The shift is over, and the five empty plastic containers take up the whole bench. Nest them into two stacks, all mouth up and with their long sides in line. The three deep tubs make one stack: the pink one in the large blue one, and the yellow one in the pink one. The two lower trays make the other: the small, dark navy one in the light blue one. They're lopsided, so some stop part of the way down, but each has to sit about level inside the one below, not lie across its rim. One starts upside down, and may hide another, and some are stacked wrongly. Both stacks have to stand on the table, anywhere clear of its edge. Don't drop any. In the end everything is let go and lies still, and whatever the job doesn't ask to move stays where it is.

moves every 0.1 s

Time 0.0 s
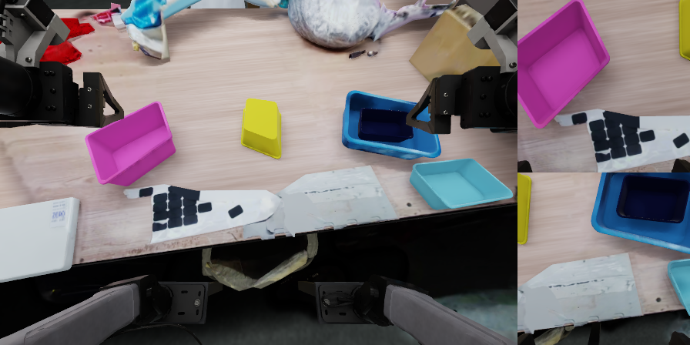C564 R568563306499588548600501500092 L432564309501588548600500499092

R507507504499499498460 L498506504499503502460
R515515507497498495460 L496512509498506504460
R524525511495496492470 L493521514496510506469
R530531514494495490489 L490526519496513508489
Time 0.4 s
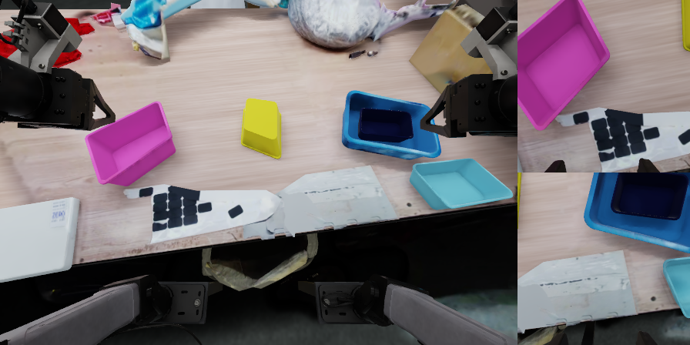C564 R572568307501590544600498502045 L431568310502590544600501493046

R530530514495494490494 L490525519497513508495
R531529512495493489500 L488524519498514509500
R532529511495493489500 L487524519498515509500
R534531510494493489500 L486526519498515509500
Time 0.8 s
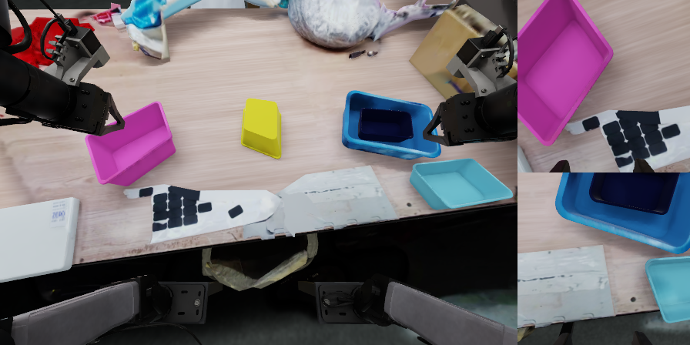C564 R581578310507592537599490506042 L429577315501592539598507480043

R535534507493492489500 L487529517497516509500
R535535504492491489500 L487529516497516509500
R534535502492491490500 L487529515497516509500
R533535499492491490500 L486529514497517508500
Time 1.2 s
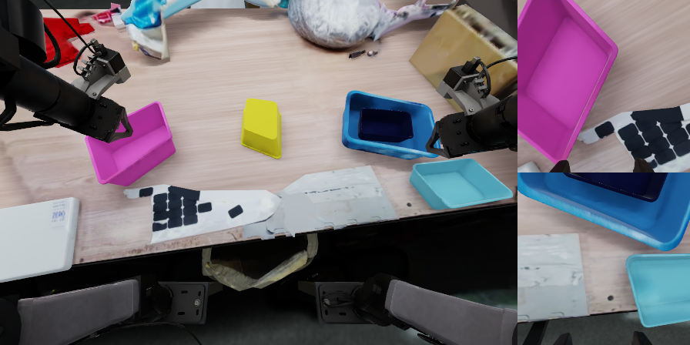C564 R591589310513595530598482513042 L426587319501594534593512465043

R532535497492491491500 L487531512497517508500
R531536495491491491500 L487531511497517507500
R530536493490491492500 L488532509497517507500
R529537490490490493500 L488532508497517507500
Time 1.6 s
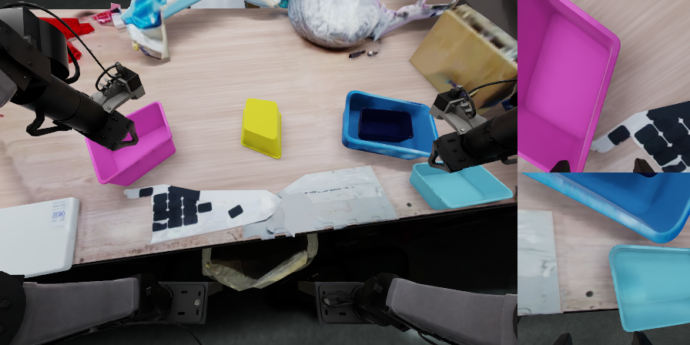C564 R599601308518596522595478522042 L423597321500596530586515451043

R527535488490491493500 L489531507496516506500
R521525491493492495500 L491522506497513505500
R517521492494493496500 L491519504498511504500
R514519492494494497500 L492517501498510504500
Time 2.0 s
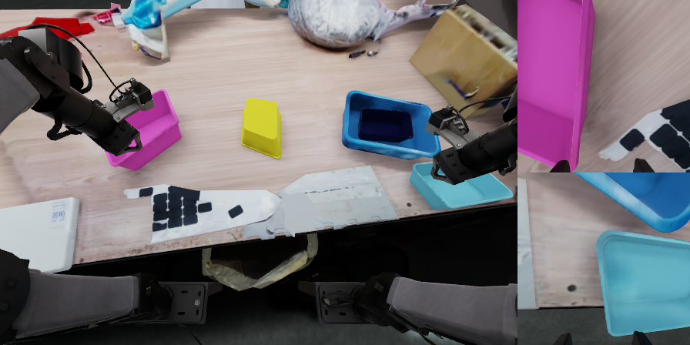C564 R606608305521596517592475529042 L421604322500596527578517440043

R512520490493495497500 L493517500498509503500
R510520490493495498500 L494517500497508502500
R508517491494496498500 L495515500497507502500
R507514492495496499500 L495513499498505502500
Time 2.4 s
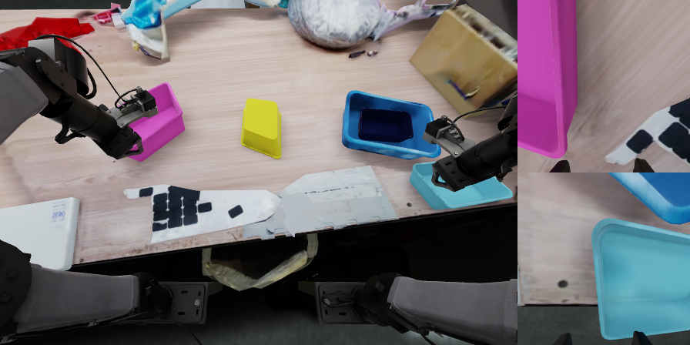C564 R609613303522597513591474533042 L420608323500597525573518434043

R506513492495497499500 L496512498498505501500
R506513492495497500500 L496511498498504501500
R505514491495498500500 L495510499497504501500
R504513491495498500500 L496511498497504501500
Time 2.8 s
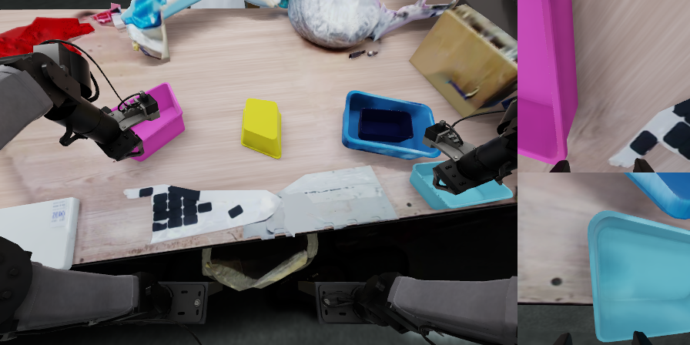C564 R610615302523597512590474536042 L420610323499597525571518432043

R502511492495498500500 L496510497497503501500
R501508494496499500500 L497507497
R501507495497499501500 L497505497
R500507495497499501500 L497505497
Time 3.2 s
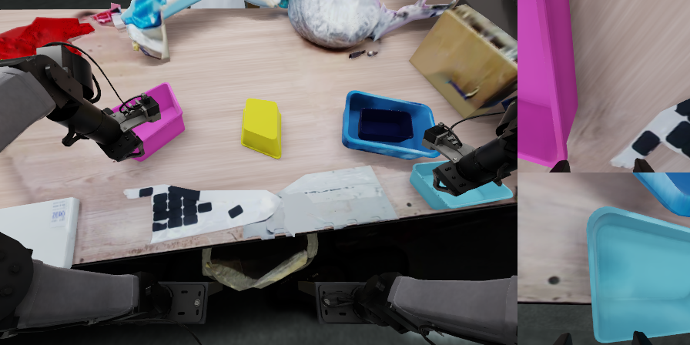C564 R611615301524596511589474537042 L420610323499597524569518430043

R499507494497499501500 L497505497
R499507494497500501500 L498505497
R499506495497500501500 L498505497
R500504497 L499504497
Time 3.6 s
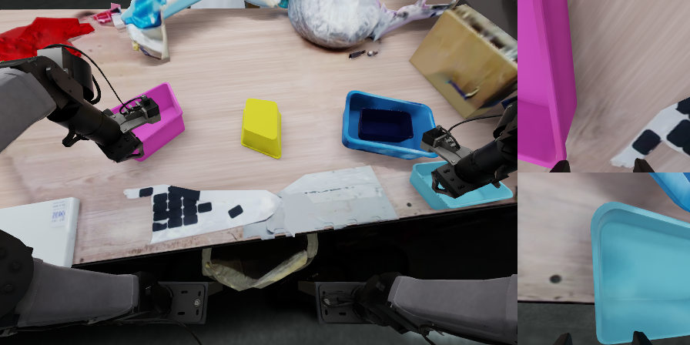C564 R611617300523597509589475538042 L419611323499597523569518430043

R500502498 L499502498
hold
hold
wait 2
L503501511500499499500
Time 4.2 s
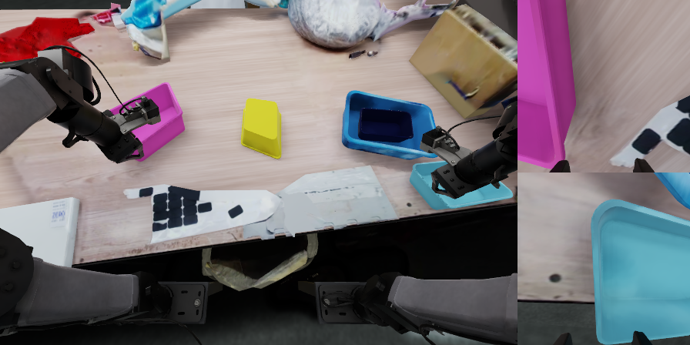C564 R611617300523597509589475538042 L419612322499597523569517430043

L505502522
R499502500502499502500 L507501537501497499500
R499505501505498503500 L509495547503496500500
R500504502506498503500 L509491539504496500500
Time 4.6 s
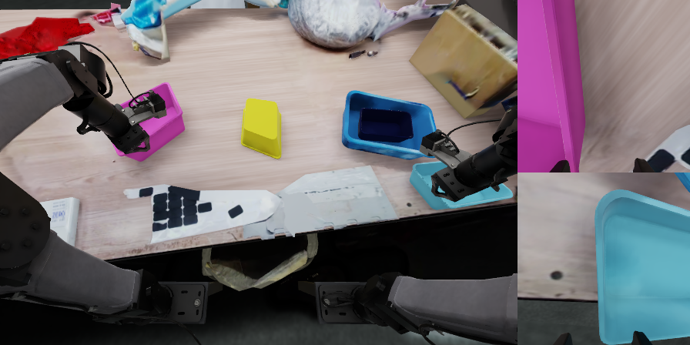C564 R611619298522597508590477538042 L420615332500598521569515429043

R500505507510497504500 L509492537504495500500
R500504512514496504500 L509494538503495500500
R500503512514496503500 L508494534502495500500
R502507514514496502500 L507506525501496499500
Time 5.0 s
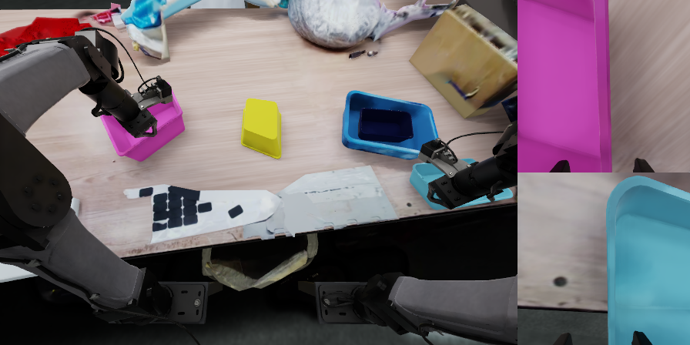C564 R611624297517598512590479537042 L421616343499597523570517431043

R504510518514496501500 L503516516501496499500
R506515518512496500500 L500524512501497500500
R507519518510497500500 L499529512502497500500
R508520517508497500500 L499529510502497500500
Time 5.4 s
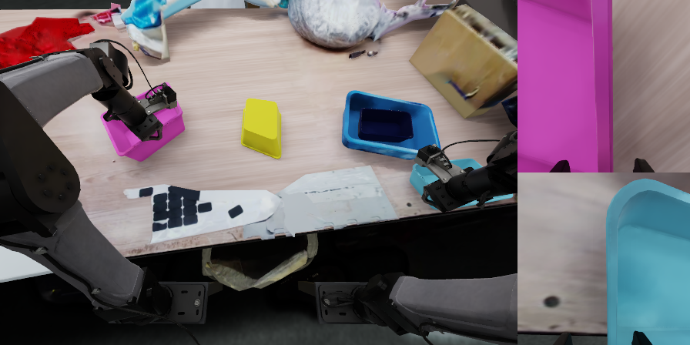C564 R613631298516597518590478538042 L421624344499598521571515431043

R507519516507498500500 L499526511503498500500
R506509515507498500460 L500515511504498500460
R504502514507498499460 L501506510504498500460
R502497512506498500481 L501499508503498500480
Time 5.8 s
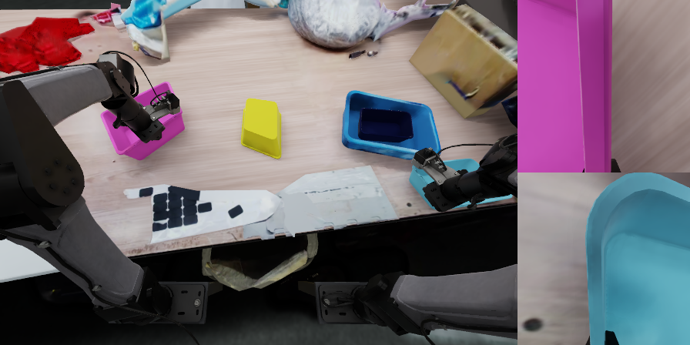C564 R615635300518596520589476538005 L420629346498597522571517432007

R498498509505499501495 L503500505502498499494
R498498508504499502495 L504500504502498499494
R498498508504499502495 L504500504502498498494
R497488505504499502495 L504489504
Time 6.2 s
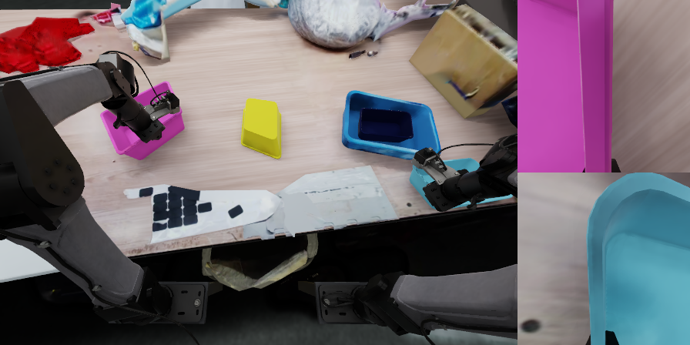C564 R615634300518596520589475538005 L420629346497597523572518433007

R496477501504499502495 L504477502
R497458500504498502495 L517466501500496498494
R498440499503498501495 L529455502500493498494
R505430504503497499495 L538457503501491499494
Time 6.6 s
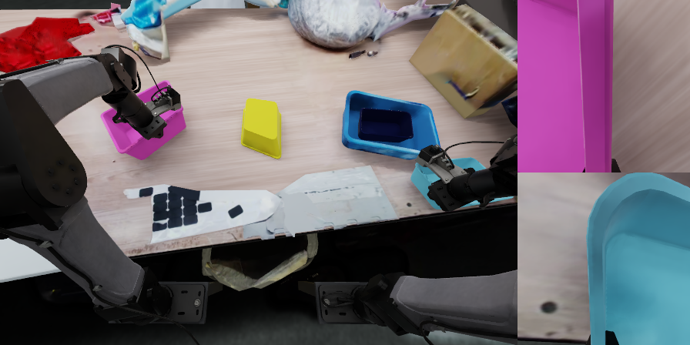C564 R613628299513597521590480539005 L425625346499598520575514435007

R512428508503496496495 L541462501502489500494
R513433508502495497496 L536468497502487501494
R506453502500496498496 L520469496503489502494
R510460504499494499496 L516467498505488503494
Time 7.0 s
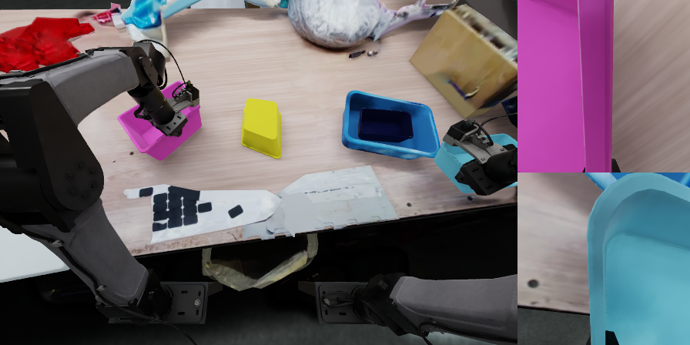C564 R618611303514596525588476541005 L438624345500599516580510441007

R516466508498493500495 L519466499506488503494
R523464514499492499496 L522465499507488503494
R531471520501490498496 L526466497507489503494
R531480521500489498496 L525467496507489503494
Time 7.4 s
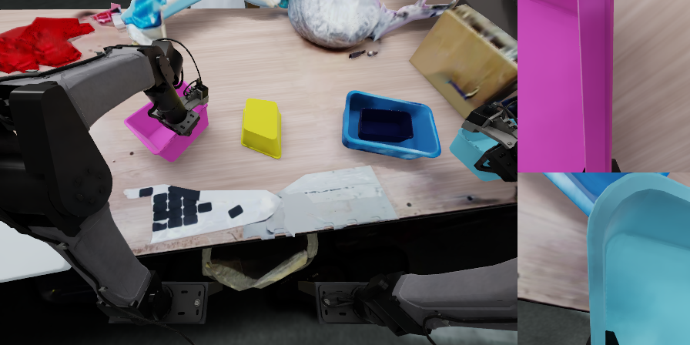C564 R626605308512596525585477548005 L446623344497599516585511448007

R533488522500488499495 L521469495506489503494
R533497521500488499496 L517473494506489503494
R533501521500488499496 L515475493506489503494
R533504520501488498496 L515476493506490503494
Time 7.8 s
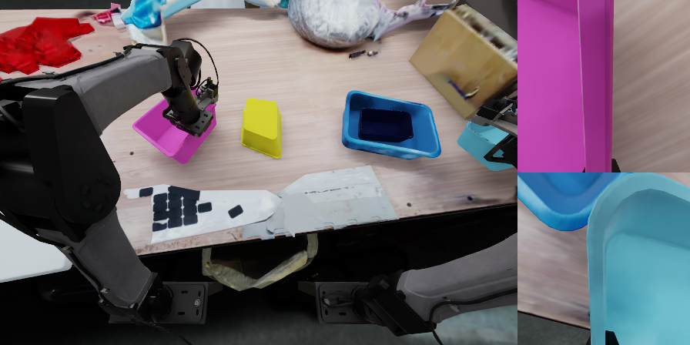C564 R637608316508596525580479557005 L454622343496599517589511456007

R522499514501491498496 L508475494506492504494
R520503512502492498496 L506476495506493504494
R522506514502492497496 L505478495506493504494
R527510517503491497496 L506479494506493503494
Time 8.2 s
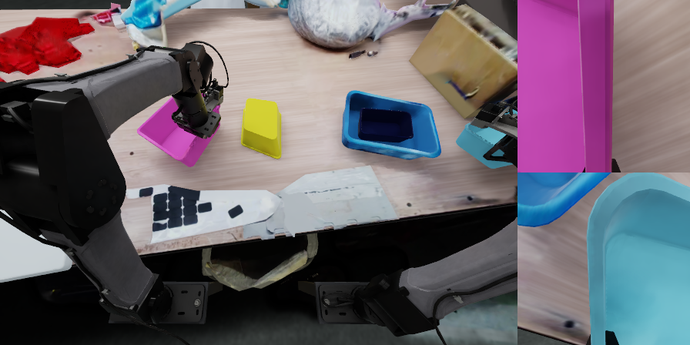C564 R644614320506597525575480563005 L459623341494598516591512461007

R523507514503493497496 L505478495506495503494
R519505512503494497496 L502478497506496503494
R518501511504495496496 L499477499507497503494
R518499513504495495496 L498478500507497504494
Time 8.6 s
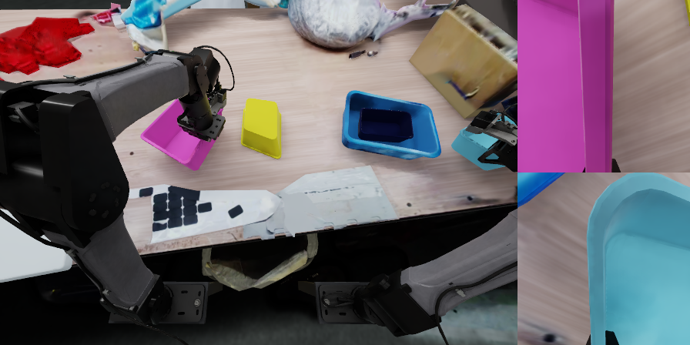C564 R648621321503597524572481567005 L461624339493599515593512464007

R517499512504496495496 L499478500507498503494
R517498511504497495496 L500477503507498503494
R516495511505497495496 L499477503507499503494
R516493511505497495496 L498477504508499503494
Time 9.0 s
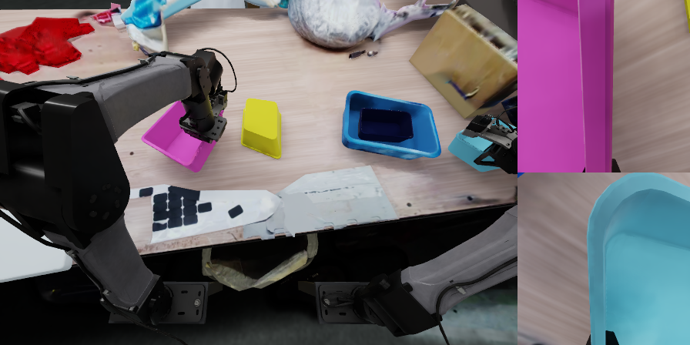C564 R649625322502597524570482569005 L462625339493599515593512466007

R516493511505498495496 L498477504508499503494
R516493511505498495496 L498478503507499503494
R515494511505498495496 L499477504508499503494
R513492510504498495496 L498477505508500503494
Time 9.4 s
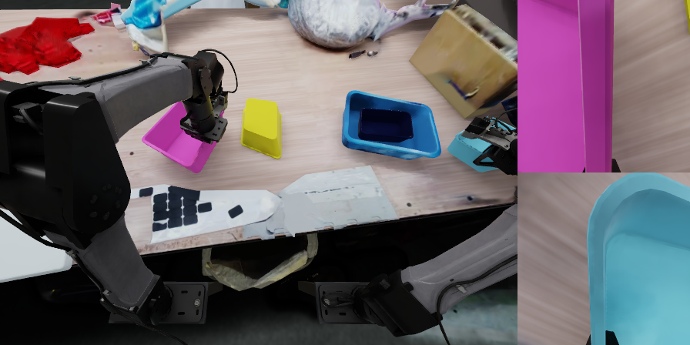C564 R651627323501597524569482570005 L462625338492599514593512467007

R512489510504499495496 L498477505508500503494
R511487509505499495496 L497476505508500503494
R510486509504499495496 L497476506508500503494
R510486508504499495496 L497476506508500503494
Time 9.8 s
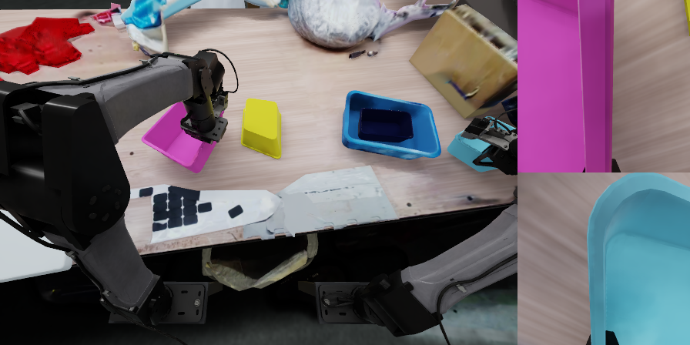C564 R652627323502597525569481570005 L462624338491598516593513467007

R509487508504499496496 L498478505507500502494
R508488507504500496496 L498484504505500501494
R505493505503500497496 L499492503
R503496502 L499499502
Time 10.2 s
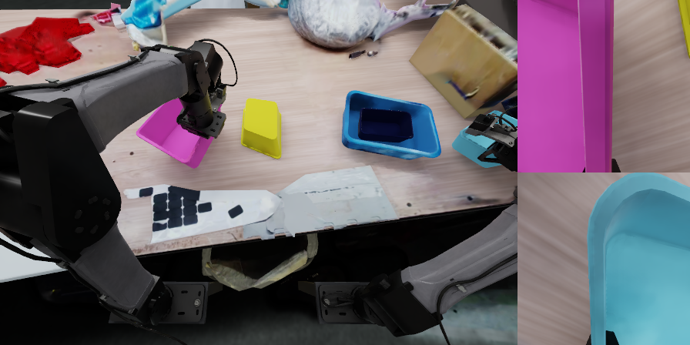C564 R654625325505596528568476570005 L461619339490597521593516467007

R501497501
R500497500
R500497500
R500498499
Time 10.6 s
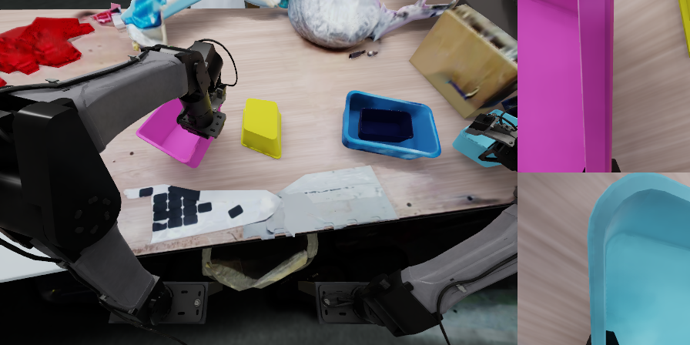C564 R654625325505596528568476569005 L461619339490597521593517467007

R499498499
R499498499
R499498499
R499498499
R498498499
R498499499
R499498499
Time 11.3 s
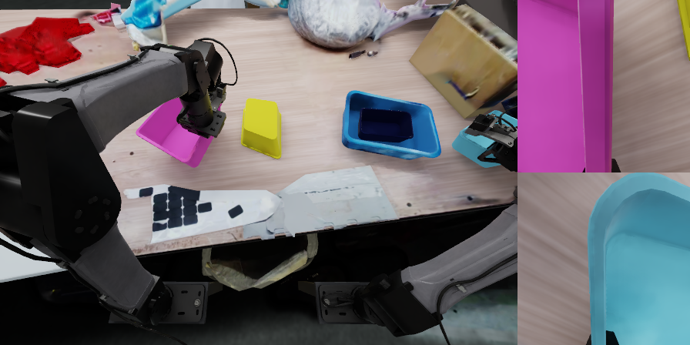C564 R654625325505596528568476570005 L461619340490597521593517467007

R500496500 L501502500
R500495500 L501502500
R501496500 L501502500
R503505499499500498496 L500511498
R505515497497500497496 L500520496498500501494
R505524497497500497496 L500529496
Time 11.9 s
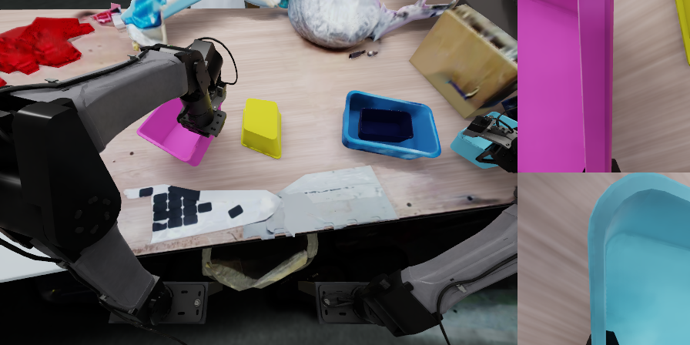C564 R654626325505596528568476570005 L462618340490597523593517468007

R505529497497500497496 L499536494497500501494
R506528498497500497496 L499537494497500501494
R507527499498500496496 L499534496
R508520500498500496522 L500524497499500500522
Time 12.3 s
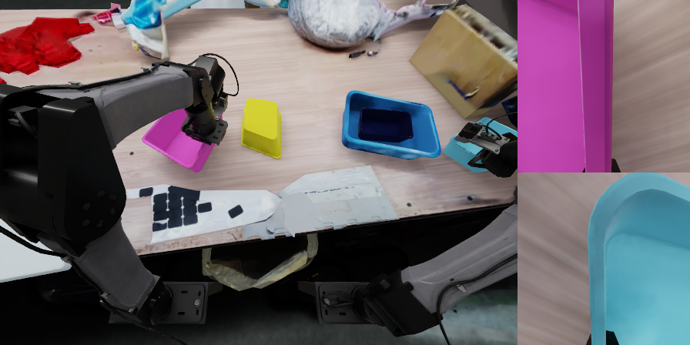C564 R654633325506596528568476569008 L461627340490597521593517467009

R506517498497500497522 L500517498499500500522
R505513498497500498516 L500513496498500500517
R501514495495500500500 L498514492497500501500
R499514493494501501500 L498514490496500501500
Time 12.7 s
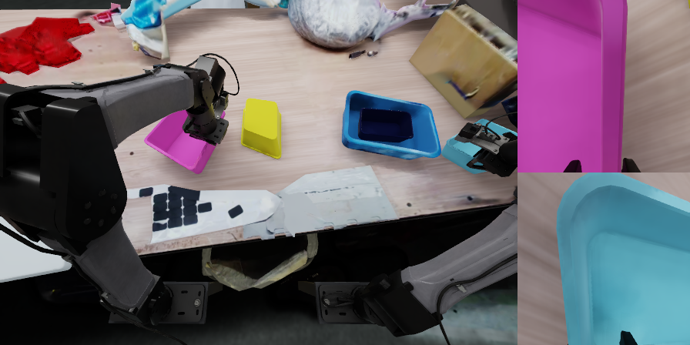C564 R656633326509595530567472569026 L462627341491597524593517468028

R498515493494501501500 L498515489496500501500
R496503491495500501500 L500502489495500501500
R493492490495500502500 L503487491496500501500
R489473488496500502500 L506465492
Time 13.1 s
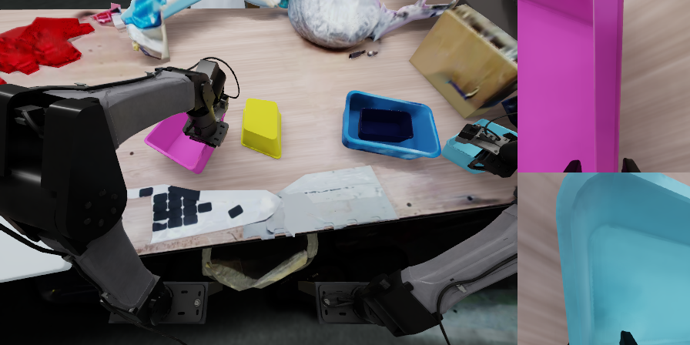C564 R656633325510596528567473569026 L462627340490597522593517467028

R486455486497500502500 L509447492
R481445495498503502506 L494448494499498497514
R476444504498507502506 L476456494498496494514
R473456507497509504500 L466465492497496492508
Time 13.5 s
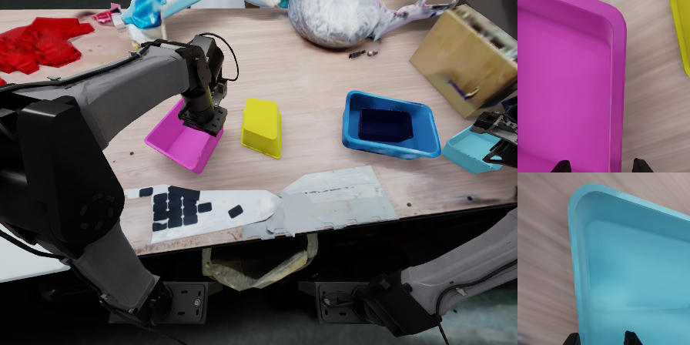C564 R654619325512595528568471568031 L460617342491597523594516469042

R462474514495512507500 L459469495499496490500
R457485518495516509500 L462471496501498488500
R456488520495519508500 L465471497503500486500
R467490513496516506500 L478475497503502489500
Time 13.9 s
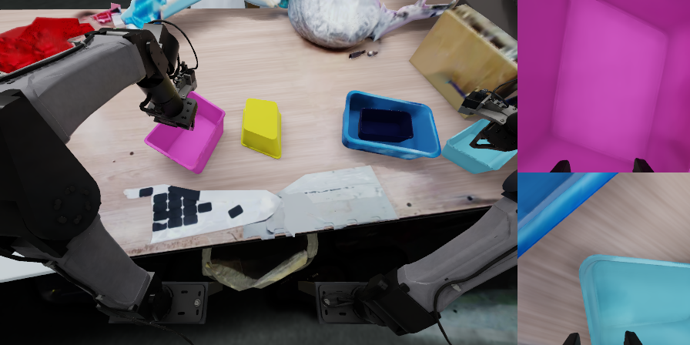C564 R643615333510596525575476562031 L445613343497597522597508477042

R469489512496518505500 L478475497505503489500
R469490512496519505500 L476474497507503489500
R465489517496521504500 L470471498509503487500
R469492514497517504500 L475475497507502490500
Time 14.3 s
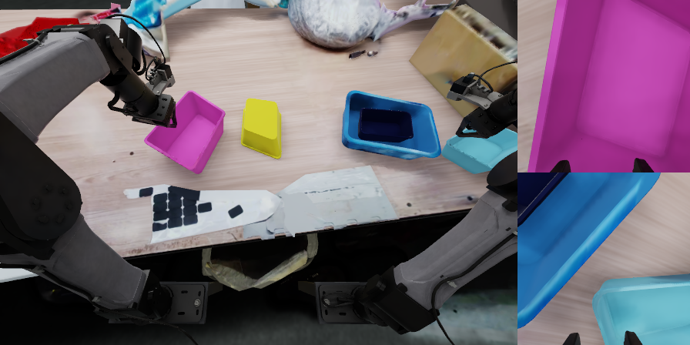C564 R634612340511597523583478551031 L433610343504597525598501480042

R466497513497518504500 L477477496509503490500
R466501511496520504500 L479477497510504490500
R462500514496522504500 L474474497512503490500
R470500509496517503500 L478476498511502492500
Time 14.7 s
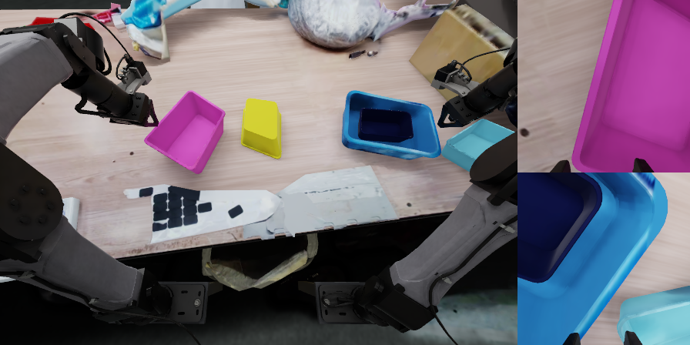C564 R626611345512597522589480540031 L424608342509595529598496482042

R468499511497517503500 L481477497512503493500
R468502510497519503500 L483478497513504493500
R463504512497522502500 L479476496514504493500
R470505509497517502500 L482477498512503495500
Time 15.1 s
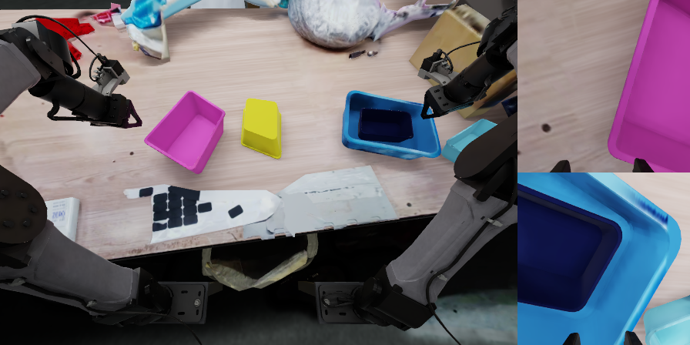C564 R614610352513597521595481526031 L413606340513592536598493484042

R468506509497518502500 L485477498512503496500
R469506508497520501500 L488476497513504496500
R464507510498522501500 L484475496514504496500
R472509507497517501500 L487476496512503496500
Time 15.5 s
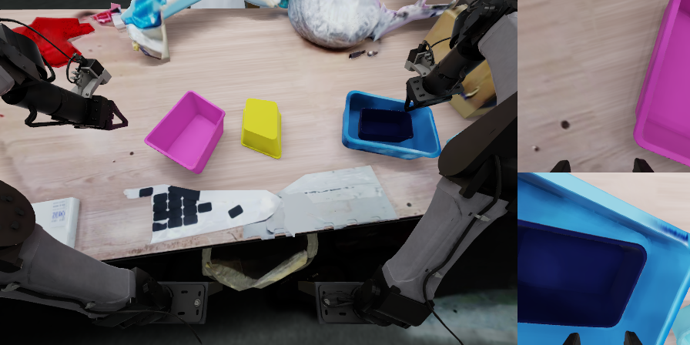C564 R603609356515596521597482513031 L406604339514590542598491485042

R468512507497517501500 L489477497512503497500
R469513507497519501500 L492477497512504497500
R466516507497521500500 L491476496513504497500
R471516505497517500500 L492476496512503498500
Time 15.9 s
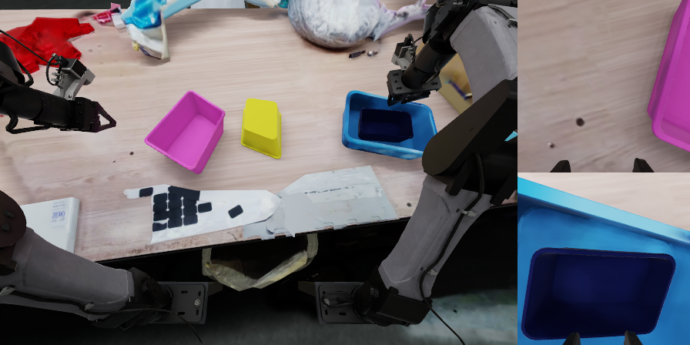C564 R592608361517596522598482500031 L400603337515587547599491486042

R474518503497515500500 L496478497511503498500
R481519500497515500500 L500478499510504499500
R484521499496514500500 L501480499509504499500
R485522498496512499500 L500480499509503499500
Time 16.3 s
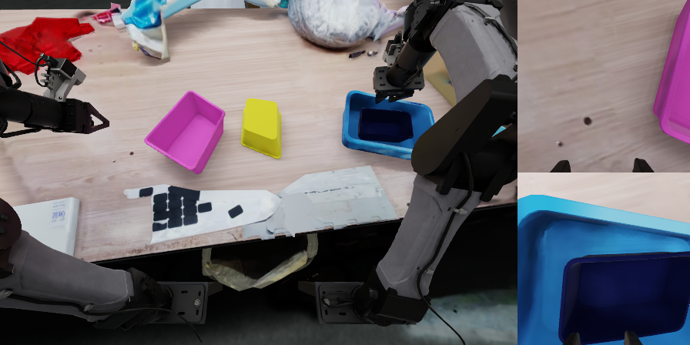C564 R585608362518596522598484489031 L398602336515586549598491485042

R486523498495510499500 L501480499509503499500
R488524498495509499500 L502480499509503499500
R491522499496508499500 L503480499508503499500
R492523499496508499500 L503480499508503499500
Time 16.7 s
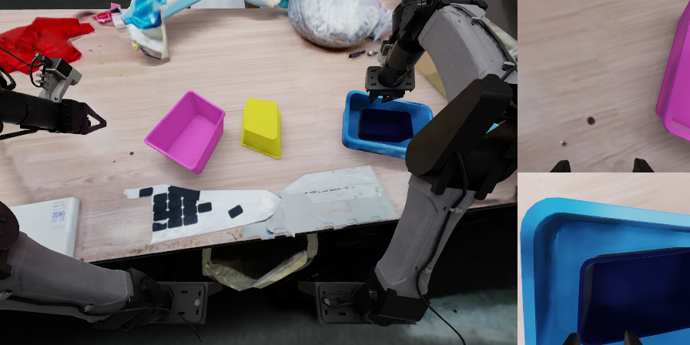C564 R581609363519596522597484484031 L397601336515585550599491485042

R492524499496507499500 L502481499508503499500
R491523500496507499500 L502480499508503499500
R494522500496506498500 L503481499508503499500
R497520500496505498500 L505481500508503499500
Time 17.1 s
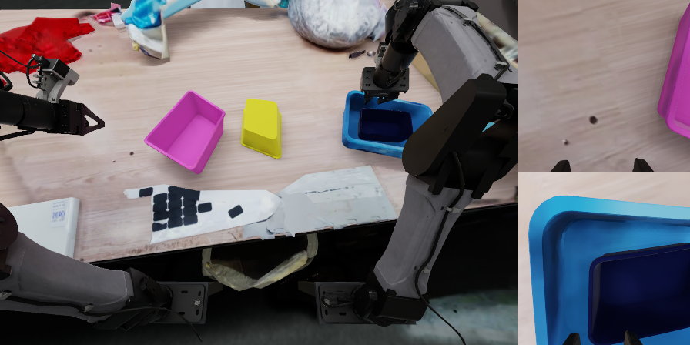C564 R579610363519596521597485481031 L396601335515585551599491485042

R499520500496504498500 L505481500508503499500
R500520500496503498500 L505481500507503499500
R500520499496503498500 L505482500507503499500
R500520500496503498500 L505484500506503499500
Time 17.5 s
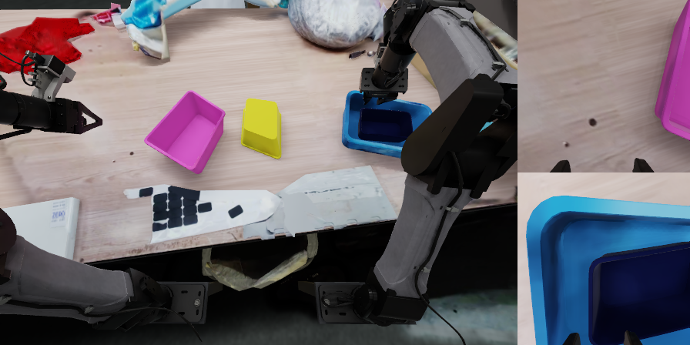C564 R579611363520596520596484479031 L396598335516583554598492484042

R500518499496502499500 L504490501504502499500
R499512499497501499500 L503497501
R500504499
L500502500
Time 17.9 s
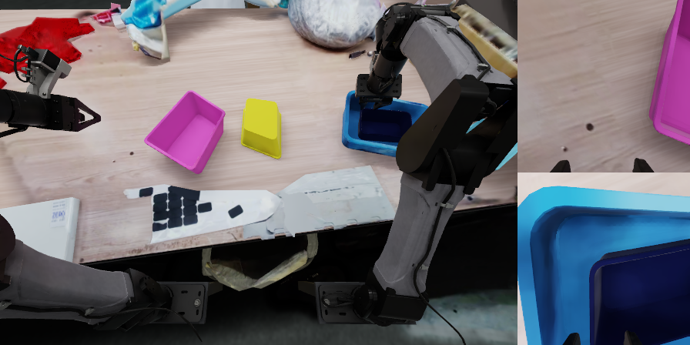C564 R579616363522596517596482478031 L397596336517581556598492482042

L499502500
L499502500
L499503500
R500498500 L499502500
L499502500
R500498500 L499502500
L499502500
L499502500
R500498500 L499502500
R500507500500501500500 L499502500
R501516501 L499502500
R503526501 L499502500
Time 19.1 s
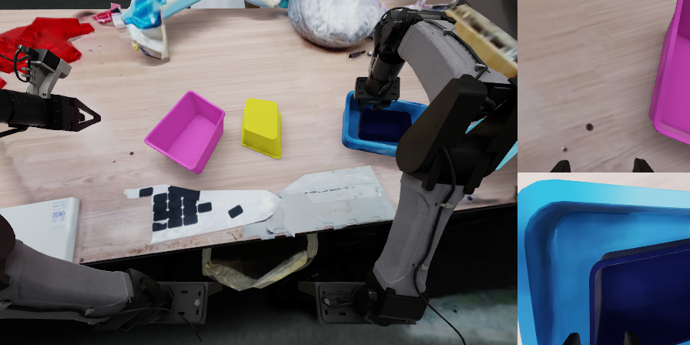C564 R579617362522596516596482478031 L398596336517581556598492482042

R504528502 L499502500
R505519504 L499502500
R506514506503502499500 L499502500
R507510507504502499500 L499502500
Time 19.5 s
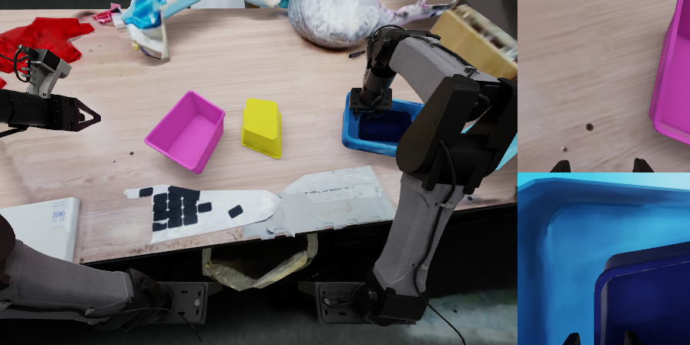C564 R579626362522597514596482479031 L398596336517581556598492482042

R507512505503501499500
R507513502 L499502500
R506510502
R507508503
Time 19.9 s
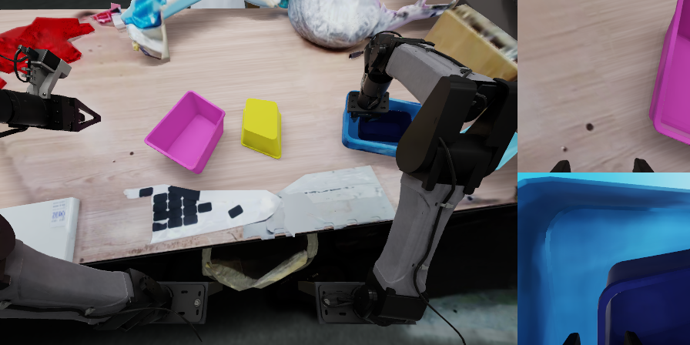C564 R579629362522596515596482478031 L397596336517581556598492482042

R507509502
R507510501
R508511500
R508509500
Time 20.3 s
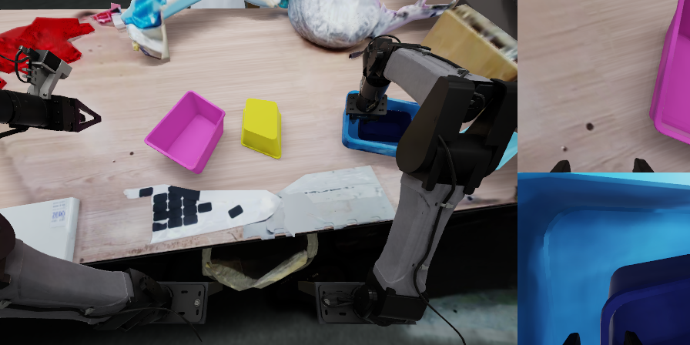C564 R579632362522596516596482478031 L397596336517581556598491482042

R508506500
R507504501
R507504500
R506504499
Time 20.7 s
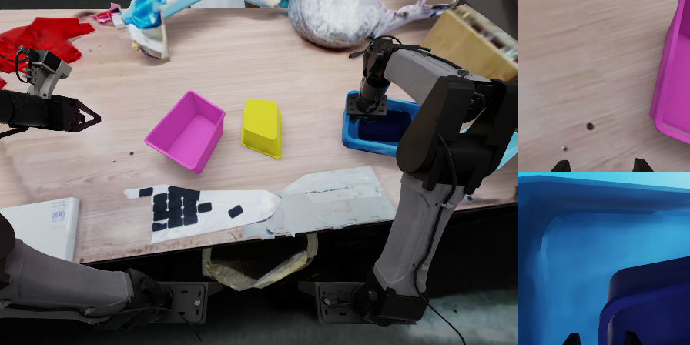C564 R579632363522596517596482478031 L397596336517581556598491482042

R506504499
R505504499
R504503499
R502503499
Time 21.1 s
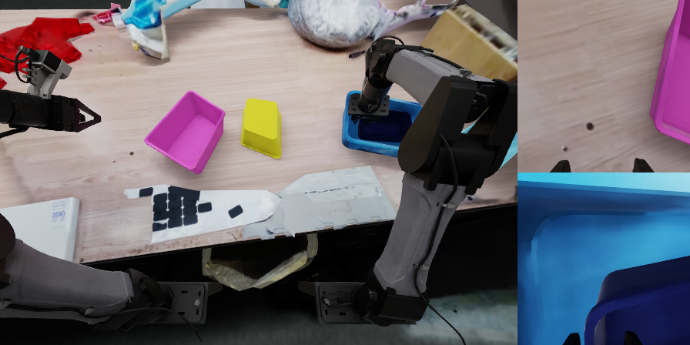C564 R581632363523596517595482477031 L397596336517581556598491482042

R500503499
R499503499
R500502500
hold
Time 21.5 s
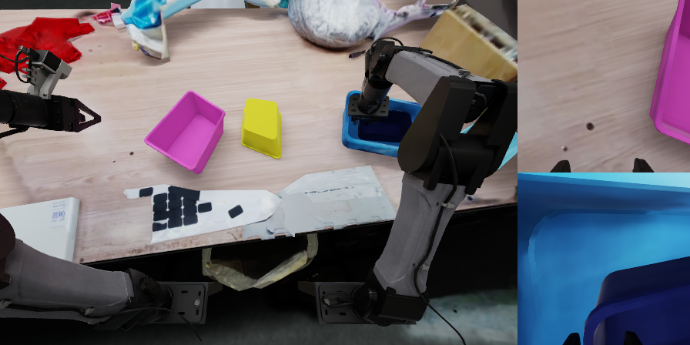C564 R581633362523596516596481477031 L397596336517581556598491482042

hold
hold
R499498501
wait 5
R500498500500500500468
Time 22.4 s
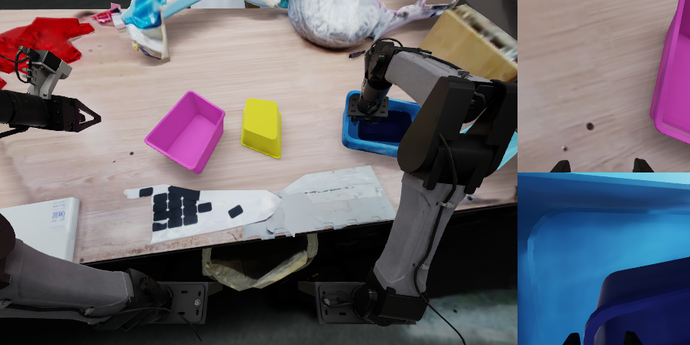C564 R581633362522596516596481478021 L397596336517581556598491482042

R500498500500501500468
R500498500500501500489
R495502500500500504494
R495502500500500505494
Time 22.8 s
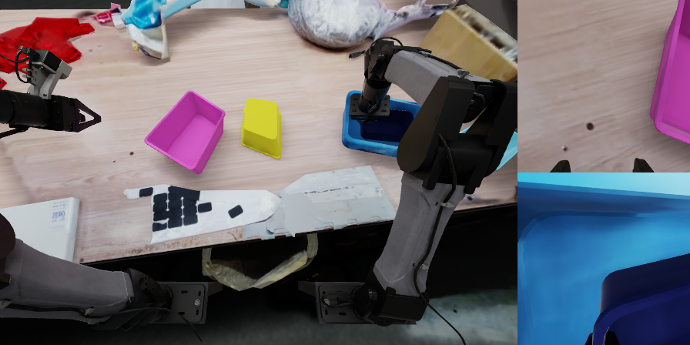C564 R582632362527595516595477477006 L397596336517581556598491482042

R495502500500500504495
R495491499500500501495
R495481498499500498495
R496466497499500495495
R499454495499501491495
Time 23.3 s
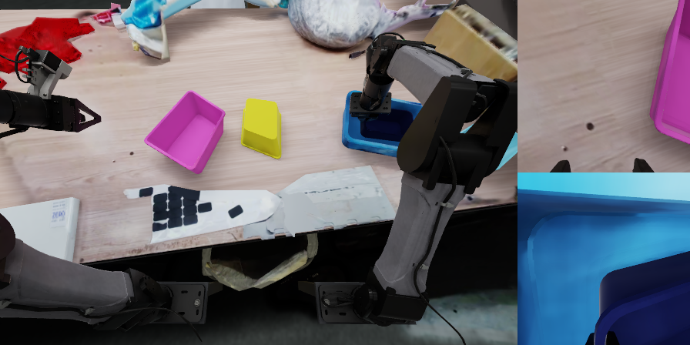C564 R581629363525596515595479478006 L397596336517581556598491482042

R503442491499501490495
R507433487499501490495
R523431483498498491495
R537431480498496492495
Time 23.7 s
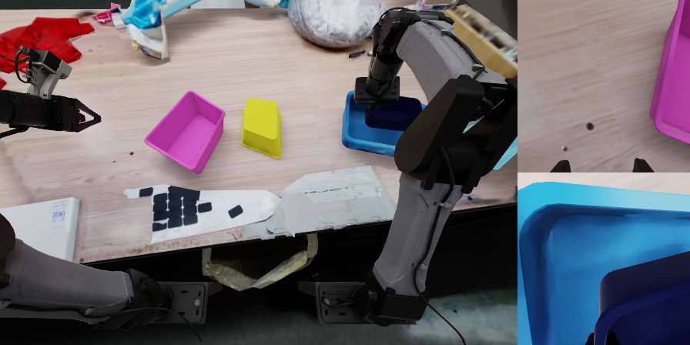C564 R580615362525596516596479479006 L397596336517581556598491482042

R548445478496491493495
R556460476495489494495
R553472476494487495495
R547478478495484496495
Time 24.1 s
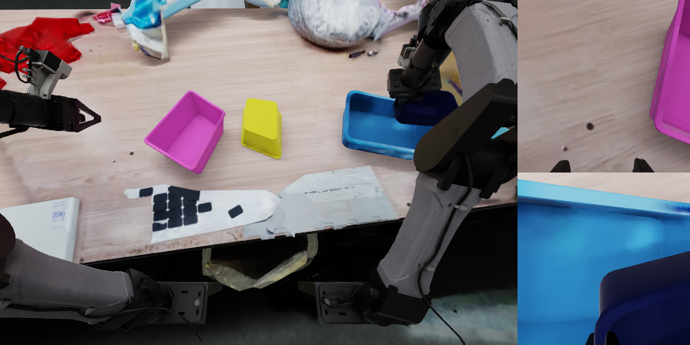C564 R597607356523596513597479486006 L397596336517581556598491482042

R543478483498482496495
R542480486499481496495
R543479486500481496495
R545479485502481495495
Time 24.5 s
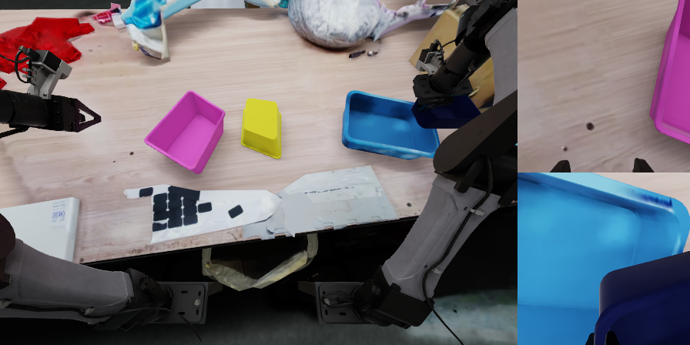C564 R609607351517598514598482500006 L397596336517581556598491482042

R544481485502482495495
R544484484502482494495
R544484485503481493495
R542485487504481493495
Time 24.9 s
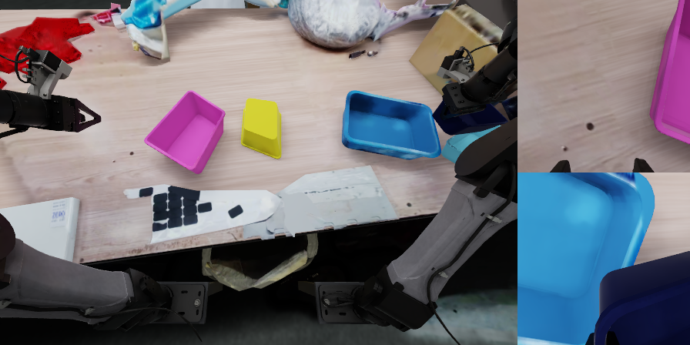C564 R623606345514598515598484513006 L397596336517581556598491482042

R543486487505482492495
R544487487506482492495
R543489487506482491495
R543489486507482490495
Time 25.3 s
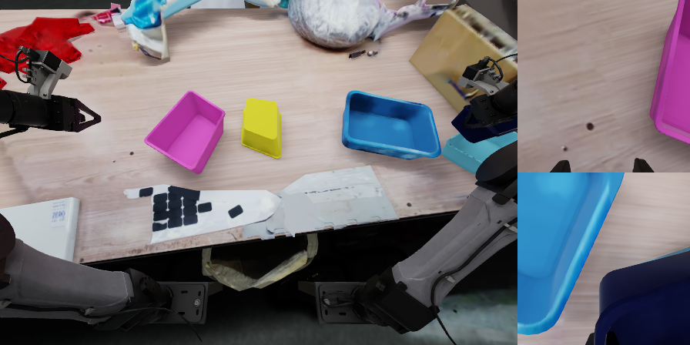C564 R633607339511598519596484524006 L397596336517581556598491482042

R542491486507482490495
R539489487508483489495
R531482494508486489495
R525484497507487488495
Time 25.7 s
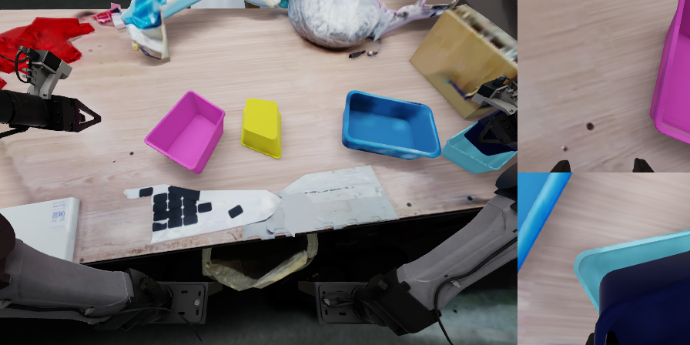C564 R645612331509597522592484535006 L397596336517581556598491482042

R522482500507489488495
R519485501507490489495
R519482500507491489495
R520480500507493489495
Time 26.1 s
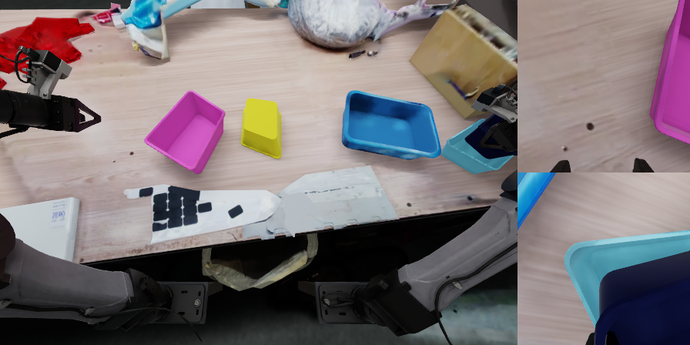C564 R647615330508597524589483542006 L397596336517581556598491482042

R519478499507494489495
R517478500507495489495
R515479501506495489495
R515476502506495489495
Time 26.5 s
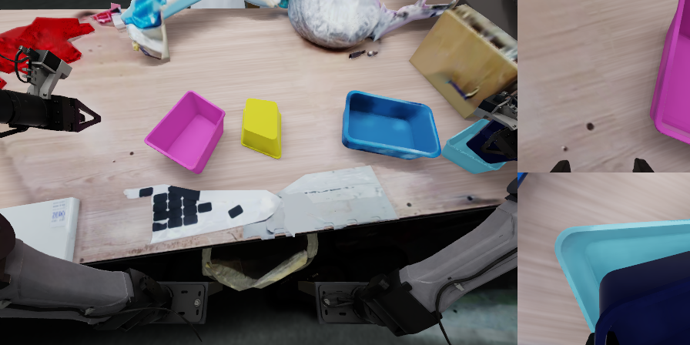C564 R651618328507597525587482545006 L397596336517581556598492482042

R516472503507496489495
R514471503507497489495
R512472504506497490495
R510472504506497490495
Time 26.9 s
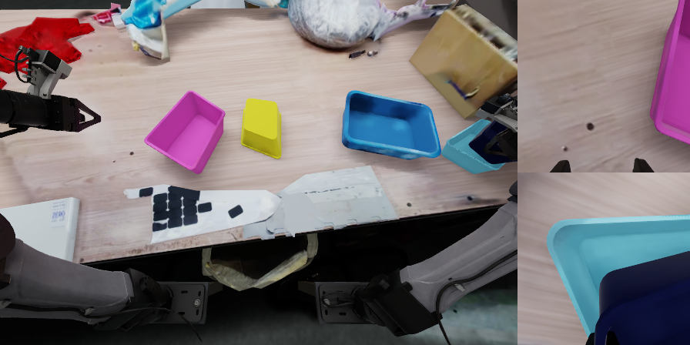C564 R652618327508596526587480546006 L397596336517581556598492482042

R509471505506498490495
R509471505505498490495
R509471504505498490495
R508471504505499491495
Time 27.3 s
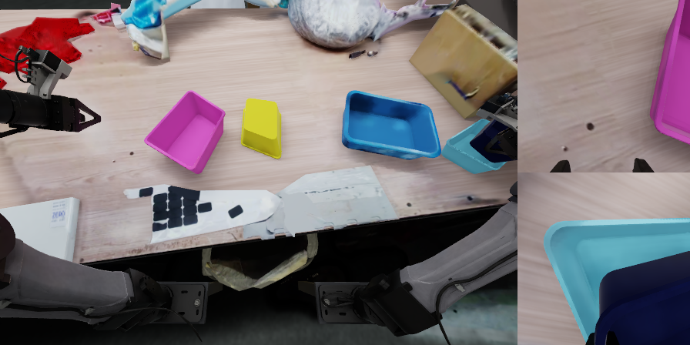C564 R653617328510595528585477547006 L397596336517581556598492482042

R507474502504499492495
R505483501502500494495
R503495500
R502505498
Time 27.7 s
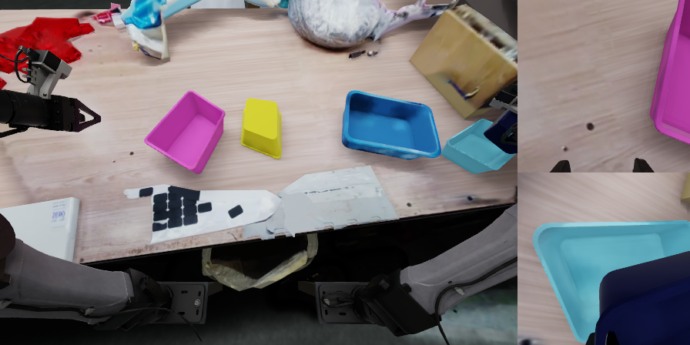C564 R654609329516593533583469546006 L397596336517581556598492482042

R500508498
R500507499
R500506500
R500505500
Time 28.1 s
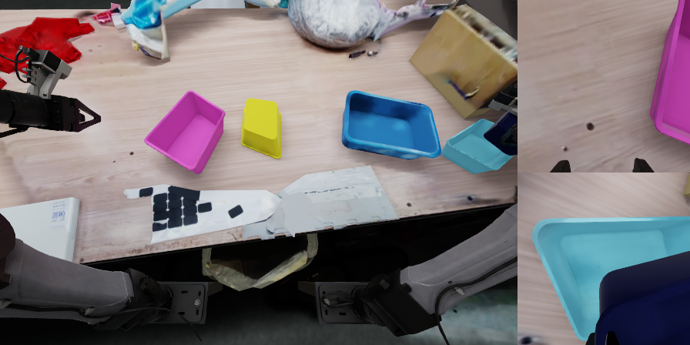C564 R655610328517593532583469546006 L397596336517581556598492482042

R500505500
R500505500
R500505500
R500505500
R498514501498500501495
R497522502497499500495
R497532502496499499495
R497536503496499498495
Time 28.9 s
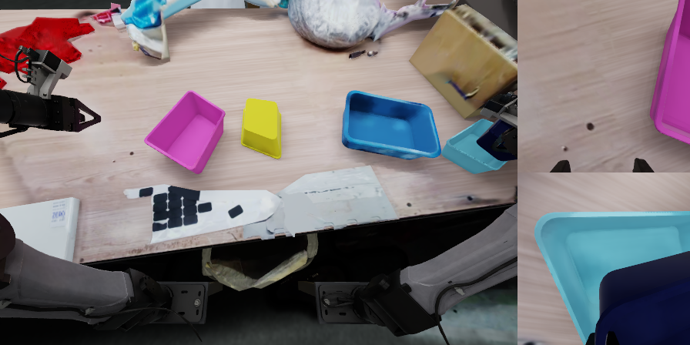C564 R654617327516595528584472547006 L397596336517581556598492482042

R499533506498499497495
R501529508500499497495
R504525508501499497495
R504525507501499497495
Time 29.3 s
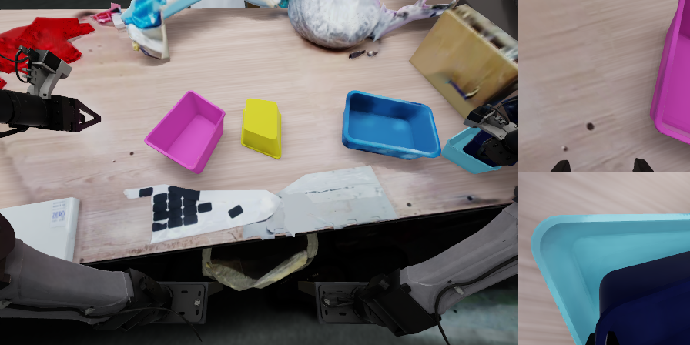C564 R653625328517595527583472548006 L397596336517581556598492482042

R503525506
R501527505
R500521504499499500514
R499516502499499501514
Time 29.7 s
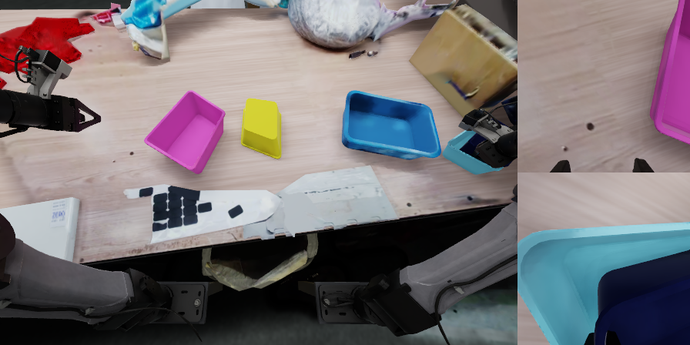C564 R655628329520594529582468548012 L397596336517581556598492482042

R498515501499499501511
R494517499498500503500
R494517499498500503500
R494517498498500503500
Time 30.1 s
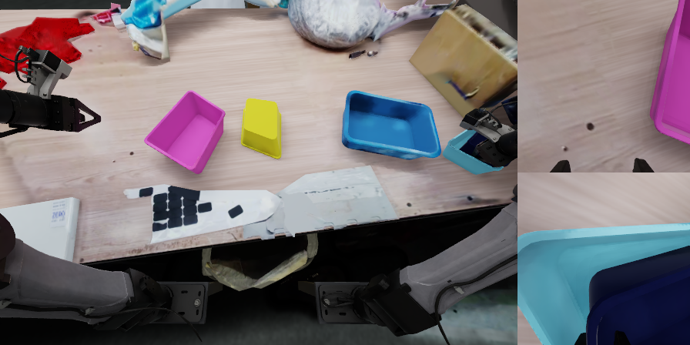C564 R655628329520593529582467547018 L397596336517581556598492482042

R491506497498499503500
R488495495497500503500
R483478492497500503500
R479461489497500503500
R469454498498501504524
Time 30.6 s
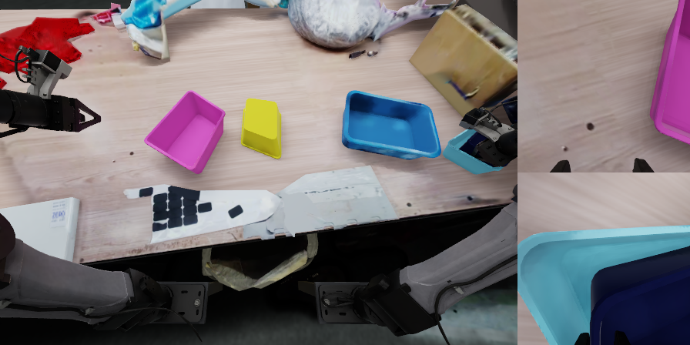C564 R655627329520594529582468548018 L397596336517581556598492482042

R462449507498503504524
R460453512499505505512
R457463515498507506500
R458468514498509506500
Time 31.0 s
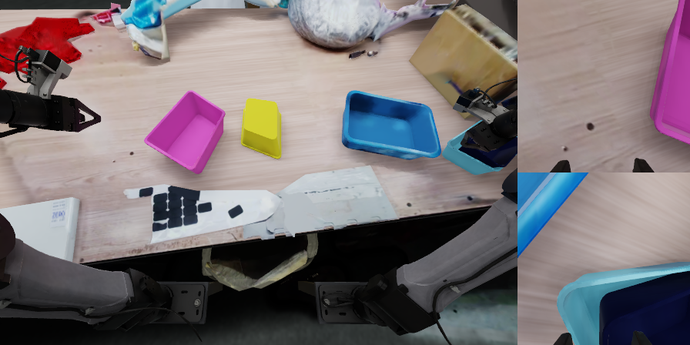C564 R644618337518594529582470548042 L397596336517581556598492482042

R459469514498511505500
R471473507499509504500
R470476507499510504500
R468477507499510504500
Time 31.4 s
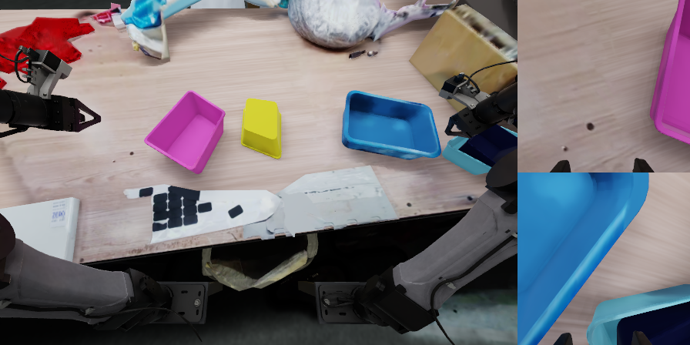C564 R634615344516594529586472544042 L397596336517581556598492482042

R463475512499511504500
R469477508499508503500
R467478508499509503500
R467483505498510504500
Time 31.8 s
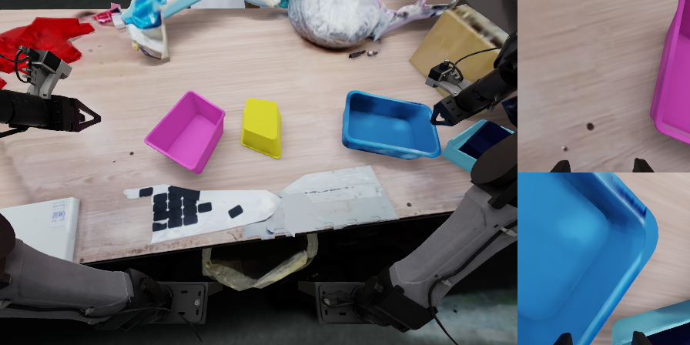C564 R624613350515595529588474540042 L397596336517581556598492482042

R463481509498511504500
R471483505498509503500
R468486505498509503500
R466493502496510504500
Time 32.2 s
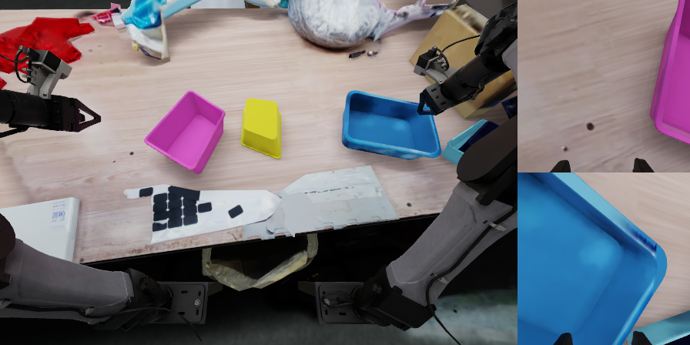C564 R615609355515594530590474536042 L397596336517581556598492482042

R461492504496511504500
R470492503497509503500
R468494502497509504500
R468498500496511504500
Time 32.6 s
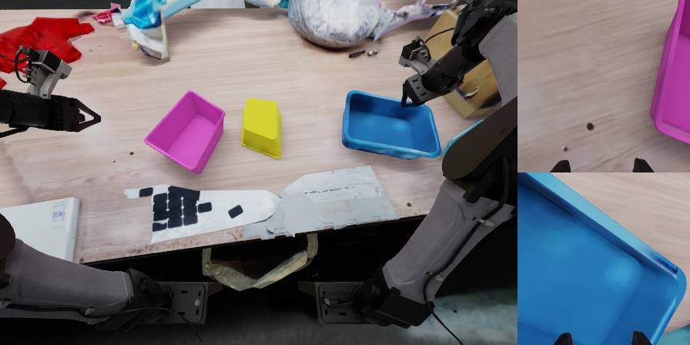C564 R603607360515594531592476530042 L397596336517581556598492482042

R463498502495512504500
R471498500496509503500
R468498499496509503500
R467498496495510503500
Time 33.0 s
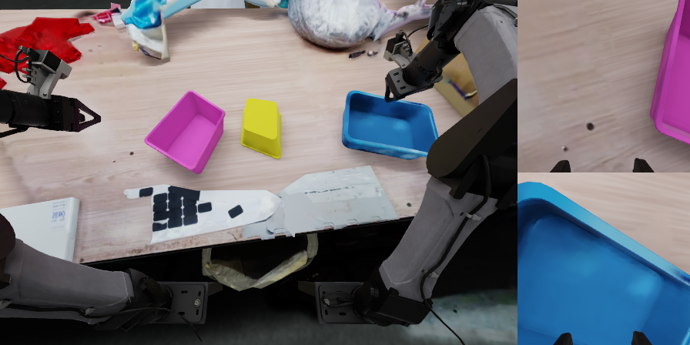C564 R592606364514594531594478525042 L397596336517581556598492482042

R462497498496511502500
R471497497496509502500
R468498496496509502500
R469499495496511502500
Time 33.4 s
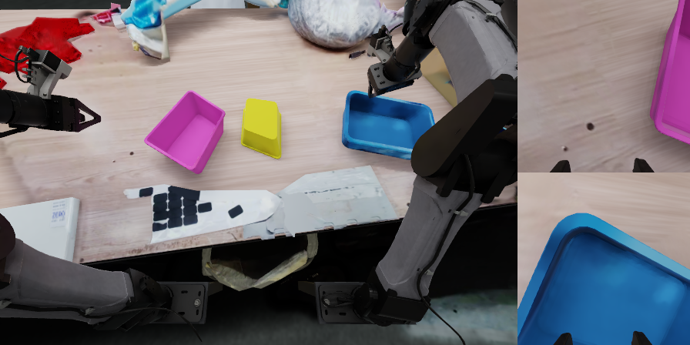C564 R581605367513594531596480521042 L397596336517581556598492482042

R464498496497512501500
R473499494496509501500
R470498494497509501500
R470498493497510501500
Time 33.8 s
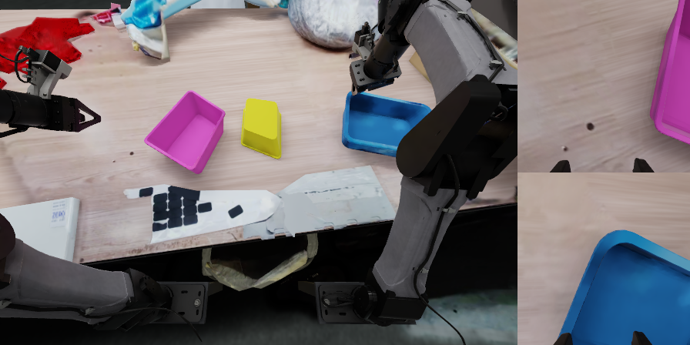C564 R569605368513594531597482516042 L397596336517581556598492482042

R465498493497511501500
R473498493497509500500
R470498492497509501500
R471499490497511501500
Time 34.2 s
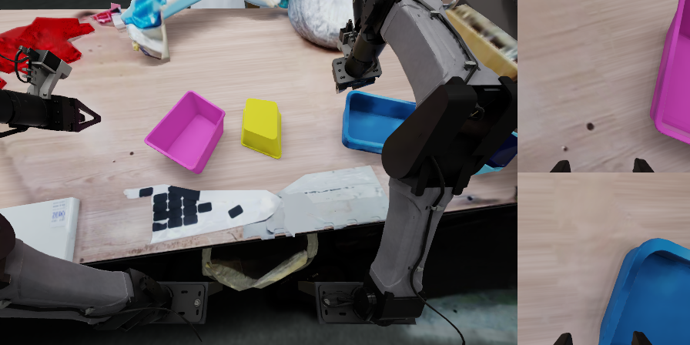C564 R558605369512594532598483511042 L397596336517581556598492482042

R466498490498512501500
R474499490497509500500
R472499489498509500500
R472499489498510500500
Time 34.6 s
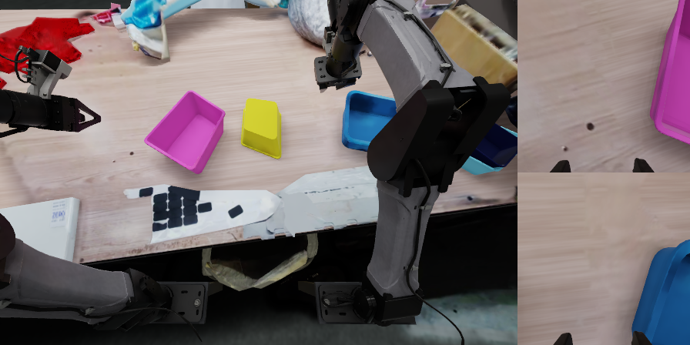C564 R546604369512594533599486505042 L397596336517581556598492482042

R467498488498511500500
R476498488498509499500
R474499486498509499500
R474500485498510499500
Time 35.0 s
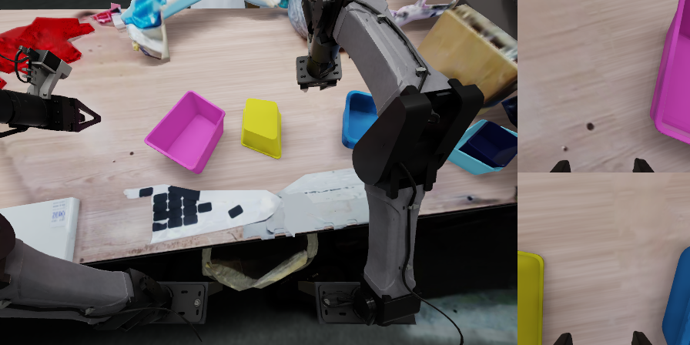C564 R535604369511593535599488501042 L397596336517581556598492482042

R469500484499511500500
R477499486498509499500
R475499485499509499500
R476499485499510499500
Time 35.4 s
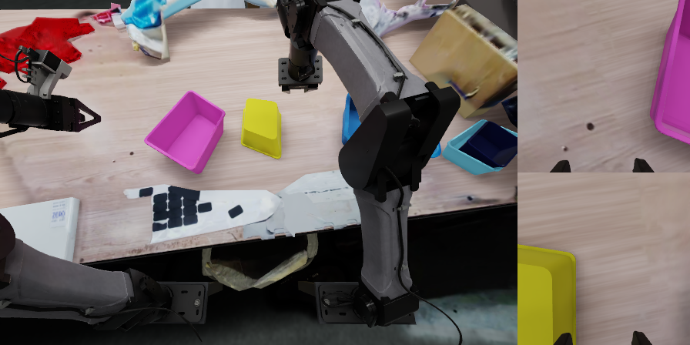C564 R523604367510593536599491496042 L397596336517581556598492482042

R471500483500511500500
R479500485499509499500
R477500483500509499500
R476500484500510500500
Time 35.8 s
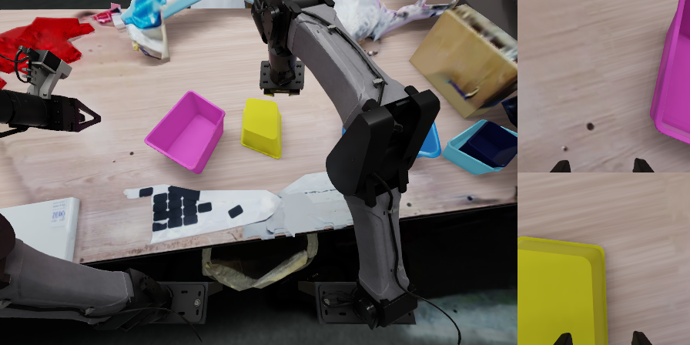C564 R512604364509592538599494491042 L397596336517581556598492482042

R471500482501511500500
R479500485500509499500
R478501483501509499500
R479500482501510500500
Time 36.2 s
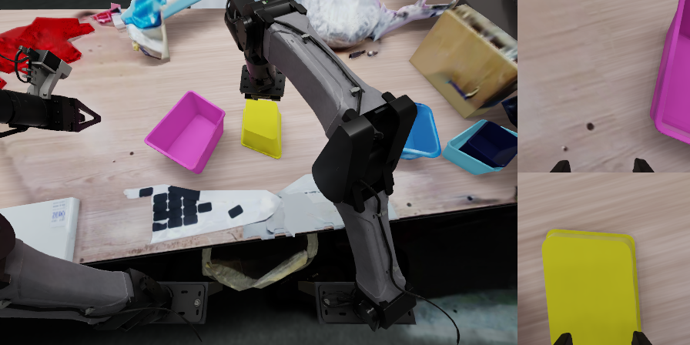C564 R501604360508591540599498487042 L397596336517581556598492482042

R474500480502511500500
R482501484501509499500
R479502483502509500500
R478502484502509501500
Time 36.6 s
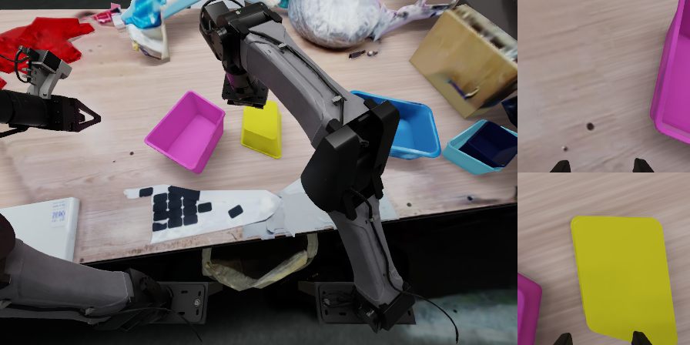C564 R491604355506591541598501482042 L397596336517581556598492482042

R473502482504510502500
R480502487503508501500
R477504486503508501500
R477506485504510502500
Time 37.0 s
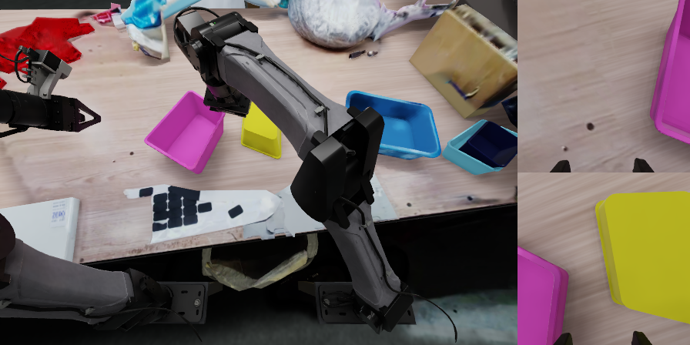C564 R481605350504590544597506479042 L397596336517581556598492482042

R475506485505510503500
R480504488505509502500
R483504489504508502500
R488503494505508502500
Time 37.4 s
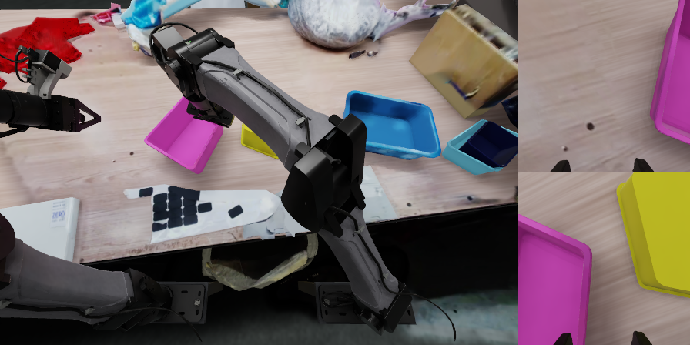C564 R472606345501588547596512475042 L397596336517581556598492482042

R491506495504508502500
R492506494503506501500
R493502495504506501500
R495499496504505501500
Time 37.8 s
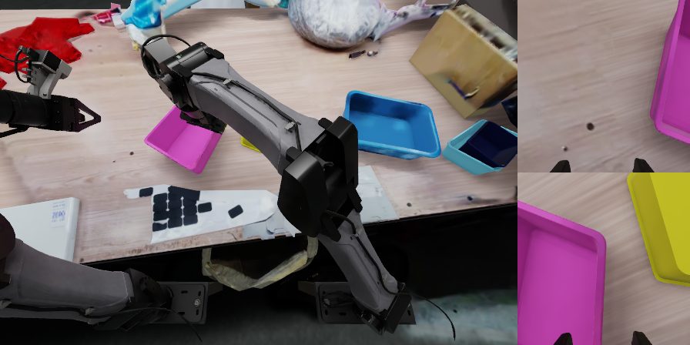C564 R467610344499588548595516472042 L397596336517581556598492482042

R498499497504505500500
R499497497504505500500
R498494497504505500500
R498494497504505500500
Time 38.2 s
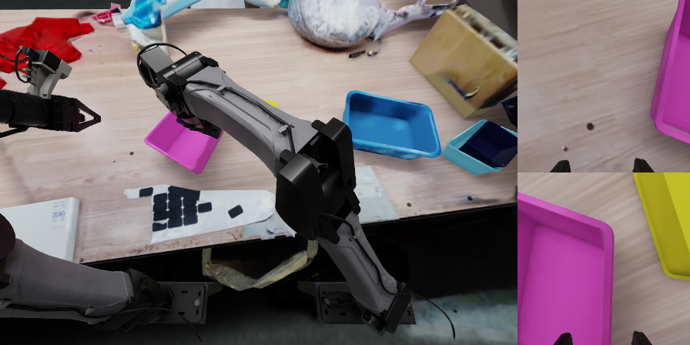C564 R465611343499587549594518471042 L397596336517581556598492482042

R500493497503504500500
R503494498503504499500
R506494499502504498500
R507494499502503498500
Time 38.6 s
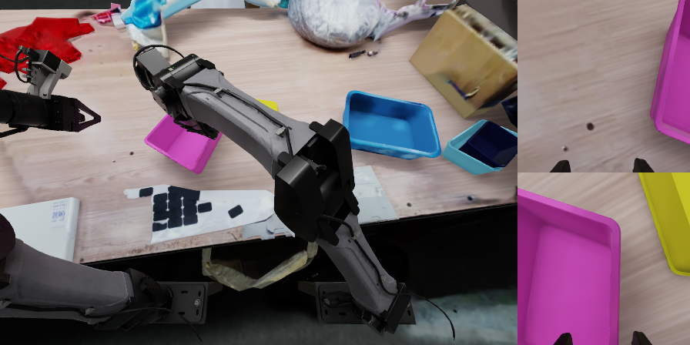C564 R463611342498587550594519471042 L397596336517581556598492482042

R507494499502503498500
R507494499502503498500
R506492499502503498500
R505492499
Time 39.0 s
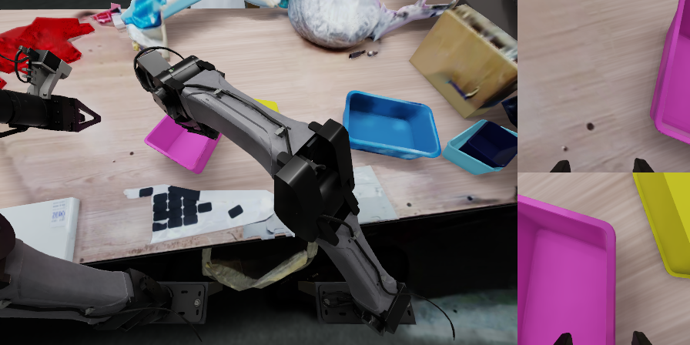C564 R464612343500586551593519469042 L397596336517581556598492482042

R504492498
R503493498
R503494497
R502494498
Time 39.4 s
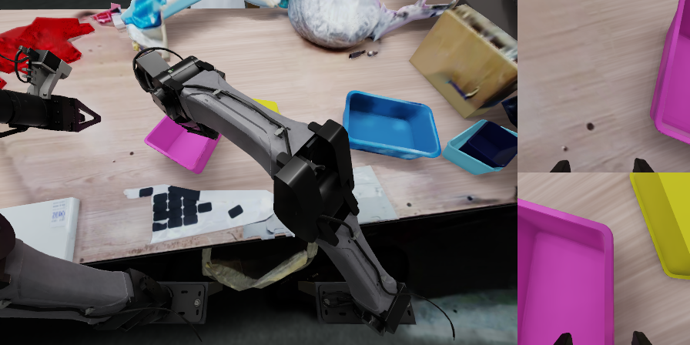C564 R465611343501585552593518468042 L397596336517581556598492482042

R501494498
R500493499
R499493500
R499495500
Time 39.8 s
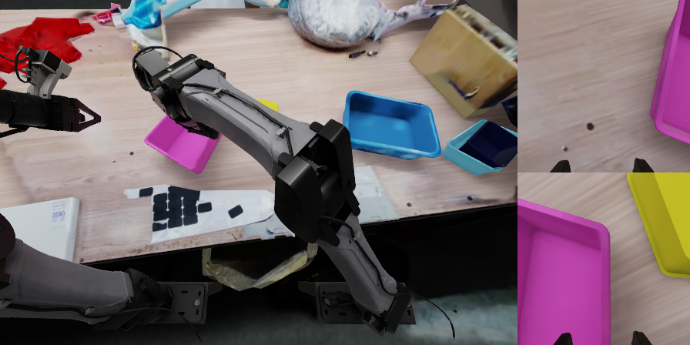C564 R465611342502586552593517468042 L397596336517581556598492482042

R498496501
R499498501
hold
hold
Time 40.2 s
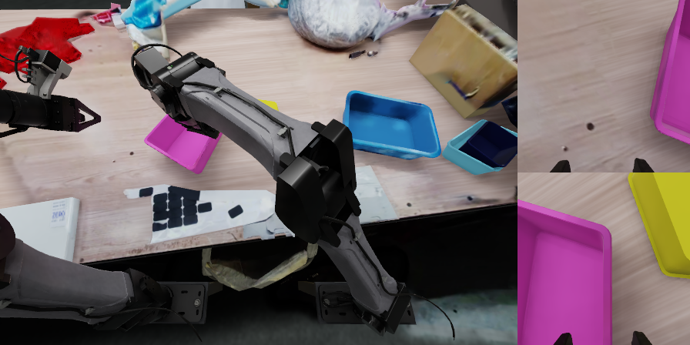C564 R465610342501585552593518468042 L397596336517581556598492482042

hold
R499511498
R498520496
R496531496
R491538500
R489538504
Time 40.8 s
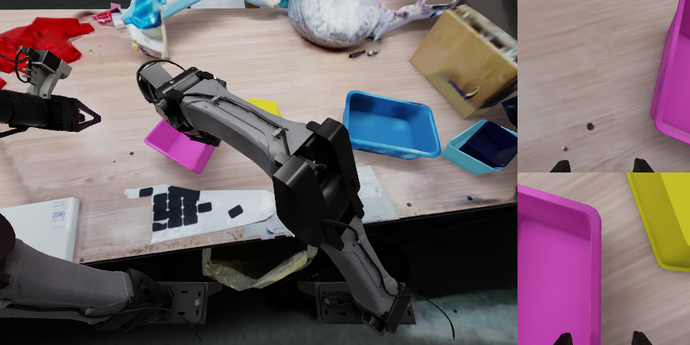C564 R465616340503586550594516468042 L397596336517581556598492482042

R488538506
R490538507
R491540506
R494536505499501500460
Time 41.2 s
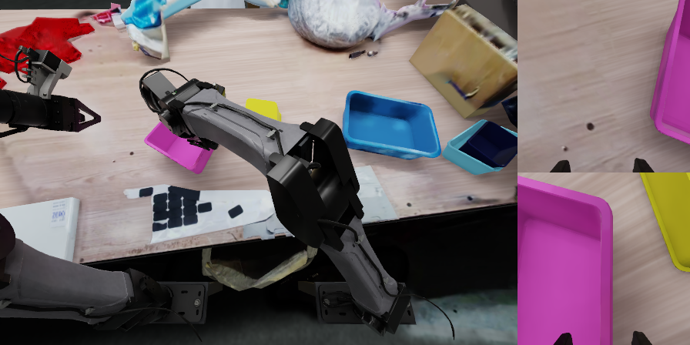C564 R463619341500585553593520469030 L397596336517581556598492482042

R496535503498501498460
R498534502498500498481
R498534501497500497493
R498534501497500497493
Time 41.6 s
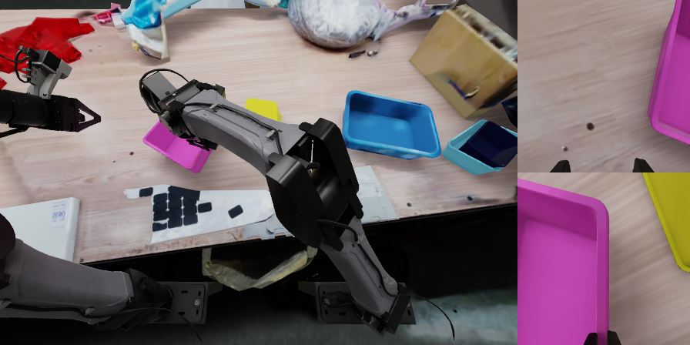C564 R463620341499585553593520468008 L397596336517581556598492482042

R498534501497500497493
R499522501498500497493
R500510500497500497493
R507490496496500497493
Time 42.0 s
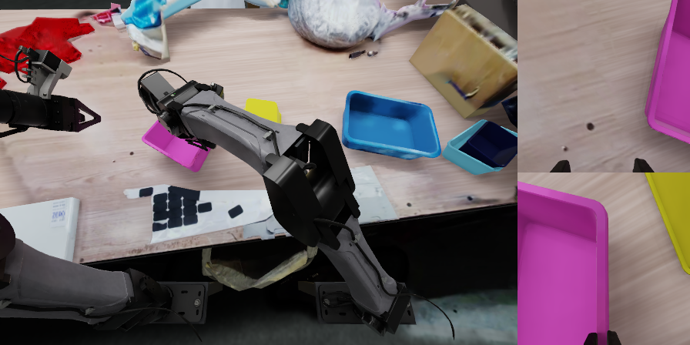C564 R461620343499584555593521469008 L397596336517581556598492482042

R514471492495501497493
R529454490495503497493
R540439491496506499493
R552433496498510501493
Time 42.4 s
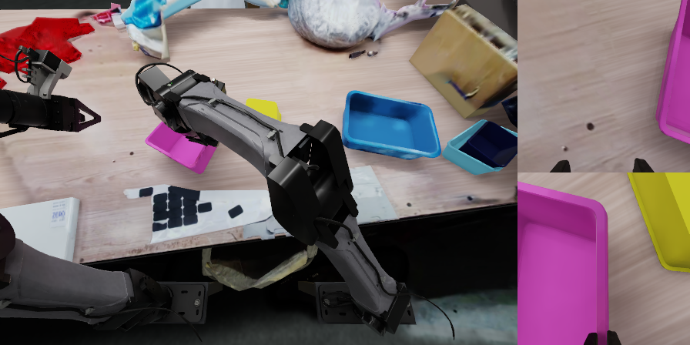C564 R466616340506587549593513466008 L397596336517581556598492482042

R545436499501510503493
R551429503503512505493
R548436505505513506493
R552443505504514505493
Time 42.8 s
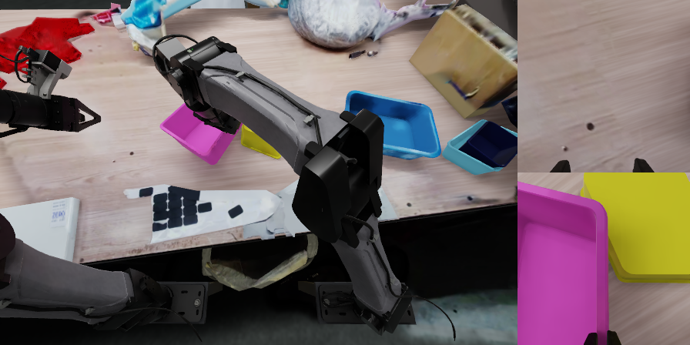C564 R478607342510588547590512458008 L397596336517581556598492482042

R554450506504515504493
R544461502503512503493
R547467501502513501493
R549470501503514501493
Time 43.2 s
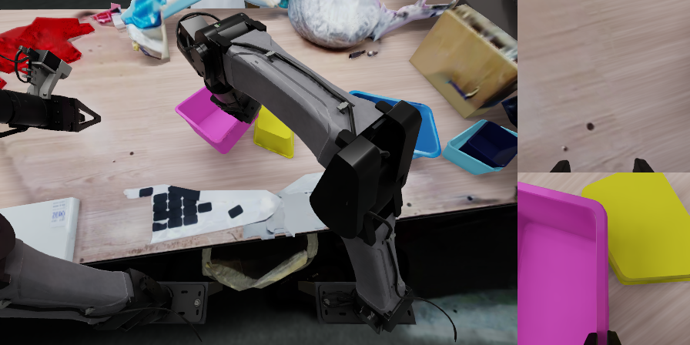C564 R490602345514588546584515447008 L397596336517581556598492482042

R554468503503515501493
R547467502504513501493
R549466504505514501493
R550468502505515501493
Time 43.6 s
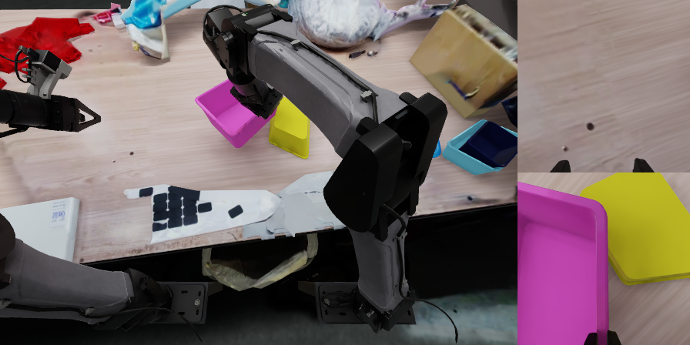C564 R502601348519588543577514437008 L397596336517581556598492482042

R556469501505516501493
R547469500505513500493
R549469500505514500493
R549469501506515500493
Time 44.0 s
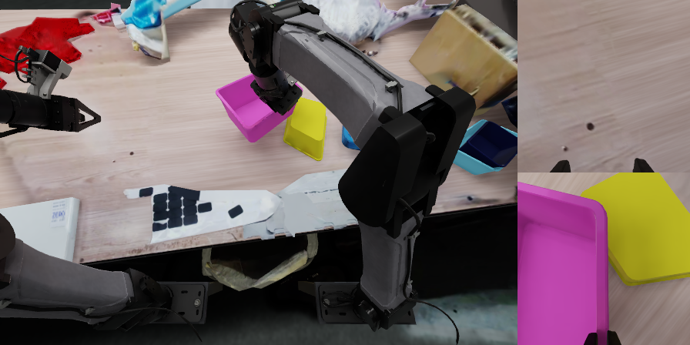C564 R512601351524588540569513429008 L397596336517581556598492482042

R554470499505517500493
R546469497505514500493
R549470496505515499493
R551470494505515499493
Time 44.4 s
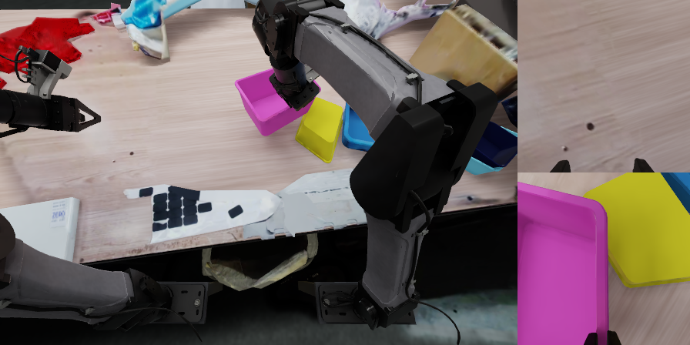C564 R524601353528588537559515421008 L397596336517581556598492482042

R556471493505516499493
R549471493505514498493
R552472492505515498493
R552472491505516497493
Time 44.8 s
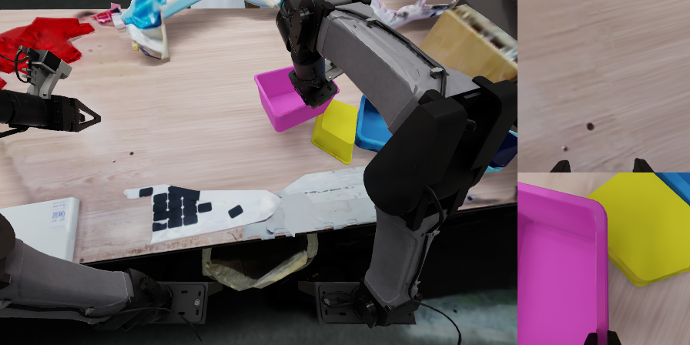C564 R535601354532588534549515414008 L397596336517581556598492482042

R556473489505517497493
R548472489505515497493
R554473487504516496493
R558473485504517496493
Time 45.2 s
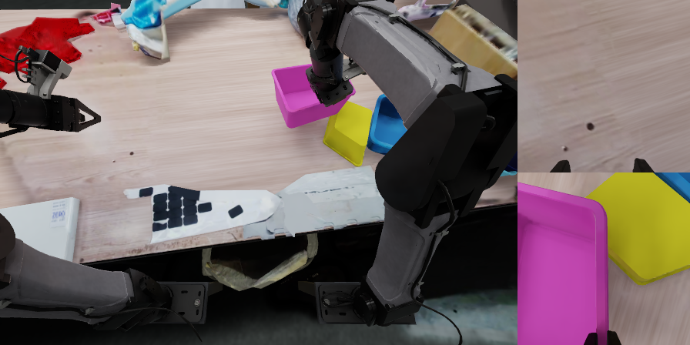C564 R545601355535588531539517409008 L397596336517581556598492482042

R563474482503519496493
R554474481503516495493
R555476479502517495493
R555477475501517494493
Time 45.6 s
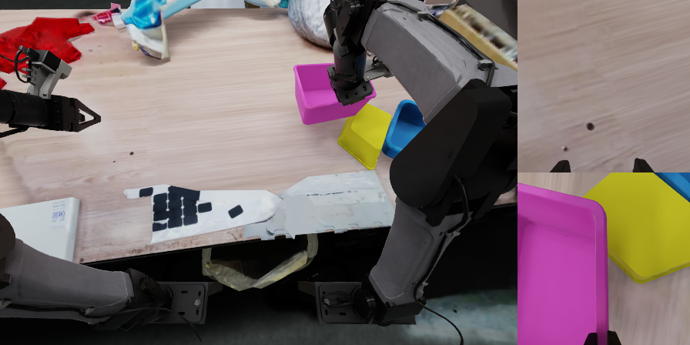C564 R558601355538588527526518405008 L397596336517581556598492482042

R559477474501518495493
R551476475501516494493
R554478472501517494493
R555479469500518494493
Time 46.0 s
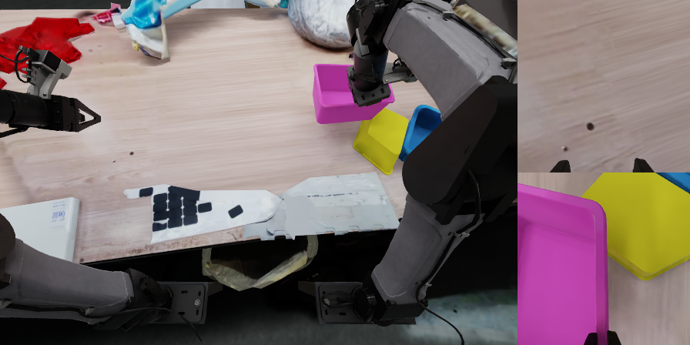C564 R569601353541588522514518403008 L397596336517581556598492482042

R556480468500518494493
R550479471501516493493
R546480470501515493493
R540480472501513493493
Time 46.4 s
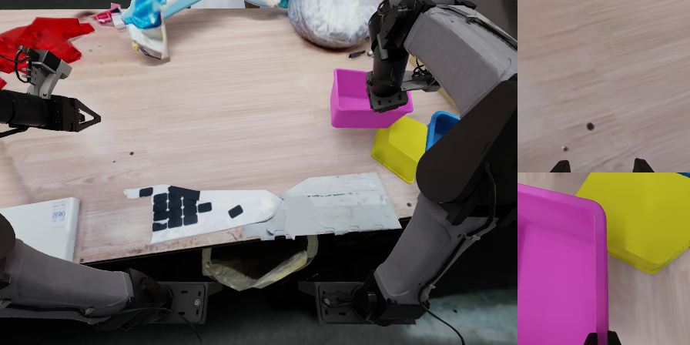C564 R580604348544589515503515401008 L397596336517581556598492482042

R535479475502512494493
R533479477503511493493
R531478479503510493493
R529478480503510493493
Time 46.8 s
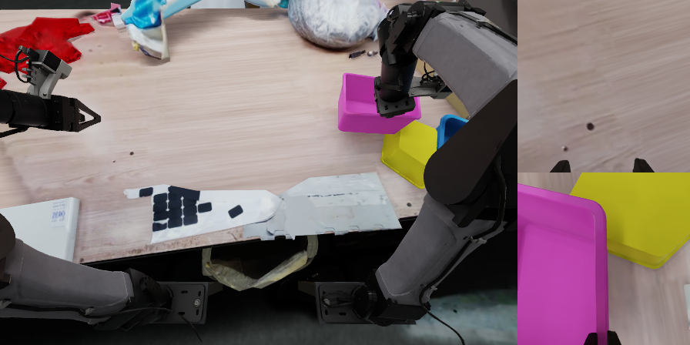C564 R584605346545589512497515401008 L397596336517581556598492482042

R528477482503509493493
R528477481503509493493
R528477481503509494493
R528477481503509494493
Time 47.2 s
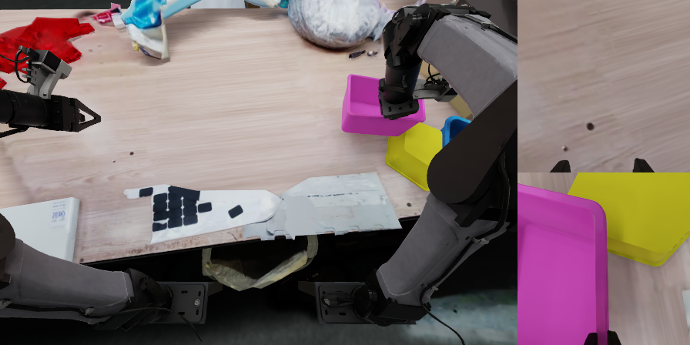C564 R587606345545589510494515401008 L397596336517581556598492482042

R525476482503508494493
R521476483503507493493
R518475484503506494493
R517475484503506494493
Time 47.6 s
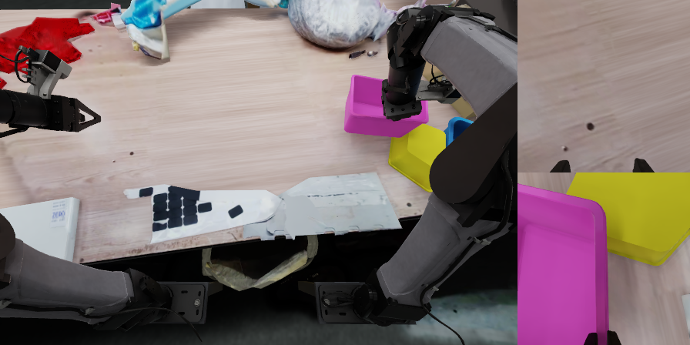C564 R589606344546588510492515401008 L397596336517581556598492482042

R517474484503506494493
R517474484503506494493
R516475486503505494493
R513480488501504494493
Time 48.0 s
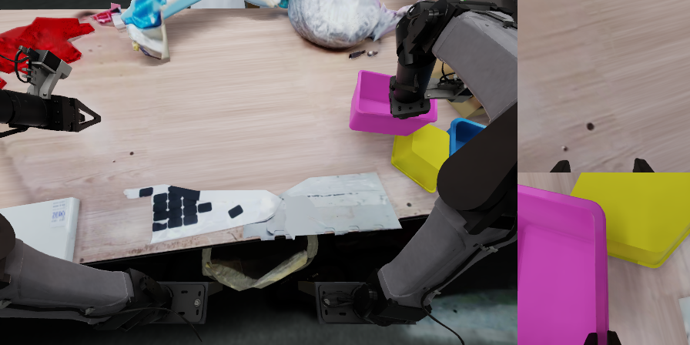C564 R591602342548587512489519402008 L397596336517581556598492482042

R509488491499503495493
R504497494497501497493
R501502497
R499502499
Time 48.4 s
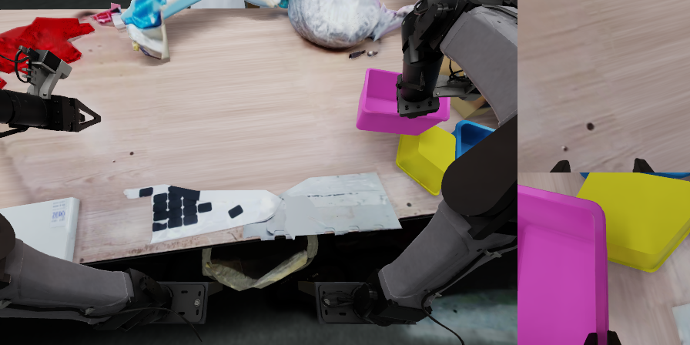C564 R593599340551585510488519403008 L397596336517581556598492482042

R498502500
R498502501
R498502502
R498502502
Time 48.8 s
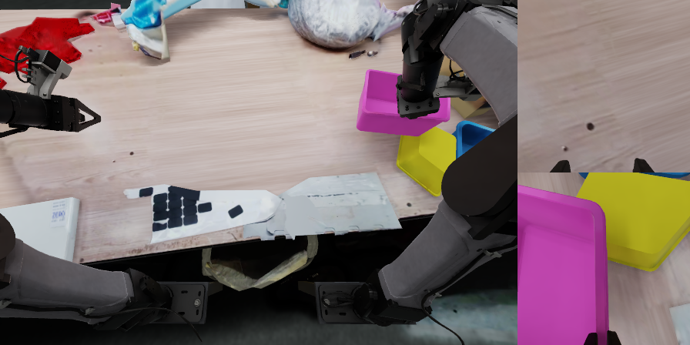C564 R593599340552585509488518402008 L397596336517581556598492482042

R498502503
R498502503
R498502503
R498502503
R492501507501497501493
R485500512501494500493
R477500517502491500493
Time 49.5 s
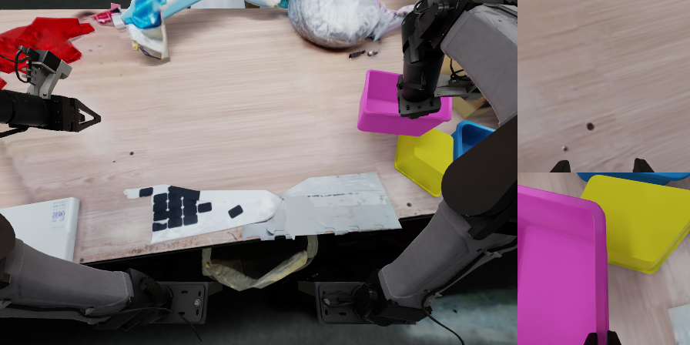C564 R594599340552585509488517402008 L397596336517581556598492482042

R470501522503489501493
R461507526503486502493
R458511529503485502493
R457518529503484502493
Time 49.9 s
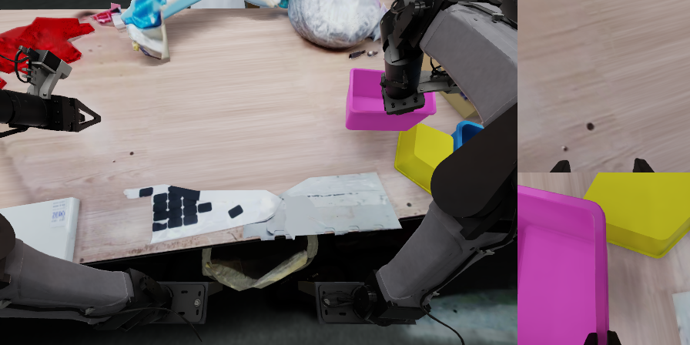C564 R584599343552584513498517401008 L397596336517581556598492482042

R457525531504483501493
R467522527505487502493
R467529525504487502493
R465532525504486502493
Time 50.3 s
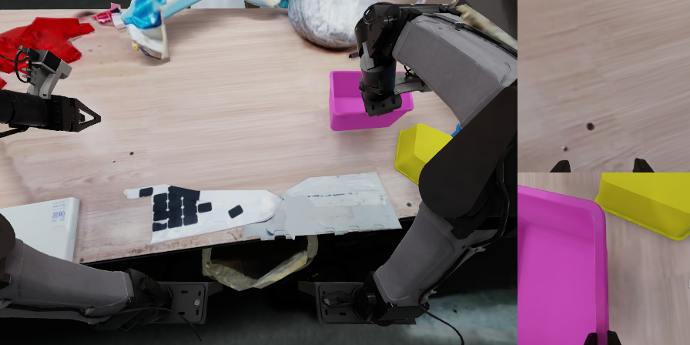C564 R576603347552583519508518402008 L397596336517581556598492482042

R465532524504487502493
R457532526504485502493
R454529527505484502493
R457526525505485502493
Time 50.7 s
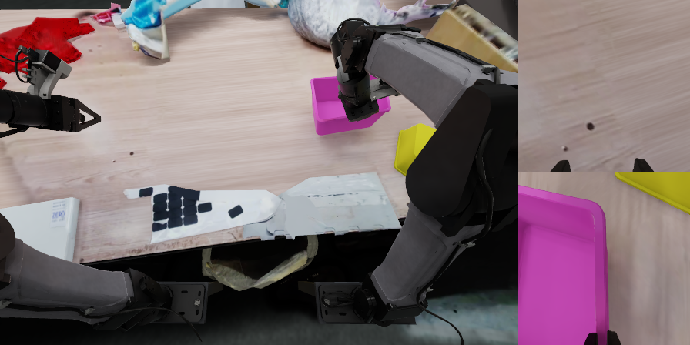C564 R566610351550583525519518404008 L397596336517581556598492482042

R454522523505484502493
R451518523504483503493
R454515521504484503493
R450513520503484503493
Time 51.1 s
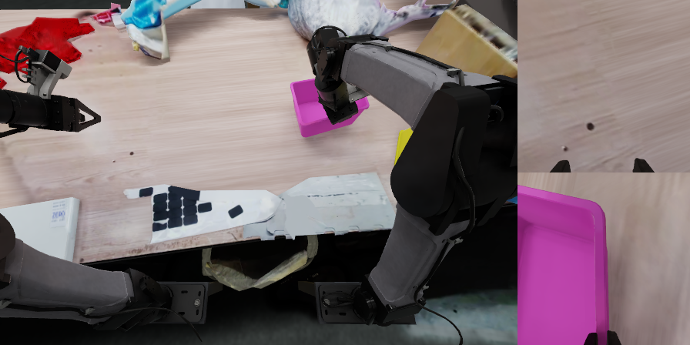C564 R555613354547582532531518407008 L397596336517581556598492482042

R447510520504483504493
R450507519504484504493
R446503520505483505493
R443501521506483505493
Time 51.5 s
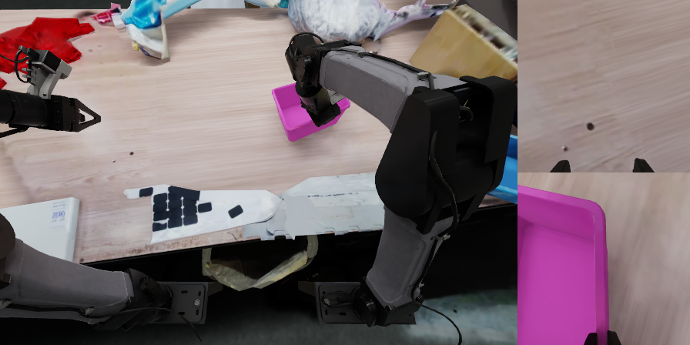C564 R544615355544582536543516411008 L397596336517581556598492482042

R446501520505484506493
R443502517505483506493
R441503515504483506493
R445503514504484506493
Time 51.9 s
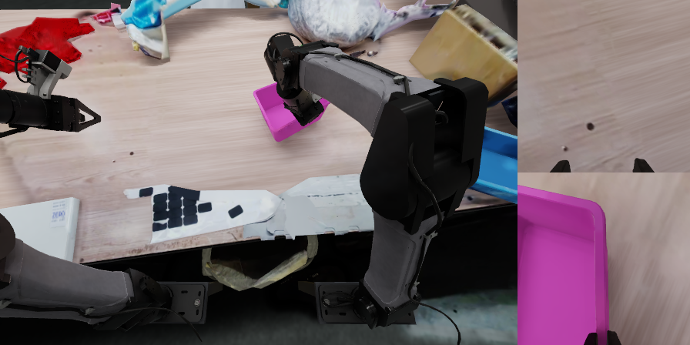C564 R532614357540582542553517417008 L397596336517581556598492482042

R441503512504483507493
R439503509503483507493
R443503509503484507493
R439503508503483507493
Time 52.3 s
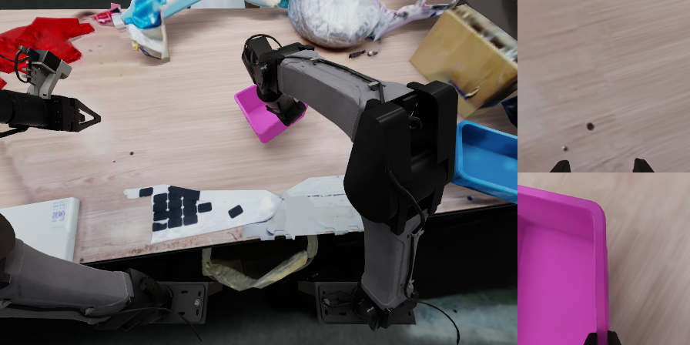C564 R520614357535581547562517424008 L397596336517581556598492482042

R438504504502482507493
R442504504501484508493
R440504501501483508493
R438504499501483508493
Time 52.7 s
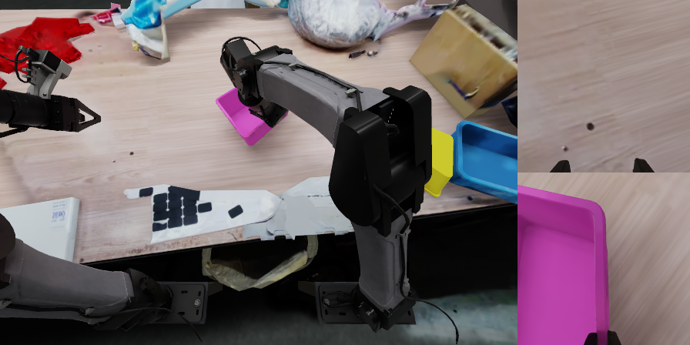C564 R508614356529581551571518431008 L397596336517581556598492482042

R443505497500483507493
R439506495500483507493
R438506493500482507493
R442505493500484507493
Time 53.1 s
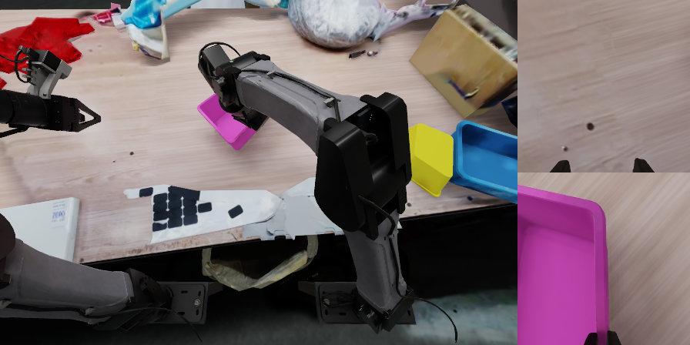C564 R497614354524581554577518439008 L397596336517581556598492482042

R440506490499483507493
R439505488499482507493
R444506488498483507493
R442507485498483507493
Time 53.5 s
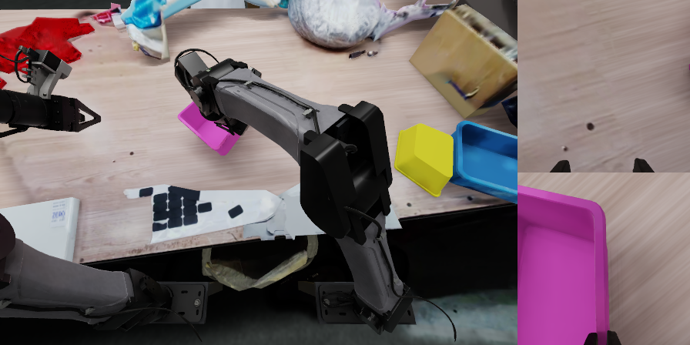C564 R484614350517581557584518449008 L397596336517581556598492482042

R440508483498483507493
R445508484498484506493
R447513482497484506493
R449517482497484506493
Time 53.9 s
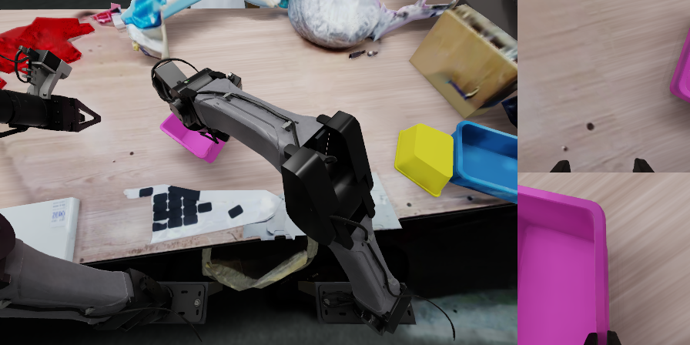C564 R473615346511581558589518458008 L397596336517581556598492482042

R458522487497487506493
R463524491498489507493
R469520496499491508535
R473518496499492507535
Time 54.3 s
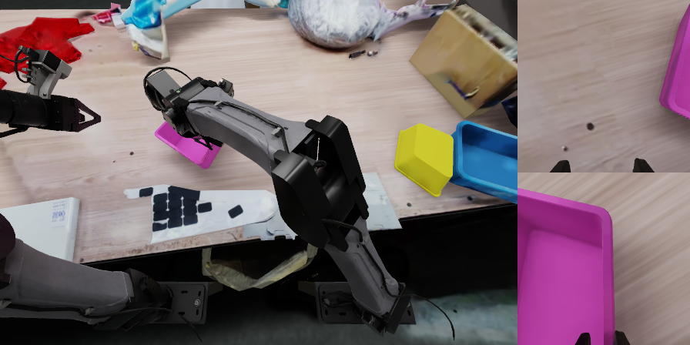C564 R469617344508581559590519462029 L397596336517581556598492482042

R475518495498492506524
R478519492496492505500
R480520491496492504500
R480520491495492504500
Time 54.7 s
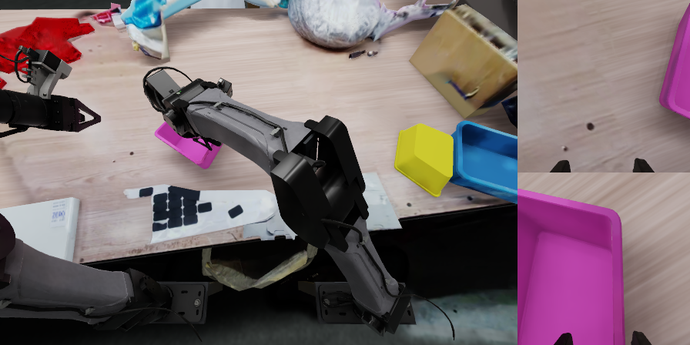C564 R467618345506580560590521463041 L397596336517581556598492482042

R483510491496492504500
R489495493496494504500
R498477494497496503500
R503461494498498503500
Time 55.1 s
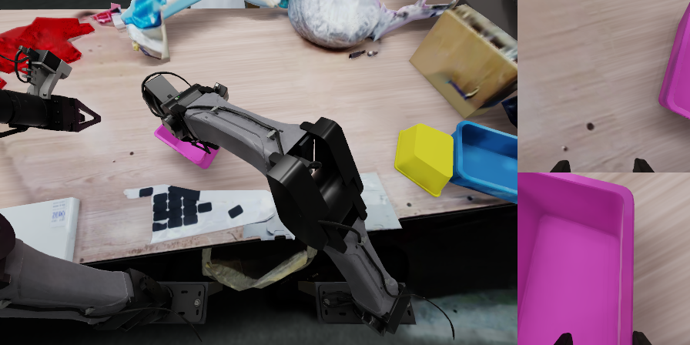C564 R465619343503582557592520466041 L397596336517581556598492482042

R503461495499498503500
R503464496500499503500
R503472496
R503474497500499503500
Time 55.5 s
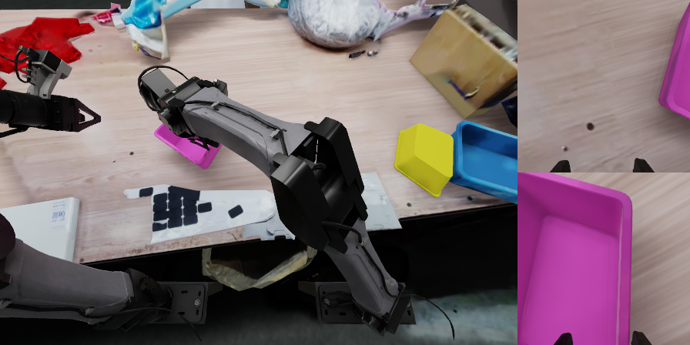C564 R465616342503582557592519466041 L397596336517581556598492482042

R501473498500499504500
R501473498500499504500
R500474499501499504500
R501480500501500503500
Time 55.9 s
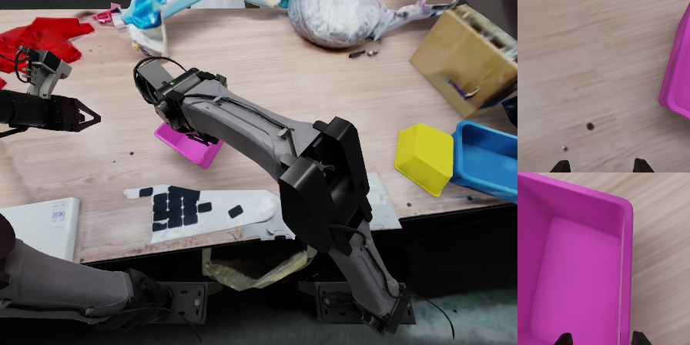C564 R465611342500582557592522468041 L397596336517581556598492482042

R501491500
hold
R501507499
R500507499
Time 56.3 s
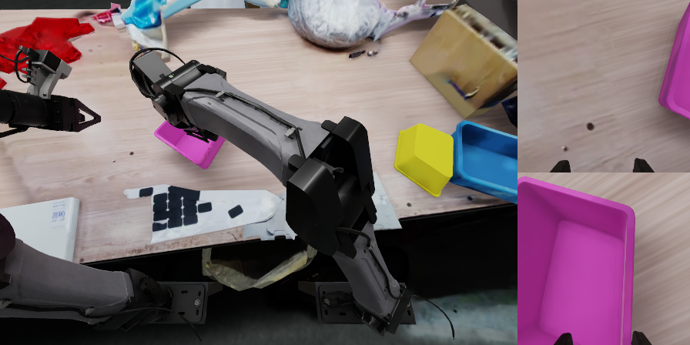C564 R465608341499582557592523468041 L397596336517581556598492482042

R500507500
R500506500
R500506501
R500506500
R500506500
R500506500
R501506501
R509500506500502499500 L510503504498501500500
R517494512500504499500 L519506509497502501500
R528490519500506499500 L525509511495503502500
R537486524500508500500 L528511513494502502500
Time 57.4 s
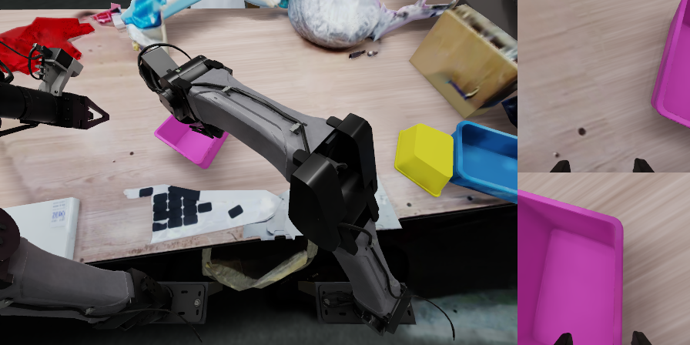C564 R470608345502582557591522464041 L403597338519582554597492478042

R538483524501509500500 L523512510494501502500
R537480522501508501500 L519513508494499502500
R536477520502508501500 L518514508494499502500
R537475520502508502500 L519515508494499503500
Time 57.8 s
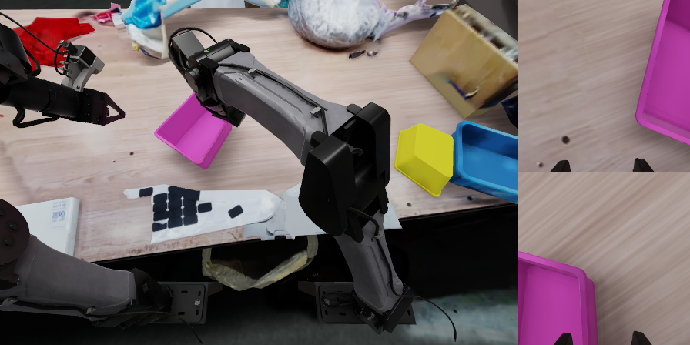C564 R482607352509583555587521454041 L410598341519584550597493476042

R528476514503505502500 L513514506495499502500
R529474513503505502500 L512513506495499503500
R531473512503506502500 L513514506495499503500
R538471514503507502500 L516515507495499503500
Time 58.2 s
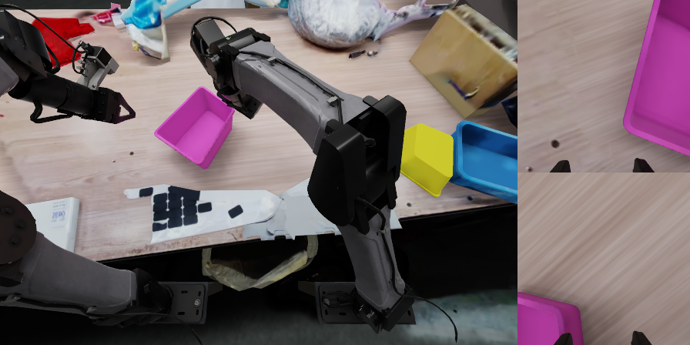C564 R492606357514583554583520448041 L416600342518586547597494475042

R530471510504505502500 L514512506496500502500
R533470511504506503500 L512512506496499503500
R534469509504506502500 L513513506496499503500
R539471510504507502500 L516513506496499504500
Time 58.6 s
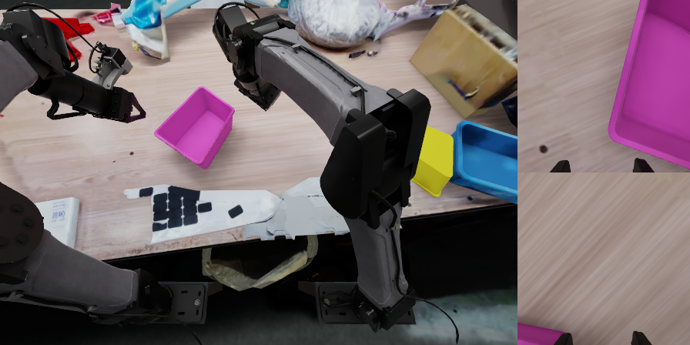C564 R503603362518583553578521441041 L421601344517588544596495474042

R530475507503505502500 L514511506497500503500
R533476506503505501500 L512511505497499503500
R535476505503505501500 L512512505497499504500
R541476505503506501500 L515513506497499504500
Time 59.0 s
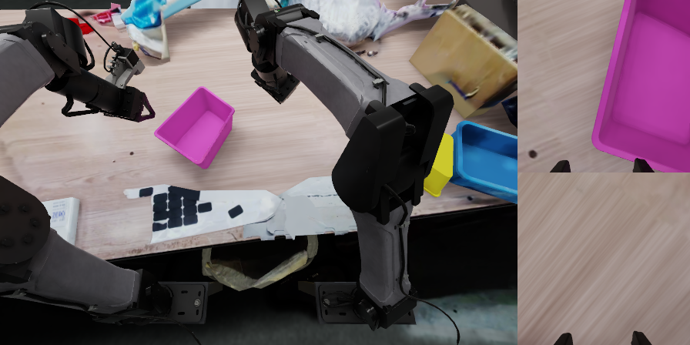C564 R513601365521582553573523435041 L426602344516589542596496472042

R532478503503505501500 L513512505497499504500
R535480502502506501500 L512512505498499504500
R536482501502506500500 L511513505498499504500
R541482501502507500500 L514513505497499504500
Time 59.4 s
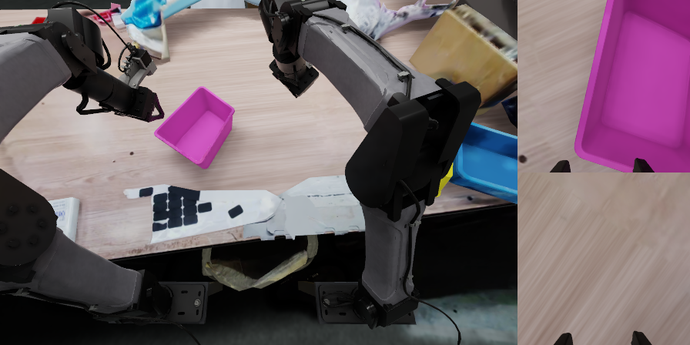C564 R525599368525582551567523430041 L431603345515590540596497470042

R532482499502505500500 L511512505498499504500
R536481498502505500500 L510512505498499504500
R537481496502506500500 L510511505498499504500
R543481496502507500500 L514511505498499504500
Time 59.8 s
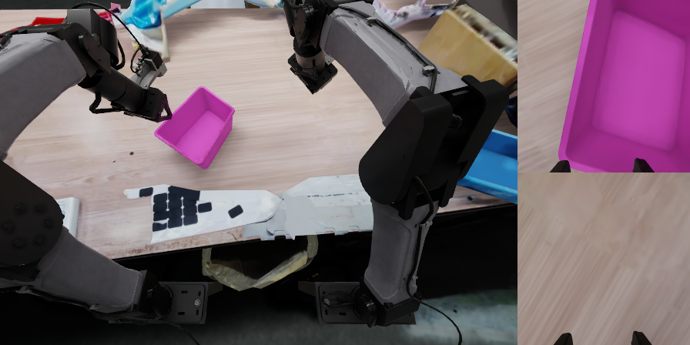C564 R536597369529582550561524425041 L436605346514591538595499469042

R533482497502505500500 L511510505499499504500
R535483495502505500500 L510509505499499504500
R535484494502505500500 L510509505499499505500
R541482493502507500500 L513510505499499505500
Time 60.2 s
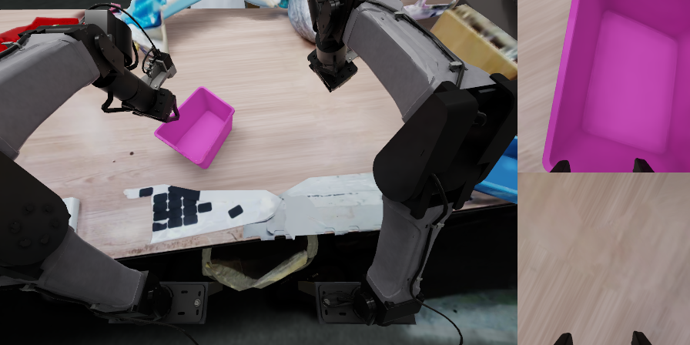C564 R548596369533582547555523420041 L440606346512592537595500468042

R531482495503505500500 L510510504499499504500
R534482493503506500500 L509509504500498504500
R535482491503506500500 L509509504500498504500
R541481490503507500500 L512510504500499505500
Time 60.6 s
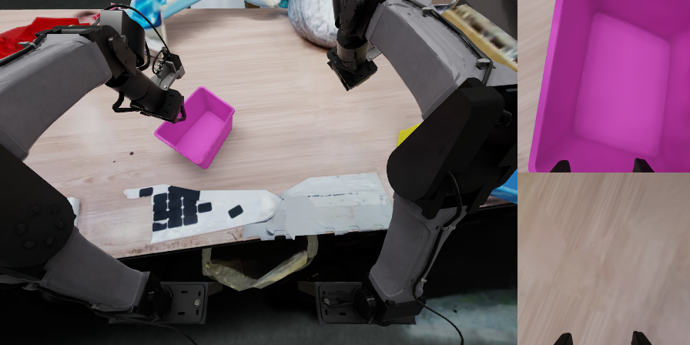C564 R559595368537582544548524416041 L444606346511593536594502467042

R531482493503505500500 L510510504500499504500
R533482492503505500500 L509510503500499504500
R533483490503505500500 L508511503499498504500
R539482487503507500500 L511511503499499505500
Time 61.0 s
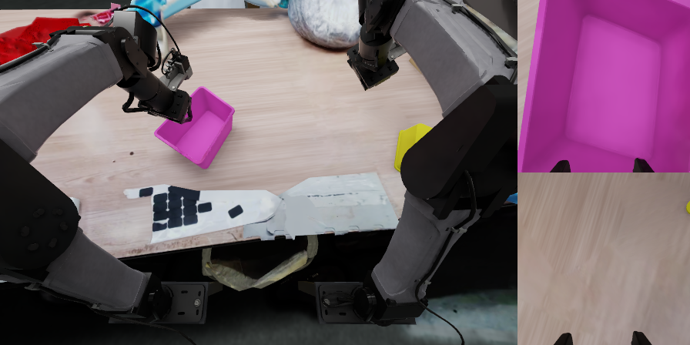C564 R571594366541582541541524412041 L448607346509593536594504466042

R530483489503505500500 L509510503500499504500
R532482488504506499500 L508509503500499504500
R532484486503506499500 L507509503500498504500
R538483485503507499500 L510509503500499505500
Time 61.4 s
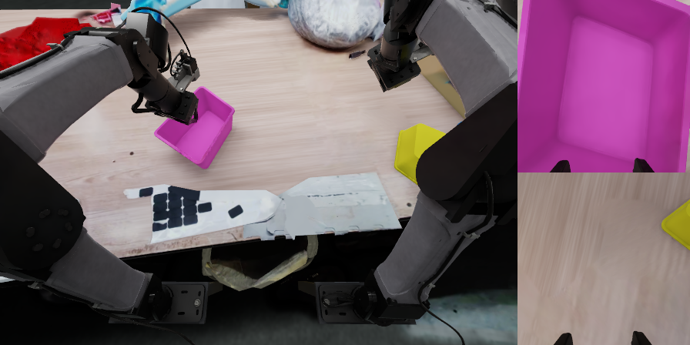C564 R580593363543582538534524409041 L451607346508593535594505465042

R530482489504505499500 L508509503500499504500
R532483486504506499500 L508510503500499504500
R532483484504506499500 L507509503500498504500
R537482482504507499500 L510510503500499505500
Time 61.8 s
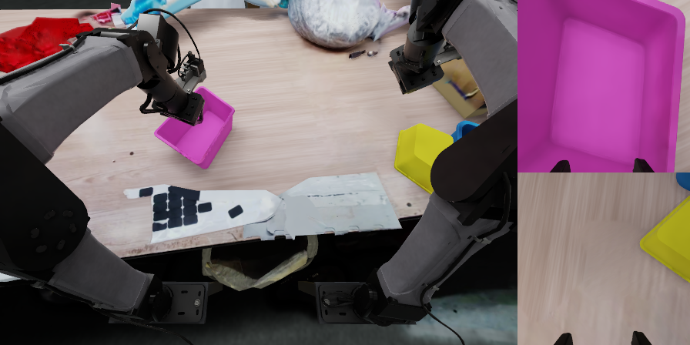C564 R593592359547582534525524406041 L455608346507593535593506464042

R528482487504505499500 L507509503501499504500
R530482485505506498500 L506509503501499504500
R530483483504506498500 L506508503501498504500
R535483480504507498500 L508508502501498504500
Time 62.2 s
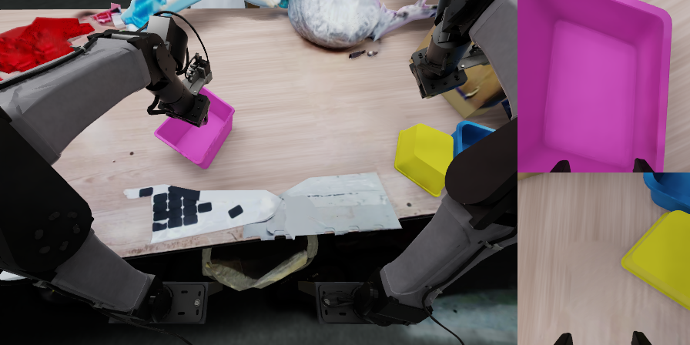C564 R602591354549582530518524405041 L457609345507594535593507463042

R528482486505505498500 L507508502501499504500
R529482483505506498500 L506508503501499504500
R529482481505506498500 L505508503501498504500
R533482478505507498500 L507509502501498504500
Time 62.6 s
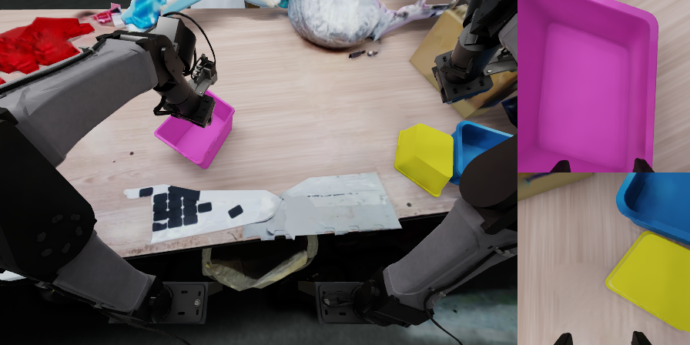C564 R613590348552582525509524403041 L460609345506593535592509462042

R526482484505505498500 L506509502501498504500
R527482482505506497500 L506509502500499504500
R527483480505506497500 L505509502500499504500
R531483475505507497500 L506509502501499504500
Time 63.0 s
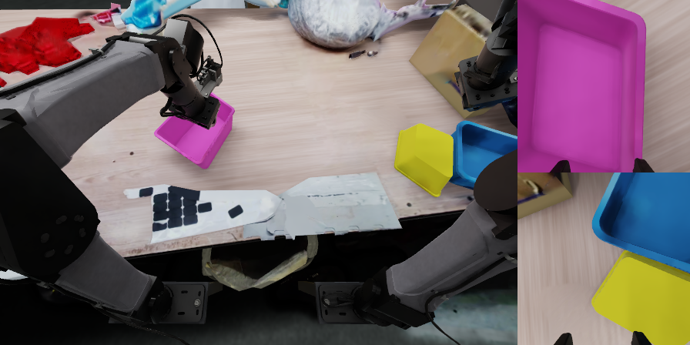C564 R622589341554582520501524403041 L463609345505594535592510461042

R525482481506505497500 L505508503501498504500
R526481480506506496500 L505507503501498504500
R525482479506506496500 L504507503501498504500
R529482475505507496500 L505507502501499504500
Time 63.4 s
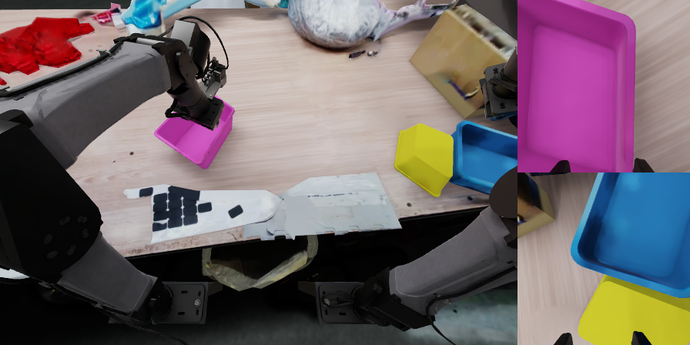C564 R631588333556581516492524403041 L465610344504594535591511461042

R523483481505505496500 L504507503501499504500
R524482478505506496500 L504507503501498504500
R523483476505506496500 L504507503501498504500
R527482471505508496500 L505507503502498504500
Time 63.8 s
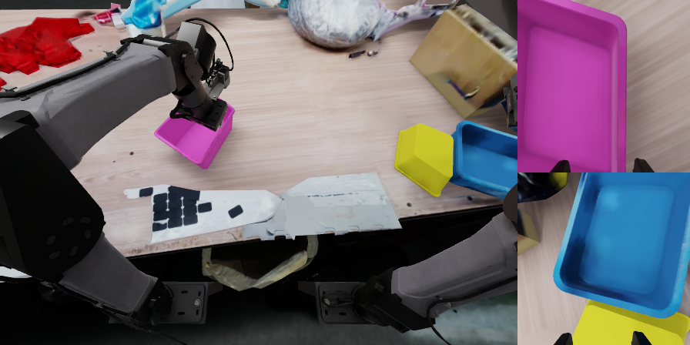C564 R639587325558581511484525404041 L467610344503594535591512460042

R522482478505506496500 L503506503502499504500
R522482476505506496500 L503506503502499504500
R520483474505506496500 L502506503501498504500
R523482468505507495500 L503506502501498504500
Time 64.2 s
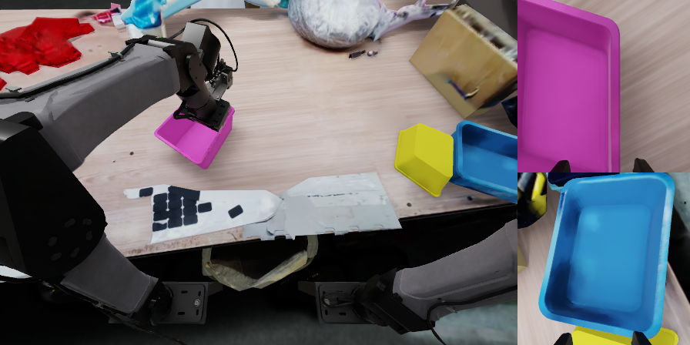C564 R646586316559581506475525406041 L468610344502594535591513460042

R518483475505506495500 L502507502501498503500
R519482474504506495500 L502506502501498503500
R518483473504506495500 L502506503501498503500
R520483469504507495500 L503507502501499504500
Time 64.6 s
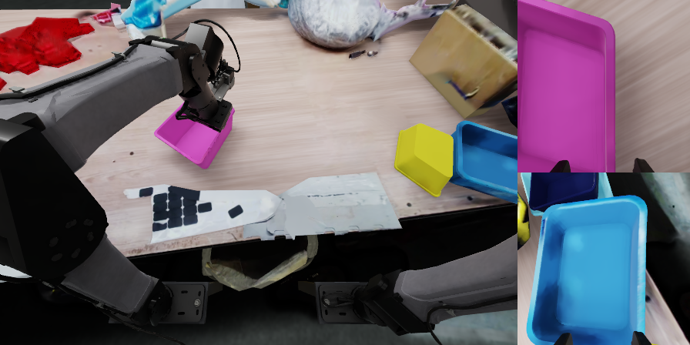C564 R652585306559581501467525409041 L469610343502594535591513460042

R517483473504506495500 L503506502501499504500
R514483477504505495500 L502506503501499504500
R510484482504503495500 L500506503501498503500
R508485483503503495500 L500506503501498503500
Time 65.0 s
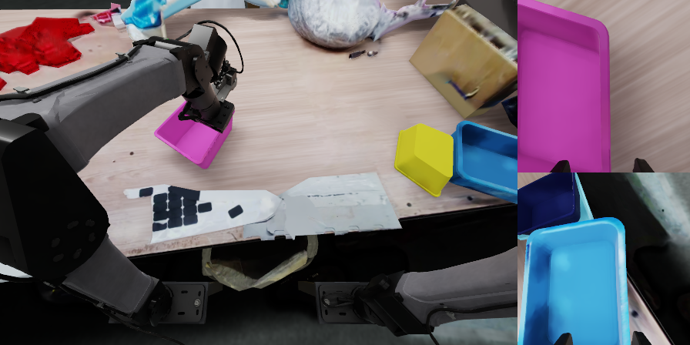C564 R656584298560580497460526412041 L470611343502594535590513460042

R508485485504503495500 L500506503502498503500
R508484486504502495500 L500506503502498503500
R507485489503502495500 L501506503501499503500
R506485491503501495500 L500505502
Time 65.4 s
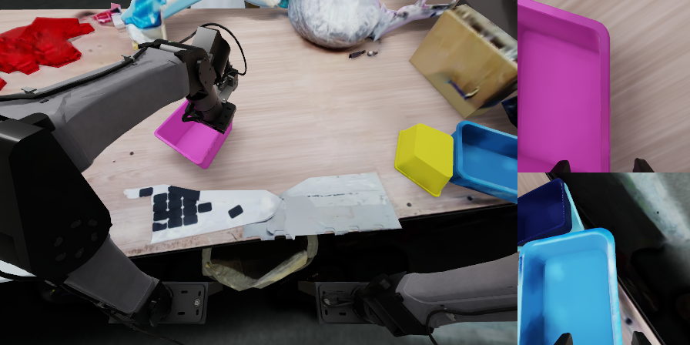C564 R658584293560580495457526414041 L470612344499593536590516460042

R505486492503501495500 L500503501
R505485492503501495500
R505485491503501495500
R504485494503500495500
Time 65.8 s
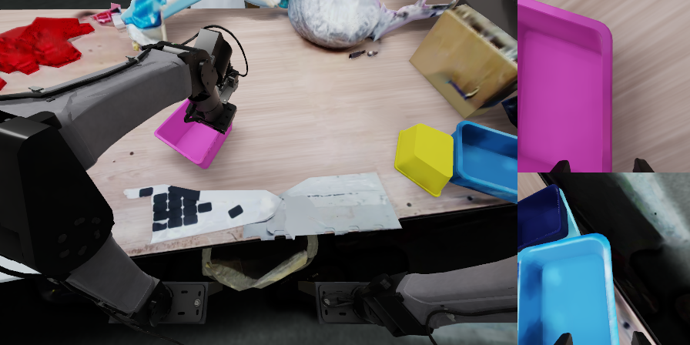C564 R660584291560580494455526414041 L470612344498593536591517461042

R503486496503500495500
R502486498503499495500
R502487499503499495500
R502487499503499495500
R502486500503499495500
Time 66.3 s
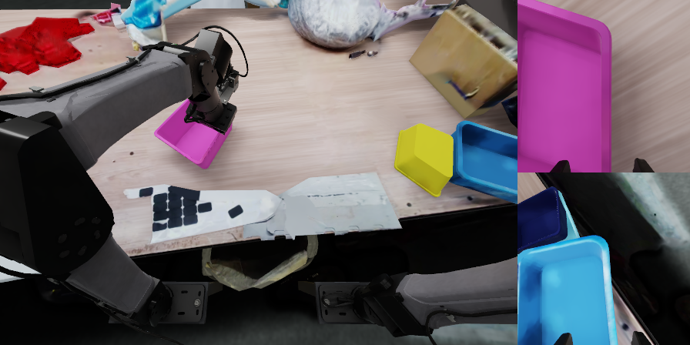C564 R660583290560580494456527415041 L470612344498593536591517461042

R502487500503499495500
R502491501502500496500
R502497501
R501502501
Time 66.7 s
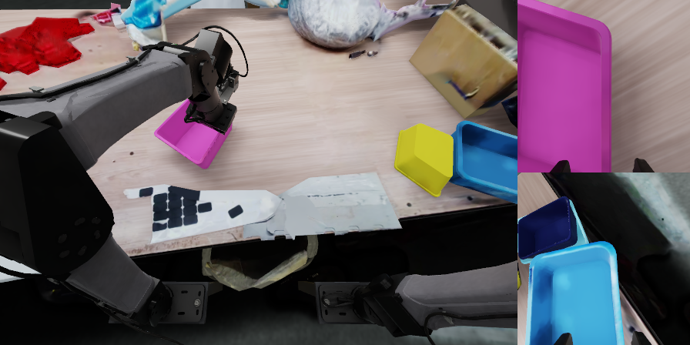C564 R660579290564577496457531415041 L470612344498593536591517461042

R501503500
R500503500
R500502500
R500502500
R500502500
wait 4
R502512502501499503500 L498510501
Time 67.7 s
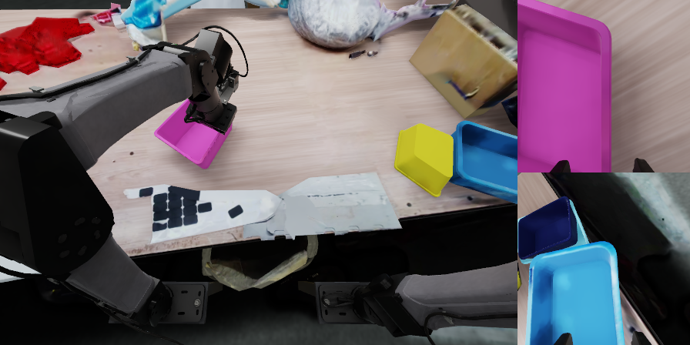C564 R660579290564577496457531415041 L470612344498593536591517461042

R504522504501497505500 L497521502
R505537508503495509500 L495528504
R506547511504493511500 L495528507
R506549513505492511500 L497524511503500499500
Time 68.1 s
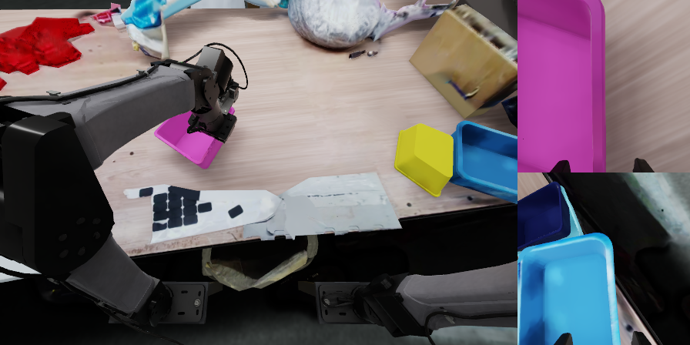C564 R661588291558581499457529415041 L470620342498594535590517461042

R504550515506491511500 L496524512
R503548516507491511500 L495524512
R504548516508491511500 L494525510
R503551515507492510500 L494519509
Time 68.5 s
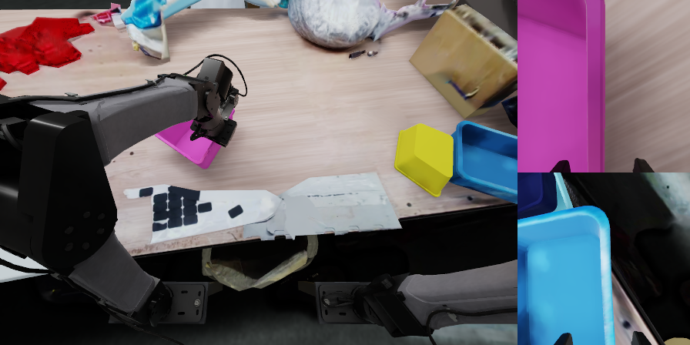C564 R661602293549587505459529413041 L469625343498593536591517462042

R502552514507492508500 L496513508
R501544513506493506500 L497508508
R504540515505495504500 L497508506
R507536517504497502500 L496508505
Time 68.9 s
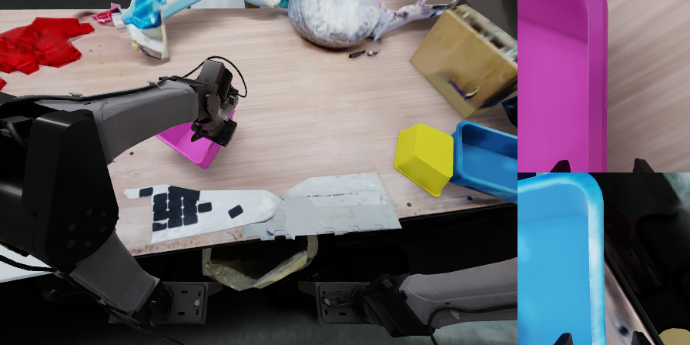C564 R661615295544589510461529412041 L469626344498593537591517462042

R507530515503497501500 L496509504
R504530513503498501500 L496508503
R503526512503498501500 L498505502
R502524512503498501500 L500502501
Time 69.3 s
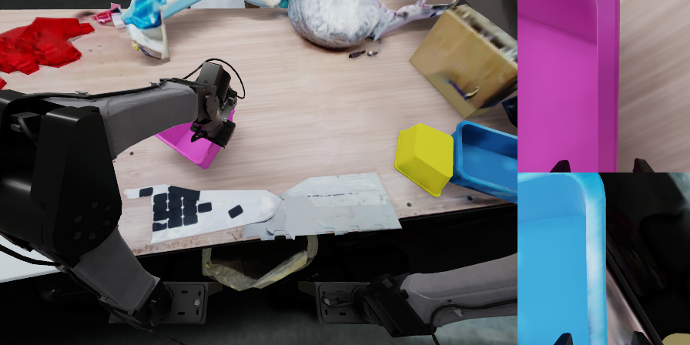C564 R663621296544589510461530413041 L468628345498593537591517462042

R501522512502498502500
R500520511502498502500
R499519512502498502500
R498519511502498502500
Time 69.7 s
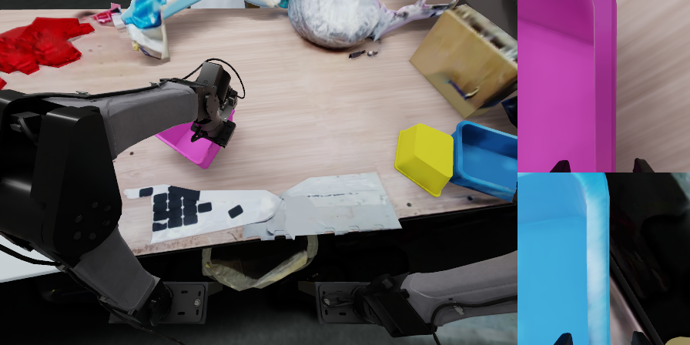C564 R665625297545588511462531413041 L468628345498593537590517461042

R497520511502498503500
R496520510501498503500
R496519510501498503500
R495516509501498503500
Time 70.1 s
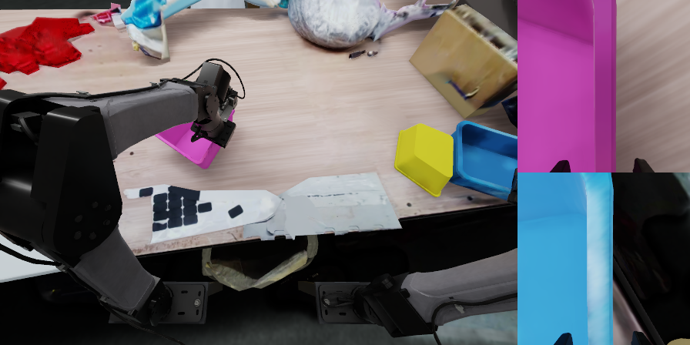C564 R665628298545588511462531413041 L468628345498593537590517461042

R495513508501499503500
R495512507501499503500
R495512507501499503500
R495512507501499503500
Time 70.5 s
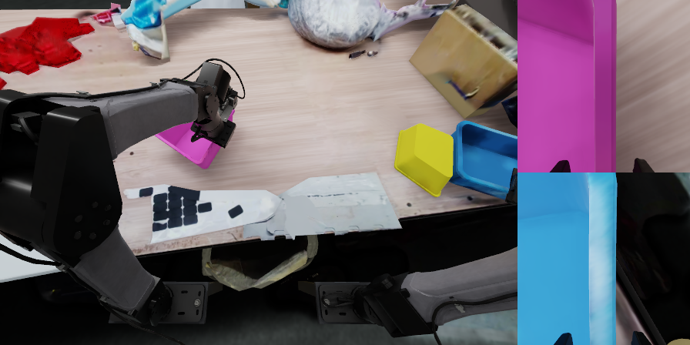C564 R665628299545588511462531413041 L468628345498593537590517461042

R496510506501499503500
R497506504
R499502502
hold
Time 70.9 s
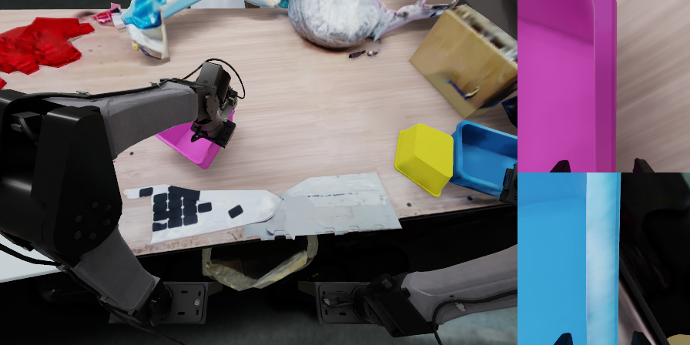C564 R664631300543590512463530412041 L468628345498593537590517461042

hold
hold
hold
R500499499500500500460 L500500500500500500460
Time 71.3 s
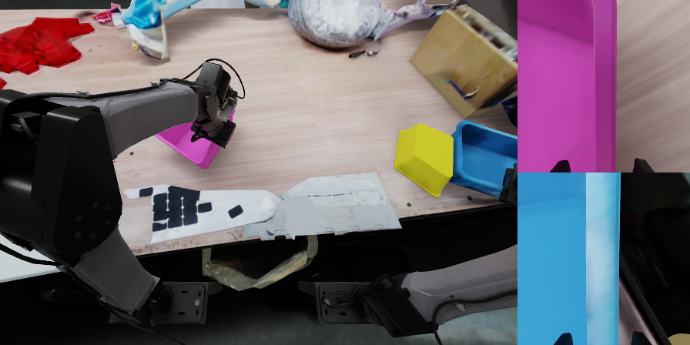C564 R664631300543590513463530412030 L468628345498593537590517461032

R500499500500500500460 L500500500500500500460
R500500500500500500482 L500500500500500500480
R501499497500501500489 L501500500500500500494
R501499497500501500489 L501500499500500500494
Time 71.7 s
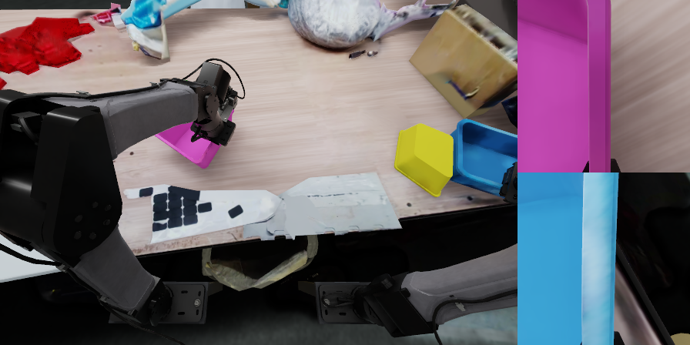C564 R664631301543589514463531412011 L468628345498593537590517461007

R501500497500501500489 L501500499500500500494
R500488498 L501489499
R500477498 L501478499
R495457496 L493460502500499500494
R492437494 L486444505500498500494
R486419492 L470435512502495500494
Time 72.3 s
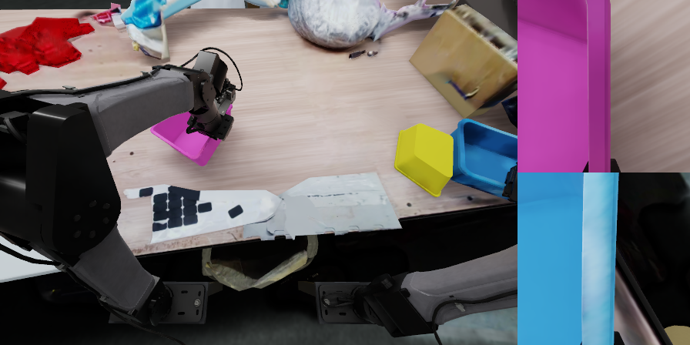C564 R661627299538592511462527412011 L467622346499594534591514462007

R490425494502500496490 L473447510503496501494
R490416495503500494490 L465451508502496502494
R486424498503499494490 L464459503501497503494
R480427502502497495490 L461457505502497502494
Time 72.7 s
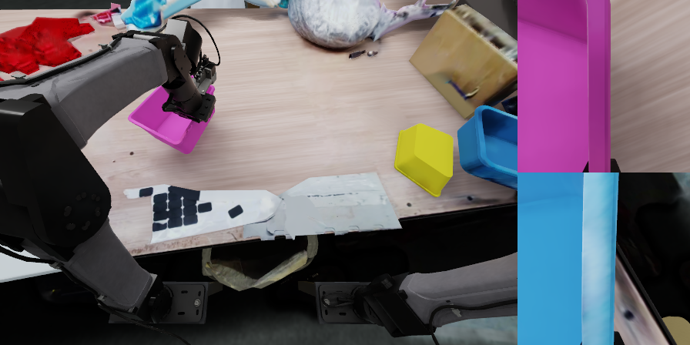C564 R658611298538592511462527411011 L456611350497594534594514469007

R475429505503496495490 L457461508503496503494
R472438516503493495490 L457466505502497503494
R470447524503492494490 L459470504501497503494
R469455531503490494490 L459474503501498502494
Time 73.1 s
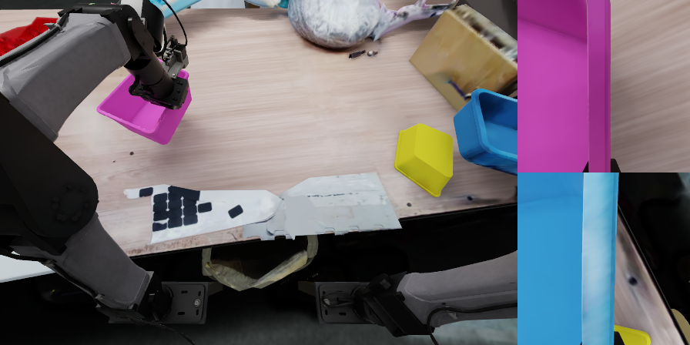C564 R649602303537592514469526409011 L441603353494593535596515477007

R478462522503493494490 L473481502
R481463523504493494490 L472483500500499502494
R482463525505493493490 L470482500501499502494
R479463532506492493490 L464480501502498502494
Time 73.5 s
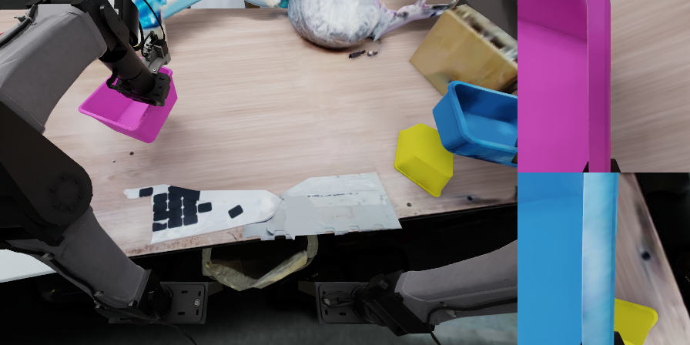C564 R641600311534593516477524406011 L431601353493594533597514480007

R483465527506493493490 L469481500503498503494
R482467528506492494490 L468482499502498503494
R481470528506492494490 L467483497502499503494
R477471533506491494490 L462481497503498503494
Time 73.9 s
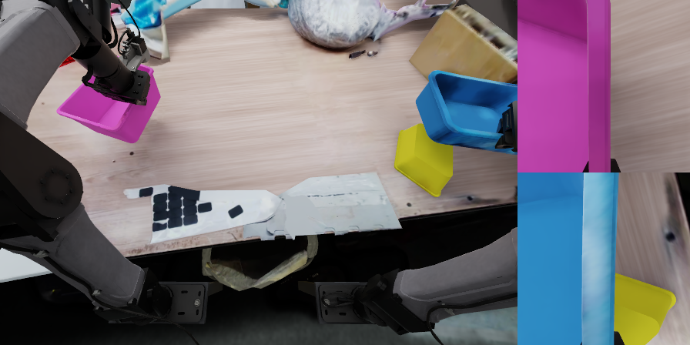C564 R634599320533592520486526404011 L420600351491594533598514486007

R482473528505493495490 L468482498503498503494
R481474529505493495490 L470483496503498503494
R481478528505493495490 L472484496503499503494
R476483532504491496490 L467485494502499503494
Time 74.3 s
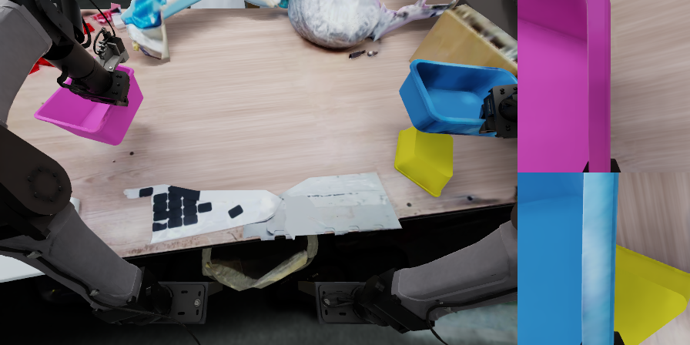C564 R626596328533591525496528404011 L410599349489594532599514491007

R481486526504493497490 L473484496503499503494
R480486527504493497490 L475485496503499503494
R478485528504493497490 L479485496503500503494
R473484533505491497490 L478485495503500503494
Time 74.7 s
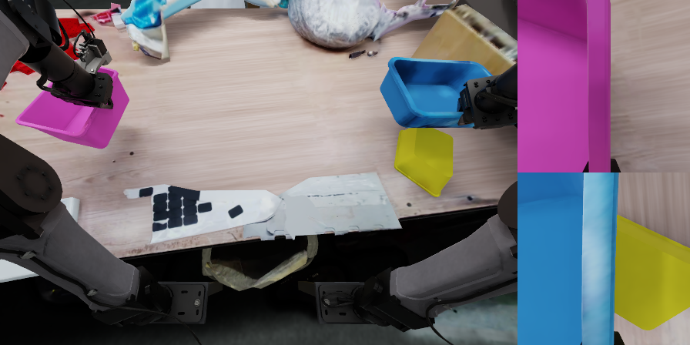C564 R618597335530591527504527404011 L402598347488594532599515495007

R478483527505493497490 L482485497503500503494
R477484526505493497490 L484485497503501503494
R476485526505493497490 L487485498503501503494
R471485530505491497490 L487485498503501503494
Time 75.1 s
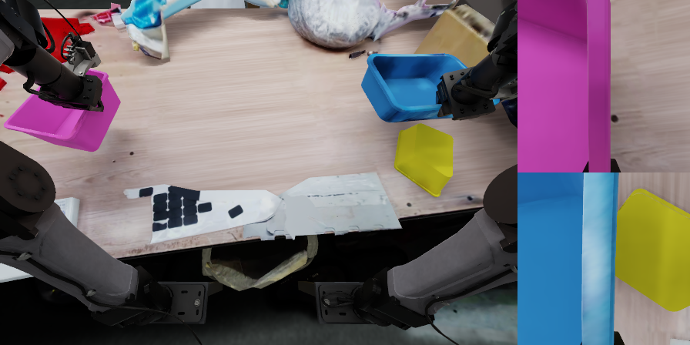C564 R610598341528592529512527404011 L397598345487594532599515497007

R477485525505493497490 L489485499503501503494
R475485525505493497490 L493485501503502503494
R474485524506493497490 L497485503503502503494
R469485528506492497490 L499485504503502503494
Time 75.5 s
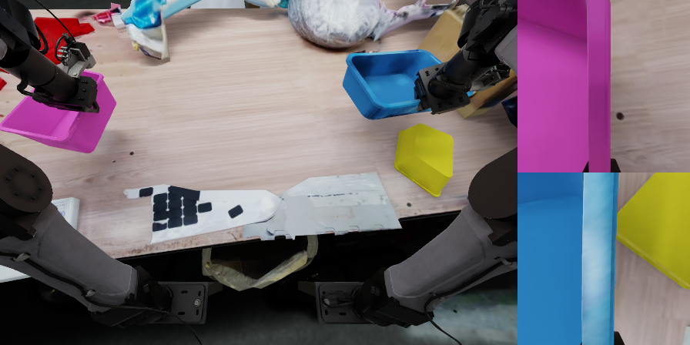C564 R598599348524592531521526406011 L395598344487594531599515498007

R475484524506493497490 L498485504503502503494
R474484525506493497490 L499486503503502503494
R474484524507493497490 L499488503503502503494
R468485527507492498490 L499492501
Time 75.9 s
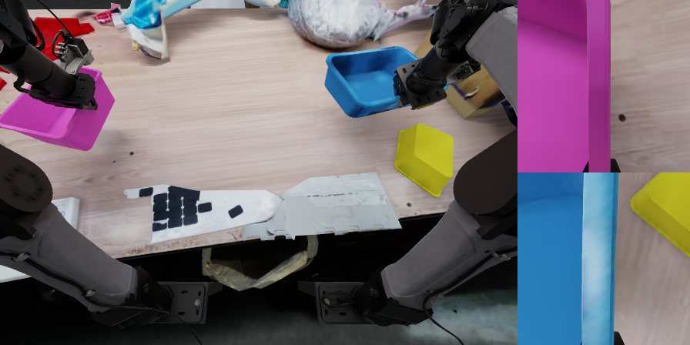C564 R588601353521592533530526408011 L394597345486593533599516497007

R474484523507493498490 L499493501
R472484524507493498490 L500493501
R470484523507493498490 L500493501
R464484525508492498490 L500493501
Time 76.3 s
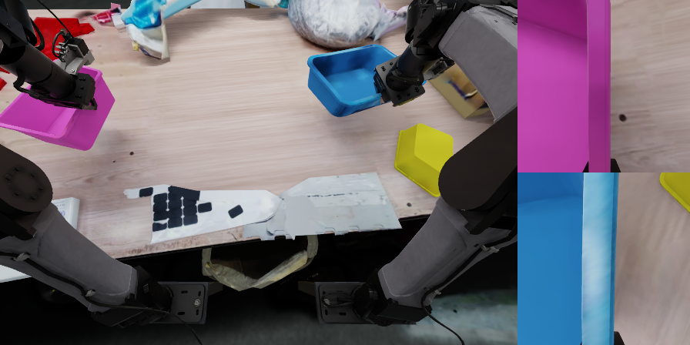C564 R578602357518592534538526411011 L394596345486593533599516496007

R471484522508493498490 L499494500
R470484521508493498490 L499494500
R470484522508494499490 L500494500
R464484524509492499490 L500495500
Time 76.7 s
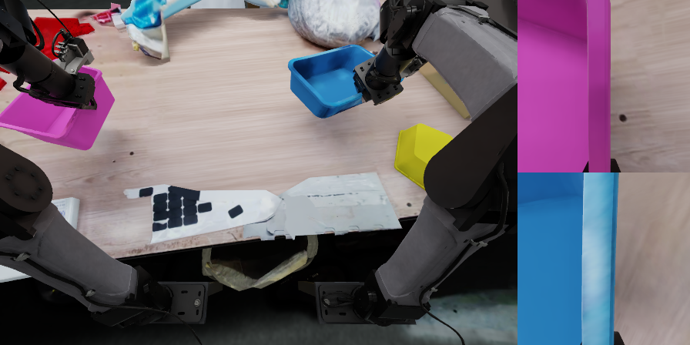C564 R567603359515592535545525414011 L394596345486593533599516496007

R471483522509494499490 L500495500
R468484520508493499490 L500495500
R467483521509493499490 L500497501
R461484521509492499490
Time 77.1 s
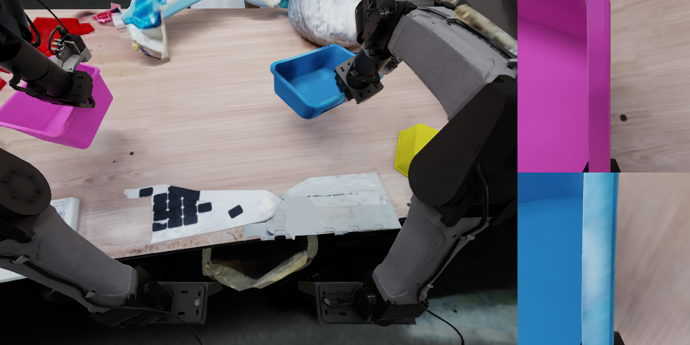C564 R556605361512592536552525418011 L394595345485593534598517496007

R468483518509494500490 L499502501
R466483518509494500490 L499502501
R466483518509494500490 L499502501
R459483519510492500490 L499502501
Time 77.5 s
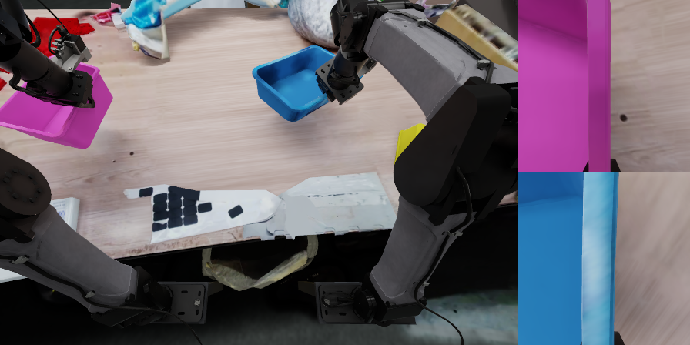C564 R545606362509592537559525423011 L394595345485593534598517496007

R467483517509494500490
R464484515509493501490
R464483515509494501490
R458484514509493501490
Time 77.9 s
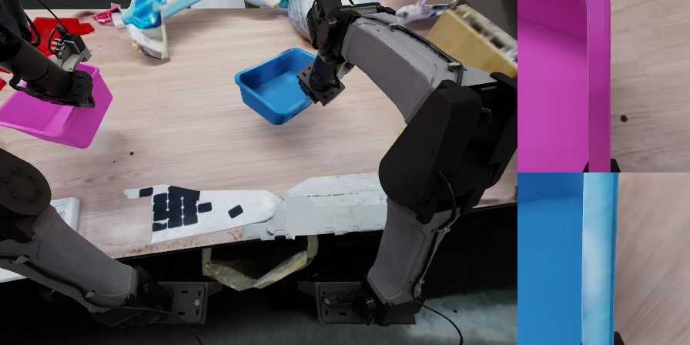C564 R535607362506593537564525427011 L394594345485593535598517496007

R466483514509494501490
R463484511509493501490
R463485511509493502490 L500502500
R458485511509493502490 L500502500
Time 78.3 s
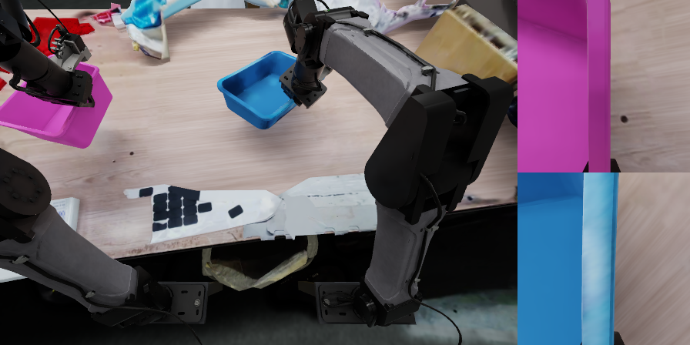C564 R523609361503593538571525434011 L394594345485593535598517496007

R465484512509494502490 L500502500
R462485510509494502490
R461485508509494502490
R456486508510493503490 L500502500
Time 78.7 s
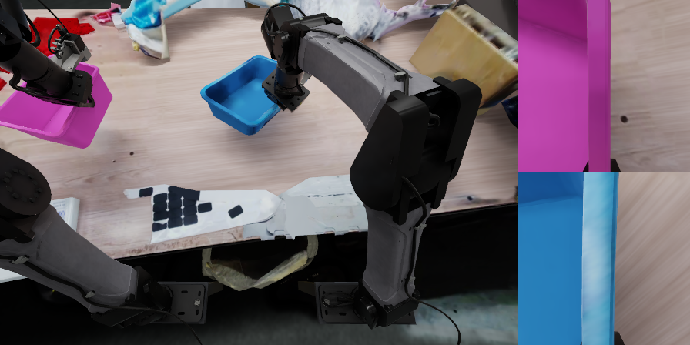C564 R512611359500593538576525439011 L394594345485593535598517496007

R464484509510494503490
R462485508509494503490
R462487506509494503490
R456489504509493503490
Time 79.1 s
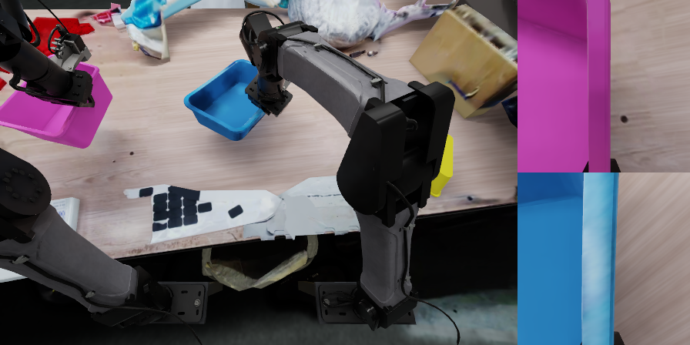C564 R501612357497592538580525446011 L394594345485593535598517496007

R463488505508494503490
R462489503508494503490
R461489503508494504490
R456490501509493504490
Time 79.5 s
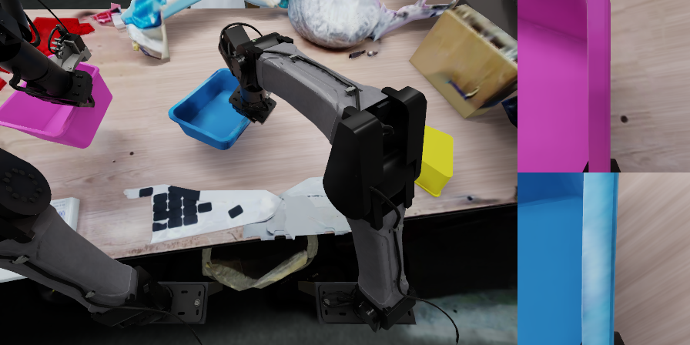C564 R492615354495593537584525451011 L394594345485593535598517496007

R463487504509494504490
R461489502509494504490
R461491502509494505490
R460493501509494505490
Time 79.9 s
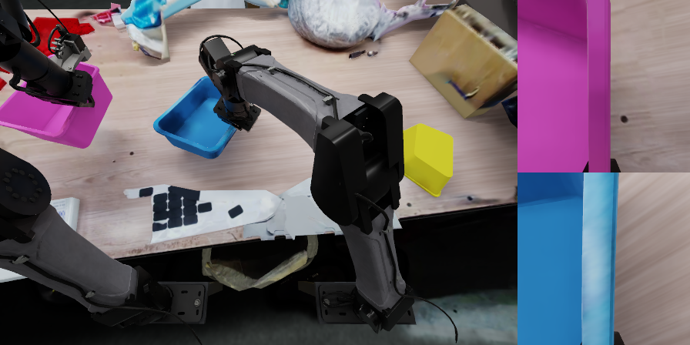C564 R482618349491592537587525458011 L394594345485593535598517496007

R464492502508495505490
R468495501507496504490
R473496503507497504490
R475494505507497504490
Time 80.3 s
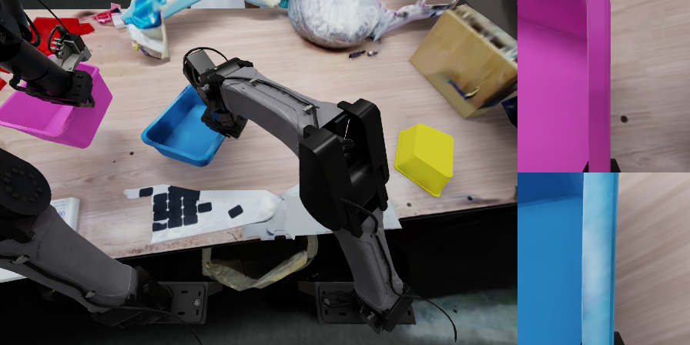C564 R473621346488592537589526464011 L394594345485593535598517496007

R477493505507498504490
R479493505507498504490
R481492506507498504490
R483491506507499504490
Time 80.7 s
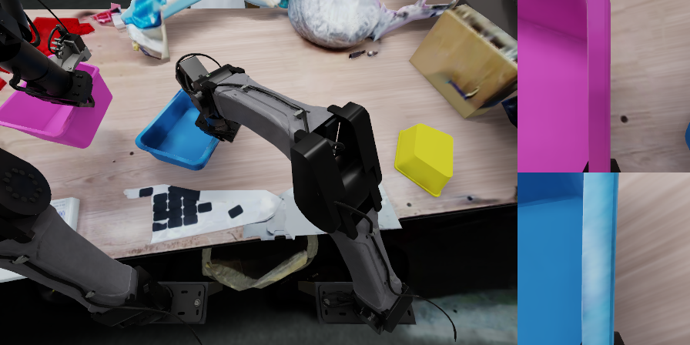C564 R469622344487592538590527466011 L394594345485593535598517496007

R484493506506499504490
R485495505506499503490
R484496504505498503490
R487495505505499503490
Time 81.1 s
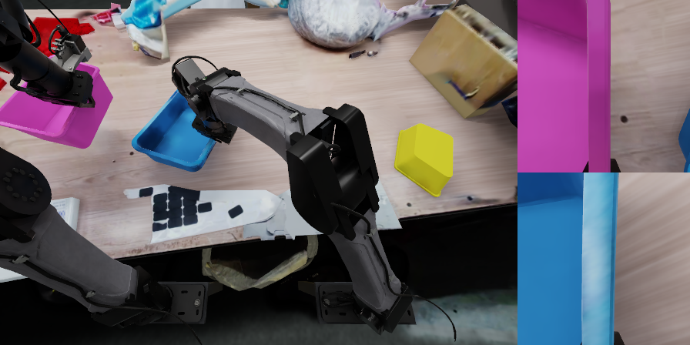C564 R467623344486591538590528468011 L394595345485593535598517496007

R489494506505499503490
R491492507506500503490
R491491508506500503490
R492491507505500503490
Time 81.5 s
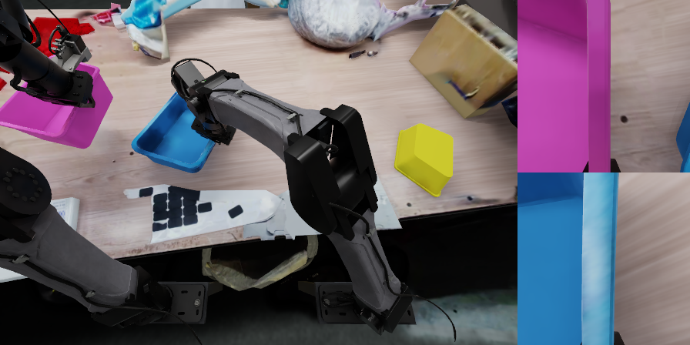C564 R467624343485591538591528468011 L394595345485593535598517496007

R491490507505500503490
R492490507505500503490
R494491506504500502490
R496492505503500502490
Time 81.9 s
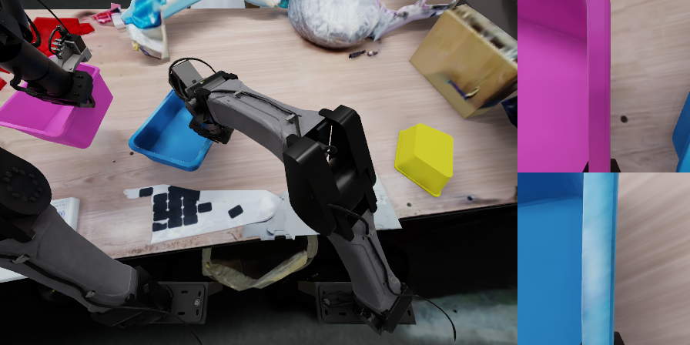C564 R465623344484590541590530469011 L394595345485593535598517496007

R498493503
R499494503
R499495502
R500495501
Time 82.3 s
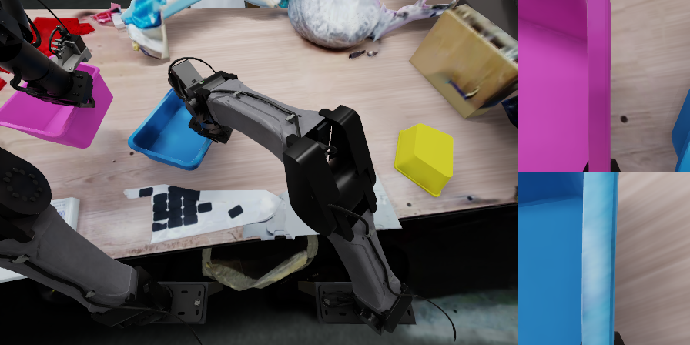C564 R465623345484590541590531469011 L394595345485593535598517496007

R500495501
R500495501
R500495501
R500495501
R500496501
R499495501
R499496501
R500496501
R500497500
R500498500
R500498500
R500498500
R500498500
R500498500
R500498500
R500498500
R500498500
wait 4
R504504500501500498490
R507510500502500496490
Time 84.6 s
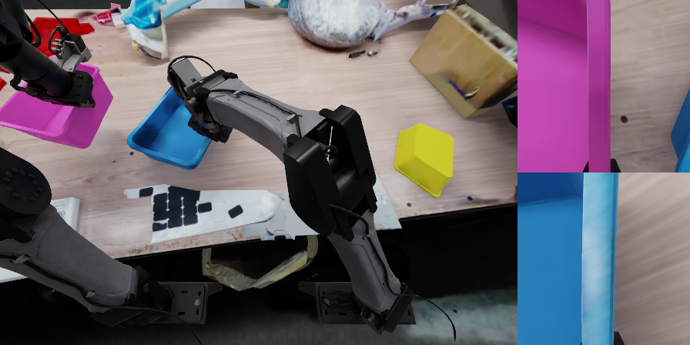C564 R464622345483589542590531469011 L394595345485593535598517496007

R508516500502500496490
R507522499502500496490
R506523498501500497490
R504521500
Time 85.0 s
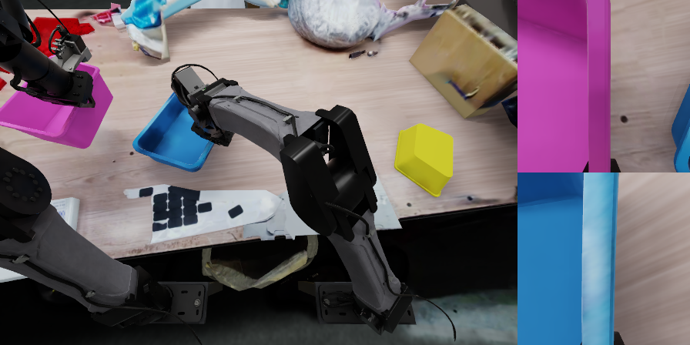C564 R466626345485589543590530469011 L394595345485593535598517496007

R503518500
R503519500
R504518499500499497526
R504515498499499497526
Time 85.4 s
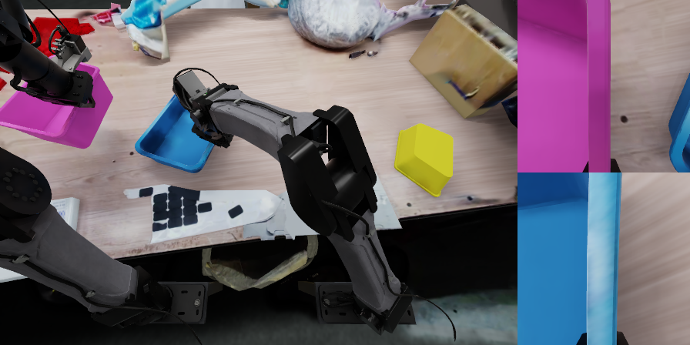C564 R465628346484588544590532469016 L394595345485593535598517496007

R505514497499499497520
R507516495498499495500
R509517493497499495500
R509518493497499494500
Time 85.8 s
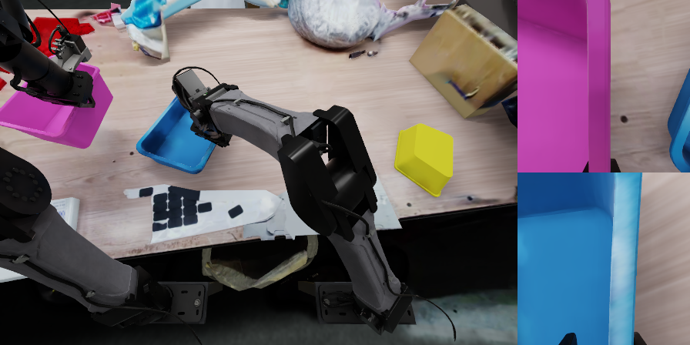C564 R464627347483587546589534470036 L394595345485593535598517496007

R512506492497499495500 L510501502
R514493491497499495500 L520502505500501500494
R517477490497499496500 L526503506499502500494
R519464489497499496500 L530504506
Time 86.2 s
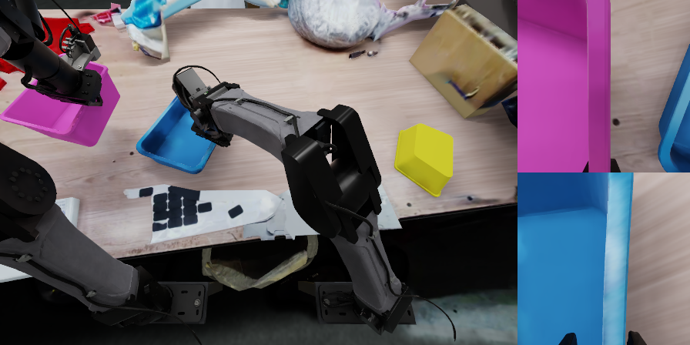C564 R465624346483587546590533470036 L400595347486593535598517493007

R519463489497499496500 L524504504500500499494
R521462493497499495540 L520504501500499500494
R522462497498498495540 L518502501
R523463498498498495536 L518499502502499501494
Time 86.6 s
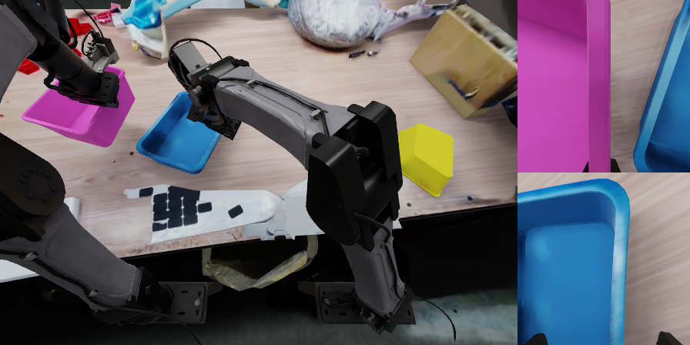C564 R469611346483586548590534471079 L407598348488594532598515490007

R529464499498497494517 L519496503503500501494
R532464500498496493508 L518494504504499501494
R535465500497495493500 L518492503504499501494
R527476497497495494500 L512490502504498502494
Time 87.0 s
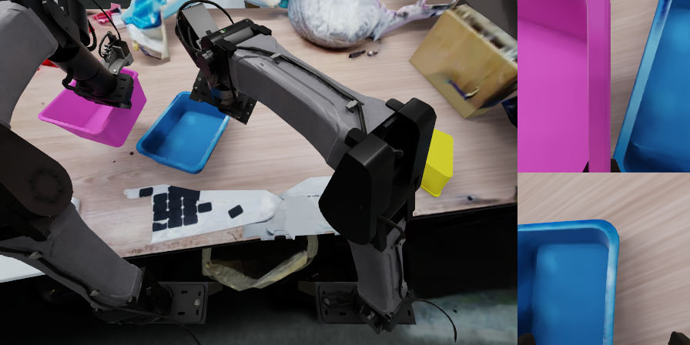C564 R475600349484585550590533473091 L413600349489595531598515488007

R530480496496494493500 L512490501504499502494
R532482495495493492500 L513490500505499502494
R537479497496492492500 L516491500505499502494
R530483496496494494500 L513489500505499501494
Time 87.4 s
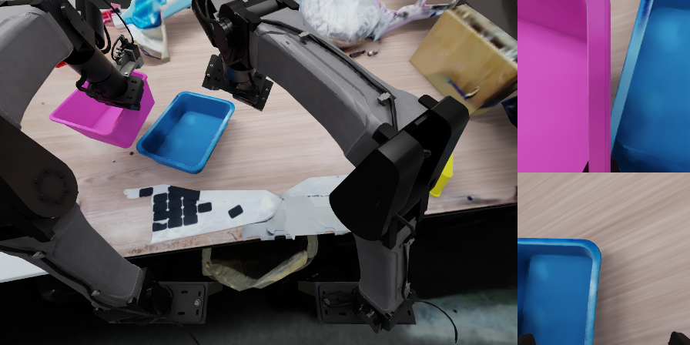C564 R486592352487585551593528476091 L418602349490595530598515486007

R533485495495493493500 L512485501506499501494
R533485495495491493500 L512483501506498502494
R538485495495490492500 L514484500506498502494
R531489494495491493500 L513484499506499502494
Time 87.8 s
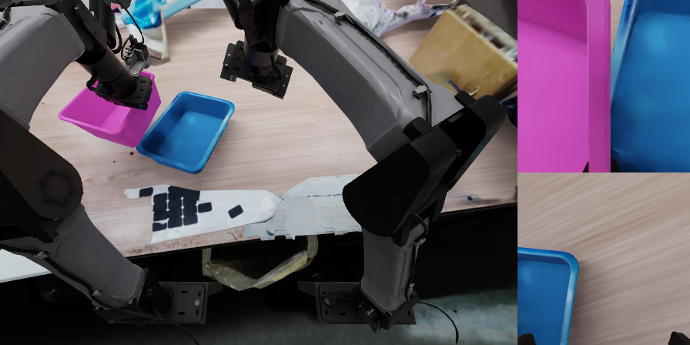C564 R496587354491586550596522480091 L423602350490595530598515485007

R533488494495491493500 L512485498506499501494
R534489493495490493500 L511485498506498501494
R539490493494489492500 L513486499506499501494
R531492492494491494500 L511485499506499502494
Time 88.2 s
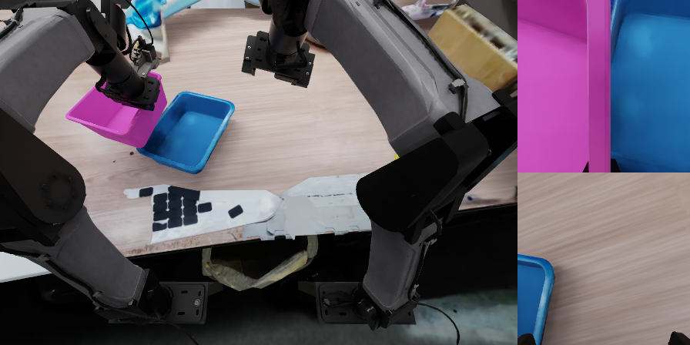C564 R508583356494587550598515485091 L427603350491595530598515484007

R532493492494490494500 L511485499506499502494
R533495490493489493500 L511485498506498502494
R539494489493488492500 L512486498506498502494
R530495490494490494500 L510485498506499501494
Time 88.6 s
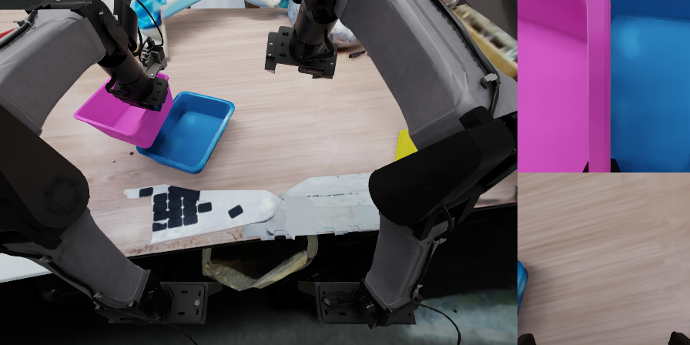C564 R520581357498588547599507491091 L431603350490595531597515483007

R532495489494490494500 L509485498506499501494
R532496488493489494500 L509485498506498501494
R538497488492487494500 L512486497506499501494
R530498489493490495500 L510486498506499501494
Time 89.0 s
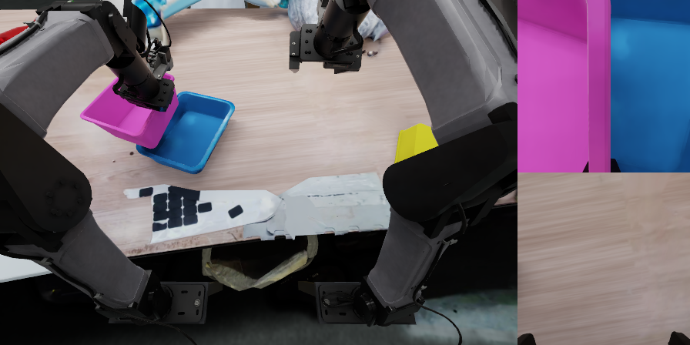C564 R532580357502589545600500497091 L435604350491595531597515482007

R531499487493489495500 L510486498505499501494
R531499485492488495500 L509485498506498501494
R536499484492486495500 L510486497506498501494
R528502485492489496500 L508486497506498501494
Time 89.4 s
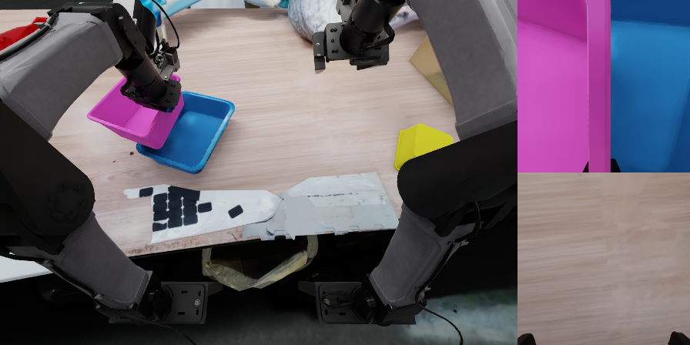C564 R544578356505590543600493504091 L439604349491595531597515481007

R529504485491489496500 L508486497505499501494
R529506483490487496500 L508485498506499501494
R534507481489486496500 L509486497506499502494
R527506483491489498500 L507486497506498501494
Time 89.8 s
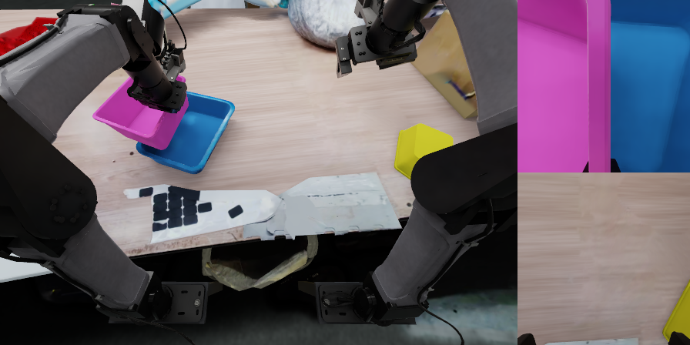C564 R556579354508591540598486512091 L442604349491595531597515480007

R527506482491488498500 L507486497506498501494
R526507480490487498500 L507486497506498501494
R531510478489485498500 L508486497506498501494
R523511480489488500500 L507486497505499501494
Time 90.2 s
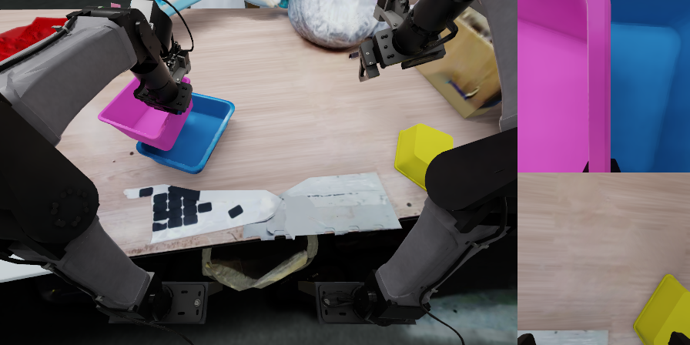C564 R566578353510592538596482519091 L445605349491595532597516480007

R524513478489488500500 L506486497506499501494
R523514476488486500500 L506486497506498501494
R528516475487484500500 L507486496506498501494
R520514478489487502500 L506485497506498501494
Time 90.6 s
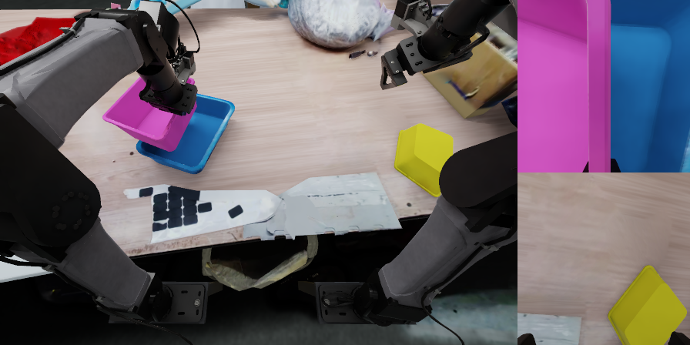C564 R580580349512593533593478529091 L448605348492594532596516479007

R521516476489487502500 L505486497505499501494
R521518476488486503500 L505486497505498501494
R525520473487484503500 L506487496505498501494
R518516478489487504500 L505487496505498501494
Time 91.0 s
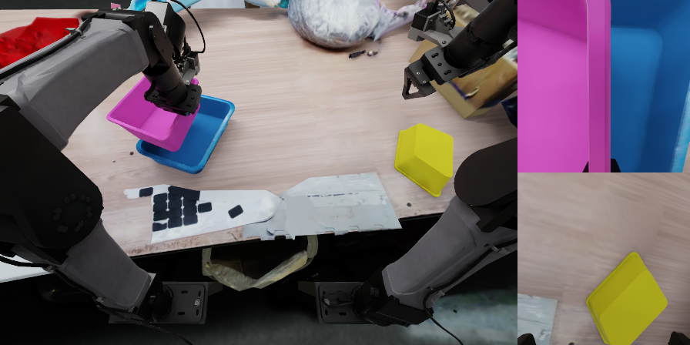C564 R591581344513595529589476538091 L450605348492594532596516478007

R518519477489487505500 L504487496505499501494
R517523476488485506500 L504487496506498501494
R521526474488484506500 L505486496506498501494
R515526477488487507500 L504486496506498501494
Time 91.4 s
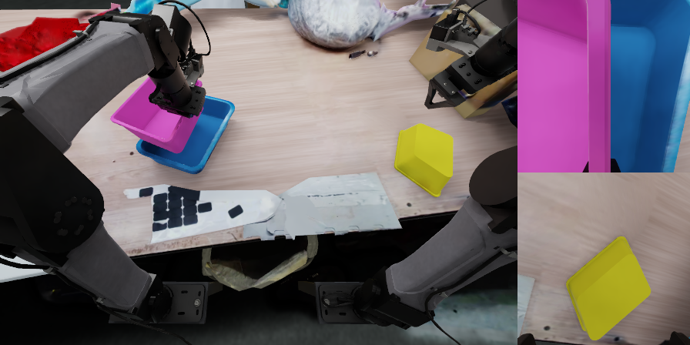C564 R600582340513595527585475546091 L452606347492594532596516477007

R515529476488487508500 L504485497506499501494
R515530477488485508500 L503486497506499501494
R519534475488484509500 L504487496505498501494
R512533479488487510500 L503486497505498501494
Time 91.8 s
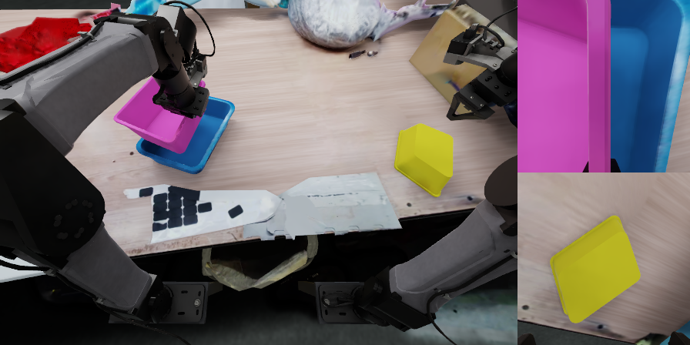C564 R612584333514596524579475556091 L455606347492594533596516477007

R513538479488487511500 L503486496505498501494
R512541479488485512500 L502487496505498501494
R516544476488484513500 L503487496505498501494
R510539479489487513500 L502487496505498501494
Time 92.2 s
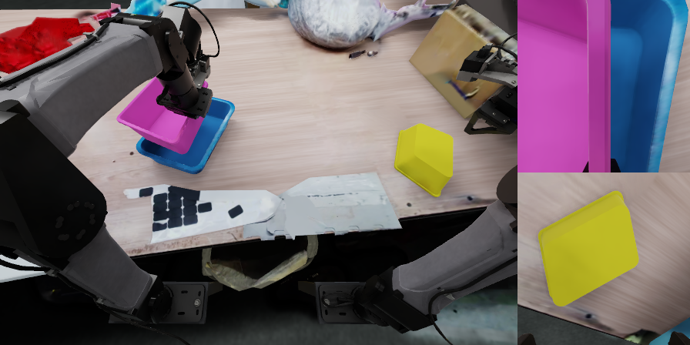C564 R622589328512597520573478564091 L456606346492594533596516476007

R510542479490487513500 L502487496505498501494
R509543480491485514500 L501487496505498501494
R512547479492484515500 L502487495506498501494
R508542483493487514500 L501487496506499500494
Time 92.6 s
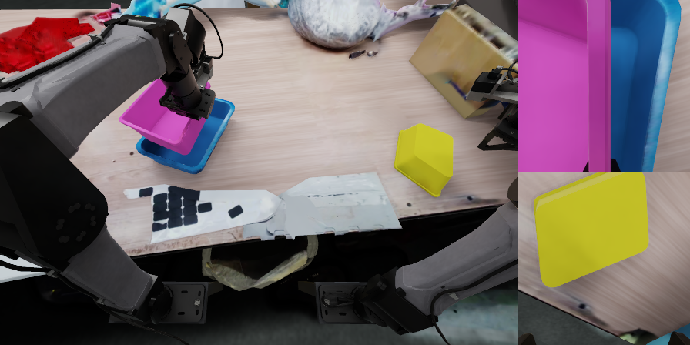C564 R630595322508598516567483572091 L458606345492594533596516476007

R508545485494488514500 L501486496506499500494
R507547488495487514500 L501485498506498500494
R511553488495485515500 L502486498506498500494
R506547490495488515500 L502487497505499500494
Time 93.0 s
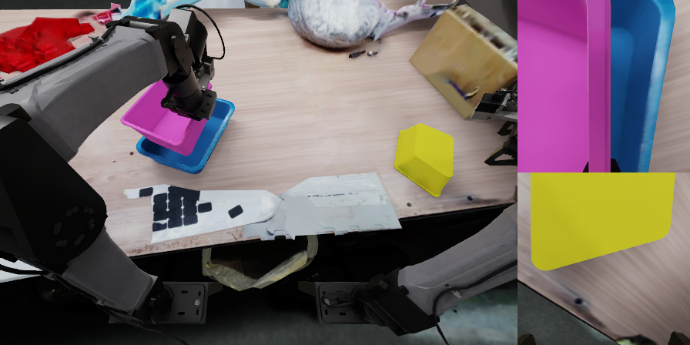C564 R637604317502599513560489579091 L459606345492594533596516476007

R506549493497490514500 L501487497505499501494
R505546499499490513500 L501487497505498501494
R506548502500490513500 L501487497505498501494
R502544503499491513500 L500487497505498501494
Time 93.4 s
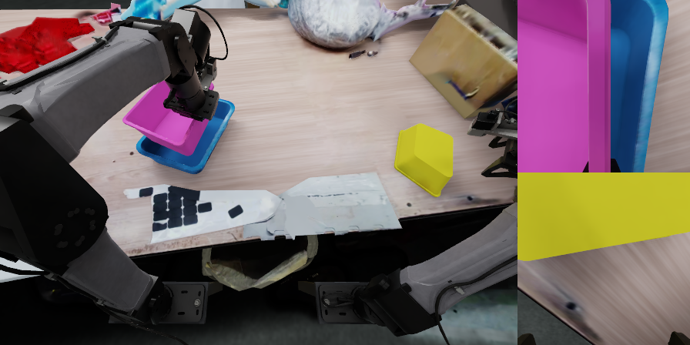C564 R643615316497599510554493584091 L460606345492594533595516475007

R499542504499493512500 L499487497505498500494
R495535505500495511500 L498487497505498501494
R492533507500496511500 L499487497505498501494
R491533507500497512500 L499488498505499500494
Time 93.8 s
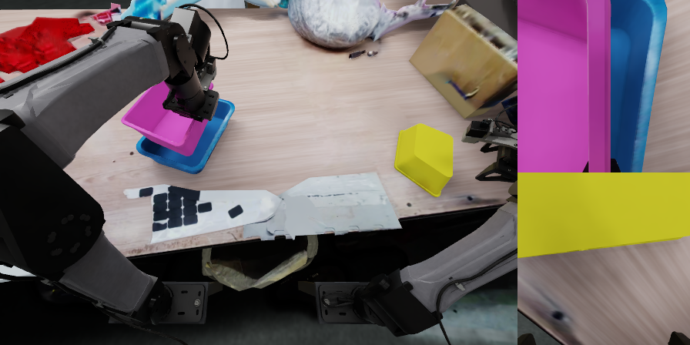C564 R645621317496599510550493586091 L460604344492593535596517476007

R491532506500498512500 L500492500504499500494
R489530505499498512500 L500497500
R488527503499498511500
R488526503499498511500
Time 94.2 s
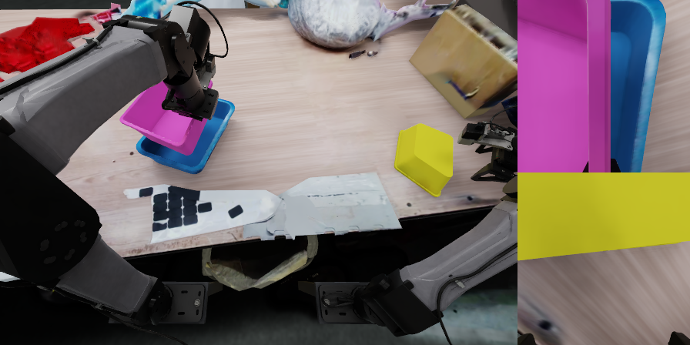C564 R647625319495599510549493587091 L460603344492593537596518477007

R487527502499498512500 L501498500
R487529502499498512500 L501498500
R486526502498499512500 L500498500
R485523501499499511500
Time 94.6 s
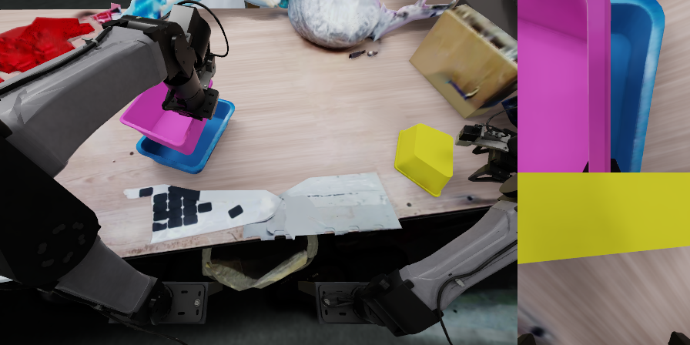C564 R648627320495599510548493587091 L460603344491592538596518478007

R485520500499499511500
R484519498498499512500
R483519497498499512500
R482519497498499512500
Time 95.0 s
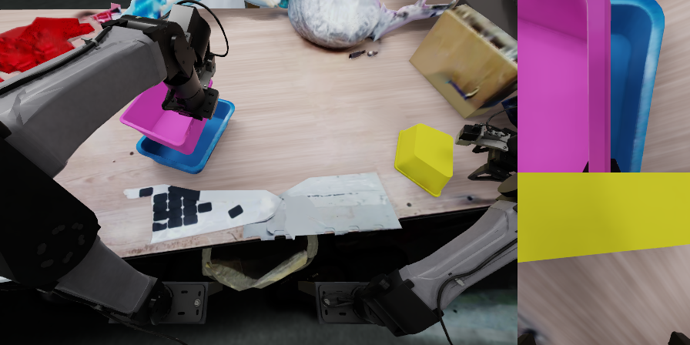C564 R648628321494599512548493588091 L460603344492592538596518478007

R482518495497500512500
R484513494497500510500
R488507494497500507500
R492500496498500503500
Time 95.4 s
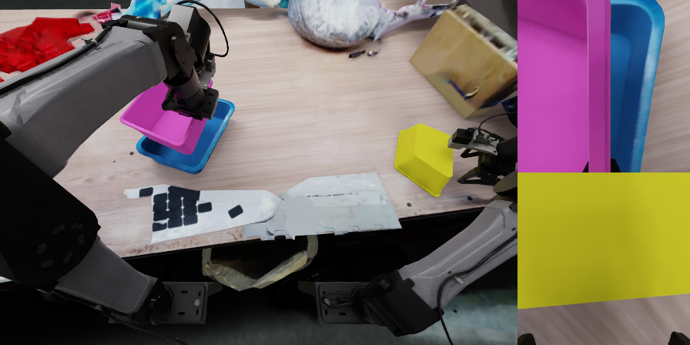C564 R644633320485598510548499588091 L460603344492592538596518478007

R496498498
R499498499
R500498499
R501498499
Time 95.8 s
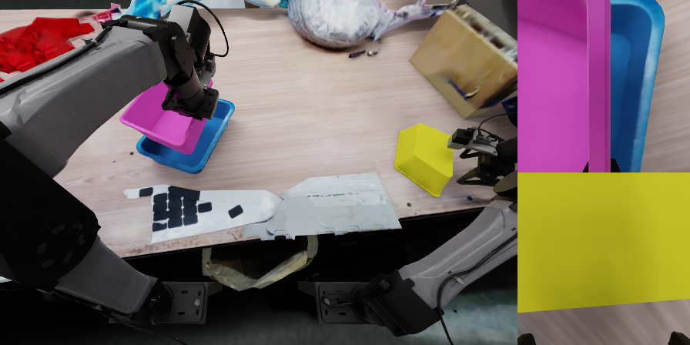C564 R644633320484598509548500588091 L460603344492592538596518478007

R501498499
R501498499
hold
R501498500
R501498500
R501498499
R501498499
R495502503 L500510501499501500494
R490504507 L499520502500502500494
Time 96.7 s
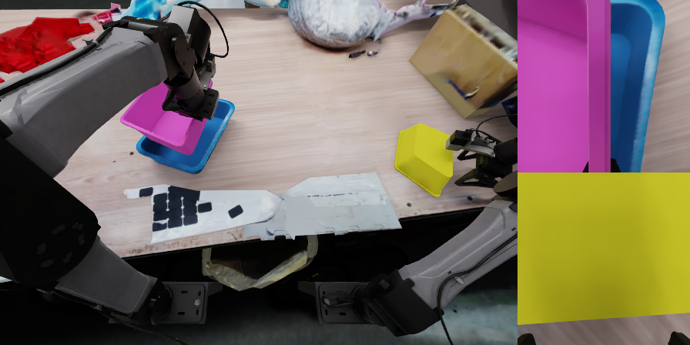C564 R642635318482598507548503588091 L460604344491592538596518478007

R486504512 L499530502
R487500521504501496500 L500534504500503500494
R488493528506502495500 L501531507502503499494
R488491531508504496500 L501528510503503499494
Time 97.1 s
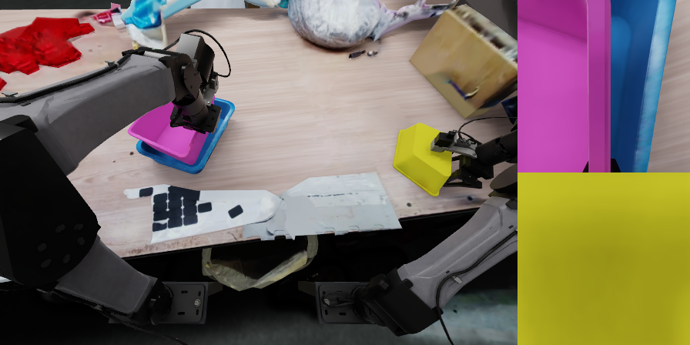C564 R635638321480598504547506588091 L460614342491593536595518476007

R486490533508505499500 L502529509502502499494
R481491536509506502500 L502529509
R476491541510505504500 L501530508
R473491545511504505500 L501533507
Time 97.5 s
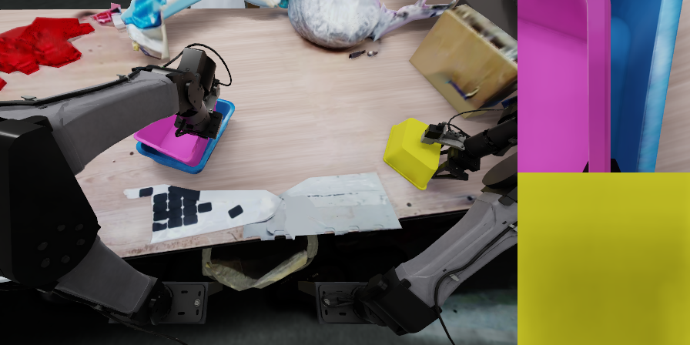C564 R629637327477597507549505587091 L460620343492592539595518477007

R471492547512504508500 L501535506
R471493547514505510500 L501535505
R473494547515505512500 L501527504498502500514
R472498546514504514500 L500521503498501500514
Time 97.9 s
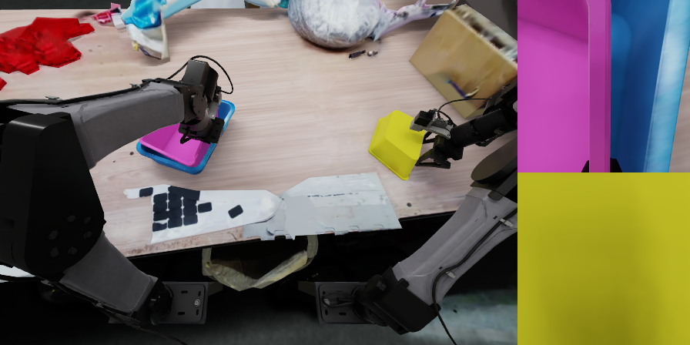C564 R619635337469594516551502586091 L460625345492591541595519477014

R472501546514501515500 L500517502497501500511
R470504546513498516500 L500518498495501500500
R466506540511495517500 L501508495494501500500
R463506534509493518500 L503497494494501500500
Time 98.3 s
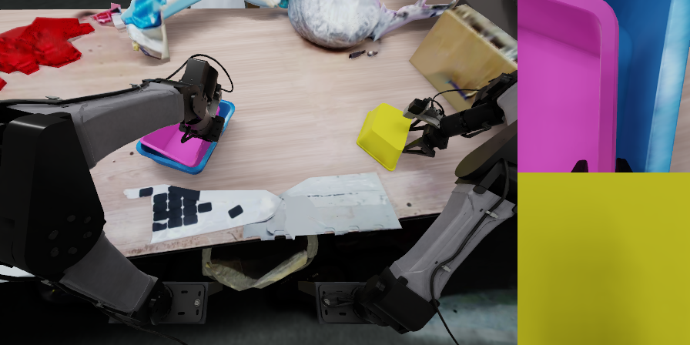C564 R613635349459588526549497587091 L460624346492590542595519477020

R459504527507491517500 L506482494494501500500
R457503522506490515500 L509468493494501500500
R459503516504490513500 L508465492495501500500
R458503514504491512500 L517469495495501495511
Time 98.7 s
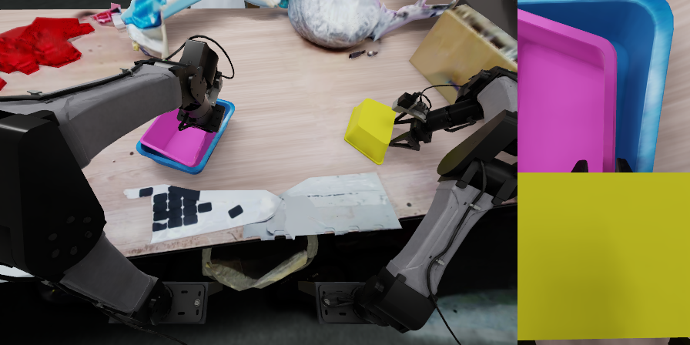C564 R603635355449582526541497591091 L462615348493590543595519476022

R458504513504492512500 L525473499494500489511
R462506510503493512500 L528477501494499486506
R459507508503494512500 L536488505493499482500
R456507507503494513500 L542504506490500479500
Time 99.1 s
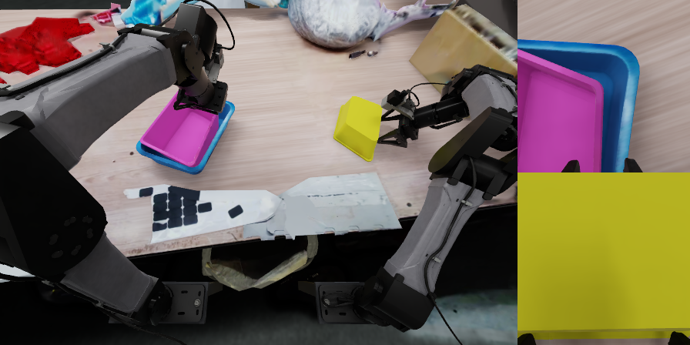C564 R593636356441577522536501593091 L468603353502588548597510478030

R461507507503495511500 L540514504489501480500
R462496515508496509500 L543516505488501478500
R462492516510497508500 L546512508489501476500
R468491515509499507500 L543508509491501478500
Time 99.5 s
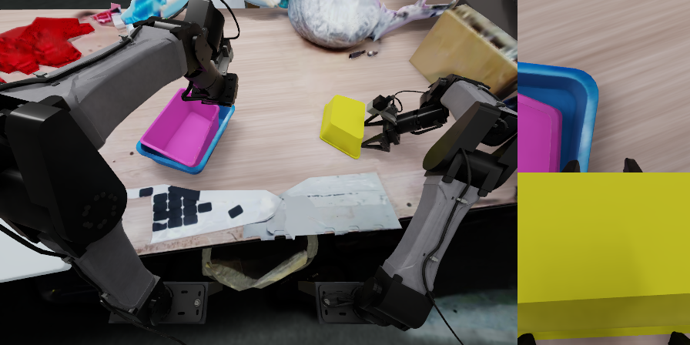C564 R582639355433571519532504595091 L478604358517588545597492478030

R466491516509500507500 L546510509491502477500
R464491517509501507500 L549511511491503475500
R469491516509501506500 L544510512492503478500
R469491517509501506500 L547510514492504476500
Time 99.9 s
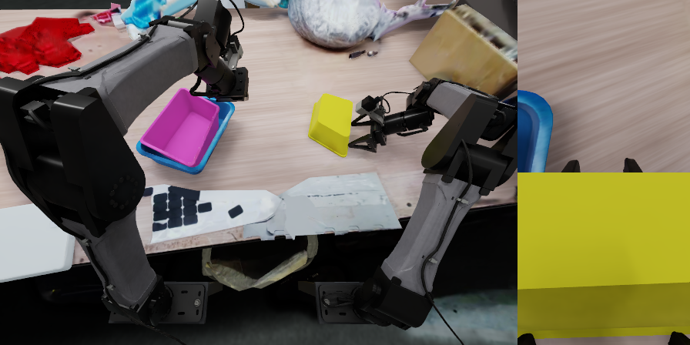C564 R572639356429567520530504595091 L488606362533585540594474478030

R468491517509502507500 L550510515492504474500
R475491515508502506500 L545508513493504477500
R475491515508502506500 L547512513492505475500
R475491516508502506500 L550514514491506474500
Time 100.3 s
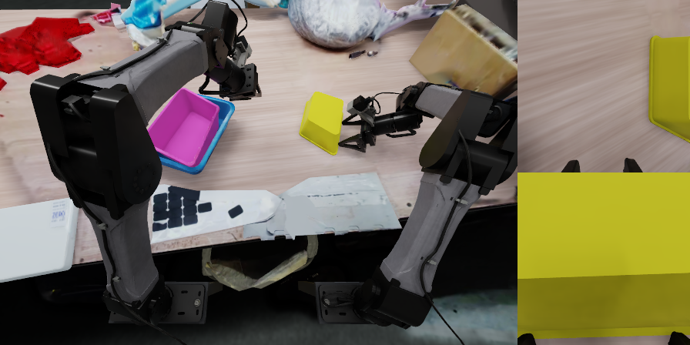C564 R565639357426563523531502595091 L497608367549579537587456478030

R480490514507502505500 L544512512493505477500
R480490514506502505500 L544519510492506477500
R480491513506502505500 L545522509491507475500
R484491512506502504500 L539519509492507478500
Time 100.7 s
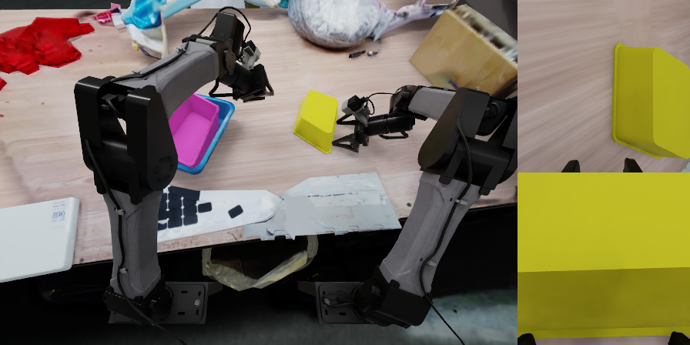C564 R560639358424560525533502594091 L507613372563571532578441479030

R483491511506501504500 L537527507492508480500
R483490511506501504500 L534528504493508481500
R484491510506501504500 L532524504494507482500
R493491509506501505500 L528526502494507485500
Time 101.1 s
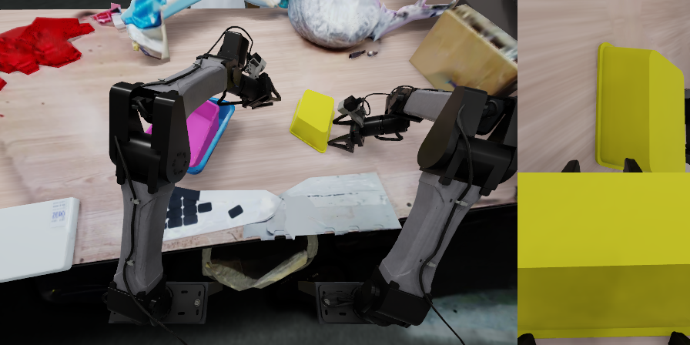C564 R557639358423558527534502594091 L513621375572564527569430480030

R501491508507500506500 L524524500495507487500
R507491507507500507500 L521521499496506489500
R508491506507500507500 L519518498497506490500
R510494505506500507500 L517518497496506491500
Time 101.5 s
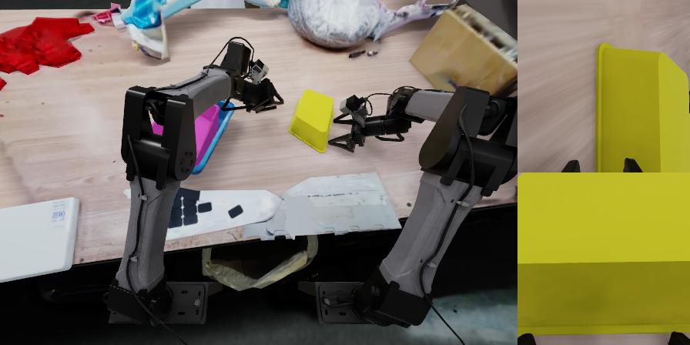C564 R558638358422555528534500594091 L515625376576559526564426479030

R510496504505500507500 L515519495496505492500
R508499504505499507500 L514520494495505493500
R506503503504499508500 L513519494496505494500
R506504502503499508500 L512522492495505494500
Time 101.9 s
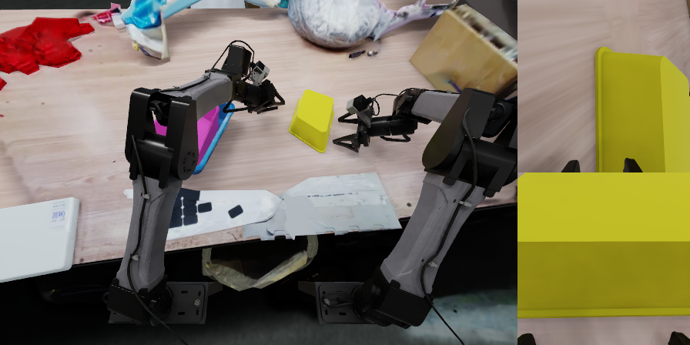C564 R561637358420552530534499594091 L516627377578557526563425478030

R506504502503499508500 L512524491494505494500
R504502503503500507500 L512523490494505495500
R502501503503500506500 L511521489493505495500
R499500503502500505500 L510520489493505496500
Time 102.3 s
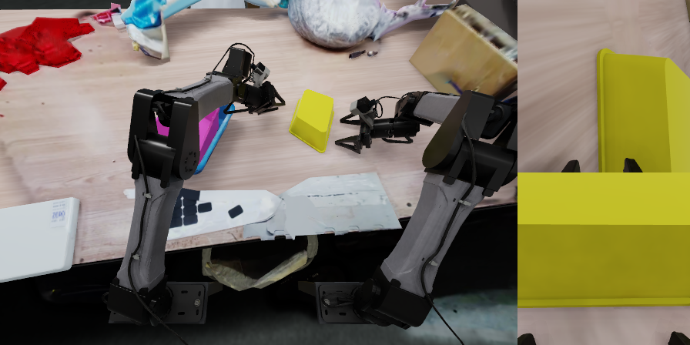C564 R563637358419550530534498594091 L517628378578556526562425477030

R498501503502500505500 L510519489493505496500
R499501503502500504500 L510519489493505496500
R499501503502500504500 L510517489494505496500
R499502503501500504500 L509513491495504496500
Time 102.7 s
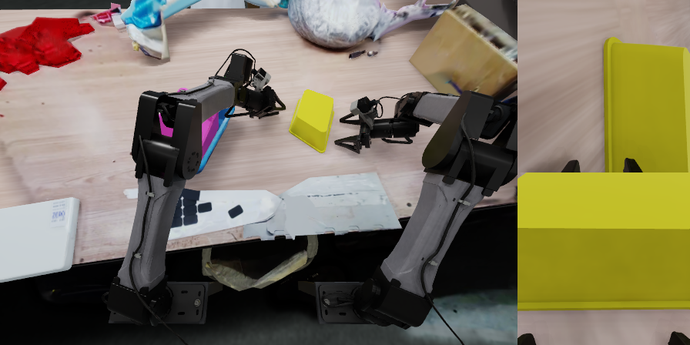C564 R563637358418548530534498594091 L518633376580556522560423479030

R500502503 L506504494497503497500
R501500502 L504497498499501497500
R501498501 L501495501
R501498501 L500496502
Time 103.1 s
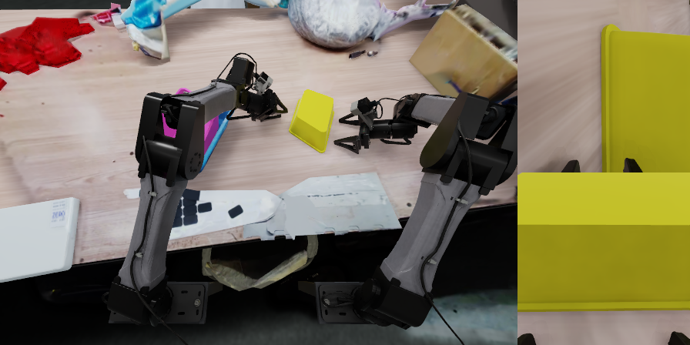C564 R563638359417546531534499594091 L520633374582555519558421480030

L499497502
L499498502
L499499501
L499499501
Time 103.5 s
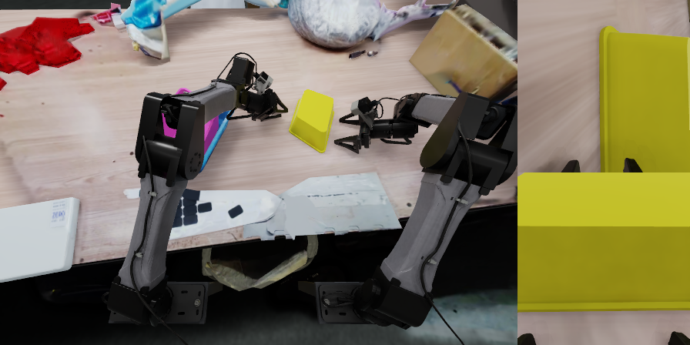C564 R563638359417546531534499594091 L520633375582554519557421480030

hold
hold
hold
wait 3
R500502504500499499460 L505499505499500501500
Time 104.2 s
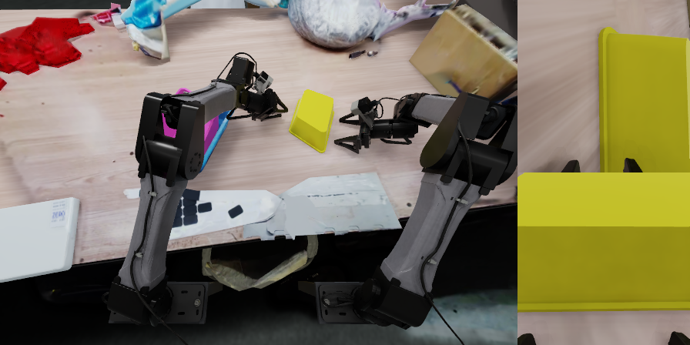C564 R563638359417546531534499594081 L520633375582554520557421479030

R500504507500499499460 L511499509
R500506510500499499470 L518501506
R499509508499498500490 L521513494495500500500
R492510506498499500495 L524524485491500500500
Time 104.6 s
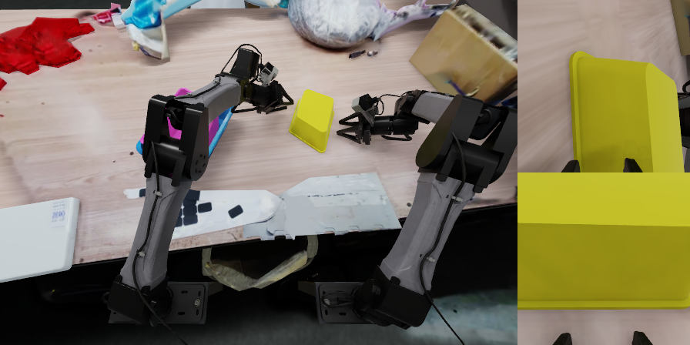C564 R564638363417546531534497594042 L525628378583551521555420476030

R485509505 L525526485492499500500
R478506504 L521525488493499499500
R475506506 L517523491494499498500
R481504505 L512521494496499499500
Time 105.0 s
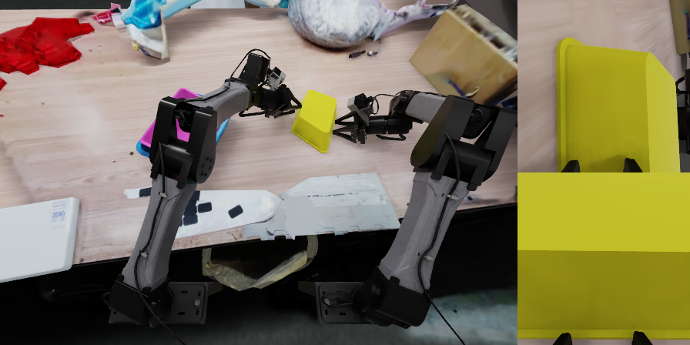C564 R561639364416544531534499594042 L531629376584550520553418479030

R485504503 L511523492496500500500
R486504502500498497500 L511522490496501500500
R486504501500498497500 L511521489496502501500
R486504501500497497500 L511519488496502500511
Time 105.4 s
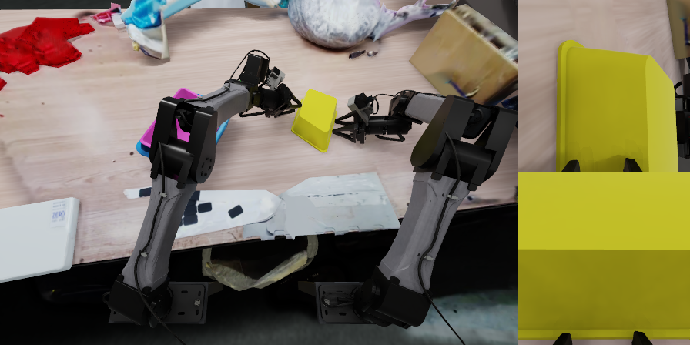C564 R561639364416544532535500594042 L531629376585549522553417480033

R486504501500497496500 L512516487496502500511
R486504500500497497500 L514514486495503498518
R487504500500497497500 L517510484495504496513
R487504499500497497500 L522506482495505493517
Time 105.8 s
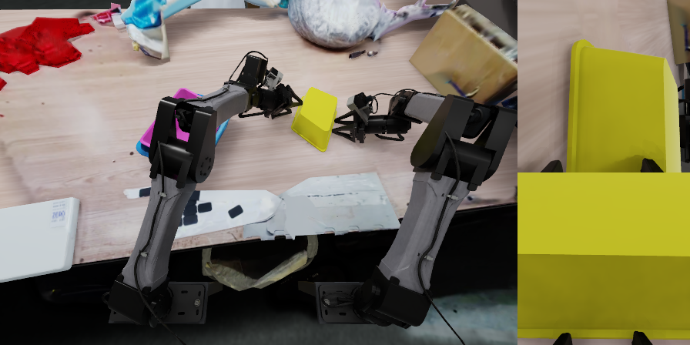C564 R561639365416544532535499594042 L530630378585548524552416483055

R487504499499497497500 L525505480494505489511
R488504498499497498500 L530501477493507485511
R488504498 L534497475492508483506
R488504498 L537493474492508481500
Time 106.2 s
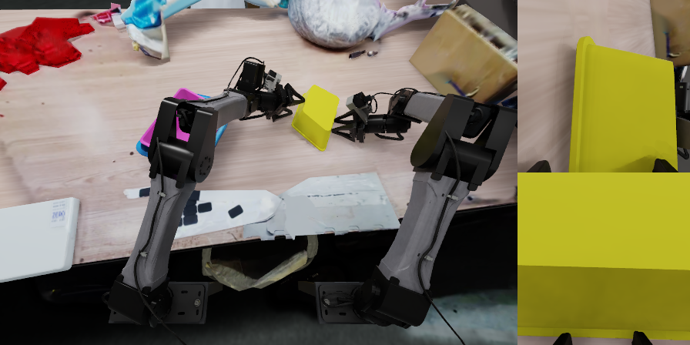C564 R561639365417545532535498594042 L532628378590538524541410487068

R489504498 L539493474492508480500
R490505497 L538496473492508480496
R491504497 L536498473492508481500
R492505497 L531502475491508482490
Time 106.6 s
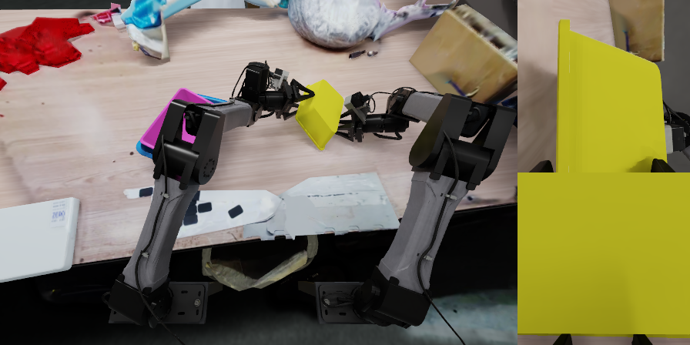C564 R559639365417545531534498594042 L539620375596518520521403488063

R493505497 L526507477490507483492
R495504497 L523506479489506483486
R498504497 L522505480488505484490
R500504497 L521502481488504488481
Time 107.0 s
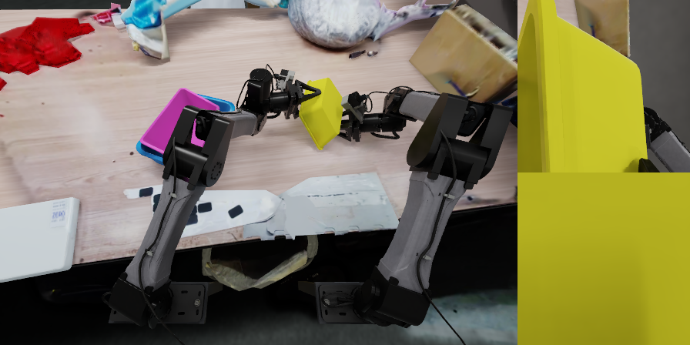C564 R557639365416546530533498594042 L544614372599501516502400491045

R502504497 L520498483490504491486
R505504496 L518494485492503496477
R509504495 L516490488494502498484
R514504494 L513493492494501500473
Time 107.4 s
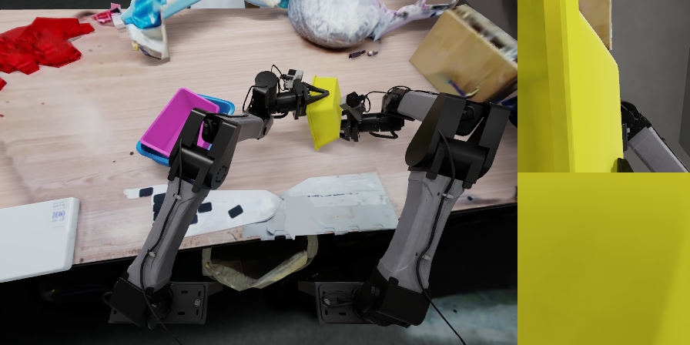C564 R556639365416545529531497595042 L549609368599494513494400494021

R517504493 L510494495494500502480
R523500492497502500500 L505494499495499503492
R529496491497503500500 L499493502497498503500
R534492491497504500500 L496487502498499503500
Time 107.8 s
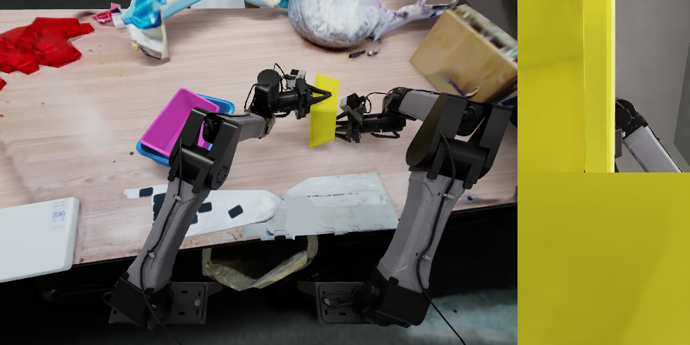C564 R557639363416547526529497596042 L550608367599494512494400499005

R537487491498504501500 L494481503
R536485495500504501500 L495480503
R532486497501504502500 L495480502
R526488497500504503500 L495479502
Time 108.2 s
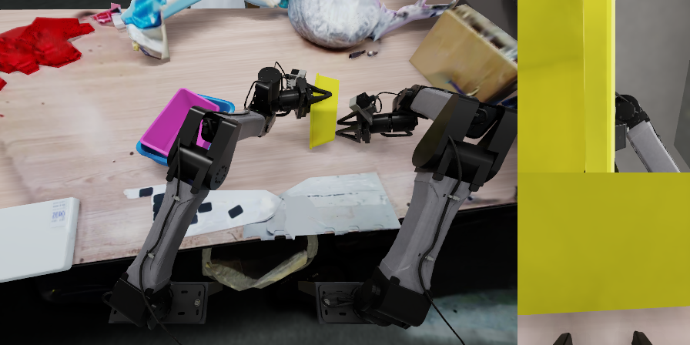C564 R562636361417549526529498596042 L550607367599496511496400501005

R524489498500504503500 L494478502
R525489499500504503500 L493477502
R525489500501505503500 L493477503
R524490500501505503500 L494477503
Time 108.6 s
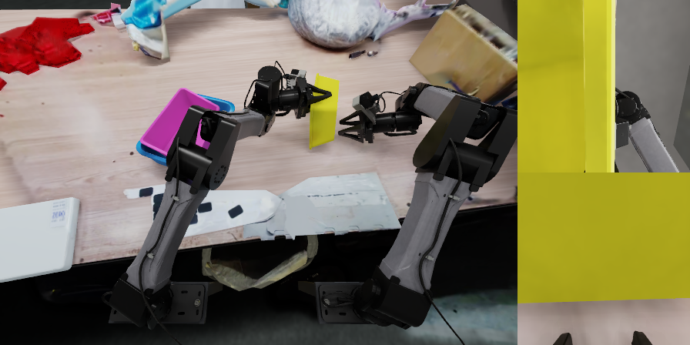C564 R564635360416549525528499596042 L550607367599497511497400502005

R521492500501505503500 L494477503502498499496
R519492501501505503500 L494477504502498499496
R519492502501505502500 L494477504502498499496
R519493502501505502500 L495478504503498499496
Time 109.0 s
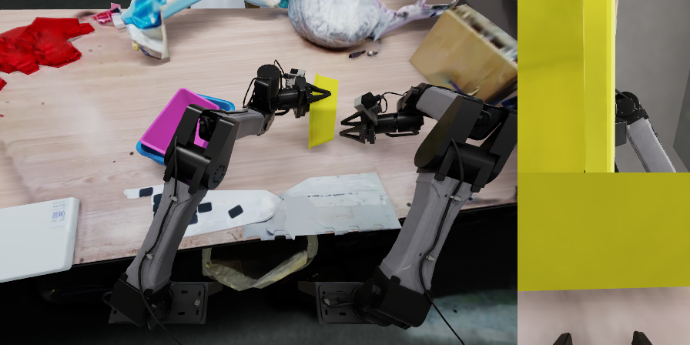C564 R566635359416548526529499596042 L549606367599498512498400503005

R517493503501505502500 L497480503504498499496
R510494503501503502500 L499484501504499499496
R502496502 L500491500503499499496
R497498501
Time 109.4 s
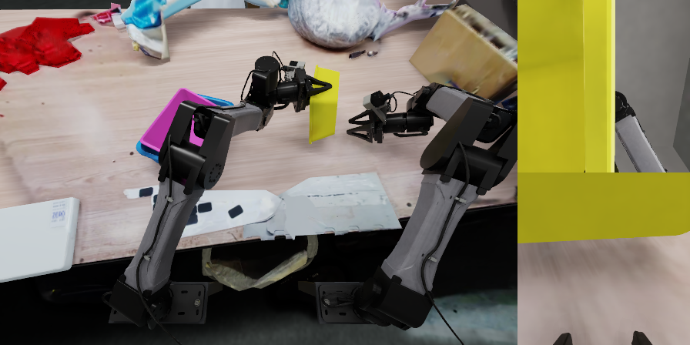C564 R570634360417548529533498595042 L549601368599497512496400501005

R497499501 L501503500
R497499501 L501503500
R498500500 L501502500
L501502500
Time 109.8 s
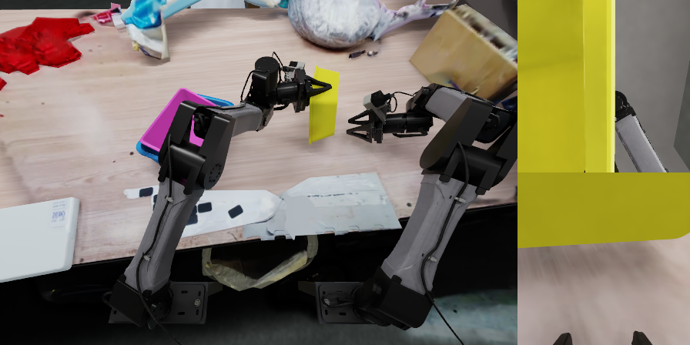C564 R570634360417547530533499594042 L549601367599497512497400501005

hold
hold
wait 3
R508493503502501498480 L497492506503497501496
R517485505505502497480 L493483511504494503496
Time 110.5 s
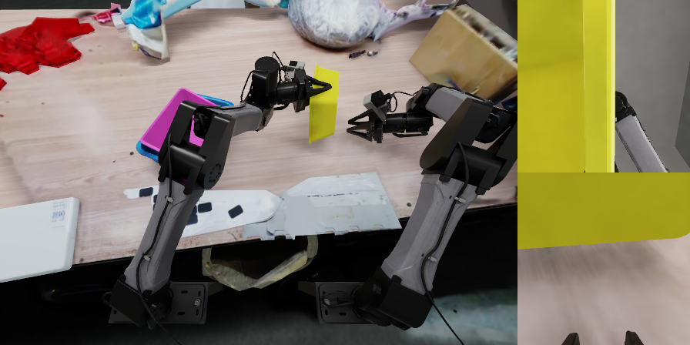C564 R570633360417547530533498594027 L548601368599497513497400499005

R530479506506504494490 L488475516506491506496
R539476505506505492500 L483467521506488508496
R545476503506506491500 L479461523508487508496
R549478499504508490500 L476464523508487510496
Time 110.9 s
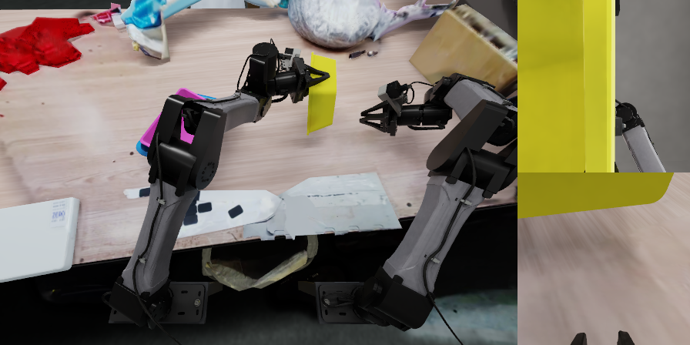C564 R580625363421548538537489592022 L545594373597501523503400491005

R548483495501509489500 L475471522507487511496
R548485494499509488500 L476476520506487512496
R538484496500507489500 L482481515504490510496
R540481496500509489500 L481478512505491510496
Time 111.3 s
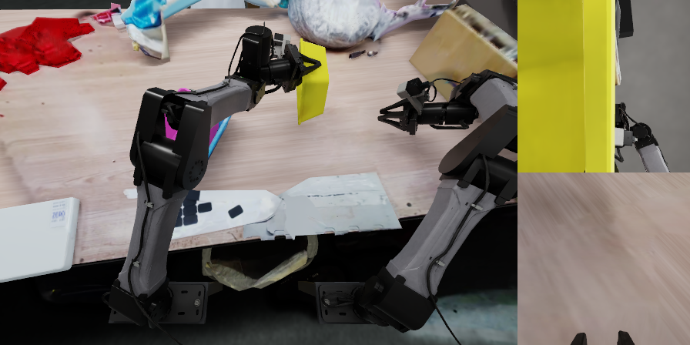C564 R591623363427552544543485589022 L540591378594509533514402487005

R542485492497511490500 L478475511506492511496
R549482491497514489500 L474470511507491512496
R543479494499512489500 L478469509507493509496
R546475494500513488500 L477467508508493510496
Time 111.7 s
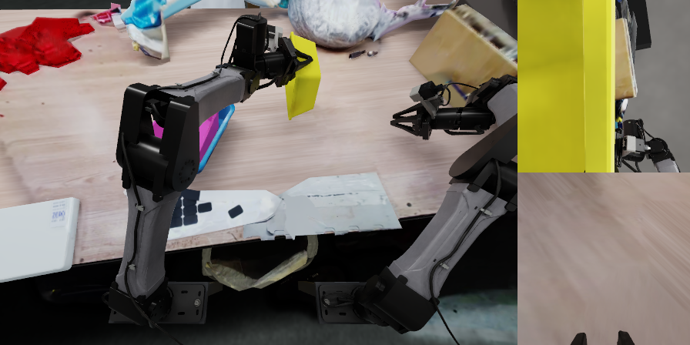C564 R602624359433557548552490585022 L533589381589519543527405485005

R548471495501514486500 L476469506508494512496
R555469495502515485500 L474472504507493514496
R546470497503513486500 L478473503506495511496
R550472495502514486500 L475473501506495511496
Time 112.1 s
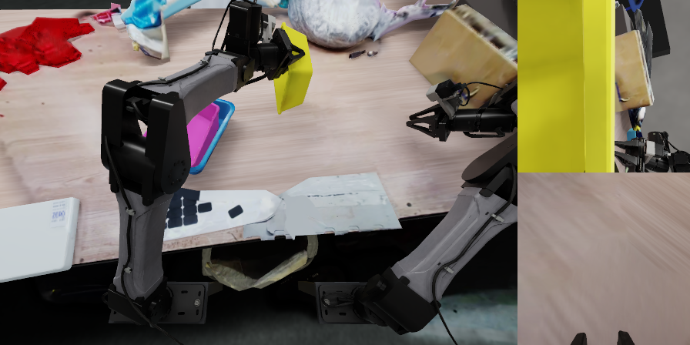C564 R613622356442562552560490579022 L527587383583527549540410482005

R552473493501516485500 L474474500507495513496
R557472492501518484500 L470475499507495515496
R547472495502515485500 L476476499506497511496
R548473491502516486500 L474477497505497512496
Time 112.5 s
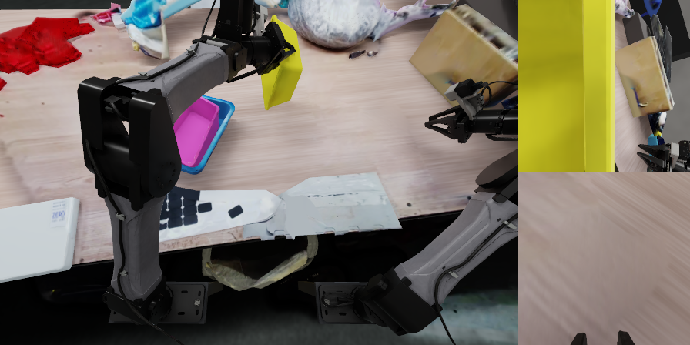C564 R624619353453566558569487571022 L520585383576535554552417480005

R549477489500517488500 L472478495505497514496
R553479486499519488500 L470478493505497516496
R558477484500521487500 L467476491506497517496
R561474481500522486500 L464475490506497518496
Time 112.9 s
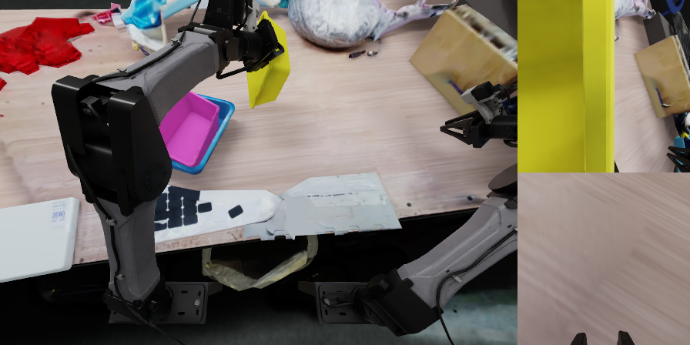C564 R635620348463570561579489561022 L513584382568544558565427480005

R558472482500521486500 L465477489505498518496
R557471482501522486500 L464481487504499519496
R556473480500522486500 L464485485503499520496
R554473480501522487500 L466487483502500519496
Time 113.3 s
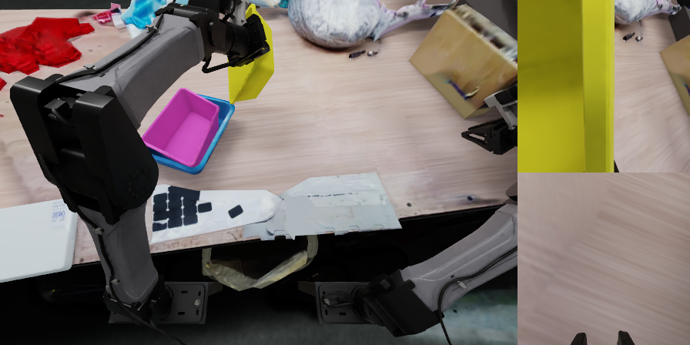C564 R647618342477574563588488546022 L503582380558554561578441479005

R557471478501523486500 L465488481501501519496
R558470476501524486500 L464489479501501520496
R554470477501522486500 L465491479500501519496
R555469476502523486500 L464493477499502520496
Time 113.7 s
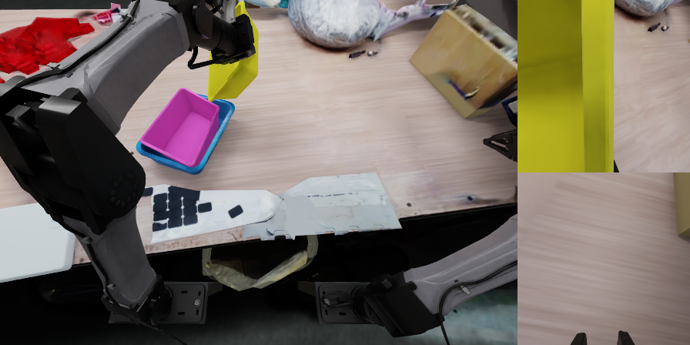C564 R658617335491576564594486530022 L494580376548562562587456477005

R555468473502524486500 L463497474497503521496
R552468475502523486500 L465500475496503520496
R553467472503524486500 L463502472495503521496
R554465470503524486500 L460503468495504522496
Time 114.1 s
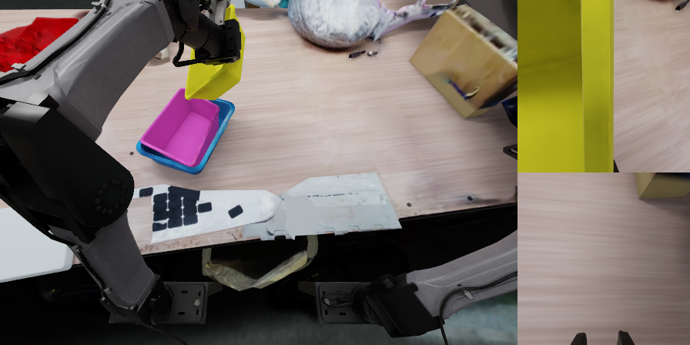C564 R668617327503578563598485513022 L484581371537571560593473475005

R547466475503521486500 L466502471495504519496
R548464474503521485500 L464506468493505520496
R547464473503522485500 L462511466492506522496
R541464478503519485500 L468514469491505518496
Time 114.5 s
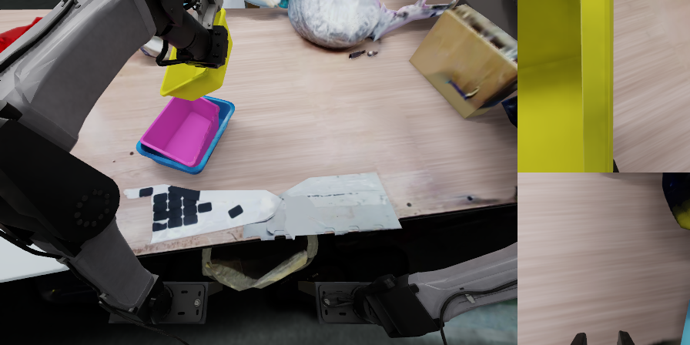C564 R675616321513578561599484499022 L477580365527576559595488471005

R542464476504519485500 L466518466490505519496
R542463474504519485500 L464519465489506521496
R538463478504517485500 L469517468490505518496
R537463478503516485500 L468521468489506518496
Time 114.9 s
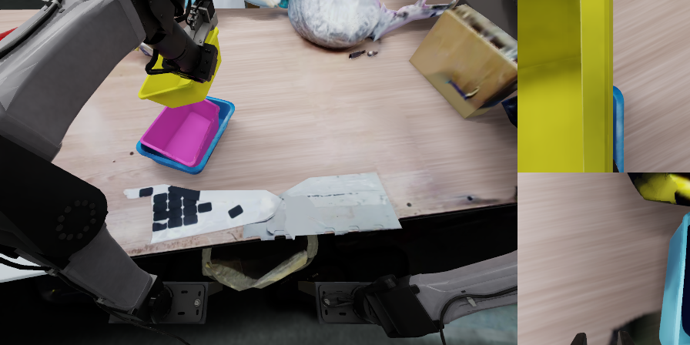C564 R681616314522578559597483485022 L467586358515584552594505465005

R535462479503515484500 L468525469489506518496
R534462481503514484500 L469527469489506517496
R532463482503513485500 L474528473490505514496
R531463484503512485500 L480525478491504511496
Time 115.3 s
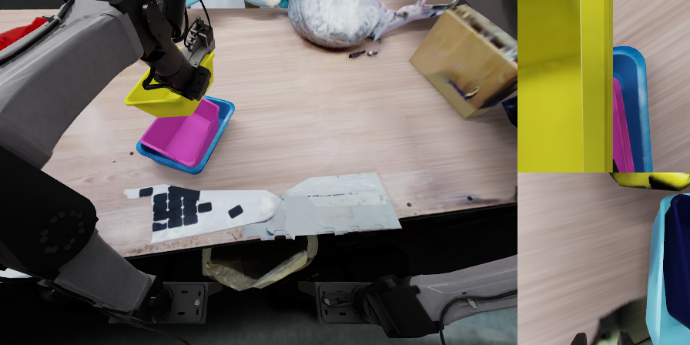C564 R684616311527577557596482479022 L461593352506588546590515460005

R528463486503511485500 L485521483493502508496
R526464487503510485500 L487516488496501506496
R525464488503509485500 L489511491497501504496
R525462489503509485500 L490507493498500503496
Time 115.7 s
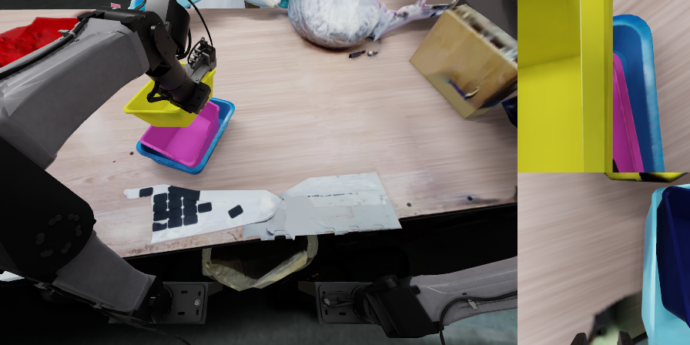C564 R686617309529577557595482475022 L458601349502591541588518455005

R525462489503508485500 L490505494499500503496
R525462489502508485500 L491506493499500503496
R524462489502508485500 L491507492498500503496
R524462489502508485500 L491507493498499503496
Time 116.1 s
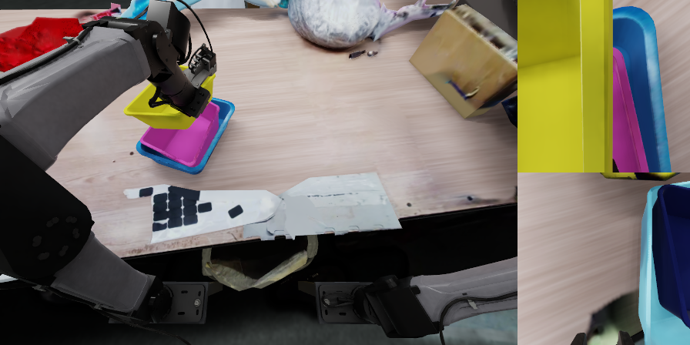C564 R686617309530577556595482474022 L457603348501591541587520454005

R524462489503508485500 L491504494498499502496
R523462489503508485500 L492501494498499502496
R523462490503508485500 L493499494
R523461491502507485500 L494499494
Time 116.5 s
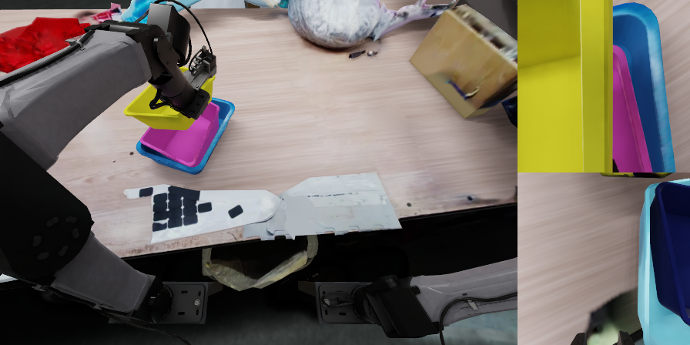C564 R687617308531577556594481473022 L457604348500591541586521453005

R523461491502507485500 L494499493498498501496
R521463493503506486500 L494499493498498501496
R517472496503504489500 L494500493498498501496
R512485500502502493500 L495501493497498501496
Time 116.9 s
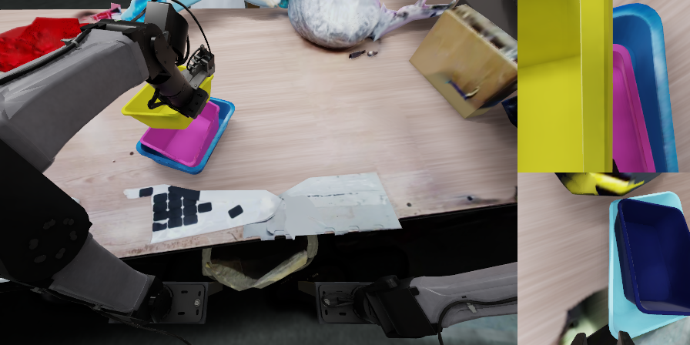C564 R691607306542572555591472468022 L456603348499591542586522454005

R508497502501501496500 L497503494497499501496
R504502503 L499504494497499500496
R502504502 L500503495
R500505502 L500503496
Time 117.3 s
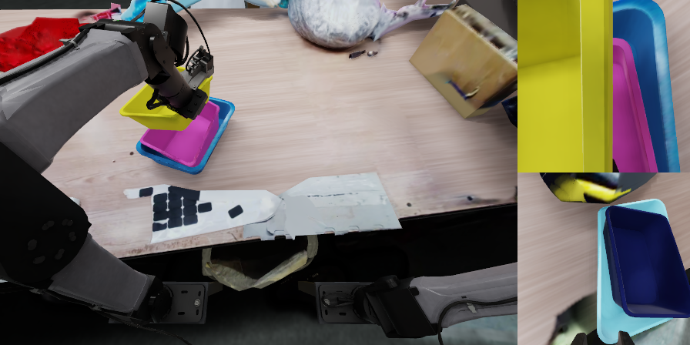C564 R693606306545570555589469467022 L455603347499591541586522454005

R499506501 L500502497
R498505501 L500501498
R499505501
R499505501
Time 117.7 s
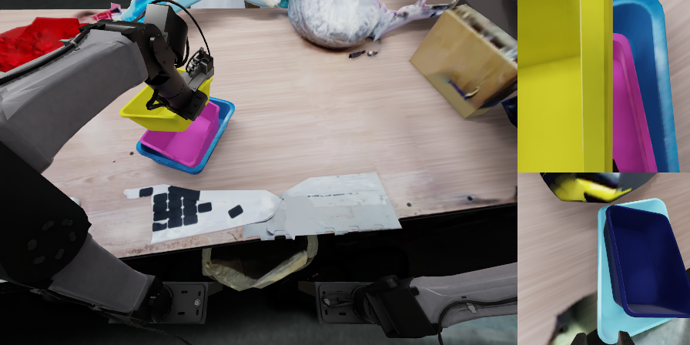C564 R693606306545570555589469467022 L455604347499592540586521454005

R499504500
R499504500
R499504500
R501510502 L500509500
R502516503 L500519501
R504520504 L500527502
R506525504 L501528509503501499496
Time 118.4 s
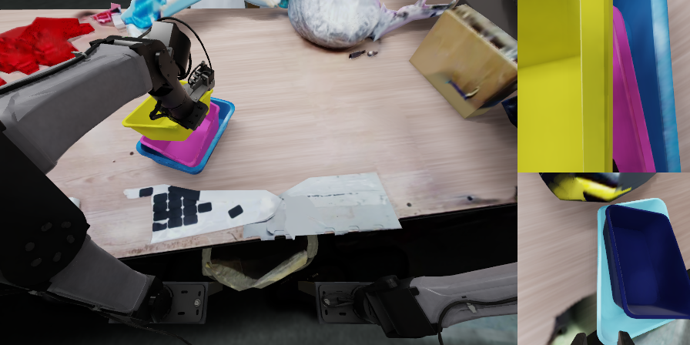C564 R693607306545570555589469466022 L454611343498594535586519454005

R507528504 L502525513505501499496
R507527504 L503523516506501498496
R507525504 L504523516506501498496
R507523504 L504524516505501499496
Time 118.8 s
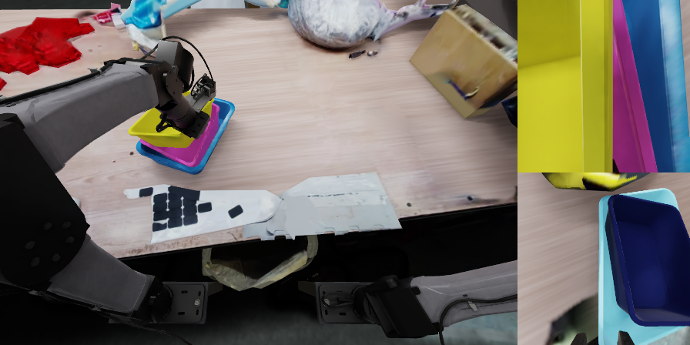C564 R695613306545570555589470467022 L454617343498593536587520454005

R507522505 L504524515505501499496
R507521505 L504524515504501499496
R507520505 L504526513503501499496
R507518505 L504526513
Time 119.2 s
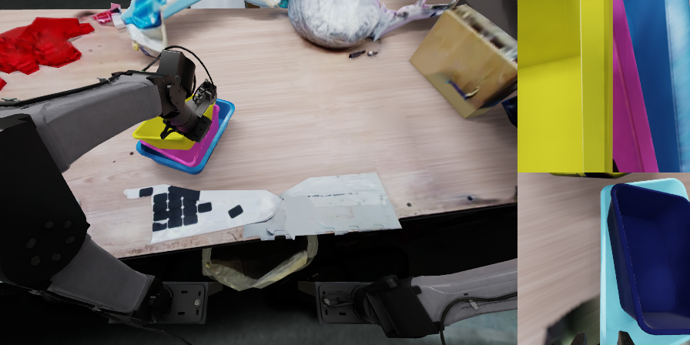C564 R696619307544571555589470467022 L454621344498592539587521455005

R507516505 L504523511501501499514
R508514506 L504519510500501499511
R508513506 L503516509500501499508
R508511506 L503517506
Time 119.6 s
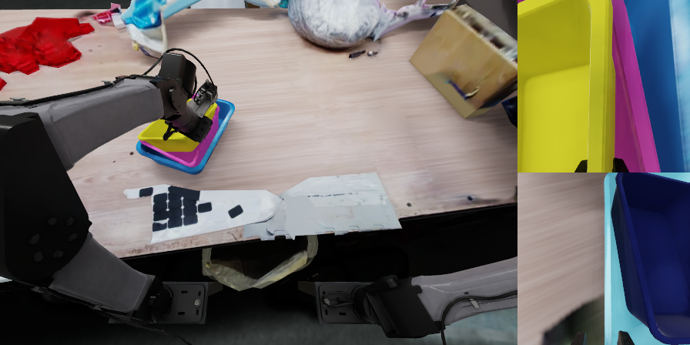C564 R697624307543572555590471467022 L454622346499591542587522455016

R509509507 L504510503
R509507507 L506503501497501500500
R510506507 L508491500497501500508
R510505507 L510480498497501500508
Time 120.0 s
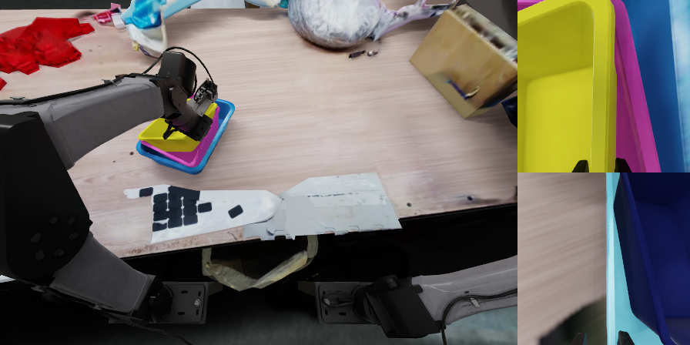C564 R698628308543572554590471467022 L454620347499591542587522455021

R509504507 L511469496497501500511
R508505507 L513462492497501500507
R507503506 L511469490497501500500
R507504506 L505464487498499499500
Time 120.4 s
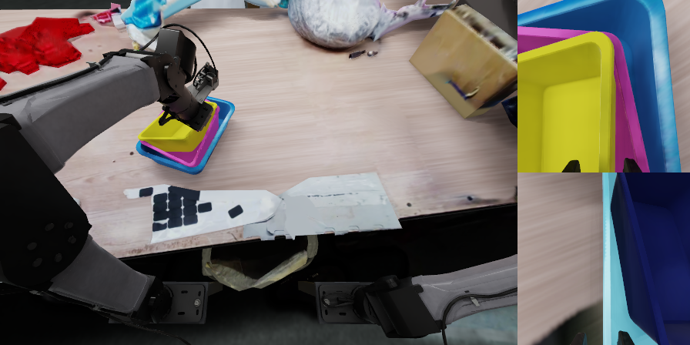C564 R699629308544571555590471466022 L457611347499590543587522455030

R506505506 L499462484498497498500
R506505506 L498464485498497497500
R505505506 L495460482499496495500
R505505506 L490461480499495494500
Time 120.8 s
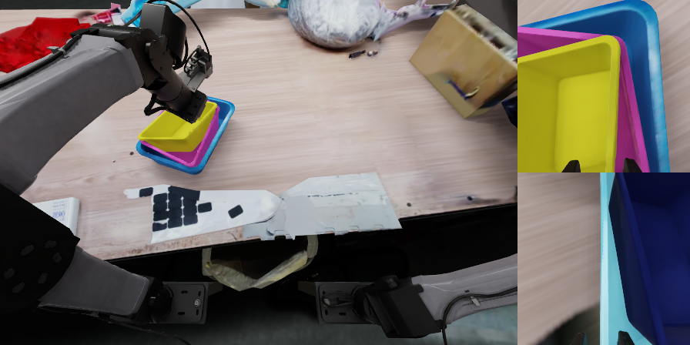C564 R700629308544571555589470466022 L455600344499590544589521458030

R504505506 L487463478499494493500
R504505506 L493472483499496494500
R503505505 L498477483499497493500
R503506505 L500482485498498493500
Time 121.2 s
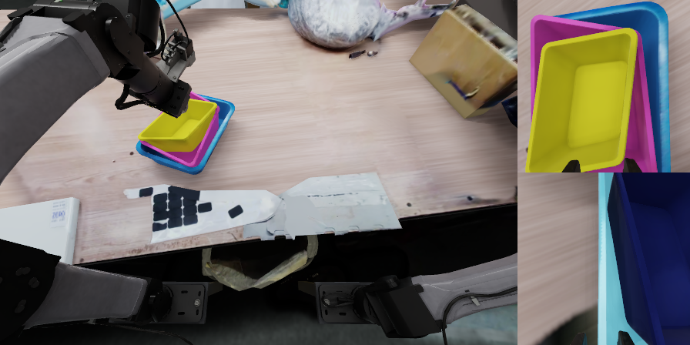C564 R701629308545571555589470466022 L451592340500589546592519464030

R503506505 L500482485498498493500
R503506505 L500481487499499494500
R503506505 L502482488500499495500
R502506505 L503484490500500495500
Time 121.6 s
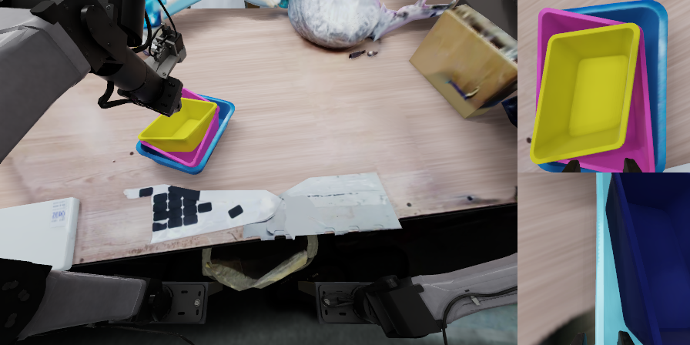C564 R701630309545570555589469466022 L449588338501589546593516467030

R501506504 L503486491499500495500
R499505503 L502486492499500495500
R499505502 L502486492500500495500
R498504500 L503487492500500495500
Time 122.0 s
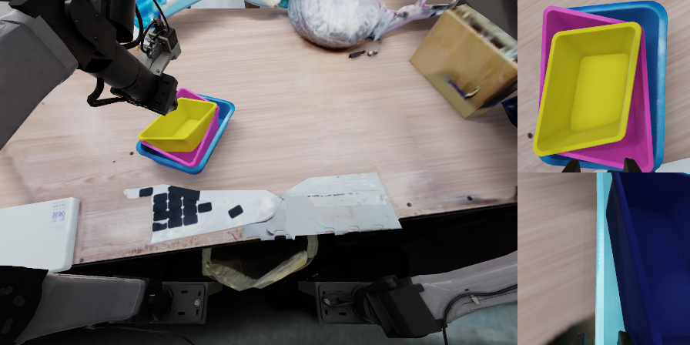C564 R702630310545570556589469467022 L448585336502589546594515468030

R498504499 L504489493500500496500
R498504499 L505491494499501496500
R498504499 L506493496499501496500
R498504499 L506493497499501497500
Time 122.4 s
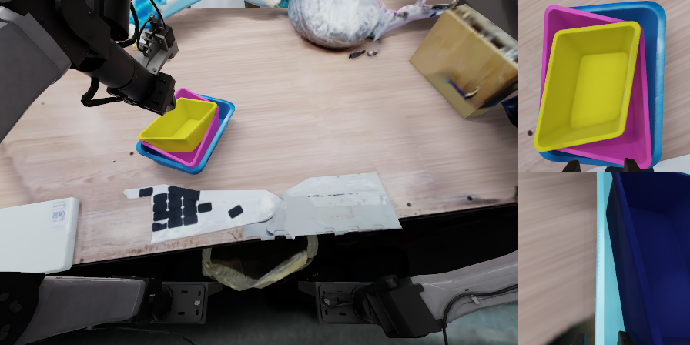C564 R702630310545570556589469467022 L448584335502589546594514469030

R498503499 L505494497500501497500
R498503499 L505494497500501497500
R498503499 L505496497500501497500
R498503499 L504496498
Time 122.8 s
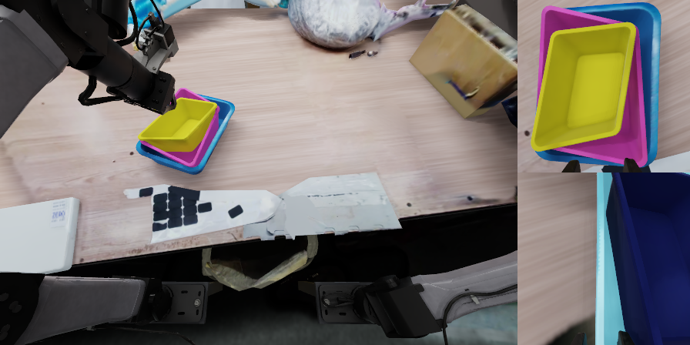C564 R702630310545570556589469467022 L449584335504589546594512468030

R498503499 L502497499
R498503499 L501498500
R498503499
R498503499
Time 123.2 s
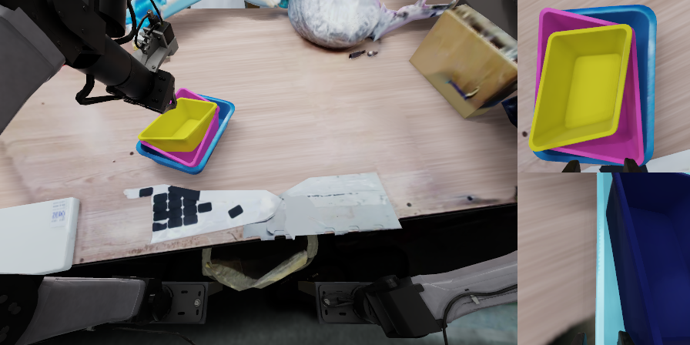C564 R702630310545570556589469467022 L449583334505589546594511468030

R499503499
R500507499499500502494
R501511498499500502494
R500511498
R499510497
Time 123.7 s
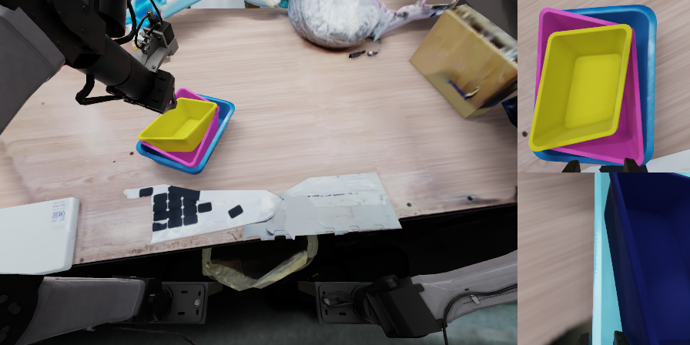C564 R703630310545569556589469466017 L449583334505589546594511468030

R498510497499500502483
R498510497499500502483
R499511496499500502491
R498511497499499502492
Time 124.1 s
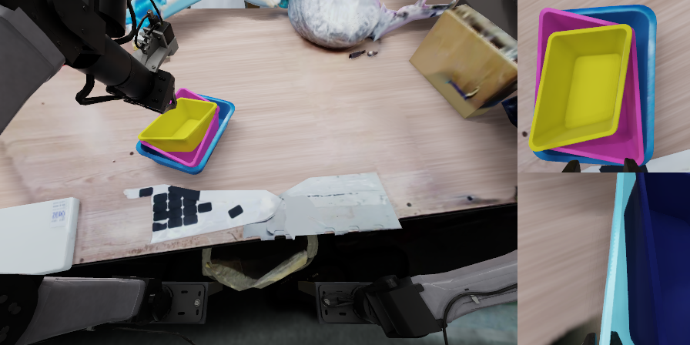C564 R703630311546569556589469466009 L449583334505589546594511468030

R498510497499499502492
R495510496
R493509495498499501492
R491509494
R488508492498500501492
R486508490498501502492
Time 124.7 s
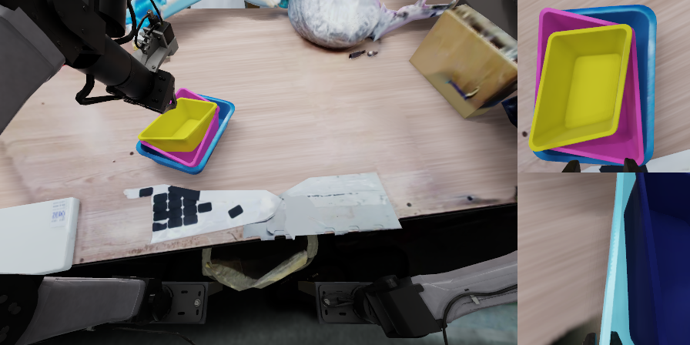C564 R702630311547568556588467466009 L449583334505589546594511468030

R485507489498501503492
R482506488497502504492
R480506486497503506492
R477506485497503507492
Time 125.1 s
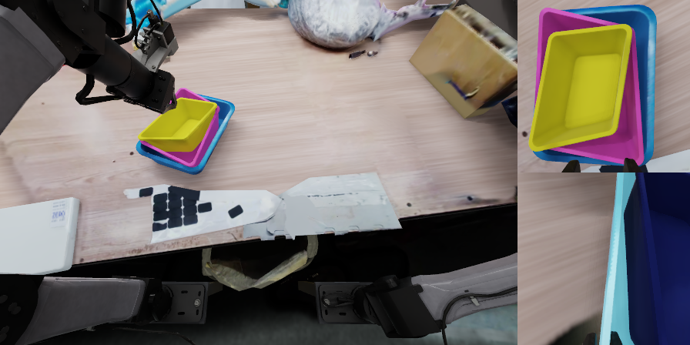C564 R701630310549566557587464466009 L449583334505589546594511468030

R476506485497504507492
R474505486497504507492
R472505486497505508492
R469504488497505508492
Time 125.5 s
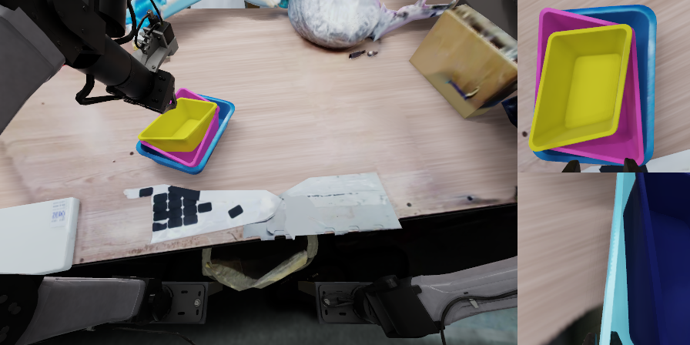C564 R696630308550566556587464466009 L449583334505589546594511468030

R466503489497506507492
R462503489497506507492
R458503493498506507492
R452503497498505506492
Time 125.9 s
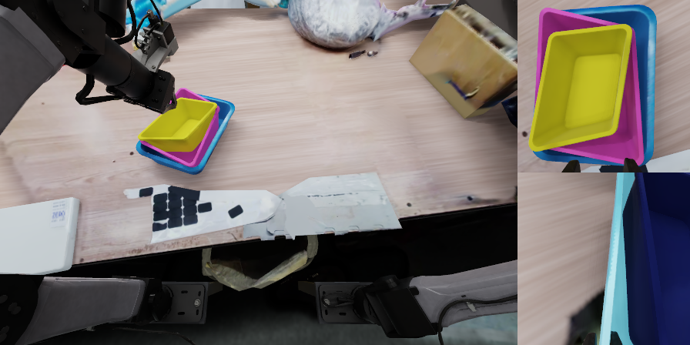C564 R688630305551567553586465462009 L449583334505589546594511468030

R447503500498504506492
R443502503499502506492
R442502505499501506492
R441502506500499506492
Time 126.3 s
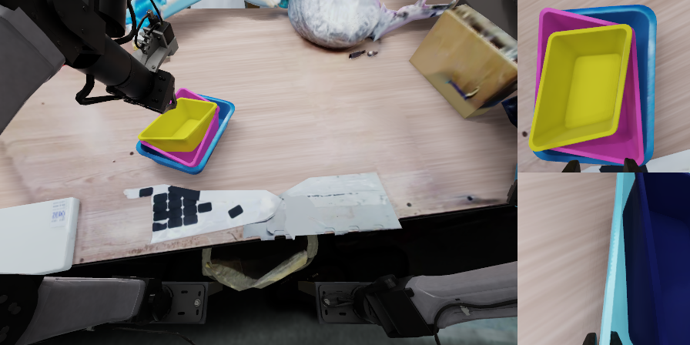C564 R677631304553568551584464460009 L449583334505589546594511468030

R439502508500498506492
R439502508501496506492
R439502507501496506492
R440502508500494506492
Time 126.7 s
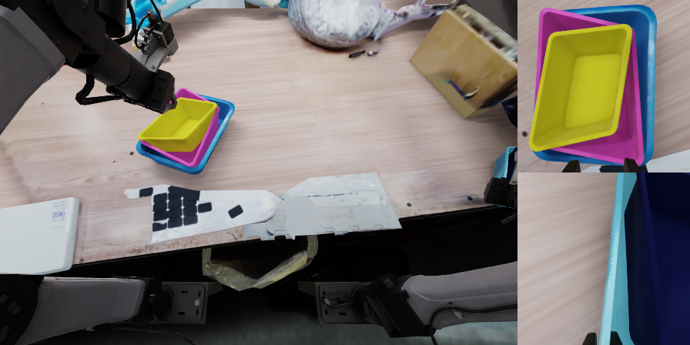C564 R663631306552568552585464462009 L449583334505589546594511468030

R440502509500492507492
R500500500500500500492
R500500500
R502500498
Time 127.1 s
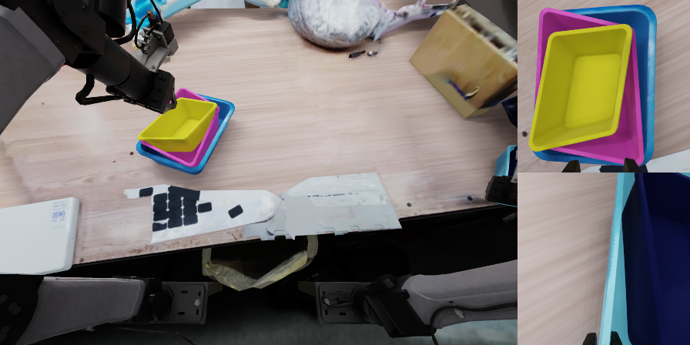C564 R665630307552567552585463462009 L449583334505589546594511468030

R502500498
R502494498
R501487497
R501481497
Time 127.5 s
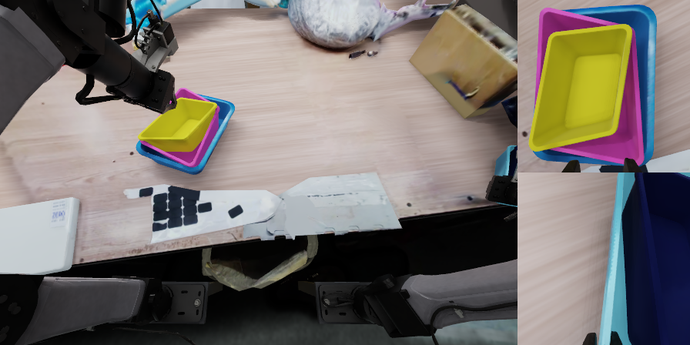C564 R665630307551568552586464463009 L449583334505589546594511468030

R501474497
R502474498
R502475498
R502475498502500497492
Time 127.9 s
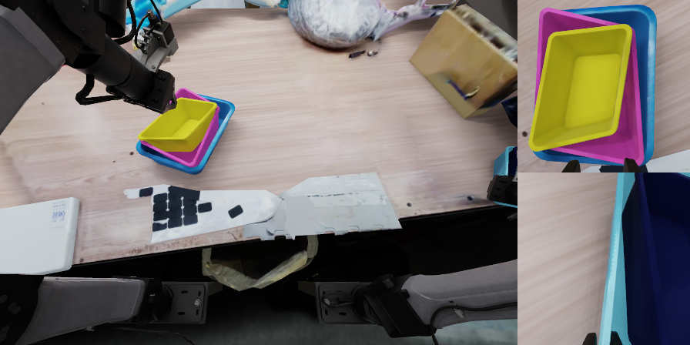C564 R665631307550570551586466463009 L449583334505589546594511468030

R503474499502500496492
R503474499502500496492
R503475499502500496492
R505476501503500495492
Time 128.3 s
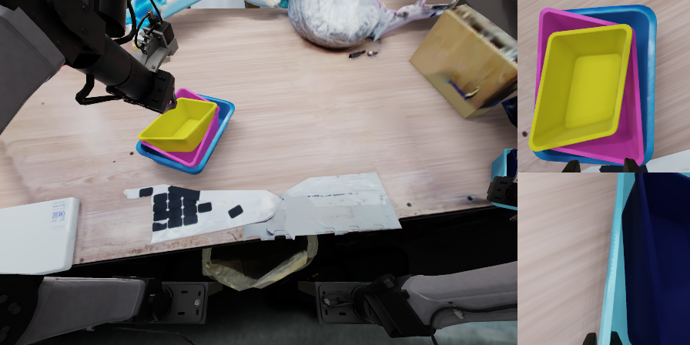C564 R663630305547573550587468463009 L449583334505589546594511468030

R508476503503500493492
R509478505503500493492
R510479505504500492492
R511480506504500492492
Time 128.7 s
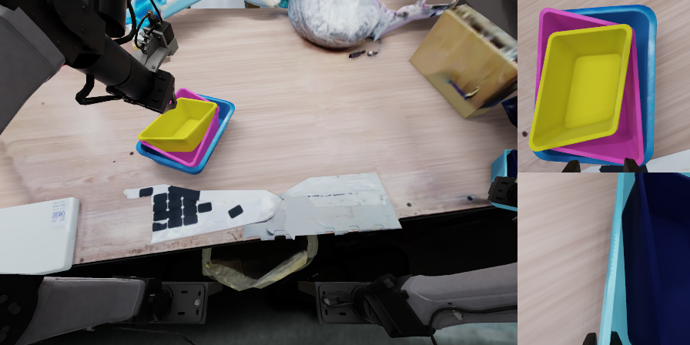C564 R662630305546574549588469464009 L449583334505589546594511468030

R511480506504500492492
R511481506504500492492
R511482506504500492492
R511485506504500493492
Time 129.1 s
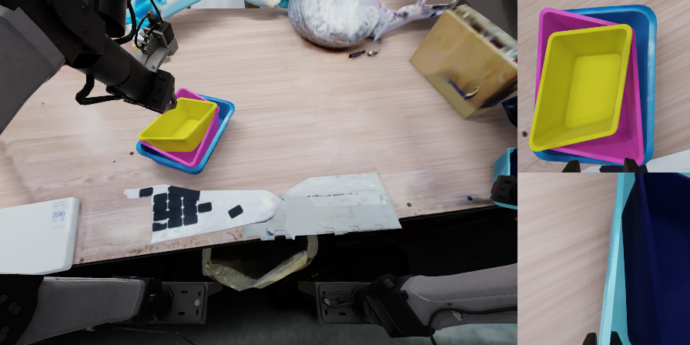C564 R662628305547573550587468463009 L449583334505589546594511468030

R510488506503500493492
R509490505503500494492
R507492504502500496492
R504495502
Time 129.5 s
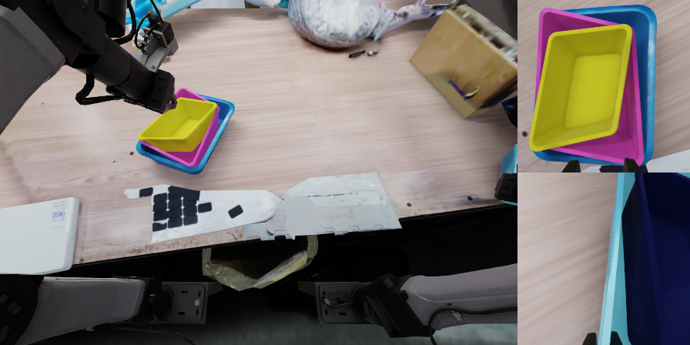C564 R665626306551569552586465462009 L449583334505589546594511468030

R502498501
hold
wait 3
R493499502
R485499503
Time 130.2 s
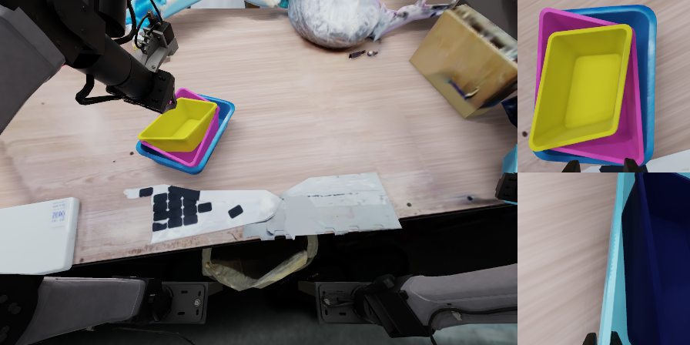C564 R665625306551568552585464462009 L449583334505589546594511468030

R474498504
R465500506500499501492
R456502510499495502492
R453504511499493502492
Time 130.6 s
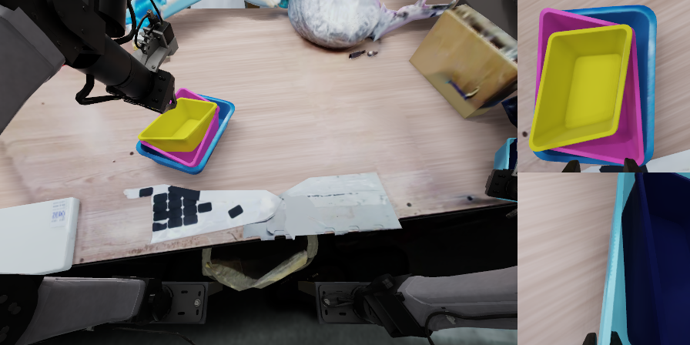C564 R655622308550568554586463465009 L449583334505589546594511468030

R466506506499495502492
R466506507499492502492
R464506508499489503492
R457506513498485503492
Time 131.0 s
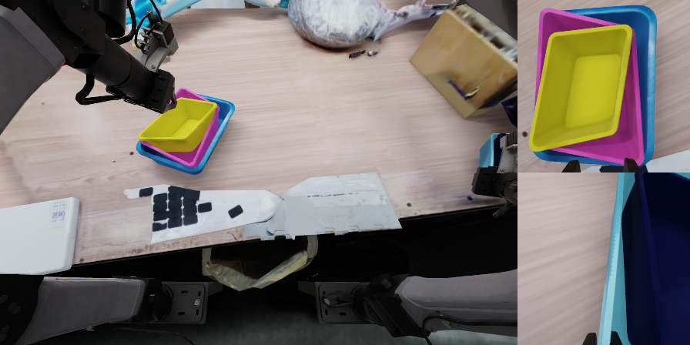C564 R646621310547567557588463470009 L449583334505589546594511468030

R452506518498480504492
R449509523498478504492
R447514522496478506492
R447520523495481507492
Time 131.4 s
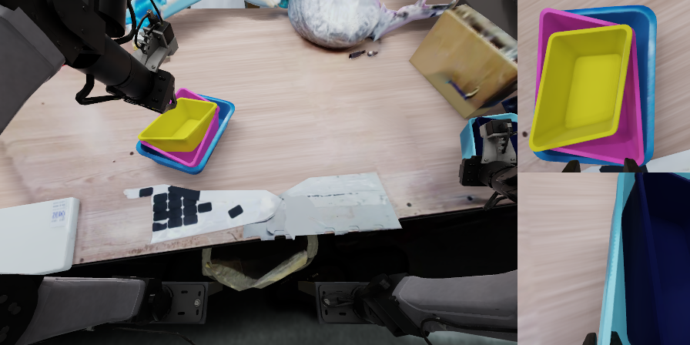C564 R636618319538565565591461486009 L449583334505589546594511468030

R449522523495483508492
R455525520495488507492
R462529515495491507492
R471535508495495507492
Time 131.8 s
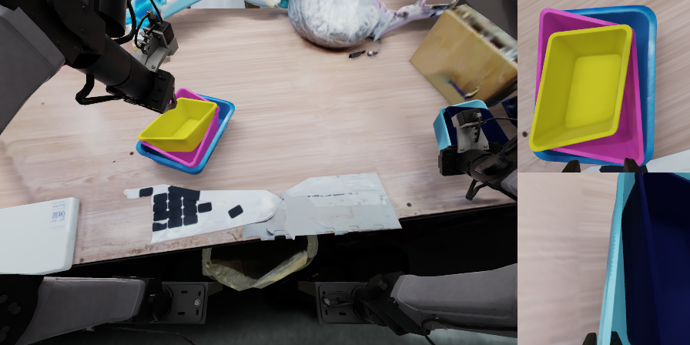C564 R625619327529566570592462498009 L449583334505589546594511468030

R480540502495498506492
R488542499495500506492
R492544497495501506492
R493542496495501505492
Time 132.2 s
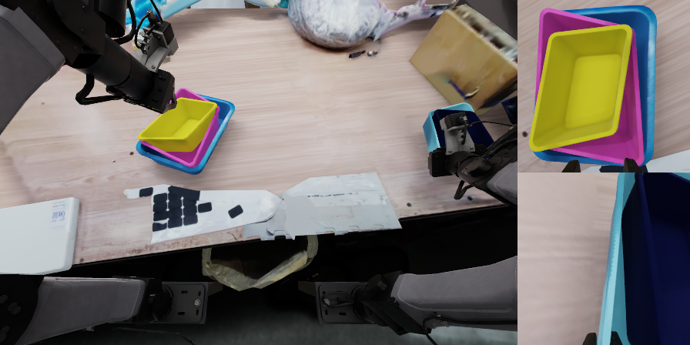C564 R623624328527567569593463499009 L449583334505589546594511468030

R492539496495501505492
R492533496496500505492
R492529496496500505492
R491527496496500505514
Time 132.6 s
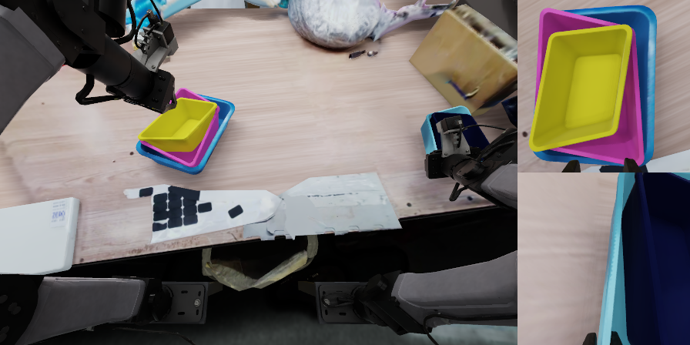C564 R623626329528566570593462498010 L449583334505589546594511468030

R491527496495500505511
R489529494494500506508
R485538488490500510500
R483542485489500511500
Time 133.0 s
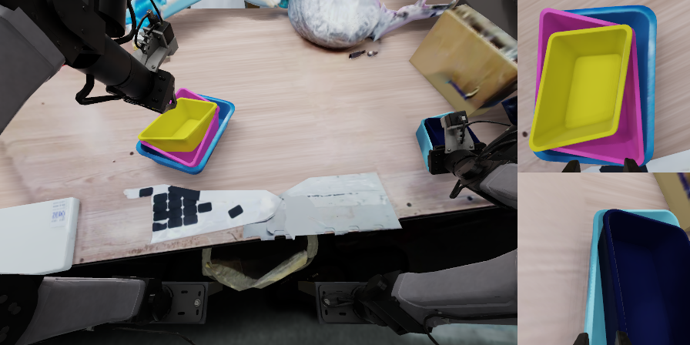C564 R625624331531561573591458497019 L449583334505589546594511468030

R484540485489500511500
R483522486491501509500
R483501490493501507500
R483483492495501506504
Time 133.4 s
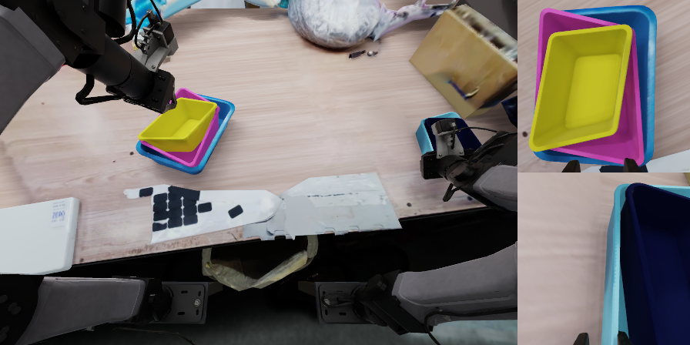C564 R622629330528566570593462498020 L449583334505589546594511468030

R479471493495500506500
R485454493496501505500
R492442493497502503500
R504432486498506502500
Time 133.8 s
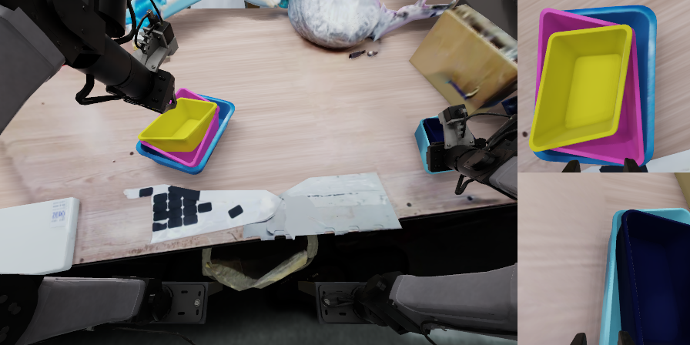C564 R619616330527567569593464499023 L449583334505589546594511468030

R510430478497508503500
R510432468496509504500
R509435461495510505500
R502458466495508505500
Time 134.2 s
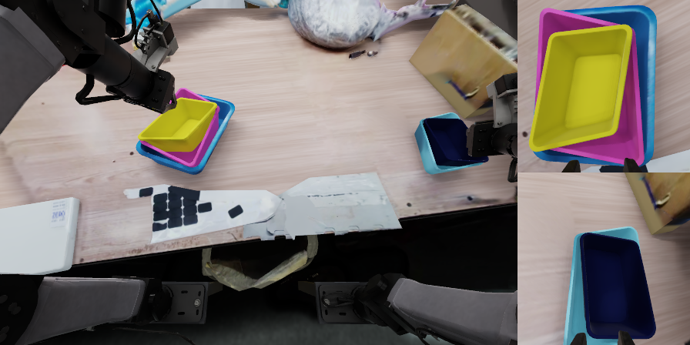C564 R623594325532565569592463492023 L449583334505589546594511468030

R496479475495505505500
R493497482495503505500
R495500486495503504500
R497496488497503503500
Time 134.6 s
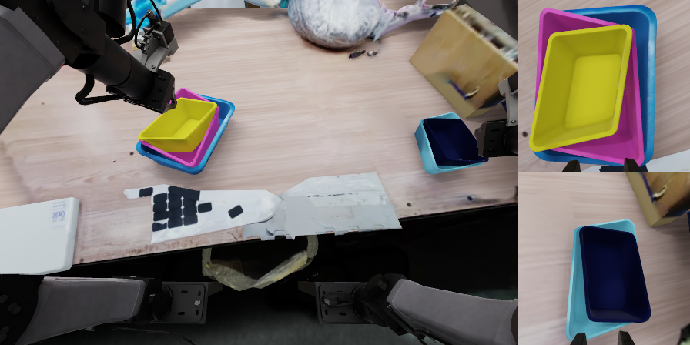C564 R622592322531569566593465492023 L449583334505589546594511468030

R498494490498502502500
R499492492
R501490494
R501491497
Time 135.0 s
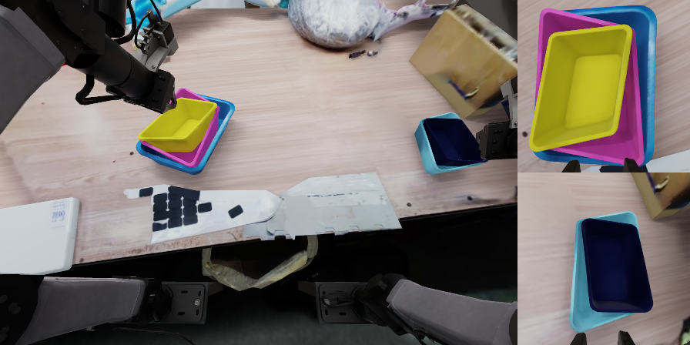C564 R622591320531570564594467491023 L449583334505589546594511468030

R501495499
hold
hold
hold
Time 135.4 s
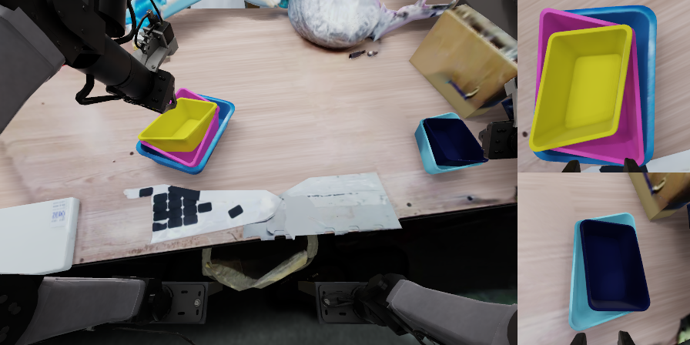C564 R622591319531570564594466491023 L449583334505589546594511468030

R494507497497500501540
R488514493495500503540
R479524486491499505540
R471532480489499507521
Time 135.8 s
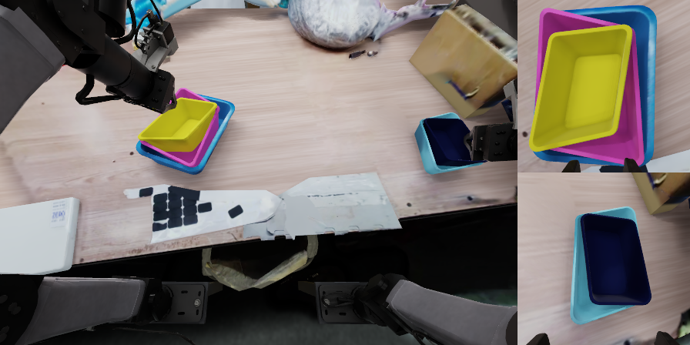C564 R620592317531572562594467491077 L449583334505589546594511468030

R468536479488498508511
R466540477486498509500
R466541475485498509500
R465541473485498509500
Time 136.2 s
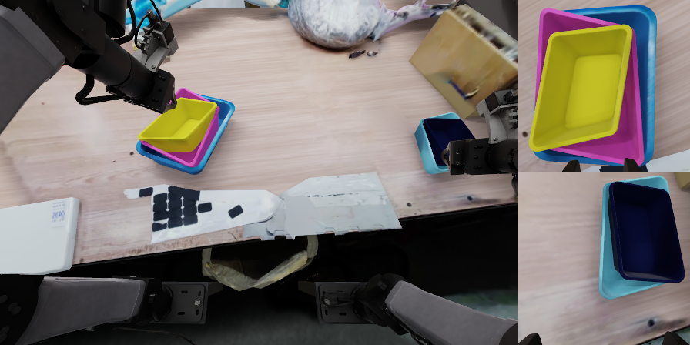C564 R612600312526580554596472495083 L449583334505589546594511468030

R463541470484497509500
R463540468484497508500
R464539468484497508500
R464538466483497508500
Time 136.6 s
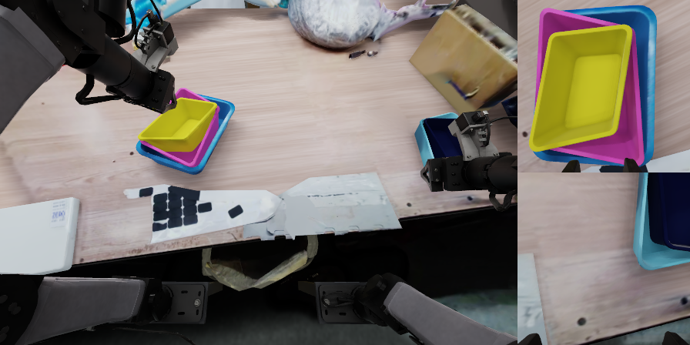C564 R604608304520587545598478500083 L449583334505589546594511468030

R464538464483497508500
R465537463483497508500
R464536461482497508500
R464535459481496508500
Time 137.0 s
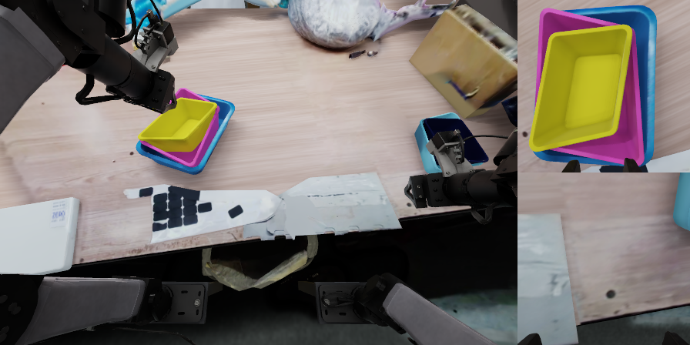C564 R597614297515592535598483504083 L449583334505589546594511468030

R464533459482496508500
R464533455481496508500
R465531454481496508500
R467530455481496508500
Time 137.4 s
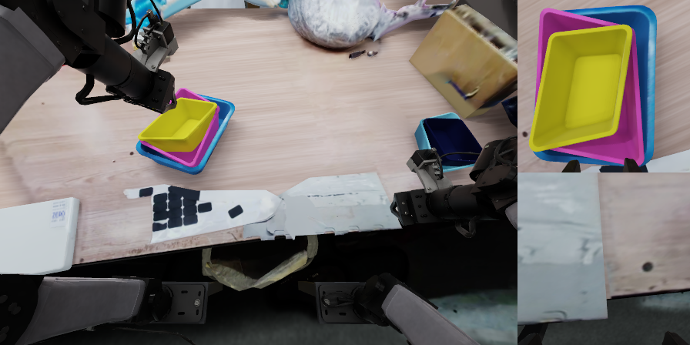C564 R588621287509597523599489509083 L449583334505589546594511468030

R473524463484497507500
R476522466485497506500
R477519468486497505500
R477519467486497505500
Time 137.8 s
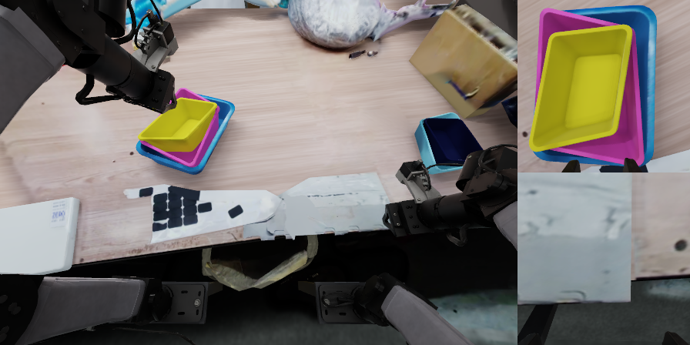C564 R584625281506599515599492512083 L449583334505589546594511468030

R478518468487497505500
R481516471488497505500
R482515473488497505500
R483515474489497505500
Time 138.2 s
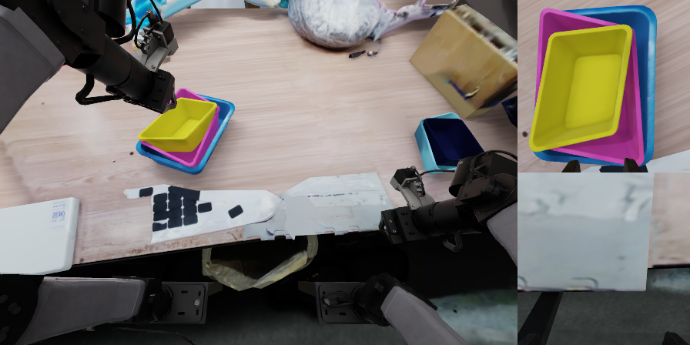C564 R582626277505599510599493513083 L449583334505589546594511468030

R482515474489497505500
R482515474489497505500
R483514475489497505500
R485513478490498505500
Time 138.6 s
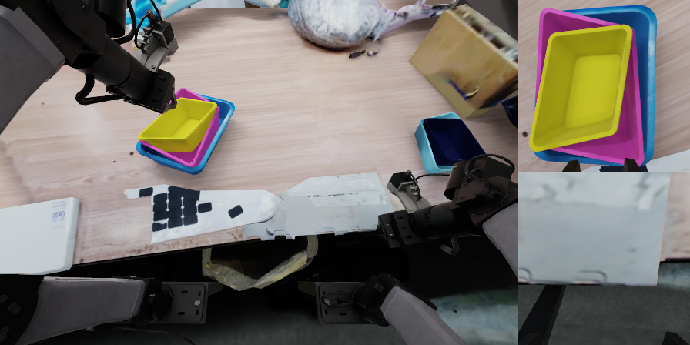C564 R580627275504600507599495514083 L449583334505589546594511468030

R486512479491498505500
R486511481491498505500
R486511481492498505500
R487511481492498504500
R487511481492498504500
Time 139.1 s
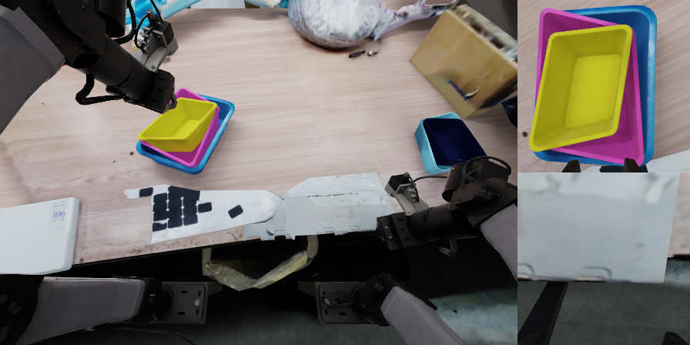C564 R579629273503600505599496514083 L449583334505589546594511468030

R489508484493498504500
R493504491495498502500
R497502495497499501500
R498502497
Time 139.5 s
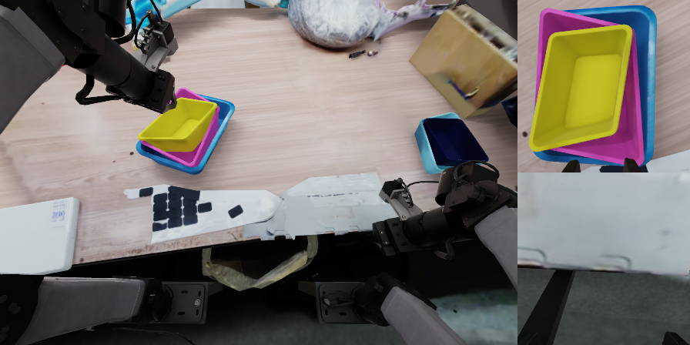C564 R577630271501600501599499516083 L449583334505589546594511468030

R500501498
hold
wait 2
R500509500
R500516500
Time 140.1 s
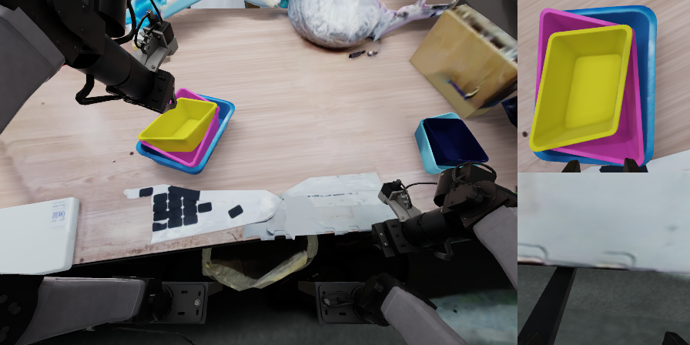C564 R576631269500600498599501516083 L449583334505589546594511468030

R501523501
R505523507504500498500
R508521512506500497500
R509519514507500496500
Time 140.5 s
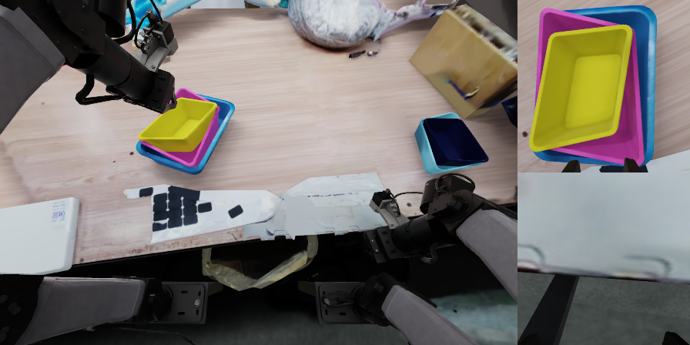C564 R574639266497600494599504516083 L449583334505589546594511468030

R509516515507500496500
R509514514506500497500
R509509514506500497500
R508505513506500497500
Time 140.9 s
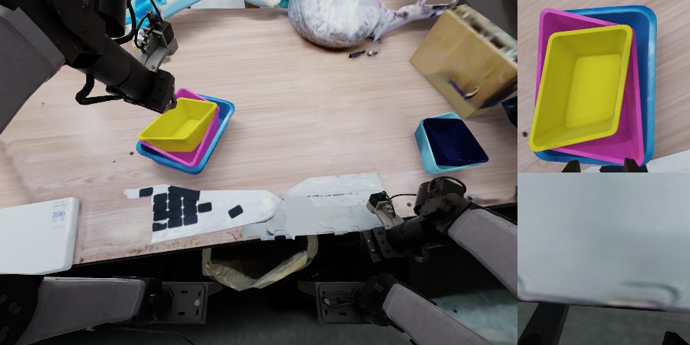C564 R575643267498600495599503516083 L449583334505589546594511468030

R506501516506499497500
R505500518505499497500
R504500520505500498500
R505499523505501498500
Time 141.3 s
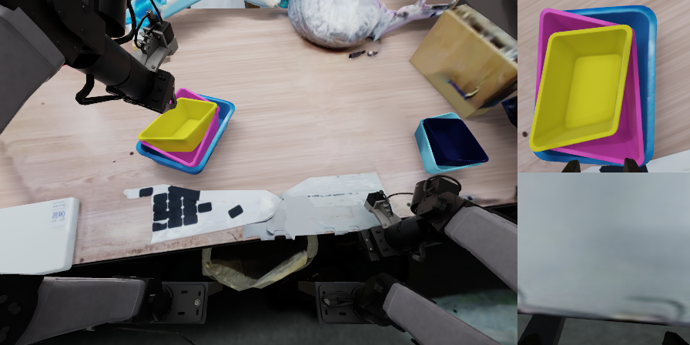C564 R574644268497600494598503517083 L449583334505589546594511468030

R506497526506502497500
R507495529507502496500
R508494530507502496500
R508495529507502497500
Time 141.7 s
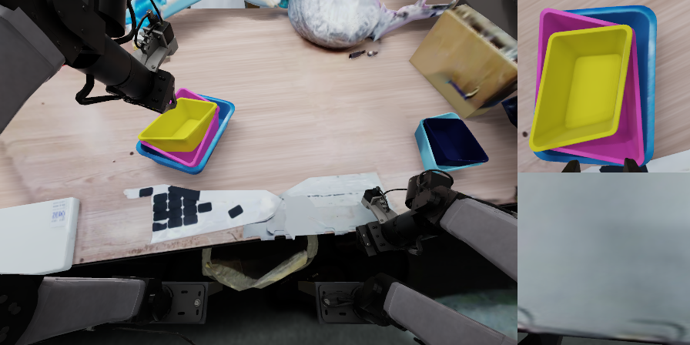C564 R574644271498600494598503517083 L449583334505589546594511468030

R508495528507502497500
R507495528507502497500
R507495528507502497500
R507495528507502497500
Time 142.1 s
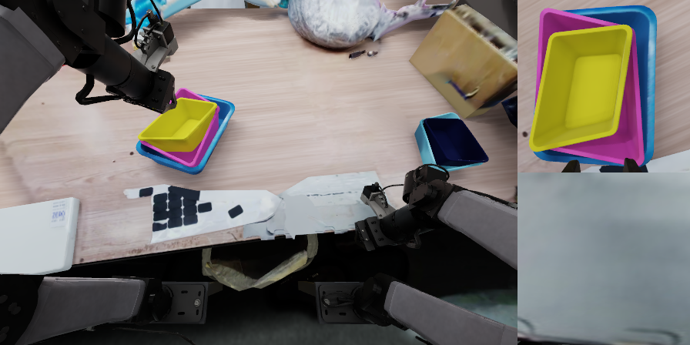C564 R573644273498600493599503517083 L449583334505589546594511468030

R507495525508502497500
R507495523508501497500
R507495521508501497500
R507495521508501497500
R508492515507501497500
R509489510507501497500
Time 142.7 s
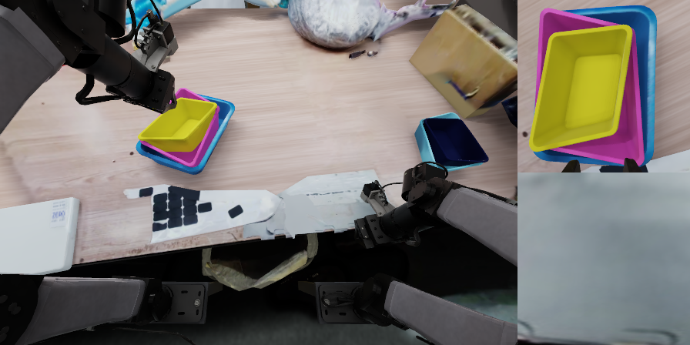C564 R574644274498600494599503516083 L449583334505589546594511468030

R509479507507501498500
R508471504506500498500
R505459502503499499500
R501452500
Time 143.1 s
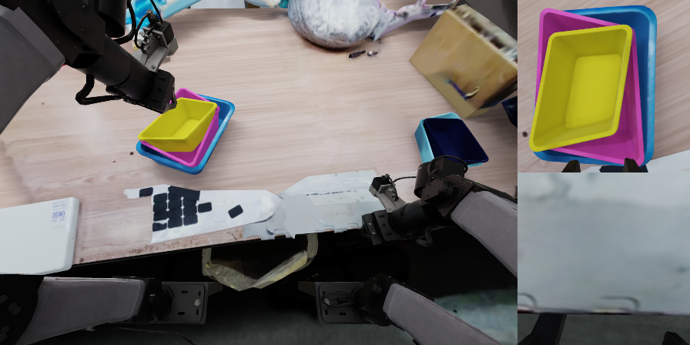C564 R576636277501600501599498515083 L449583334505589546594511468030

R498442504
R495436507
R493432510497499502500
R490431510496500502500
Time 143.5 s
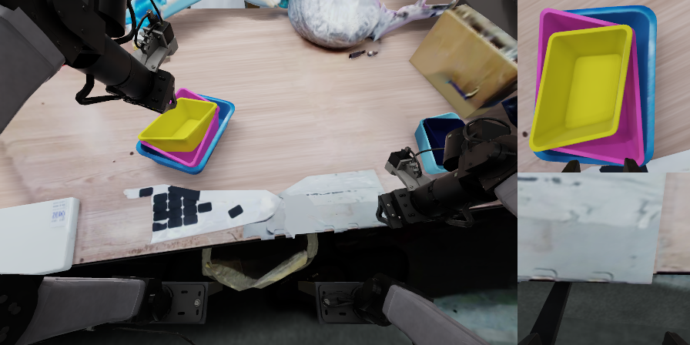C564 R577615284503600505598496517083 L449583334505589546594511468030

R491455500495502503500
R492480492494502504500
R493498485493503504500
R495500489495502503500
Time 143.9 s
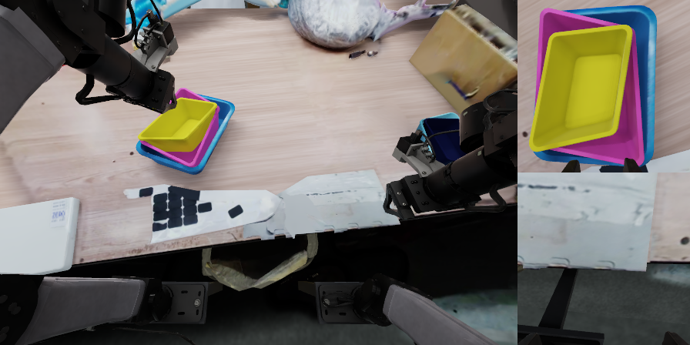C564 R575607284502600503599498517083 L449583334505589546594511468030

R497499494497502502500
R498499496498501501500
R499499498
hold
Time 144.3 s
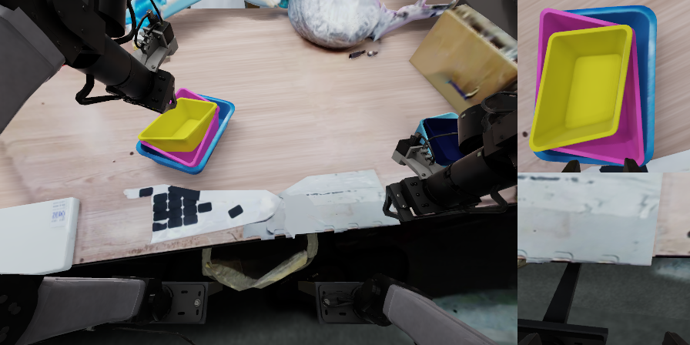C564 R575607283501600500599499516083 L449583334505589546594511468030

hold
hold
R500499502
R500499502
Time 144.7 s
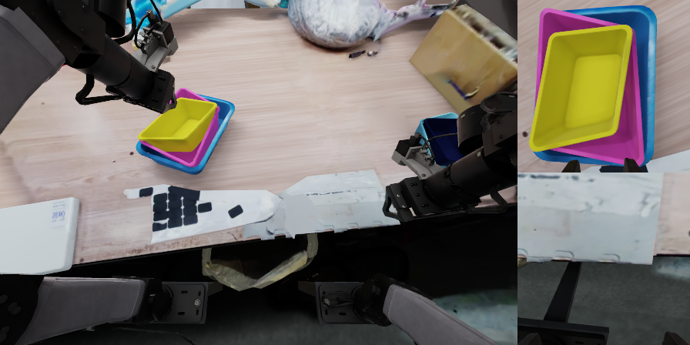C564 R575607283501600499599499516083 L449583334505589546594511468030

R500499502
R500499502
R500499502
hold
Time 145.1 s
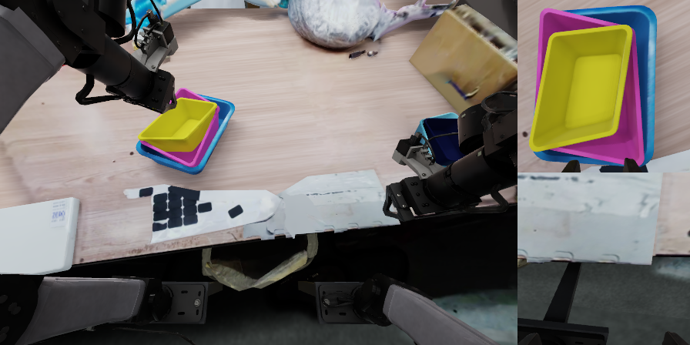C564 R575607283501600500599499516083 L449583334505589546594511468030

hold
hold
hold
hold
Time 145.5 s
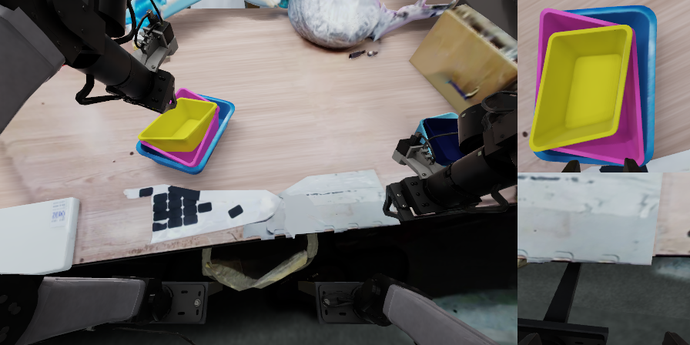C564 R575607283501600500599499516083 L449583334505589546594511468030

done
